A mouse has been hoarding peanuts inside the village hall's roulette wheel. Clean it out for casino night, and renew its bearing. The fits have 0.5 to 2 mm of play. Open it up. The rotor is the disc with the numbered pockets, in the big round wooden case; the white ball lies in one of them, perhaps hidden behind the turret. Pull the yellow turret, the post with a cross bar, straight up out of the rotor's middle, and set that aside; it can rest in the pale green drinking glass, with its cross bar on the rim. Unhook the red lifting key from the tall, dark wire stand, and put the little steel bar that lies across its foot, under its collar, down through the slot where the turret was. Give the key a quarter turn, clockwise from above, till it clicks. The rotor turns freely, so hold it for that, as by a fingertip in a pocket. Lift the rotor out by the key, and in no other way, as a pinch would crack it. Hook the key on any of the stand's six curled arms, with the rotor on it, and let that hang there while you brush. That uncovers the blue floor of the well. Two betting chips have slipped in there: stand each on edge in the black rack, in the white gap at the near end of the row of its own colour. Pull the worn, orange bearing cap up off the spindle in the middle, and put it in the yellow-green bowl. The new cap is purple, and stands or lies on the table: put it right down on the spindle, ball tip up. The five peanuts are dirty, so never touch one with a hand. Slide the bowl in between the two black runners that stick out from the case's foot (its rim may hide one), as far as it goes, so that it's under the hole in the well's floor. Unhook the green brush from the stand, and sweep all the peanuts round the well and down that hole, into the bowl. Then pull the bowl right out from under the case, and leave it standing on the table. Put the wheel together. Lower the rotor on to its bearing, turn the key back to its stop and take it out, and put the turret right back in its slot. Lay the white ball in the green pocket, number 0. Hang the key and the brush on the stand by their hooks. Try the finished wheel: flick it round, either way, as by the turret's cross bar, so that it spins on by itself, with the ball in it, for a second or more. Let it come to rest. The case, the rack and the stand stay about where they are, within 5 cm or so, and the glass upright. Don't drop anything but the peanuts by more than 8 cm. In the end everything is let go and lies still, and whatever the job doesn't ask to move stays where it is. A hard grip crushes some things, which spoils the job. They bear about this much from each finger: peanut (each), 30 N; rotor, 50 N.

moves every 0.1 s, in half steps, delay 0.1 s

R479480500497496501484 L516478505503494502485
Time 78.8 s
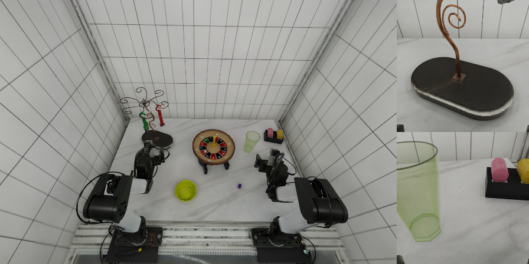C549 R593692371511525596599501489092 L434688377493525596600502507091

R459462499494490503484 L530456508509486505485
R427434495486484504482 L549424515514474508476
R408422491479480504490 L554390522523462509484
R399436483468478503487 L549382526525450510481
R401462475456480500492 L540392523520442509490
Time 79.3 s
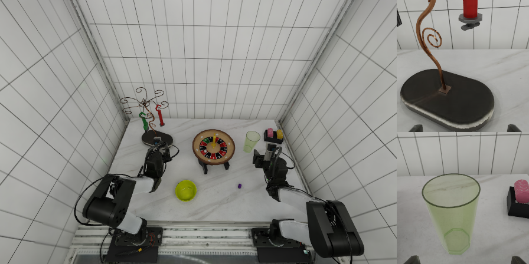C549 R580677371499524597600502501066 L447679380487520597599505512060

R414492473451484497487 L524410518516442509484
R424502475452486495491 L515426518509444508489
R440502477457490494495 L506438513508450507494
R431482479462488494492 L513426521510450503500
R416466481463486492492 L521412531513448501500
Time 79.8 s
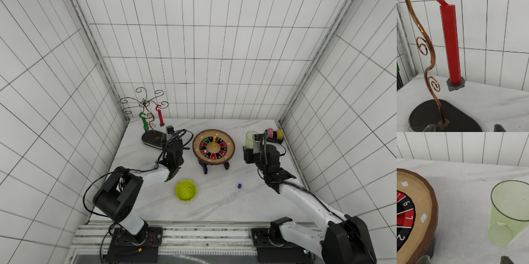C549 R559667369483544588598503517049 L458659386460506591592505540042

R414462485467484493487 L505420542512452500500
R423468485471486490491 L484438544509456501500
R437480485472490488495 L466460543504460500500
R436484486472490488500 L460478541501470503500
R433478491476490489500 L456490537498480503500
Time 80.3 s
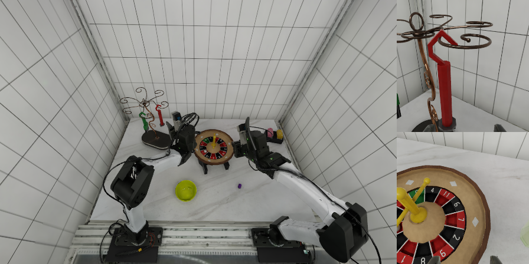C549 R541657368474557578595502531037 L460646396440500580580497560042

R431476495478490490500 L457496531497488505500
R437488505481490489500 L472498521496492502500
R447500511481490489500 L487496515
R458512513483492490500 L497496510
R463512508484492491500 L498496508
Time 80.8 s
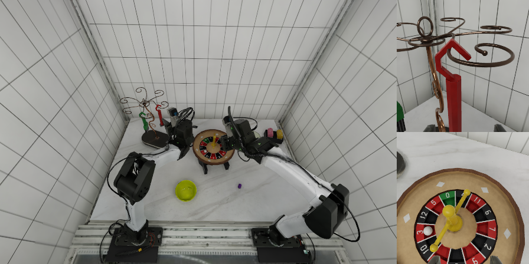C549 R527654371471566569593501538037 L455646399436500577577499564042

R468506503490492494500 L498496508
R479506504493494496500 L498496508
R487510506497496498500 L498496508
R490512510 L498496508
R490512513 L497498505
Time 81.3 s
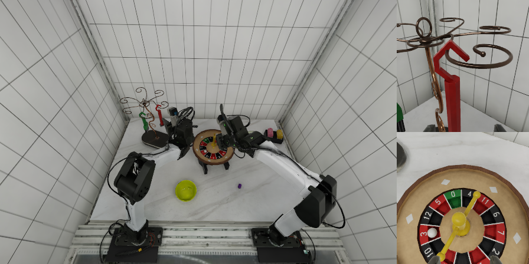C549 R524656373472570566592500540037 L456646400436500577577499564042

R489510515 L495500504
R488506516 L496500502
R488506516
R489502515
R491498511
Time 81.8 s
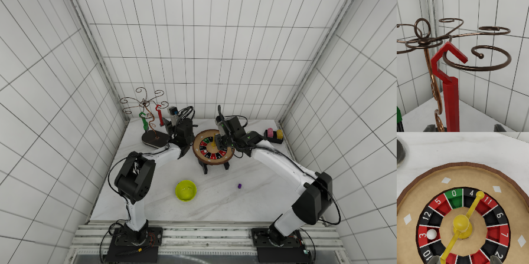C549 R523659374472571565591500540037 L455646400436500577577500564042

R492496509
R495496509
R495496509
R495496509
R495496509
R495496509
R496496507
R495496509
R496496507
R496494507
R496494507
R497494505
R497494505
R497494505
R497494505
R497494505
R497494505
R497494505
R500494504
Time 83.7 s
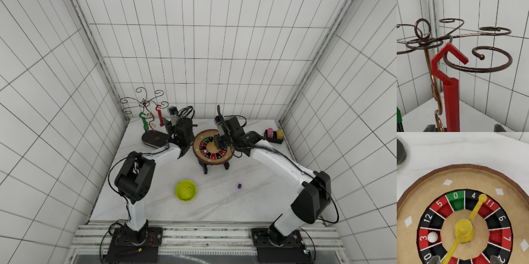C549 R522659375471571565591500541037 L455646400436500577577500564042

R500496504
R501496503
R501496503
R501496503
R498514511500500500500 L484510507502498501500
R494534518498500499500 L471520513502496501500
R491544527 L457526522502494501500
R490550529 L454528527500494500500
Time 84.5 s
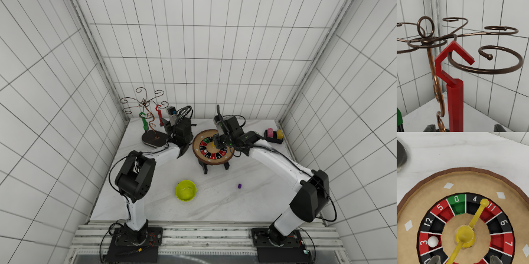C549 R520661377470570565591500542037 L451648402433500574574499567042

R489542531500502500500 L463522527
R488530532 L472512528
R494518522 L479500529
R499508513 L482492531504504500500
R500496507 L490492522
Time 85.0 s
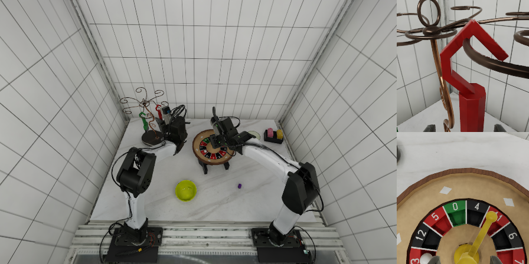C549 R518668382471571564591500541037 L443651407431501572572501569042

R501492505 L499496513
R501492505503500502463 L506496506
R502494504503500502463 L508494502
R502494504502500501484 L508494502
R503496502502500501486 L508496502
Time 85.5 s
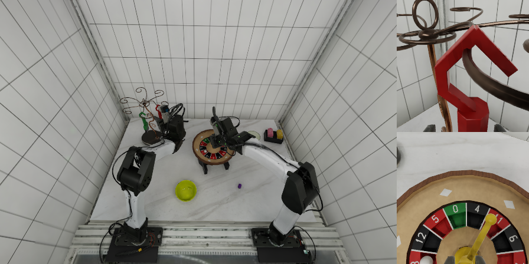C549 R518668382471571565591500541015 L442651409431500572572500569042

R503494502502500501486 L508496502
R503496502502502501486 L508496502
R503496502 L506496501
R505496503 L508496502
R503494502 L506496501
R503494502 L506498501
R503494502 L506498501
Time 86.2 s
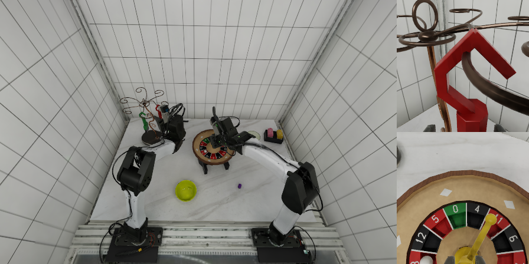C549 R518668382471571565591500542015 L442651409431500573573500569042

R503494502 L506498501
R504484500 L506498501
R505472499499500502490 L506498501
R505456499 L506498501
R505444499 L504500500
R521434500498506499490
R537432500497512498490
R540448498495512497490
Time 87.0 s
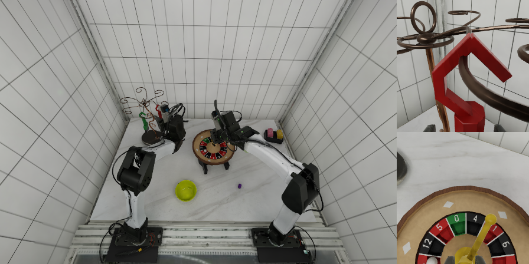C549 R519655384469568567591501541015 L442651409432499573573500568042

R560470500493514496490
R579486499491516495490
R594486501493518496490
R598480506498518499490
R595478504502516501490
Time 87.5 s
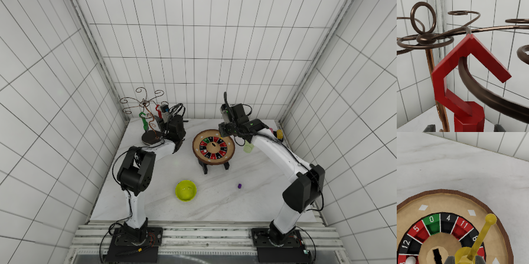C549 R532652388478570568595500530015 L442651409432499573573500568042

R590484504502514501490
R587498506500512500490
R585504510500512500490
R582506510500510500490
R581502512502510501490
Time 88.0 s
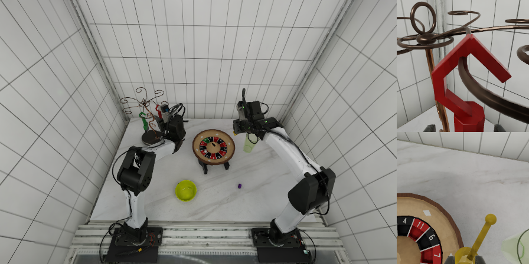C549 R551653392487571569598500518015 L442651409432499573573500568042

R578498513503510502490
R578500513505512503490
R572502512505510503490
R564502509503508502490
R553496508504506500490
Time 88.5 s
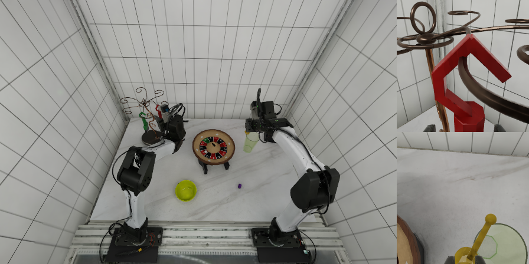C549 R567656396493571570600501509015 L442651409432499573573500568042

R543496506504504500490
R530500504504504500490
R524506502
R521508500500502500490
R519506499
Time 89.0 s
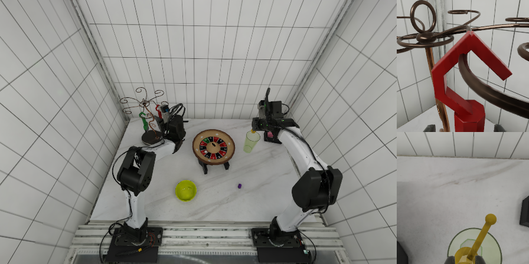C549 R575656398496569572600501504015 L442651409432499573573500568042

R518506501
R515506502500502500490
R515508502
R513510501
R509510501
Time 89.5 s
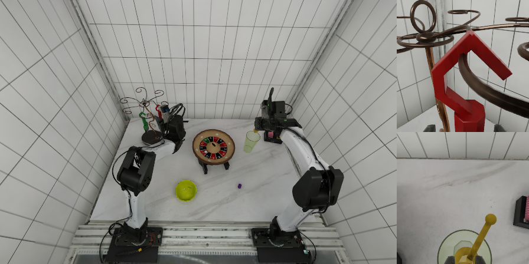C549 R579655399498569573600501502015 L442651409432500573573500568042

R504512500
R498512499
R498512499
R499512497
R499514497
R499514497
R499512497
R499514497
R499514497
R499514497
R499514497
R499514497
R499514497
R501510498
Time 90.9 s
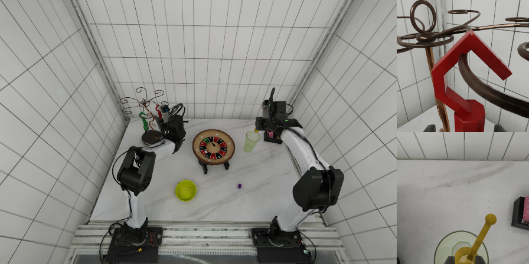C549 R580656399498569572600501502015 L442651409432500573573500568042

R501508498
R500506500
R500506500
R500506500
R500506500
R500506500
R500506500
R500506500
R501504498
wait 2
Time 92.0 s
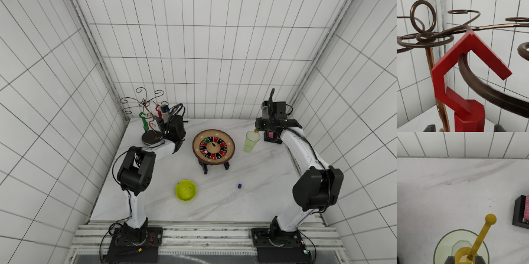C549 R580657399497569572600501503015 L442651409432500573573500568042

hold
hold
R492520498497502501490 L500500500500500500460
R481540496495502501490 L500500500500500500460
R481564496495500501490 L500500500500500500480
R487576499 L500500500501500498486
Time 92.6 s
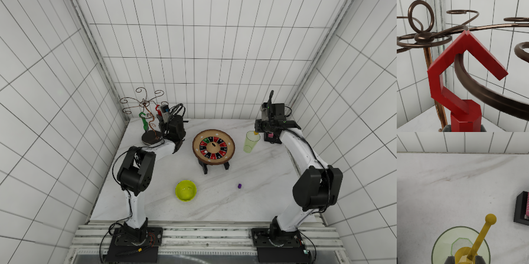C549 R580662398497572570600501502015 L442651409432499574574500568016

R488566505 L498500499501498498486
R490546510 L498500499501498498486
R488524516508502502490
R489518515508502502490
R490510510506502501490 L503480495
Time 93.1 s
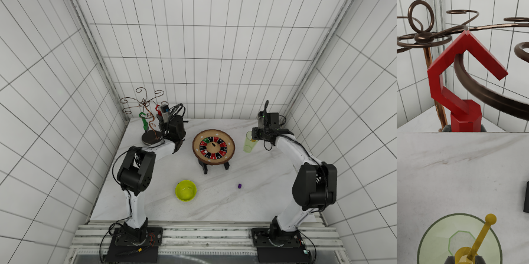C549 R580675398497573569600501502015 L442651409432499574574500568016

R490506506 L506462490504500498490
R490498506 L512464479501500498490
R489498503 L517470471500500500490
R489500503 L513462466
R488500500 L502456464
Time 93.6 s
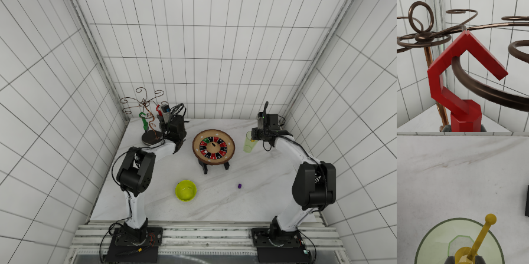C549 R580675399497571570600501502015 L444651408432500574574501568016

R488502500 L483452465
R488502500 L470452464506496497490
R488502500 L469456461506496497490
R488502500 L475460460509498496490
R488502500 L495466453509498496490
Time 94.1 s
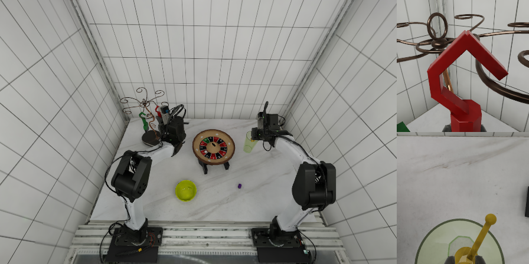C549 R579675399497571570600501503015 L443648403433501574574502567016

R491502499 L517468447507498495490
L536466454509506496490
L548462461509514496490
R504498500 L557462469507526495490
L562460476506536497490
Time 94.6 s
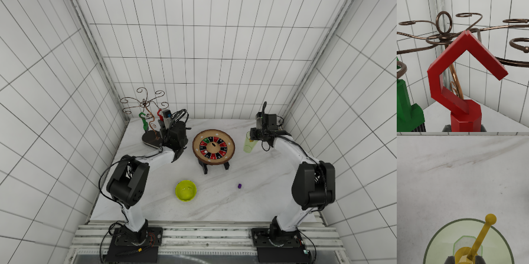C549 R578676399496571570600502503015 L449648395437501578578503563016

L574458480506546497490
L583460484506552497490
L590462485506556497490
L593462487506558497490
L594464485506560497490
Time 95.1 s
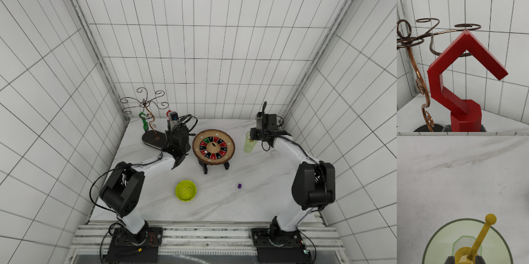C549 R578676399497571570600502502015 L463645393459501591591502541016

L594462485506560497490
L596464482506560497490
L599462481506560497490
L600460479507560495490
L600456479507562495490
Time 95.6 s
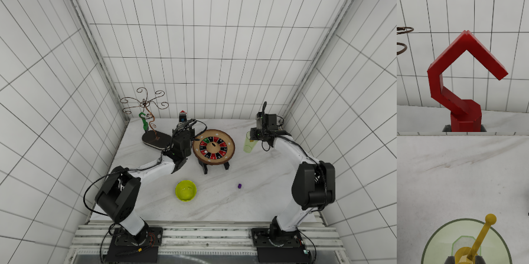C549 R578676399497571570600502502015 L480644391493502600600502507016

L600460479507562495490
L604462479507562495490
L605456478510562494490
L608452477511562493490
L608458477511562493490
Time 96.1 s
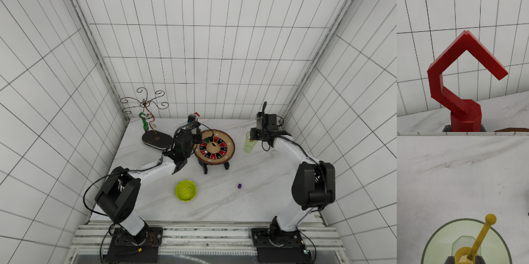C549 R578676399497571570600502502015 L498644388531503595595501469016

L606468476510562494490
L602480476508562493490
L597482475508562493490
L572470479511546493490
L557470482512542491490
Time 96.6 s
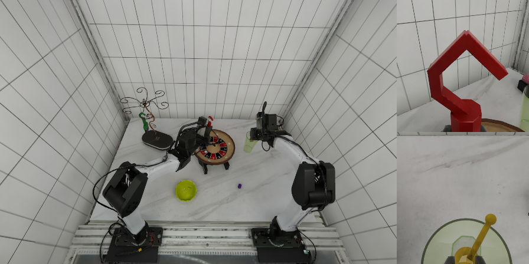C549 R578676399497571570600502502015 L515650386561507579579500439016

L545470482513536489490
L542472487513536489490
L532472493513528489490
L518468497515520490490
L509462501516514488490
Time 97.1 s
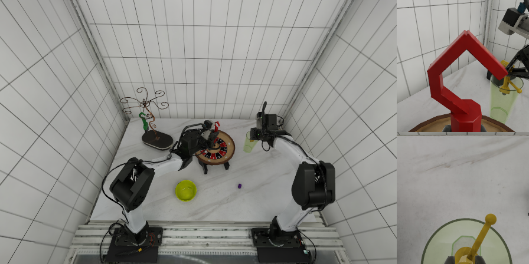C549 R578676399497572570600502502015 L522656383574509566567498425016

L503460502516510488490
L501468503515506490490
L500476504512506491490
L498482503512506491490
L498484503511504493490
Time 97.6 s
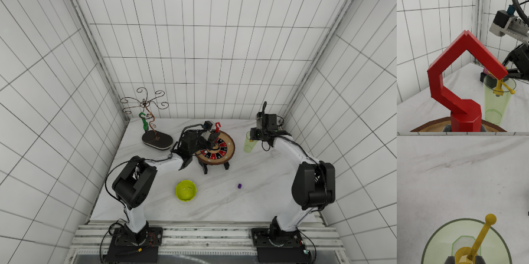C549 R578676399497572570600502502015 L524655382578505563563498422016

L496482502510502494490
L495476501510502494490
L495474501510502494490
L495474501508502493490
L495476501508500493490
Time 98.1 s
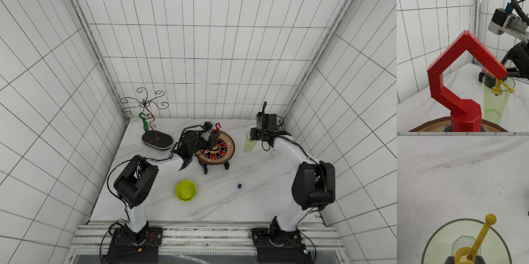C549 R578676399497572570600502502015 L524656382578505562562498422016

L494476503508500493490
L494476503508500493490
L494476503508500493490
L494476503508500493490
L494476503507500495490
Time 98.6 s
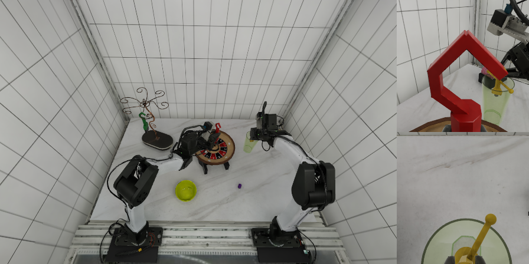C549 R578676399497572570600502502015 L524656382578504562562499422016

L494478503507500495490
L494478503507500495490
L494478503507500495490
L494478503507500495490
L494478503507500495490
L496480502507500495490
L497482501506500497490
L500486500
L500490500
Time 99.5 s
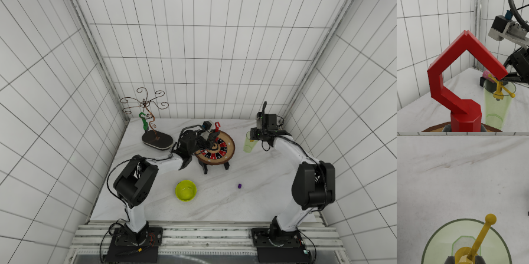C549 R578676399497572570600502502015 L523654383578501562562499422016

L500492500
L500490500
L500492500
L500492500
L500492500
L500492500
R500500500500500500520 L500492500
R500500500500500500520 L500492500
R500500500500500500517 L500492500
L500494500
L500494500
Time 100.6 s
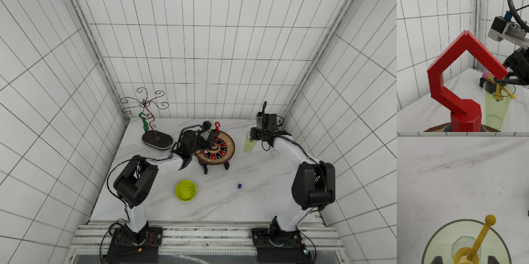C549 R578675399497572570600502502033 L523654383578501562562499422016

L500494500
R501480478 L500494500
R503458455 L500494500
R501442438501486503494 L500494500
R499434430502472504494 L500494500
R481458429501456505492 L500494500
R471490430495448504495 L500494500
R454514432494440506490 L500494500
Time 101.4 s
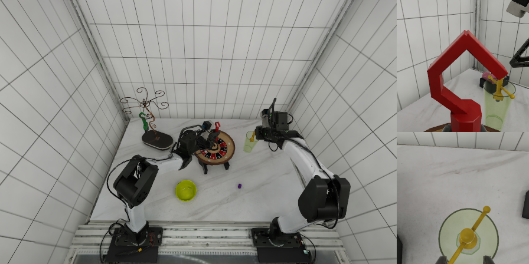C549 R578662390487568573599503515025 L523654383578501562562499422016

R443516435496438507493 L500494500
R440510440505438507492 L500494500
R437500445511438509495 L500494500
R436502447514438508493 L500496500
R436502451517438510495 L500496500
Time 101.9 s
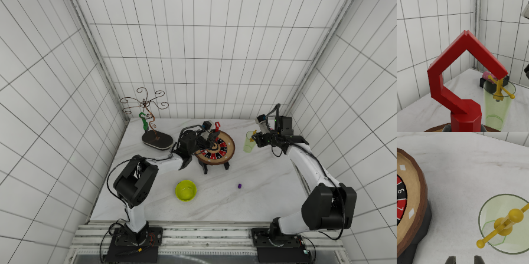C549 R568664380461566564588507547012 L523654383578501562562500422016

R435506453519440511500 L500496500
R434506455520440514500 L500496500
R433504456523442516492 L500496500
R436500458524446514492 L500496500
R447500465521456512500 L500496500
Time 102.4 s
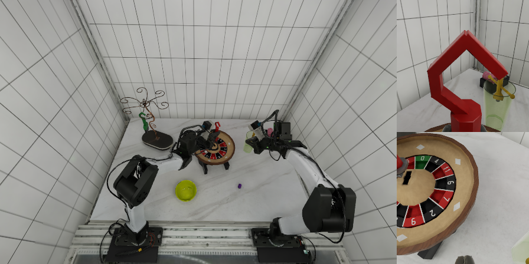C549 R558666374438558553569507572000 L523654383578501562562500422016

R454496469521460512500 L500496500
R457498471521464512500 L500496500
R460502470516468512500 L500496500
R461504471515470511500 L500496500
R466502476513474510500 L500496500
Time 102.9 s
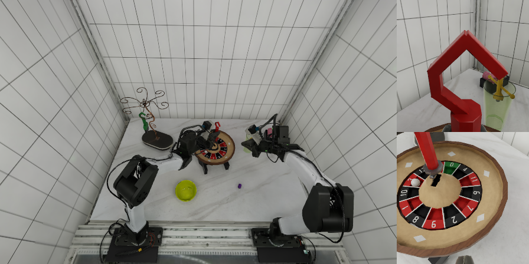C549 R553666371427550548556503583000 L523654383578501562562500422016

R468504475511476509500 L500496500
R470508476508478509500 L500496500
R469510473508478509500
R473510475507480508500
R478510478503484506500
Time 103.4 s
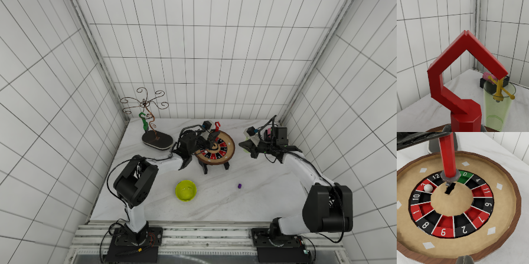C549 R549666370422544544549499587000 L523654383578501562562500422016

R483508481501486505500
R487510483500488504500
R488512484500490504500
R488512484498492503500
R488514484498492503500
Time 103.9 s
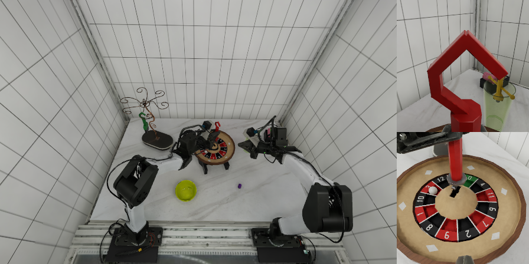C549 R549665369421543543547498588000 L523654383578501562562500422016

R488514484498492503500
R488514484498492503500
R488514484496492502500
R489516482496492502500
R489516482496492502500
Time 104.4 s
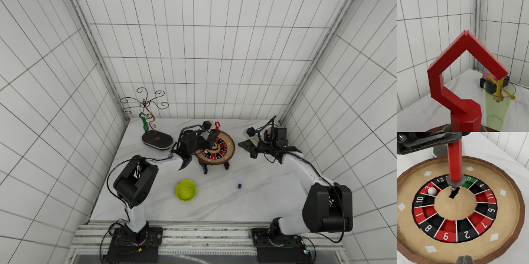C549 R549665370421543544547497588000 L523654383578501562562500422016

R489516482496492502500
R489516482496492502500
R489516482496492502500
R490514485496492502500
R494508490498494503500
R497504494
R498506496
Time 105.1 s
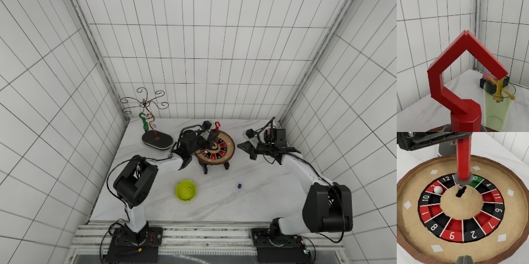C549 R547666368419542541544498590000 L523654383578500562562500422016

R499506497
R499504497
R501504498
R500504500
R500504500
R500504500
R500504500
R500504500 L496506500
R500504500 L493512500500496500490
R500504500 L493514500
L490520501
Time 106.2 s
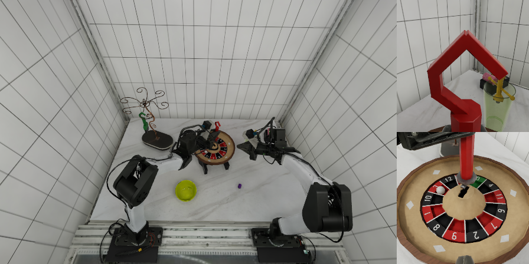C549 R547667368418542540544499590000 L523653383578499562562500422016

L488528500497496501490
L488534500497494501490
L488540500495494501490
L487542502495492501490
L487542502495492501490
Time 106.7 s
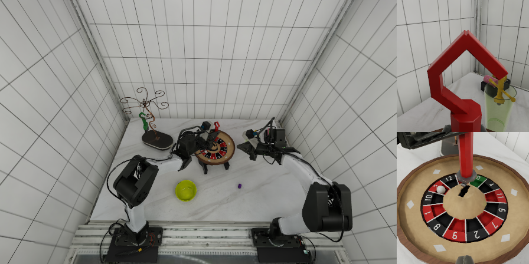C549 R547667367418542540544499590000 L522653382578497563563501422016

L489540503494494503490
L492536502494496503490
L494534503494496503490
L494534503494496503490
L494536503494496503490
L494536503494496503490
L494536503494496503490
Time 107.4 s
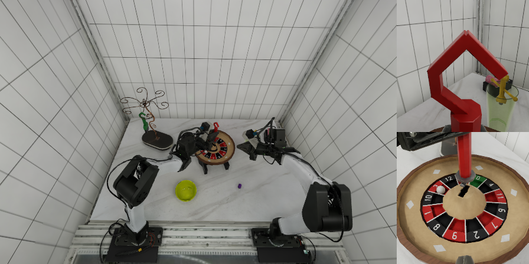C549 R547667367418542540544499590000 L522654382577497564564501423016

L494536503494496503490
L494538503493496505490
L496536502493496505490
L498532503494498503490
L498532503494498503490
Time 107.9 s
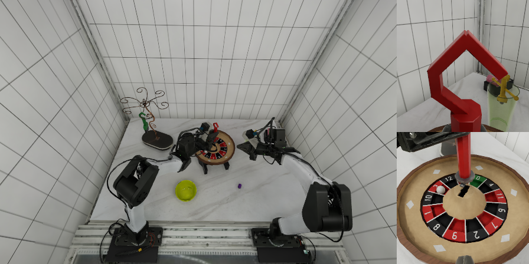C549 R547667367418542540544499590000 L521654382576497564565501424016

L498532503494498503490
L498532503494498503490
L498532503494498503490
L498532503494498503490
L498532503494498503490
L498530503494498503490
L498526503494498503490
L501520503
L501514503
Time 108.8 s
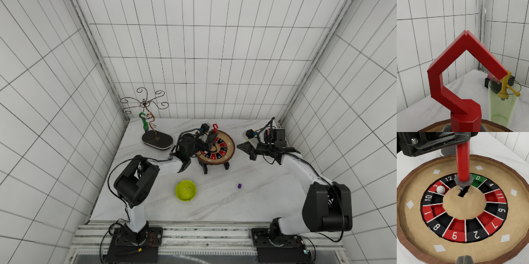C549 R547667367418542540544499590000 L521656383576498565565500424016

L501514503
L502514501
L502514501
L502514501
L502514501
L503514502
L503514502
L502512501
L503508499
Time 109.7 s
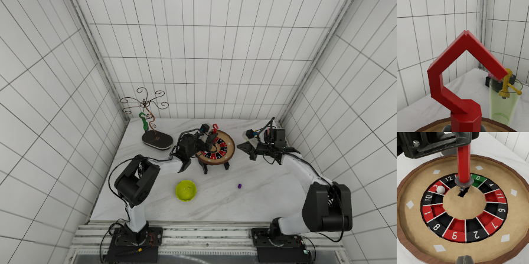C549 R547667367418542540544499590000 L521657383576499566566500424016

L503506499
L503506499
L503506499
L503506499
L503506499
L503504499
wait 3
L502508497498502499490
L502512497497504501490
L503518495
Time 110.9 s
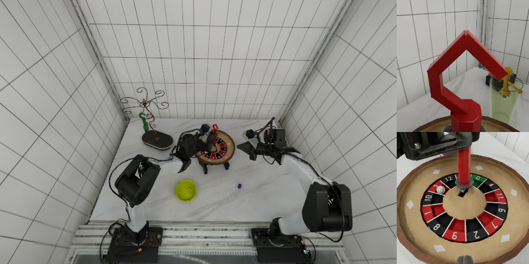C549 R547667367418542540544499590000 L521658383575500566566500425016

L502518492
L501518494
L503518495
L502512497
L502510497
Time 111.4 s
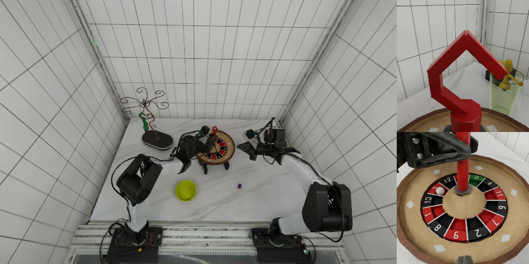C549 R547667367418542540544499590000 L521662383575501566566499425016

L503516495
L503516495
L502520497
L502528497
L502526497
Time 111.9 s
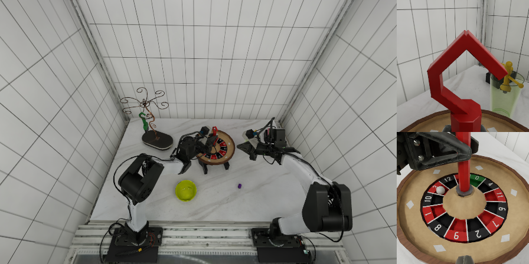C549 R547667367418542540544499590000 L521662383575498566566500425016

L502532497
L502540497
L500500500500500500490
hold
hold
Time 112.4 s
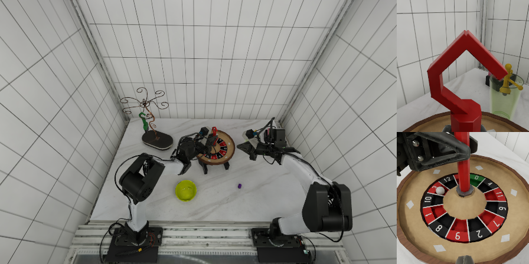C549 R547667367418542540544499590000 L521662383575496566566500424016

hold
hold
L500500500500500500490
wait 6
R499498509492504498500 L502500497500494500490
R497496517483508497500 L502500492500486500490
R494498527471512495500 L499498495500472500490
R492500534463514492500 L492496498500458500490
R489508535455518490500 L495500501500452500490
R491518532450520487500 L496502507500448500490
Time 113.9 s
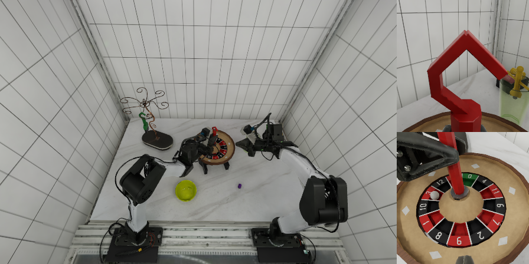C549 R546667372420547537546509588000 L521662383566497575575499434016

R491524527446522485500 L494506506497446501490
R492522526447522483500 L492508507497446501490
R493524524446522482500 L489508507497444501490
R493526524447522481500 L487508506499444502490
R491528520446522478500 L488508505499444502490
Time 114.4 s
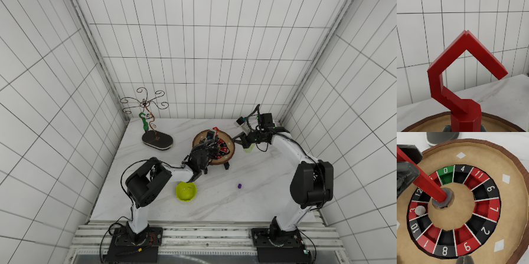C549 R542670381427563528556531577000 L520662383536497593593500464016

R491530516447522476500 L486508504497446501490
R491530511448524474500 L485508503498446499490
R491532508449524473500 L486506501498446499490
R490536506450524471500 L486506501498446499490
R489538503449522468500 L486506501498446499490
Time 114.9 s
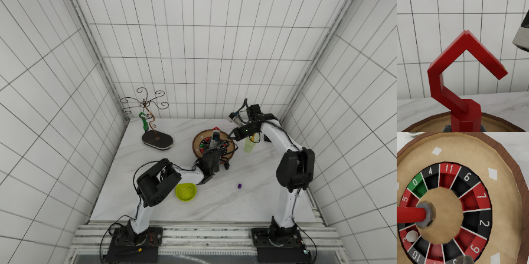C549 R537674388438577517568542560000 L520662384503496600600499497016

R488540493452522468500 L487506499500454500490
R491538483455520470500 L487506499499464502490
R497532473462518474500 L489506498499476502490
R503524471471512479500 L491506499499486502490
R504520472478510483500 L496506500499492502490
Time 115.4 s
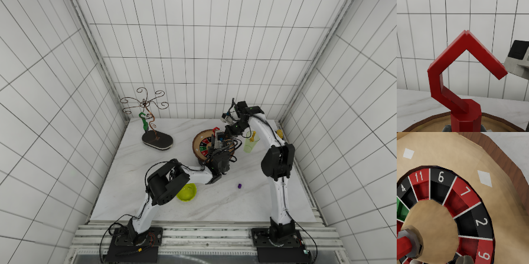C549 R533680390449586504578544544000 L519662383483496599599499517016

R504518477483506486500 L497506501
R499518481485504487500 L500506500
R495518485488502489500 L500506500
R495516485488502489500 L500506500
R499512486490502490500 L497506501
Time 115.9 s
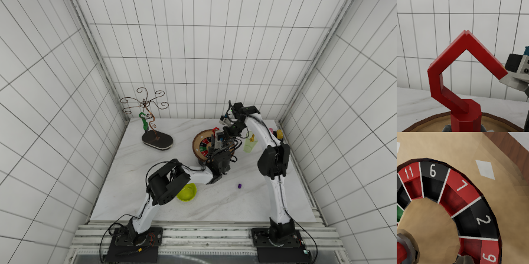C549 R531683388452588499581544539000 L518662383482496598598498518016

R504506489494502490500 L499504502
R508502491496502491500 L500504500
R508502491496502491500 L500504500
R506502490497500494500 L500504500
R506502490497500494500 L500504500
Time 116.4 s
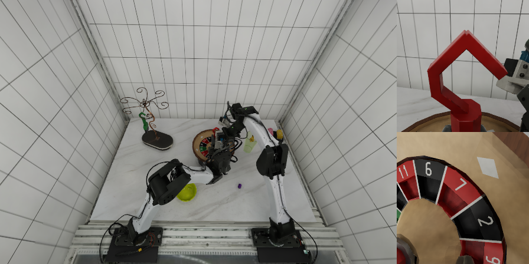C549 R531684387453588498581544538000 L518662383481496598598499519016

R506502490497500494500 L500504500
R506502490497500494500 L500504500
R506502490497500494500 L500504500
R506502490497500494500 L500504500
R505500491497500494500 L500504500
R505500491496500495500
R503498495
hold
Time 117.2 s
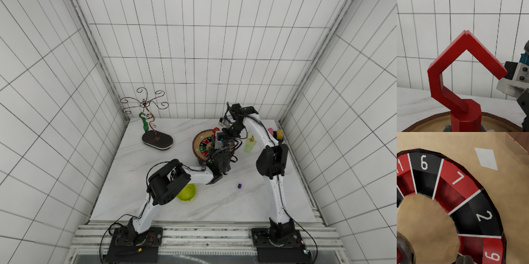C549 R532684386455589496582543537000 L518662383481496598598499519016

hold
R500498504
R500498504
hold
hold
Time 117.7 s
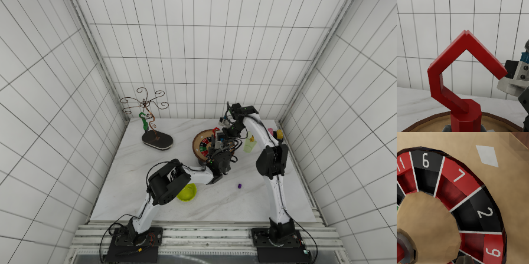C549 R532684386456589497582542537000 L518662383481496598598499519016

hold
hold
hold
hold
hold
hold
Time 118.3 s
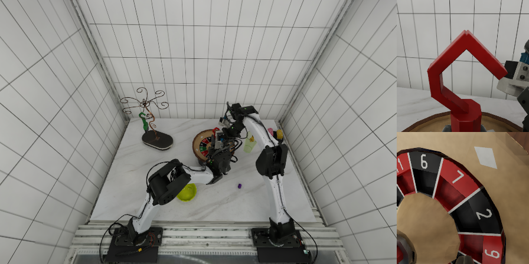C549 R532684386456590497583542537000 L518662383481496598598499519016

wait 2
R496506500503500499500 L499520497497500505490
R492512498504498500500 L498536496492500509490
R492520498 L495536497492500509490
R491514499 L495536497492498509490
R492500507510498503500 L494536499492498509490
R492498502508500502500 L497536498492498509490
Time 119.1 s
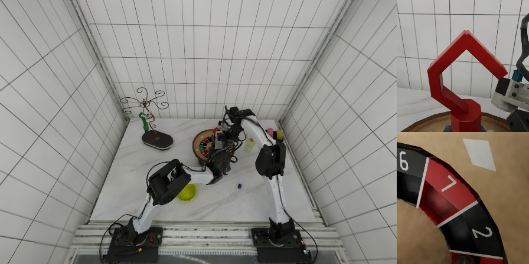C549 R531690385457590494583542537000 L519662383482496598598498518016

R492502502505498503500 L493524500494508506490
R494504499502496501500 L491514504496518502490
R494502499502494501500 L494514503497532505490
R493502500502494501500 L497514505497544505490
R495504501502492501500 L500514504495550504490
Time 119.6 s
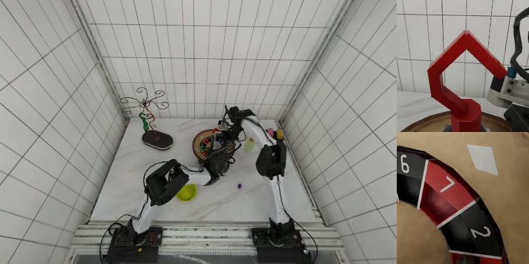C549 R530689386456590496583542538000 L518662382494494600600498506016

R495508501502492501500 L503514506495554504490
R495508501502492501500 L504512505495556504490
R495508501502492501500 L505512503494556506490
R495506501502490501500 L506508501495558504490
R495506501502490501500 L507506500497558505490
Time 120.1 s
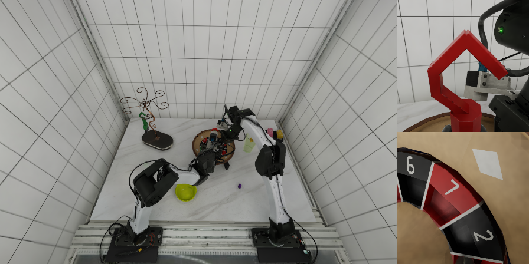C549 R530689386456590495582542539000 L519662383523494597597499476016

R496506500501490503500 L507502500498560503490
R496506500499492502500 L505498499499560502490
R497506498499492502500 L505494499499560502490
R495504501501492503500 L505490496499560502490
R494504503503492502500 L505496499497556501490
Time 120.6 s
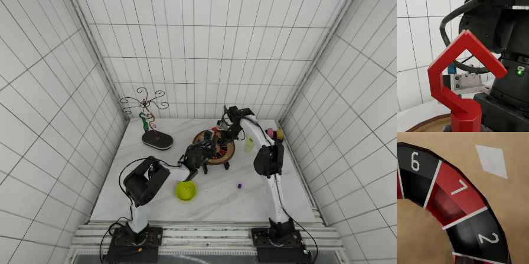C549 R530690385457590492581542540000 L521662383559494581581501441016

R494504506505492503500 L505502499496554502490
R494502506505492503500 L505504499496544502490
R494502506505492503500 L505506499496546502490
R493502508503492502500 L504506498496550502490
R495502509505492503500 L502506497496554502490
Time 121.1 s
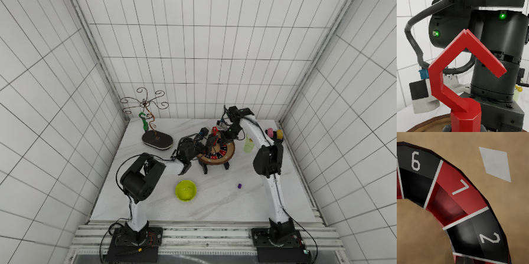C549 R530690386457590492580542543000 L521662383580495560560501420016

R496502507507490504500 L501506494495556504490
R497502501505492503500 L500506493498558503490
R497502501505494503500 L501506491498558503490
R497502501505494503500 L499504490498558503490
R496502502505496503500 L497504489498556503490
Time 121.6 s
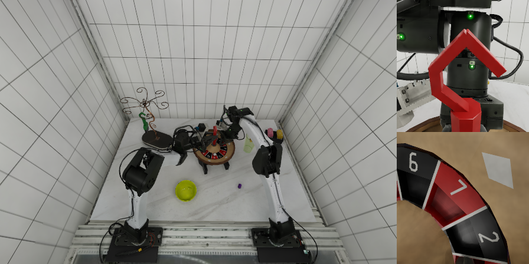C549 R530690386458590491580542544000 L522662382596496529529500404016

R497498505505496503500 L497502489499542502490
R496496507507496504500 L496500491501528503490
R496496507507496504500 L495500493501516503490
R497496505505496503500 L494500494499510502490
R496496507505496503500 L493500496499508502490
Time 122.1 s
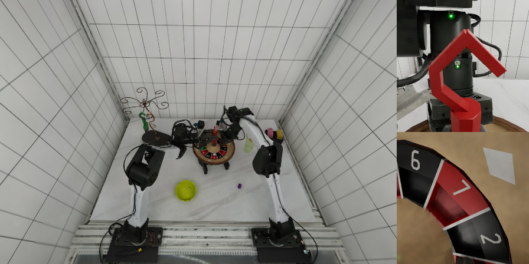C549 R530690386457590491580542544000 L522662382599496513513500401016

R497496505505496503500 L495500497500506500490
R496496507507496504500 L495500497
R496498507505496503500 L496498500
R497498505505496503500 L496498500
R497498505505496503500 L496498500
R497498505505496503500 L496498500
R497498505505496503500 L496500500
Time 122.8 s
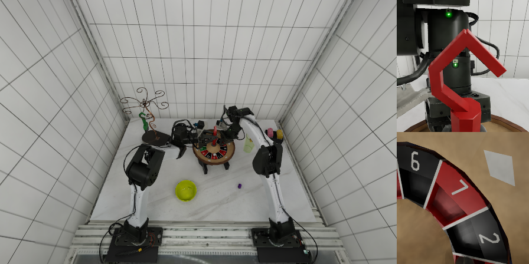C549 R530690386457590492579542544000 L522662381599496512512501401016

R497498505505496503500 L496500500
R497498505505496503500 L496498500
R497498505505496503500 L496500500
R497498505505496503500 L496500500
R498498503505496503500
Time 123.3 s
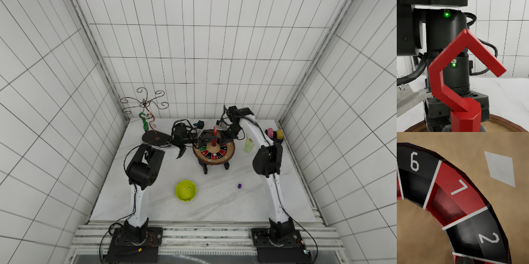C549 R530690386457590492579541545000 L522662381599496511511501401016

hold
hold
hold
hold
hold
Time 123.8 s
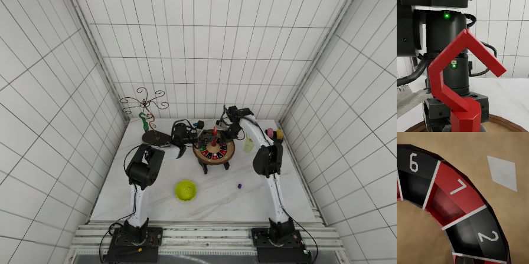C549 R530690386457590493578541547000 L522662381599496511511501401016

hold
hold
R505478503505500503500
R513458505510502506500
R518440506515502506500
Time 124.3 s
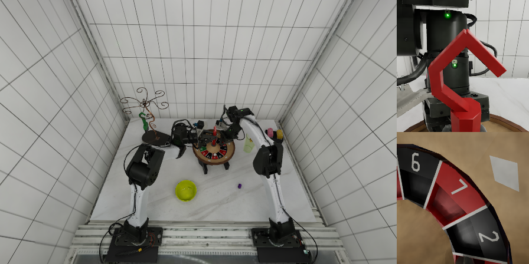C549 R530690386456590493578541547000 L521662381599496511511501401016

R518422506518502508500
R532406512524502507514
R548400516525500505507
R546416513521500503500
R546424488528500500508
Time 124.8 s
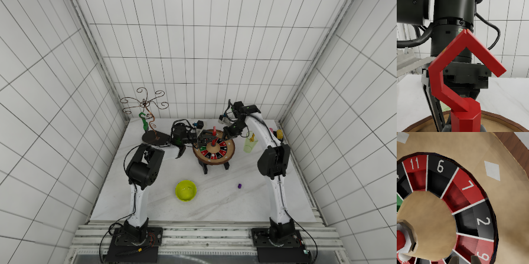C549 R534680389454589503577538552007 L521662381599496510510501401016

R544434452531498495513
R533432431543496497515
R518422446560496500508
R506434457567498504512
R503448463564502505508
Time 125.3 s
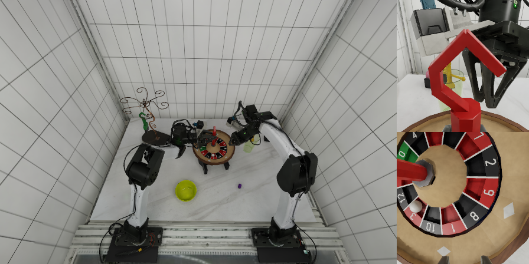C549 R542671373454587519576527559027 L521662381599496510510501401016

R499458462561502506512 L504472498506498497490
R499458462561504506508 L506446494513498494490
R497456461560506507506 L509432492518500492490
R496454459558508511500 L511416488521500491490
R497454473551510511500 L509408489519500490490
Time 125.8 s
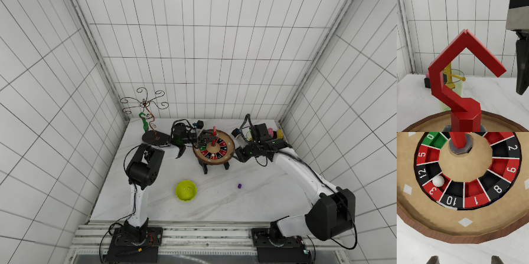C549 R542670358452578540573511567039 L521662381599496510510500401016

R499456486544512512500 L505400491518498492490
R498460508532512509500 L503390490518498492490
R499468518519510507500 L503382490521500491490
R499472522513510505500 L503366488525500489490
R501478519509510505500 L502356485529502489490
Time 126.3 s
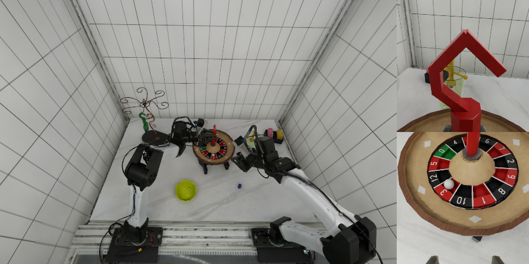C549 R541667353449566555574500568039 L521661383599500513513493401016

R501480514505508503500 L502358480533502487490
R500482512505508503500 L501356478533504487490
R500482512505506503500 L502360476534504485490
R500482512505506503500 L501362478534504485490
R500482512505506503500 L502362476536504486490
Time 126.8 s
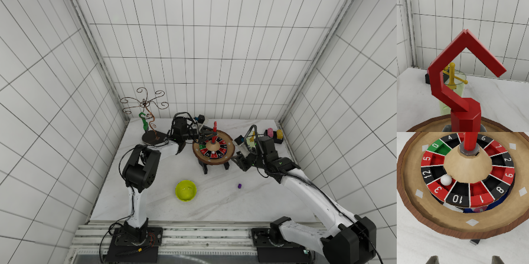C549 R541666353449565556574500567039 L521657383599501513513491401016

R500482512503506502500 L502360476536504486490
R500484512503506502500 L502356476537504484490
R500482512503506502500 L501354475540504484490
R500482512503506502500 L501358475540504484490
R500482512503506502500 L502366473539504485490
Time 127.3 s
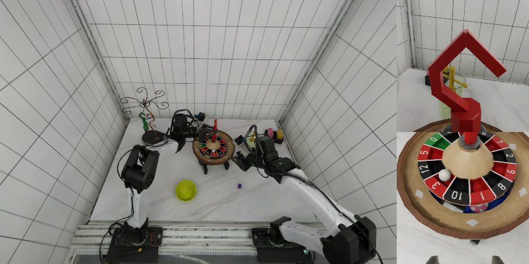C549 R541666353449565556574500567039 L521654383599502513513490401016

R500484512503506502500 L502370473539504485490
R500482512503506502500 L502374473539504485490
R501482510505506503500 L501374475540504484490
R499482509505506503500 L501374475540504484490
R499482509505506503500 L502372473540504484490
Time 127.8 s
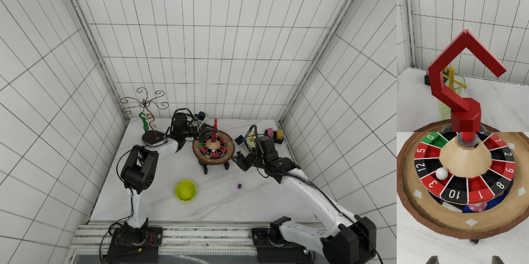C549 R542667353450566557575500566039 L521653383599502513513489401016

R499482509504504505500 L502372473541504485490
R499484509502504504500 L501372475541504485490
R499482509502504504500 L501372475542504483490
R499482509504504505500 L501372475542504483490
R499482509504504505500 L502372473542504483490
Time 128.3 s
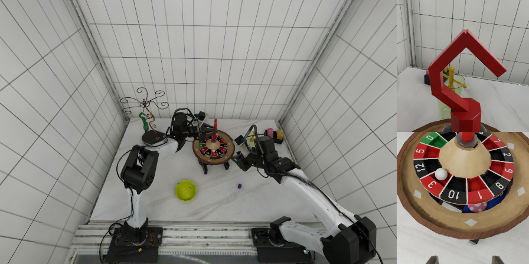C549 R542666353450565557575500566039 L521653384599503513513489402016

R499482509504504505500 L502372473542504483490
R499482509505504503500 L502372473542504483490
R499482509503504502500 L499372474542504483490
R499484509 L499372474542504483490
R499484509 L498378476540504484490
R499484509 L500394477537504484490
R499484509 L500406479533502487490
R499484509 L500410479533502487490
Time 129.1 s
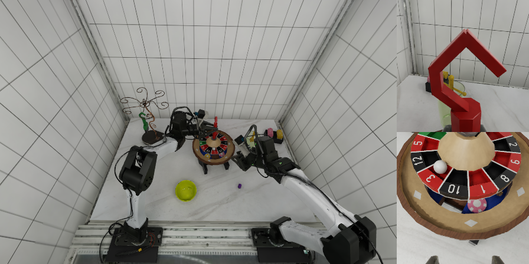C549 R542666353450565557575500566039 L521648383599500512512493401016

R499484509 L499412481532502489490
R499486506 L499412481530502488490
R500492504 L499412481530502488490
L500412479530502488490
L499412481530502488490
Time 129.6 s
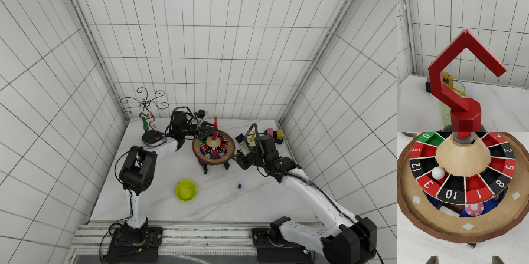C549 R542664354451564559576499565039 L521648383599500512512493401016

L499412481530502488490
L500372472537502484490
L499330465542502483490
L499334465542502483490
L498352467540502484490
L501368431533494487490
L503378398525484489490
L503392407524486491490
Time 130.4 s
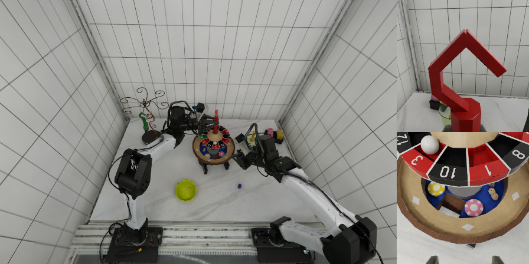C549 R542664355451564559576499565039 L521633377599496514514500401016

L489390411528484488490
L470404432528478488490
L456428436519472490490
L467436449518478492490
L454430452519478490490
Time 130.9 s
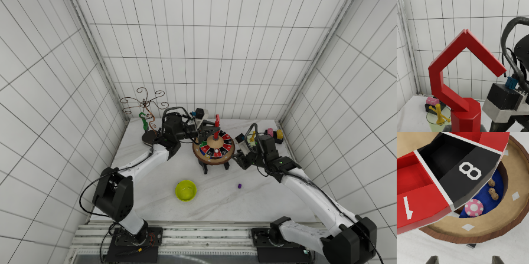C549 R542664355451564559576499565039 L518624361598496521522503402016

L443432451522476490490
L425440445519474490490
L443438458521480491490
L435438465521478491490
L426448471521476491490
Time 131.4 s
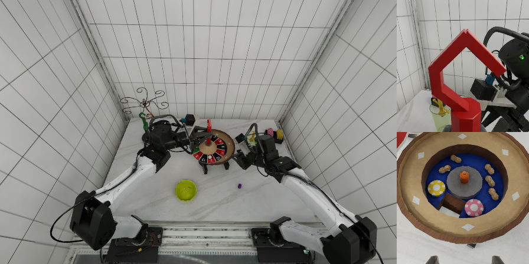C549 R542664355451564559576499565039 L509619352595495530530504405016

L413462466517474494490
L407460465519474495490
L406456467519476495490
L408462468521478496490
L409472473517480498490
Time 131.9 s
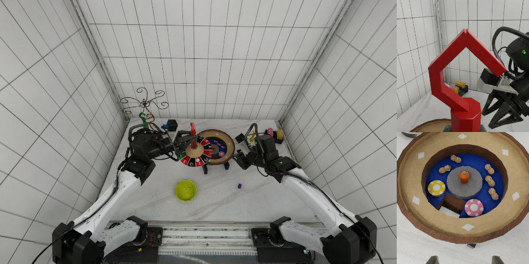C549 R542664355451564559576499565039 L491618347589495546546503411016

L413478475516482500490
L417480475516484500490
L419484476515486502490
L418486478515486502490
L421486480514488504490
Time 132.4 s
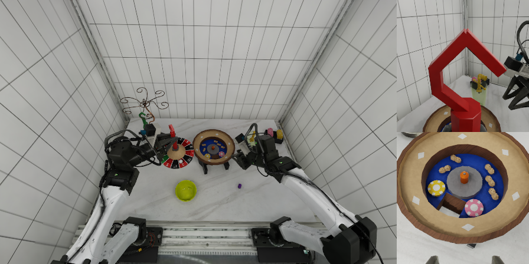C549 R542664355451564559576499565039 L472620346580497559559503420016

L422488483516488505490
L426490485515490506490
L429492487517490507490
L431492492514492508490
L432494498514492508490
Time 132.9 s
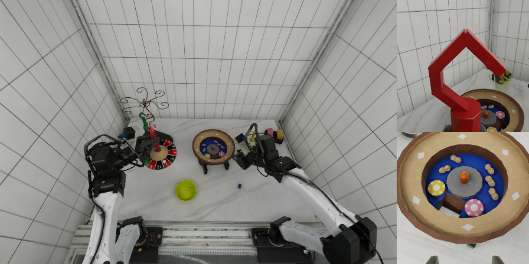C549 R542664355451564559576499565039 L453624347571498570570502429016

L431496504514492508490
L452494502516496509490
L451490504515496511490
L445484507517494514490
L430480513519488515490
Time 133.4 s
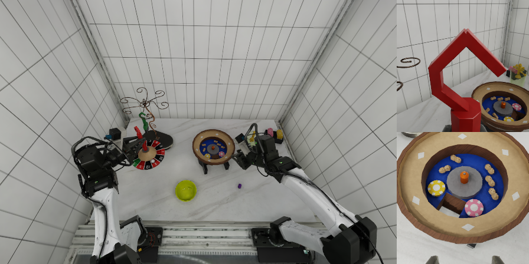C549 R542664355451564559576499565039 L441627349566500575575500434016

L424480519519486515490
L428476521521486519490
L429474523520486521490
L454468515522492522490
L454468520522490522490
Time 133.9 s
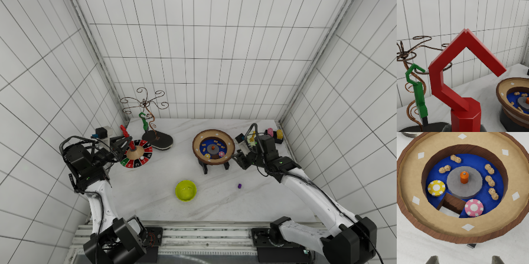C549 R542664355451564559576499565039 L423632355555501583583497445016

L448470526520488521490
L431474536519484520490
L444472530519486520490
L445472535520484521490
L442470540519482523490
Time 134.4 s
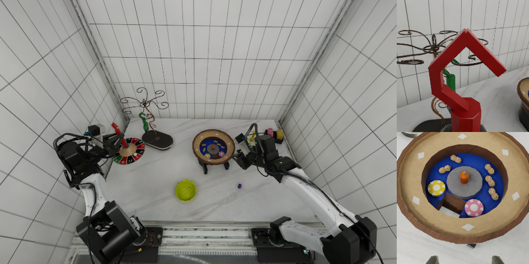C549 R542664355451564559576499565039 L413635361550502587587496450016

L431470552519480523490
L445466540519482523490
L449470544519482520490
L451474553515482518490
L446478570514480515490
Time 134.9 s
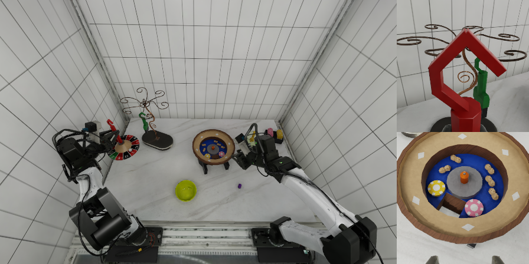C549 R542664355451564559576499565039 L403639369542504591591496458016

L459474555516482516490
L468470560518482517490
L470460568519482520490
L464458583520480518490
L468458588520480518490
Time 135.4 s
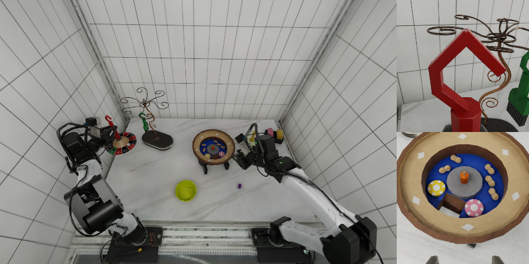C549 R542664355451564559576499565039 L395644382532507594595494468016

L477456579520480518490
L487448571521482516490
L491442559522484517490
L495444545521488516490
L498448536520492514490
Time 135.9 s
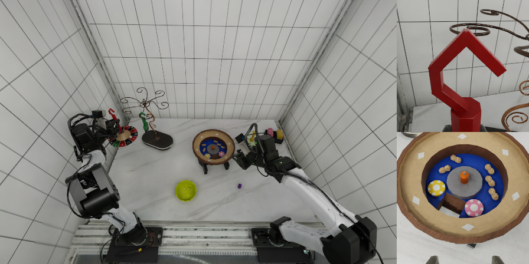C549 R542664355451564559576499565039 L393647394524509597597495476016

L502450529518494513490
L505452524516496512490
L506452522516498512490
L506452522516498509490
L507454525516498509490
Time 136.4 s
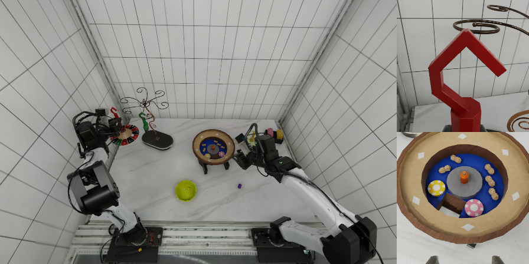C549 R542664355451564559576499565039 L394648397522511597598494479016

L506454522516498509490
L506450517517498510490
L502446513519500511490
L501442510518500513490
L501444510518500513490
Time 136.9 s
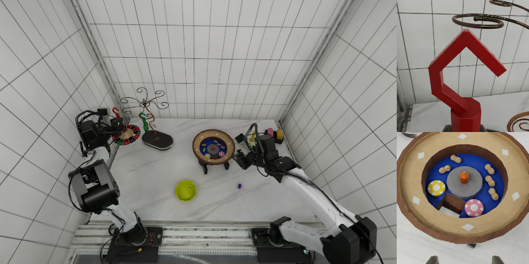C549 R542664355451564559576499565039 L394650399521512597598492479016

L501442510520500514490
L501442510521500512490
L501442510521500512490
L501442510520500514490
L501442510520500514490
L501442510520500514490
L501442510521500512490
L501442510521500512490
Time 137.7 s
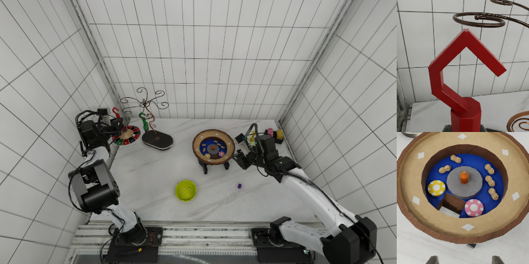C549 R542664355451564559576499565039 L394650399521513597598492480016

L501446510521500512490
L502450508518500513490
L502450508518500513490
L502452508519500511490
L503452506519500511490
L503454506519500511490
L503454506517500510490
L503454506517500510490
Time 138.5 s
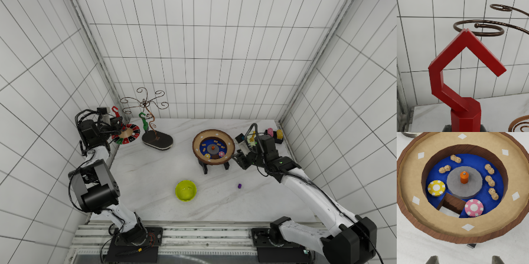C549 R542664355451564559576499565039 L394648399521512597598493480016

L503456506517500510490
L503456506517500510490
L503454506517502510490
L503456506517502510490
L503456506517502510490
R491502504498492496500 L511452513516506509490
R483502509496484491500 L520450521516510509490
R472504512497474482500 L528446528516512509490
R466508510497464477500 L534446529517514507490
R462512506498456476500 L539450513517510507490
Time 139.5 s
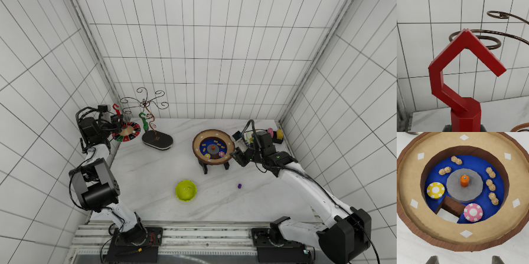C549 R538664358451568554571495570039 L396646403523510597597495477016

R463516504497452473500 L541454501517508507490
R462518501497448473500 L542458492515504506490
R462518499496446475500 L543458486517502507490
R463520497495446476500 L540460484517500507490
R464522495494446478500 L535454483520500509490
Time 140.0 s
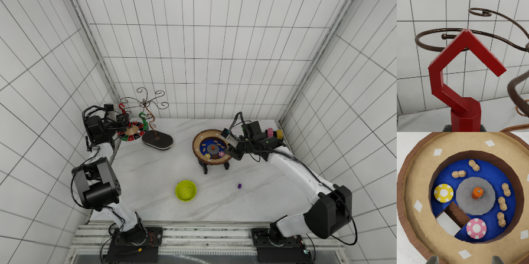C549 R531665363449576541548486586039 L403648403527512595596492474016

R464524495493444480500 L522462490522500510490
R464524495492442482500 L516474493519500511490
R465526493491442483500 L513480494519500511490
R464528491490442485500 L513482494517502510490
R464530486489440487500 L513480494519502511490
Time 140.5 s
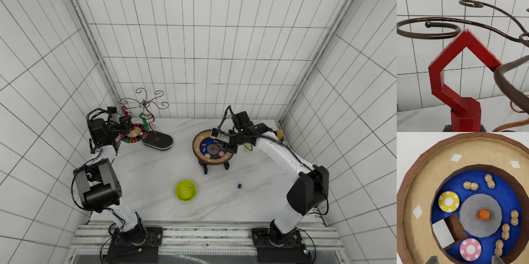C549 R524667368449582525518482597039 L405651402526512596596492475016

R465530484490440490500 L509478496522502510490
R468534484489440491500 L509482496521502512490
R468536484489440491500 L508488498519502511490
R471540483488440493500 L507484500517502510490
R472544481486440496500 L507482500516502509490
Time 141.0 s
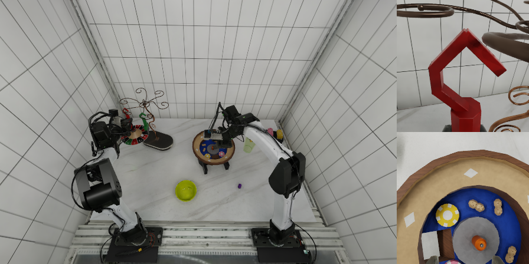C549 R516671373449586509485481597039 L405653402526510596596494474016

R482550476485442498500 L507476500516502509490
R490548473486446501500 L507474500516502509490
R497540468486458501500 L507474500516502509490
R502534469486470501500 L507476500516502509490
R504528470487482502500 L507476500516502509490
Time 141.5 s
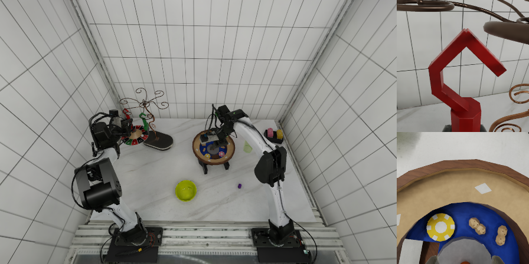C549 R512678374450587494459482589039 L405654402526510596596494474016

R506528473487488502500 L507476500516502509490
R504532477485492503500 L507476500516502509490
R505532480486492504500 L507476500516502509490
R502532480488494505500 L507476500514502508490
R502532480487494502500 L507478500514502508490
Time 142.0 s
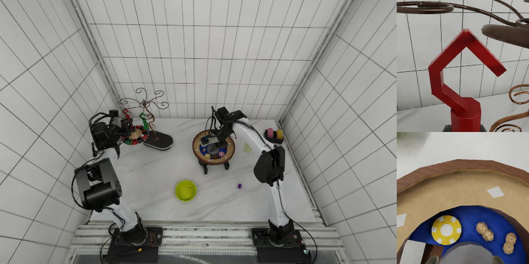C549 R512681373450586491455483587039 L405653402526509596596494474016

R501524482489496503500 L507478500514502508490
R502512485491496504500 L507478500514502508490
R505512484489496503500 L507478500514502508490
R504512481487496502500 L507478500514502508490
R502512480487498502500 L507478500514502508490
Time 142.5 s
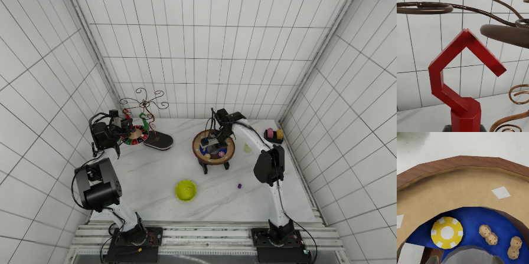C549 R512682373450586491454482587039 L405653402526509596596495474016

R502512480487498502500 L506478501512502507490
R504512481487498502500 L504482500510500506490
R504512481487498502500 L502486501507500504490
R504512481487498502500 L502486501507500504490
R504512481487498502500 L502486501507500504490
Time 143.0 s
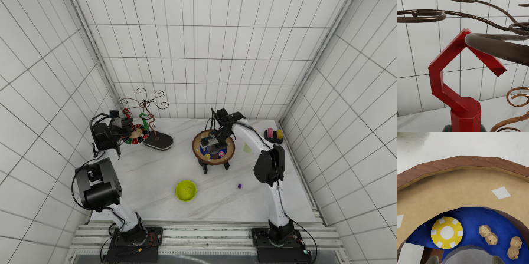C549 R512682373450586491454482587039 L406652402527507596596497474016

R504512481487498502500 L502486501507500504490
R504512481487498502500 L502486501507500504490
R504512481488498500500 L500486500507500504490
R506512482488498500500 L502486501507500504490
R505510487491500499500 L502486501507500504490
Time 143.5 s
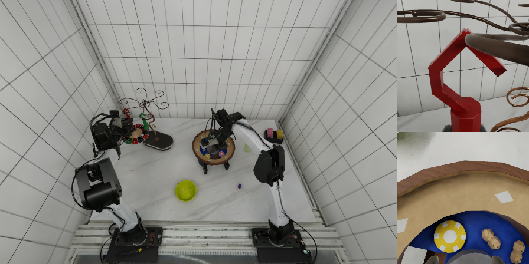C549 R512683372449585489453484587039 L406652402526507596596497474016

R505510491494500499500 L502486501507500504490
R506510494 L502486501505500503490
R505508496 L502486501505500503490
R505506496 L502486501505500503490
R505506496 L502486501505500503490
R505508496 L500486500505500503490
R505506496 L500486500505500503490
R505506496 L502486501505500503490
R505506496 L502486501505500503490
R505506496 L502486501505500503490
R502514492491502495500 L485478498507500504490
R498522487488502493500 L468472495507500504490
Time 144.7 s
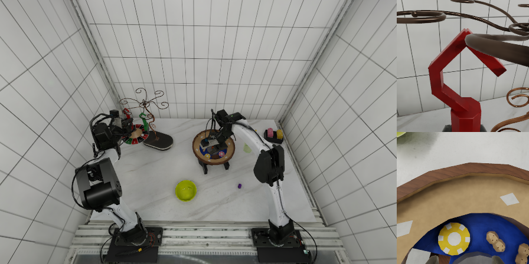C549 R512683371449585487453485587039 L406652402526506596596497474016

R495522488486504492500 L459466490507500504490
R493514492491506492500 L457460487507502504490
R491504495492508493500 L454456483507500504490
R490498494494508494500 L460458481
R490498497496506495500 L474468485
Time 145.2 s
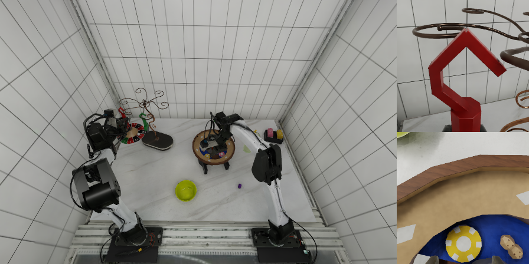C549 R512687370452586482455493589039 L401649400526504596597499474016

R493508496498506496500 L484464488
R497514498498504496500 L492458491
R496518500 L493454492
R495512501 L492454491
R494510503 L493452489
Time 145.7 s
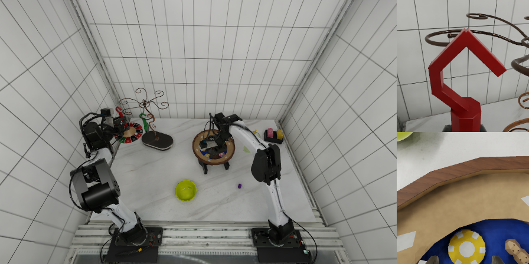C549 R512688369452586481456495590039 L399647399527504596596499473016

R495508501 L495450488501500503490
R495508501 L495444488
R495508501 L498442487
R496506500 L498450487
R495506501 L498458487
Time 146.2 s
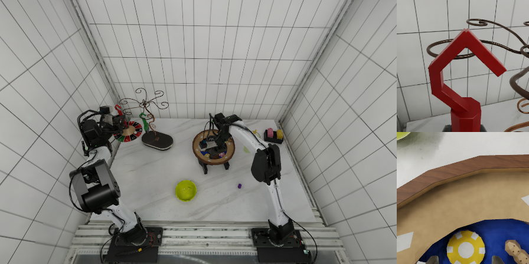C549 R512689369452586481456495590039 L399644399527505596596499473016

R495506501 L495464488
R495506501 L495466488
R495506501 L497464489
R495504501 L495462488
R495504501 L497462489
R495506501 L495462488
R495504501 L497462489
R495504501 L497462489
R495506501 L494462490
R495504501 L495462488
R495504501 L495462488
R495506501 L497462489
R495504501 L497462489
R495504501 L495462488
R495504501 L495462488
R495504501 L495462488
R495504501 L497462489
R495504501 L494462490
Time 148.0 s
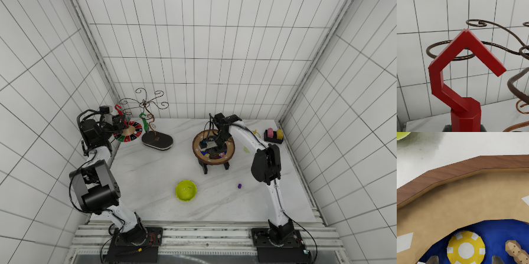C549 R511689369452586481456495590039 L399644399527506596596498473016

R497504501 L496464491
R501504503 L495470493
R502504504 L493476492
R503504502 L493476492
R503504502 L495476493
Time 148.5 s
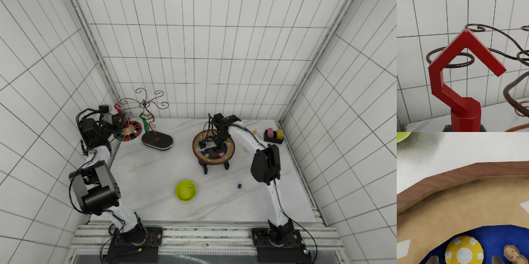C549 R510689369452586482457495590039 L399643399527505596596499473016

R503510502 L507484492503500499490
R503516502 L518490492
R504522500 L528492491
R504522500 L533496491
R503520502 L534498494
R502518504 L526500494
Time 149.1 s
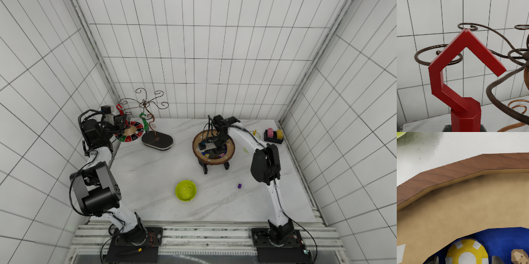C549 R511692369453586481457496590039 L403643398529505596596499471016

R502512504 L518502492
R504506505 L514504492
R505502503 L507508495
R506502501 L505508496
R506502501 L499506497
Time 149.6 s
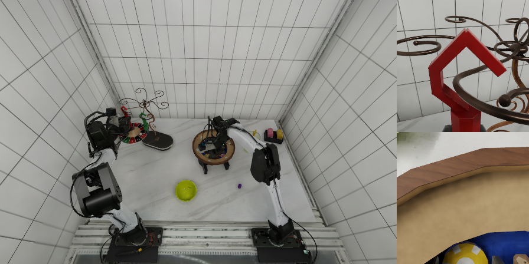C549 R510694369452586481457496590039 L407646398529505596596499471016

R506502501 L497508498
R506502501 L497512498
R505500503 L497514498
R506500501 L496522500
R505502503 L493526500
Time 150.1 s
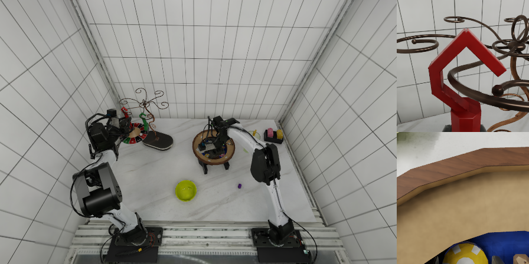C549 R510694369452586481457496590039 L407647398528504596596501471016

R506502501 L493524500
R505500503 L492524502497496498490
R505502503 L494522503495496497490
R505500503 L494522503496496495490
R505500503 L494522503496496495490
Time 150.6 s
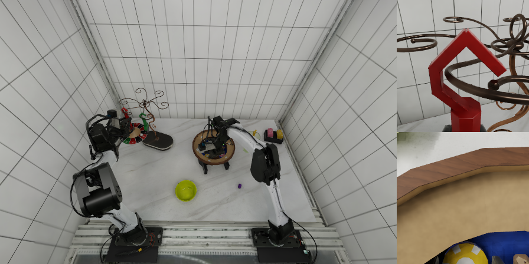C549 R510694369452586481457496590039 L407647397528503596596501472016

R505500503 L492522502496496495490
R506502501 L492524502495496497490
R506500501 L492524502495496497490
R505502503 L494524503495496497490
R506500501 L494524503496496495490
R505502503 L494524503496496495490
R505500503 L492524502496496495490
R505500503 L491524504495496497490
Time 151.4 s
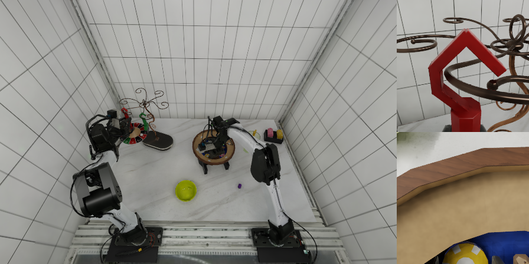C549 R510694369452586481457496590039 L407647397528502596596502472016

R505500503 L491524504493496496490
R505502503 L494524503493496496490
R505502503 L494524503494496494490
R506502501 L492524502494496494490
R506500501 L491524504494496494490
R505500503 L491524504493496496490
R506502501 L494524503493496496490
R505502503 L494524503493496496490
R506502501 L494524503494496494490
R506502501 L491524504494496494490
R505502503 L491524504494496494490
R505500503 L491524504493496496490
R506502501 L494524503493496496490
R506500501502500497486 L489522512493496496490
R506502501502500497486 L486522520494496494490
R505502503504500498492 L485530522494496494490
R505500503504500498493 L488532521496496495490
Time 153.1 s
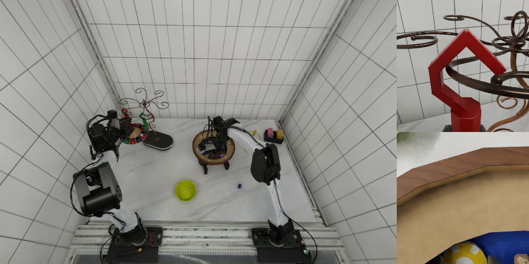C549 R510694369452586481457496590034 L406649398528504596596501472016

R505500503504500498493 L491518516
R505500503502500497493 L493518512
R505500503 L492518509495498497490
R505500503 L494518510495498497490
R505486503 L494518510495498497490
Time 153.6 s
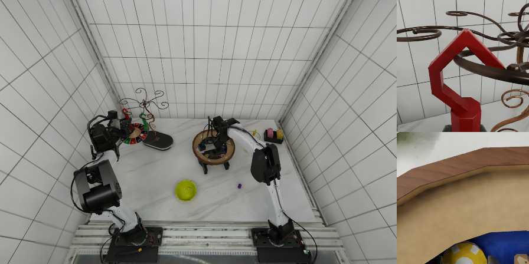C549 R510694369452586481457496590034 L406649399528503596596502472016

R505472503 L492516509496498495490
R505448503 L492518509496498495490
R503426499501500503490 L495516509495498497490
R510416483498512499490 L493518508495498497490
R522418466496524495490 L493516508493498496490
R523430465496526495490 L493518508493498496490
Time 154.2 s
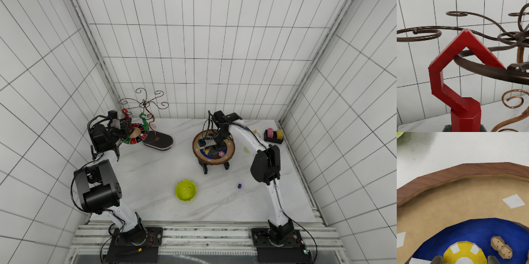C549 R511686370453587485459493591033 L406649399528502596596502472016

R538416462499536497490 L493518508493498496490
R550414462502544497490 L493518508493498496490
R539434472501536498490 L493516508493498496490
R543442478504538500490 L493518508493498496490
R551454479504544500490 L493516508495498497490
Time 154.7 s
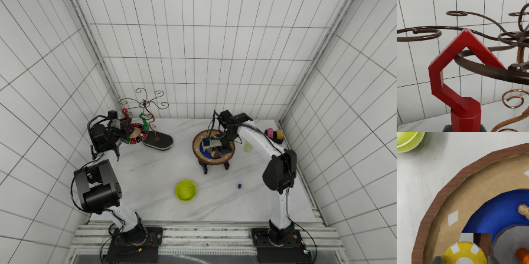C549 R519675362457590493479498598033 L406650399528503596596502472016

R570466467502552497490 L493516508496498495490
R576458472507556500490 L494516506496498495490
R575460479511556502490 L494516506495498497490
R576472481511558502490 L494516506495498497490
R550478494510542503490 L494516506495498497490
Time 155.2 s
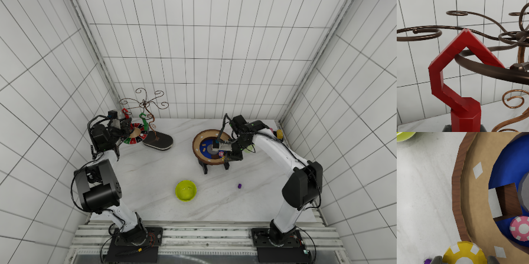C549 R535674352462593503511501599033 L406650399528502596596502472016

R545484498510538503490 L494516506496498495490
R538484501509536505490 L494516506495498497490
R545490494509536505490 L494516506495498497490
R532480500510526506490 L494516506495498497490
R524478502510522506490 L494516506496498495490
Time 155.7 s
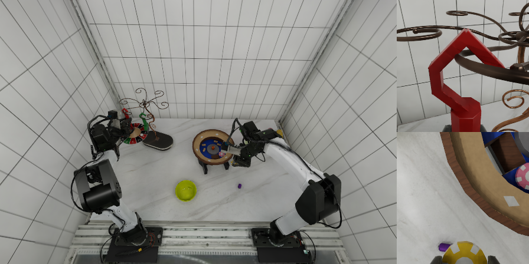C549 R544676348466593511532500595033 L406650399528502596596502472016

R519480507510520506490 L494516506496498495490
R522486501509520505490 L494516506495498497490
R522484501510518506490 L495514504495498497490
R519482504510516506490 L495514504493498496490
R516482505510514506490 L495514504493498496490
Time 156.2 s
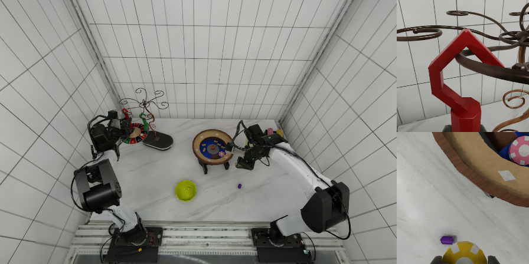C549 R548676347468593515541499591033 L406650399528502596596502472016

R515482506510514506490 L495514504493498496490
R514484504510514506490 L495514504495498497490
R510480506510510506490 L495514504496498495490
R505478507510506506490 L495514504496498495490
R500478512510504506490 L495514504495498497490
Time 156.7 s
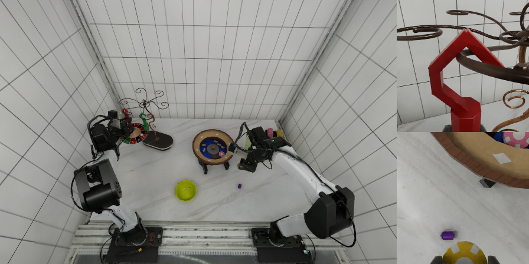C549 R550677346469593518546499589033 L406650400528503596596501472016

R501478510509504505490 L495514504495498497490
R501478510509502505490 L495514504495498497490
R499478509508502507490 L495514504495498497490
R499478509508502507490 L495514504496498495490
R499478509508502507490 L495514504496498495490
R499478509508502507490 L495514504495498497490
R498478508508502507490 L495514504495498497490
R498478508508502507490 L495514504495498497490
R498478508508500507490 L495514504496498495490
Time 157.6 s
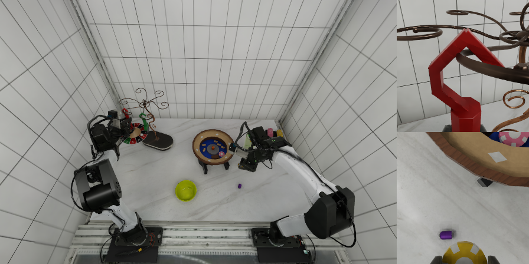C549 R551677347470593518547498588033 L406650400528503596596501472016

R496478507508500507490 L495514504496498495490
R496478507508500507490 L495514504495498497490
R494478506508500507490 L495514504495498497490
R494478506508500507490 L495514504495498497490
R494478506508500507490 L495514504496498495490
R494478506508500507490 L495514504496498495490
R494478506508500507490 L495514504495498497490
R494480506508500507490 L495514504495498497490
R494486506506500506490 L495514504495498497490
R494492506 L495514504496498495490
R495496504 L495514504496498495490
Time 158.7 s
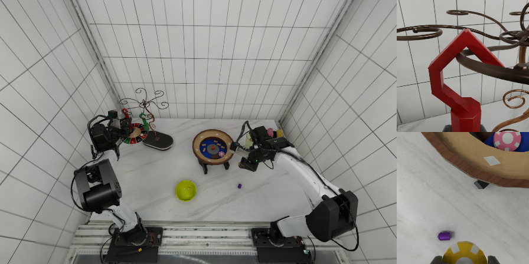C549 R551675347468592522548496588033 L406650400528503596596502472016

R496496502 L495514504495498497490
R496496502 L495514504495498497490
R522506494501516503490 L495514504495498497490
R546518485501532503490 L495514504496498495490
R567532476502544501490 L495514504496498495490
R572538475502550501490 L495514504495498497490
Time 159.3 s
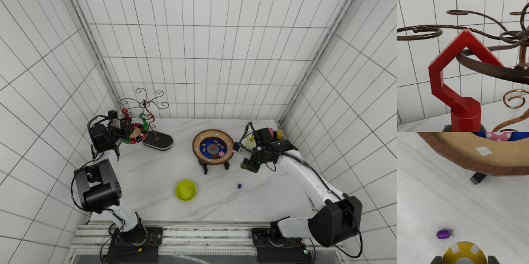C549 R556677345469591526558497581033 L406650400528503596596502472016

R572544484504552500490 L496514502495498497490
R572548488504554500490 L496514502495498497490
R569552493506554501490 L496514502495498497490
R568554498506554501490 L496514502496498495490
R563558502508554502490 L496514502496498495490
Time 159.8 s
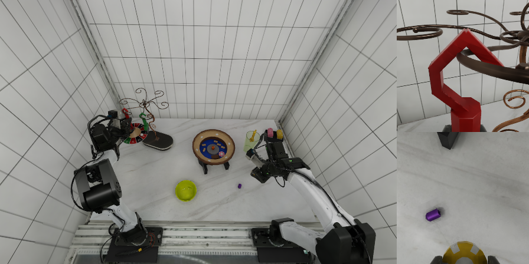C549 R570686339478591536582497558033 L406650400528503596596501472016

R560560507508554502490 L496514502495498497490
R553566512510552503490 L496512502495498497490
R549568519511554504490 L496514502495498497490
R533574526513554505490 L496514502495498497490
R522576534513552505490 L496514502496498495490
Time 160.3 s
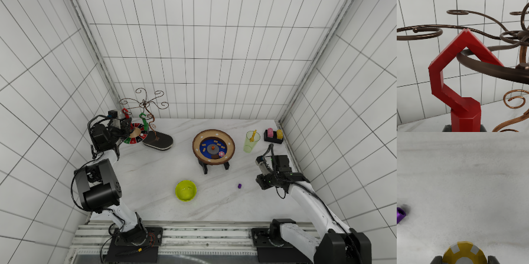C549 R578699337487590542595499531033 L406650400528503596596501472016

R512550535512538503490 L496514502495498497490
R508548535512528500490 L496514502495498497490
R504544533513522498490 L496512502495498497490
R503544523510516499490 L496514502496498495490
R505542515506512497490 L496514502495498497490
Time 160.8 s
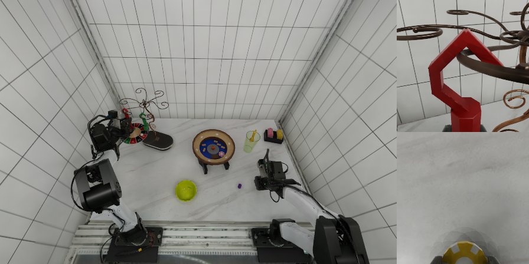C549 R580710340493588547599502511033 L406650400528503596596501472016

R504532516508506498490 L496514502495498497490
R504526514506504497490 L496514502495498497490
R502520508505502496514 L496514502496498495490
R501512505503502495511 L496514502495498497490
R503512499500500496508 L496514502495498497490
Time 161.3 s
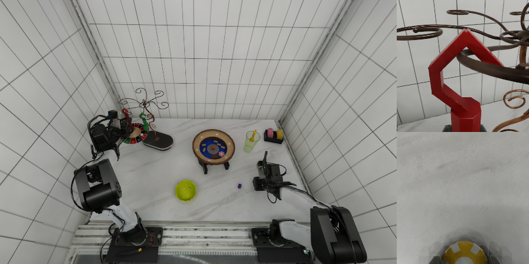C549 R580714343494586551600502508044 L406650400528503596596501472016

R504514498 L496512502495498497490
R503514495 L496512502496498495490
R503514495496500495500 L496514502496498495490
R504516493496500495500 L496512502495498497490
R504514493496500495500 L496514502495498497490
R504514493496500495500 L496512502495498497490
R503514495496500495500 L496514502495498497490
R505502496491500495500 L496512502496498495490
R504490498487500495500 L496514502496498495490
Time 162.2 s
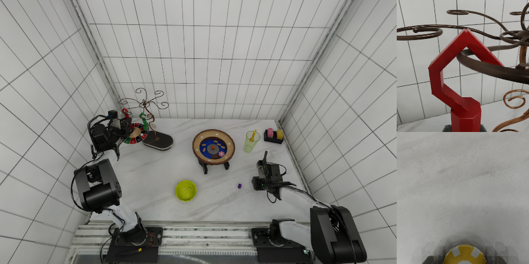C549 R580714343494586551600502508044 L406650400528503596596501472016

R504488498472500493500 L496514502495498497490
R503494495461500491500 L496514502495498497490
R506510482449500492500 L496514502495498497490
R507520465443500490500 L496512502495498497490
R508522458441500491500 L496514502495498497490
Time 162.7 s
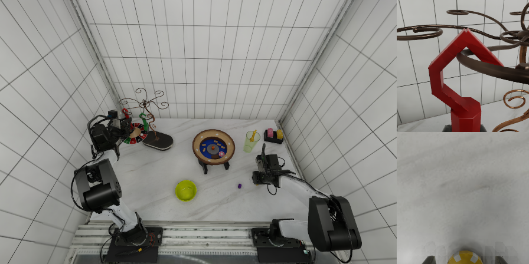C549 R580711346495594535600502507044 L406650400528503596596501472016

R507518460441500491500 L496512502496498495490
R508514463441498491500 L496512502496498495490
R506512462441498491500 L496514502495498497490
R507510460441498491500 L496512502495498497490
R507510460441498491500 L496512502495498497490
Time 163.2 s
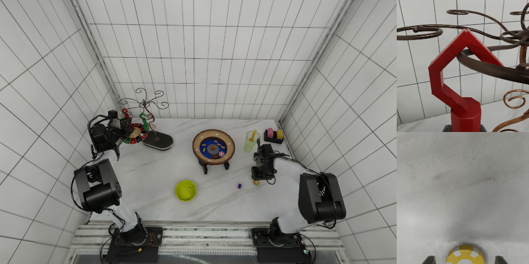C549 R580711346497600507600502506044 L406650400528503596596501472016

R508510458447498492500 L496512502495498497490
R506508457454498492500 L496512502
R506506457465496493500 L496512502
R506504462473496494500 L495512501
R507506467480496495500 L496512500
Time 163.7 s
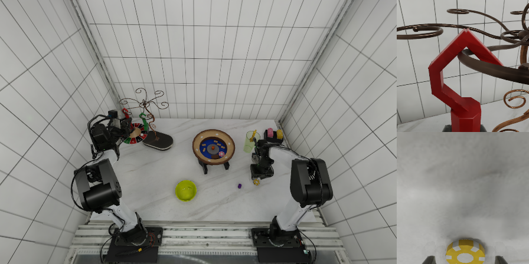C549 R580712344498599488600502506044 L406650400528503596596501472016

R504506472482496494500 L497510501
R504508477485496494500 L497510501
R505508480487496495500 L497510501
R505508480487496495500 L497510501
R507508481487496495500 L497510501
R505508480487496495500 L497510501
R505508480487496495500 L497510501
R505508480487496495500 L497510501
R505508480487496495500 L497510501
R505508480487496495500 L497510501
R505508480487496495500 L497510501
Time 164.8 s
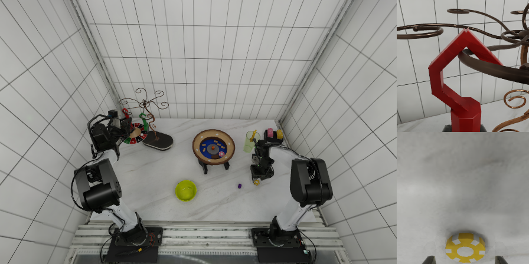C549 R580712342499599486600502506044 L406650400528503596596501472016

R506506482489498496500 L497510501
R504504489493498496500 L497510501
R503500495 L497510501
L497510501
L497510501
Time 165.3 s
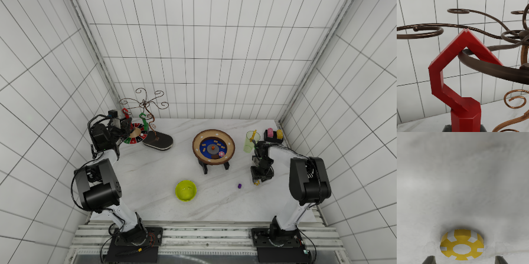C549 R581713341500598482600501506044 L406650400528503596596501472016

L500510500
L500510500
L500510500
L500510500
L500510500
L500510500
R494510503 L498510499498498499523
R490518506 L498508499498498499523
R492526502 L498508499498498499520
R495530501502500501500 L505502496
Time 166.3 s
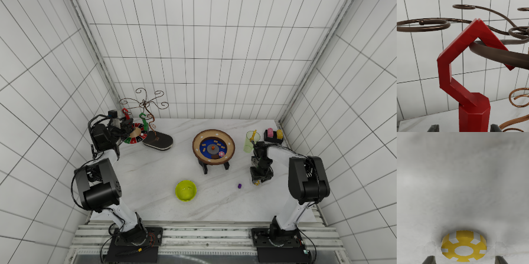C549 R580714340501598479600500508044 L404652401525505597597499475037

R499524502 L507496495
R499520497 L510494494503506499500
R499514497500502500482 L504488472503506502500
R499512497500502500482 L499480451505506503500
R499512497499502502490 L498482432507508504500
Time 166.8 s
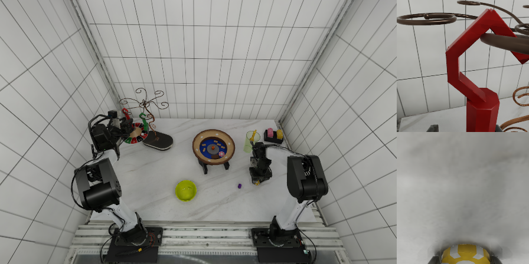C549 R580715341502598480600500508034 L404653400524506597597498476038

R500512496499502502493 L493472415509508505500
R500512496499502502493 L518458409505512503500
R499512497499502502493 L544452408497518501500
R499512497 L559454421494520499500
R499512497 L577468438490520497500
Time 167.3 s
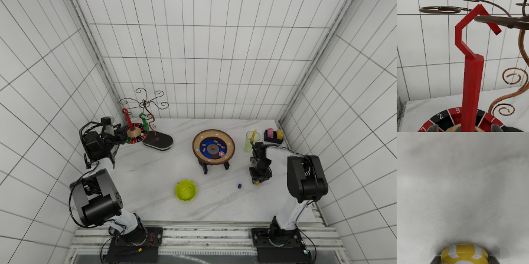C549 R580715341502598480600500508034 L404648386524508597597496476038

R499512497 L592494454484520495500
R499512497 L605510462481520493500
R499512497 L589508470486518496500
R500492500502502501490 L582498474487514499500
R501474503 L582494478487512499500
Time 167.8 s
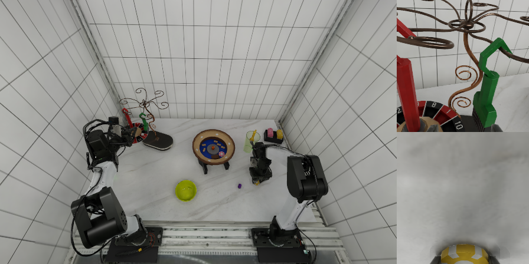C549 R580715341502598480600500508034 L417647381532515593594489469038

R499454506504502500490 L594488478486512501500
R499456506 L574478480494510503500
R503448511510504503490 L567476483495508504500
R506440510512506503490 L571478485494508503500
R507432516516508505490 L585482485489510503500
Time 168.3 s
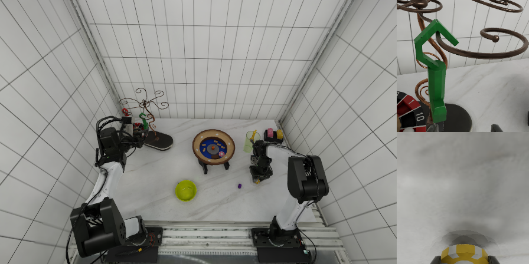C549 R580712341502598481600500508033 L431650379537526589593484466038

R505442515514506504490 L569476484495510501500
R510448522520508505490 L563480488494508503500
R515452530527510506490 L568488491491508504500
R519446543534510508490 L583492492486510504500
R515452541533508507490 L569492493492510502500
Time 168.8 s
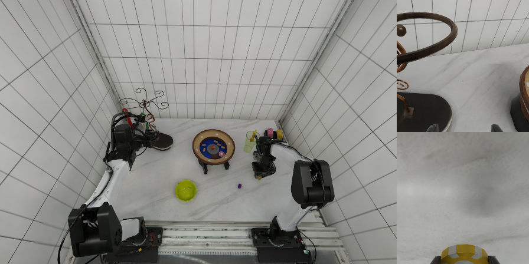C549 R582705345500599489600500505033 L446651378541537584591483463038

R515460546534506506490 L561498494489508503500
R516464548535506507490 L566502494488508505500
R523464552540506507490 L581498496487510506500
R519468543534506506490 L568490495492510502500
R519468543534504506490 L562494497491508504500
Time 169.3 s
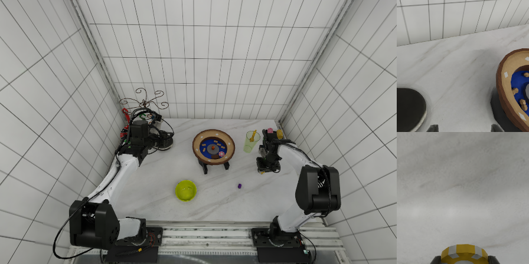C549 R586701351498600505600502499033 L462654378544547576589482459038

R520466549536504505490 L566498497490508506500
R528464555541506505490 L582500499489510507500
R522464545536504505490 L566496494493510505500
R522464550537502503490 L561498494492508507500
R525462553540502502490 L565500496491508508500
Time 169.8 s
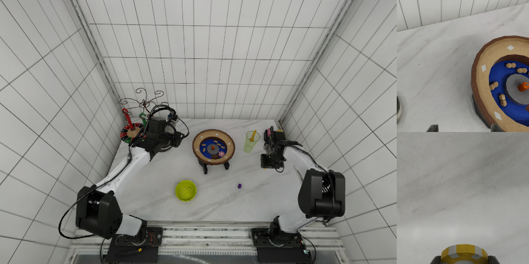C549 R591698358498598520600503495033 L476657378545558568588484456038

R530460559545504503490 L582500499490512510500
R525462549538504501490 L568500495493512505500
R526458552541502501490 L560506496492510507500
R527458557544502500490 L563508495490510510500
R534456561547504499490 L581508500490512513500
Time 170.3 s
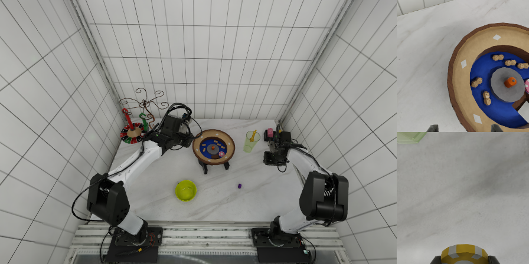C549 R596697364498594535600505492033 L489661379543567561587487453038

R527456553542502499490 L568504495493512508500
R527452557543502497490 L561512491492512509500
R530450559546502497490 L561516494491512511500
R539450564550504497490 L576516500492514514500
R531452555543502497490 L565512496494512510500
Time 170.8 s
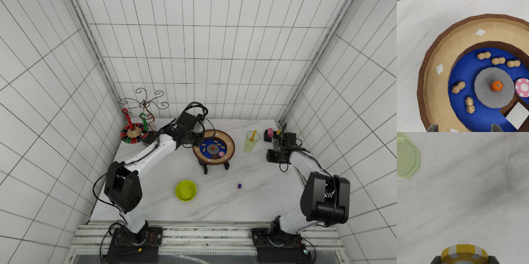C549 R601696370500588548599505490033 L502665379540574554585492447038

R531452557544502496490 L558524492493514512500
R533452563547502495490 L554532494494514515500
R541458565549504496490 L566538501493516517500
R553456572555506493490 L550554497494514515500
R559454582561506491490 L534560490496514511500
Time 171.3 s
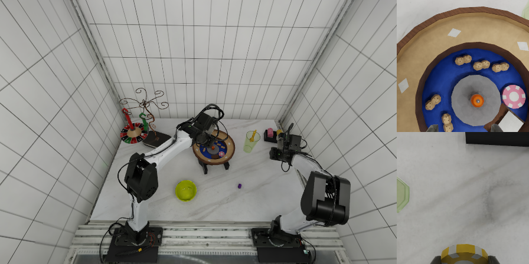C549 R608694378505576564599506486033 L516674380535582546581498441038

R563454587566506490490 L510538490499510506500
R565446591570506487490 L505516496502508501500
R566444589572506484490 L509502501504506498500
R566438589573506482490 L509500501503506495500
R567436587574508480490 L509500501502506497500
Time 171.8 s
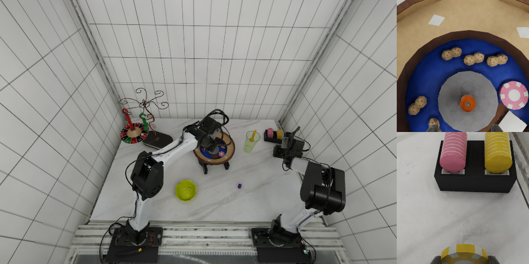C549 R618697389511559580598504483033 L517679379532584544580501440038

R569432584574508480490 L508500498502506497500
R551426564561506482490 L508500498500506496500
R548430553559506481490 L508500498500506496500
R543426550560506479490 L508500498500506496500
R545438547558506480490 L511500497500506496500
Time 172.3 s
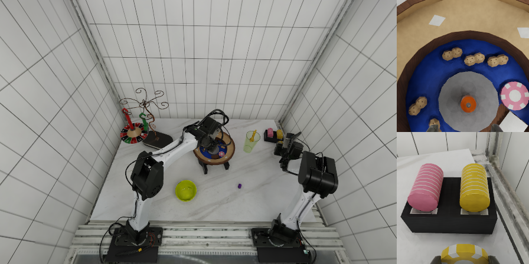C549 R627700400519535592598501480033 L516679379532584544580501440038

R536446537546504485490 L511500497500506496500
R528438532537504489490 L511500497500506496500
R520430530533502491490 L511500497500506496500
R516440528527502493490 L510500499500506496500
R512458523521502496490 L508500498500506496500
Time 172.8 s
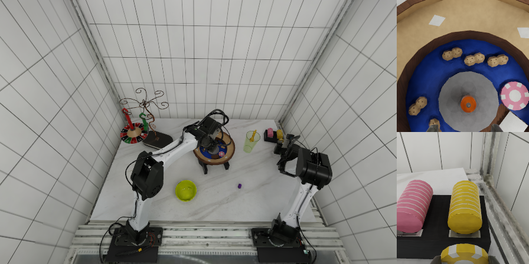C549 R630701405521524595598500479033 L517679379532584544580501440038

R510468519518502497490 L508500498500504496500
R507468520516500496490 L506502497
R510464519516502496490 L507502495
R509458517516502496490 L505502496
R509456512518502497490 L506500494
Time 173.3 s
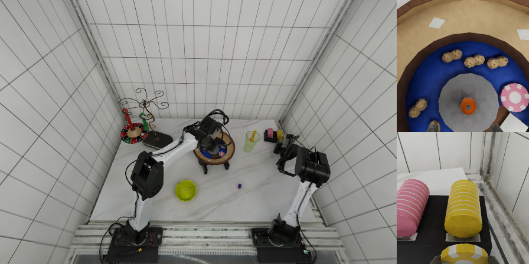C549 R631703407521525595598500479033 L517679379533583545580501439038

R510456510516502496490 L505500496
R510456510516502496490 L507500495
R507456511516502496490 L506498497
R507456511516502496490 L506498497
R508456509516502496490 L506498497
R510456510516502496490 L506498497
R510456510516502496490 L506498497
R510456510516502496490 L505498496
R507456511516502496490 L505498496
R507456511516502496490 L505498496
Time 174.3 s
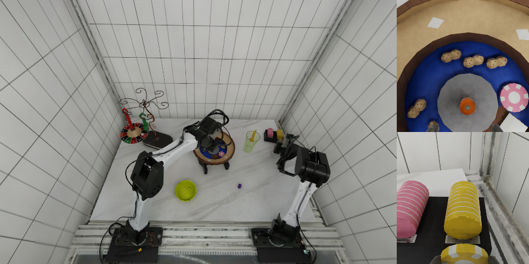C549 R631703407521524595598500479033 L517679379533583544579501439038

R507460508516502496490 L504498498
R508464507514502496490 L504498498
R508466507514502496490 L504498498
R506468506513502498490 L505498496
R506468506513502498490 L505498496
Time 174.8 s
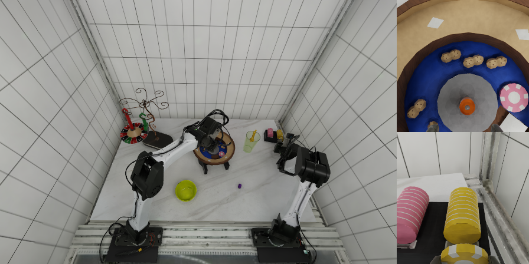C549 R631702407521523595598500478033 L517679379533583544579501439038

R506468506513502498490 L504498498
R506468506513502498490
R506468506513502498490
R506472506511500497490
R504476505509500496490
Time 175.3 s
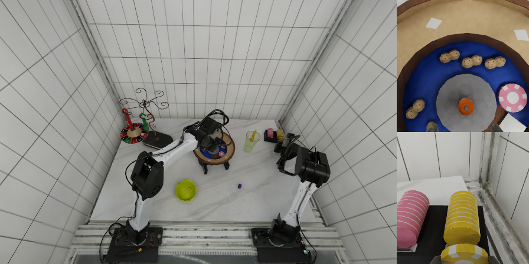C549 R631701407521521595598500478033 L517679379534583544579500439038

R504478505508500498490
R501478505508500498490
R501478505508500498490
R501478505508500498490
R504478505508500498490
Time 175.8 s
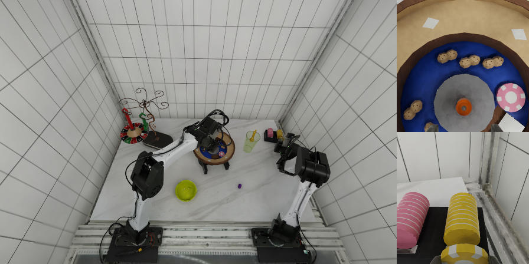C549 R631700408521521596598500478033 L518679379535583544579500438038

R504478505508500498490
R502482504506500497490
R500484504
R500486504
R501486503
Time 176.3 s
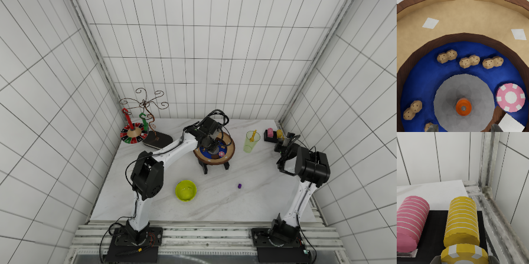C549 R631700408521519596598500478033 L518679379535583544579500438038

R501486503
R503488502
R503488502
R503486502
R501488503
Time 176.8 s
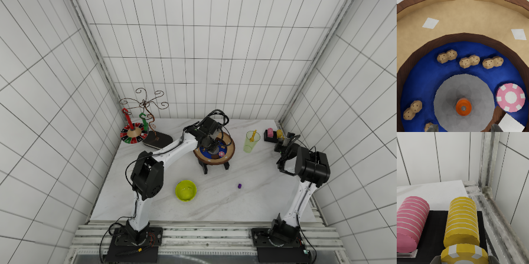C549 R631699408521519596598500478033 L518679379535583544579500438038

R501488503
R501486503
R501488503
R500492512 L502514504
R502496520 L505530507
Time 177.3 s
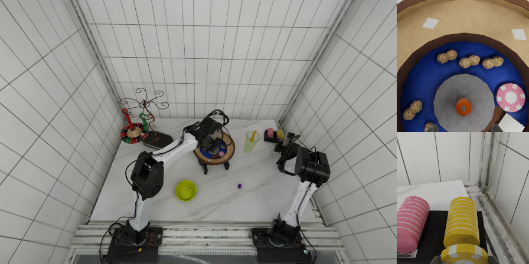C549 R631699408521519596598500478033 L518679379535583544579500438038

R503502527504502498490 L508542509
R503508527 L511546513
R499506518 L513548517
R497500510 L513556517
R498496503 L509550512
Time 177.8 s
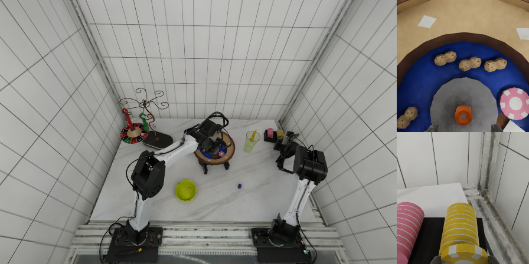C549 R632701412522518596597499477033 L519684380536582545579500438038

R498494503 L507540508
R498494503 L505528507
R498494503 L504522505
R498494503 L502524504498500503470
R498494503 L502526504498500503471
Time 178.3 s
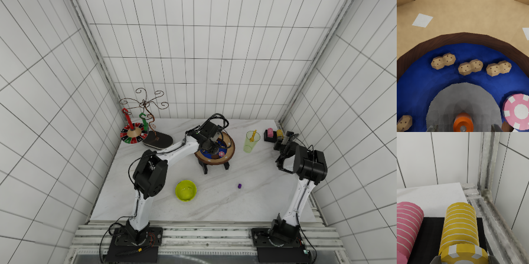C549 R632701412523518596597499477033 L519686381536582545579500438031

R496496502 L501526503498500503484
R496498502 L502528501
L502528501
L501528503
L499528502
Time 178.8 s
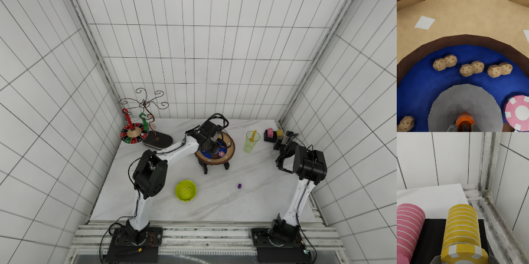C549 R632701412523517596597499477033 L519686381536581546579500438008

L501528503
L502528501
L502528501
L502528501
L501528503
L501502503
L501476503499500502500
L501460503
L501448503
L487440486497502501500
L477434468494502503500
L472444461493504505500
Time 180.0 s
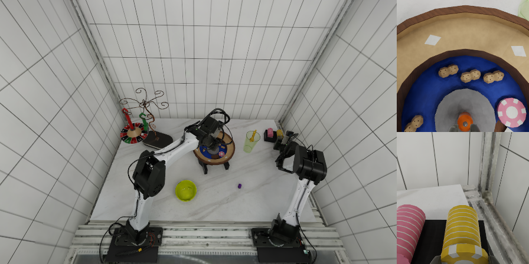C549 R632700412523517596597499477033 L519678381536581546578500438007

L464448447493504505500
L457462434493504505500
L448480419492504507500
L458494437492504507500
L459502439492504507500
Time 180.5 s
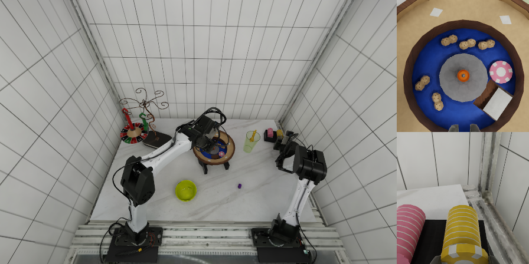C549 R632700412523517596597499477033 L510671369534584542578500437007

L461506436492504507500
L451512421492506507500
L451508416493506505500
L455506418494506503500
L457512422494506503500
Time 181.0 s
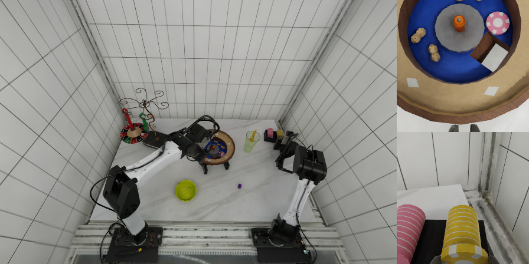C549 R632700412523517596597499477033 L501672356532587538576500435007

L459522423493506505500
L458530425493506508500
L460530429494504506500
L460532429494504506500
L460534433494504506500
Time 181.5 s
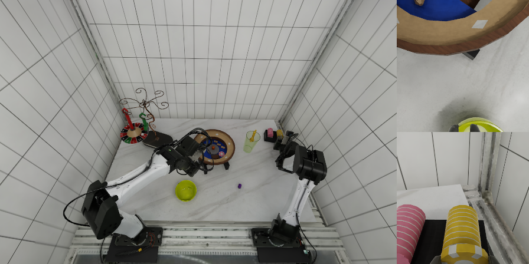C549 R632700412523517596597499477033 L492678340531589533574500433007

L463536437497502505500
L468540444497502505500
L475542451497502505500
L480538463497500505500
L484532472
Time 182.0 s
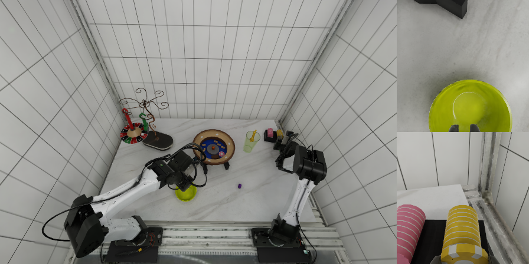C549 R632700412523517596597499477033 L486685328529591529571499430007

L486524480498498503500
L492512491
L498512499
L502516501
L502522501
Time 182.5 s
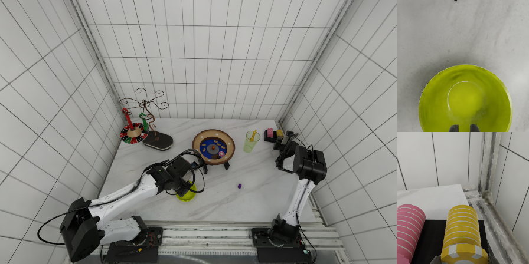C549 R632700412523517596597499477033 L484689325529592527570499429007

L501522503
L502522504498498503500
L504524505
L502524504497498505500
L501520503497498505500
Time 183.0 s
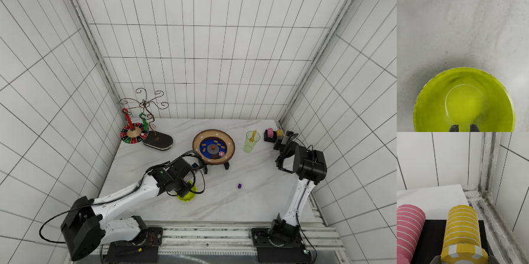C549 R632700412523517596597499477033 L485692325529592528570499429007

L500512500
L500510500
L498510499
L497510501
L496510500497496505500
L496510500497496505500
L496510500497496505500
L496510500497498505500
L496510500497498505500
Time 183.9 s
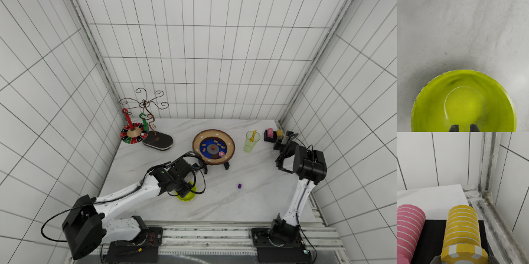C549 R632700412523517596597499477033 L485693325529592527570499429007

L496508500
L497506498
L496506500
L497504501
L498504499
L498504499
L497502501
L497502501
L497502501
L497502501
L497502501
hold
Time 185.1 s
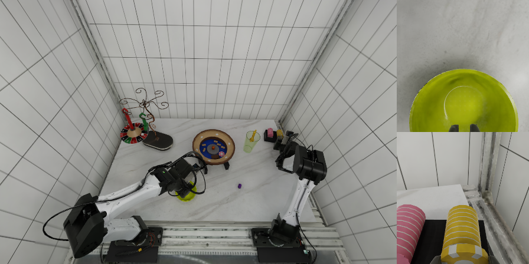C549 R632700412523517596597499477033 L485694325528592527570499429007

hold
hold
hold
hold
hold
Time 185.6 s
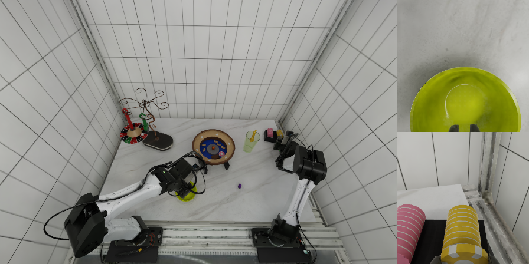C549 R632700412523517596597499477033 L484695325527593526571500429007

L502496501
R497502501502498501490 L502496501
R494504503503496502490
R494510503
R495512501
R495508501
R495510501
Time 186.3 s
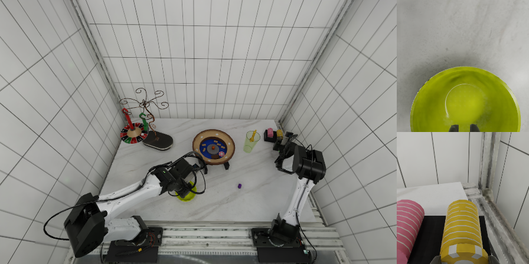C549 R632703412523517596597500477033 L485695325527593526571500429007

R495512501
R495512501
R496514500
R496520500
R496524500
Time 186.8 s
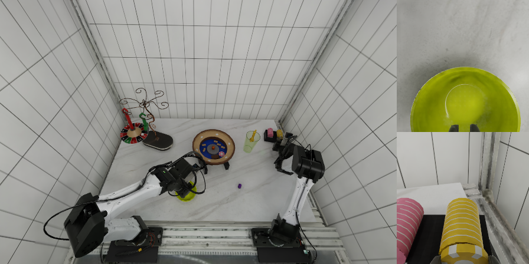C549 R632703413523514596597500477033 L485694325527593526571500429007

R497530498495498501490
R500500500500500500490
hold
hold
hold
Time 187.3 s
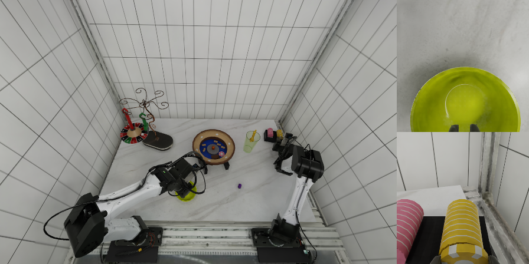C549 R632703413523512597597500477033 L485694325527593526571500429007

hold
R500500500500500500490
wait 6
R500500500500500500517 L506476513504498498506
R500500500500500500516 L512450528505496496506
R500500500500500500512 L524438546506494494510
L528444555503494495507
L525466553500496500500
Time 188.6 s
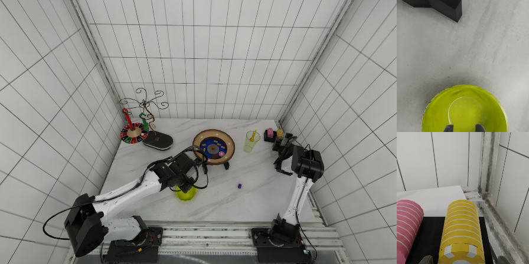C549 R632703413523512597597500477048 L489685330532590531571500429016

L523478557496496502506
L525478561497496501506
L529474565500496500500
R500494488 L531478566500496500506
R500488477 L533480567500496500506
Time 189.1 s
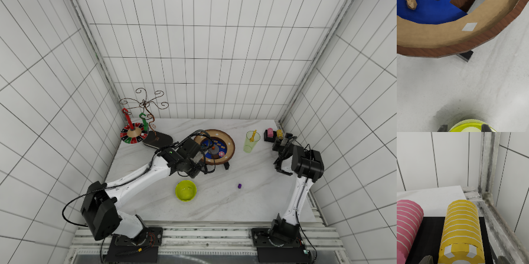C549 R632703413523512597597500477048 L498675344533587536574500432025

R499484465 L532484569500496500500
R496472459 L531490571500496500506
R494460462 L532494572500496500505
R497446466 L531498571500496500500
R499438469506500497500 L533502575500496500500
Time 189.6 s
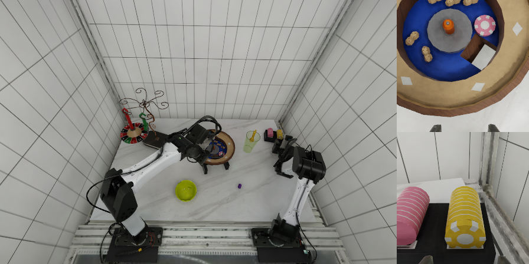C549 R630703408523515596597501477048 L506668357535585539575500434033

R501442470 L532508576500496500500
R503448471 L532512576500496500500
R504462477 L528528572500496500500
R505474484 L524540562499496502500
R505486487 L519548555499496502500
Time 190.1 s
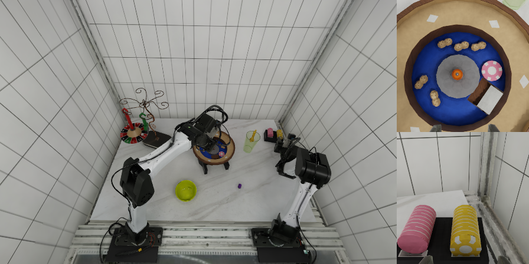C549 R629694404523512597597500477048 L515667372536583543577500436033

R504490489 L518542552500496500500
R504488489 L513532545
R504486489 L508530535
R504486489 L501532526
R504486489 L498538520
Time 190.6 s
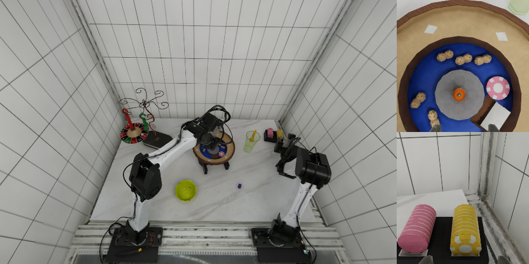C549 R629695404523513596597500477048 L518671376536583543577500436033

R504486489 L496546519
R504486489 L494552515
R505484491 L494550515
R505486496 L494550515
R501492498 L492546514
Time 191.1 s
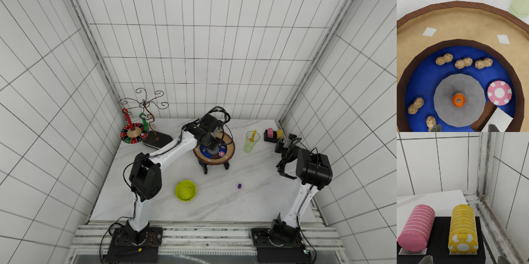C549 R630693403523512597597500477048 L518674377536582544577500436033

L492538514
L492534514
L493534512
L491534511
L491536511
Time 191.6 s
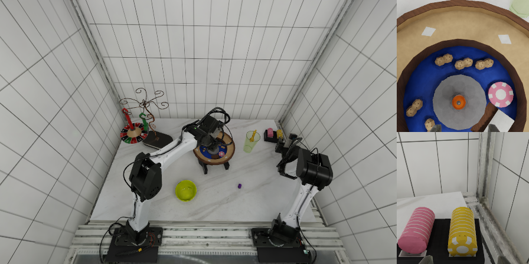C549 R630693403523512597597500477048 L519674377537582544577500436033

L491536511
L491536511
L490536510
L490536510
L490536510
L490536510
L490536510
L492532509
L497522505
L502510501
hold
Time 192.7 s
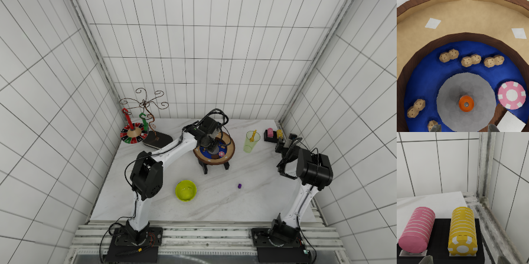C549 R630693403523512597597500477048 L517678379535583543578500437033

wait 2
L505520503
L509534505
L510538506
L510538506
L512528507
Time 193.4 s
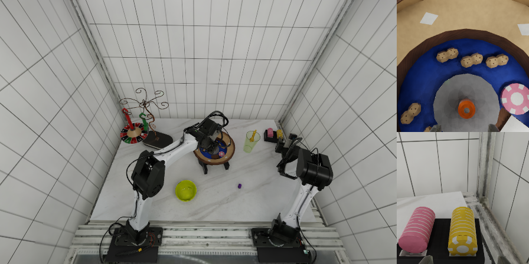C549 R630693403523512597597500477048 L517683379534584543578500437033

L512520507
L511512504
L510514503
L509516501
L508520502
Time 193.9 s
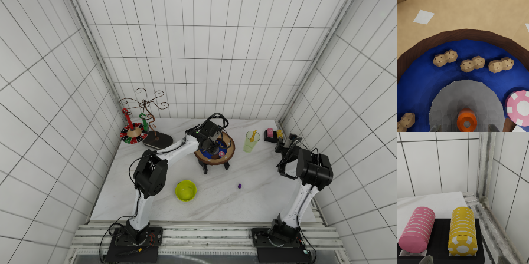C549 R630693403523512597597500477048 L519686381535583544578500437033

L509522501
L509520501
L507512500
L505506499
L506504497
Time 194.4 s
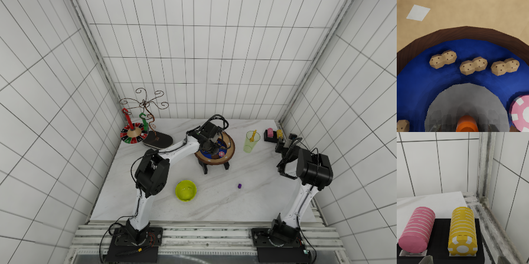C549 R630693403523512597597500477048 L519689381535583543578500437033

L505504496
L505504496
L505504496
L505502496
L505502496
L505502496
L505502496
L505502496
L504502498
L504502498
L504502498
L505502496
L505502496
L504502498
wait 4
L501500498501500498474
L501500498501500498474
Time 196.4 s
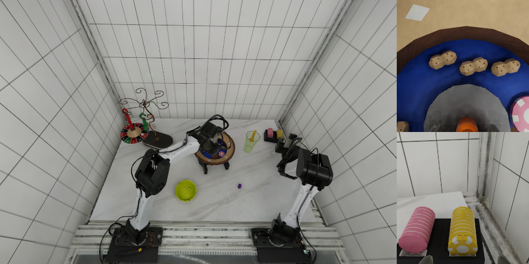C549 R630693403523512597597500477048 L519690381535583543578500437027

L500500500501500498487
L498500499500500500494
L498500499500500500493
L500500500500500500493
L500484500503500499490
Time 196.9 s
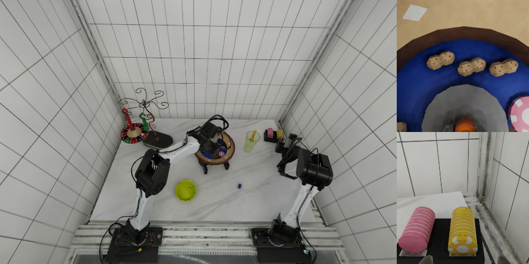C549 R630693403523512597597500477048 L520690381535583543578500437015

L500468500
L500460500
L500456500
L500446500
L498442499
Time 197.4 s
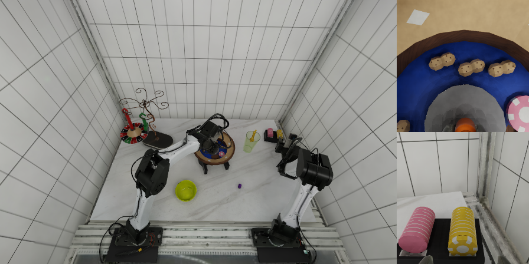C549 R630693403523512597597500477048 L520687381535583543578500437015

L498438499
L497440498
L495454497
L494466494
L496474495
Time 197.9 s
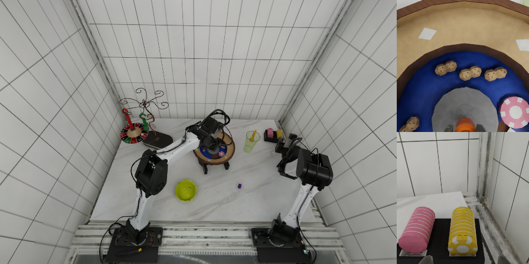C549 R630693403523512597597500477048 L520682382535583543578500437015

L498472496
L498472499
L498470499
L497470501
L497470501
L497470501
L500470500
L500470500
L500472500
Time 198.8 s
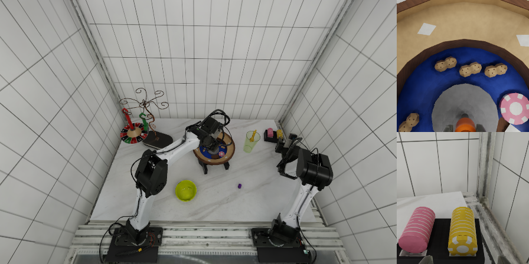C549 R630693403523512597597500477048 L519682381535584542578500437015

L498474499
L498474499
L497474501
L498474499
L498474499
L498474499
L498474499
L497474501
L497474501
L499474502
L500474500
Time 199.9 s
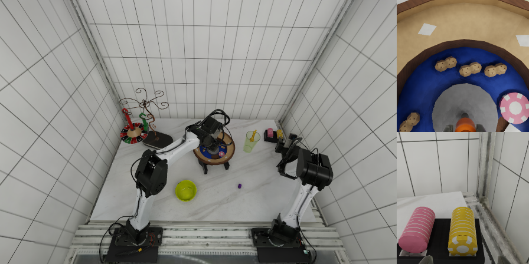C549 R630693403523512597597500477048 L519681381535584542578500437015

L500474500
L500476500
L499476502
R489498482493496500500 L497450501503500499490
R478494466484492500500 L497426498
R459486460478486499500 L484426472499502502490
R445480464476482498500 L468452444493504505490
R434490466471480497500 L451480416488506509490
R443512474472482500500 L460492429489506507490
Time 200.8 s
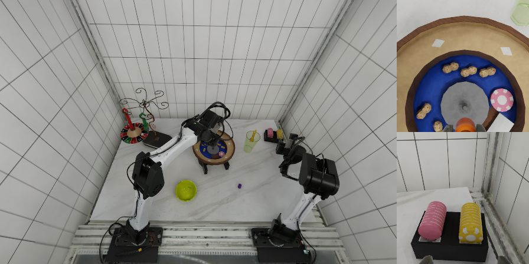C549 R625686396518519596598497482048 L516668377535583543578500437015

R434522474468480500496 L463506428492506507490
R428522472463480500500 L465520429492506507490
R421516466462478499500 L458532420492508507490
R419502469464478498500 L460528421495508504490
R424502472465478496500 L462524425498508503490
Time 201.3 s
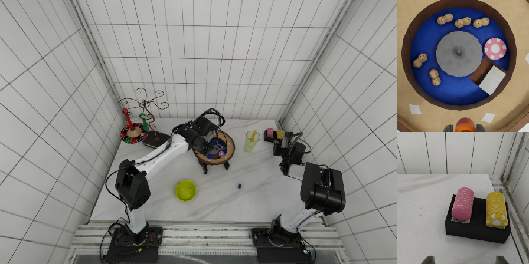C549 R613683391508534594600494494045 L507670362532587538576500436015

R427502474464480495500 L466524427499508502490
R447504483472484496500 L480520451499506502490
R447498483473484494500 L477528452497506501490
R445500480472484493500 L472534449496506502490
R432494477467482493500 L461546431494506506490
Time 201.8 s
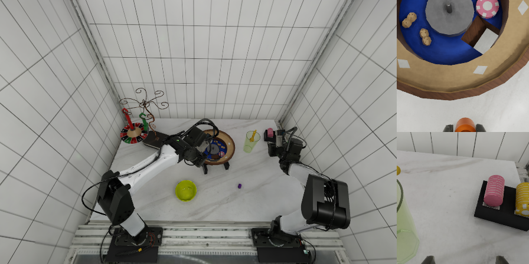C549 R602682387499547588600492505045 L500673351532588536575500434015

R450490483476486493500 L476532449496506502490
R451492481474486492500 L477532452498506503490
R450498475473486491500 L473540450496504502490
R434494474469482489500 L464552435494504506490
R449490480477486491500 L473538450495504504490
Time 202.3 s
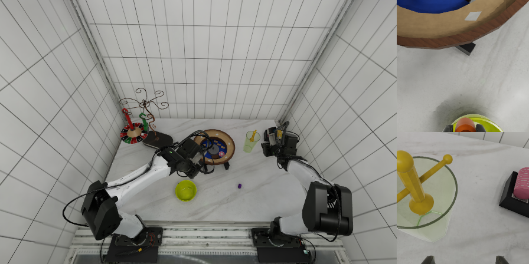C549 R589680383491561579598490519045 L492680338530590531573500432015

R452492479475486490495 L477538456496504502490
R450500475472486488495 L473548454495502504490
R437498473470480487500 L463564440494504506490
R425496470467476485500 L469564445494504506490
R422502467462476482500 L477560459495502504490
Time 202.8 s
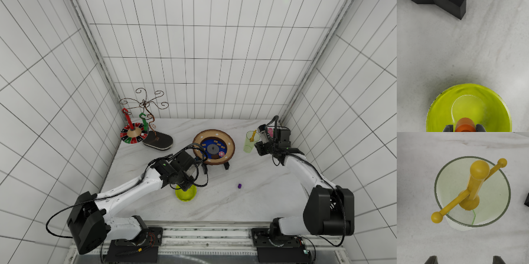C549 R578676380485570570594488532041 L486688327528592528571500429015

R436510470463480483500 L488546477
R437518466462480482500 L494532490
R437520461458478480500 L498518496
R445516468464480482500 L501512498
R437512468464478482500 L498512496
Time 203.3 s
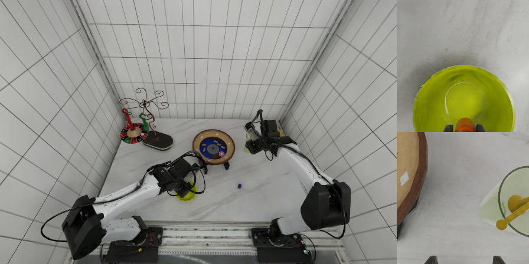C549 R563673376481582554587488549041 L485692325528592527570499429015

R436514463462476478500 L496514495
R445514468467478481500 L496516495
R438514467465476480500 L496516495
R438516464465476477500 L496516495
R447514472470480480500 L494516494
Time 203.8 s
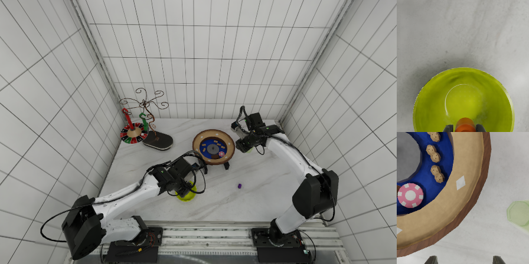C549 R550671373482590539578489562041 L485692325529592527570499429015

R436520470468476479500 L494516494
R441522470467476477500 L496514495
R448520479471478479500 L498510496
R454534483471478479500 L498510496
R470542485471480479500 L498510496
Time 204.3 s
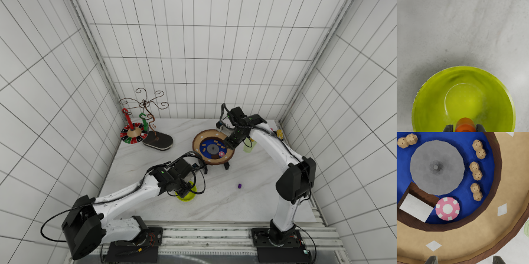C549 R536671372484595525567492574041 L485693325528592527571499429015

R473544494474480481500 L498510496
R475542490476480482500 L498510496
R486542485481486485500 L497508498
R496538484485490487500 L497506498
R500538484488492489500 L498504499
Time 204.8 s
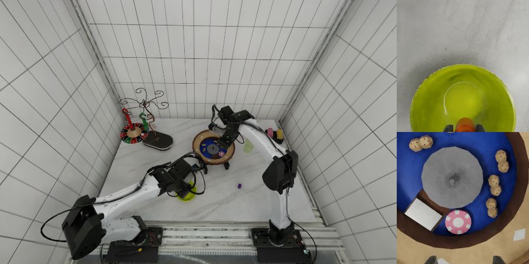C549 R531675375487598517560494579041 L484693324528592527571499429015

R502542485488494489500
R501548487487494490500
R501548487487494490500
R498544492489494491500
R499538495492496491500
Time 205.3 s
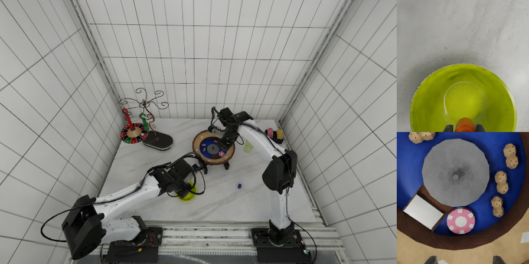C549 R532678374489598515559494581041 L484694324527592527571499429015

R500536493492496491500
R500534493491496492500
R499532490491496492500
R499530490491496492500
R501530491491496492500
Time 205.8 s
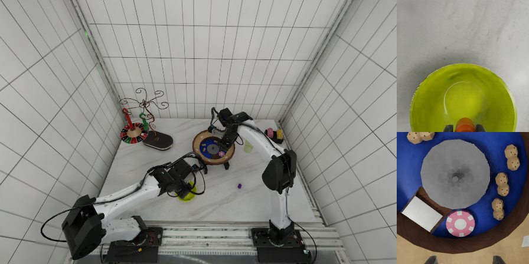C549 R532679374489598515559494581041 L484694324527592527571499429015

R501530491491496492500
R501530491492496491500
R499540490486494488500 L496520500
R496550486481492485500 L493540500498500503490
R495552488481490485500 L493554500
R494546490482488487500 L498554503
R494536490485488489500 L504550509
R493532492485488489500 L507546511505500496490
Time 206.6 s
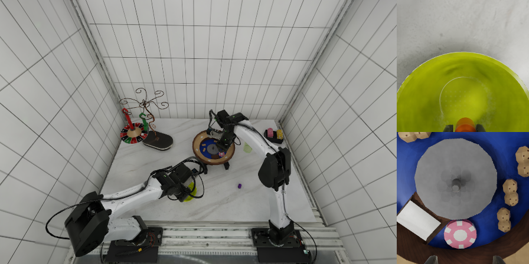C549 R531684375491599511556496583041 L482704322524594524571500429015

R495540488485490489500 L509540512506500494490
R499548486484492488500 L509536512506500494490
R499544481484492488500 L511520513506500494514
R499536481485494489500 L511508513505500496514
R499530481487494490500 L507498511504500498512
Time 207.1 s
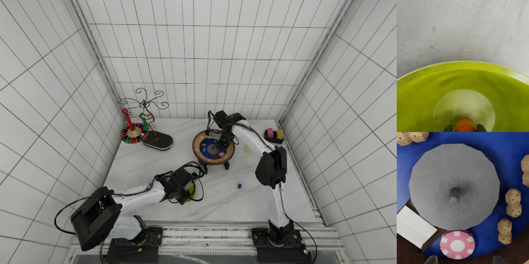C549 R530687376493599509554497584041 L483711323526593525571500429021

R499526481489496491500 L503498506
R499524481489496491500
R501524482489496491500
R501524482489496491500
R501524482489496491500
R501524482489496491500
R501524482489496491500
R500522484491496492500 L502472504
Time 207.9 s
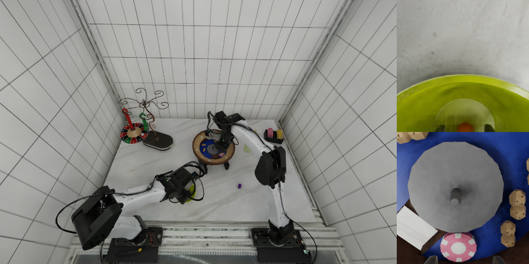C549 R530688375494600507553498585041 L483711324526593526571500429027

R500514488492496493500 L504448505502500497500
R501504494 L504448505
L500442500
L492450493
L491450492
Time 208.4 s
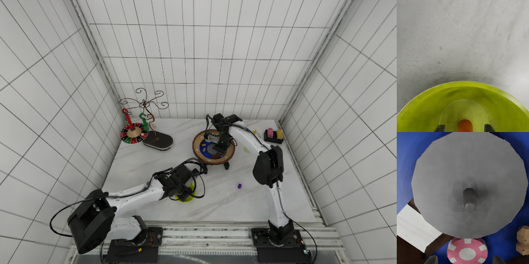C549 R530691374497600503552499586041 L485703325528592528571500429027

L492454493
L491460492
L491468492
L492470493
L494470494
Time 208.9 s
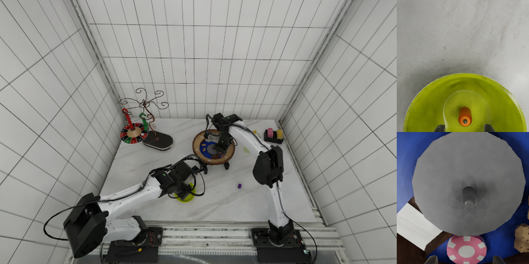C549 R530690374497600503552499586041 L484698325527592527571500429027

L496470495
L496470495
L498474496
L497478498
L497484498
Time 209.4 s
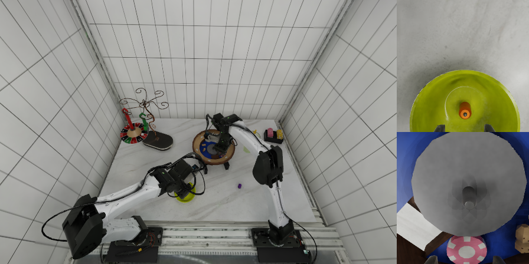C549 R530690374497600503552499586041 L484694324527593526571500429027

L497484498
L498486499
L498484499
L498484499
L498484499
L500484500
L500484500
L500486500
L500484500
L500486500
L500484500
L500484500
L500484500
L500486500
L500484500
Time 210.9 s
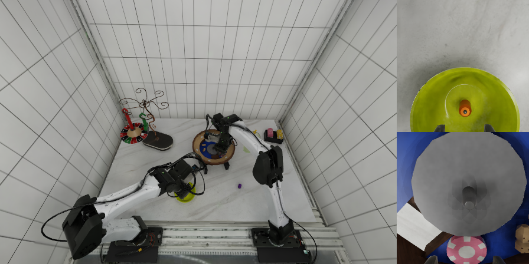C549 R530690374497600503552499586041 L484694324526593526571500429027

L500486500
L500490500
L500490500
L498490499
L500490500
L500490500
L500492500
L500490500
R500504500 L500490500
R503510499498502496500 L500490500
R503516499 L500492500
R503522499497500494500 L500490500
R504520498496500495500 L500492500
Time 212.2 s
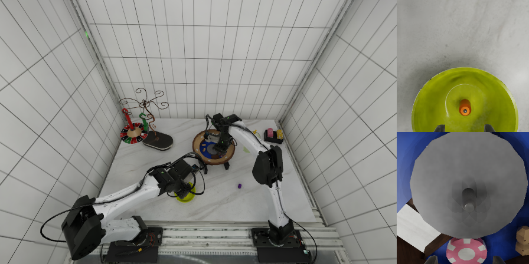C549 R530691374498600502552499586041 L484693324527593527571500429027

R504520498495500493500 L500492500
R504520498495502493500 L500494500
R504516498497502494500 L500494500
R503510495 L500494500
R503504495 L500494500
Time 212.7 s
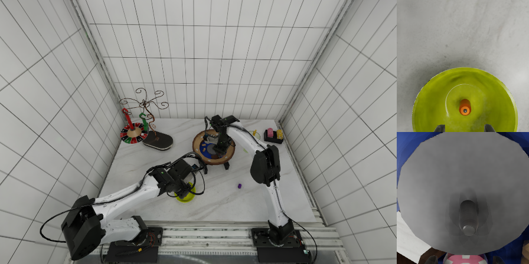C549 R530694374500600501551499586041 L484693324527593527571500429027

R503504495 L500494500
R505504496 L500494500
R503504495 L500494500
R503504495 L500496500
R503504495
R503504495
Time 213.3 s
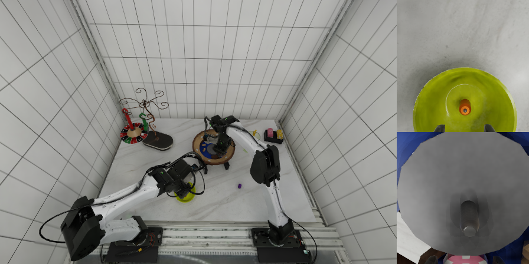C549 R530694374501600501551499586041 L484693324527592527571500429027

R503504495
R503504495
R503504495
R505504496
R504504498
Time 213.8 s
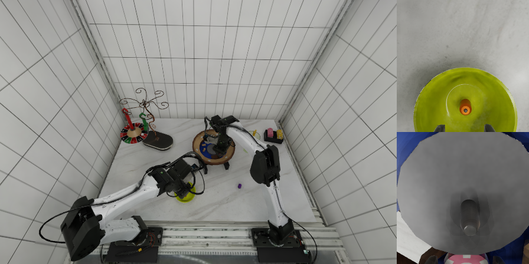C549 R530694374501600501552499586041 L484693324527592527571500430027

R502504497
R502504497
R504504498
R502504497
R502504497
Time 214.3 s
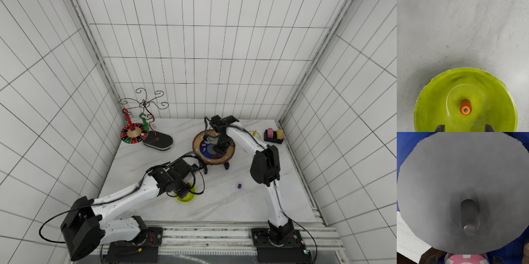C549 R530694374501600501552499586041 L484693324527592527571500430027

R502504497
R504504498
R502504497
R502504497
R502504497
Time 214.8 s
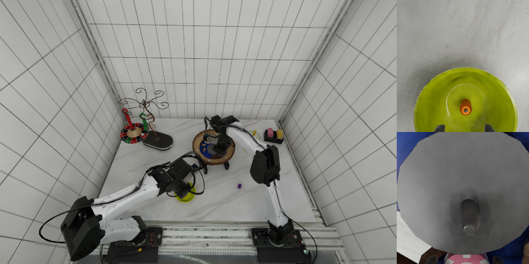C549 R530694374501600501552499585041 L484693324527592527571500429027

R502504497
R506504497
R511504497500500500500
R509502496
R507500500
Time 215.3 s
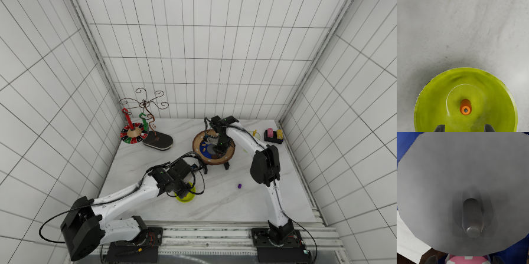C549 R531695373501600500552499585041 L484693324527592527571500429027

R507500500502500501485
R507500500500500500485
R510500503502500501492
R509498505502500501493
R507498504502500501493
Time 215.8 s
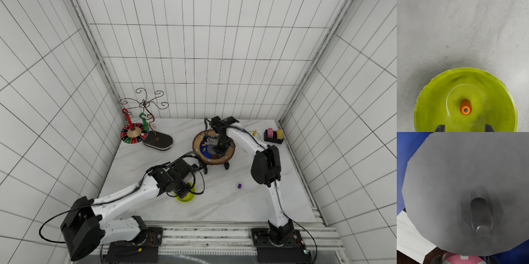C549 R530695372501600500552500586033 L484693324527592527571500429027

R505498503503500499493
R502484504
R501468505505500503490
R501456505507500504490
R499446509509500505504
R499440509514500508500
R502436508519500511490
R504434505523500513490
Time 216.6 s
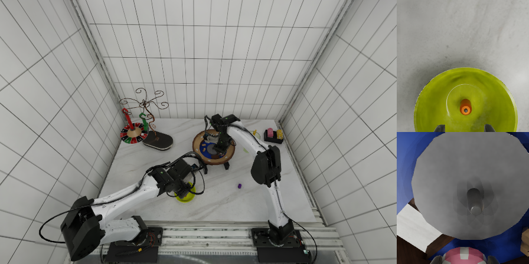C549 R530691373500600501552499586033 L484693324527592527571500429027

R502424508526500515504
R498432515526500515500
R496448519521500512490
R498468515514500508490
R499474513512500507504
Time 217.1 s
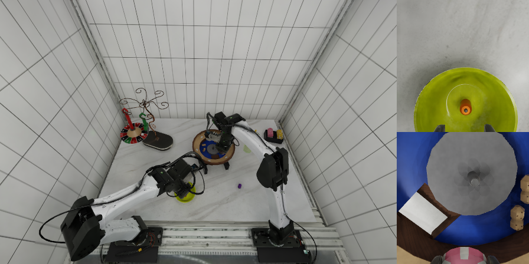C549 R531685372496600508552495585033 L484693324527592527571500429027

R499474513510500506500
R500472512510500506490
R500470512510500506490
R500472512510500506504
R499434513517502510500
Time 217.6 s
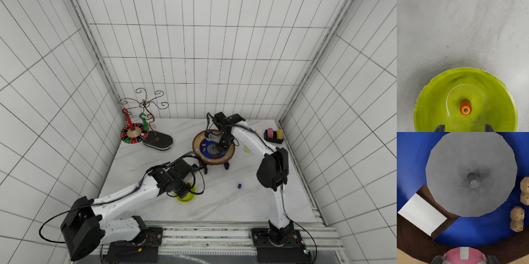C549 R531685372496600508552495585033 L484693324527592527571500429027

R501396514525502512490
R521380508533514519490
R544376496540524523504
R570392492543530525500
R580412509545534526490
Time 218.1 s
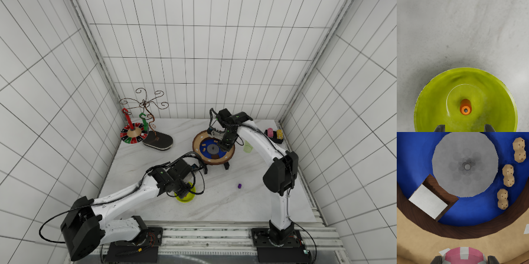C549 R534674369492598517556490582033 L484693324527592527571500429027

R561436531540528523490
R559450541540528523504
R560456544543528525500
R552458537538522522490
R558446543544524523490
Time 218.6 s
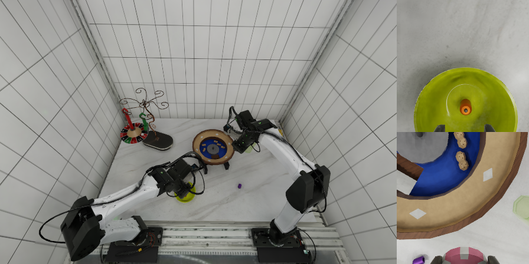C549 R549670368489594533571484568033 L484693324527592527571500429027

R559442550549522524504
R551454543544520521500
R558452547545520522490
R558448552550520522490
R552452546545518522490
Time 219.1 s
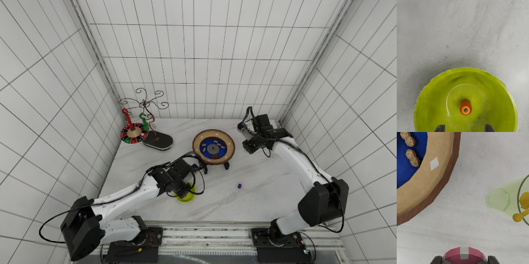C549 R563669372489586550583480553033 L484693324527592527571500429027

R558448552548520521504
R559446557552520521500
R552448551547516518490
R560448553550518517490
R561444558556518519490
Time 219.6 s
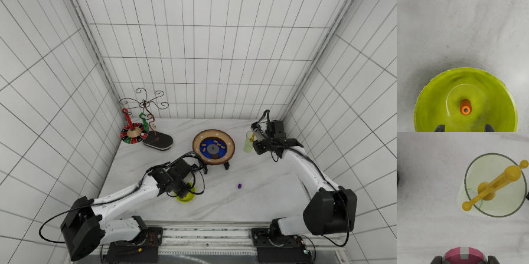C549 R576671377491576564591480537033 L484693324527592527571500429027

R554446550551516516490
R559450555552516514504
R557450561555516513500
R555454557550514513490
R563456559553518512490
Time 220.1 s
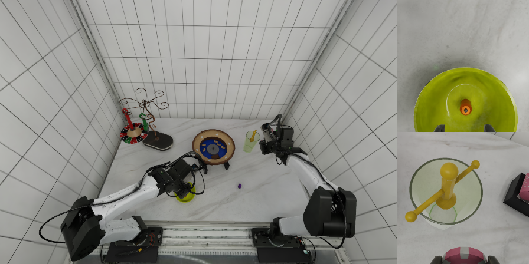C549 R589675382496565576596482521033 L484693324527592527571500429027

R565458568557518512490
R557462558552514509504
R560466560554516510500
R563458567559518509490
R556452560556514507490
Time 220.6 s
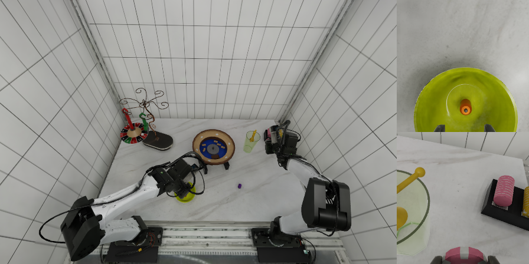C549 R600680389503550586599486505033 L484693324527592527571500429027

R557464558554516506490
R556464560557518505490
R551464555553516505490
R554470559555520504490
R559460566563522502490
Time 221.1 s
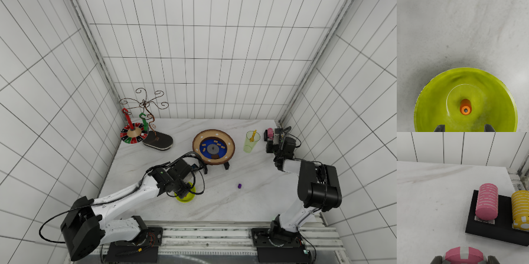C549 R608689398509537592599492494033 L484693324527592527571500429027

R551450560562520501490
R544450560562520501490
R537432560564518498490
R531432562564518498490
R523436544553514496490
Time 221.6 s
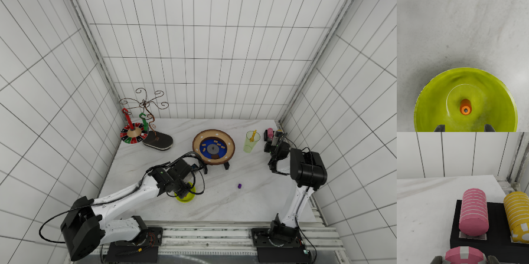C549 R614698408518521596598497482033 L484693324527592527571500429027

R517438531541510496490
R511436525534506497490
R511442525530504496490
R509456521523504497490
R508464518520502498490
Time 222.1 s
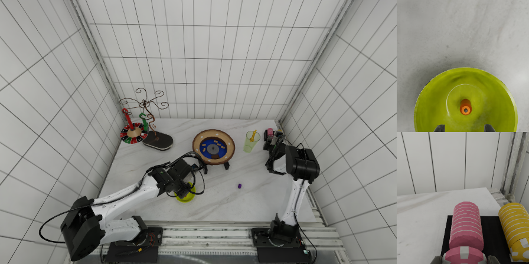C549 R615699411522513597598499478033 L484693324527592527571500429027

R506466517518502497490
R505466519518502497490
R505466519517502498490
R506462517518502497490
R506458513518502497490
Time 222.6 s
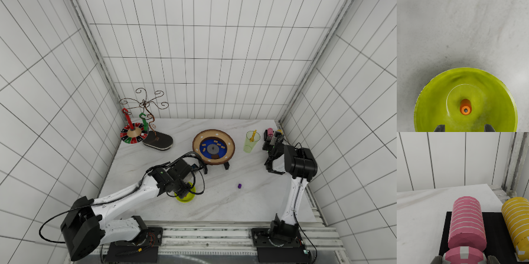C549 R616701413522514597598499478033 L484693324527592527571500429027

R507458511518502497490
R506456510518502497490
R506456510518502497490
R506454510518502497504
R506454510518502497490
R506454510518502497493
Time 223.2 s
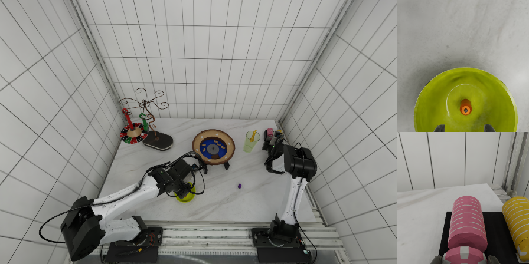C549 R616702413522514597598499478033 L484693324527592527571500429027

R506454510518502497493
R506454510518502497493
R505458507518502497490
R504468505513500498490
R501480503508500498490
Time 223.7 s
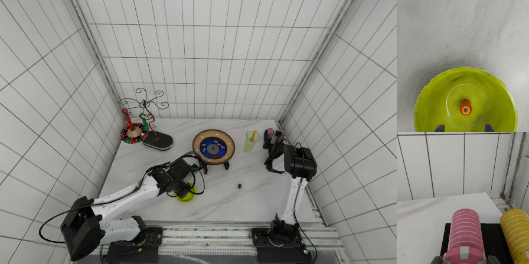C549 R616698414523508597597500477033 L484693324527592527571500429027

R502488501
R502488501
R502490501
R502490501
R502490501
R502490501
R502490501
R502490501
R502490501
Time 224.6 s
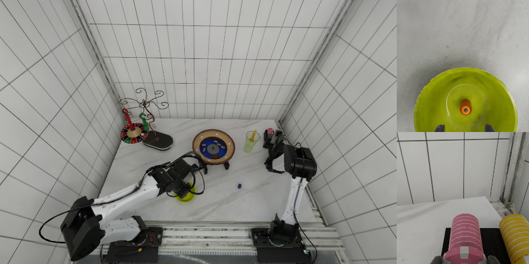C549 R616697414523507597597500477033 L484693324527592527571500429027

R502492501
R500496500
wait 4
R502504504
R503508506
R503510506
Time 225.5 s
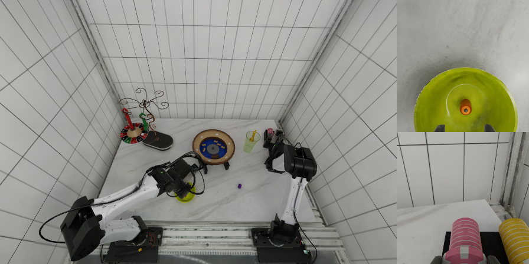C549 R616696415523505597597500477033 L484693324527592527571500429027

R503516506
R505520507
R503516506
R502510504
R500506500
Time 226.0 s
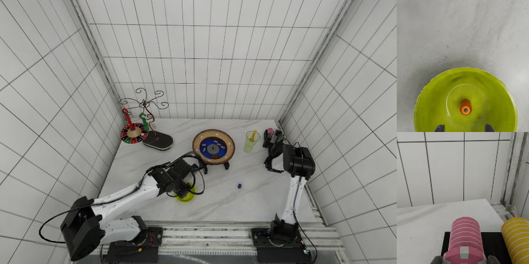C549 R617698416523506597597500477033 L484693324527592527571500429027

hold
hold
R502504501
R502504501
R502504501
R500506500
R500506500
R498506499
R500504500
R500504500
R500504500
R498504499
R498504499
R500504500
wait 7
R500506500500502500490
R500512500
R503514499
R503514499
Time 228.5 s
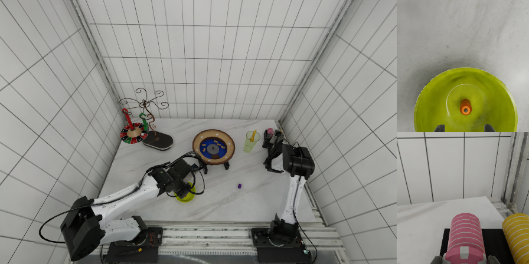C549 R617700417523506597597500477033 L484693324527592527571500429027

R503510499
R503512499
R504516498
R501514498
R501514498
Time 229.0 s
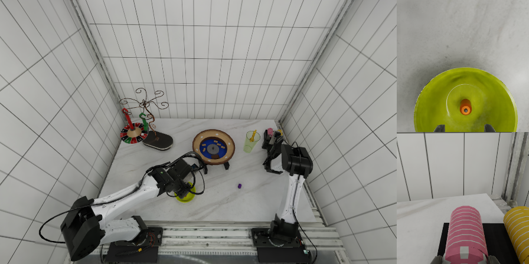C549 R617702417523505597597500477033 L484693324527592527571500429027

R501520498
R502526497
R501526498
R501532498495502501490
R501538498492502502490
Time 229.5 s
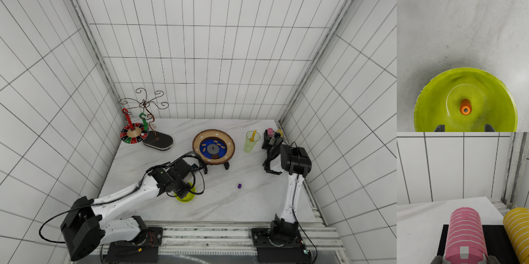C549 R617702417523501597597500477033 L484693324527592527571500429027

R500500500500500500490
R500500500500500500490
hold
hold
hold
R500500500
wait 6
R500500500500500500517
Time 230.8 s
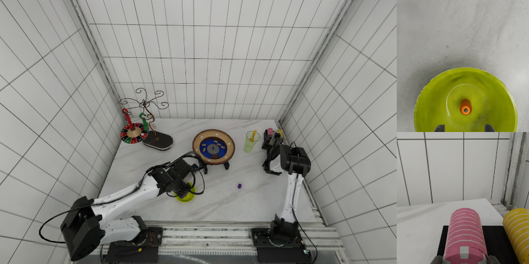C549 R617702417523500597597500477033 L484693324527592527571500429027

R500500500500500500517
R500500500500500500512
hold
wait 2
R496484479
R491468460
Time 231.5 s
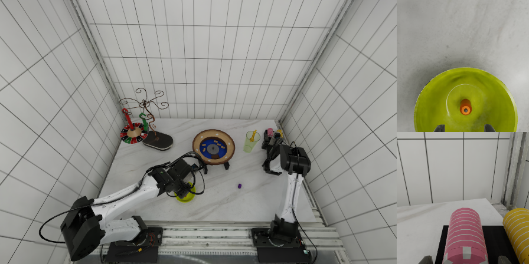C549 R617702417523500597597500477048 L484693324527592527571500429027

R488450445497500501500
R486428444
R479418444496498511500
R471428439488494525500
R458454429476494534500
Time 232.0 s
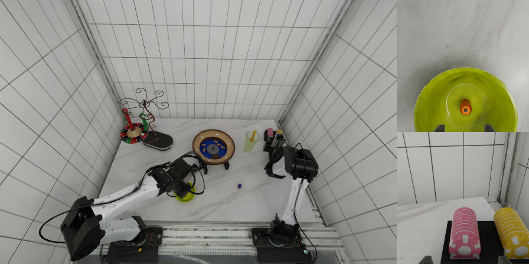C549 R615694406523504597597501477048 L484693324527592527571500429027

R448476426470494540500
R455506446472494532500
R455528442468496532495
R453538434463498532495
R455532435468500528500
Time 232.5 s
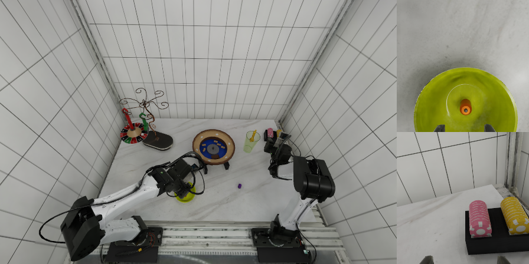C549 R607688394518524595596517478045 L484693324527592527571500429027

R451516433470502524500
R453522429468504523500
R456532421465506521500
R454534416464508518500
R453538413463510516500
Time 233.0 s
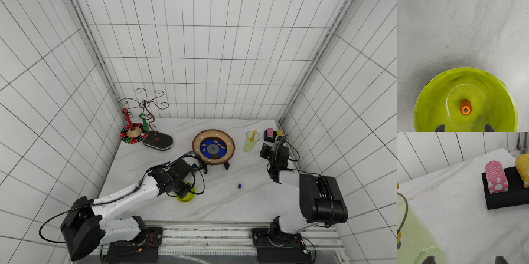C549 R597687384513538592594525477045 L484693324527592527571500429027

R454542408462510513500
R456544408463512508494
R460544405463516504494
R464546407465516501500
R467546405470518496500
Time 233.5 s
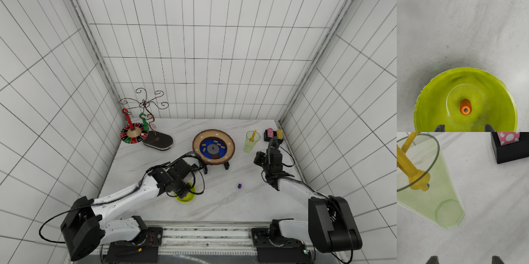C549 R583690369511555583592525471039 L484693324527592527571500429027

R472544405473518491500
R475542407476518489500
R475536412483518486500
R476534414488520481500
R480530423492520482500
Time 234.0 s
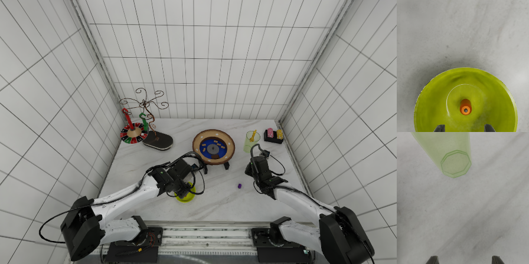C549 R570695354514565575593517468039 L484693324527592527571500429027

R486528425499518478500
R492532426502518476500
R490536425503516474500
R491534432508516474500
R495524444513516477500
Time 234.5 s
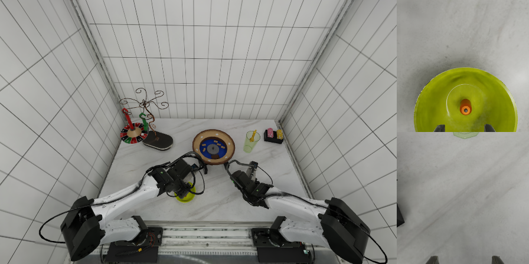C549 R559701340521564574595506468039 L484693324527592527571500429027

R497514457517514482500
R499502469520512489500
R504492481518512492500
R504492489519510495500
R507496492516508493500
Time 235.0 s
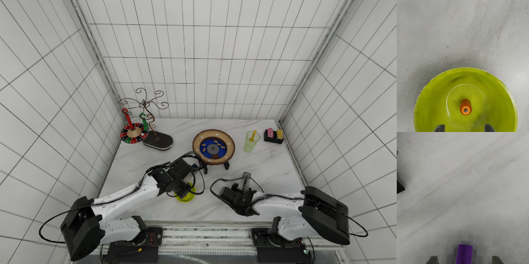C549 R555705333526559577594503467039 L484693324527592527571500429027

R506500494514504492500
R506500494514504492500
R503500495514502492500
R500500496513502494500
R499500497515502495500
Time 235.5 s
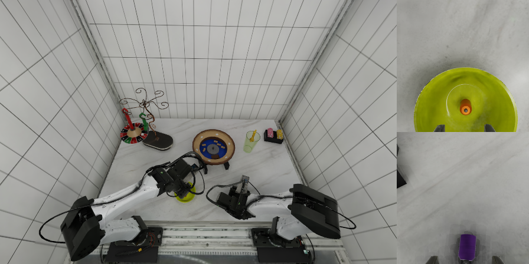C549 R553708331527556579594501467039 L484693324527592527571500429027

R503494499514502496500
R505490503512502495500
R507486504511502497500
R510488503509502496500
R510488503510502494500
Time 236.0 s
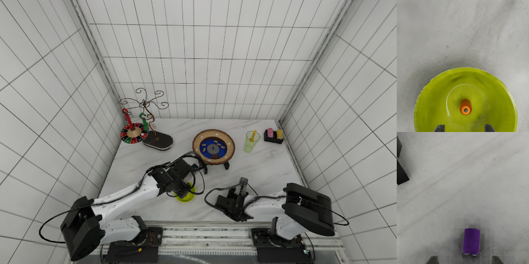C549 R552709331527554580594503467039 L484693324527592527571500429027

R511488502508502493500
R512488503508502493500
R511490502507502492500
R511490502507502492500
R512490503507502492500
R512490503507502492500
R512490503507502492500
R512490503507502492500
R512490503507502492500
R512490503507502492500
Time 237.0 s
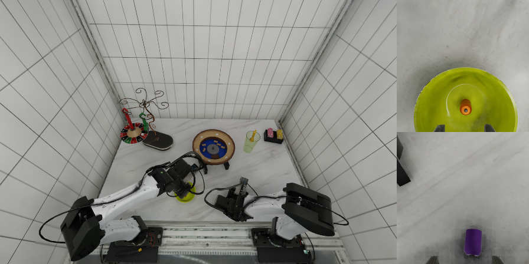C549 R552709331527554580594504466039 L484693324527592527571500429027

R512492500507500492500
R510494499504500493500
R508496498
R508500498
R506500497
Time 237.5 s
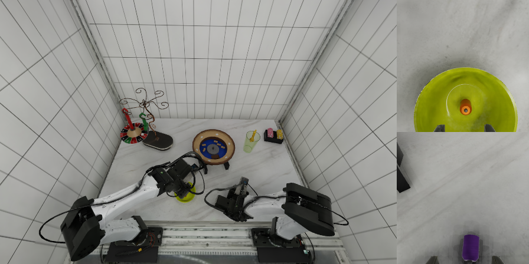C549 R553707332528551582594503466039 L484693324527592527571500429027

R506500497
R506500497
R506500497
R506500497
R506500497
R504502498
R504502498
R504502498
hold
R502504504498506499500
R502506508500512500500
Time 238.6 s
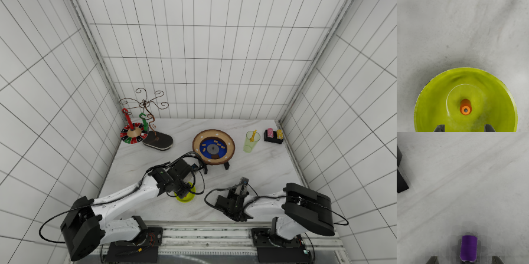C549 R553707332529550582594502466039 L484693324527592527571500429027

R502512513500518500500
R504516514500520500500
R515524513500516500500
R523532513500512500500
R520532514502508501500
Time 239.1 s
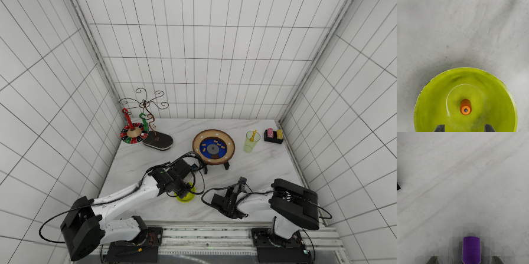C549 R553711333535550579591500459039 L484693324527592527571500429027

R514534515
R506524513
R503514511
R500506507
R504508505
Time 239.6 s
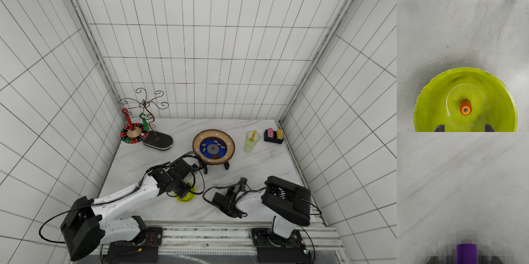C549 R555714335537550579590502456039 L484693324527592527571500429028

R506508501498500499469
R508508502497500498469
R509508501497500498484
R509508501497500498494
R509508501497502498494
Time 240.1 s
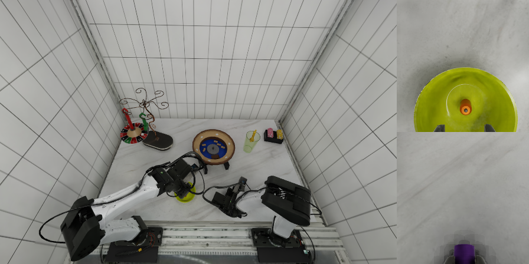C549 R554714335536549579590502457015 L484693324527592527571500429028

R509508501497502498494
R506494501497502501490
R503482502
R506474501
R504468500
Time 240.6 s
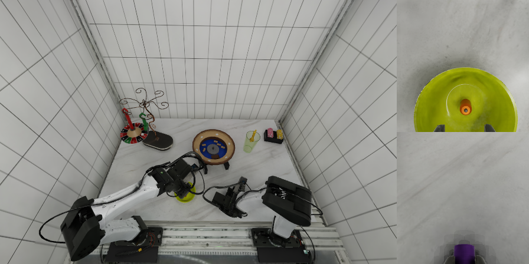C549 R555713335537549579590501457015 L484693324527592527571500429028

R503464502
R504460500
R503470502
R504482500
R504494500
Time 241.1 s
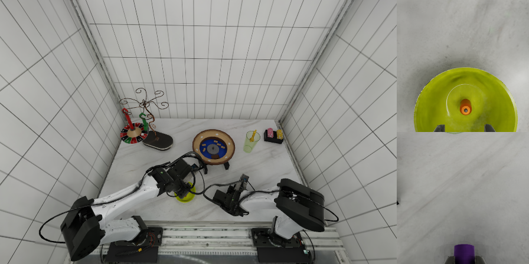C549 R555707335537549579590502457015 L484693324527592527571500429028

R503498502
R501498503
R501498503
R501498503
R501498503
R501498503
R501498503
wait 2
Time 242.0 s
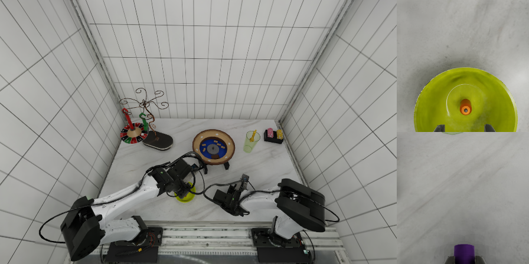C549 R556707335537549578590501456015 L484693324527592527571500429028

hold
hold
hold
hold
hold
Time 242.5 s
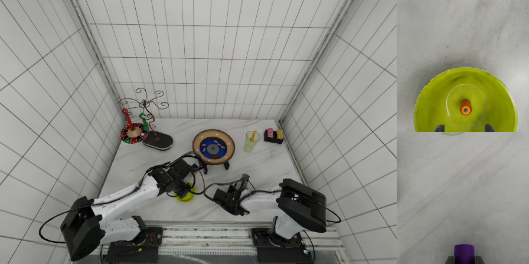C549 R555707336537550578590502456015 L484693324527592527571500429028

hold
hold
hold
R499502497491500499490
R500504496480502498490
R501504491466506499490
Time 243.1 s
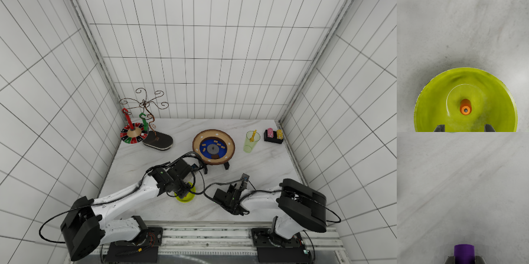C549 R555707336537553576590501456015 L484693324527592527571500429028

R502508485457506498490
R506512478448506498490
R512516472443504499490
R513520470440504500490
R510520467440504504490
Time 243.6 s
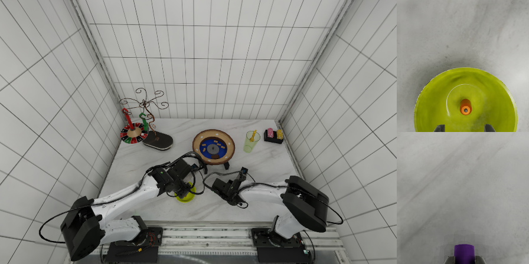C549 R555707335540572557587491451015 L484693324527592527571500429028

R507522465439502506490
R505522464439502509490
R503522463439502513490
R500520463442500517490
R500522463441500522490
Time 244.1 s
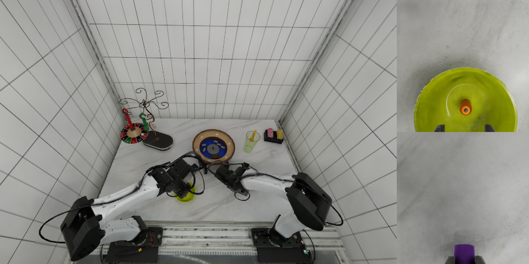C549 R556708332534590529586484452015 L484693324527592527571500429028

R499522462442500524490
R493520464446500529490
R491518464449498533490
R488516465452498535490
R487514467455500538490
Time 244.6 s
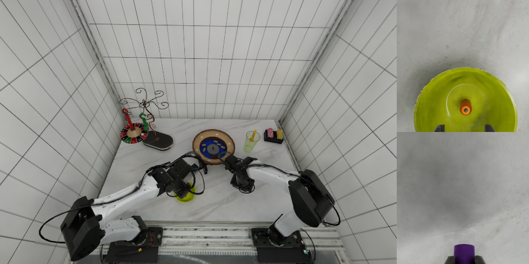C549 R557709329516599502587487453015 L484693324527592527571500429028

R485516466457500542490
R485514466461500544490
R483512469467500541490
R482512471473498535490
R483514474479496525490
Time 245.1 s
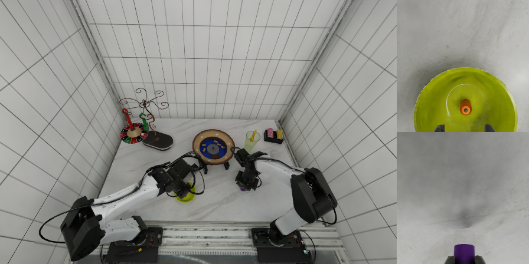C549 R556709328492599485587499451015 L484693324527592527571500429028

R487514474482496515490
R492516474486496508490
R495514476486498504490
R499516478487498502490
R499516478488500500490
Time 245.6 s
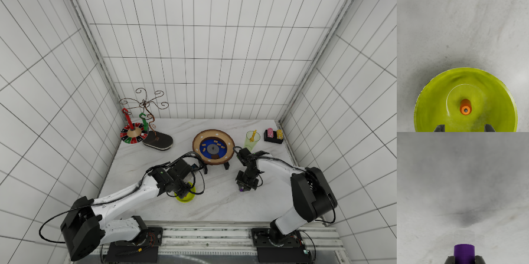C549 R555709327487597482588503452015 L484693324527592527571500429028

R499516481488500500490
R499516481488500500490
R499516481488500500490
R499514481490500501490
R499514481490500501490
R499514481490500501490
R499514481490500501490
R500520479488500500490
R499526478488500500490
R499530478488500500490
R496528484492500502490
R494528490495500501490
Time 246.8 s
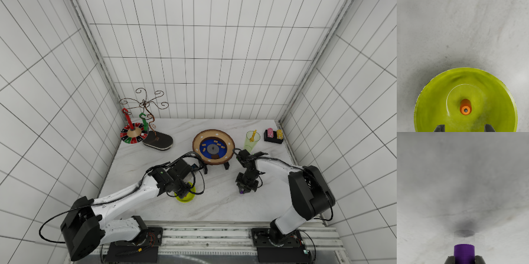C549 R555711325487597478588501452015 L484693324527592527571500429028

R494528494
R495530497
R495532497
R500500500500500500490
hold
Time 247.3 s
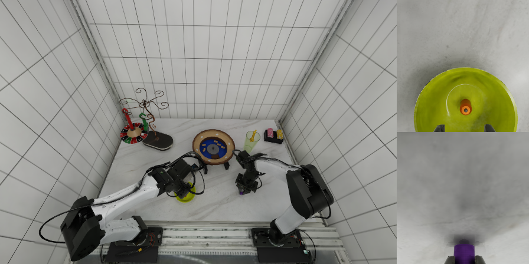C549 R555713324487597477588501452015 L484693324527592527571500429028

R500498500
hold
hold
hold
R500500500
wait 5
R500500500500500500522
R500500500500500500522
R500500500500500500517
hold
hold
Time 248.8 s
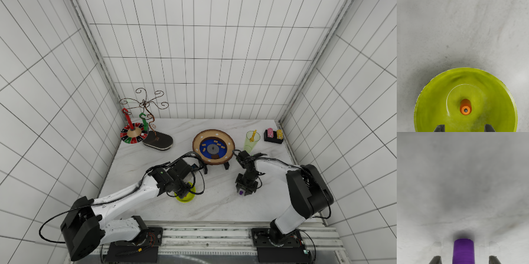C549 R555713324487597477588501452035 L484693324527592527571500429028

hold
R501462505503498499500
R503426511508496498500
R502430508518488492500
R503454499526478487500
R509484484526474478500
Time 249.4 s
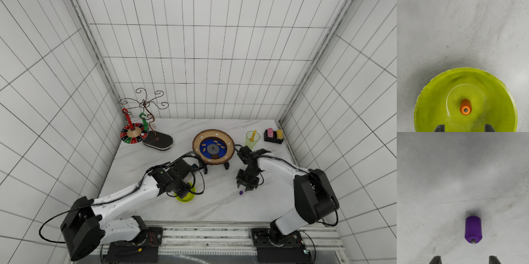C549 R555704327487598484589505454035 L484693324527592527571500429028

R507498483528472475500
R510502490535474476500
R508500502542476480500
R505500507547478483500
R501502510548478484500
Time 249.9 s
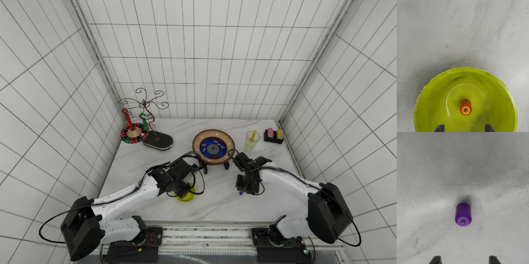C549 R555702323500600500596500472035 L484693324527592527571500429028

R498504511549480487500
R497504512552482491500
R496506514552484493500
R496506514554484494500
R495504516555486497500
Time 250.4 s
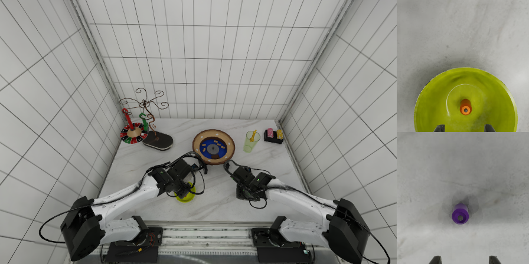C549 R556704319505596526599498490035 L484693324527592527571500429028

R493502517556488500500
R493498517555490504500
R491496516555492509500
R493494517550494510500
R492490518544498512500
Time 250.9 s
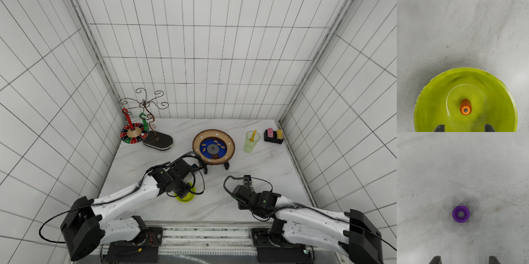C549 R557706317501586551600497503035 L484693324527592527571500429028

R490488522532502509500
R489488519523506509500
R490490517516506509500
R492492514512506507500
R493494512510504506500
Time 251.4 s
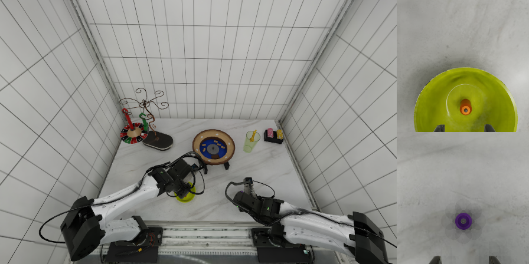C549 R556705318498579561600498505035 L484693324527592527571500429028

R494496510510504506500
R494496510510504506500
R494496510510504506500
R494496510509504505500
R493496508509504505500
R493496508509504505500
R493496508509504505500
R495496509509504505500
R495496509509504505500
R495498509507502504500
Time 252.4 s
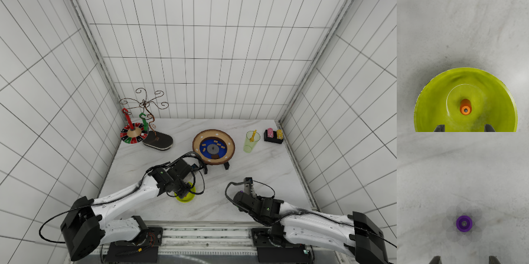C549 R556705319498578562600499504035 L484693324527592527571500429028

R496500507507502504500
R494500506507502504500
R497500505505502503500
R495498504505502503500
R497498505505502503500
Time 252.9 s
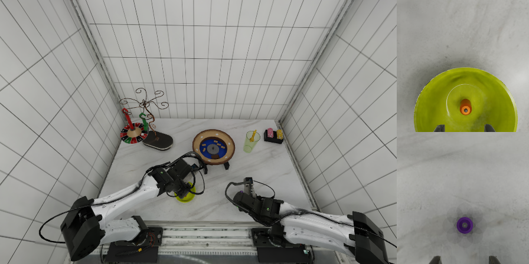C549 R556705319498578563600499504035 L484693324527592527571500429028

R497498505505502503500
R497500505505502503500
R497498505505502503500
R497498505505502503500
R497498505505502503500
R498512520
R499526534502502501500
R500536537
R492534534
R481532526503492506500
R476528525506494510500
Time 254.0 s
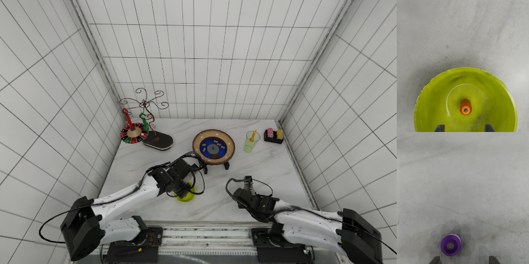C549 R558711324502578563600496501035 L484693324527592527571500429028

R477518519504494509500
R480508514504496509500
R481498510504496509500
R485500505502496508500
R492502502500496504473
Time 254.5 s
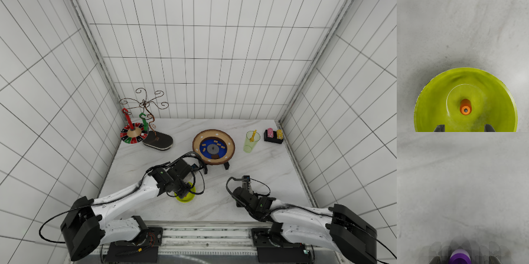C549 R556713326500576564600499502035 L484693324527592527571500429028

R493504500498496503473
R493504500498498503485
R493504500500498504494
R495504501500498504494
R495504501498498503494
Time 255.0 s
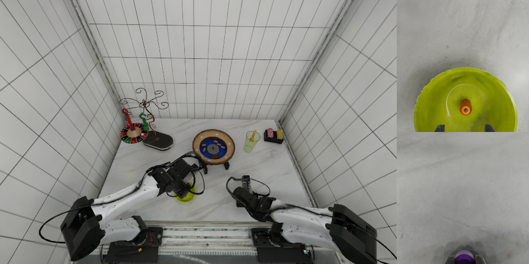C549 R556713326499576564600499502015 L484693324527592527571500429028

R493486500500498504490
R492470502
R493458500
R492448502
R496446500
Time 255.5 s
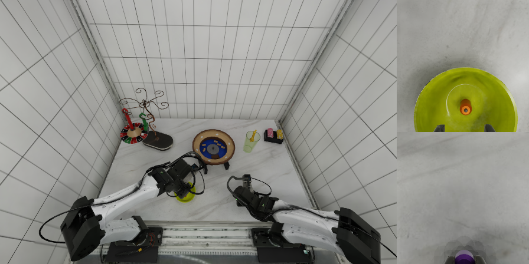C549 R556708326498576565600501502015 L484693324527592527571500429028

R499446497
R499462497
R499480497
R500496496
R497496498
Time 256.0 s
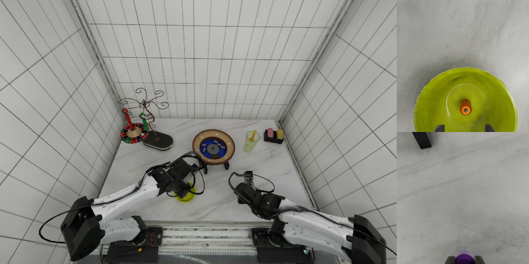C549 R556702326498576565600500502015 L484693324527592527571500429028

R493494500
R492494502
R491492504
R489492503
R489492503
R489492503
R489492503
R489492503
R491492504
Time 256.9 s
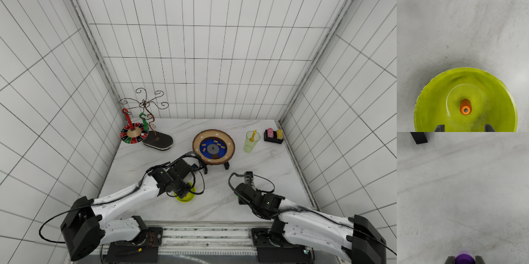C549 R557702326499577564600499502015 L484693324527592527571500429028

R492494502
R495496501
R496496502
R496496502
R496496502
R498498503
R499498502
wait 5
R496478502500496500490
R496460502497492501490
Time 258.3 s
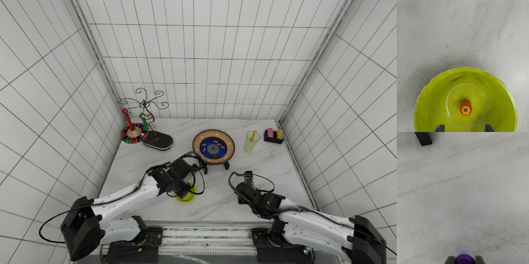C549 R556701326497577564600500503015 L484693324527592527571500429028

R479436529494486499490
R467428550491480495490
R451430569489474491490
R442436573486466492490
R438444575488464493490
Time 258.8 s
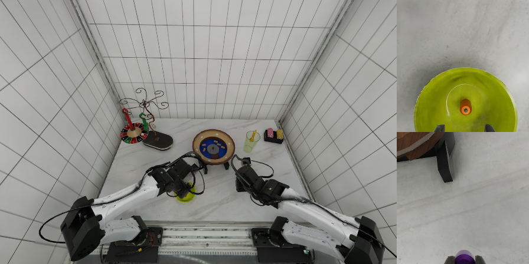C549 R549685338492578562599501511015 L484693324527592527571500429028

R433440579492462498490
R436454571493464496490
R441466563493468496490
R447476555495472497490
R449480556497474498490
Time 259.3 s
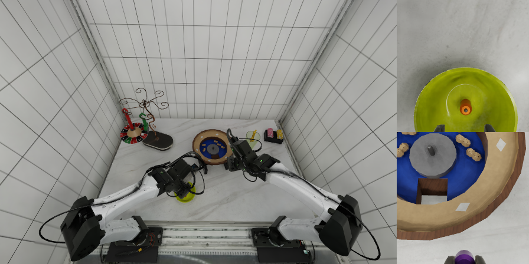C549 R539674354483579559596501526015 L484693324527592527571500429028

R449480561498474499490
R448482562498474499490
R444492565500474500490
R443500566500476500490
R443508566502476501490
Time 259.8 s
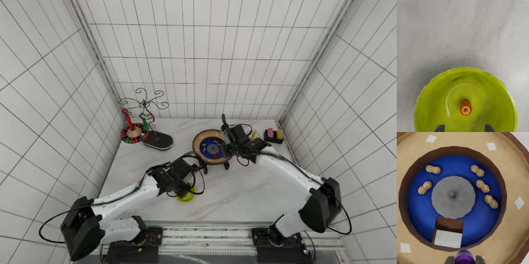C549 R529668369475578557592500540015 L484693324527592527571500429028

R449526561503476502490
R457536551503478502490
R462540542505482503490
R464534539507484504490
R467522534506486506490
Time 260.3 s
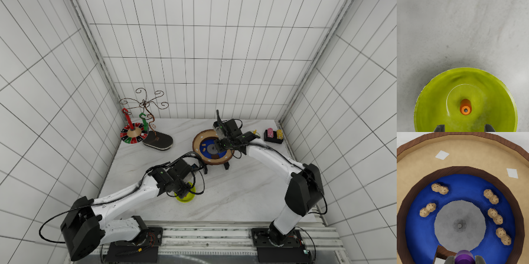C549 R523674377470579554587499550015 L484693324527592527571500429028

R474520524506490506490
R480522519504494505490
R483524513504496505490
R486532508
R490542506
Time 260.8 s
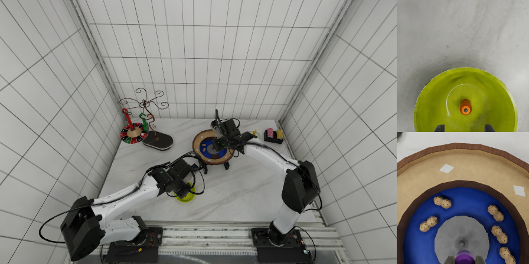C549 R521675380467576556585499552015 L484693324527592527571500429028

R491546504
R491542504
R491536504
R492530502
R492528502
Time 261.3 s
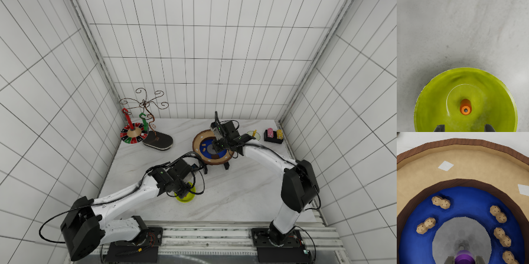C549 R520677380467576556585499552015 L484693324527592527571500429028

R493528500
R493528500
R494530499
R494530499
R494530499
R494528499
R494528499
R494526499
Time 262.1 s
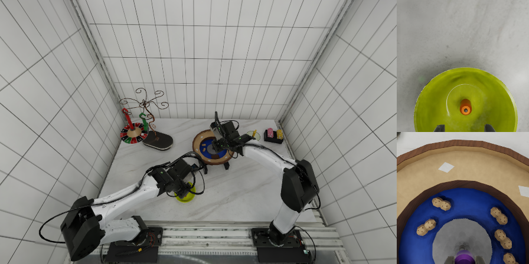C549 R520678381466576556585499553015 L484693324527592527571500429028

R493520500
R496518500
R496518500
R496518500
R496518500
R496518500
R496518500
R496516500
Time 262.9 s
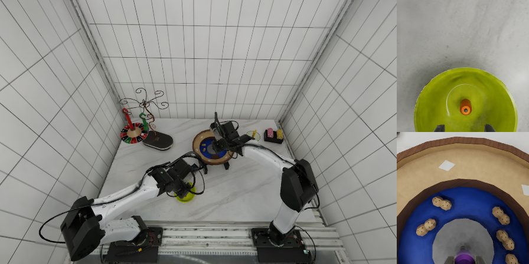C549 R520680381466576555585499553015 L484693324527592527571500429028

R498510499
hold
hold
hold
R498506499
R500512500
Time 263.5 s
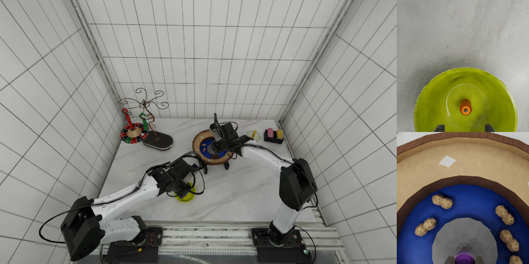C549 R519681381466576555585500553015 L484693324527592527571500429028

R500512500
R499514502
R498514503
R498514503
R498516503
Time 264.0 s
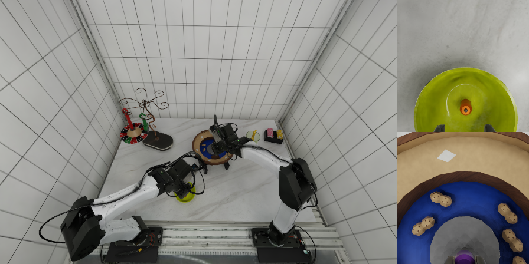C549 R519684380466577555585500553015 L484693324527592527571500429028

R499516502
R499514502
R499516502
R500520500
R500520500
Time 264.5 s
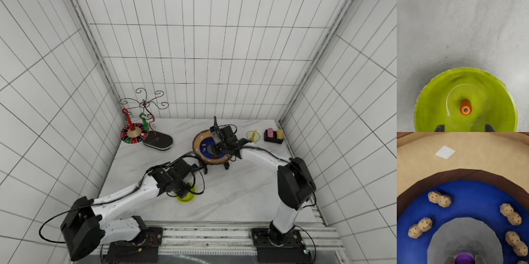C549 R519686381465576555585500553015 L484693324527592527571500429028

R501522498
R501522498
R501518498
R501520498
R501522498
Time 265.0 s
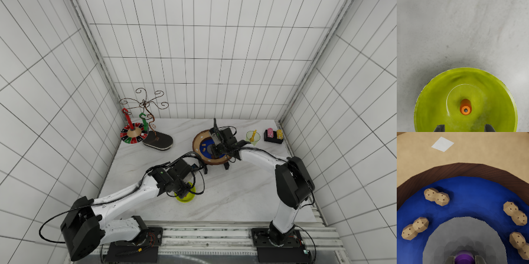C549 R519689381465576555585500553015 L484693324527592527571500429028

R501520498
R502526497
R500500500500500500490
hold
R501498498
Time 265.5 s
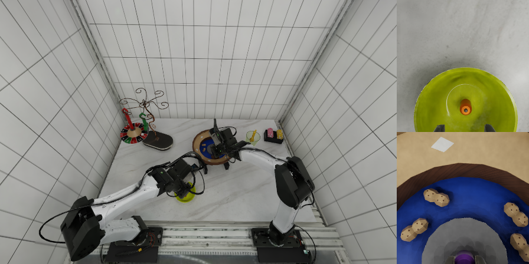C549 R519689381465575556585500553015 L484693324527592527571500429028

hold
R501500498
R500500500
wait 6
R500500500500500500516 L485492510505496496500
R500500500500500500516 L471486518508490491500
R500500500500500500513 L453472533516484484500
L448460542521482480500
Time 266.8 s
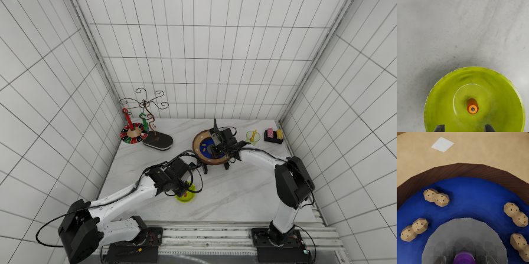C549 R519689381465575556585500553029 L480691326528591531574500433028

L459462539520486481500
L461460540523486481506
L460462541523486481506
L461464540522488482500
R503462495502500501500 L455452550527486481500
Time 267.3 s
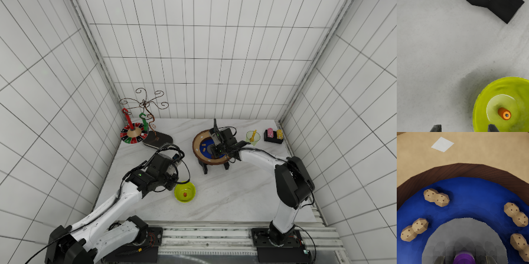C549 R519689381465575556585500553029 L468682335532581549585499447033

R506426490503500502500 L449446556533484480500
R508400486 L440440564538480478500
R507376488507500504500 L439434569542480480500
R497374473505490499500 L447436568541484482500
R489392455501482491500 L452440567540486484500
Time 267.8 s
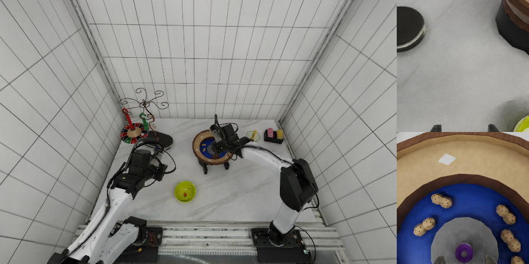C549 R520680381465575556585500553029 L454674345529568568593498463033

R485420445495478488500 L465450556533490487500
R480448426492474482500 L467450557534490490505
R473466411491470479500 L462448561536488491505
R476472414493472480500 L464454558533488491500
R476472414496472479500 L460450560535486492500
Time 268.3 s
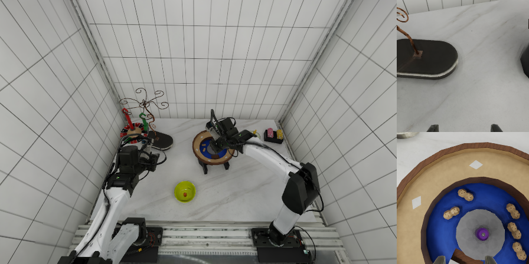C549 R514671370464581547575495566029 L443665357522551583597498475037

R478472418499472478500 L457444563539484493500
R480474426499474481500 L459444559536484493500
R479480425499472478500 L457442563540482495500
R479488425499470478500 L456436567541480496500
R481490433499474478500 L457442563539480497500
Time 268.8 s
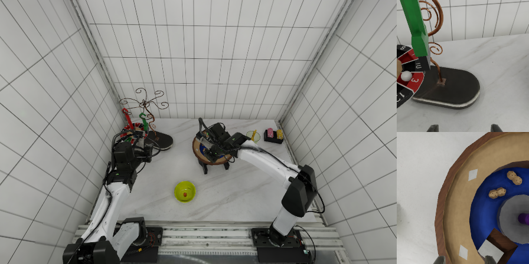C549 R508671357466587536560490579029 L435658367515535592599498485037

R478500427498472476500 L460444569540478498500
R477506424499470474500 L464442578544476500500
R483510437500474477500 L470448568538480501500
R483516433498472476500 L479452564531484502500
R482518432499470474500 L490446561527490502500
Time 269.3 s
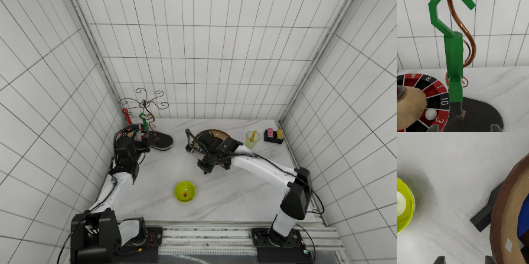C549 R502673344469591529544486589029 L429657379504523597600499496037

R485512443500476477500 L498446552523494500500
R480514435500472477500 L501452535521496500500
R481516433499470474500 L502458517516498500500
R485512445501474478500 L503464511514498499500
R481520441500472477500 L504468509512500500500
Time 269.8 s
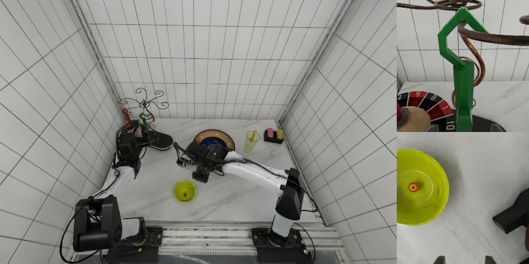C549 R496677332476595522525484595029 L428654385500517599600500500037

R482526439501470475500 L504470509512500500500
R483522449501474478500 L504472509512500500500
R481526441501470478500 L504472509512500500500
R481528441502468476500 L504472509510500499500
R485522450503474479500 L504474509509500501500
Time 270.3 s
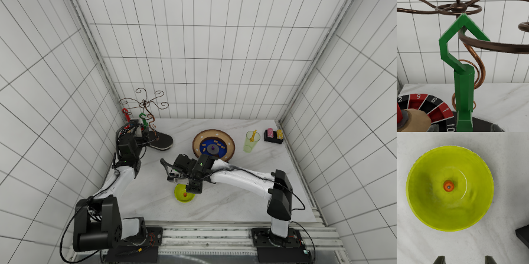C549 R490684320484597516503484599029 L428653385500516599600500500037

R487524451503474479500 L504476509509500501500
R493520457502476480500 L504476509509500501500
R494516462504478481500 L504476509509500501500
R497514466503480483500 L504476509509500501500
R502516473505482484500 L504476509509500501500
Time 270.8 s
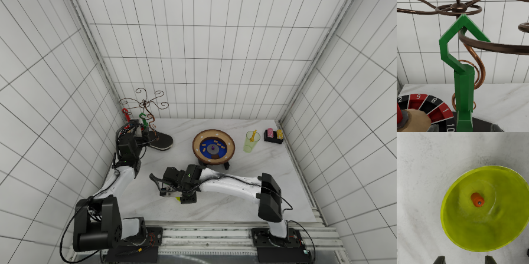C549 R484689312489598514487484598029 L428653385500516599600500500037

R504514481504486486500 L503478506509500501500
R505512487504490489500 L502482504507500500500
R504512489503490490500 L501490503
R503510490503490490500 L501494503
R502512489502490492500
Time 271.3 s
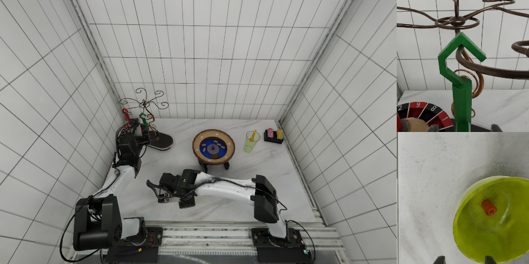C549 R484692310492599514481485597029 L428651386500512599600500500037

R502514489504492493500
R501508491503494495500
R505504491503494495500
R507504492504496493500
R508504493504496493500
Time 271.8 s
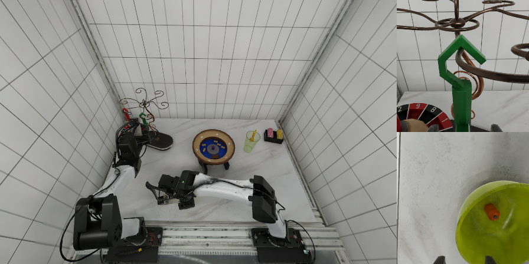C549 R483694310492599514478485596029 L428650386500512599600500500037

R509504492502498492500
R509504492502498492500
R509504492502498492500
R508502493504498493500
R508500493503498495500
R507500492503498495500
R508500493503498495500
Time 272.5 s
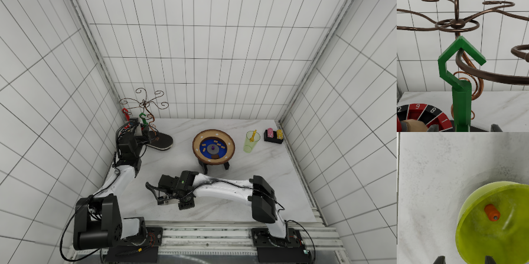C549 R483694310493599514478485596029 L428650386500512599600500500037

R508500493501498494500
R508502493501498494500
R508500493501498494500
R508500493503498495500
R508500493503498495500
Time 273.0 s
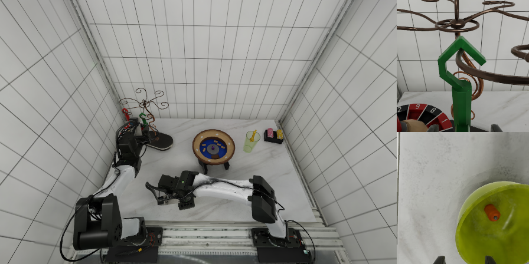C549 R483694310493599514478485596029 L428650386500512599600500500037

R508500493503498495500
R509502492502498492500
R509500492502498492500
R508500493503498495500
R506500497
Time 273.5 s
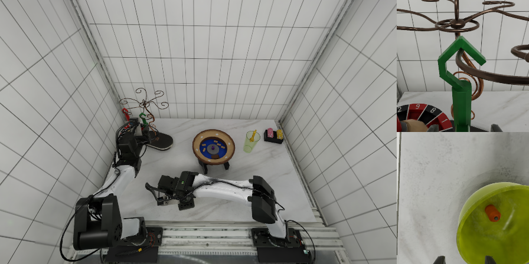C549 R483694309493599514478484596029 L428650386500512599600500500037

R506500497
R506500497
R506500497
R515512495 L496500514
R522526490 L492498530
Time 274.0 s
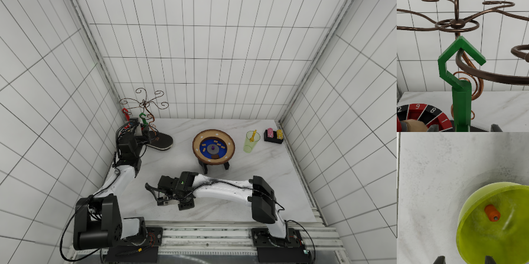C549 R483695309493599515477484596029 L428650387500512599600500500037

R522540494 L492498537
R510538503500500500500 L497498537
R493514508501500505500 L500498521
R489510512502502508500 L500498521
R491516511 L500498523
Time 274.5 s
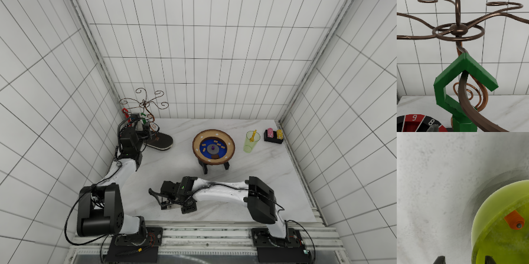C549 R486702308497599515476485596029 L427650393500512599600500500037

R498516508 L500498521
R500510504 L500500512
R501508505500500500470
R504508505499500497470
R507508504499500497487
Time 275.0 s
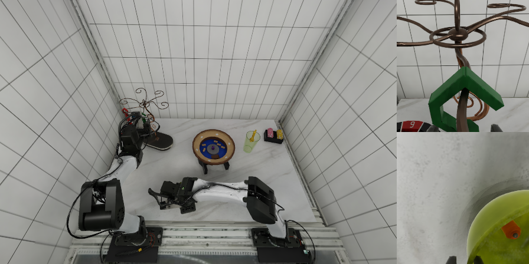C549 R484704309494599516477483596002 L427650396500512599600500500037

R508508502
R508508502
R508508502
R508508502
R508508502
R508508502
R508508502
R508506502
R508508502
R508496502
R506488501
R505482503
R505480503
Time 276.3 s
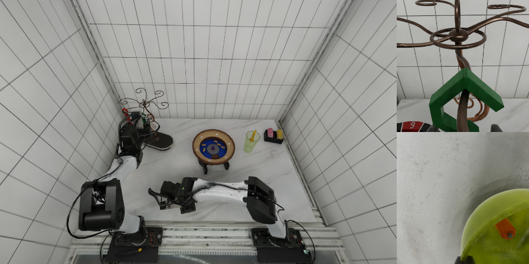C549 R484703309494599516476483596002 L427650396500511599600500500037

R503474502
R499468502
R495464501
R494462503
R494468503
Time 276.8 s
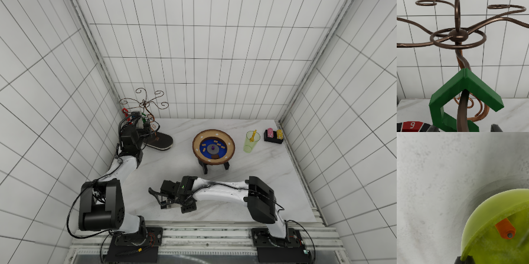C549 R486702309497599515476485596002 L427650396500511599600500500037

R495472501
R495476501
R494478503
R492478502
R492478502
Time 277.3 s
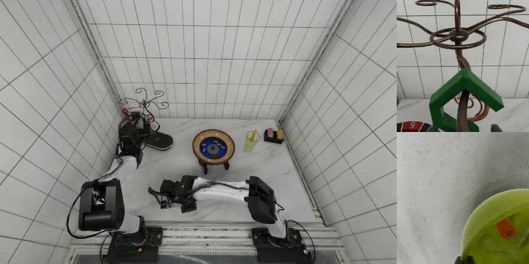C549 R486701309497599515476485596002 L427650396500511599600500500037

R492478502
R492478502
R512476511500500507499 L500502500500500500463
R533476519500500507499 L500502500500500500463
R560480528500500507499 L500502500500500500483
R572472532501500510499 L500502500500502500486
R548466528503498515499 L500502500500502500486
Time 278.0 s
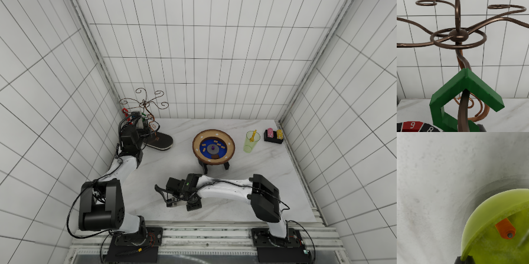C549 R496703312501599514477487596002 L427650396500511599600500500015

R547470527503498515499 L500502500500500500486
R548478528504496514499
R543482522503496511499
R547478527503496511499
R550478529505496512499
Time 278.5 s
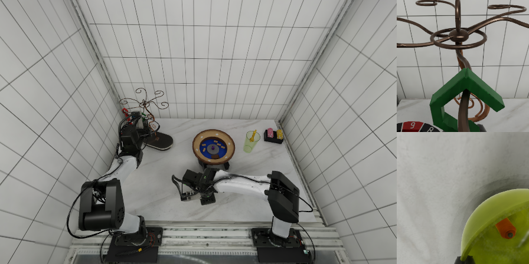C549 R509702318500599514478486596002 L427650396500511599600500500015

R546480524503496511499
R551480527503496511499 L500498500
R553482528505494512499 L500494500504502500490
R547484523503496511499 L502494501
R552482526504496509499 L502492501507502500490
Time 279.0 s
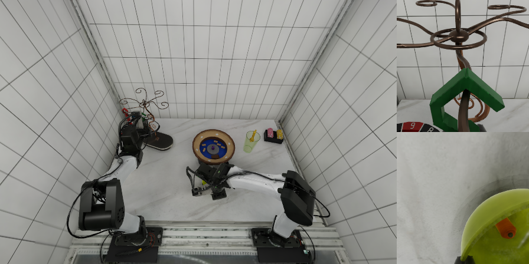C549 R523702323499599514479486597002 L427649396500511599600500500015

R551482527506494510499 L500494500509500501490
R541486521504494509499 L499496497507500500490
R525488517504494509499 L497486489512500500490
R508492514504492509499 L497474482516500500490
R501506510503494506499 L497470477519500499490
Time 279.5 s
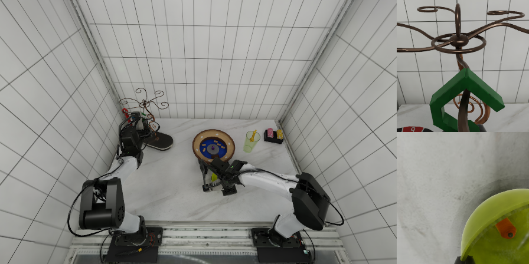C549 R532703328498599515478485596002 L427649396500507600600500500015

R497512512501496505499 L498466476522502499490
R493516512 L503464474522502499490
R494520510 L511462474522502499490
R497520505499498502514 L510458475521502500490
R498520499497500501513 L502454476521500500490
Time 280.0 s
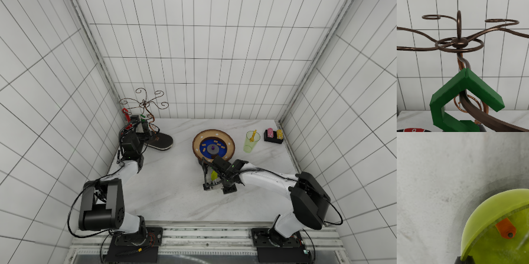C549 R531704330496598517477482596003 L427648393500499600600500500015

R500518496496500500510 L491448479518500501490
R499506497 L483444481513500501490
L474454481509502501490
L467464481507502500490
R493494505508498507500 L464472482
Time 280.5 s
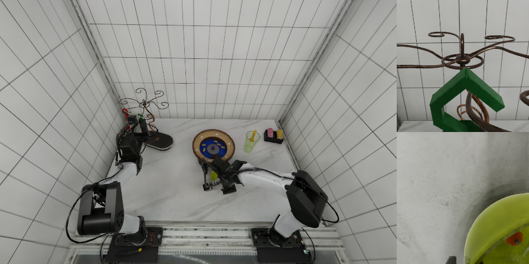C549 R532706331497599516477484596013 L425643391499492600600500501015

R488488514518498508500 L469478482
R484484523530498513500 L481478485
R481478537542500515500 L492480486
R476474549548500516500 L502484489
R471474557552500518500 L501484491
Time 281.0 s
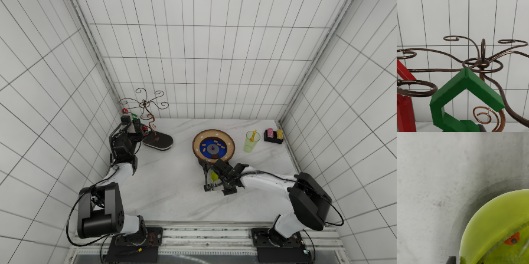C549 R532708333494596527477472593013 L421642390499492600600500501015

R472474560548500516500 L501484491
R473472558544500516500 L499484490
R473470558534500513500 L499484490
R476472558526500511500 L499484490
R479474548521502508500 L499484490
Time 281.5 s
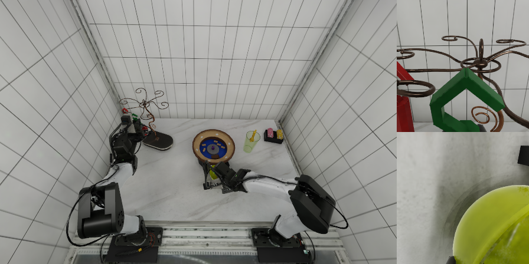C549 R530707340489589544478455586013 L421642390500492600600500500016

R483480546516502505500 L499484490
R484482544513502505500 L499484490
R484478544513502505500 L498486492
R482478543514502508500 L498492496
R480478539512500507500
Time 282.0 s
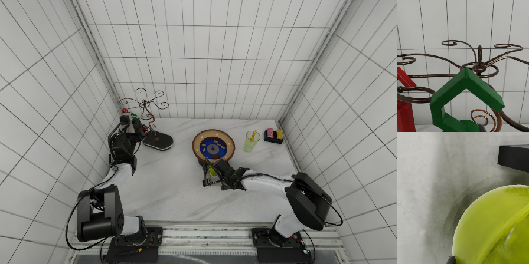C549 R529707345489587548478451584013 L421640389500490600600500500016

R480478539512500507500
R480478539512502507500
R481478533512502507500
R482478527512502507500
R484476523510502506500
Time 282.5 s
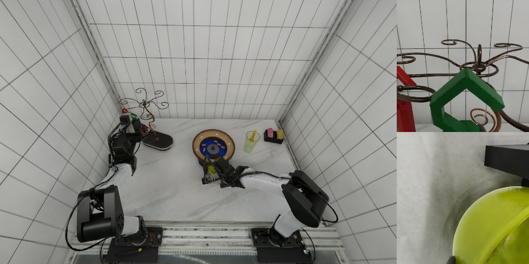C549 R528708348488586549478450584013 L421640389501491600600500499016

R484476523510502506500
R484476523510502506500
R484476523510502506500
R484476523510502506500
R484476523510502506500
R484478523512502507500
R484478523512502507500
R485478522512502507500
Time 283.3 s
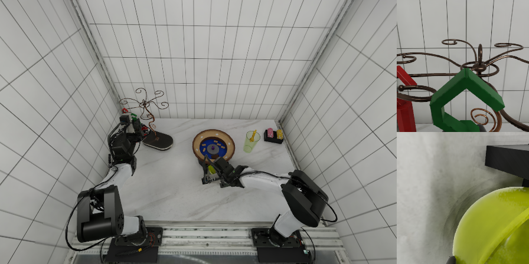C549 R528708348489587548478450584013 L421640389501491600600500499016

R485478522511502509500
R484478523511502509500
R484478523511502509500
R484478523512502507500
R491476499510500506508 L499502481
R500474477509500505508 L498504464
R504472461509500505513 L503506444497504501490
R513474445504502505509 L509512433496508502490
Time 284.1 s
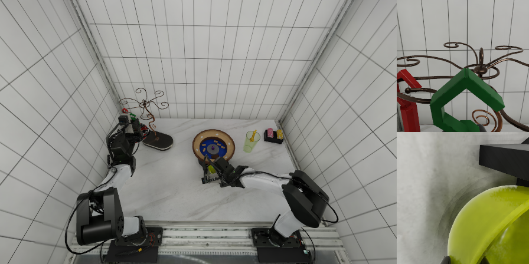C549 R528706348488585551478448582022 L420639386500490599600500500016

R517474443501502503505 L539520444491520504490
R522476441 L569528457488530505490
R525480445495504497500 L582534471485534505490
R530474436493506496500 L589534478484536507490
R533468431493506496500 L601528482486538508490
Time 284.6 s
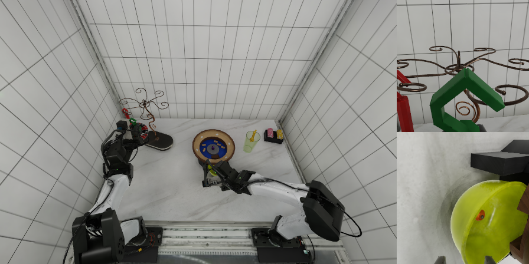C549 R528697341484582555480443579029 L428636376514491599599502486016

R533466431493506496500 L597524484488536509490
R557472441493518496500 L593524487488536509490
R583484453492528493500 L589526489488534509490
R604490461491536492500 L592524493490536510490
R613500476491538492500 L596520493492538509490
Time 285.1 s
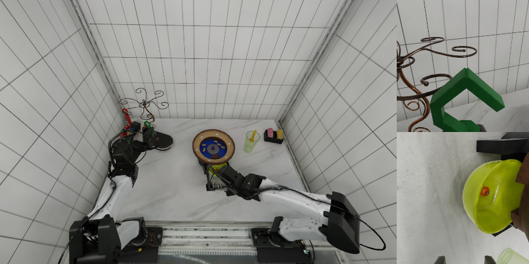C549 R534689333487582556487443581029 L445640374536498593593503464016

R620512488489540491500 L598520494492538509490
R619520497490538490500 L594522494492536509490
R610520506491536492500 L596522493492536509490
R601518512493534496500 L596520493493538508490
R592516516495532497500 L594520494493536508490
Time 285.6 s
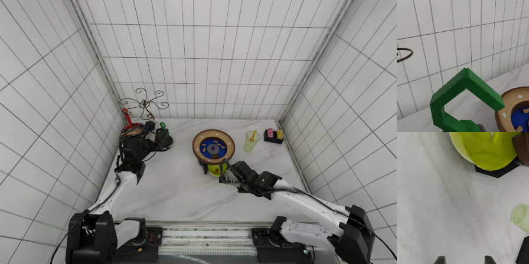C549 R552687336501583556506444582029 L461641374555503584584505445016

R585518517493528496500 L591522495493536508490
R580520518492526498500 L592520493496536507490
R579522520494524499500 L592520493496538507490
R576524525493524500500 L595522492496538507490
R572524528495524501500 L596522493496540507490
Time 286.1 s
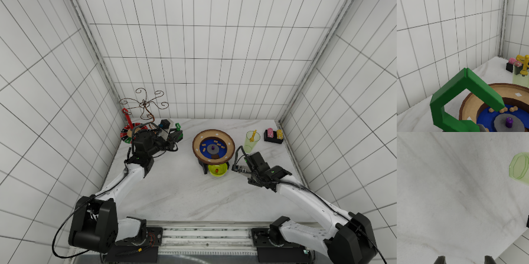C549 R570688344516582555525443578029 L478643374572507569569504428016

R565524528495522501500 L595522492497538505490
R550518525496518502500 L595524492497540505490
R538512522498514503500 L597526492497540505490
R527506520500510504500 L591524490497538505490
R514504512500504504500 L593526491497538505490
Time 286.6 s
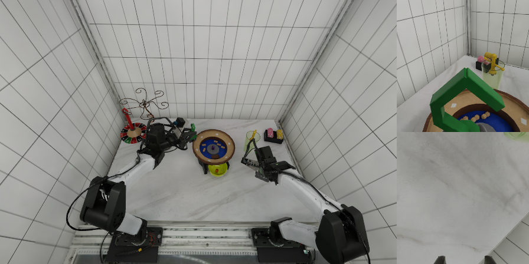C549 R584691350527583549538444574029 L496646374586510550550503414016

R500504504 L594530490497540505490
R492504498497498505500 L590530492495538504490
R491504495497498505500 L591536490495540504490
R492504493 L591538490495542504490
R493506492 L587536490496540502490
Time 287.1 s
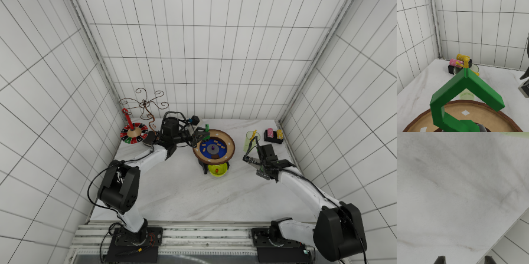C549 R586691352528582549539443573029 L514648376595511528528503404016

R493506492 L587544490495540501490
R493506492 L588548491495542501490
R493506492 L580546493495540501490
R493506492 L569554496494538503490
R495506493 L555556497494536503490
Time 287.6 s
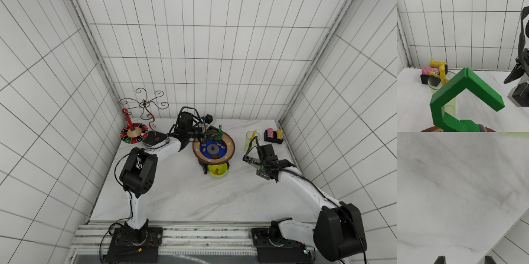C549 R586691352527583549539444573029 L528653378599510508508501400016

R497504494 L546556497495532501490
R500504493 L540558495494528503490
R500504493 L530548485494522503490
R500504493 L522544482495516504490
R500504493 L514542480496512502490
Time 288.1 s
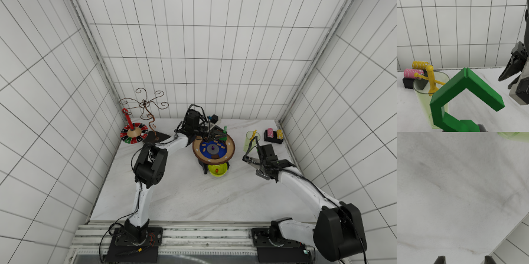C549 R585691352526583549539444573029 L534659381599510493493500400016

R500502493 L514544483496508502490
R501502494 L513548485496508502490
R500504493 L512552486496506502490
R500502493 L513554485496506502490
R501502494 L512556484496506502490
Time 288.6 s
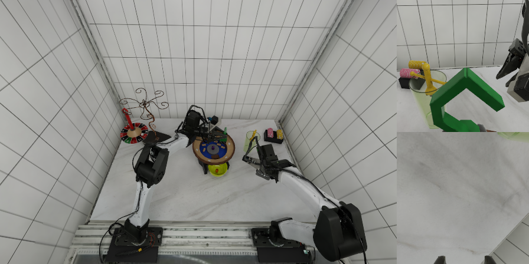C549 R585691352526583549539444573029 L535661381599510492492501400016

R501502494 L512554484495506504490
R501504494 L512548484495506504490
R501502494 L512544484495506504490
R501502494 L512540484494506503490
R500504493 L512540484494506503490
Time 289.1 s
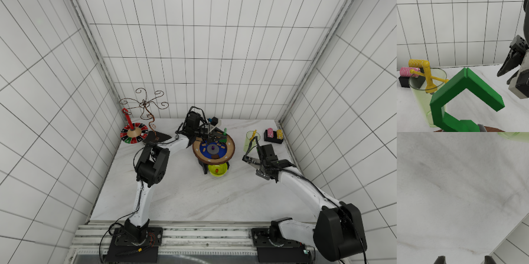C549 R585691352526583549539444573029 L535662381599510492492501400016

R501502494 L512542484494506503490
R501504494 L512540484494506503490
R501502494 L512540484494506503490
R501502494 L512540484494506503490
R500502493 L512540484494506503490
R501504494 L510542483494506503490
R502504492 L510542483494506503490
R501502494 L512542484494506503490
R501502494 L510542483493506505490
R501502494 L510542483493506505490
R502504492 L510542483493506505490
R501502494 L510542483493506505490
R501502494 L512542484493506505490
R501502494 L512542484493506505490
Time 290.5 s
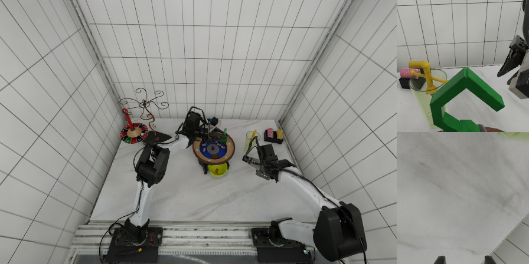C549 R585691352526583549539445573029 L535662381599510492491502400016

R501502494 L509540484493504505490
R501502494 L508534486494504503490
R501502494 L505530487494504503490
R500502496 L507528488494504503490
L507526488494504503490
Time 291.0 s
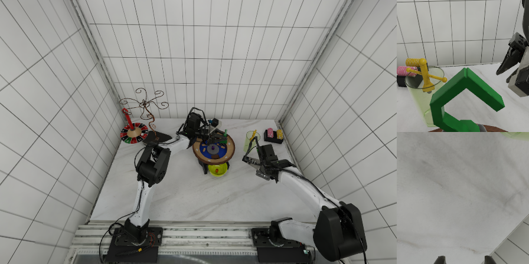C549 R585691352526584548539445574029 L535664380599510491491501400016

L507528488494504503490
L509552484494504503490
L514576480491506504490
L520586481491504504490
L524582486491502504490
L518566489495502501490
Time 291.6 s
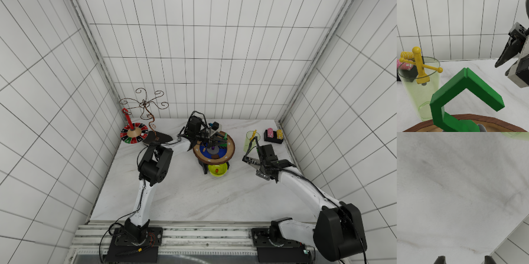C549 R585691352526584548539445574029 L536672379599511489489498401016

L508556493
L503544499500494500490
L503536502499488502490
L502520513500474500490
L501510522500462500490
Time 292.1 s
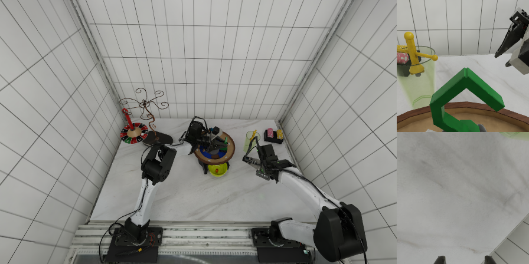C549 R585691352526584549540445573029 L537678378599510490490498401016

L501504531500452500490
L499502541499442502490
L495502548497436501490
L490502550497434501490
L486500552497432501490
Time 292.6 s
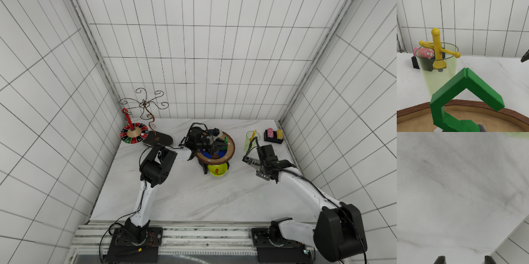C549 R585691351526584548540445574029 L538678381599510513513499401016

L482500554499430502490
L478500554498430499490
L473500551498432499490
L469500554500428500490
L462500561502422501490
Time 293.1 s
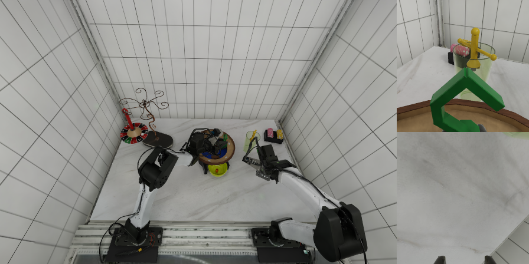C549 R585691351526584548540445574029 L537678386590510541542497409016

L458502557502422501490
L455502550499424502490
L450502550499424502490
L444502558499420502490
L438510559499418502490
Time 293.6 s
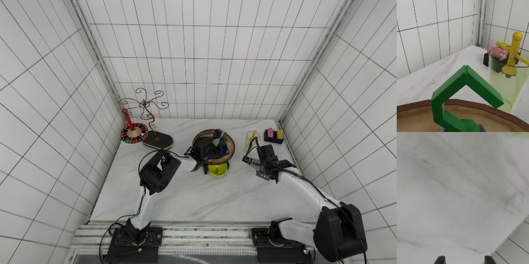C549 R585691351526584548540445574029 L536678390571511570570497429016

L434516559498418503490
L425516558500416504490
L426526545495422504490
L434530526494428506490
L445524515495432504490
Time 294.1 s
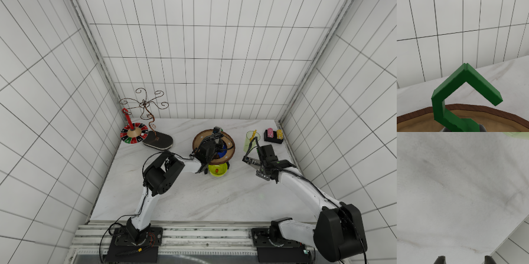C549 R585691351526584548540445574029 L528677398539510591592498461016

L442528508493434505490
L439528506494434503490
L435528501493438505490
L433526496494440506490
L437524489494448506490
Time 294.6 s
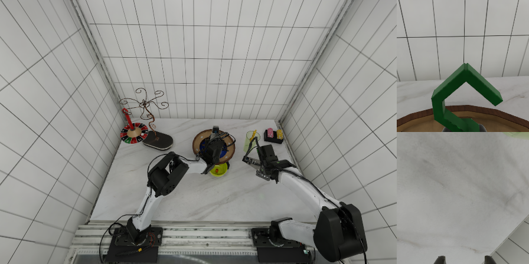C549 R585691351526584548540445574029 L520677400504511599600497497016

L440524484494452506490
L444522477494460506490
L446522469494466506490
L450522467495470509490
L450520462495472509490
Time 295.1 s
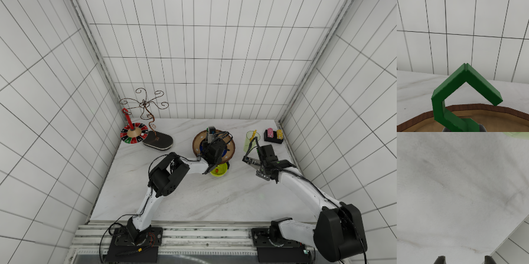C549 R585691351526584548540445574029 L512678399484511598598496517016

L456508461496470507490
L459498460497466505490
L463490460494462506490
L467480458493460508490
L474452464495470509490
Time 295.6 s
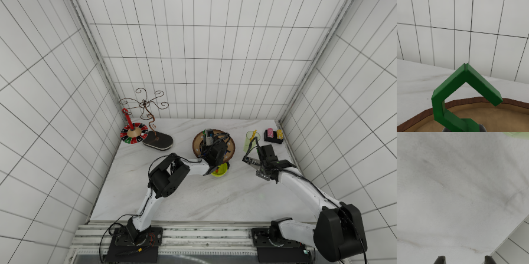C549 R585691351526584548540445574029 L507677395467512594594496533016

L479430469495480509490
L486414473499488506490
L489398480502490501490
L489420482503492502490
L487452483501492503490
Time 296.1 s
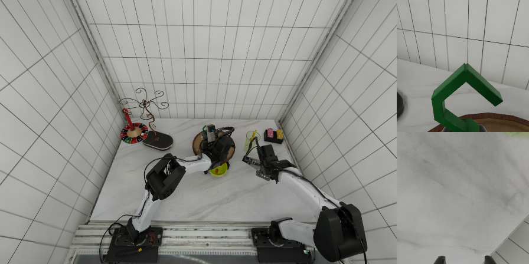C549 R585691351526584548540445574029 L506665393462513592592498538016

L487478483500492504490
L488488484500494504490
L490482485502494501490
L492480486503494502490
L492480486503494502490
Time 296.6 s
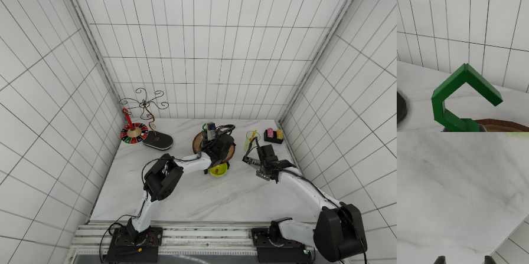C549 R585691351526584548540445574029 L506665393462513591592500539016

L492480486503494502490
L492480486504494500490
L492480486504494500490
L492480486504494500490
L492480486503494502490
L492480486503494502490
L494482487503494499490
L493482489
L493482489
L492480491
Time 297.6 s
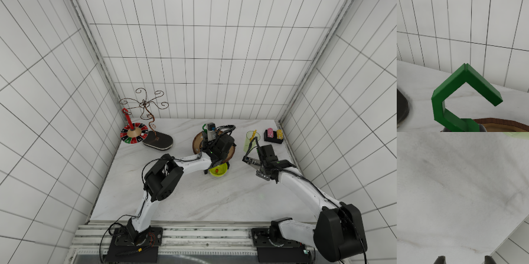C549 R585691351526584548540445574029 L505665392461513591592501540016

L493480492
L493480492
L493480492
L493480492
L493478492
L495480493
L497482494
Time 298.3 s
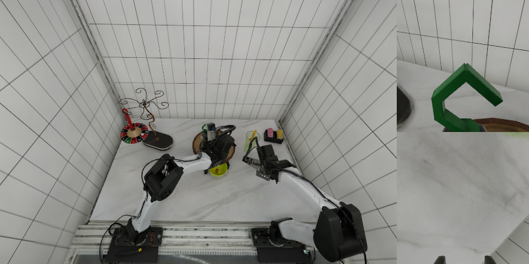C549 R585691351526584548540445574029 L505664392460513591591501541016

L498488496
L498490496
L499490497
L497474498499502502490
L496458500495506504490
L494462499487518511490
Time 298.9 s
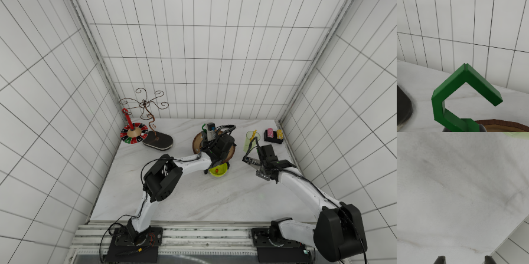C549 R585691351526584548540445574029 L504663391459513590591501541016

L495476501477528517490
L502490504470538520490
L507510504465542524490
L508516509464544526490
L513514510465546524490
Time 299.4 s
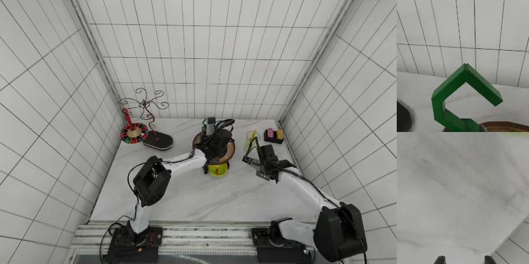C549 R585691351526584548540445574029 L505655391474520594596509525016

L516512509465550524490
L518508506466550522490
L520506505470552520490
L520504505471552518490
L521504503473554514490
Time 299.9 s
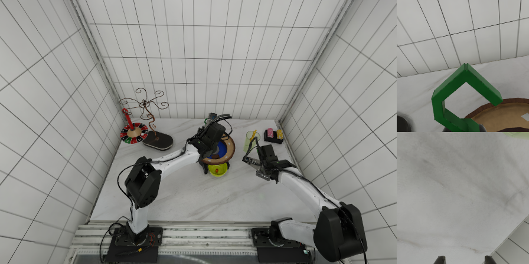C549 R585691351526584548540445574029 L507656392498538593597524493016

L521502503473554514490
L524508502474556513490
L527514502474558513490
L529516498473558510490
L527516497474560508490
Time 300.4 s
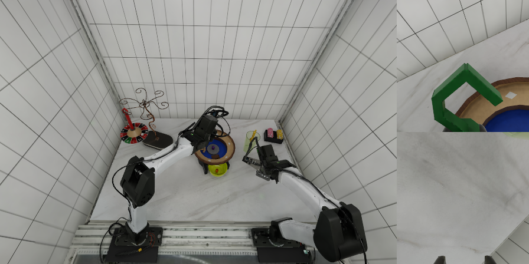C549 R585691351526584548540445574029 L510656393520552583588527461016

L530516496476560505490
L530526496476562505490
L531536495477562503490
L531542495478562501490
L532546493478562499490
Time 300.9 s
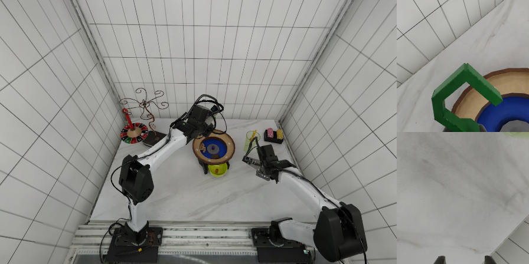C549 R585691351526584548540445574029 L512654393543560567572522434016

L532540493480564495490
L532534493482564492490
L529534489483564490490
L529534487483564486490
L528534484485564482490
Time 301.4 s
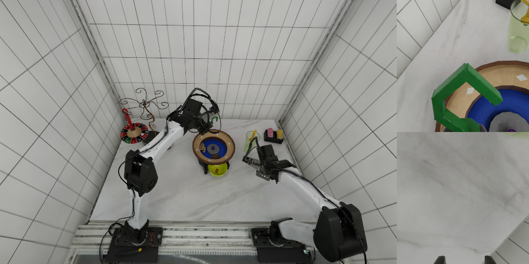C549 R585691351526584548540445574029 L515655394564563545547514413016

L526536483485562478490
L525534484486560476490
L523532483488560470490
L522528482489558468490
L518526480491556464490
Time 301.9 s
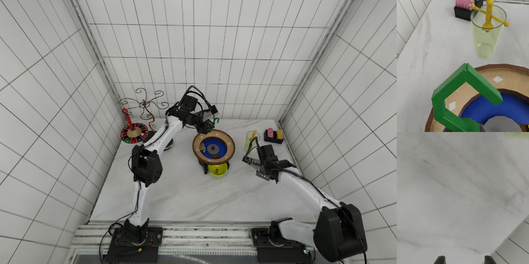C549 R585691351526584548540445574029 L518658394581555520520506402016

L517522482493554461490
L515522481495552458490
L512520484495550453490
L507522483496548451490
L504522486497544450490
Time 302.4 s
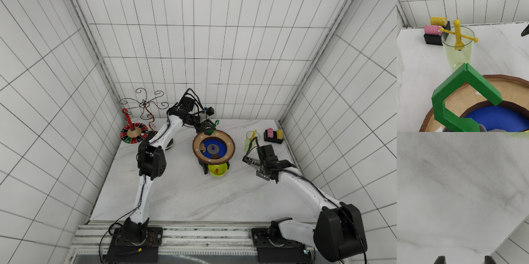C549 R585691351526584548540445574029 L521661393593537496495504400016

L500524488494534462490
L499524490493524473490
L497526494491516483490
L495528493488512489490
L494534494486510492490
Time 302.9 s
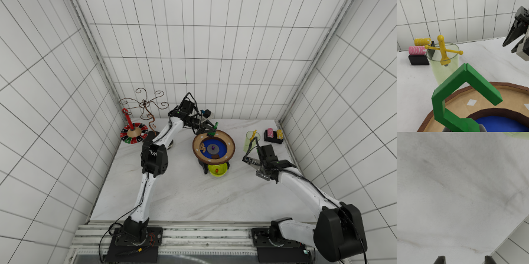C549 R585691351526584548540445574029 L522662392596526486484505401016

L495540497485508494490
L493542496484506495490
L493536496484506495490
L493532496485506494490
L495532497487506495490
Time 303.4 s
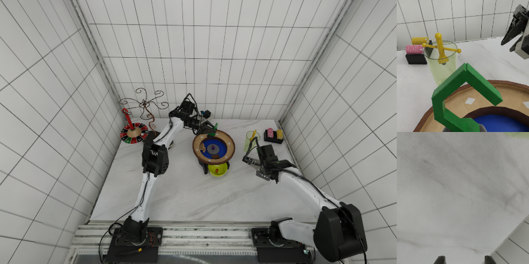C549 R585691351526584548540445574029 L522664392595526485483503401016

L495530497488506493490
L494530499488506493490
L494530499488506493490
L495528497488506493490
L495528497488506493490
L495528497488506493490
L495528497488506493490
L495530497488506493490
L494528499490506494490
L494522499491504495490
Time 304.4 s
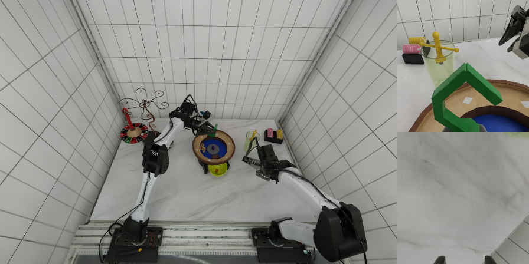C549 R585691351526584548540445574029 L522667392595524483482501402016

L494510499493502496490
L497500498
L497500498
L497498498
L497496498
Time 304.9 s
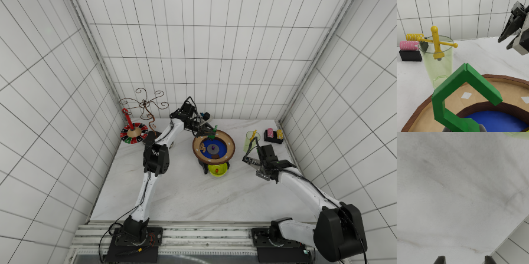C549 R585691351526584548540445574029 L521668392595524482482500402016

L497496498
L497498498
L497498498
L497498498
L497496498
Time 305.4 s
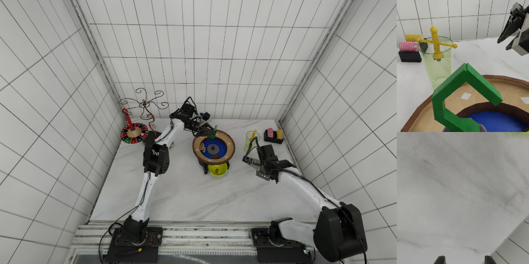C549 R585691351526584548540445574029 L521669392595523482481499402016

L496494500
L496494500
L497494498
L491504504502498497490
L486514508505492496490
L485522514504494498490
L487506523510496494490
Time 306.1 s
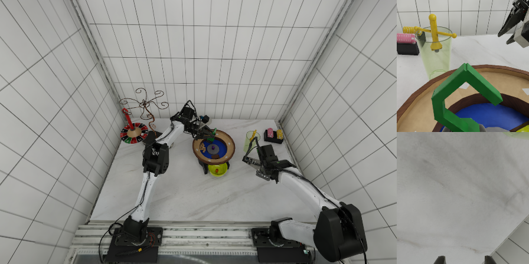C549 R585691351526584548540445574029 L520676391595524482483495402016

L496494519513498494490
L499516509509500496490
L494520499504494498490
L487512495503488499490
L479504492502482501490
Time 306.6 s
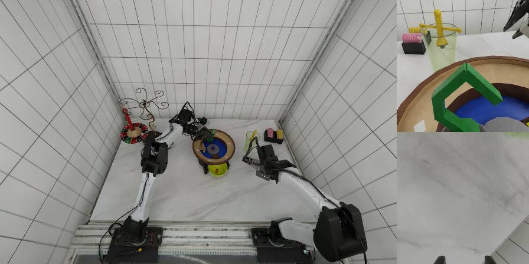C549 R585691351526584548540445574029 L519678392597520485484503401016

L475504495499480506490
L473502498500476507490
L471502497499474509490
L471502495498470508490
L469498494494468506490
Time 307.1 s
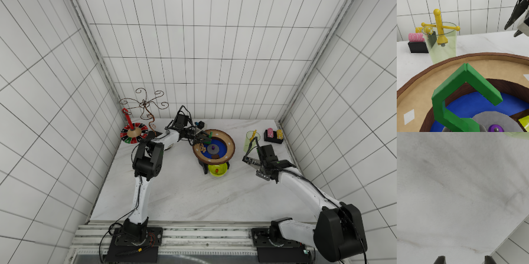C549 R585691351526584548540445574029 L515678388598521494493506400016

L473500487492468502490
L479504484490468501490
L487504486493466500490
L491504483493466500490
L497504485495464501490
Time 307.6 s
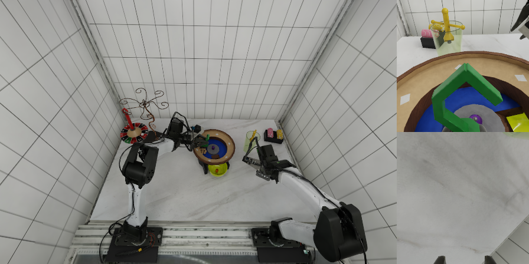C549 R585691351526584548540445574029 L511677382598520509508504400016

L498504487495462501490
L501500487496462500490
L502500485496462500490
L507502481494460499490
L509502477491458499490
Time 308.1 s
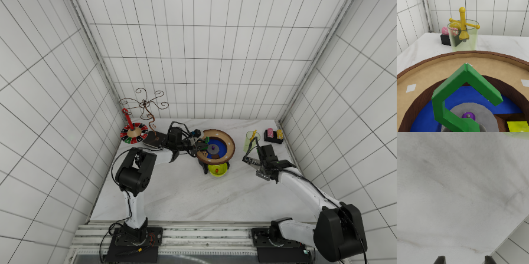C549 R585691351526584548540445574029 L511677379594520527527505404016

L510502478490452497490
L509500484490446497490
L511500485491446495490
L511500485491444495490
L508500491491442495490
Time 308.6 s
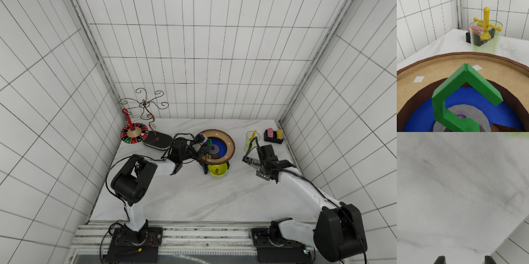C549 R585691351526584548540445574029 L514677375582520554555504416016

L504500498493438496490
L505502499493438496490
L504506505493436496490
L497506510495434497490
L499506506495434497490
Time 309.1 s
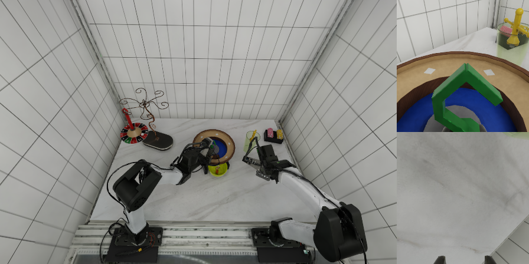C549 R585691351526584548540445574029 L518677373560520578579501439016

L501506505496436500490
L496506507496434500490
L485504514497430501490
L481502512497428501490
L482490511500434500490
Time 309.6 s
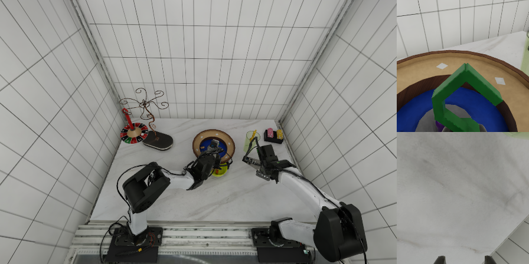C549 R585691351526584548540445574029 L522678373536522590593500463016

L480480507500440500490
L474448506503454499490
L471420506503468499490
L472410505503478499490
L476398502504484498490
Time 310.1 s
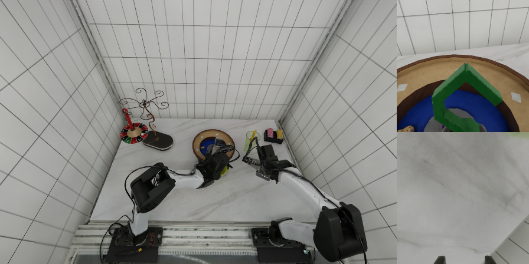C549 R585691351526584548540445574029 L522673374514525596599502485016

L479412500507486495490
L482438499507488495490
L483464497505488499490
L485470498505490499490
L487466499506490497490
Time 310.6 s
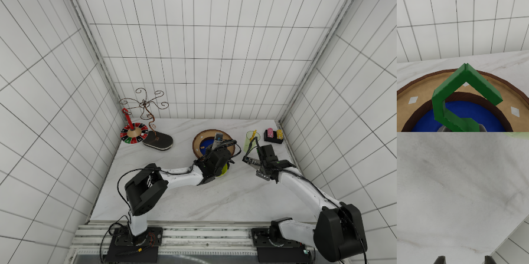C549 R585691351526584548540445574029 L522666374512525596599502487016

L487464499507490495490
L487464499507490495490
L488462500508490493490
L488462500508490493490
L488462500508490493490
L488462500508490493490
L488462500508490493490
L488462500508490493490
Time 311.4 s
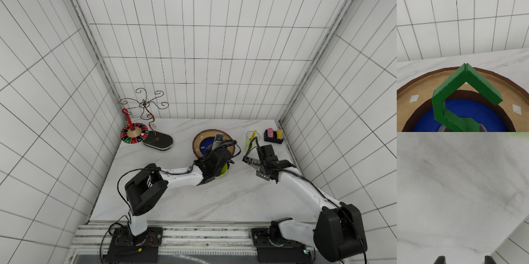C549 R585691351526584548540445574029 L521667374512526596599503487016

L488462500508490493490
L493466500507494492490
L497474498504496493490
L501484498
L501488498
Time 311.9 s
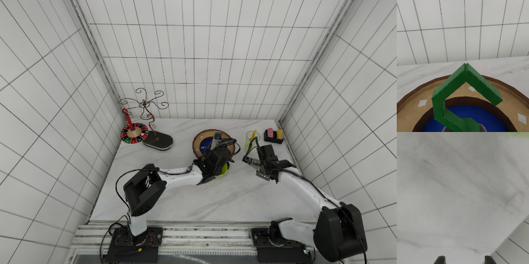C549 R585691351526584548540445574029 L520663374508523597600501492016

L501490498
L501492498
L502492497
L502492497
L502492497
L501492498
L504492498
L503476499501504503490
L500460500499508506490
L502458501494520515490
L503464502487530523490
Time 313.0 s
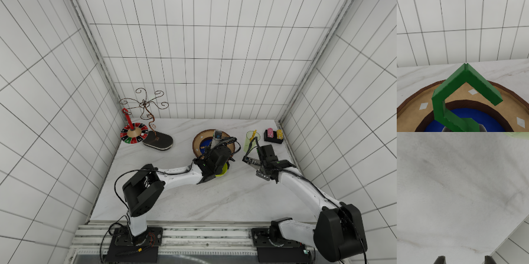C549 R585691351526584548540445574029 L520659374509523597599502490016

L505482503482538531490
L501498510478542538490
L502510508475546539490
L505514507475550539490
L506522506475552536490
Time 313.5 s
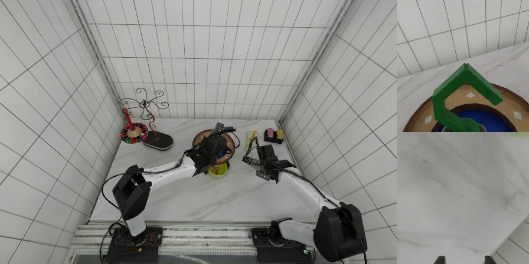C549 R585691351526584548540445574029 L519653377524535591594516469016

L508528507473554535490
L507526504473556531490
L507522504472558528490
L508528502473560526490
L510536503473562523490
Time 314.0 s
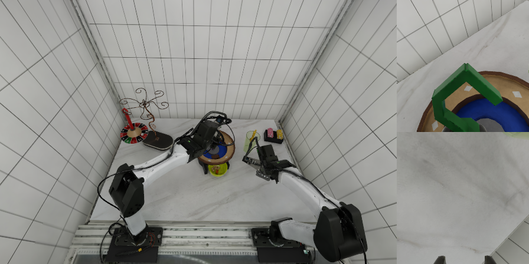C549 R585691351526584548540445574029 L517650380540550577579524443016

L511550502472562521490
L512558500470564520490
L511556497470564515490
L509550496472566509490
L508546493471566502490
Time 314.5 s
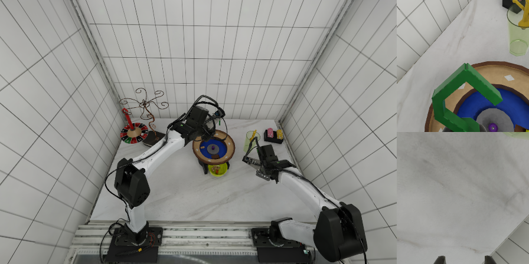C549 R585691351526584548540445574029 L516651385556562555556522420016

L507546492471566497490
L506548490473566491490
L508548486473566487490
L507546483474564481490
L506542485476562474490
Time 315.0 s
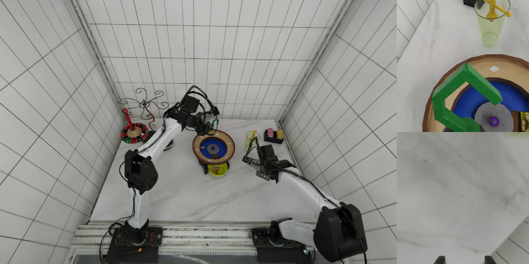C549 R585691351526584548540445574029 L515653388570564531531513406016

L506540482477560468490
L505536484480556463490
L506536482481552457490
L506532482484550452490
L506530482486544448490
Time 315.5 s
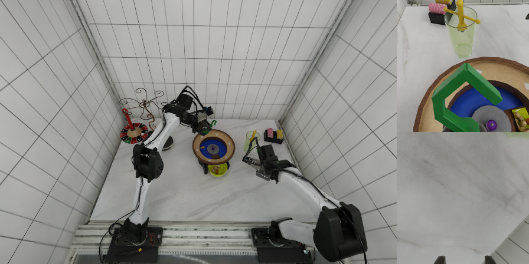C549 R585691351526584548540445574029 L514658390586551503502503400016

L506526485490540446490
L505528484491530456490
L505532487491522467490
L503538490491514479490
L501536494491510483490
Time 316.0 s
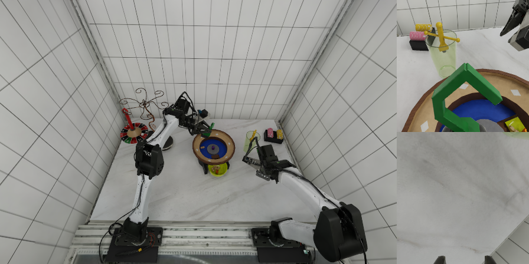C549 R585691351526584548540445574029 L515661389593534490489503401016

L500538496492510486490
L499532495492508486490
L499530495491508488490
L497530494490508490490
L497520494490506490490
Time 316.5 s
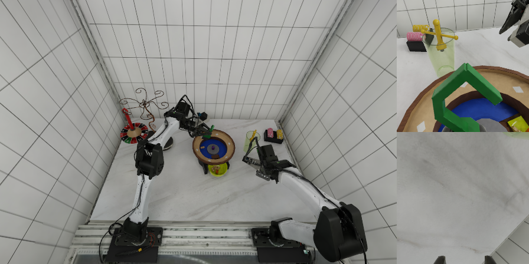C549 R585691351526584548540445574029 L515665389594532489487503401016

L497518494490506490490
L497520494490506490490
L495516493489506491490
L496516491487506490490
L496516491487506490490
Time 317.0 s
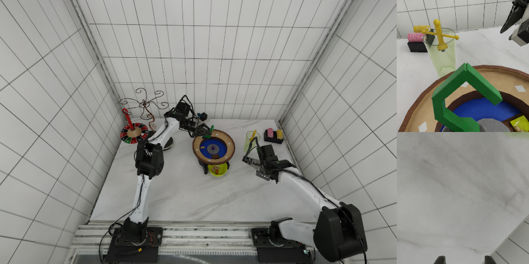C549 R585691351526584548540445574029 L516666389594532489487505401016

L496516491487506490490
L494516490487506490490
L494516490486506492490
L494516490486506492490
L494514490486506492490
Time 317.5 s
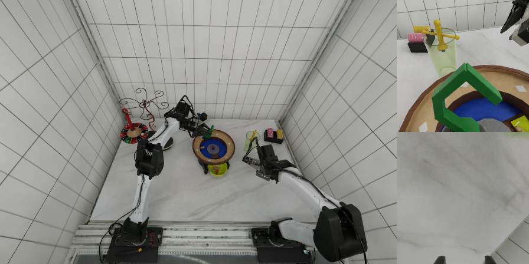C549 R585691351526584548540445574029 L516666389594532489487505401016

L494514490486506492490
L494514490486506492490
L496514491486506492490
L496514491486506492490
L496514491487506490490
L496514491487506490490
L495514493487506490490
L496514491487506490490
L496514491487506490490
L496514491486506492490
L494514490486506492490
L494514490486506492490
L496514491486506492490
L495514493486506492490
L495514493487506490490
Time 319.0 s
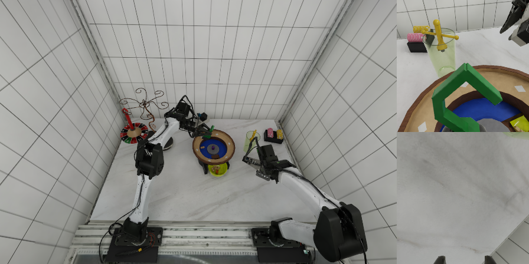C549 R585691351526584548540445574029 L516666389594532489487505401016

L495514493489506491490
L495516493489506491490
L495516493489506491490
L495516493489506491490
L495516493489506491490
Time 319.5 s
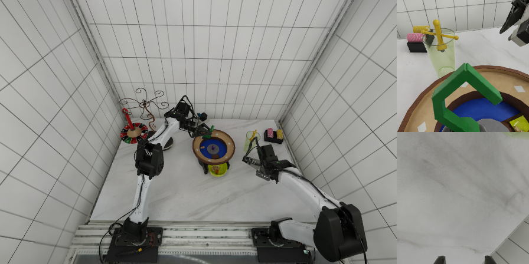C549 R585691351526584548540445574029 L516666389594532489487505401016

L495516493489506491490
L495516493488506493490
L497518494489504496490
L499518495489502498490
L500510496494502499490
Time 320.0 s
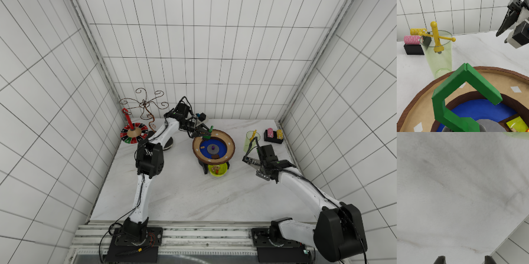C549 R585691351526584548540445574029 L515666389595529487485502401016

L500506496494502499490
L500508496
L499508497
L499508497
L499508497
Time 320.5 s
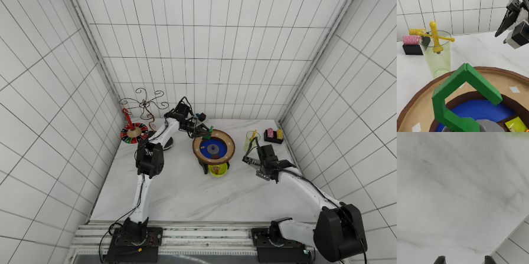C549 R585691351526584548540445574029 L515666388595528486485502401016

L501506498
L501506498
L502524497
L503540495
L497560498491502499490
L491564504491500499490
L493554508
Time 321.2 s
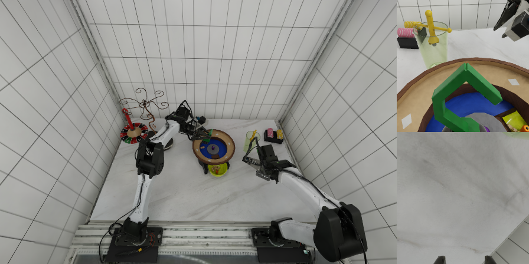C549 R585691351526584548540445574029 L515673388595528485485498401016

L497556505498500499490
L502548504
L502540504
L503522499504494500490
L501512494503488502490
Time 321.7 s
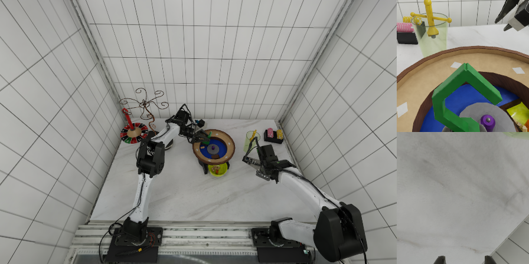C549 R585691351526584548540445574029 L514678388595525484484500401016

L498510487501476505490
L496506486497466510490
L497506489497460510490
L498504496497456510490
L500504500497454505490
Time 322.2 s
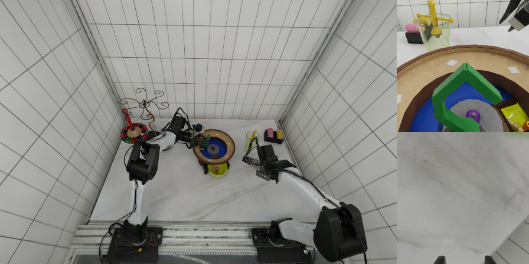C549 R585691351526584548540445574029 L512679383597525497496502400016

L502502497495452504490
L503500495495452501490
L502500492494450499490
L504498493493446496490
L504498493493444496490
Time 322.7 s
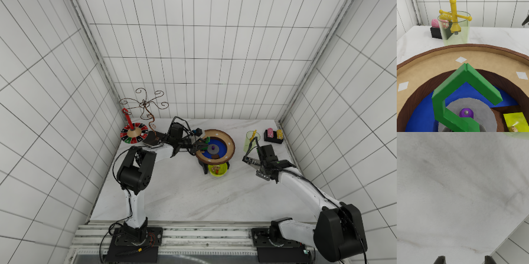C549 R585691351526584548540445574029 L511678380595525520520504402016

L507498492491442495490
L507498492494440494490
L506498497494436494490
L505496496494434494490
L503498499494434494490
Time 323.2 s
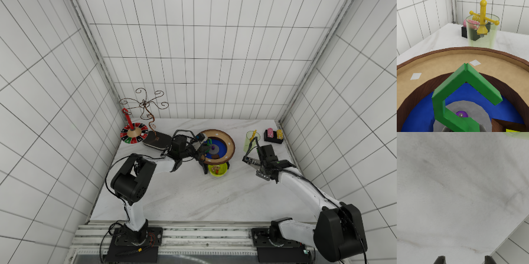C549 R585691351526584548540445574029 L514678376585524548549503413016

L496498502494432494490
L493498505496430495490
L491498504496430495490
L495502504495430497490
L496506507495430497490
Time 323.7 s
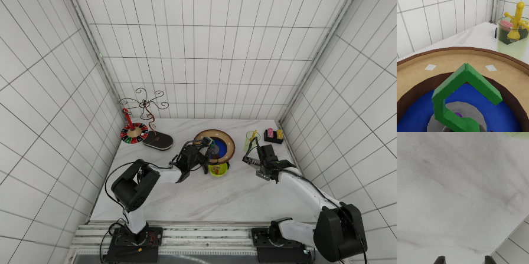C549 R585691351526584548540445574029 L517678374564524573575501434016

L493506508495430497490
L494508506494430499490
L489510507496428500490
L482506508497426501490
L477502508497426501490
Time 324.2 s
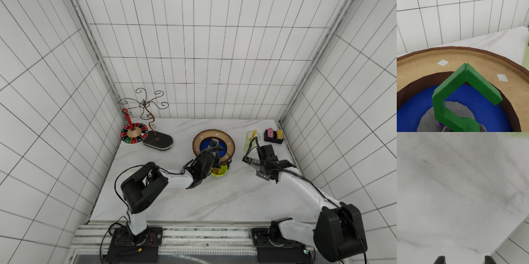C549 R585691351526584548540445574029 L522678373534526591594500465016

L475500504500426500490
L476488502500430500490
L475480499503434499490
L471446497504450500490
L468420495504464500490
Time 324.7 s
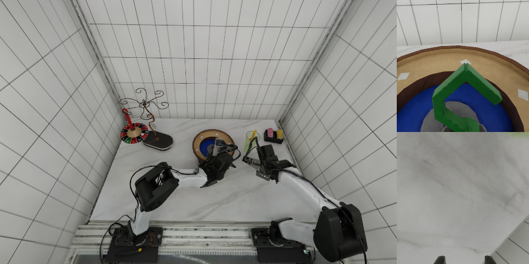C549 R585691351526584548540445574029 L523676374503528596600499497016

L468412495505476503490
L471400495506482501490
L473410494508486498490
L478428494509486496490
L481450493509486496490
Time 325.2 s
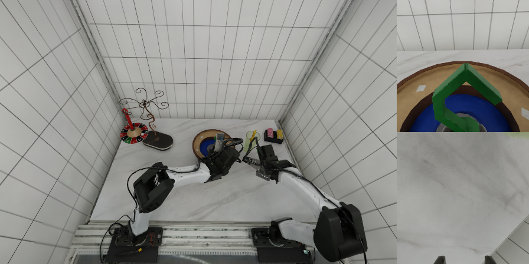C549 R585691351526584548540445574029 L522667375498529596600502502016

L482462494509488496490
L484460495510488494490
L484458495510488494490
L486458496511488493490
L486458496511488493490
L486458496511488493490
L486458496511488493490
L486458496511488493490
L486458496511488493490
L486458496511488493490
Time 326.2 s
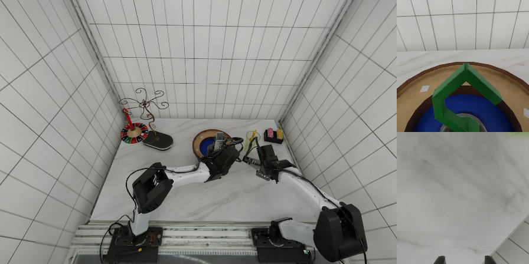C549 R585691351526584548540445574029 L521667374496530595600503503016

L486460496509490492490
L490462497508492493490
L497472498506496494490
L499482497
L502490497
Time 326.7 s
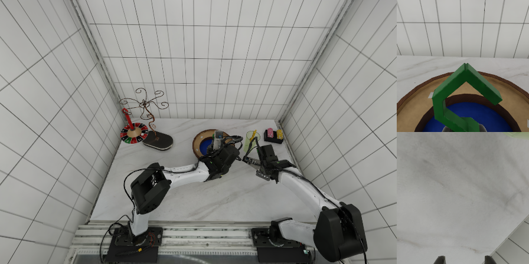C549 R585691351526584548540445574029 L519663375493526596600501507016

L502492497
L502490497
L502492497
L502490497
L502492497
L502492497
L502492497
L495466497504498498490
L490440497502496497490
R484496495500494500500 L462432494503494495490
R467492490502488501500 L436436491503494495490
R460490489502486501500 L423462490
R446490485500480500500 L414486492500494500490
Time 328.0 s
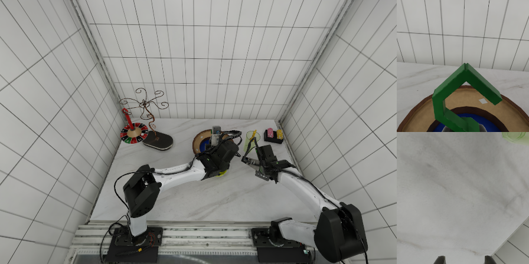C549 R583691351524583550537445575029 L515651373493524597600494508016

R438494483498478499500 L412502500499494502490
R432496482498476499500 L414504501500496500490
R429496482498476499500 L416496502504498498490
R430498485499476497500 L418490501506500497490
R429498487499476497500 L421492501506502497490
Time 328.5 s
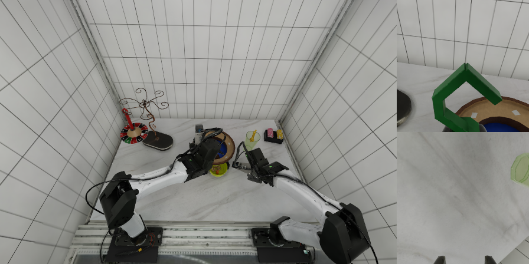C549 R567691347513584553521446581029 L494647371487521597598491515016

R426496492501476498500 L422496503508502498490
R424494495501476498500 L422498503510502499490
R423492497503474499500 L424500504511502502490
R423494497504474500500 L424498504512502503490
R421496496503474502500 L425496505512504503490
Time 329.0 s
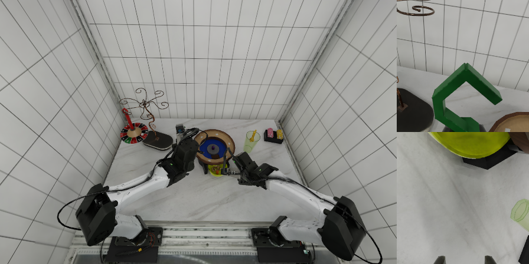C549 R553691345504585553506447584029 L477645371484516597598488518016

R419498497503472502500 L425496505512504503490
R418500499503472502500 L427496506514504504490
R418504499503472502500 L427498506515504506490
R418508499503472502500 L431500507517506507490
R433512500503474502500 L430498508517506510490
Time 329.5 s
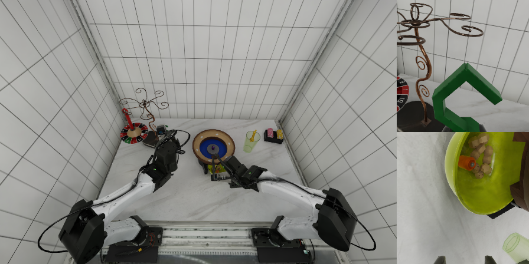C549 R539693342495584553491446584029 L458643370478508597596486523016

R445514503503478502500 L430496508517506510490
R459516504503482502500 L432494509518506513490
R470514504503486502500 L435496513518506513490
R480512502502490501500 L434500518517508514490
R488510500500494500500 L438500520516508516490
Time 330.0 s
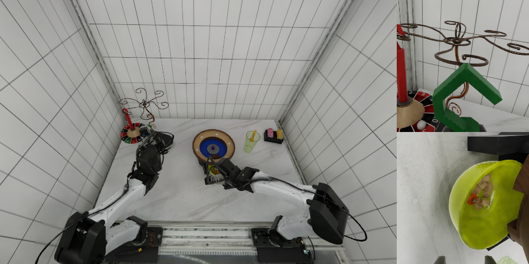C549 R531694342487583554482445581029 L438643372472497596596489527016

R495512497 L438498524517508519490
R496512495 L441500530516508521490
R498512496 L443502531516508521490
R498512496 L458500540516508521490
R498512496 L476496546515510518490
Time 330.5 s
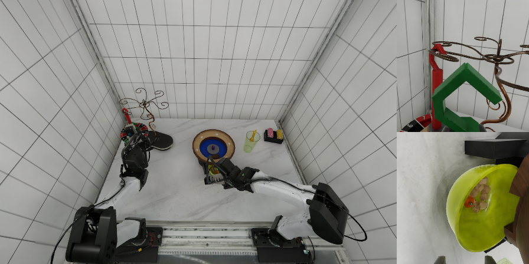C549 R530694343487583554482444581029 L421643377468487594595494531016

R498512496 L491494548513510517490
R498512496 L494480543514508515490
R498512496 L497472529515506513490
R498510496 L499476525513506510490
R498504499 L502486524508506507490
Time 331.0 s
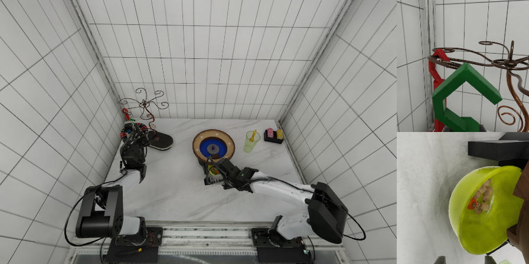C549 R530696342487584553480445581029 L418643383470481593595497530016

L503492527505506507490
L503498527503506506490
L502500524501506505490
L501502526501506505490
L500502523501506505490
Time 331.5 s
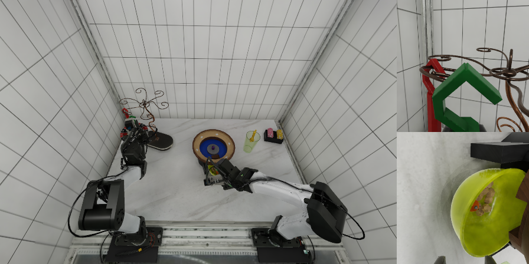C549 R530696342487584553480445581029 L418642387470479593595497530016

L501504519501504505490
L502506513500504504490
L502504508501504505490
L502502508501504505490
L502502508501504505490
L502504508501504505490
L502504508501504505490
L502504508501504505490
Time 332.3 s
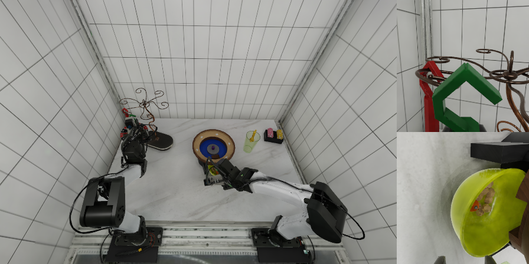C549 R530696342487584553480445581029 L418641388471479593595497530016

L502504508500504504490
L502506508500504504490
L502504508500504504490
L503502506500504504490
L501502505500504504490
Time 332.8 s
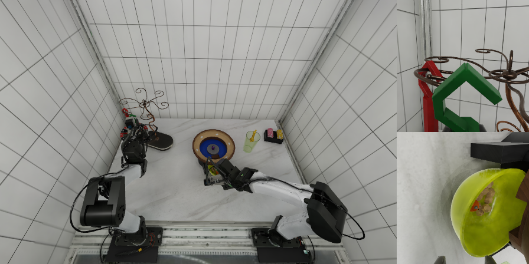C549 R530696342487584553480445581029 L418642389471479593596498529016

L501502505
L501502505
L501502505
L501502505
L501502505
L502500504
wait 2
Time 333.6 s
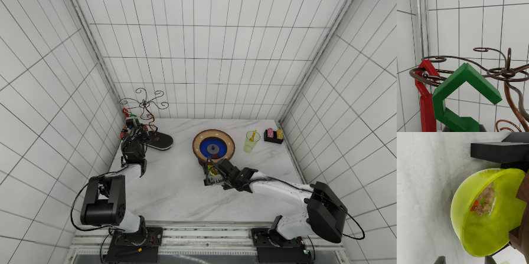C549 R530696342487584553480445581029 L418642389473479594596499528016

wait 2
R499516509 L507504508497504498490
R498532520 L513510517493506496490
R494544527 L522510517493504496490
R496550528 L530516515492502498490
R495540516502500501484 L535518511495502497490
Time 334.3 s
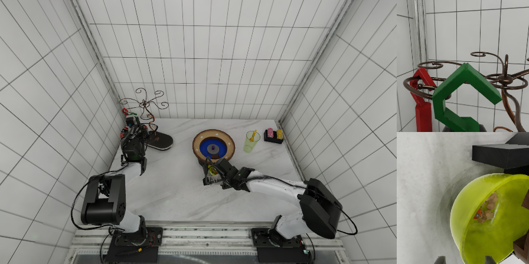C549 R529700344487584552479446582029 L419641391474478594596500526016

R494528503503500502484 L538516510
R495508488500500504490 L530526508495498497490
R498494476495500504500 L523536504494496499490
R504494465486500501500 L514532496492496498490
R509496457477500496500 L508524491490496497490
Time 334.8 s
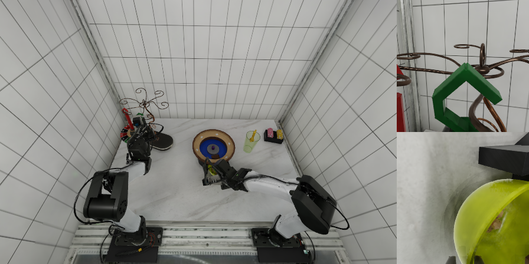C549 R529704344487585551479447582014 L426644393476481595597500524016

R514502452471502495495 L504510489490496494490
R515506451466502492495 L504504489490496494490
R517510450464502491500 L505502487487498495490
R521510452462502490500 L504502489487498495490
R522512450462504490500 L506506490485498494490
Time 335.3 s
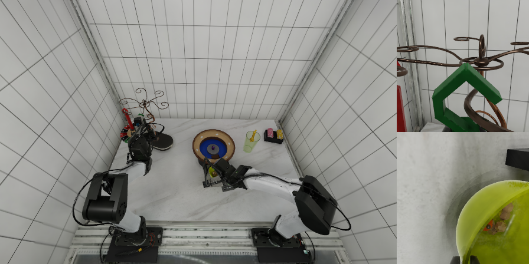C549 R530703338490592537477462590008 L426645392475486596597500525016

R523512449462502490500 L507510492483498493490
R521510443465502489492 L507514492483498493490
R520504438467502490492 L505514491485498494490
R529508422474502492500 L504514489486498492490
R539512409482502492500 L504512489488498493490
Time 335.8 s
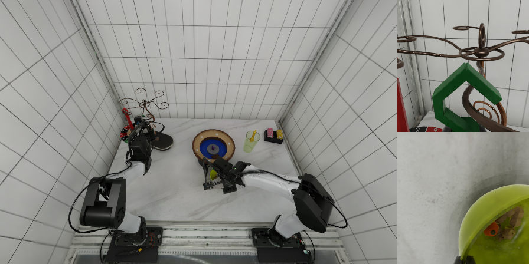C549 R531703331494597522476477594002 L426648392475495597597501525016

R538512402485502494500 L503508488488498493490
R537510404487502495499 L501506487488498493490
R528508435490506494527 L502506489490498494490
R524510458491506495527 L502506489494498494490
R521508475491506495519 L502506492496498495490
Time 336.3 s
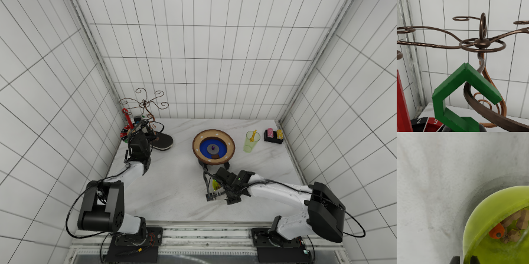C549 R534704319494598519475480595027 L426648392475499597597501525016

R517506482493504496500 L502506492496498495490
R514504483495504497500 L502506492496498495490
R513504485495502497500 L502506492496498495490
R513504485 L502506492496498495490
R513504485 L502506492496498495490
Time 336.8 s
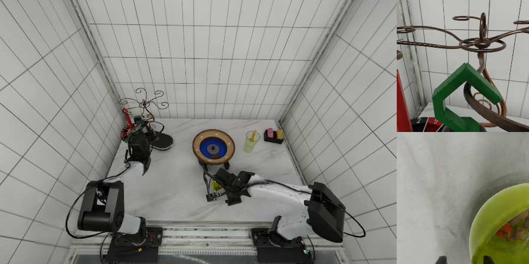C549 R534704318494598518476481595027 L426648391475500597597501525016

R513504485 L501506494
R513504485 L499506495
R510488487 L498504496
R503468490499502502500 L498504496
R499470495 L498504496
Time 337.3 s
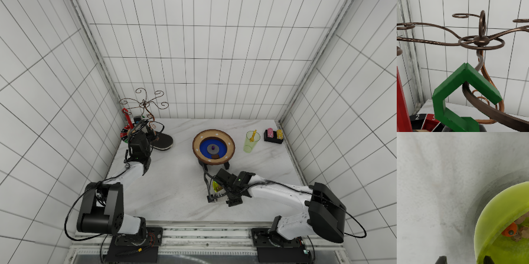C549 R536704317496599516476483596027 L426648391475501597597499525016

R493462496 L497504498
R492462498 L497504498
R492460498 L497504498
R494462499 L497504498
R494472499 L497504498
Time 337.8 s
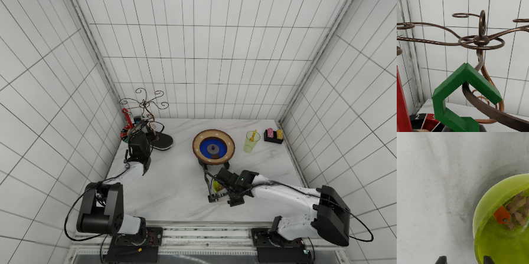C549 R536698315495599516476483596027 L426648391475501597597499525016

R496476500 L497504498
R496474500 L497504498
R492470502 L497504498
R492468502 L498504499
R492472502
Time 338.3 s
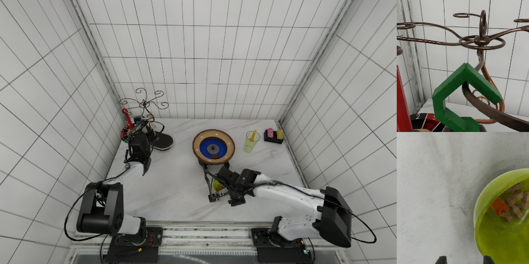C549 R537696315496599515476484596027 L426648391475501597597499525016

R493478500
R492482502
R491486504
R490486506
R490486506
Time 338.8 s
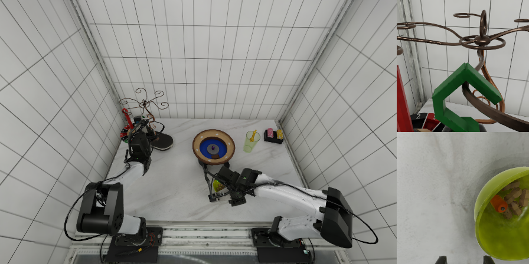C549 R537695314496599515476484596027 L426648391474501597597499526016

R490486506
R490486506
R490486506
R490486506
R492488507
R495492504
R499498502
R499500502
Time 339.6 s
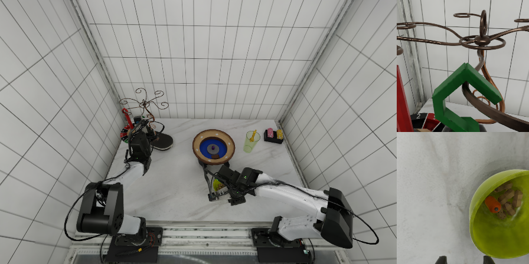C549 R536693315495599516477483596027 L426648391474501597597499526016

hold
L501502498500500500524
L501502498500500500524
L500502500500500500520
L502496501
L503494502
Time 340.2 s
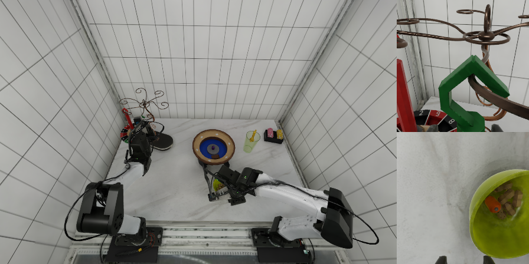C549 R536693315495599516477483596027 L426649390473502596596500527038

L503494502
L512502484500504500500
L516512465497504501500
L519508451
L522492446
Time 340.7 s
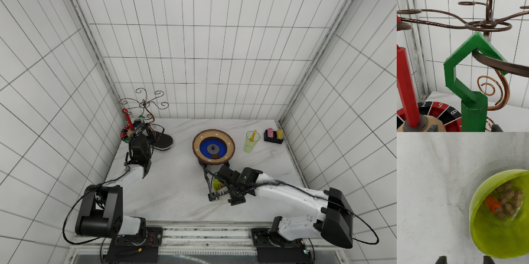C549 R536693315495599516477483596027 L426652387473505596596500527038

L511484437504512500500
L501484427504518500500
L501490447503518499500
L478482474503528502500
L460480498502538501500
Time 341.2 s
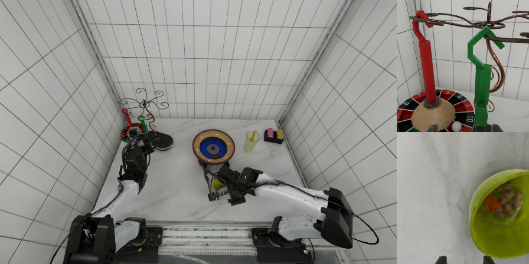C549 R536693315495599516477483596027 L425649373477501597597499523038

L458484501501538503500
L469480510502548504500
L476474521505558503500
L481470526507556504500
L476464534509556505500
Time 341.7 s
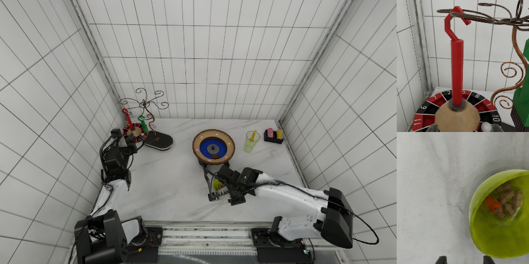C549 R536693315495599516477483596027 L409651373488505599599497512038

L482454538512560507500
L483450534514554508500
L492454537514550508500
L510460538514548508500
L511462541513542510500
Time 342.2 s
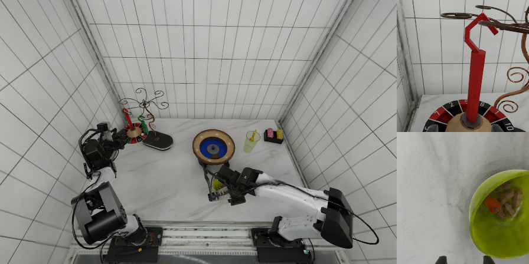C549 R536693315495599516477483596027 L400649382515504599599495485038

L506466534511534509500
L510470527509526508500
L513472521509518508500
L514478520508514507500
L516480521508512507500
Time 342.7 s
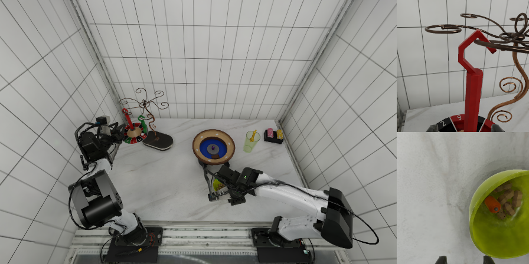C549 R536693315495599516477483596027 L400647387525502597597496475038

L515482522508510507500
L518482524508510507500
L516482521508510507500
L509480517508508507500
L506480510509506505500
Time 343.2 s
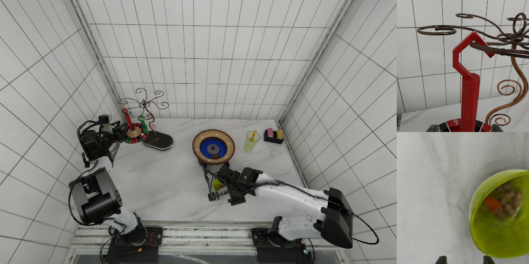C549 R536693315495599516477483596027 L402647389527502596596496473038

L507480508509506505500
L507482508508506507500
L507484508506506506500
L507484508506506506500
L507484508506506506500
L505484507506506506500
L505484507506506506500
L505484507506506506500
L507484508506506506500
L505484507506506506500
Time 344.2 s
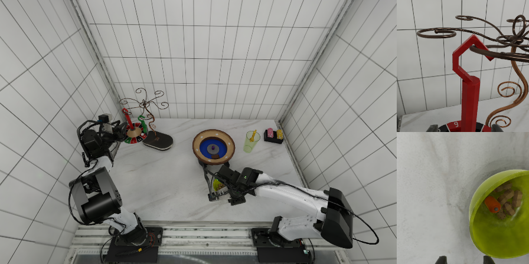C549 R536693315495599516477483596027 L402647390527502596596497473038

L505486507506506506500
L506490506505506503500
L506490506505506503500
L506490506504506505500
L506488506504506505500
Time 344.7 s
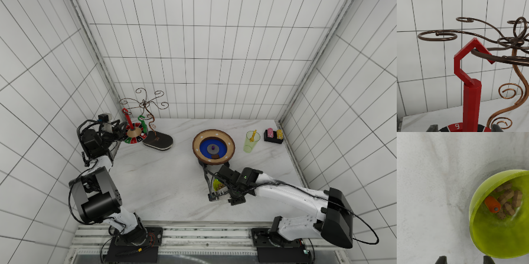C549 R536693315495599516477483596027 L401646390527501596596497473038

L506488506504506505500
L507490504504506505500
L507492504505506503500
L507492504505506503500
L507492504504506505500
L507494504502504504500
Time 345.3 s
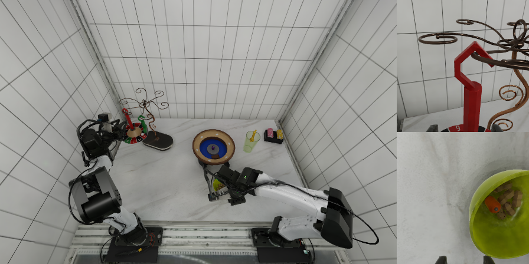C549 R536693315495599516477483596027 L401646390527501596596498473038

L507494504502506504500
L507494504503506502500
L512506511497506505500
L517518519492506507500
L521528528486504508500
L520536530483502509500
L511532525484500507500
L505524524490498506500
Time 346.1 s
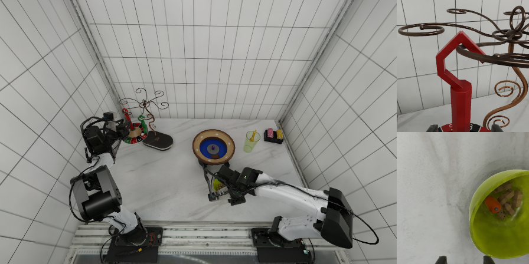C549 R536693315495599516477483596027 L405650394529508595596499471038

L502516524493498505500
L506510526
L504504521
L504500521
L504498521
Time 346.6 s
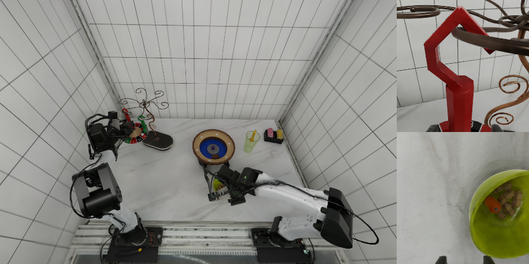C549 R536693315495599516477483596027 L406652397528512595596498472038

L505496524
L507496525
L505496519
L505496512
L502496508
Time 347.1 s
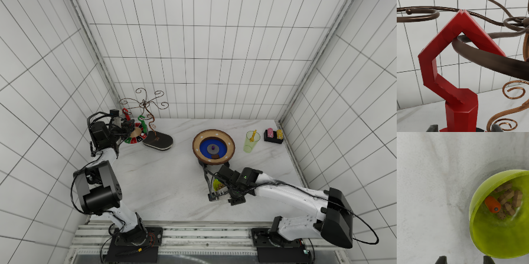C549 R536693315495599516477483596027 L406652400527512595596498473038

L501496505
L503496506
L503496506
L503496506
L503496506
L503496506
L503496506
L502498504
hold
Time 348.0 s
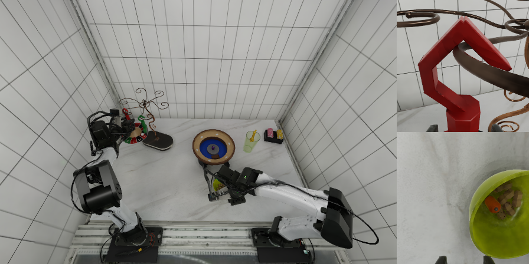C549 R536693315495599516477483596027 L406652401527512595596499473038

L502500501500502500462
L500500500500502500462
L502500501500502500482
L503500499500502500486
L503500499500502500486
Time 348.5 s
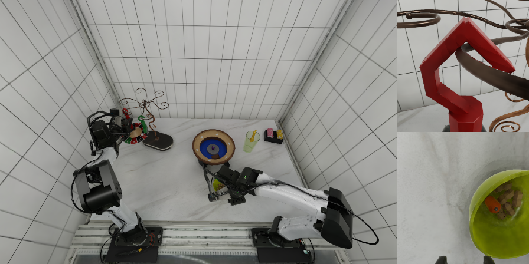C549 R536693315495599516477483596027 L406652401527512595596500473016

L503500499500502500486
L501490498
L499478497
L498474499
L497468498
L497460498
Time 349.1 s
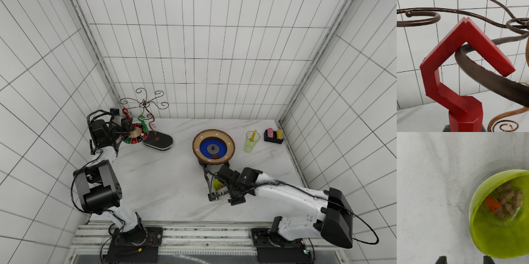C549 R536693315495599516477483596027 L406652401528514595596498472016

L497452498508500502490
L499454497510500503490
L499454497511500504490
L499454497511500504490
L498454496511500504490
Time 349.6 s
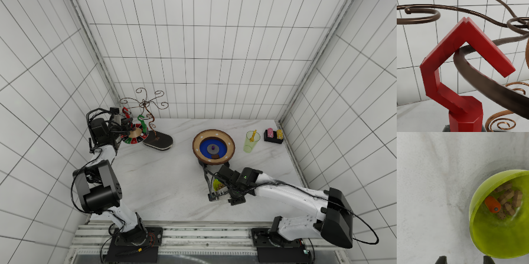C549 R536693315495599516477483596027 L406652401528517594596496472016

L498454496513500505490
L498454496513500505490
L499454497513500505490
L499454497513500505490
L499454497513500505490
L499454497513500505490
L499454497513500505490
L499454497513500505490
L499456497513500505490
L502458497511500504490
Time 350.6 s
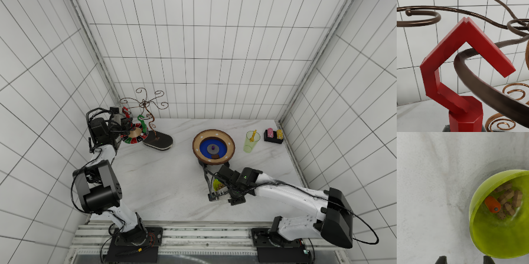C549 R536693315495599516477483596027 L406651401528517594596496472016

L502464497511500504490
L502468497510500503490
L502470497510500503490
L502470497510500503490
L502470497510500503490
L502470497510500503490
L502470497510500503490
L501472498510500503490
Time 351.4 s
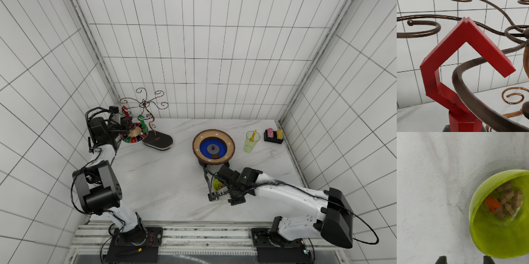C549 R536693315495599516477483596027 L406649401528516595596497472016

L498480499508500502490
L500490500
hold
hold
hold
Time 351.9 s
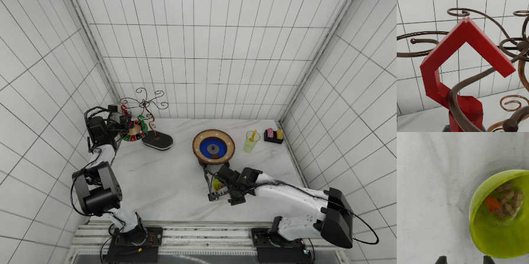C549 R536693315495599516477483596027 L406646401528513595596499472016

R502498508497506505495 L486506501499500502490
R505498519495512513495 L472514500497500501490
R507492532493520524493 L459514499
R506486538493524533500 L451516497
R503478539493526540495 L450524494
R501476538494524543500 L453528494494504499490
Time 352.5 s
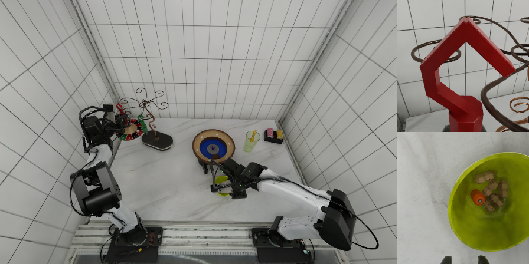C549 R538691322486598516493483598019 L400643399526510596597501474016

R501476538493524544494 L463534467492504498490
R499476538494524547500 L473536443490506497490
R497476537495522548495 L488536421489504496490
R495474536498520547500 L506530406489506496490
R490478525499514538500 L515524426491506495490
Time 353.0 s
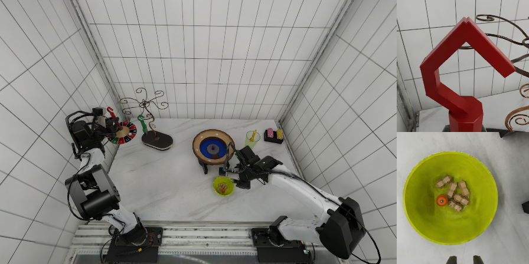C549 R541687333466592519517486598011 L393643389525510596597501475016

R489478524500512537500 L525524429491508495490
R489478524500512537500 L527534425488506493490
R494478527501514538500 L527542421486506492490
R495476529503514539500 L535538416486506492490
R494472531504514537500 L541536417487508490490
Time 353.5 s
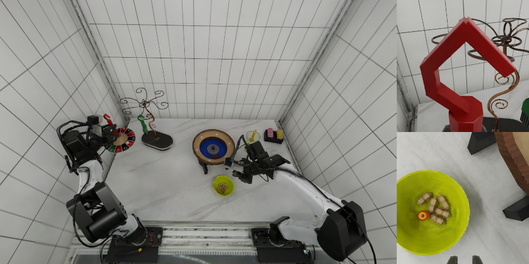C549 R542684339452585524529489595011 L398639374526509596596504474016

R494470534505514540500 L548540417485508489490
R491476523504510530500 L535546444485508489490
R492480521503510532494 L542548451484510488490
R492480526504510533494 L550552453482514487490
R499478534505512535500 L562556441481516485490
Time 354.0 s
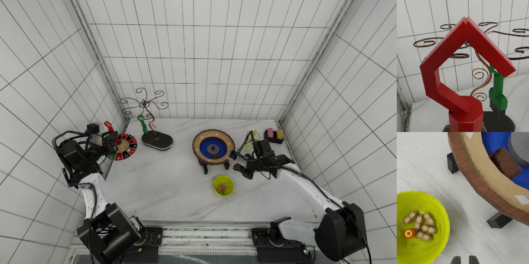C549 R543681346442576531539492592001 L407636362529508595595506470016

R495482525504508530500 L548552454483512486490
R494476527505508531496 L557550466483518486490
R493478528507508532500 L565554475482522487490
R499476534508510535500 L581558475480526486490
R497480529506508529500 L571556481480524486490
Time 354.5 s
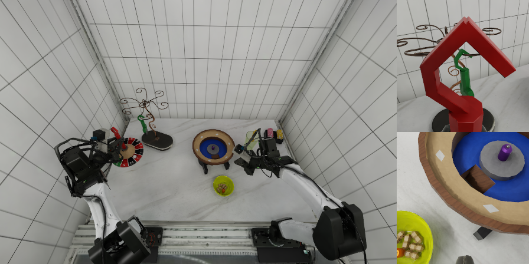C549 R544678351436566538546494588000 L417635355536509593593507463016

R497476533508506530500 L575552486480526486490
R498474536510506531500 L577554491480528486490
R501472542512508535500 L587556493479532488490
R500474537511506532500 L591554499479532488490
R497474533512504528500 L591550506480532491490
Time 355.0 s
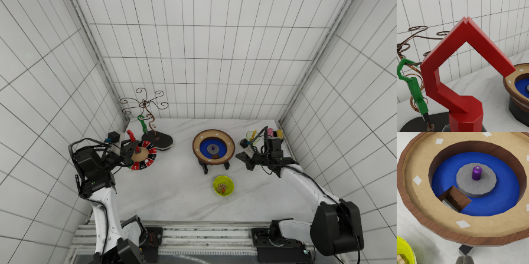C549 R546674360429553547554497584000 L436636352555509583583507445016

R497474529513504526500 L587550513480530491490
R496480519510502519500 L581548519481528493490
R498488508505500515500 L577544526481526493490
R496492502503498511500 L577538531483526497490
R498496499502498508500 L552530526486516496490
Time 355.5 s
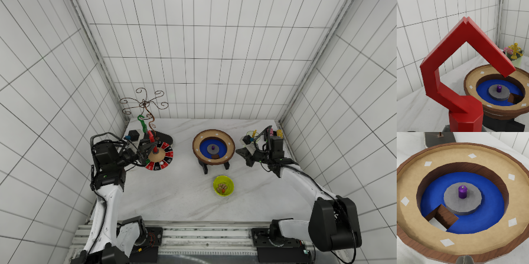C549 R546671364426544551556498583000 L455638353573511567567503426016

R499500497500498507500 L553522528489516498490
R498502496499498506500 L561518531491518499490
R498502496499498506500 L576520537490524501490
R498502496499498506500 L557524529488518500490
R498502496499498506500 L554526531490518501490
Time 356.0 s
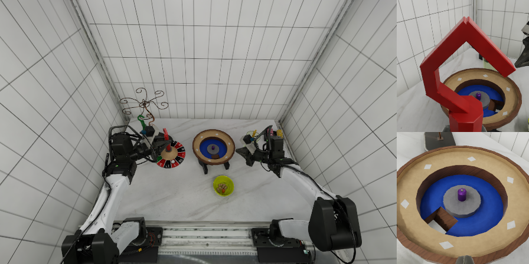C549 R546670364426544552556498583000 L468639356582512556556503417016

R498502496 L562524533492518502490
R498502496 L576524540492524502490
R500502496 L562526529492520502490
L559526530492520502490
L564526533492522502490
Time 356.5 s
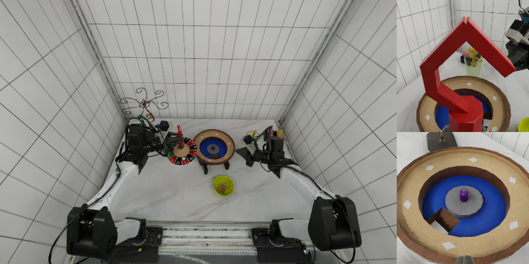C549 R546671363425542551556499583000 L482639361590513542542502409016

L579526539494528503490
L564530525494522503490
L562534524492524502490
L567534525491526504490
L580534537491530504490
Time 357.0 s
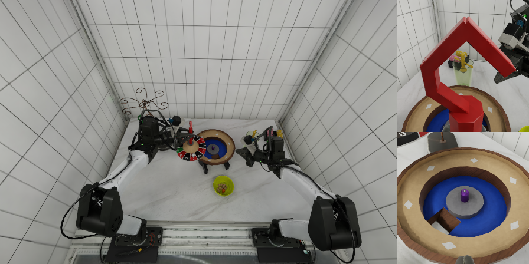C549 R546671363425542551556500583000 L493639366594513532532502405016

L562538524491524504490
L560546521488524505490
L563548523487526506490
L578546536488528505490
L560548523487522506490
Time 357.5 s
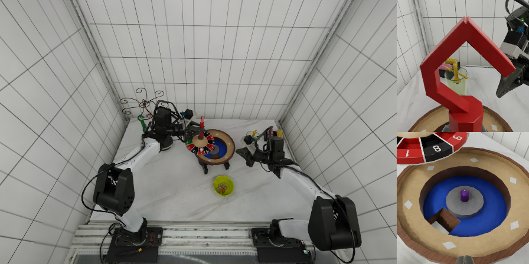C549 R546671363425542551556500583000 L508638375598512518517506402016

L553558517484520507490
L545558514483520506490
L546556520485520505490
L544560516484518507490
L534560506484516507490
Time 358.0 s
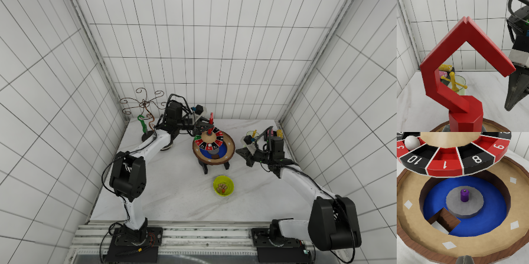C549 R546671363425542551556500583000 L516639380599512510509507401016

L525562501483512506490
L517564498483508506490
L516566500484508507490
L518568501485508505490
L517570503485506505490
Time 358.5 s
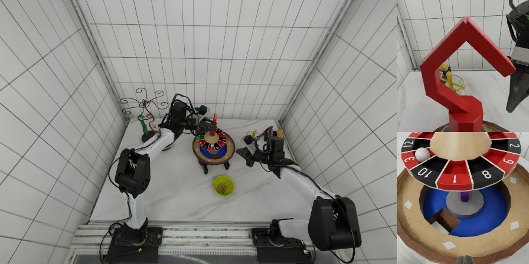C549 R546671363425542551556500583000 L519642381599513507506505400016

L517568503485506505490
L515564502485506505490
L513562501485506505490
L512560500485504505490
L509556501485504505490
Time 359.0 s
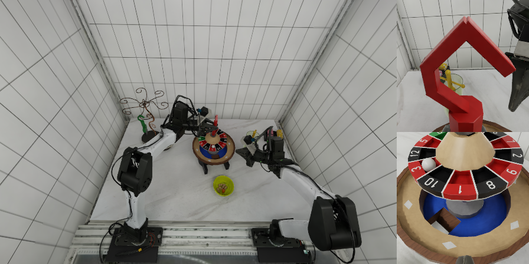C549 R546671363425542551556500583000 L521645381599513506505506400016

L507554500485504505490
L507556500484504507490
L505558499484504507490
L506558497484504507490
L505558499483504506490
L505558499483504506490
L505558499483504506490
L506558497484504507490
L506558497484504507490
L506554497484504507490
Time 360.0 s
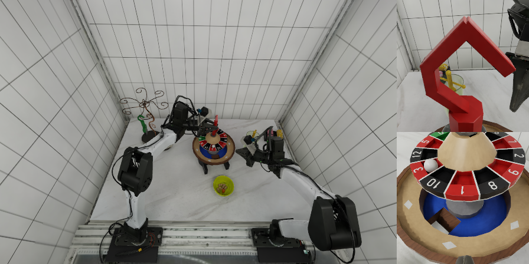C549 R546671363425542551556500583000 L521645382599513506505506400016

L505550496485504505490
L505548496485504505490
L505548496485504505490
L505548496485504505490
L505548496485504505490
L505548496485504505490
L503542495487504506490
L502530492489504503490
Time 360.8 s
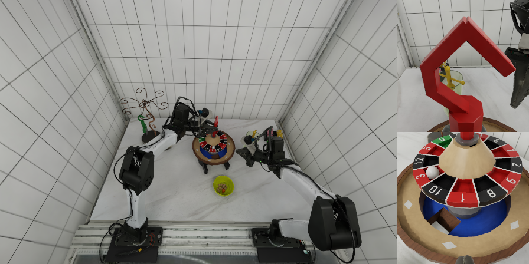C549 R546671363425542551556500583000 L522650382599515505505502400016

L500514493495502501490
L500504493
L500498496
L500496496
L500494496
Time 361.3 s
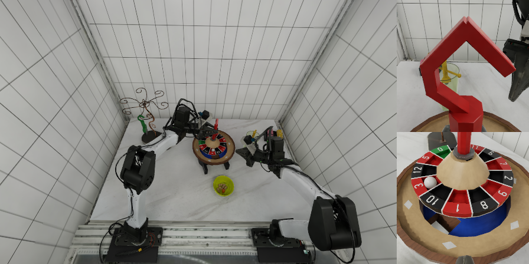C549 R546671363425542551556500583000 L522652382599516504504499400016

L502504497
L504514498
L505520499
L505522499
L504520500
L504516500
L503514502
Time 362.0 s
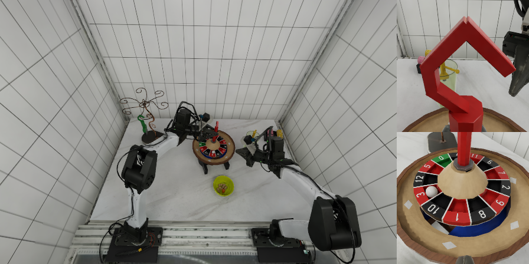C549 R546671363425542551556500583000 L523657381599516503504499400016

L505514503
L503512502
L503508502
hold
hold
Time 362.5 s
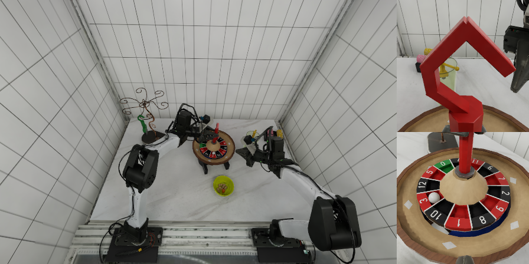C549 R546671363425542551556500583000 L523659381599516503503499400016

hold
hold
hold
hold
hold
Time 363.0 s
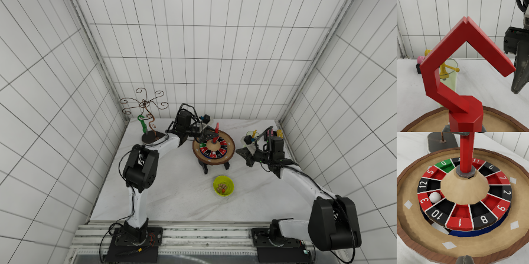C549 R546671363425542551556500583000 L523658381599515503503500400016

hold
L499508502
L499512502
L499514502
L499516502
L499514502
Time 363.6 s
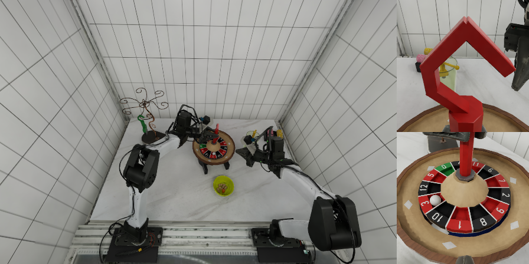C549 R546671363425542551556500583000 L523661381599515503503499400016

L499510502
L499512502
L501514503
L499512502
L501514503
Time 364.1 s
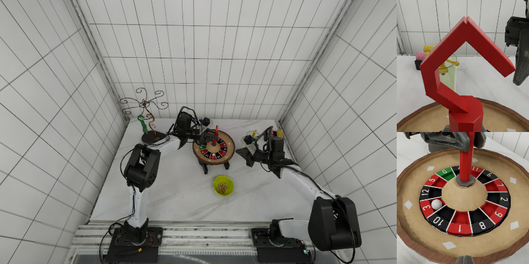C549 R546671363425542551556500583000 L523664381599515503503499400016

L499514502
L499512502
L499518502
L499524502
L499526502
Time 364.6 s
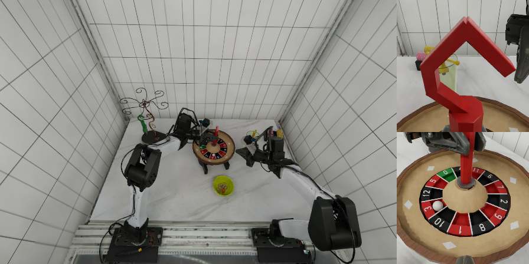C549 R546671363425542551556500583000 L524664381599514504503501400016

L499530502
L499536502494500503490
L499538502493500505490
L498544503493498505490
L497550505493498505490
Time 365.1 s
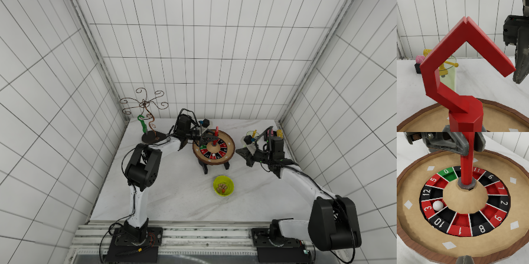C549 R546671363425542551556500583000 L524664381599513502502503400016

L497552505492496507490
L500500500500500500490
hold
hold
hold
L499502502
L500500500500500500490
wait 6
R495498513493502496500 L494504503
R488494525485502494500 L487508506
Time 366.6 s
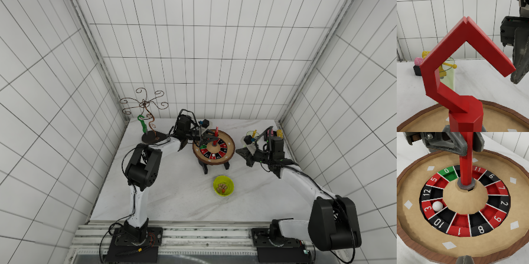C549 R546671363425542551556500583000 L524664380599512501501504400016

R484496544474506489500 L487508506
R481506556461508487500 L491508504
R480524555450510483500 L493508500
R480534551445510480500 L493508500
R480540546442510476500 L493508500
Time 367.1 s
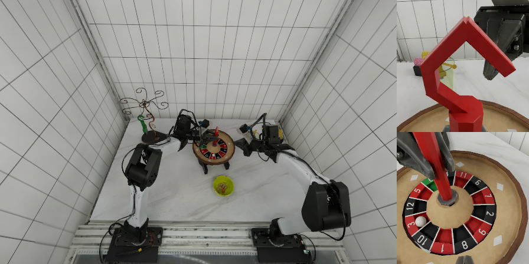C549 R543667376430555546559509580000 L524664380599511501500504400016

R480542542441510475500 L493508500
R481548537440510472500 L492508502
R481552533439510469500 L492508502
R479558525440510468500 L495508501
R476560518443508467500 L495508501
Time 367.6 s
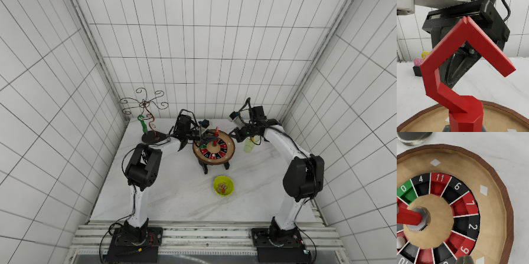C549 R538670391441574532565520573000 L524664380599511501500504400016

R484556495453506473500 L492508502
R485560482455506474500 L492508502
R487558471457504475500 L495508501
R480552482463504476500 L494508503
R483550477468502479500 L492508502
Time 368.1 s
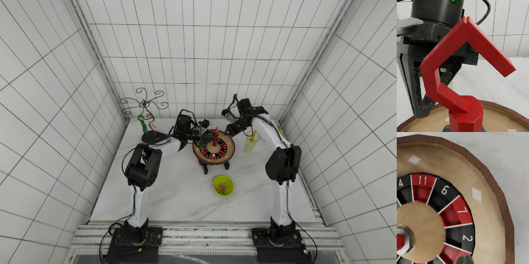C549 R534675395452586519570525567000 L524664380599511501500504400016

R490550466471502483500 L492508502
R492544465476502486500 L492508502
R491538472479500488500 L495508501
R486538476483500490500 L495508501
R482540478482500492500 L495508501
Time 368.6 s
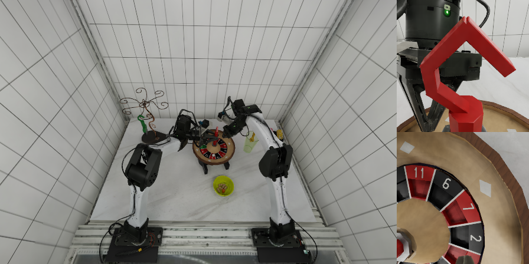C549 R532679392457590511573527563000 L524664380599511501500504400016

R483540477482500492500 L494508503
R486540480483500493500 L494508503
R491534483486498492500 L495508501
R494526487490498494500 L495508501
R494524487490498494500 L496508502
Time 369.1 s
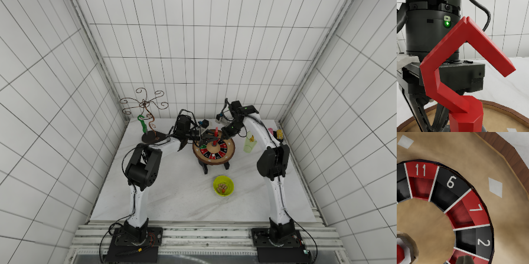C549 R531681391459591508573528562000 L523664380599511500500504400016

R493524489491498495500 L496508502
R493524489491498495500 L496508502
R493524489491498495500 L496508502
R494526487490498494500 L496508502
R494526487490498494500 L496508502
R494524487490498494500 L496508502
R493524489491498495500 L496508502
R493524489491498495500 L496508502
R493524489490498497500 L496508502
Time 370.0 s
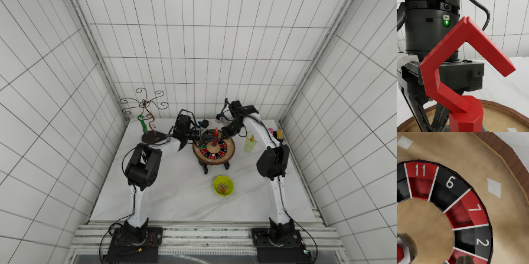C549 R531681391459591508573527562000 L523664380599511500500505400016

R494526487489498496500 L497506501
R494526487489498496500 L499506502
R494526487490498497500 L499506502
R493524489490498497500 L499506502
R494524487490498497500 L499506502
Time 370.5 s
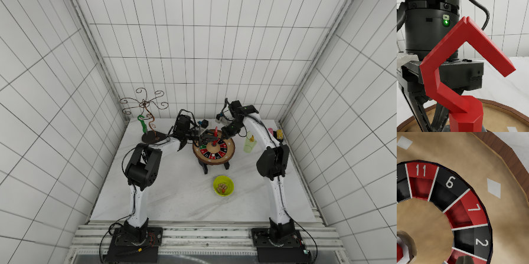C549 R531681391459591508573528562000 L523664380599511500499505400016

R493524484489498496500 L499506502
R493524484489498496500 L499506502
R493524484489498496500 L499506502
R494524487490498497500 L499506502
R493524489491498495500 L500506500
R493522489493498496500 L500506500
R494520490493498496500 L500506500
R494520490493500496500 L500506500
R497520489491500495500 L500506500
R497520489491500495500 L500506500
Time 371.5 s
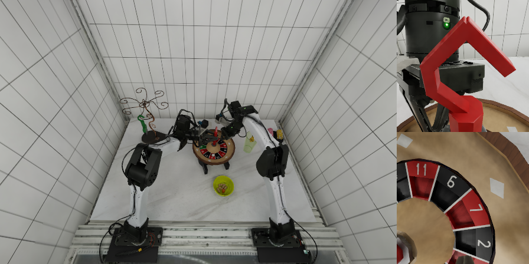C549 R531681390459591508573528562000 L523664380599511500499505400016

R497520489493498496500 L499506502
R495518493493498496500 L499504502
R495518493493498496500 L500504500
R496518491493498496500 L500504500
R496518491493498496500 L500504500
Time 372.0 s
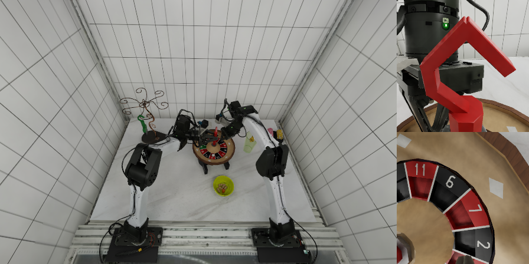C549 R531682390460591507574528562000 L523664380599511500499505400016

R496516491495498497500 L500504500
R496516491495498497500 L499504502
R496516491495498497500 L500504500
R495518488493498496500 L500504500
R495518488493498496500 L500504500
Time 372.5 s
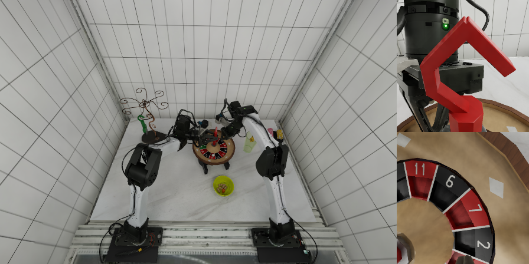C549 R531682390460591507574528562000 L523664380599511500499505400016

R497516489493498496500 L500504500
R498516492495500497500 L500504500
R500516493495500497500 L500504500
R500516493495500497500
R499512495 L500504500
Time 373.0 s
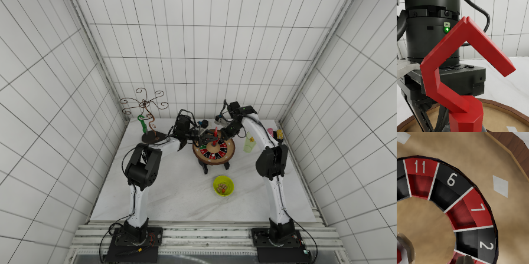C549 R531683390460591506573528562000 L523664380599511500499505400016

R499510495
R499510495
R493526492495496497500
R489542491492494498500
R489544491492494498500
R487532495497496498500
R488522497
R488522500
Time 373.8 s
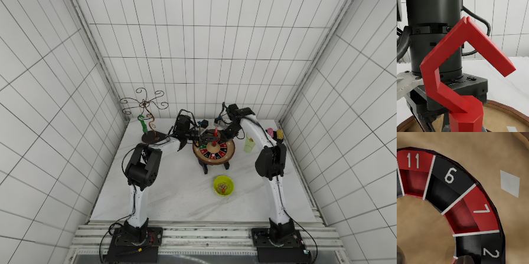C549 R530687388461592502573529562000 L523664380599511500499505400016

R490520501
R493518500 L504494498500490500490
R496514500500500500500 L507488495501482498490
R497508498 L507486495501482498490
R498506496500502500500 L503486502498470499490
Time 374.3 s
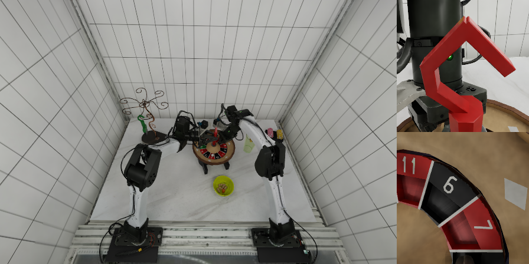C549 R529689389460592504573529562000 L523664380599511506505507400016

R499502495 L502488504497460498490
R501502491498504499500 L501488505498450496490
R503502490498504496500 L500488507496446495490
R504502489498506496500 L498488511496444495490
R505502487496506495500 L498488511494442494490
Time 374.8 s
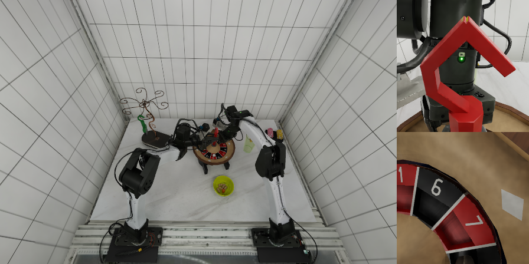C549 R528689390459591506573529562000 L523664381594510533532508406016

R505500487496506495500 L498488511494442494490
R505500487496506495500 L499488509494442494490
R505500487498504496500 L497490510494442494490
R505498487498504496500 L496490507494442494490
R504496489498504496500 L492492507494442494490
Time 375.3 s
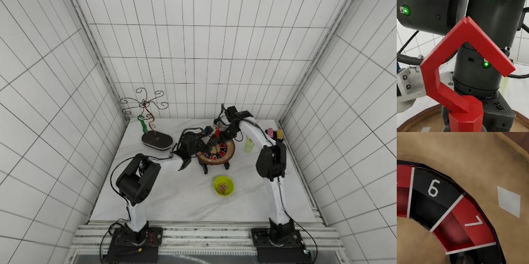C549 R528690390459591507575529559000 L524664382579510560560507420016

R504496489498504496500 L490492506495442493490
R504496489498504496500 L492498507494442494490
R504496489 L493498505494458494490
R504494489 L494498503494474494490
R504496489 L495496504494488494490
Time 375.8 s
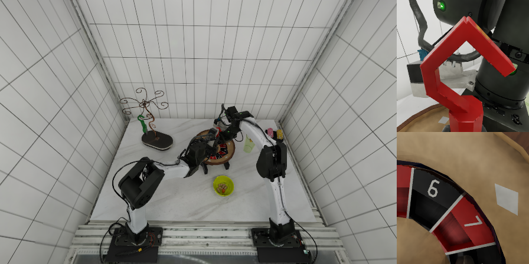C549 R528690390459591507576530558000 L522664383555510583583507444016

R504496489 L502496501496496495490
R504498489 L505496499
R504498489 L505496499
R504496489 L505496499
R504496489 L505496499
R504498489 L506496497
R504498489 L506496497
R504496489 L505496499
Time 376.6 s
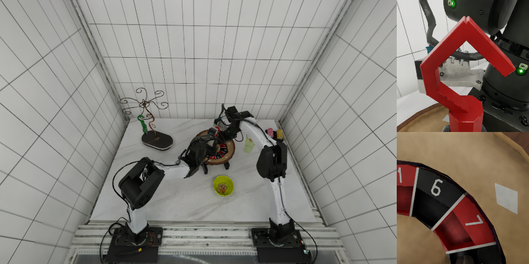C549 R528690390459591507576530558000 L522664383554510584584505446016

R504498489 L506496497
R504498489 L506496497
R504498489 L506496497
R504498489 L506496497
R504498489 L506496497
R503498490 L506496497
R502498492 L506496497
R501498494 L506496497
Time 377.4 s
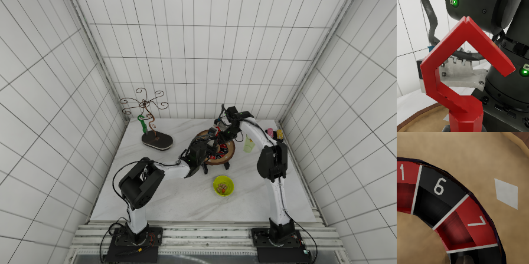C549 R529690389460591507577529557000 L522664384553511584584505447016

R501496494 L505496496
R500496493 L505496496
R500498493 L505496496
R500496493 L504496498
R501496494 L505496496
R501496494 L504496498
R500498496 L504496498
R501500498 L504496498
R500500500500500500500 L504496498
L504496498
L504496498
L504496498
L504496498
L502496497
L501496498
hold
hold
hold
hold
hold
hold
hold
hold
hold
hold
L500498500
L497500501500498500490
L496502502
L496500502
hold
L496500502
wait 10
R503504502493500505500
R506508501484500507500
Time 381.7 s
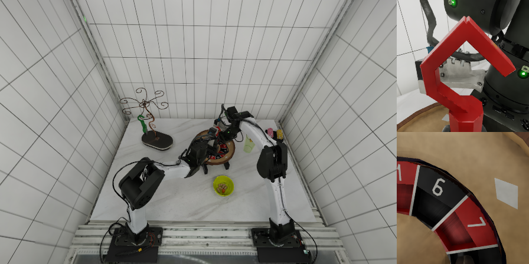C549 R529690389461592507577528557000 L522664383553511584584504447016

R508512498477508512500 L496500502497492501490
R507524492470516515500 L498500503496484500490
R510520490479522513500 L498500503494478499490
R506504497490524510500 L498502503494476499490
R502500497495524509500 L498502503492474498490
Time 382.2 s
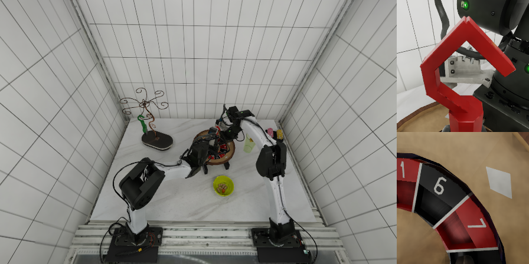C549 R530690388457590502579537549000 L522664384546513588588502453016

R502500497499524506500 L496504502493472496490
R499502497500526504500 L498504503495472497490
R499502497498526503500 L499504502497472498490
R502502501499526502500 L500504500498472499490
R501500505502526501500 L499506502498472499490
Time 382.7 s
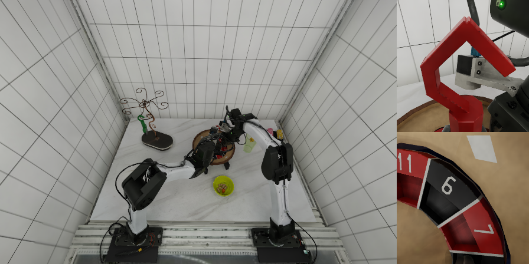C549 R531690385456589505585540535000 L521664384532515593595500467016

R502498504503526502500 L498506503500472500490
R502496504503526502500 L497506501500472500490
R501496505503520502500 L499506502499478502490
R499496502500512500500 L499506502499486502490
R498496499498506499500 L499504502499494502490
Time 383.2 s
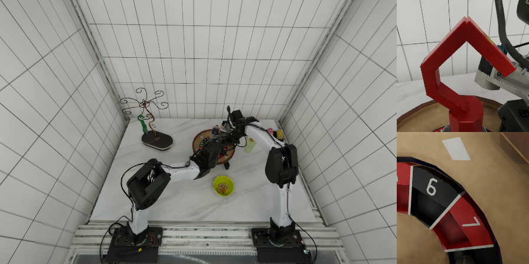C549 R531690386456589513588540525000 L521664385520515597598499480016

R499492497 L496502502501500503490
R499492497 L498502503
R499492497 L499502502
R499492497
R499492497
R499492497 L498502503
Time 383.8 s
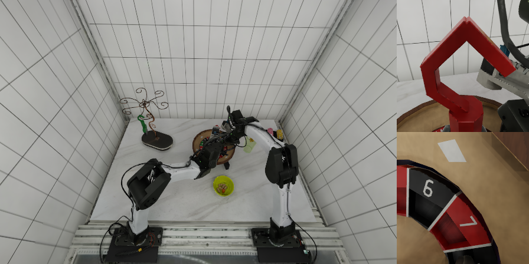C549 R531690386456589513589540524000 L521664385520515597598499480016

R498494496 L498502503
R497496498
R498496499
R498496499
R498496499
R504480500
R512462500
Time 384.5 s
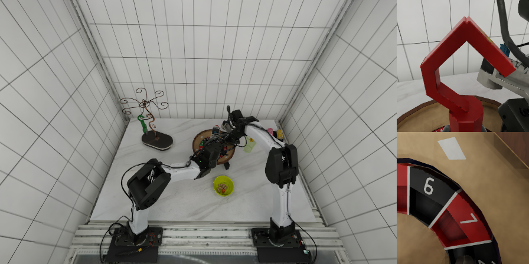C549 R532689385457589513589540523000 L521664385520516597598499480016

R516448500
R517440503
R528432512 L496488500503502495490
R546428520506500501500 L491476499507506492490
R555438529 L491476499506506494490
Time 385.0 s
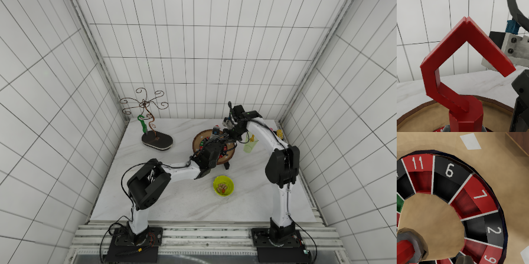C549 R534677384457590512589539523000 L521664385520515597598500479016

R554458531 L494476499504504493490
R534496522 L499460497503504495490
R516526509491496499500 L499446497504502493490
R506538501490496501500 L499436497504502493490
R502532508494496503500 L498430496504502493490
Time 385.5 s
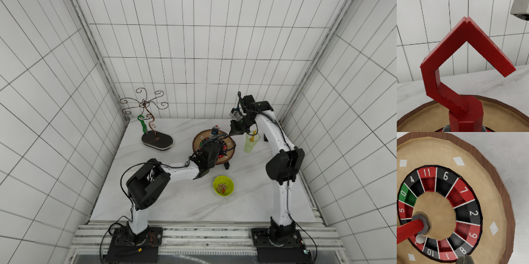C549 R540668387458590515590538522000 L520664385522516596598500478016

R502528513 L498420496507502492490
R501528514 L496412495508502491490
R502526517 L495410497509500489490
R501526519 L495406497510500487490
R500526521 L493402496512498486490
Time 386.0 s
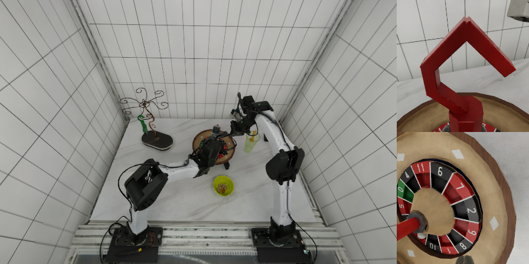C549 R541668386459590513590538522000 L521663385523520595597503476016

R500526521 L493396496513498485490
R500526521 L494400499513498485490
R500524521 L495406501512498486490
R500524521 L496410500512498486490
R500524521 L494414499513498485490
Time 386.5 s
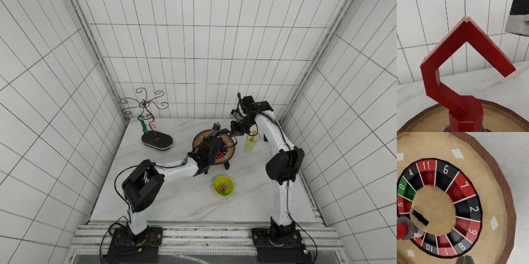C549 R541668386459590513590538522000 L520659384523520595597503476016

R500524521 L495416497513498485490
R500524521 L494418499513498485490
R500524521 L496418500514498483490
R500524521 L496416500514498483490
R500524521 L496416500514498483490
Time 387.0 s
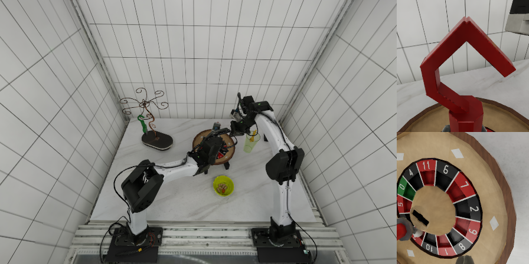C549 R541668386459590513590538522000 L520659384523521595597504476016

R500524521 L496416500514498483490
R500524521 L496416500515498481490
R501520519 L496416500515498481490
R502512517 L496416500515498481490
R499502513505500503500 L496414500515498481490
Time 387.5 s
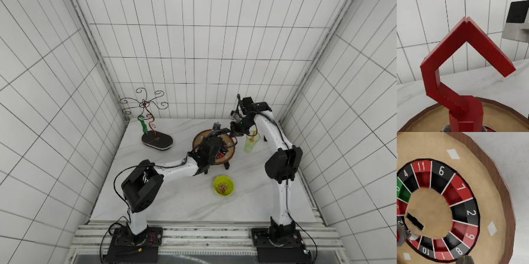C549 R541671387458590511589539522000 L520659384522521595597504476016

R499502513505500503500 L496414500515498481490
R500502512 L497414498515498481490
R501502510 L496416500515498481490
R500504507 L496416500515498481490
R500504507 L496414500515498481490
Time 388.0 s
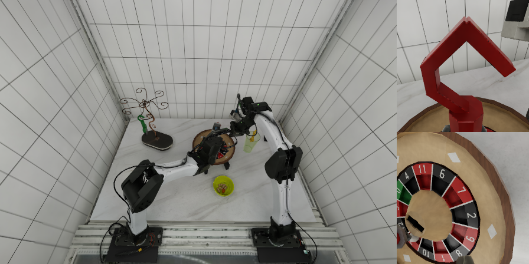C549 R540671387457590512589539522000 L520659384522521595597504476016

R500504507 L496416500515498481490
R502500508 L496416500515498481490
R502500508 L496416500515498481490
R500500507 L496416500515498481490
R502500508 L496416500515498481490
R502500508 L496422500514498483490
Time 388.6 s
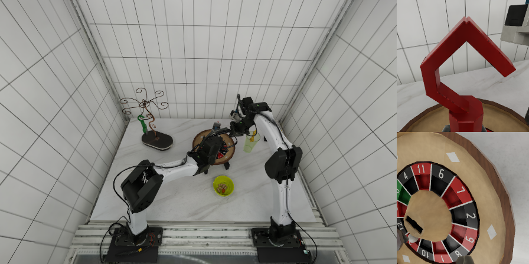C549 R540672387457590511589539522000 L520657384523520595597503476016

R500500507 L498442499512498486490
R500500507 L499474502507498492490
R500500507
R500500507 L498506503
R500500507 L501506503
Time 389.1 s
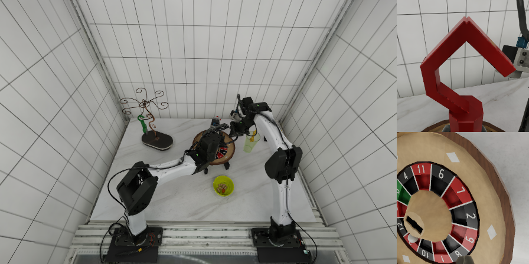C549 R540672387457590512589539522000 L520647384524513596597498476016

R500500507 L501506503
R501498505 L501506503
R502496504 L499504502
L499506502
L499504502
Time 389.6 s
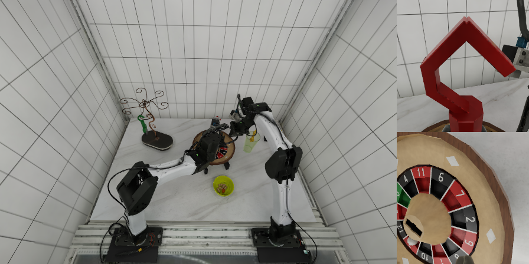C549 R541672388457589512589540522000 L520647384523513596597498477016

L501506503
L500506504
L479514488496500502490
L459522472495500504490
R489490491503502495514 L433522464494500506490
R479484484503504490508 L418518466494500506490
R470480476504506486506 L413512475495500504490
R460480465503512479504 L411516483494502506490
R456480456503516474506 L412524484493504508490
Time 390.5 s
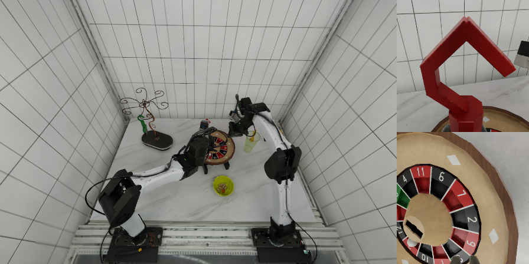C549 R537672387461591513591536522009 L504646378521513597598498479016

R459484451502520469500 L416530486491506511490
R462486457506524469505 L417536487490506510490
R465486461511528469505 L420536486490508510490
R466484462515530470500 L420538486489508512490
R464484466520532473500 L422538487489508512490
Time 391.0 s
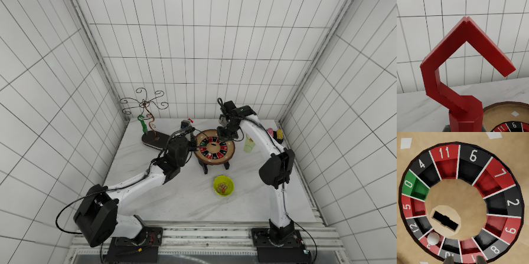C549 R525672377477596515597521516017 L484644376520513597598498480016

R464486470524532475500 L423538490488510509490
R466490471527532477500 L424542488488510509490
R471498479530532480500 L424544491486510508490
R477506484533532482500 L427544490486512508490
R480508491536532486500 L431542492486514508490
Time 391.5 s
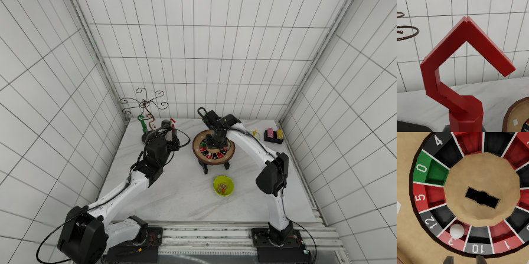C549 R516676368493596526600506506017 L465643375518514597598499482016

R489508503533528491500 L431544492486514508490
R496508511528522495500 L433544491487514506490
R502508517524518498500 L435544492487514506490
R504494516522514499500 L435542497486516504490
R503482515521512500500 L435538501487516502490
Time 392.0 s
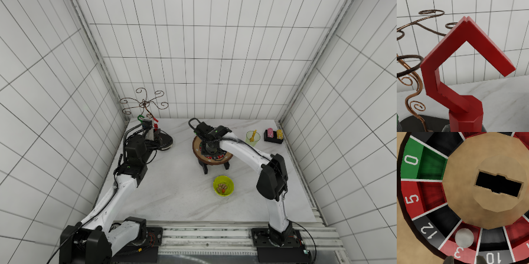C549 R514684367501594533600500498017 L445643375517516597598501483016

R502472513518508501500 L435534504487516502490
R502470508516506500500 L466530503490516501490
R504472505514506499500 L465526508493516500490
R505474503513506498500 L456520509493516500490
R506476501511506497500 L428516512496512500490
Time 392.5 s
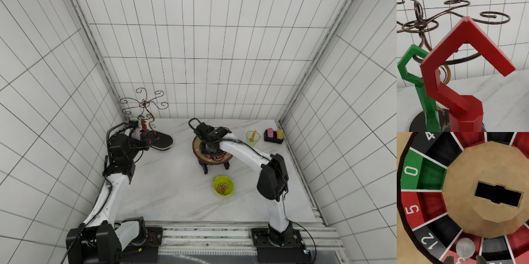C549 R514684368500593536600501497017 L433646375519519596598501480016

R506476501511506497500 L453512510496512500490
R506476501510506499500 L460514509498514499490
R504476500510506499500 L454512512498516499490
R504476500511506497500 L431510516500512500490
R504476500511506497500 L448508514500510500490
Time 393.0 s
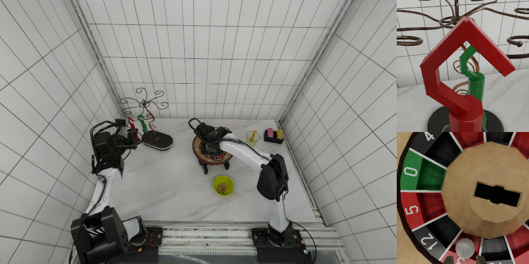C549 R514684369500593536600501496017 L416646377519520596598500481016

R506476501511504497500 L456506516502512501490
R504476500510504499500 L451504520503514499490
R504476500510504499500 L428504525503510499490
R504476500510504499500 L424508535501508498490
R504476500510504499500 L434508543501510498490
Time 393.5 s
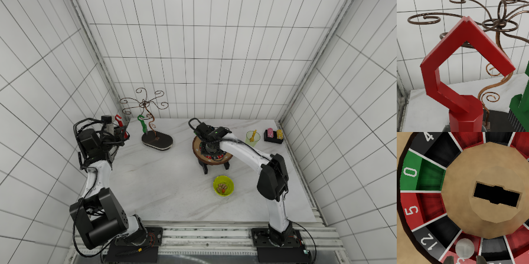C549 R514684369500593537600501496017 L402645381520518596598500480016

R504476500510504499500 L440506548503512499490
R504480500510504499500 L465508556503510499490
R503486499506504497500 L489512556503510499490
R502496501 L507514555501510498490
L510514550499508497490
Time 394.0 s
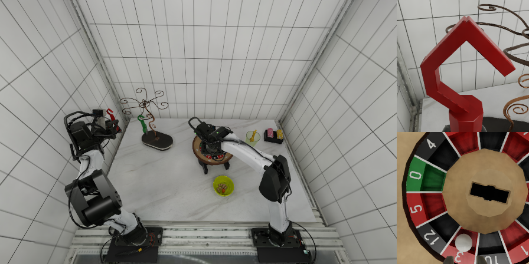C549 R514680368501591540600501495017 L394644391522516596597501478016

L510514538499506497490
L507518532
L505522528496500495490
L506524529496500495490
L506524529496500495490
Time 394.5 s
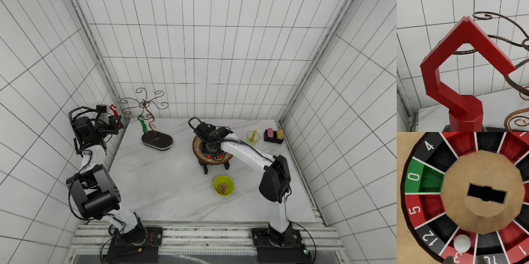C549 R515680369502591541600501494017 L396643396524515596597503475016

R500506500 L505524528496500495490
R500508500 L505524528496500495490
R500510500 L504524525496500495490
R500510500 L502524520496500495490
R500510500 L500524516496500495490
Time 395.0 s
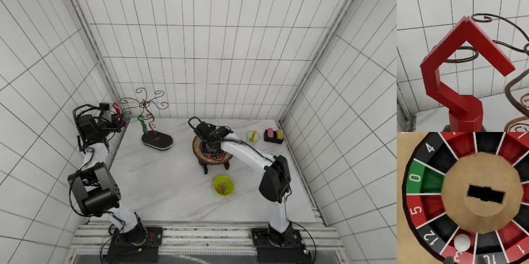C549 R515679369502591541600501494017 L398643399524514596597502475016

R500510500 L497524512496500495490
R500508500 L497524512496502495490
R500510500 L498524511496502495490
R500510500 L500524512496502495490
R500508500 L498526511496500495490
R500510500 L498526511496500495490
R500510500 L498526511496502495490
R500508500 L498526511494502494490
R500508500 L498528511494502494490
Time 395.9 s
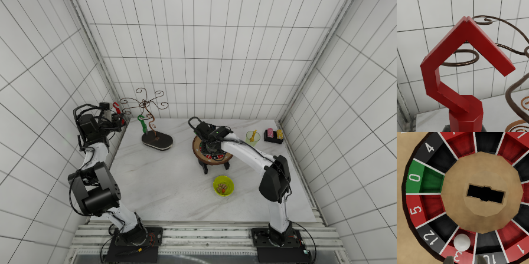C549 R515679369502591541600501494017 L398642400524514596597502476016

R500510500 L498528511494502494490
R500510500 L498528511494502494490
R500508500 L498528511493502496490
R500508500 L498528511493502496490
R500510500 L498528511493502496490
R500508500 L499532509494500494490
R500508500 L499534509492500493490
R500510500 L500530507494502494490
R500508500 L501526505495502497490
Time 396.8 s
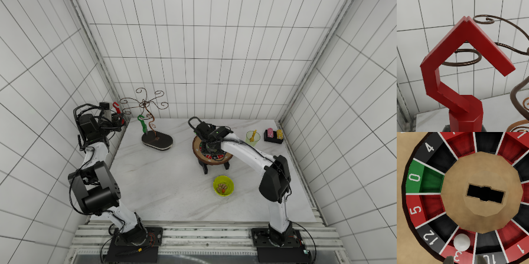C549 R515679369502591541600501494017 L397643400524514596597502476016

R500508500 L501524505495502497490
R498508499 L501524505495502497490
R500508500 L501524505496502495490
R499508502 L501524505496502495490
R500508500 L501524505495502497490
R500510500 L501522505495502497490
R499510502 L501522505495502497490
R499510502 L501522505496502495490
R499508502 L501522505496502495490
R499508502 L501522505495502497490
R498530503497500498506 L515532502493502496507
R496552507496500495506 L528542500492502493500
R496562507 L536544498492502493500
R497568505 L537542496494502494500
R498562503 L530526496
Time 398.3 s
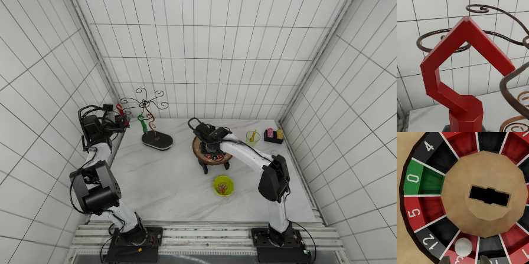C549 R514684369503592540600499494022 L402648401526517595597499474016

R497550505 L525510496
R497540505 L525510493502498501500
R498534503 L523512492
R498530503 L516518493
R499528502 L507520495
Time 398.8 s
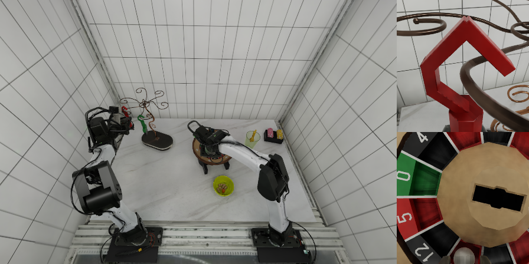C549 R514686369503591541600500494022 L406651401526517595597499474016

R502528501 L505516496
R502528501497500498495 L505516496
R502528501497500498495 L505518496
R503530499497500498494 L505520496
R503530499497500498494 L506520497
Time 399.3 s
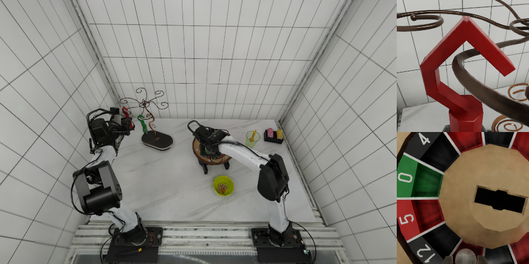C549 R514686370502591541600500494018 L405651401524516596597501475016

R503528499497500498494 L506518497
R503526499497500498494 L506520497
R503524499497500498495 L506520497
R503524499 L506520497
R503518499498500499507 L506520497
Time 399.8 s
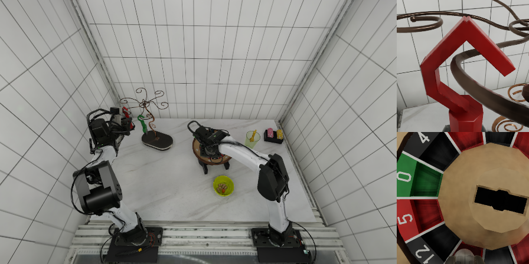C549 R514687370502591541600500494014 L405651401524515596597501475016

R503512499 L506520497
R503506499 L506520497
R503506499500500500500 L505518496
R503506499 L504516498
R503506499 L504514498
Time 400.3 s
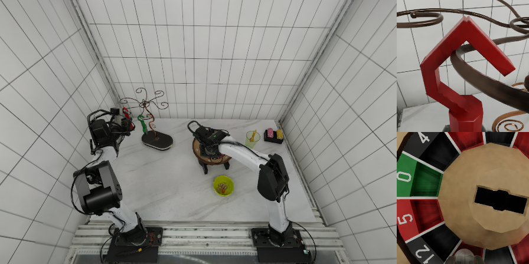C549 R514687370502591541600500494014 L405652401524515596597501476016

R503506499 L505514499
R503506499 L505514499
R503506499 L505514499
R503504499 L505514499
L505514499
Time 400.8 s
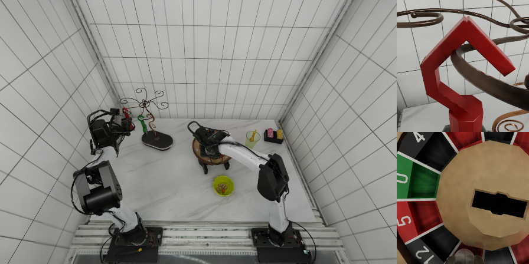C549 R514688369503591541600500494014 L405652401524515596597501476016

L505514499
L504514498
L504514498
L504514498
L504514498
L504512498
L504512498
L504512498
L504512498
L504512498
L504512498
L504512498
L504512498
L504510498
L504510498
L503510499
L503510499
L503510499
R500482500 L504490498500502500500
R497464501 L505470496502502501500
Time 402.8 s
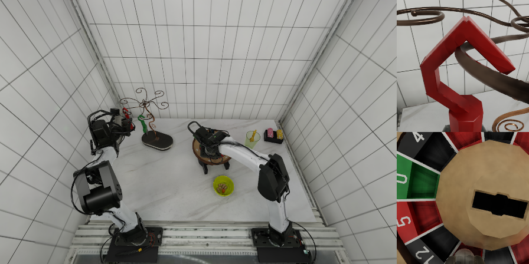C549 R514688369502591541600500494014 L406652401524515596597501476016

R499446502 L504470498502502501523
R499436502499498502500 L503472499503500502523
R502450504494484499500 L498466503507500504515
R504464505489470496500 L490454506513498505500
R497476512487456495500 L485448505517496507500
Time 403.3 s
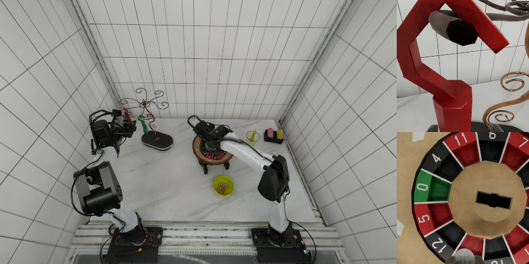C549 R513677370500591542600502497014 L408655399527521594596496474038

R495484520487450495500 L485444505518496508500
R488500525487444495500 L478452490517496507500
R480516527486442492500 L472460472515496506500
R477530528486440492500 L470460460515494506500
R474532529488438493500 L467452453516494509500
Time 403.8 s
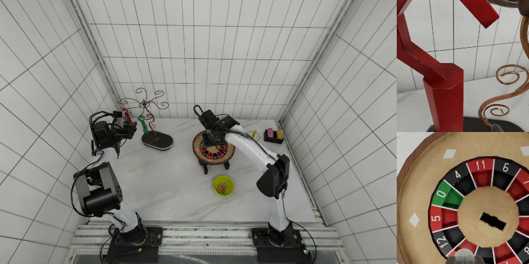C549 R512670376488591539596501528014 L408658396528522593596493473038

R476532530490438497500 L470444441519494511500
R476530530492440498500 L474444434519496511500
R479530520494454499500 L479448449517496510500
R477536519496452500500 L481448457517496510500
R476540518496452500500 L483452462517496510500
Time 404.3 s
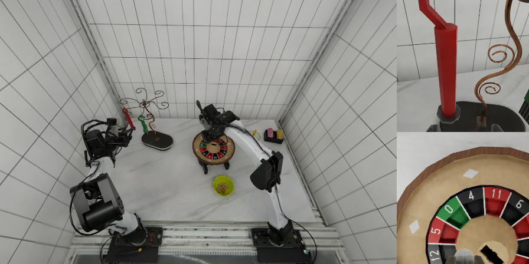C549 R510671381480592534585499553014 L407656385527521594596494474038

R476538521496460502500 L482458467516496509500
R479542525498460503500 L479454481517496510500
R482546520500458504500 L480452495517496510500
R480542519500462504500 L479456500515496511500
R481548512497470505500 L478454501515494511500
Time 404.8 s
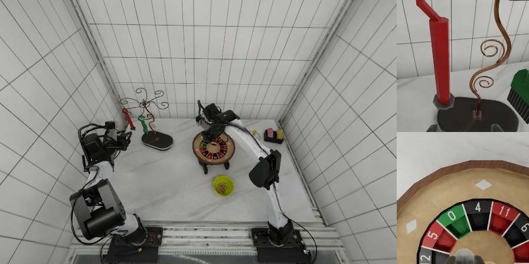C549 R509674384474592529570498571014 L407656381528521594596494473038

R481542510499478506500 L478454501515494511500
R482548508497484505500 L478452501517494510500
R486540508499488506500 L476452502517494510500
R486526513500490507500 L477452503517494510500
R487518511502492508500 L477450503517494510500
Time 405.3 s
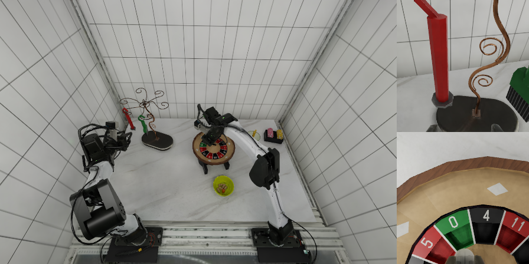C549 R508681384472593525562498578014 L407657380529521593596493472038

R487506511501494510500 L476452502517492510500
R489504507499494509500 L476450502516492512500
R489496507499496509500 L476452502517492510500
R491496508500496507500 L476452502517492510500
R489494507500496507500 L476450502517492510500
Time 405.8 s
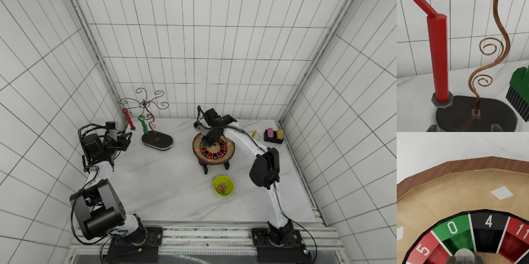C549 R508683384471592525561498579014 L407657380529522593596493472038

R489496507500496507500 L476450502517492510500
R489496507500496507500 L476450502516492512500
R491496508500498507500 L476450502517492510500
R491496508500498507500 L476450502517492510500
R489496507500498507500 L476450502517492510500
R489494507500498507500 L476450502517492510500
R491496508500498507500 L476450502517492510500
R491496508500498507500 L479452504516494512500
R491496508500498507500 L484460504513496510500
R491496508500498507500 L489470507510496506500
R489496507500498507500 L490474506509496505500
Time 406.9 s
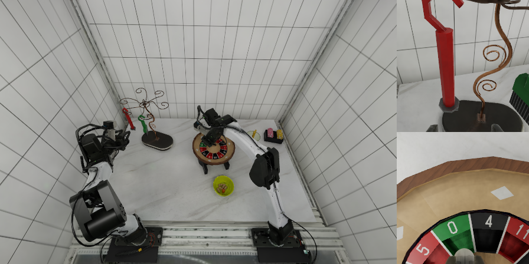C549 R508683384471592525561498579014 L406654380526518595596497474038

R491496508500498507500 L490476506509496505500
R492496507500498507500 L490478506507496504500
R493498505 L490480506505498503500
R493498505 L490482506505496503500
R495500504 L493482505505498503500
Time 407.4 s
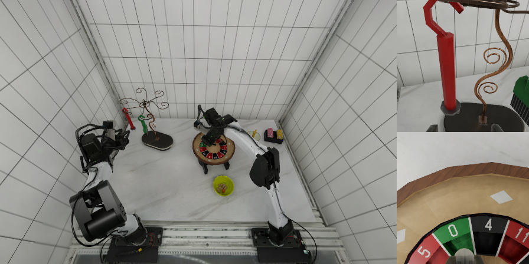C549 R507682385469592525561499580014 L405653380526517595596498474038

R496500502 L493482505505498503500
R496500502 L493482505505498503500
R496500502 L493482505505498503500
R496500502 L493482505505498503500
R496506500499494502500 L493482505505498503500
R496512500499490502500 L493486505
R495518497499490502500 L495492504
R495526497499490502500 L496498502
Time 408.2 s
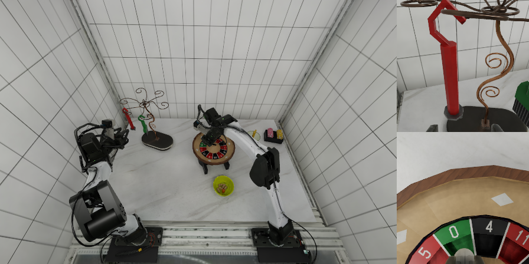C549 R507682385468591525559499581014 L405651381526515595597500474038

R498532496497492501500 L496498502
R497526498
R497514501
R497506501
hold
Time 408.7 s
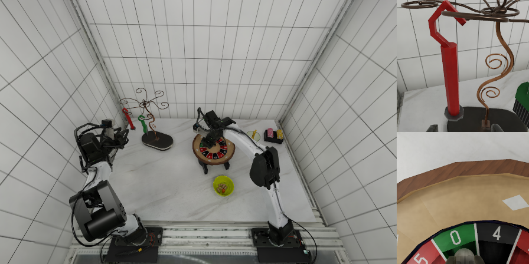C549 R507687385468592523556499583014 L405651381526515595597500474038

hold
R499502497499498502514
R499502497499498502511
R499502497499500502506
hold
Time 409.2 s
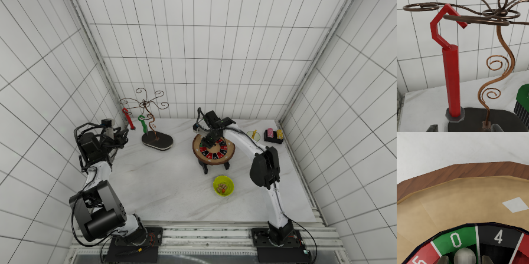C549 R506687385467592523556499583025 L405650381525515596597500474038

hold
hold
R499484497
R502472497
R502454497
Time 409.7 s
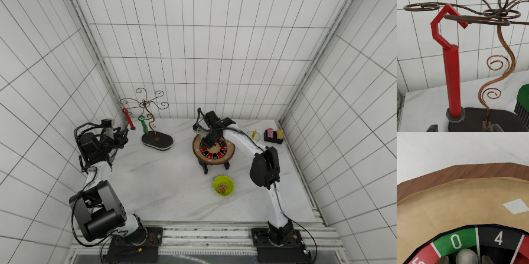C549 R506687385467591523556499583025 L404650381525515596597500475038

R501442498
R502444497
R505462491494500499500
R507498488490500494500
R507524488486500492500
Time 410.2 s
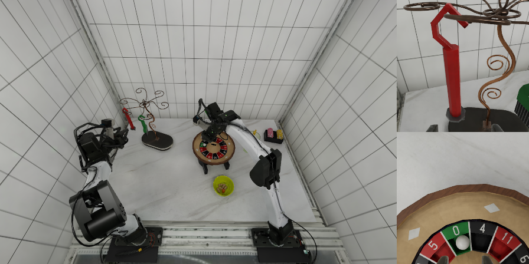C549 R506671386463588529556496583025 L404650381525515596597500475038

R505542491486500492500
R503544495488500493500
R501540498490500494500
R501538498490500494500
R501538498490500494500
R500538500490500494500
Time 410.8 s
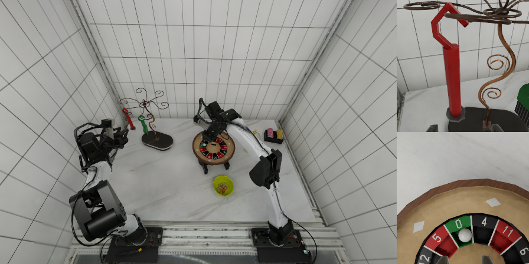C549 R506671384464589527556497583025 L404650381525515596597500475038

R499538502491500495500
R499536502491500495500
R499534502491500495500
R499534502493500496500
R516534500493510496500
R534536501494518494500
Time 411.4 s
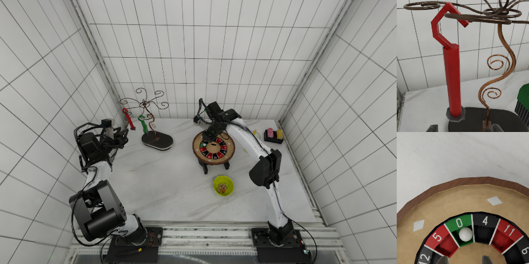C549 R507672384465590526556498583025 L404650381525515596597500475038

R559516497499530497504
R576474505512540500500
R557454512519534504500
R559446518522538506500
R564464516519542504500
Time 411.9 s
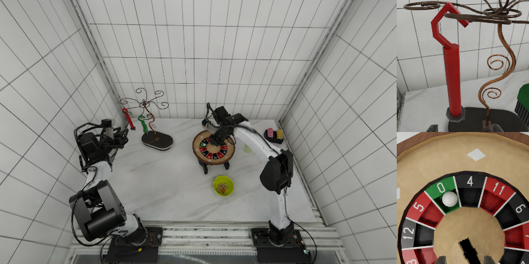C549 R518674381471591529568498573028 L404650381525515596597500475038

R556488511512536500500
R564482514513540501500
R570476515517542503500
R560480512512536503500
R567472516515540502505
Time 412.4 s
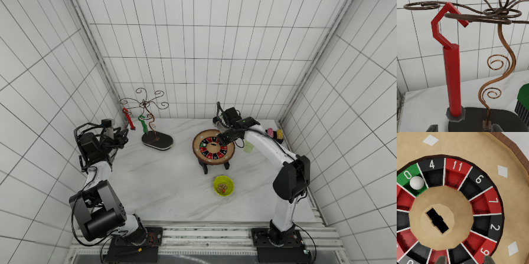C549 R530671380476589540582496558028 L404650381525515596597500475038

R571472518517544503505
R558486511513536501500
R569482512515540502500
R574476515517542503500
R562482513514536504500
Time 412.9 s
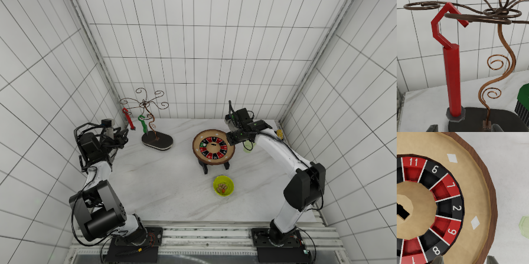C549 R543667380485585551593494537032 L404650381525515596597500475038

R570478515517538503500
R576478516519542504500
R563486515515536502500
R571482518517538503500
R577482519519542504500
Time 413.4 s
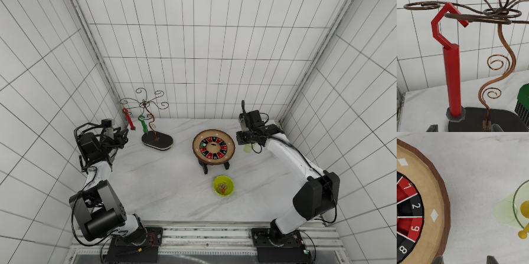C549 R556664381494580559598495517032 L404650381525515596597500475038

R563486515514534504500
R571486520517538503500
R570488527519538504500
R561496522515534502500
R555502529515534502500
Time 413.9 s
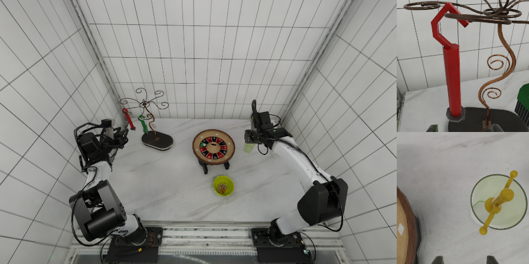C549 R567663382503577564600497499032 L404650381525515596597500475038

R540506535515530502500
R539512536515528502500
R537514535513528501500
R527514529509522501500
R520516530507516500500
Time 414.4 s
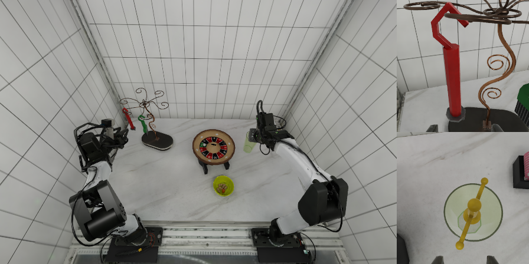C549 R574664385510572568599500485032 L404650381525515596597500475038

R515522530504512498500
R515528530502510497500
R514532527499510497500
R514532527499508497500
R514530527499508497500
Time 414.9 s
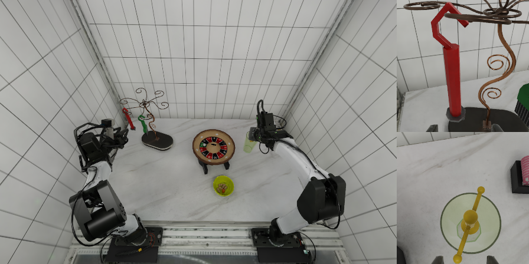C549 R575665388511571570598502482032 L404650381525515596597500475038

R512528523499508497500
R508524518499506497500
R507520516499506497500
R506520513499506497500
R506522513499506497500
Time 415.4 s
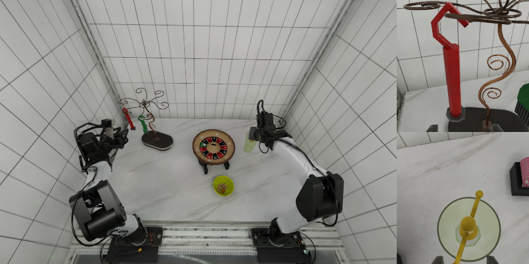C549 R576666390512570570598502481032 L404650381525515596597500475038

R507522511498506496500
R507520511498506496500
R507520511498506496500
R507520511498506496500
R507520511498506496500
R507520511498506496500
R507520511498506496500
R506516510499506497500
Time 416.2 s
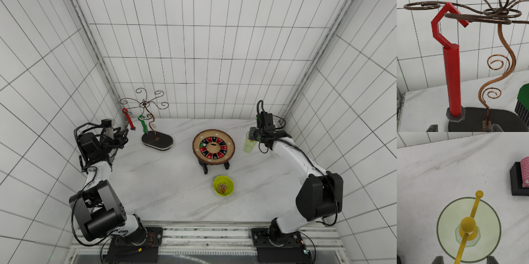C549 R576667390513571570598501481032 L404650381525515596597500475038

R505508507
R504498505
R502498504
hold
hold
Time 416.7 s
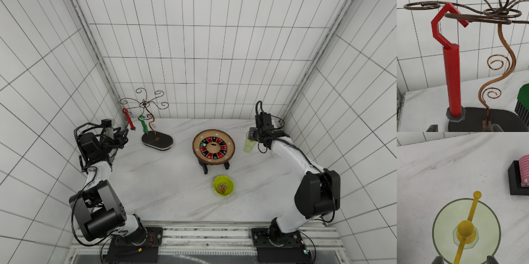C549 R577668391514571569598501479032 L404651381525515596597500475038

R505508512
R507518525
R509524533
R507520539503500499500
R505510540506498501500
R502502540509498501500
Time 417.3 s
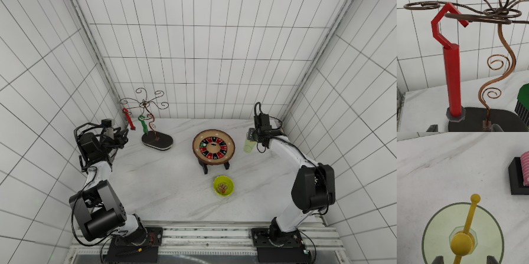C549 R578675395516572567597500477032 L404651381525515596597500475038

R500492532509496501500
R495486525509496501500
R494478518506496501500
R495478513506496501500
R495482513504496500468
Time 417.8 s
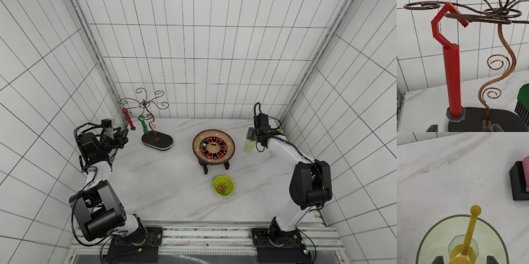C549 R579676398516571569597500476032 L404651381525515596597500475038

R494484510504496500468
R497484510504496500486
R495486509504496500486
R495486509504496500486
R497468505
R497454501
R497438501
R497426498
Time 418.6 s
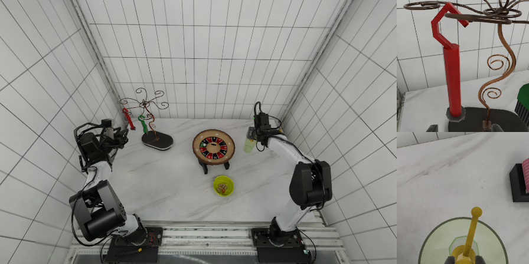C549 R579674398516570569597500476015 L404651381525515596597500475038

R497408498500496500490
R499398495
R481386489496482500490
R466396478492468498490
R443426467488458497490
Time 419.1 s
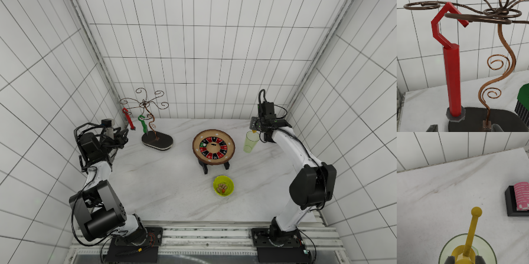C549 R577653400513567573598502480015 L404651381525515596597500475038

R423454462486452496490
R421476461485456498490
R409478461488452497490
R403472465491452499490
R414476469494458499490
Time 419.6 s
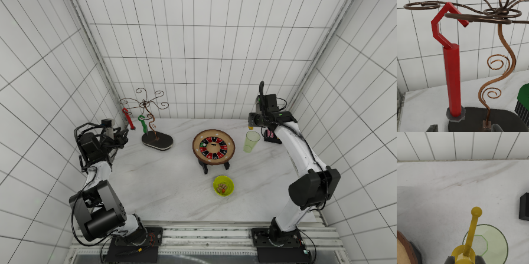C549 R566646395498571570600500503015 L404651381525515596597500475038

R410480469496456500490
R406488467496454500490
R416488470496458500490
R409486470497456501490
R407486469499456502490
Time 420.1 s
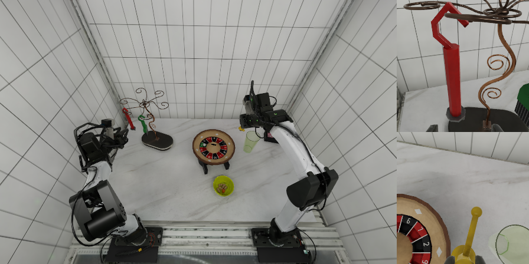C549 R552644391483572567597500524015 L404651381525515596597500475038

R415490472499460502490
R409498470499456502490
R406504471502454501490
R414504473502458501490
R408508472502456504490
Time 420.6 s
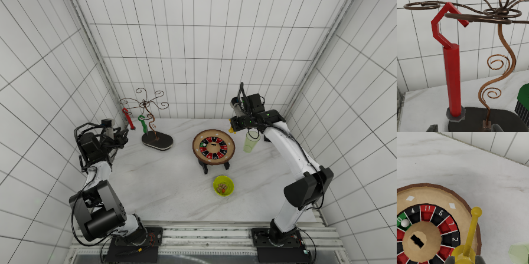C549 R537645387469573561589499545015 L404651381525515596597500475038

R407516474502454504490
R416518477502460504490
R424528479502460504490
R437532482504462505490
R445532484506464506490
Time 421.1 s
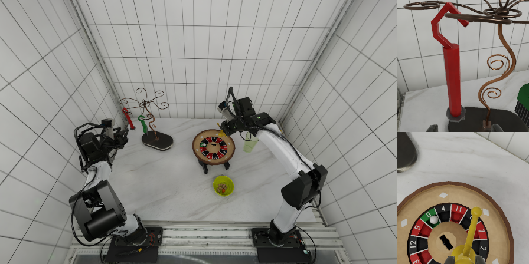C549 R526650384458573554579500561015 L404651381525515596597500475038

R446524485506468506490
R454504487508474507490
R462498490508478507490
R472504493506482506490
R477512491504484505490
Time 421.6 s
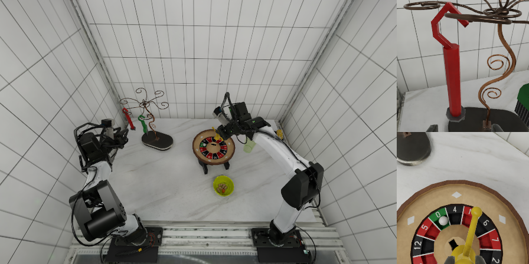C549 R522655383453572551573499569015 L404651381525515596597500475038

R480510491503486506490
R480506491503488506490
R482500492503488506490
R482494492506488506490
R483490493506488506490
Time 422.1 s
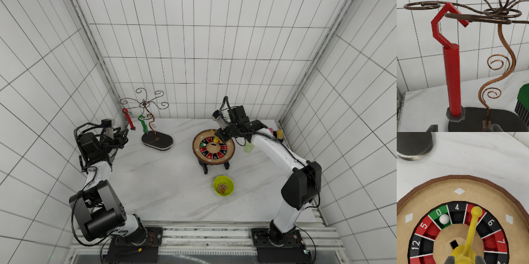C549 R521660383452572549571500570015 L404651381525515596597500475038

R484488491504488505490
R484482491504490505490
R484482491503490506490
R483482490503490506490
R484482491503490506490
R483482490504490505490
R484484491504490505490
R484482491504490505490
R486484492504492505490
R485484489504492505490
R487484490504492505490
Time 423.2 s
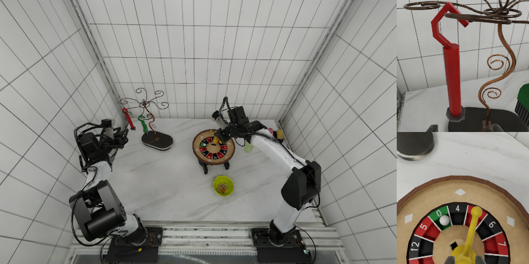C549 R520660383451572549570500571015 L404651381525515596597500475038

R487484490502492504490
R487484490502492504490
R487484490501492505490
R487484490501492505490
R487484490502492504490
R485484489502492504490
R487484490502492504490
R489484491502492504490
R489484491501492505490
R487484490502492504490
R485484489502492504490
R485484489502490504490
R487484490501492505490
R487482490502492504490
R485484489502492504490
R487484490501492505490
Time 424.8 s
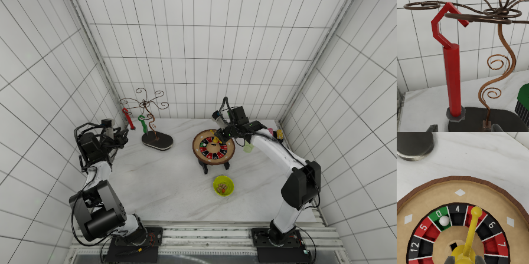C549 R520661383451572549570499571015 L404651381525515596597500475038

R489484491501492505490
R487482490502492504490
R485484489502490504490
R485484489501490505490
R487484490501492505490
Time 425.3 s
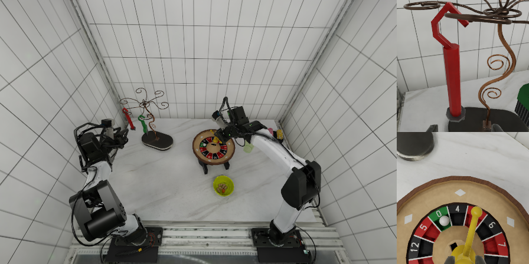C549 R520661383451572549570499571015 L404651381525515596597500475038

R485484489502492504490
R484484488502492504490
R488490489502492504490
R492496491502494504490
R493502489502494504490
R491502488504494505490
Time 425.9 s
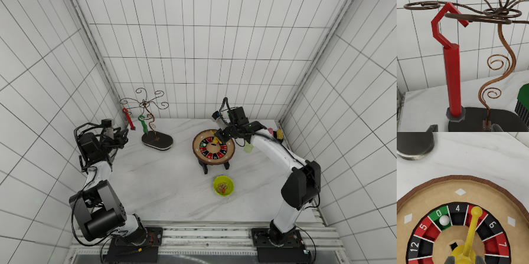C549 R520662383451572549570500571015 L404651381525515596597500475038

R493498489506494506490
R492492491506496506490
R494492487504496505490
R493492484502494504490
R495492485
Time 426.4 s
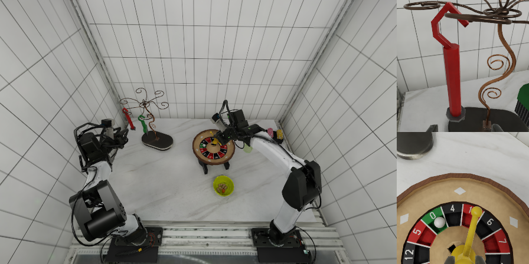C549 R520664383450571550570499571015 L404651381525515596597500475038

R496492484
R496492484
R494492483
R494492483
R494492483
R494492483
R494492483
R496492484
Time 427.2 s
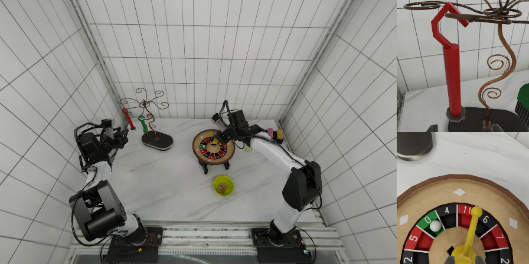C549 R520664383450570551570499571015 L404651381525515596597500475038

R496492486
R497492489
R497492494
R498492496
R497492498
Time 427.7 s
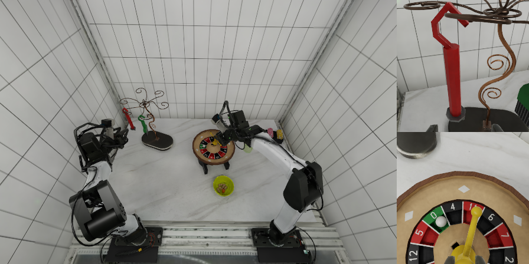C549 R520664382449571549569500572015 L404651381525515596597500475038

R498492499
R498492499
R498492499
R498492499
R498492499
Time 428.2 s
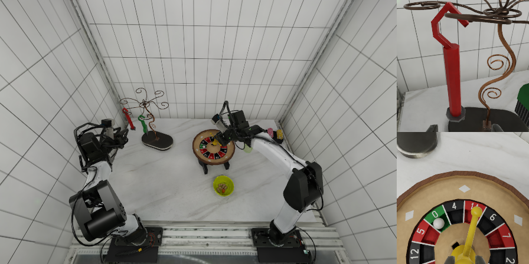C549 R520664382449571549569500572015 L404651381525515596597500475038

R498492499
R497494501
R497496501
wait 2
R496500502498496499490
R495502504498492499490
R495500504498492499490
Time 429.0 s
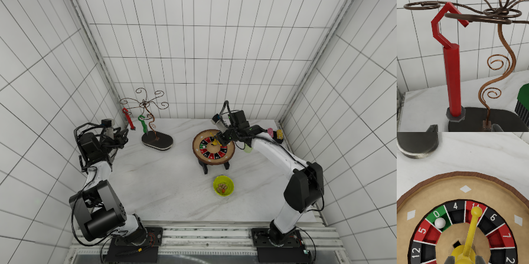C549 R520664381448571548568500573015 L404651381525515596597500475038

R496498507500492500490
R495498509502492501490
R497498510502490501490
R497498510502490501490
R499500513502490501490
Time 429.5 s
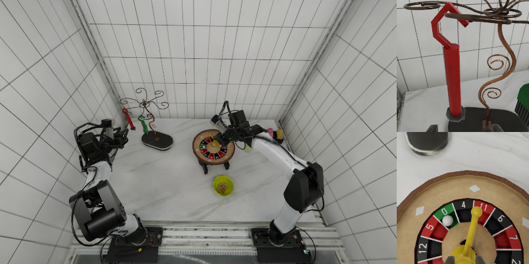C549 R519663379445571545563500577015 L404651381525515596597500475038

R501500514502492501490
R500500516500492500490
R500502516
R500504516
R502512517
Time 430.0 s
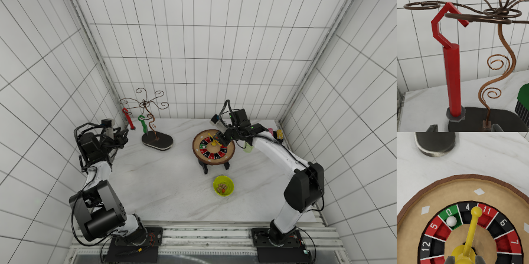C549 R518661379442570543559499581015 L404651381525515596597500475038

R503516518
R503516518
R503516518
R502514520
R502516520
R502514520
R502514520
R502514520
R502514520
R502514520
R503514515
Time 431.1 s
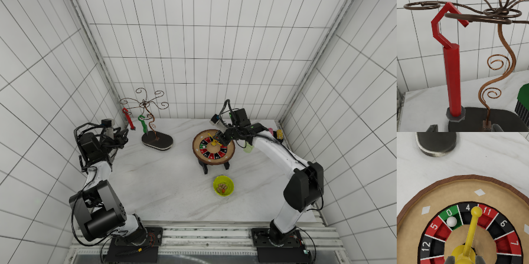C549 R518662380442570542558500581015 L404651381525515596597500475038

R502508508
hold
R499496502
R499496502
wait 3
R502498504503500499490
R504500505504502498490
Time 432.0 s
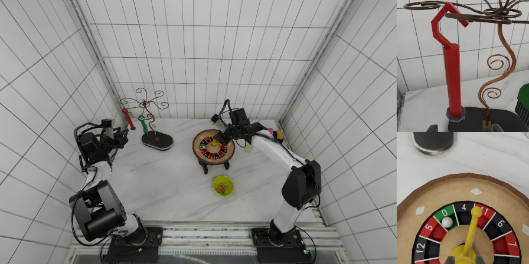C549 R519663381443571542559500581015 L404651381525515596597500475038

R504500505
R504500505
R504500505
R504500505
R504500505
R502500504
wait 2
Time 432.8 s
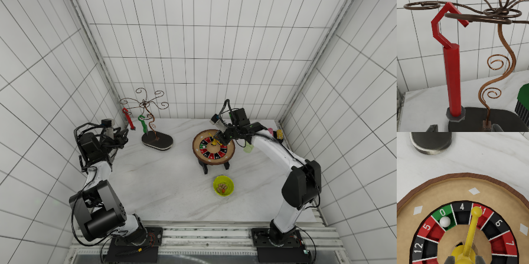C549 R519663381443571542559499581015 L404651381525515596597500475038

hold
hold
hold
hold
hold
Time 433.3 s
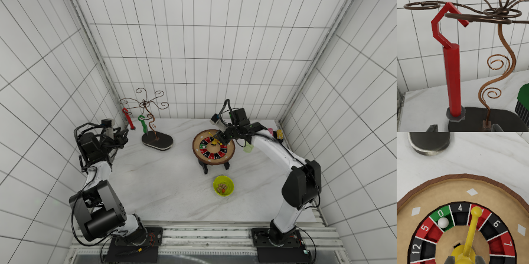C549 R519663382444570543559498580015 L404651381525515596597500475038

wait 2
R502508497
R502512497
R502514497
R502512497
R503518495
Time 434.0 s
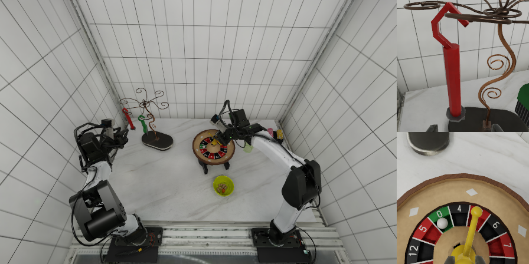C549 R519664382443570544559497580015 L404651381525515596597500475038

R503524495
R503530495
R503536495495500497490
R503538495493500496490
R505540496493500496490
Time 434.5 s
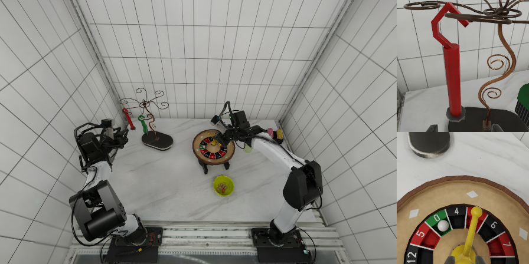C549 R519665382442568545559497581015 L404651381525515596597500475038

R504536498493502496490
R503532499495502497490
R503532499495502497490
R503538499495502497490
R503540499493502496490
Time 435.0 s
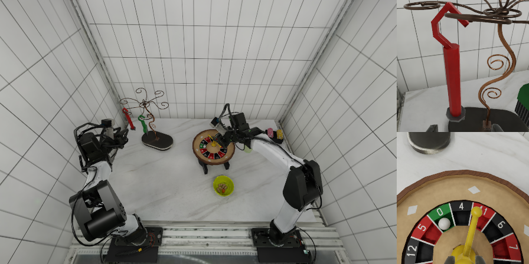C549 R519668381442568545559497581015 L404651381525515596597500475038

R500500500500500500490
hold
hold
hold
hold
R500500500
R500500500500500500490
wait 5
R500500500500500500520
R500500500500500500520
R500500500500500500517
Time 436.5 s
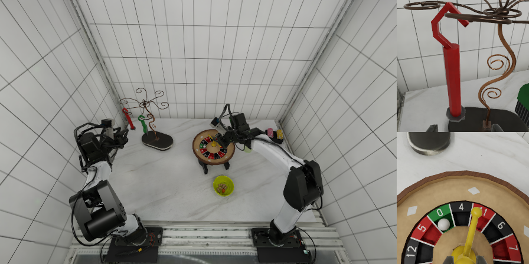C549 R519668381442568545559497581033 L404651381525515596597500475038

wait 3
R517476482
R534452464
R538448446494508499483
R534448434489516496483
R504492433479526488473
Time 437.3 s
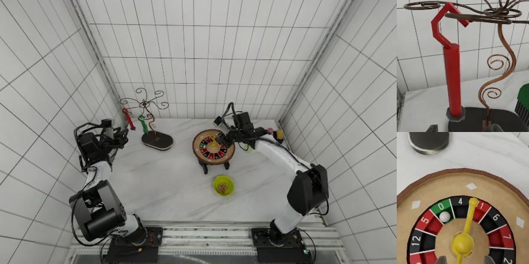C549 R523662378443568547561496579022 L404651381525515596597500475038

R484538440469536482482
R479548456472530484495
R491554479477530487500
R503556499484528488500
R501558505487526490500
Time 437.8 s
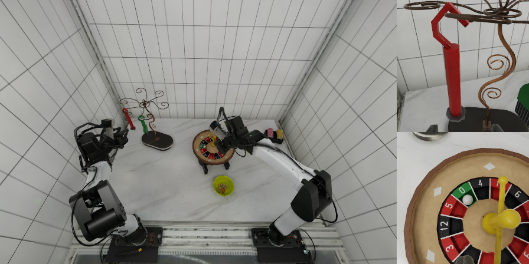C549 R520665370455577546572500570000 L404651381525515596597500475038

R497554501489520491500
R494548499492514493500
R494538503495508497500
R493534505498506499500
R493532505
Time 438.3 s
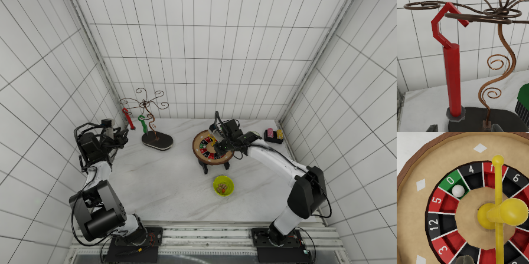C549 R520672370462580546577500564000 L404651381525515596597500475038

R491532504
R491532504
R491530504
R493524500
R491518499
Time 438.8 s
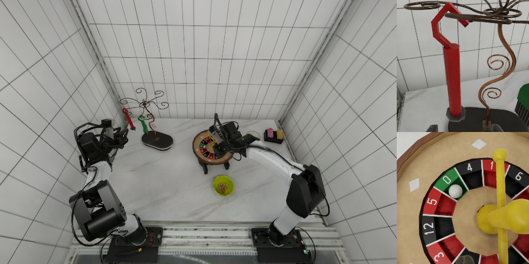C549 R519675371462580547577499564000 L404651381525515596597500475038

R494514499
R494514499
R495514497
R493516496
R495516497
R495516497
R495516497
R495516497
R495516497
R495516497
R495516497
R495516497
R496514495
R498510496
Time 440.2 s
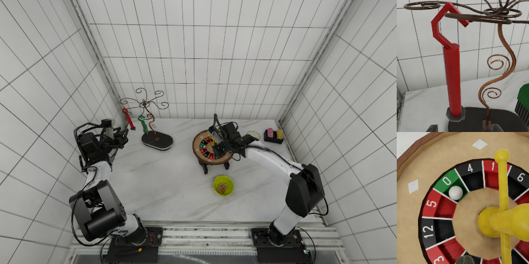C549 R519676371462580547577500563000 L404651381525515596597500475038

R498504499
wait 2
R518494517
R537488533
R554490547
R566488557
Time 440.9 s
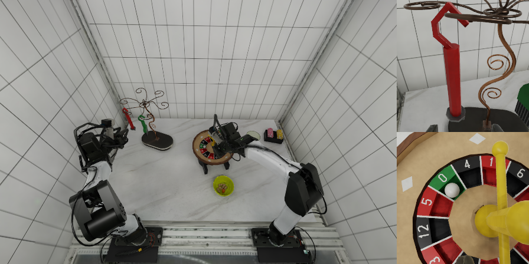C549 R521678373463581546578500562000 L404651381525515596597500475038

R566488554
R563490550500492500500
R561468535500494500514
R555444516502492501508
R545410489502490501520
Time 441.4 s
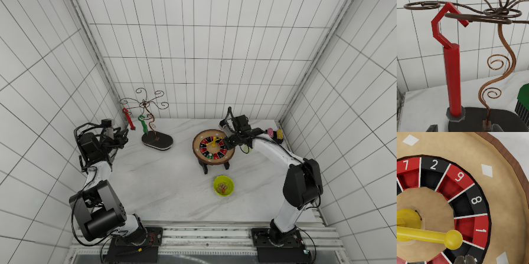C549 R535677384465581548580499560006 L404651381525515596597500475038

R543386469502490501512
R538384462501492503517
R535392460501492503509
R524428466499494502505
R515462470497494501500
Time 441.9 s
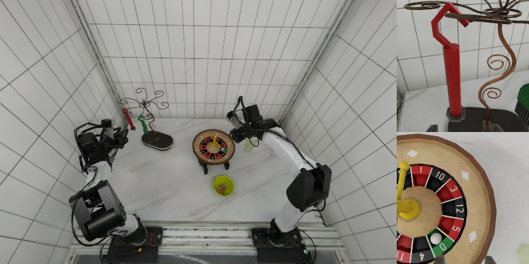C549 R541662383465580549579498561029 L404651381525515596597500475038

R511478474497494501500
R508476479499494502500
R507474483501494503500
R506472485502496504500
R505470487502496504500
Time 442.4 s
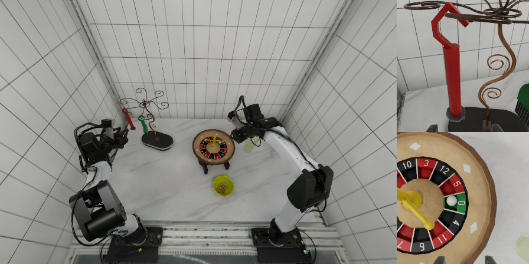C549 R542662381465582546579499561029 L404651381525515596597500475038

R506470490502496504500
R506470490502496504500
R506470490504496505500
R505468491504496505500
R505468491504496505500
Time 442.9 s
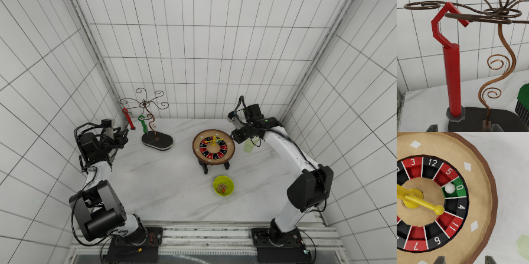C549 R542662381466582545579499561029 L404651381525515596597500475038

R505468491504496505500
R505470491504496505500
R505468491504496505500
R505470491505496503500
R504470493505496503500
R504470493505498503500
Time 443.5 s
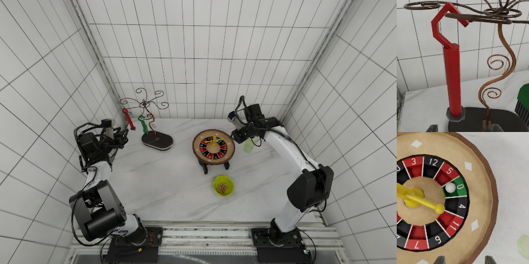C549 R543662380465582545578500562029 L404651381525515596597500475038

R504470493505498503500
R504470493505498503500
R504470493505498503500
R504470493505498503500
R504470493505498503500
R503472495505498503500
R502482497
R499496497
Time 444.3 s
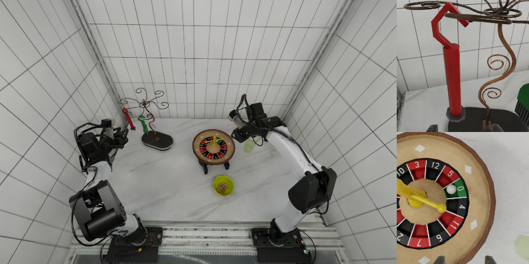C549 R543657380464580547578499562029 L404651381525515596597500475038

R499504497
R501506498
R500506500
R500506500
R500506500
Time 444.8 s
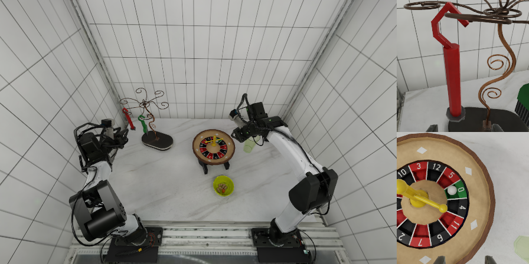C549 R543657380463580547578499563029 L404651381525515596597500475038

R500506500
R500506500
R500506500
R500506500
R500506500
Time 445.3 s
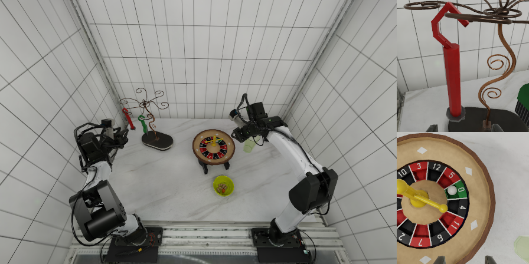C549 R543657380463580547578499563029 L404651381525515596597500475038

R500506500
R500504500
R500504500
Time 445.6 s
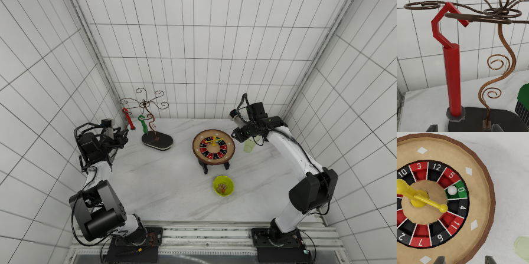C549 R543657380463580547578499563029 L404651381525515596597500475038

done
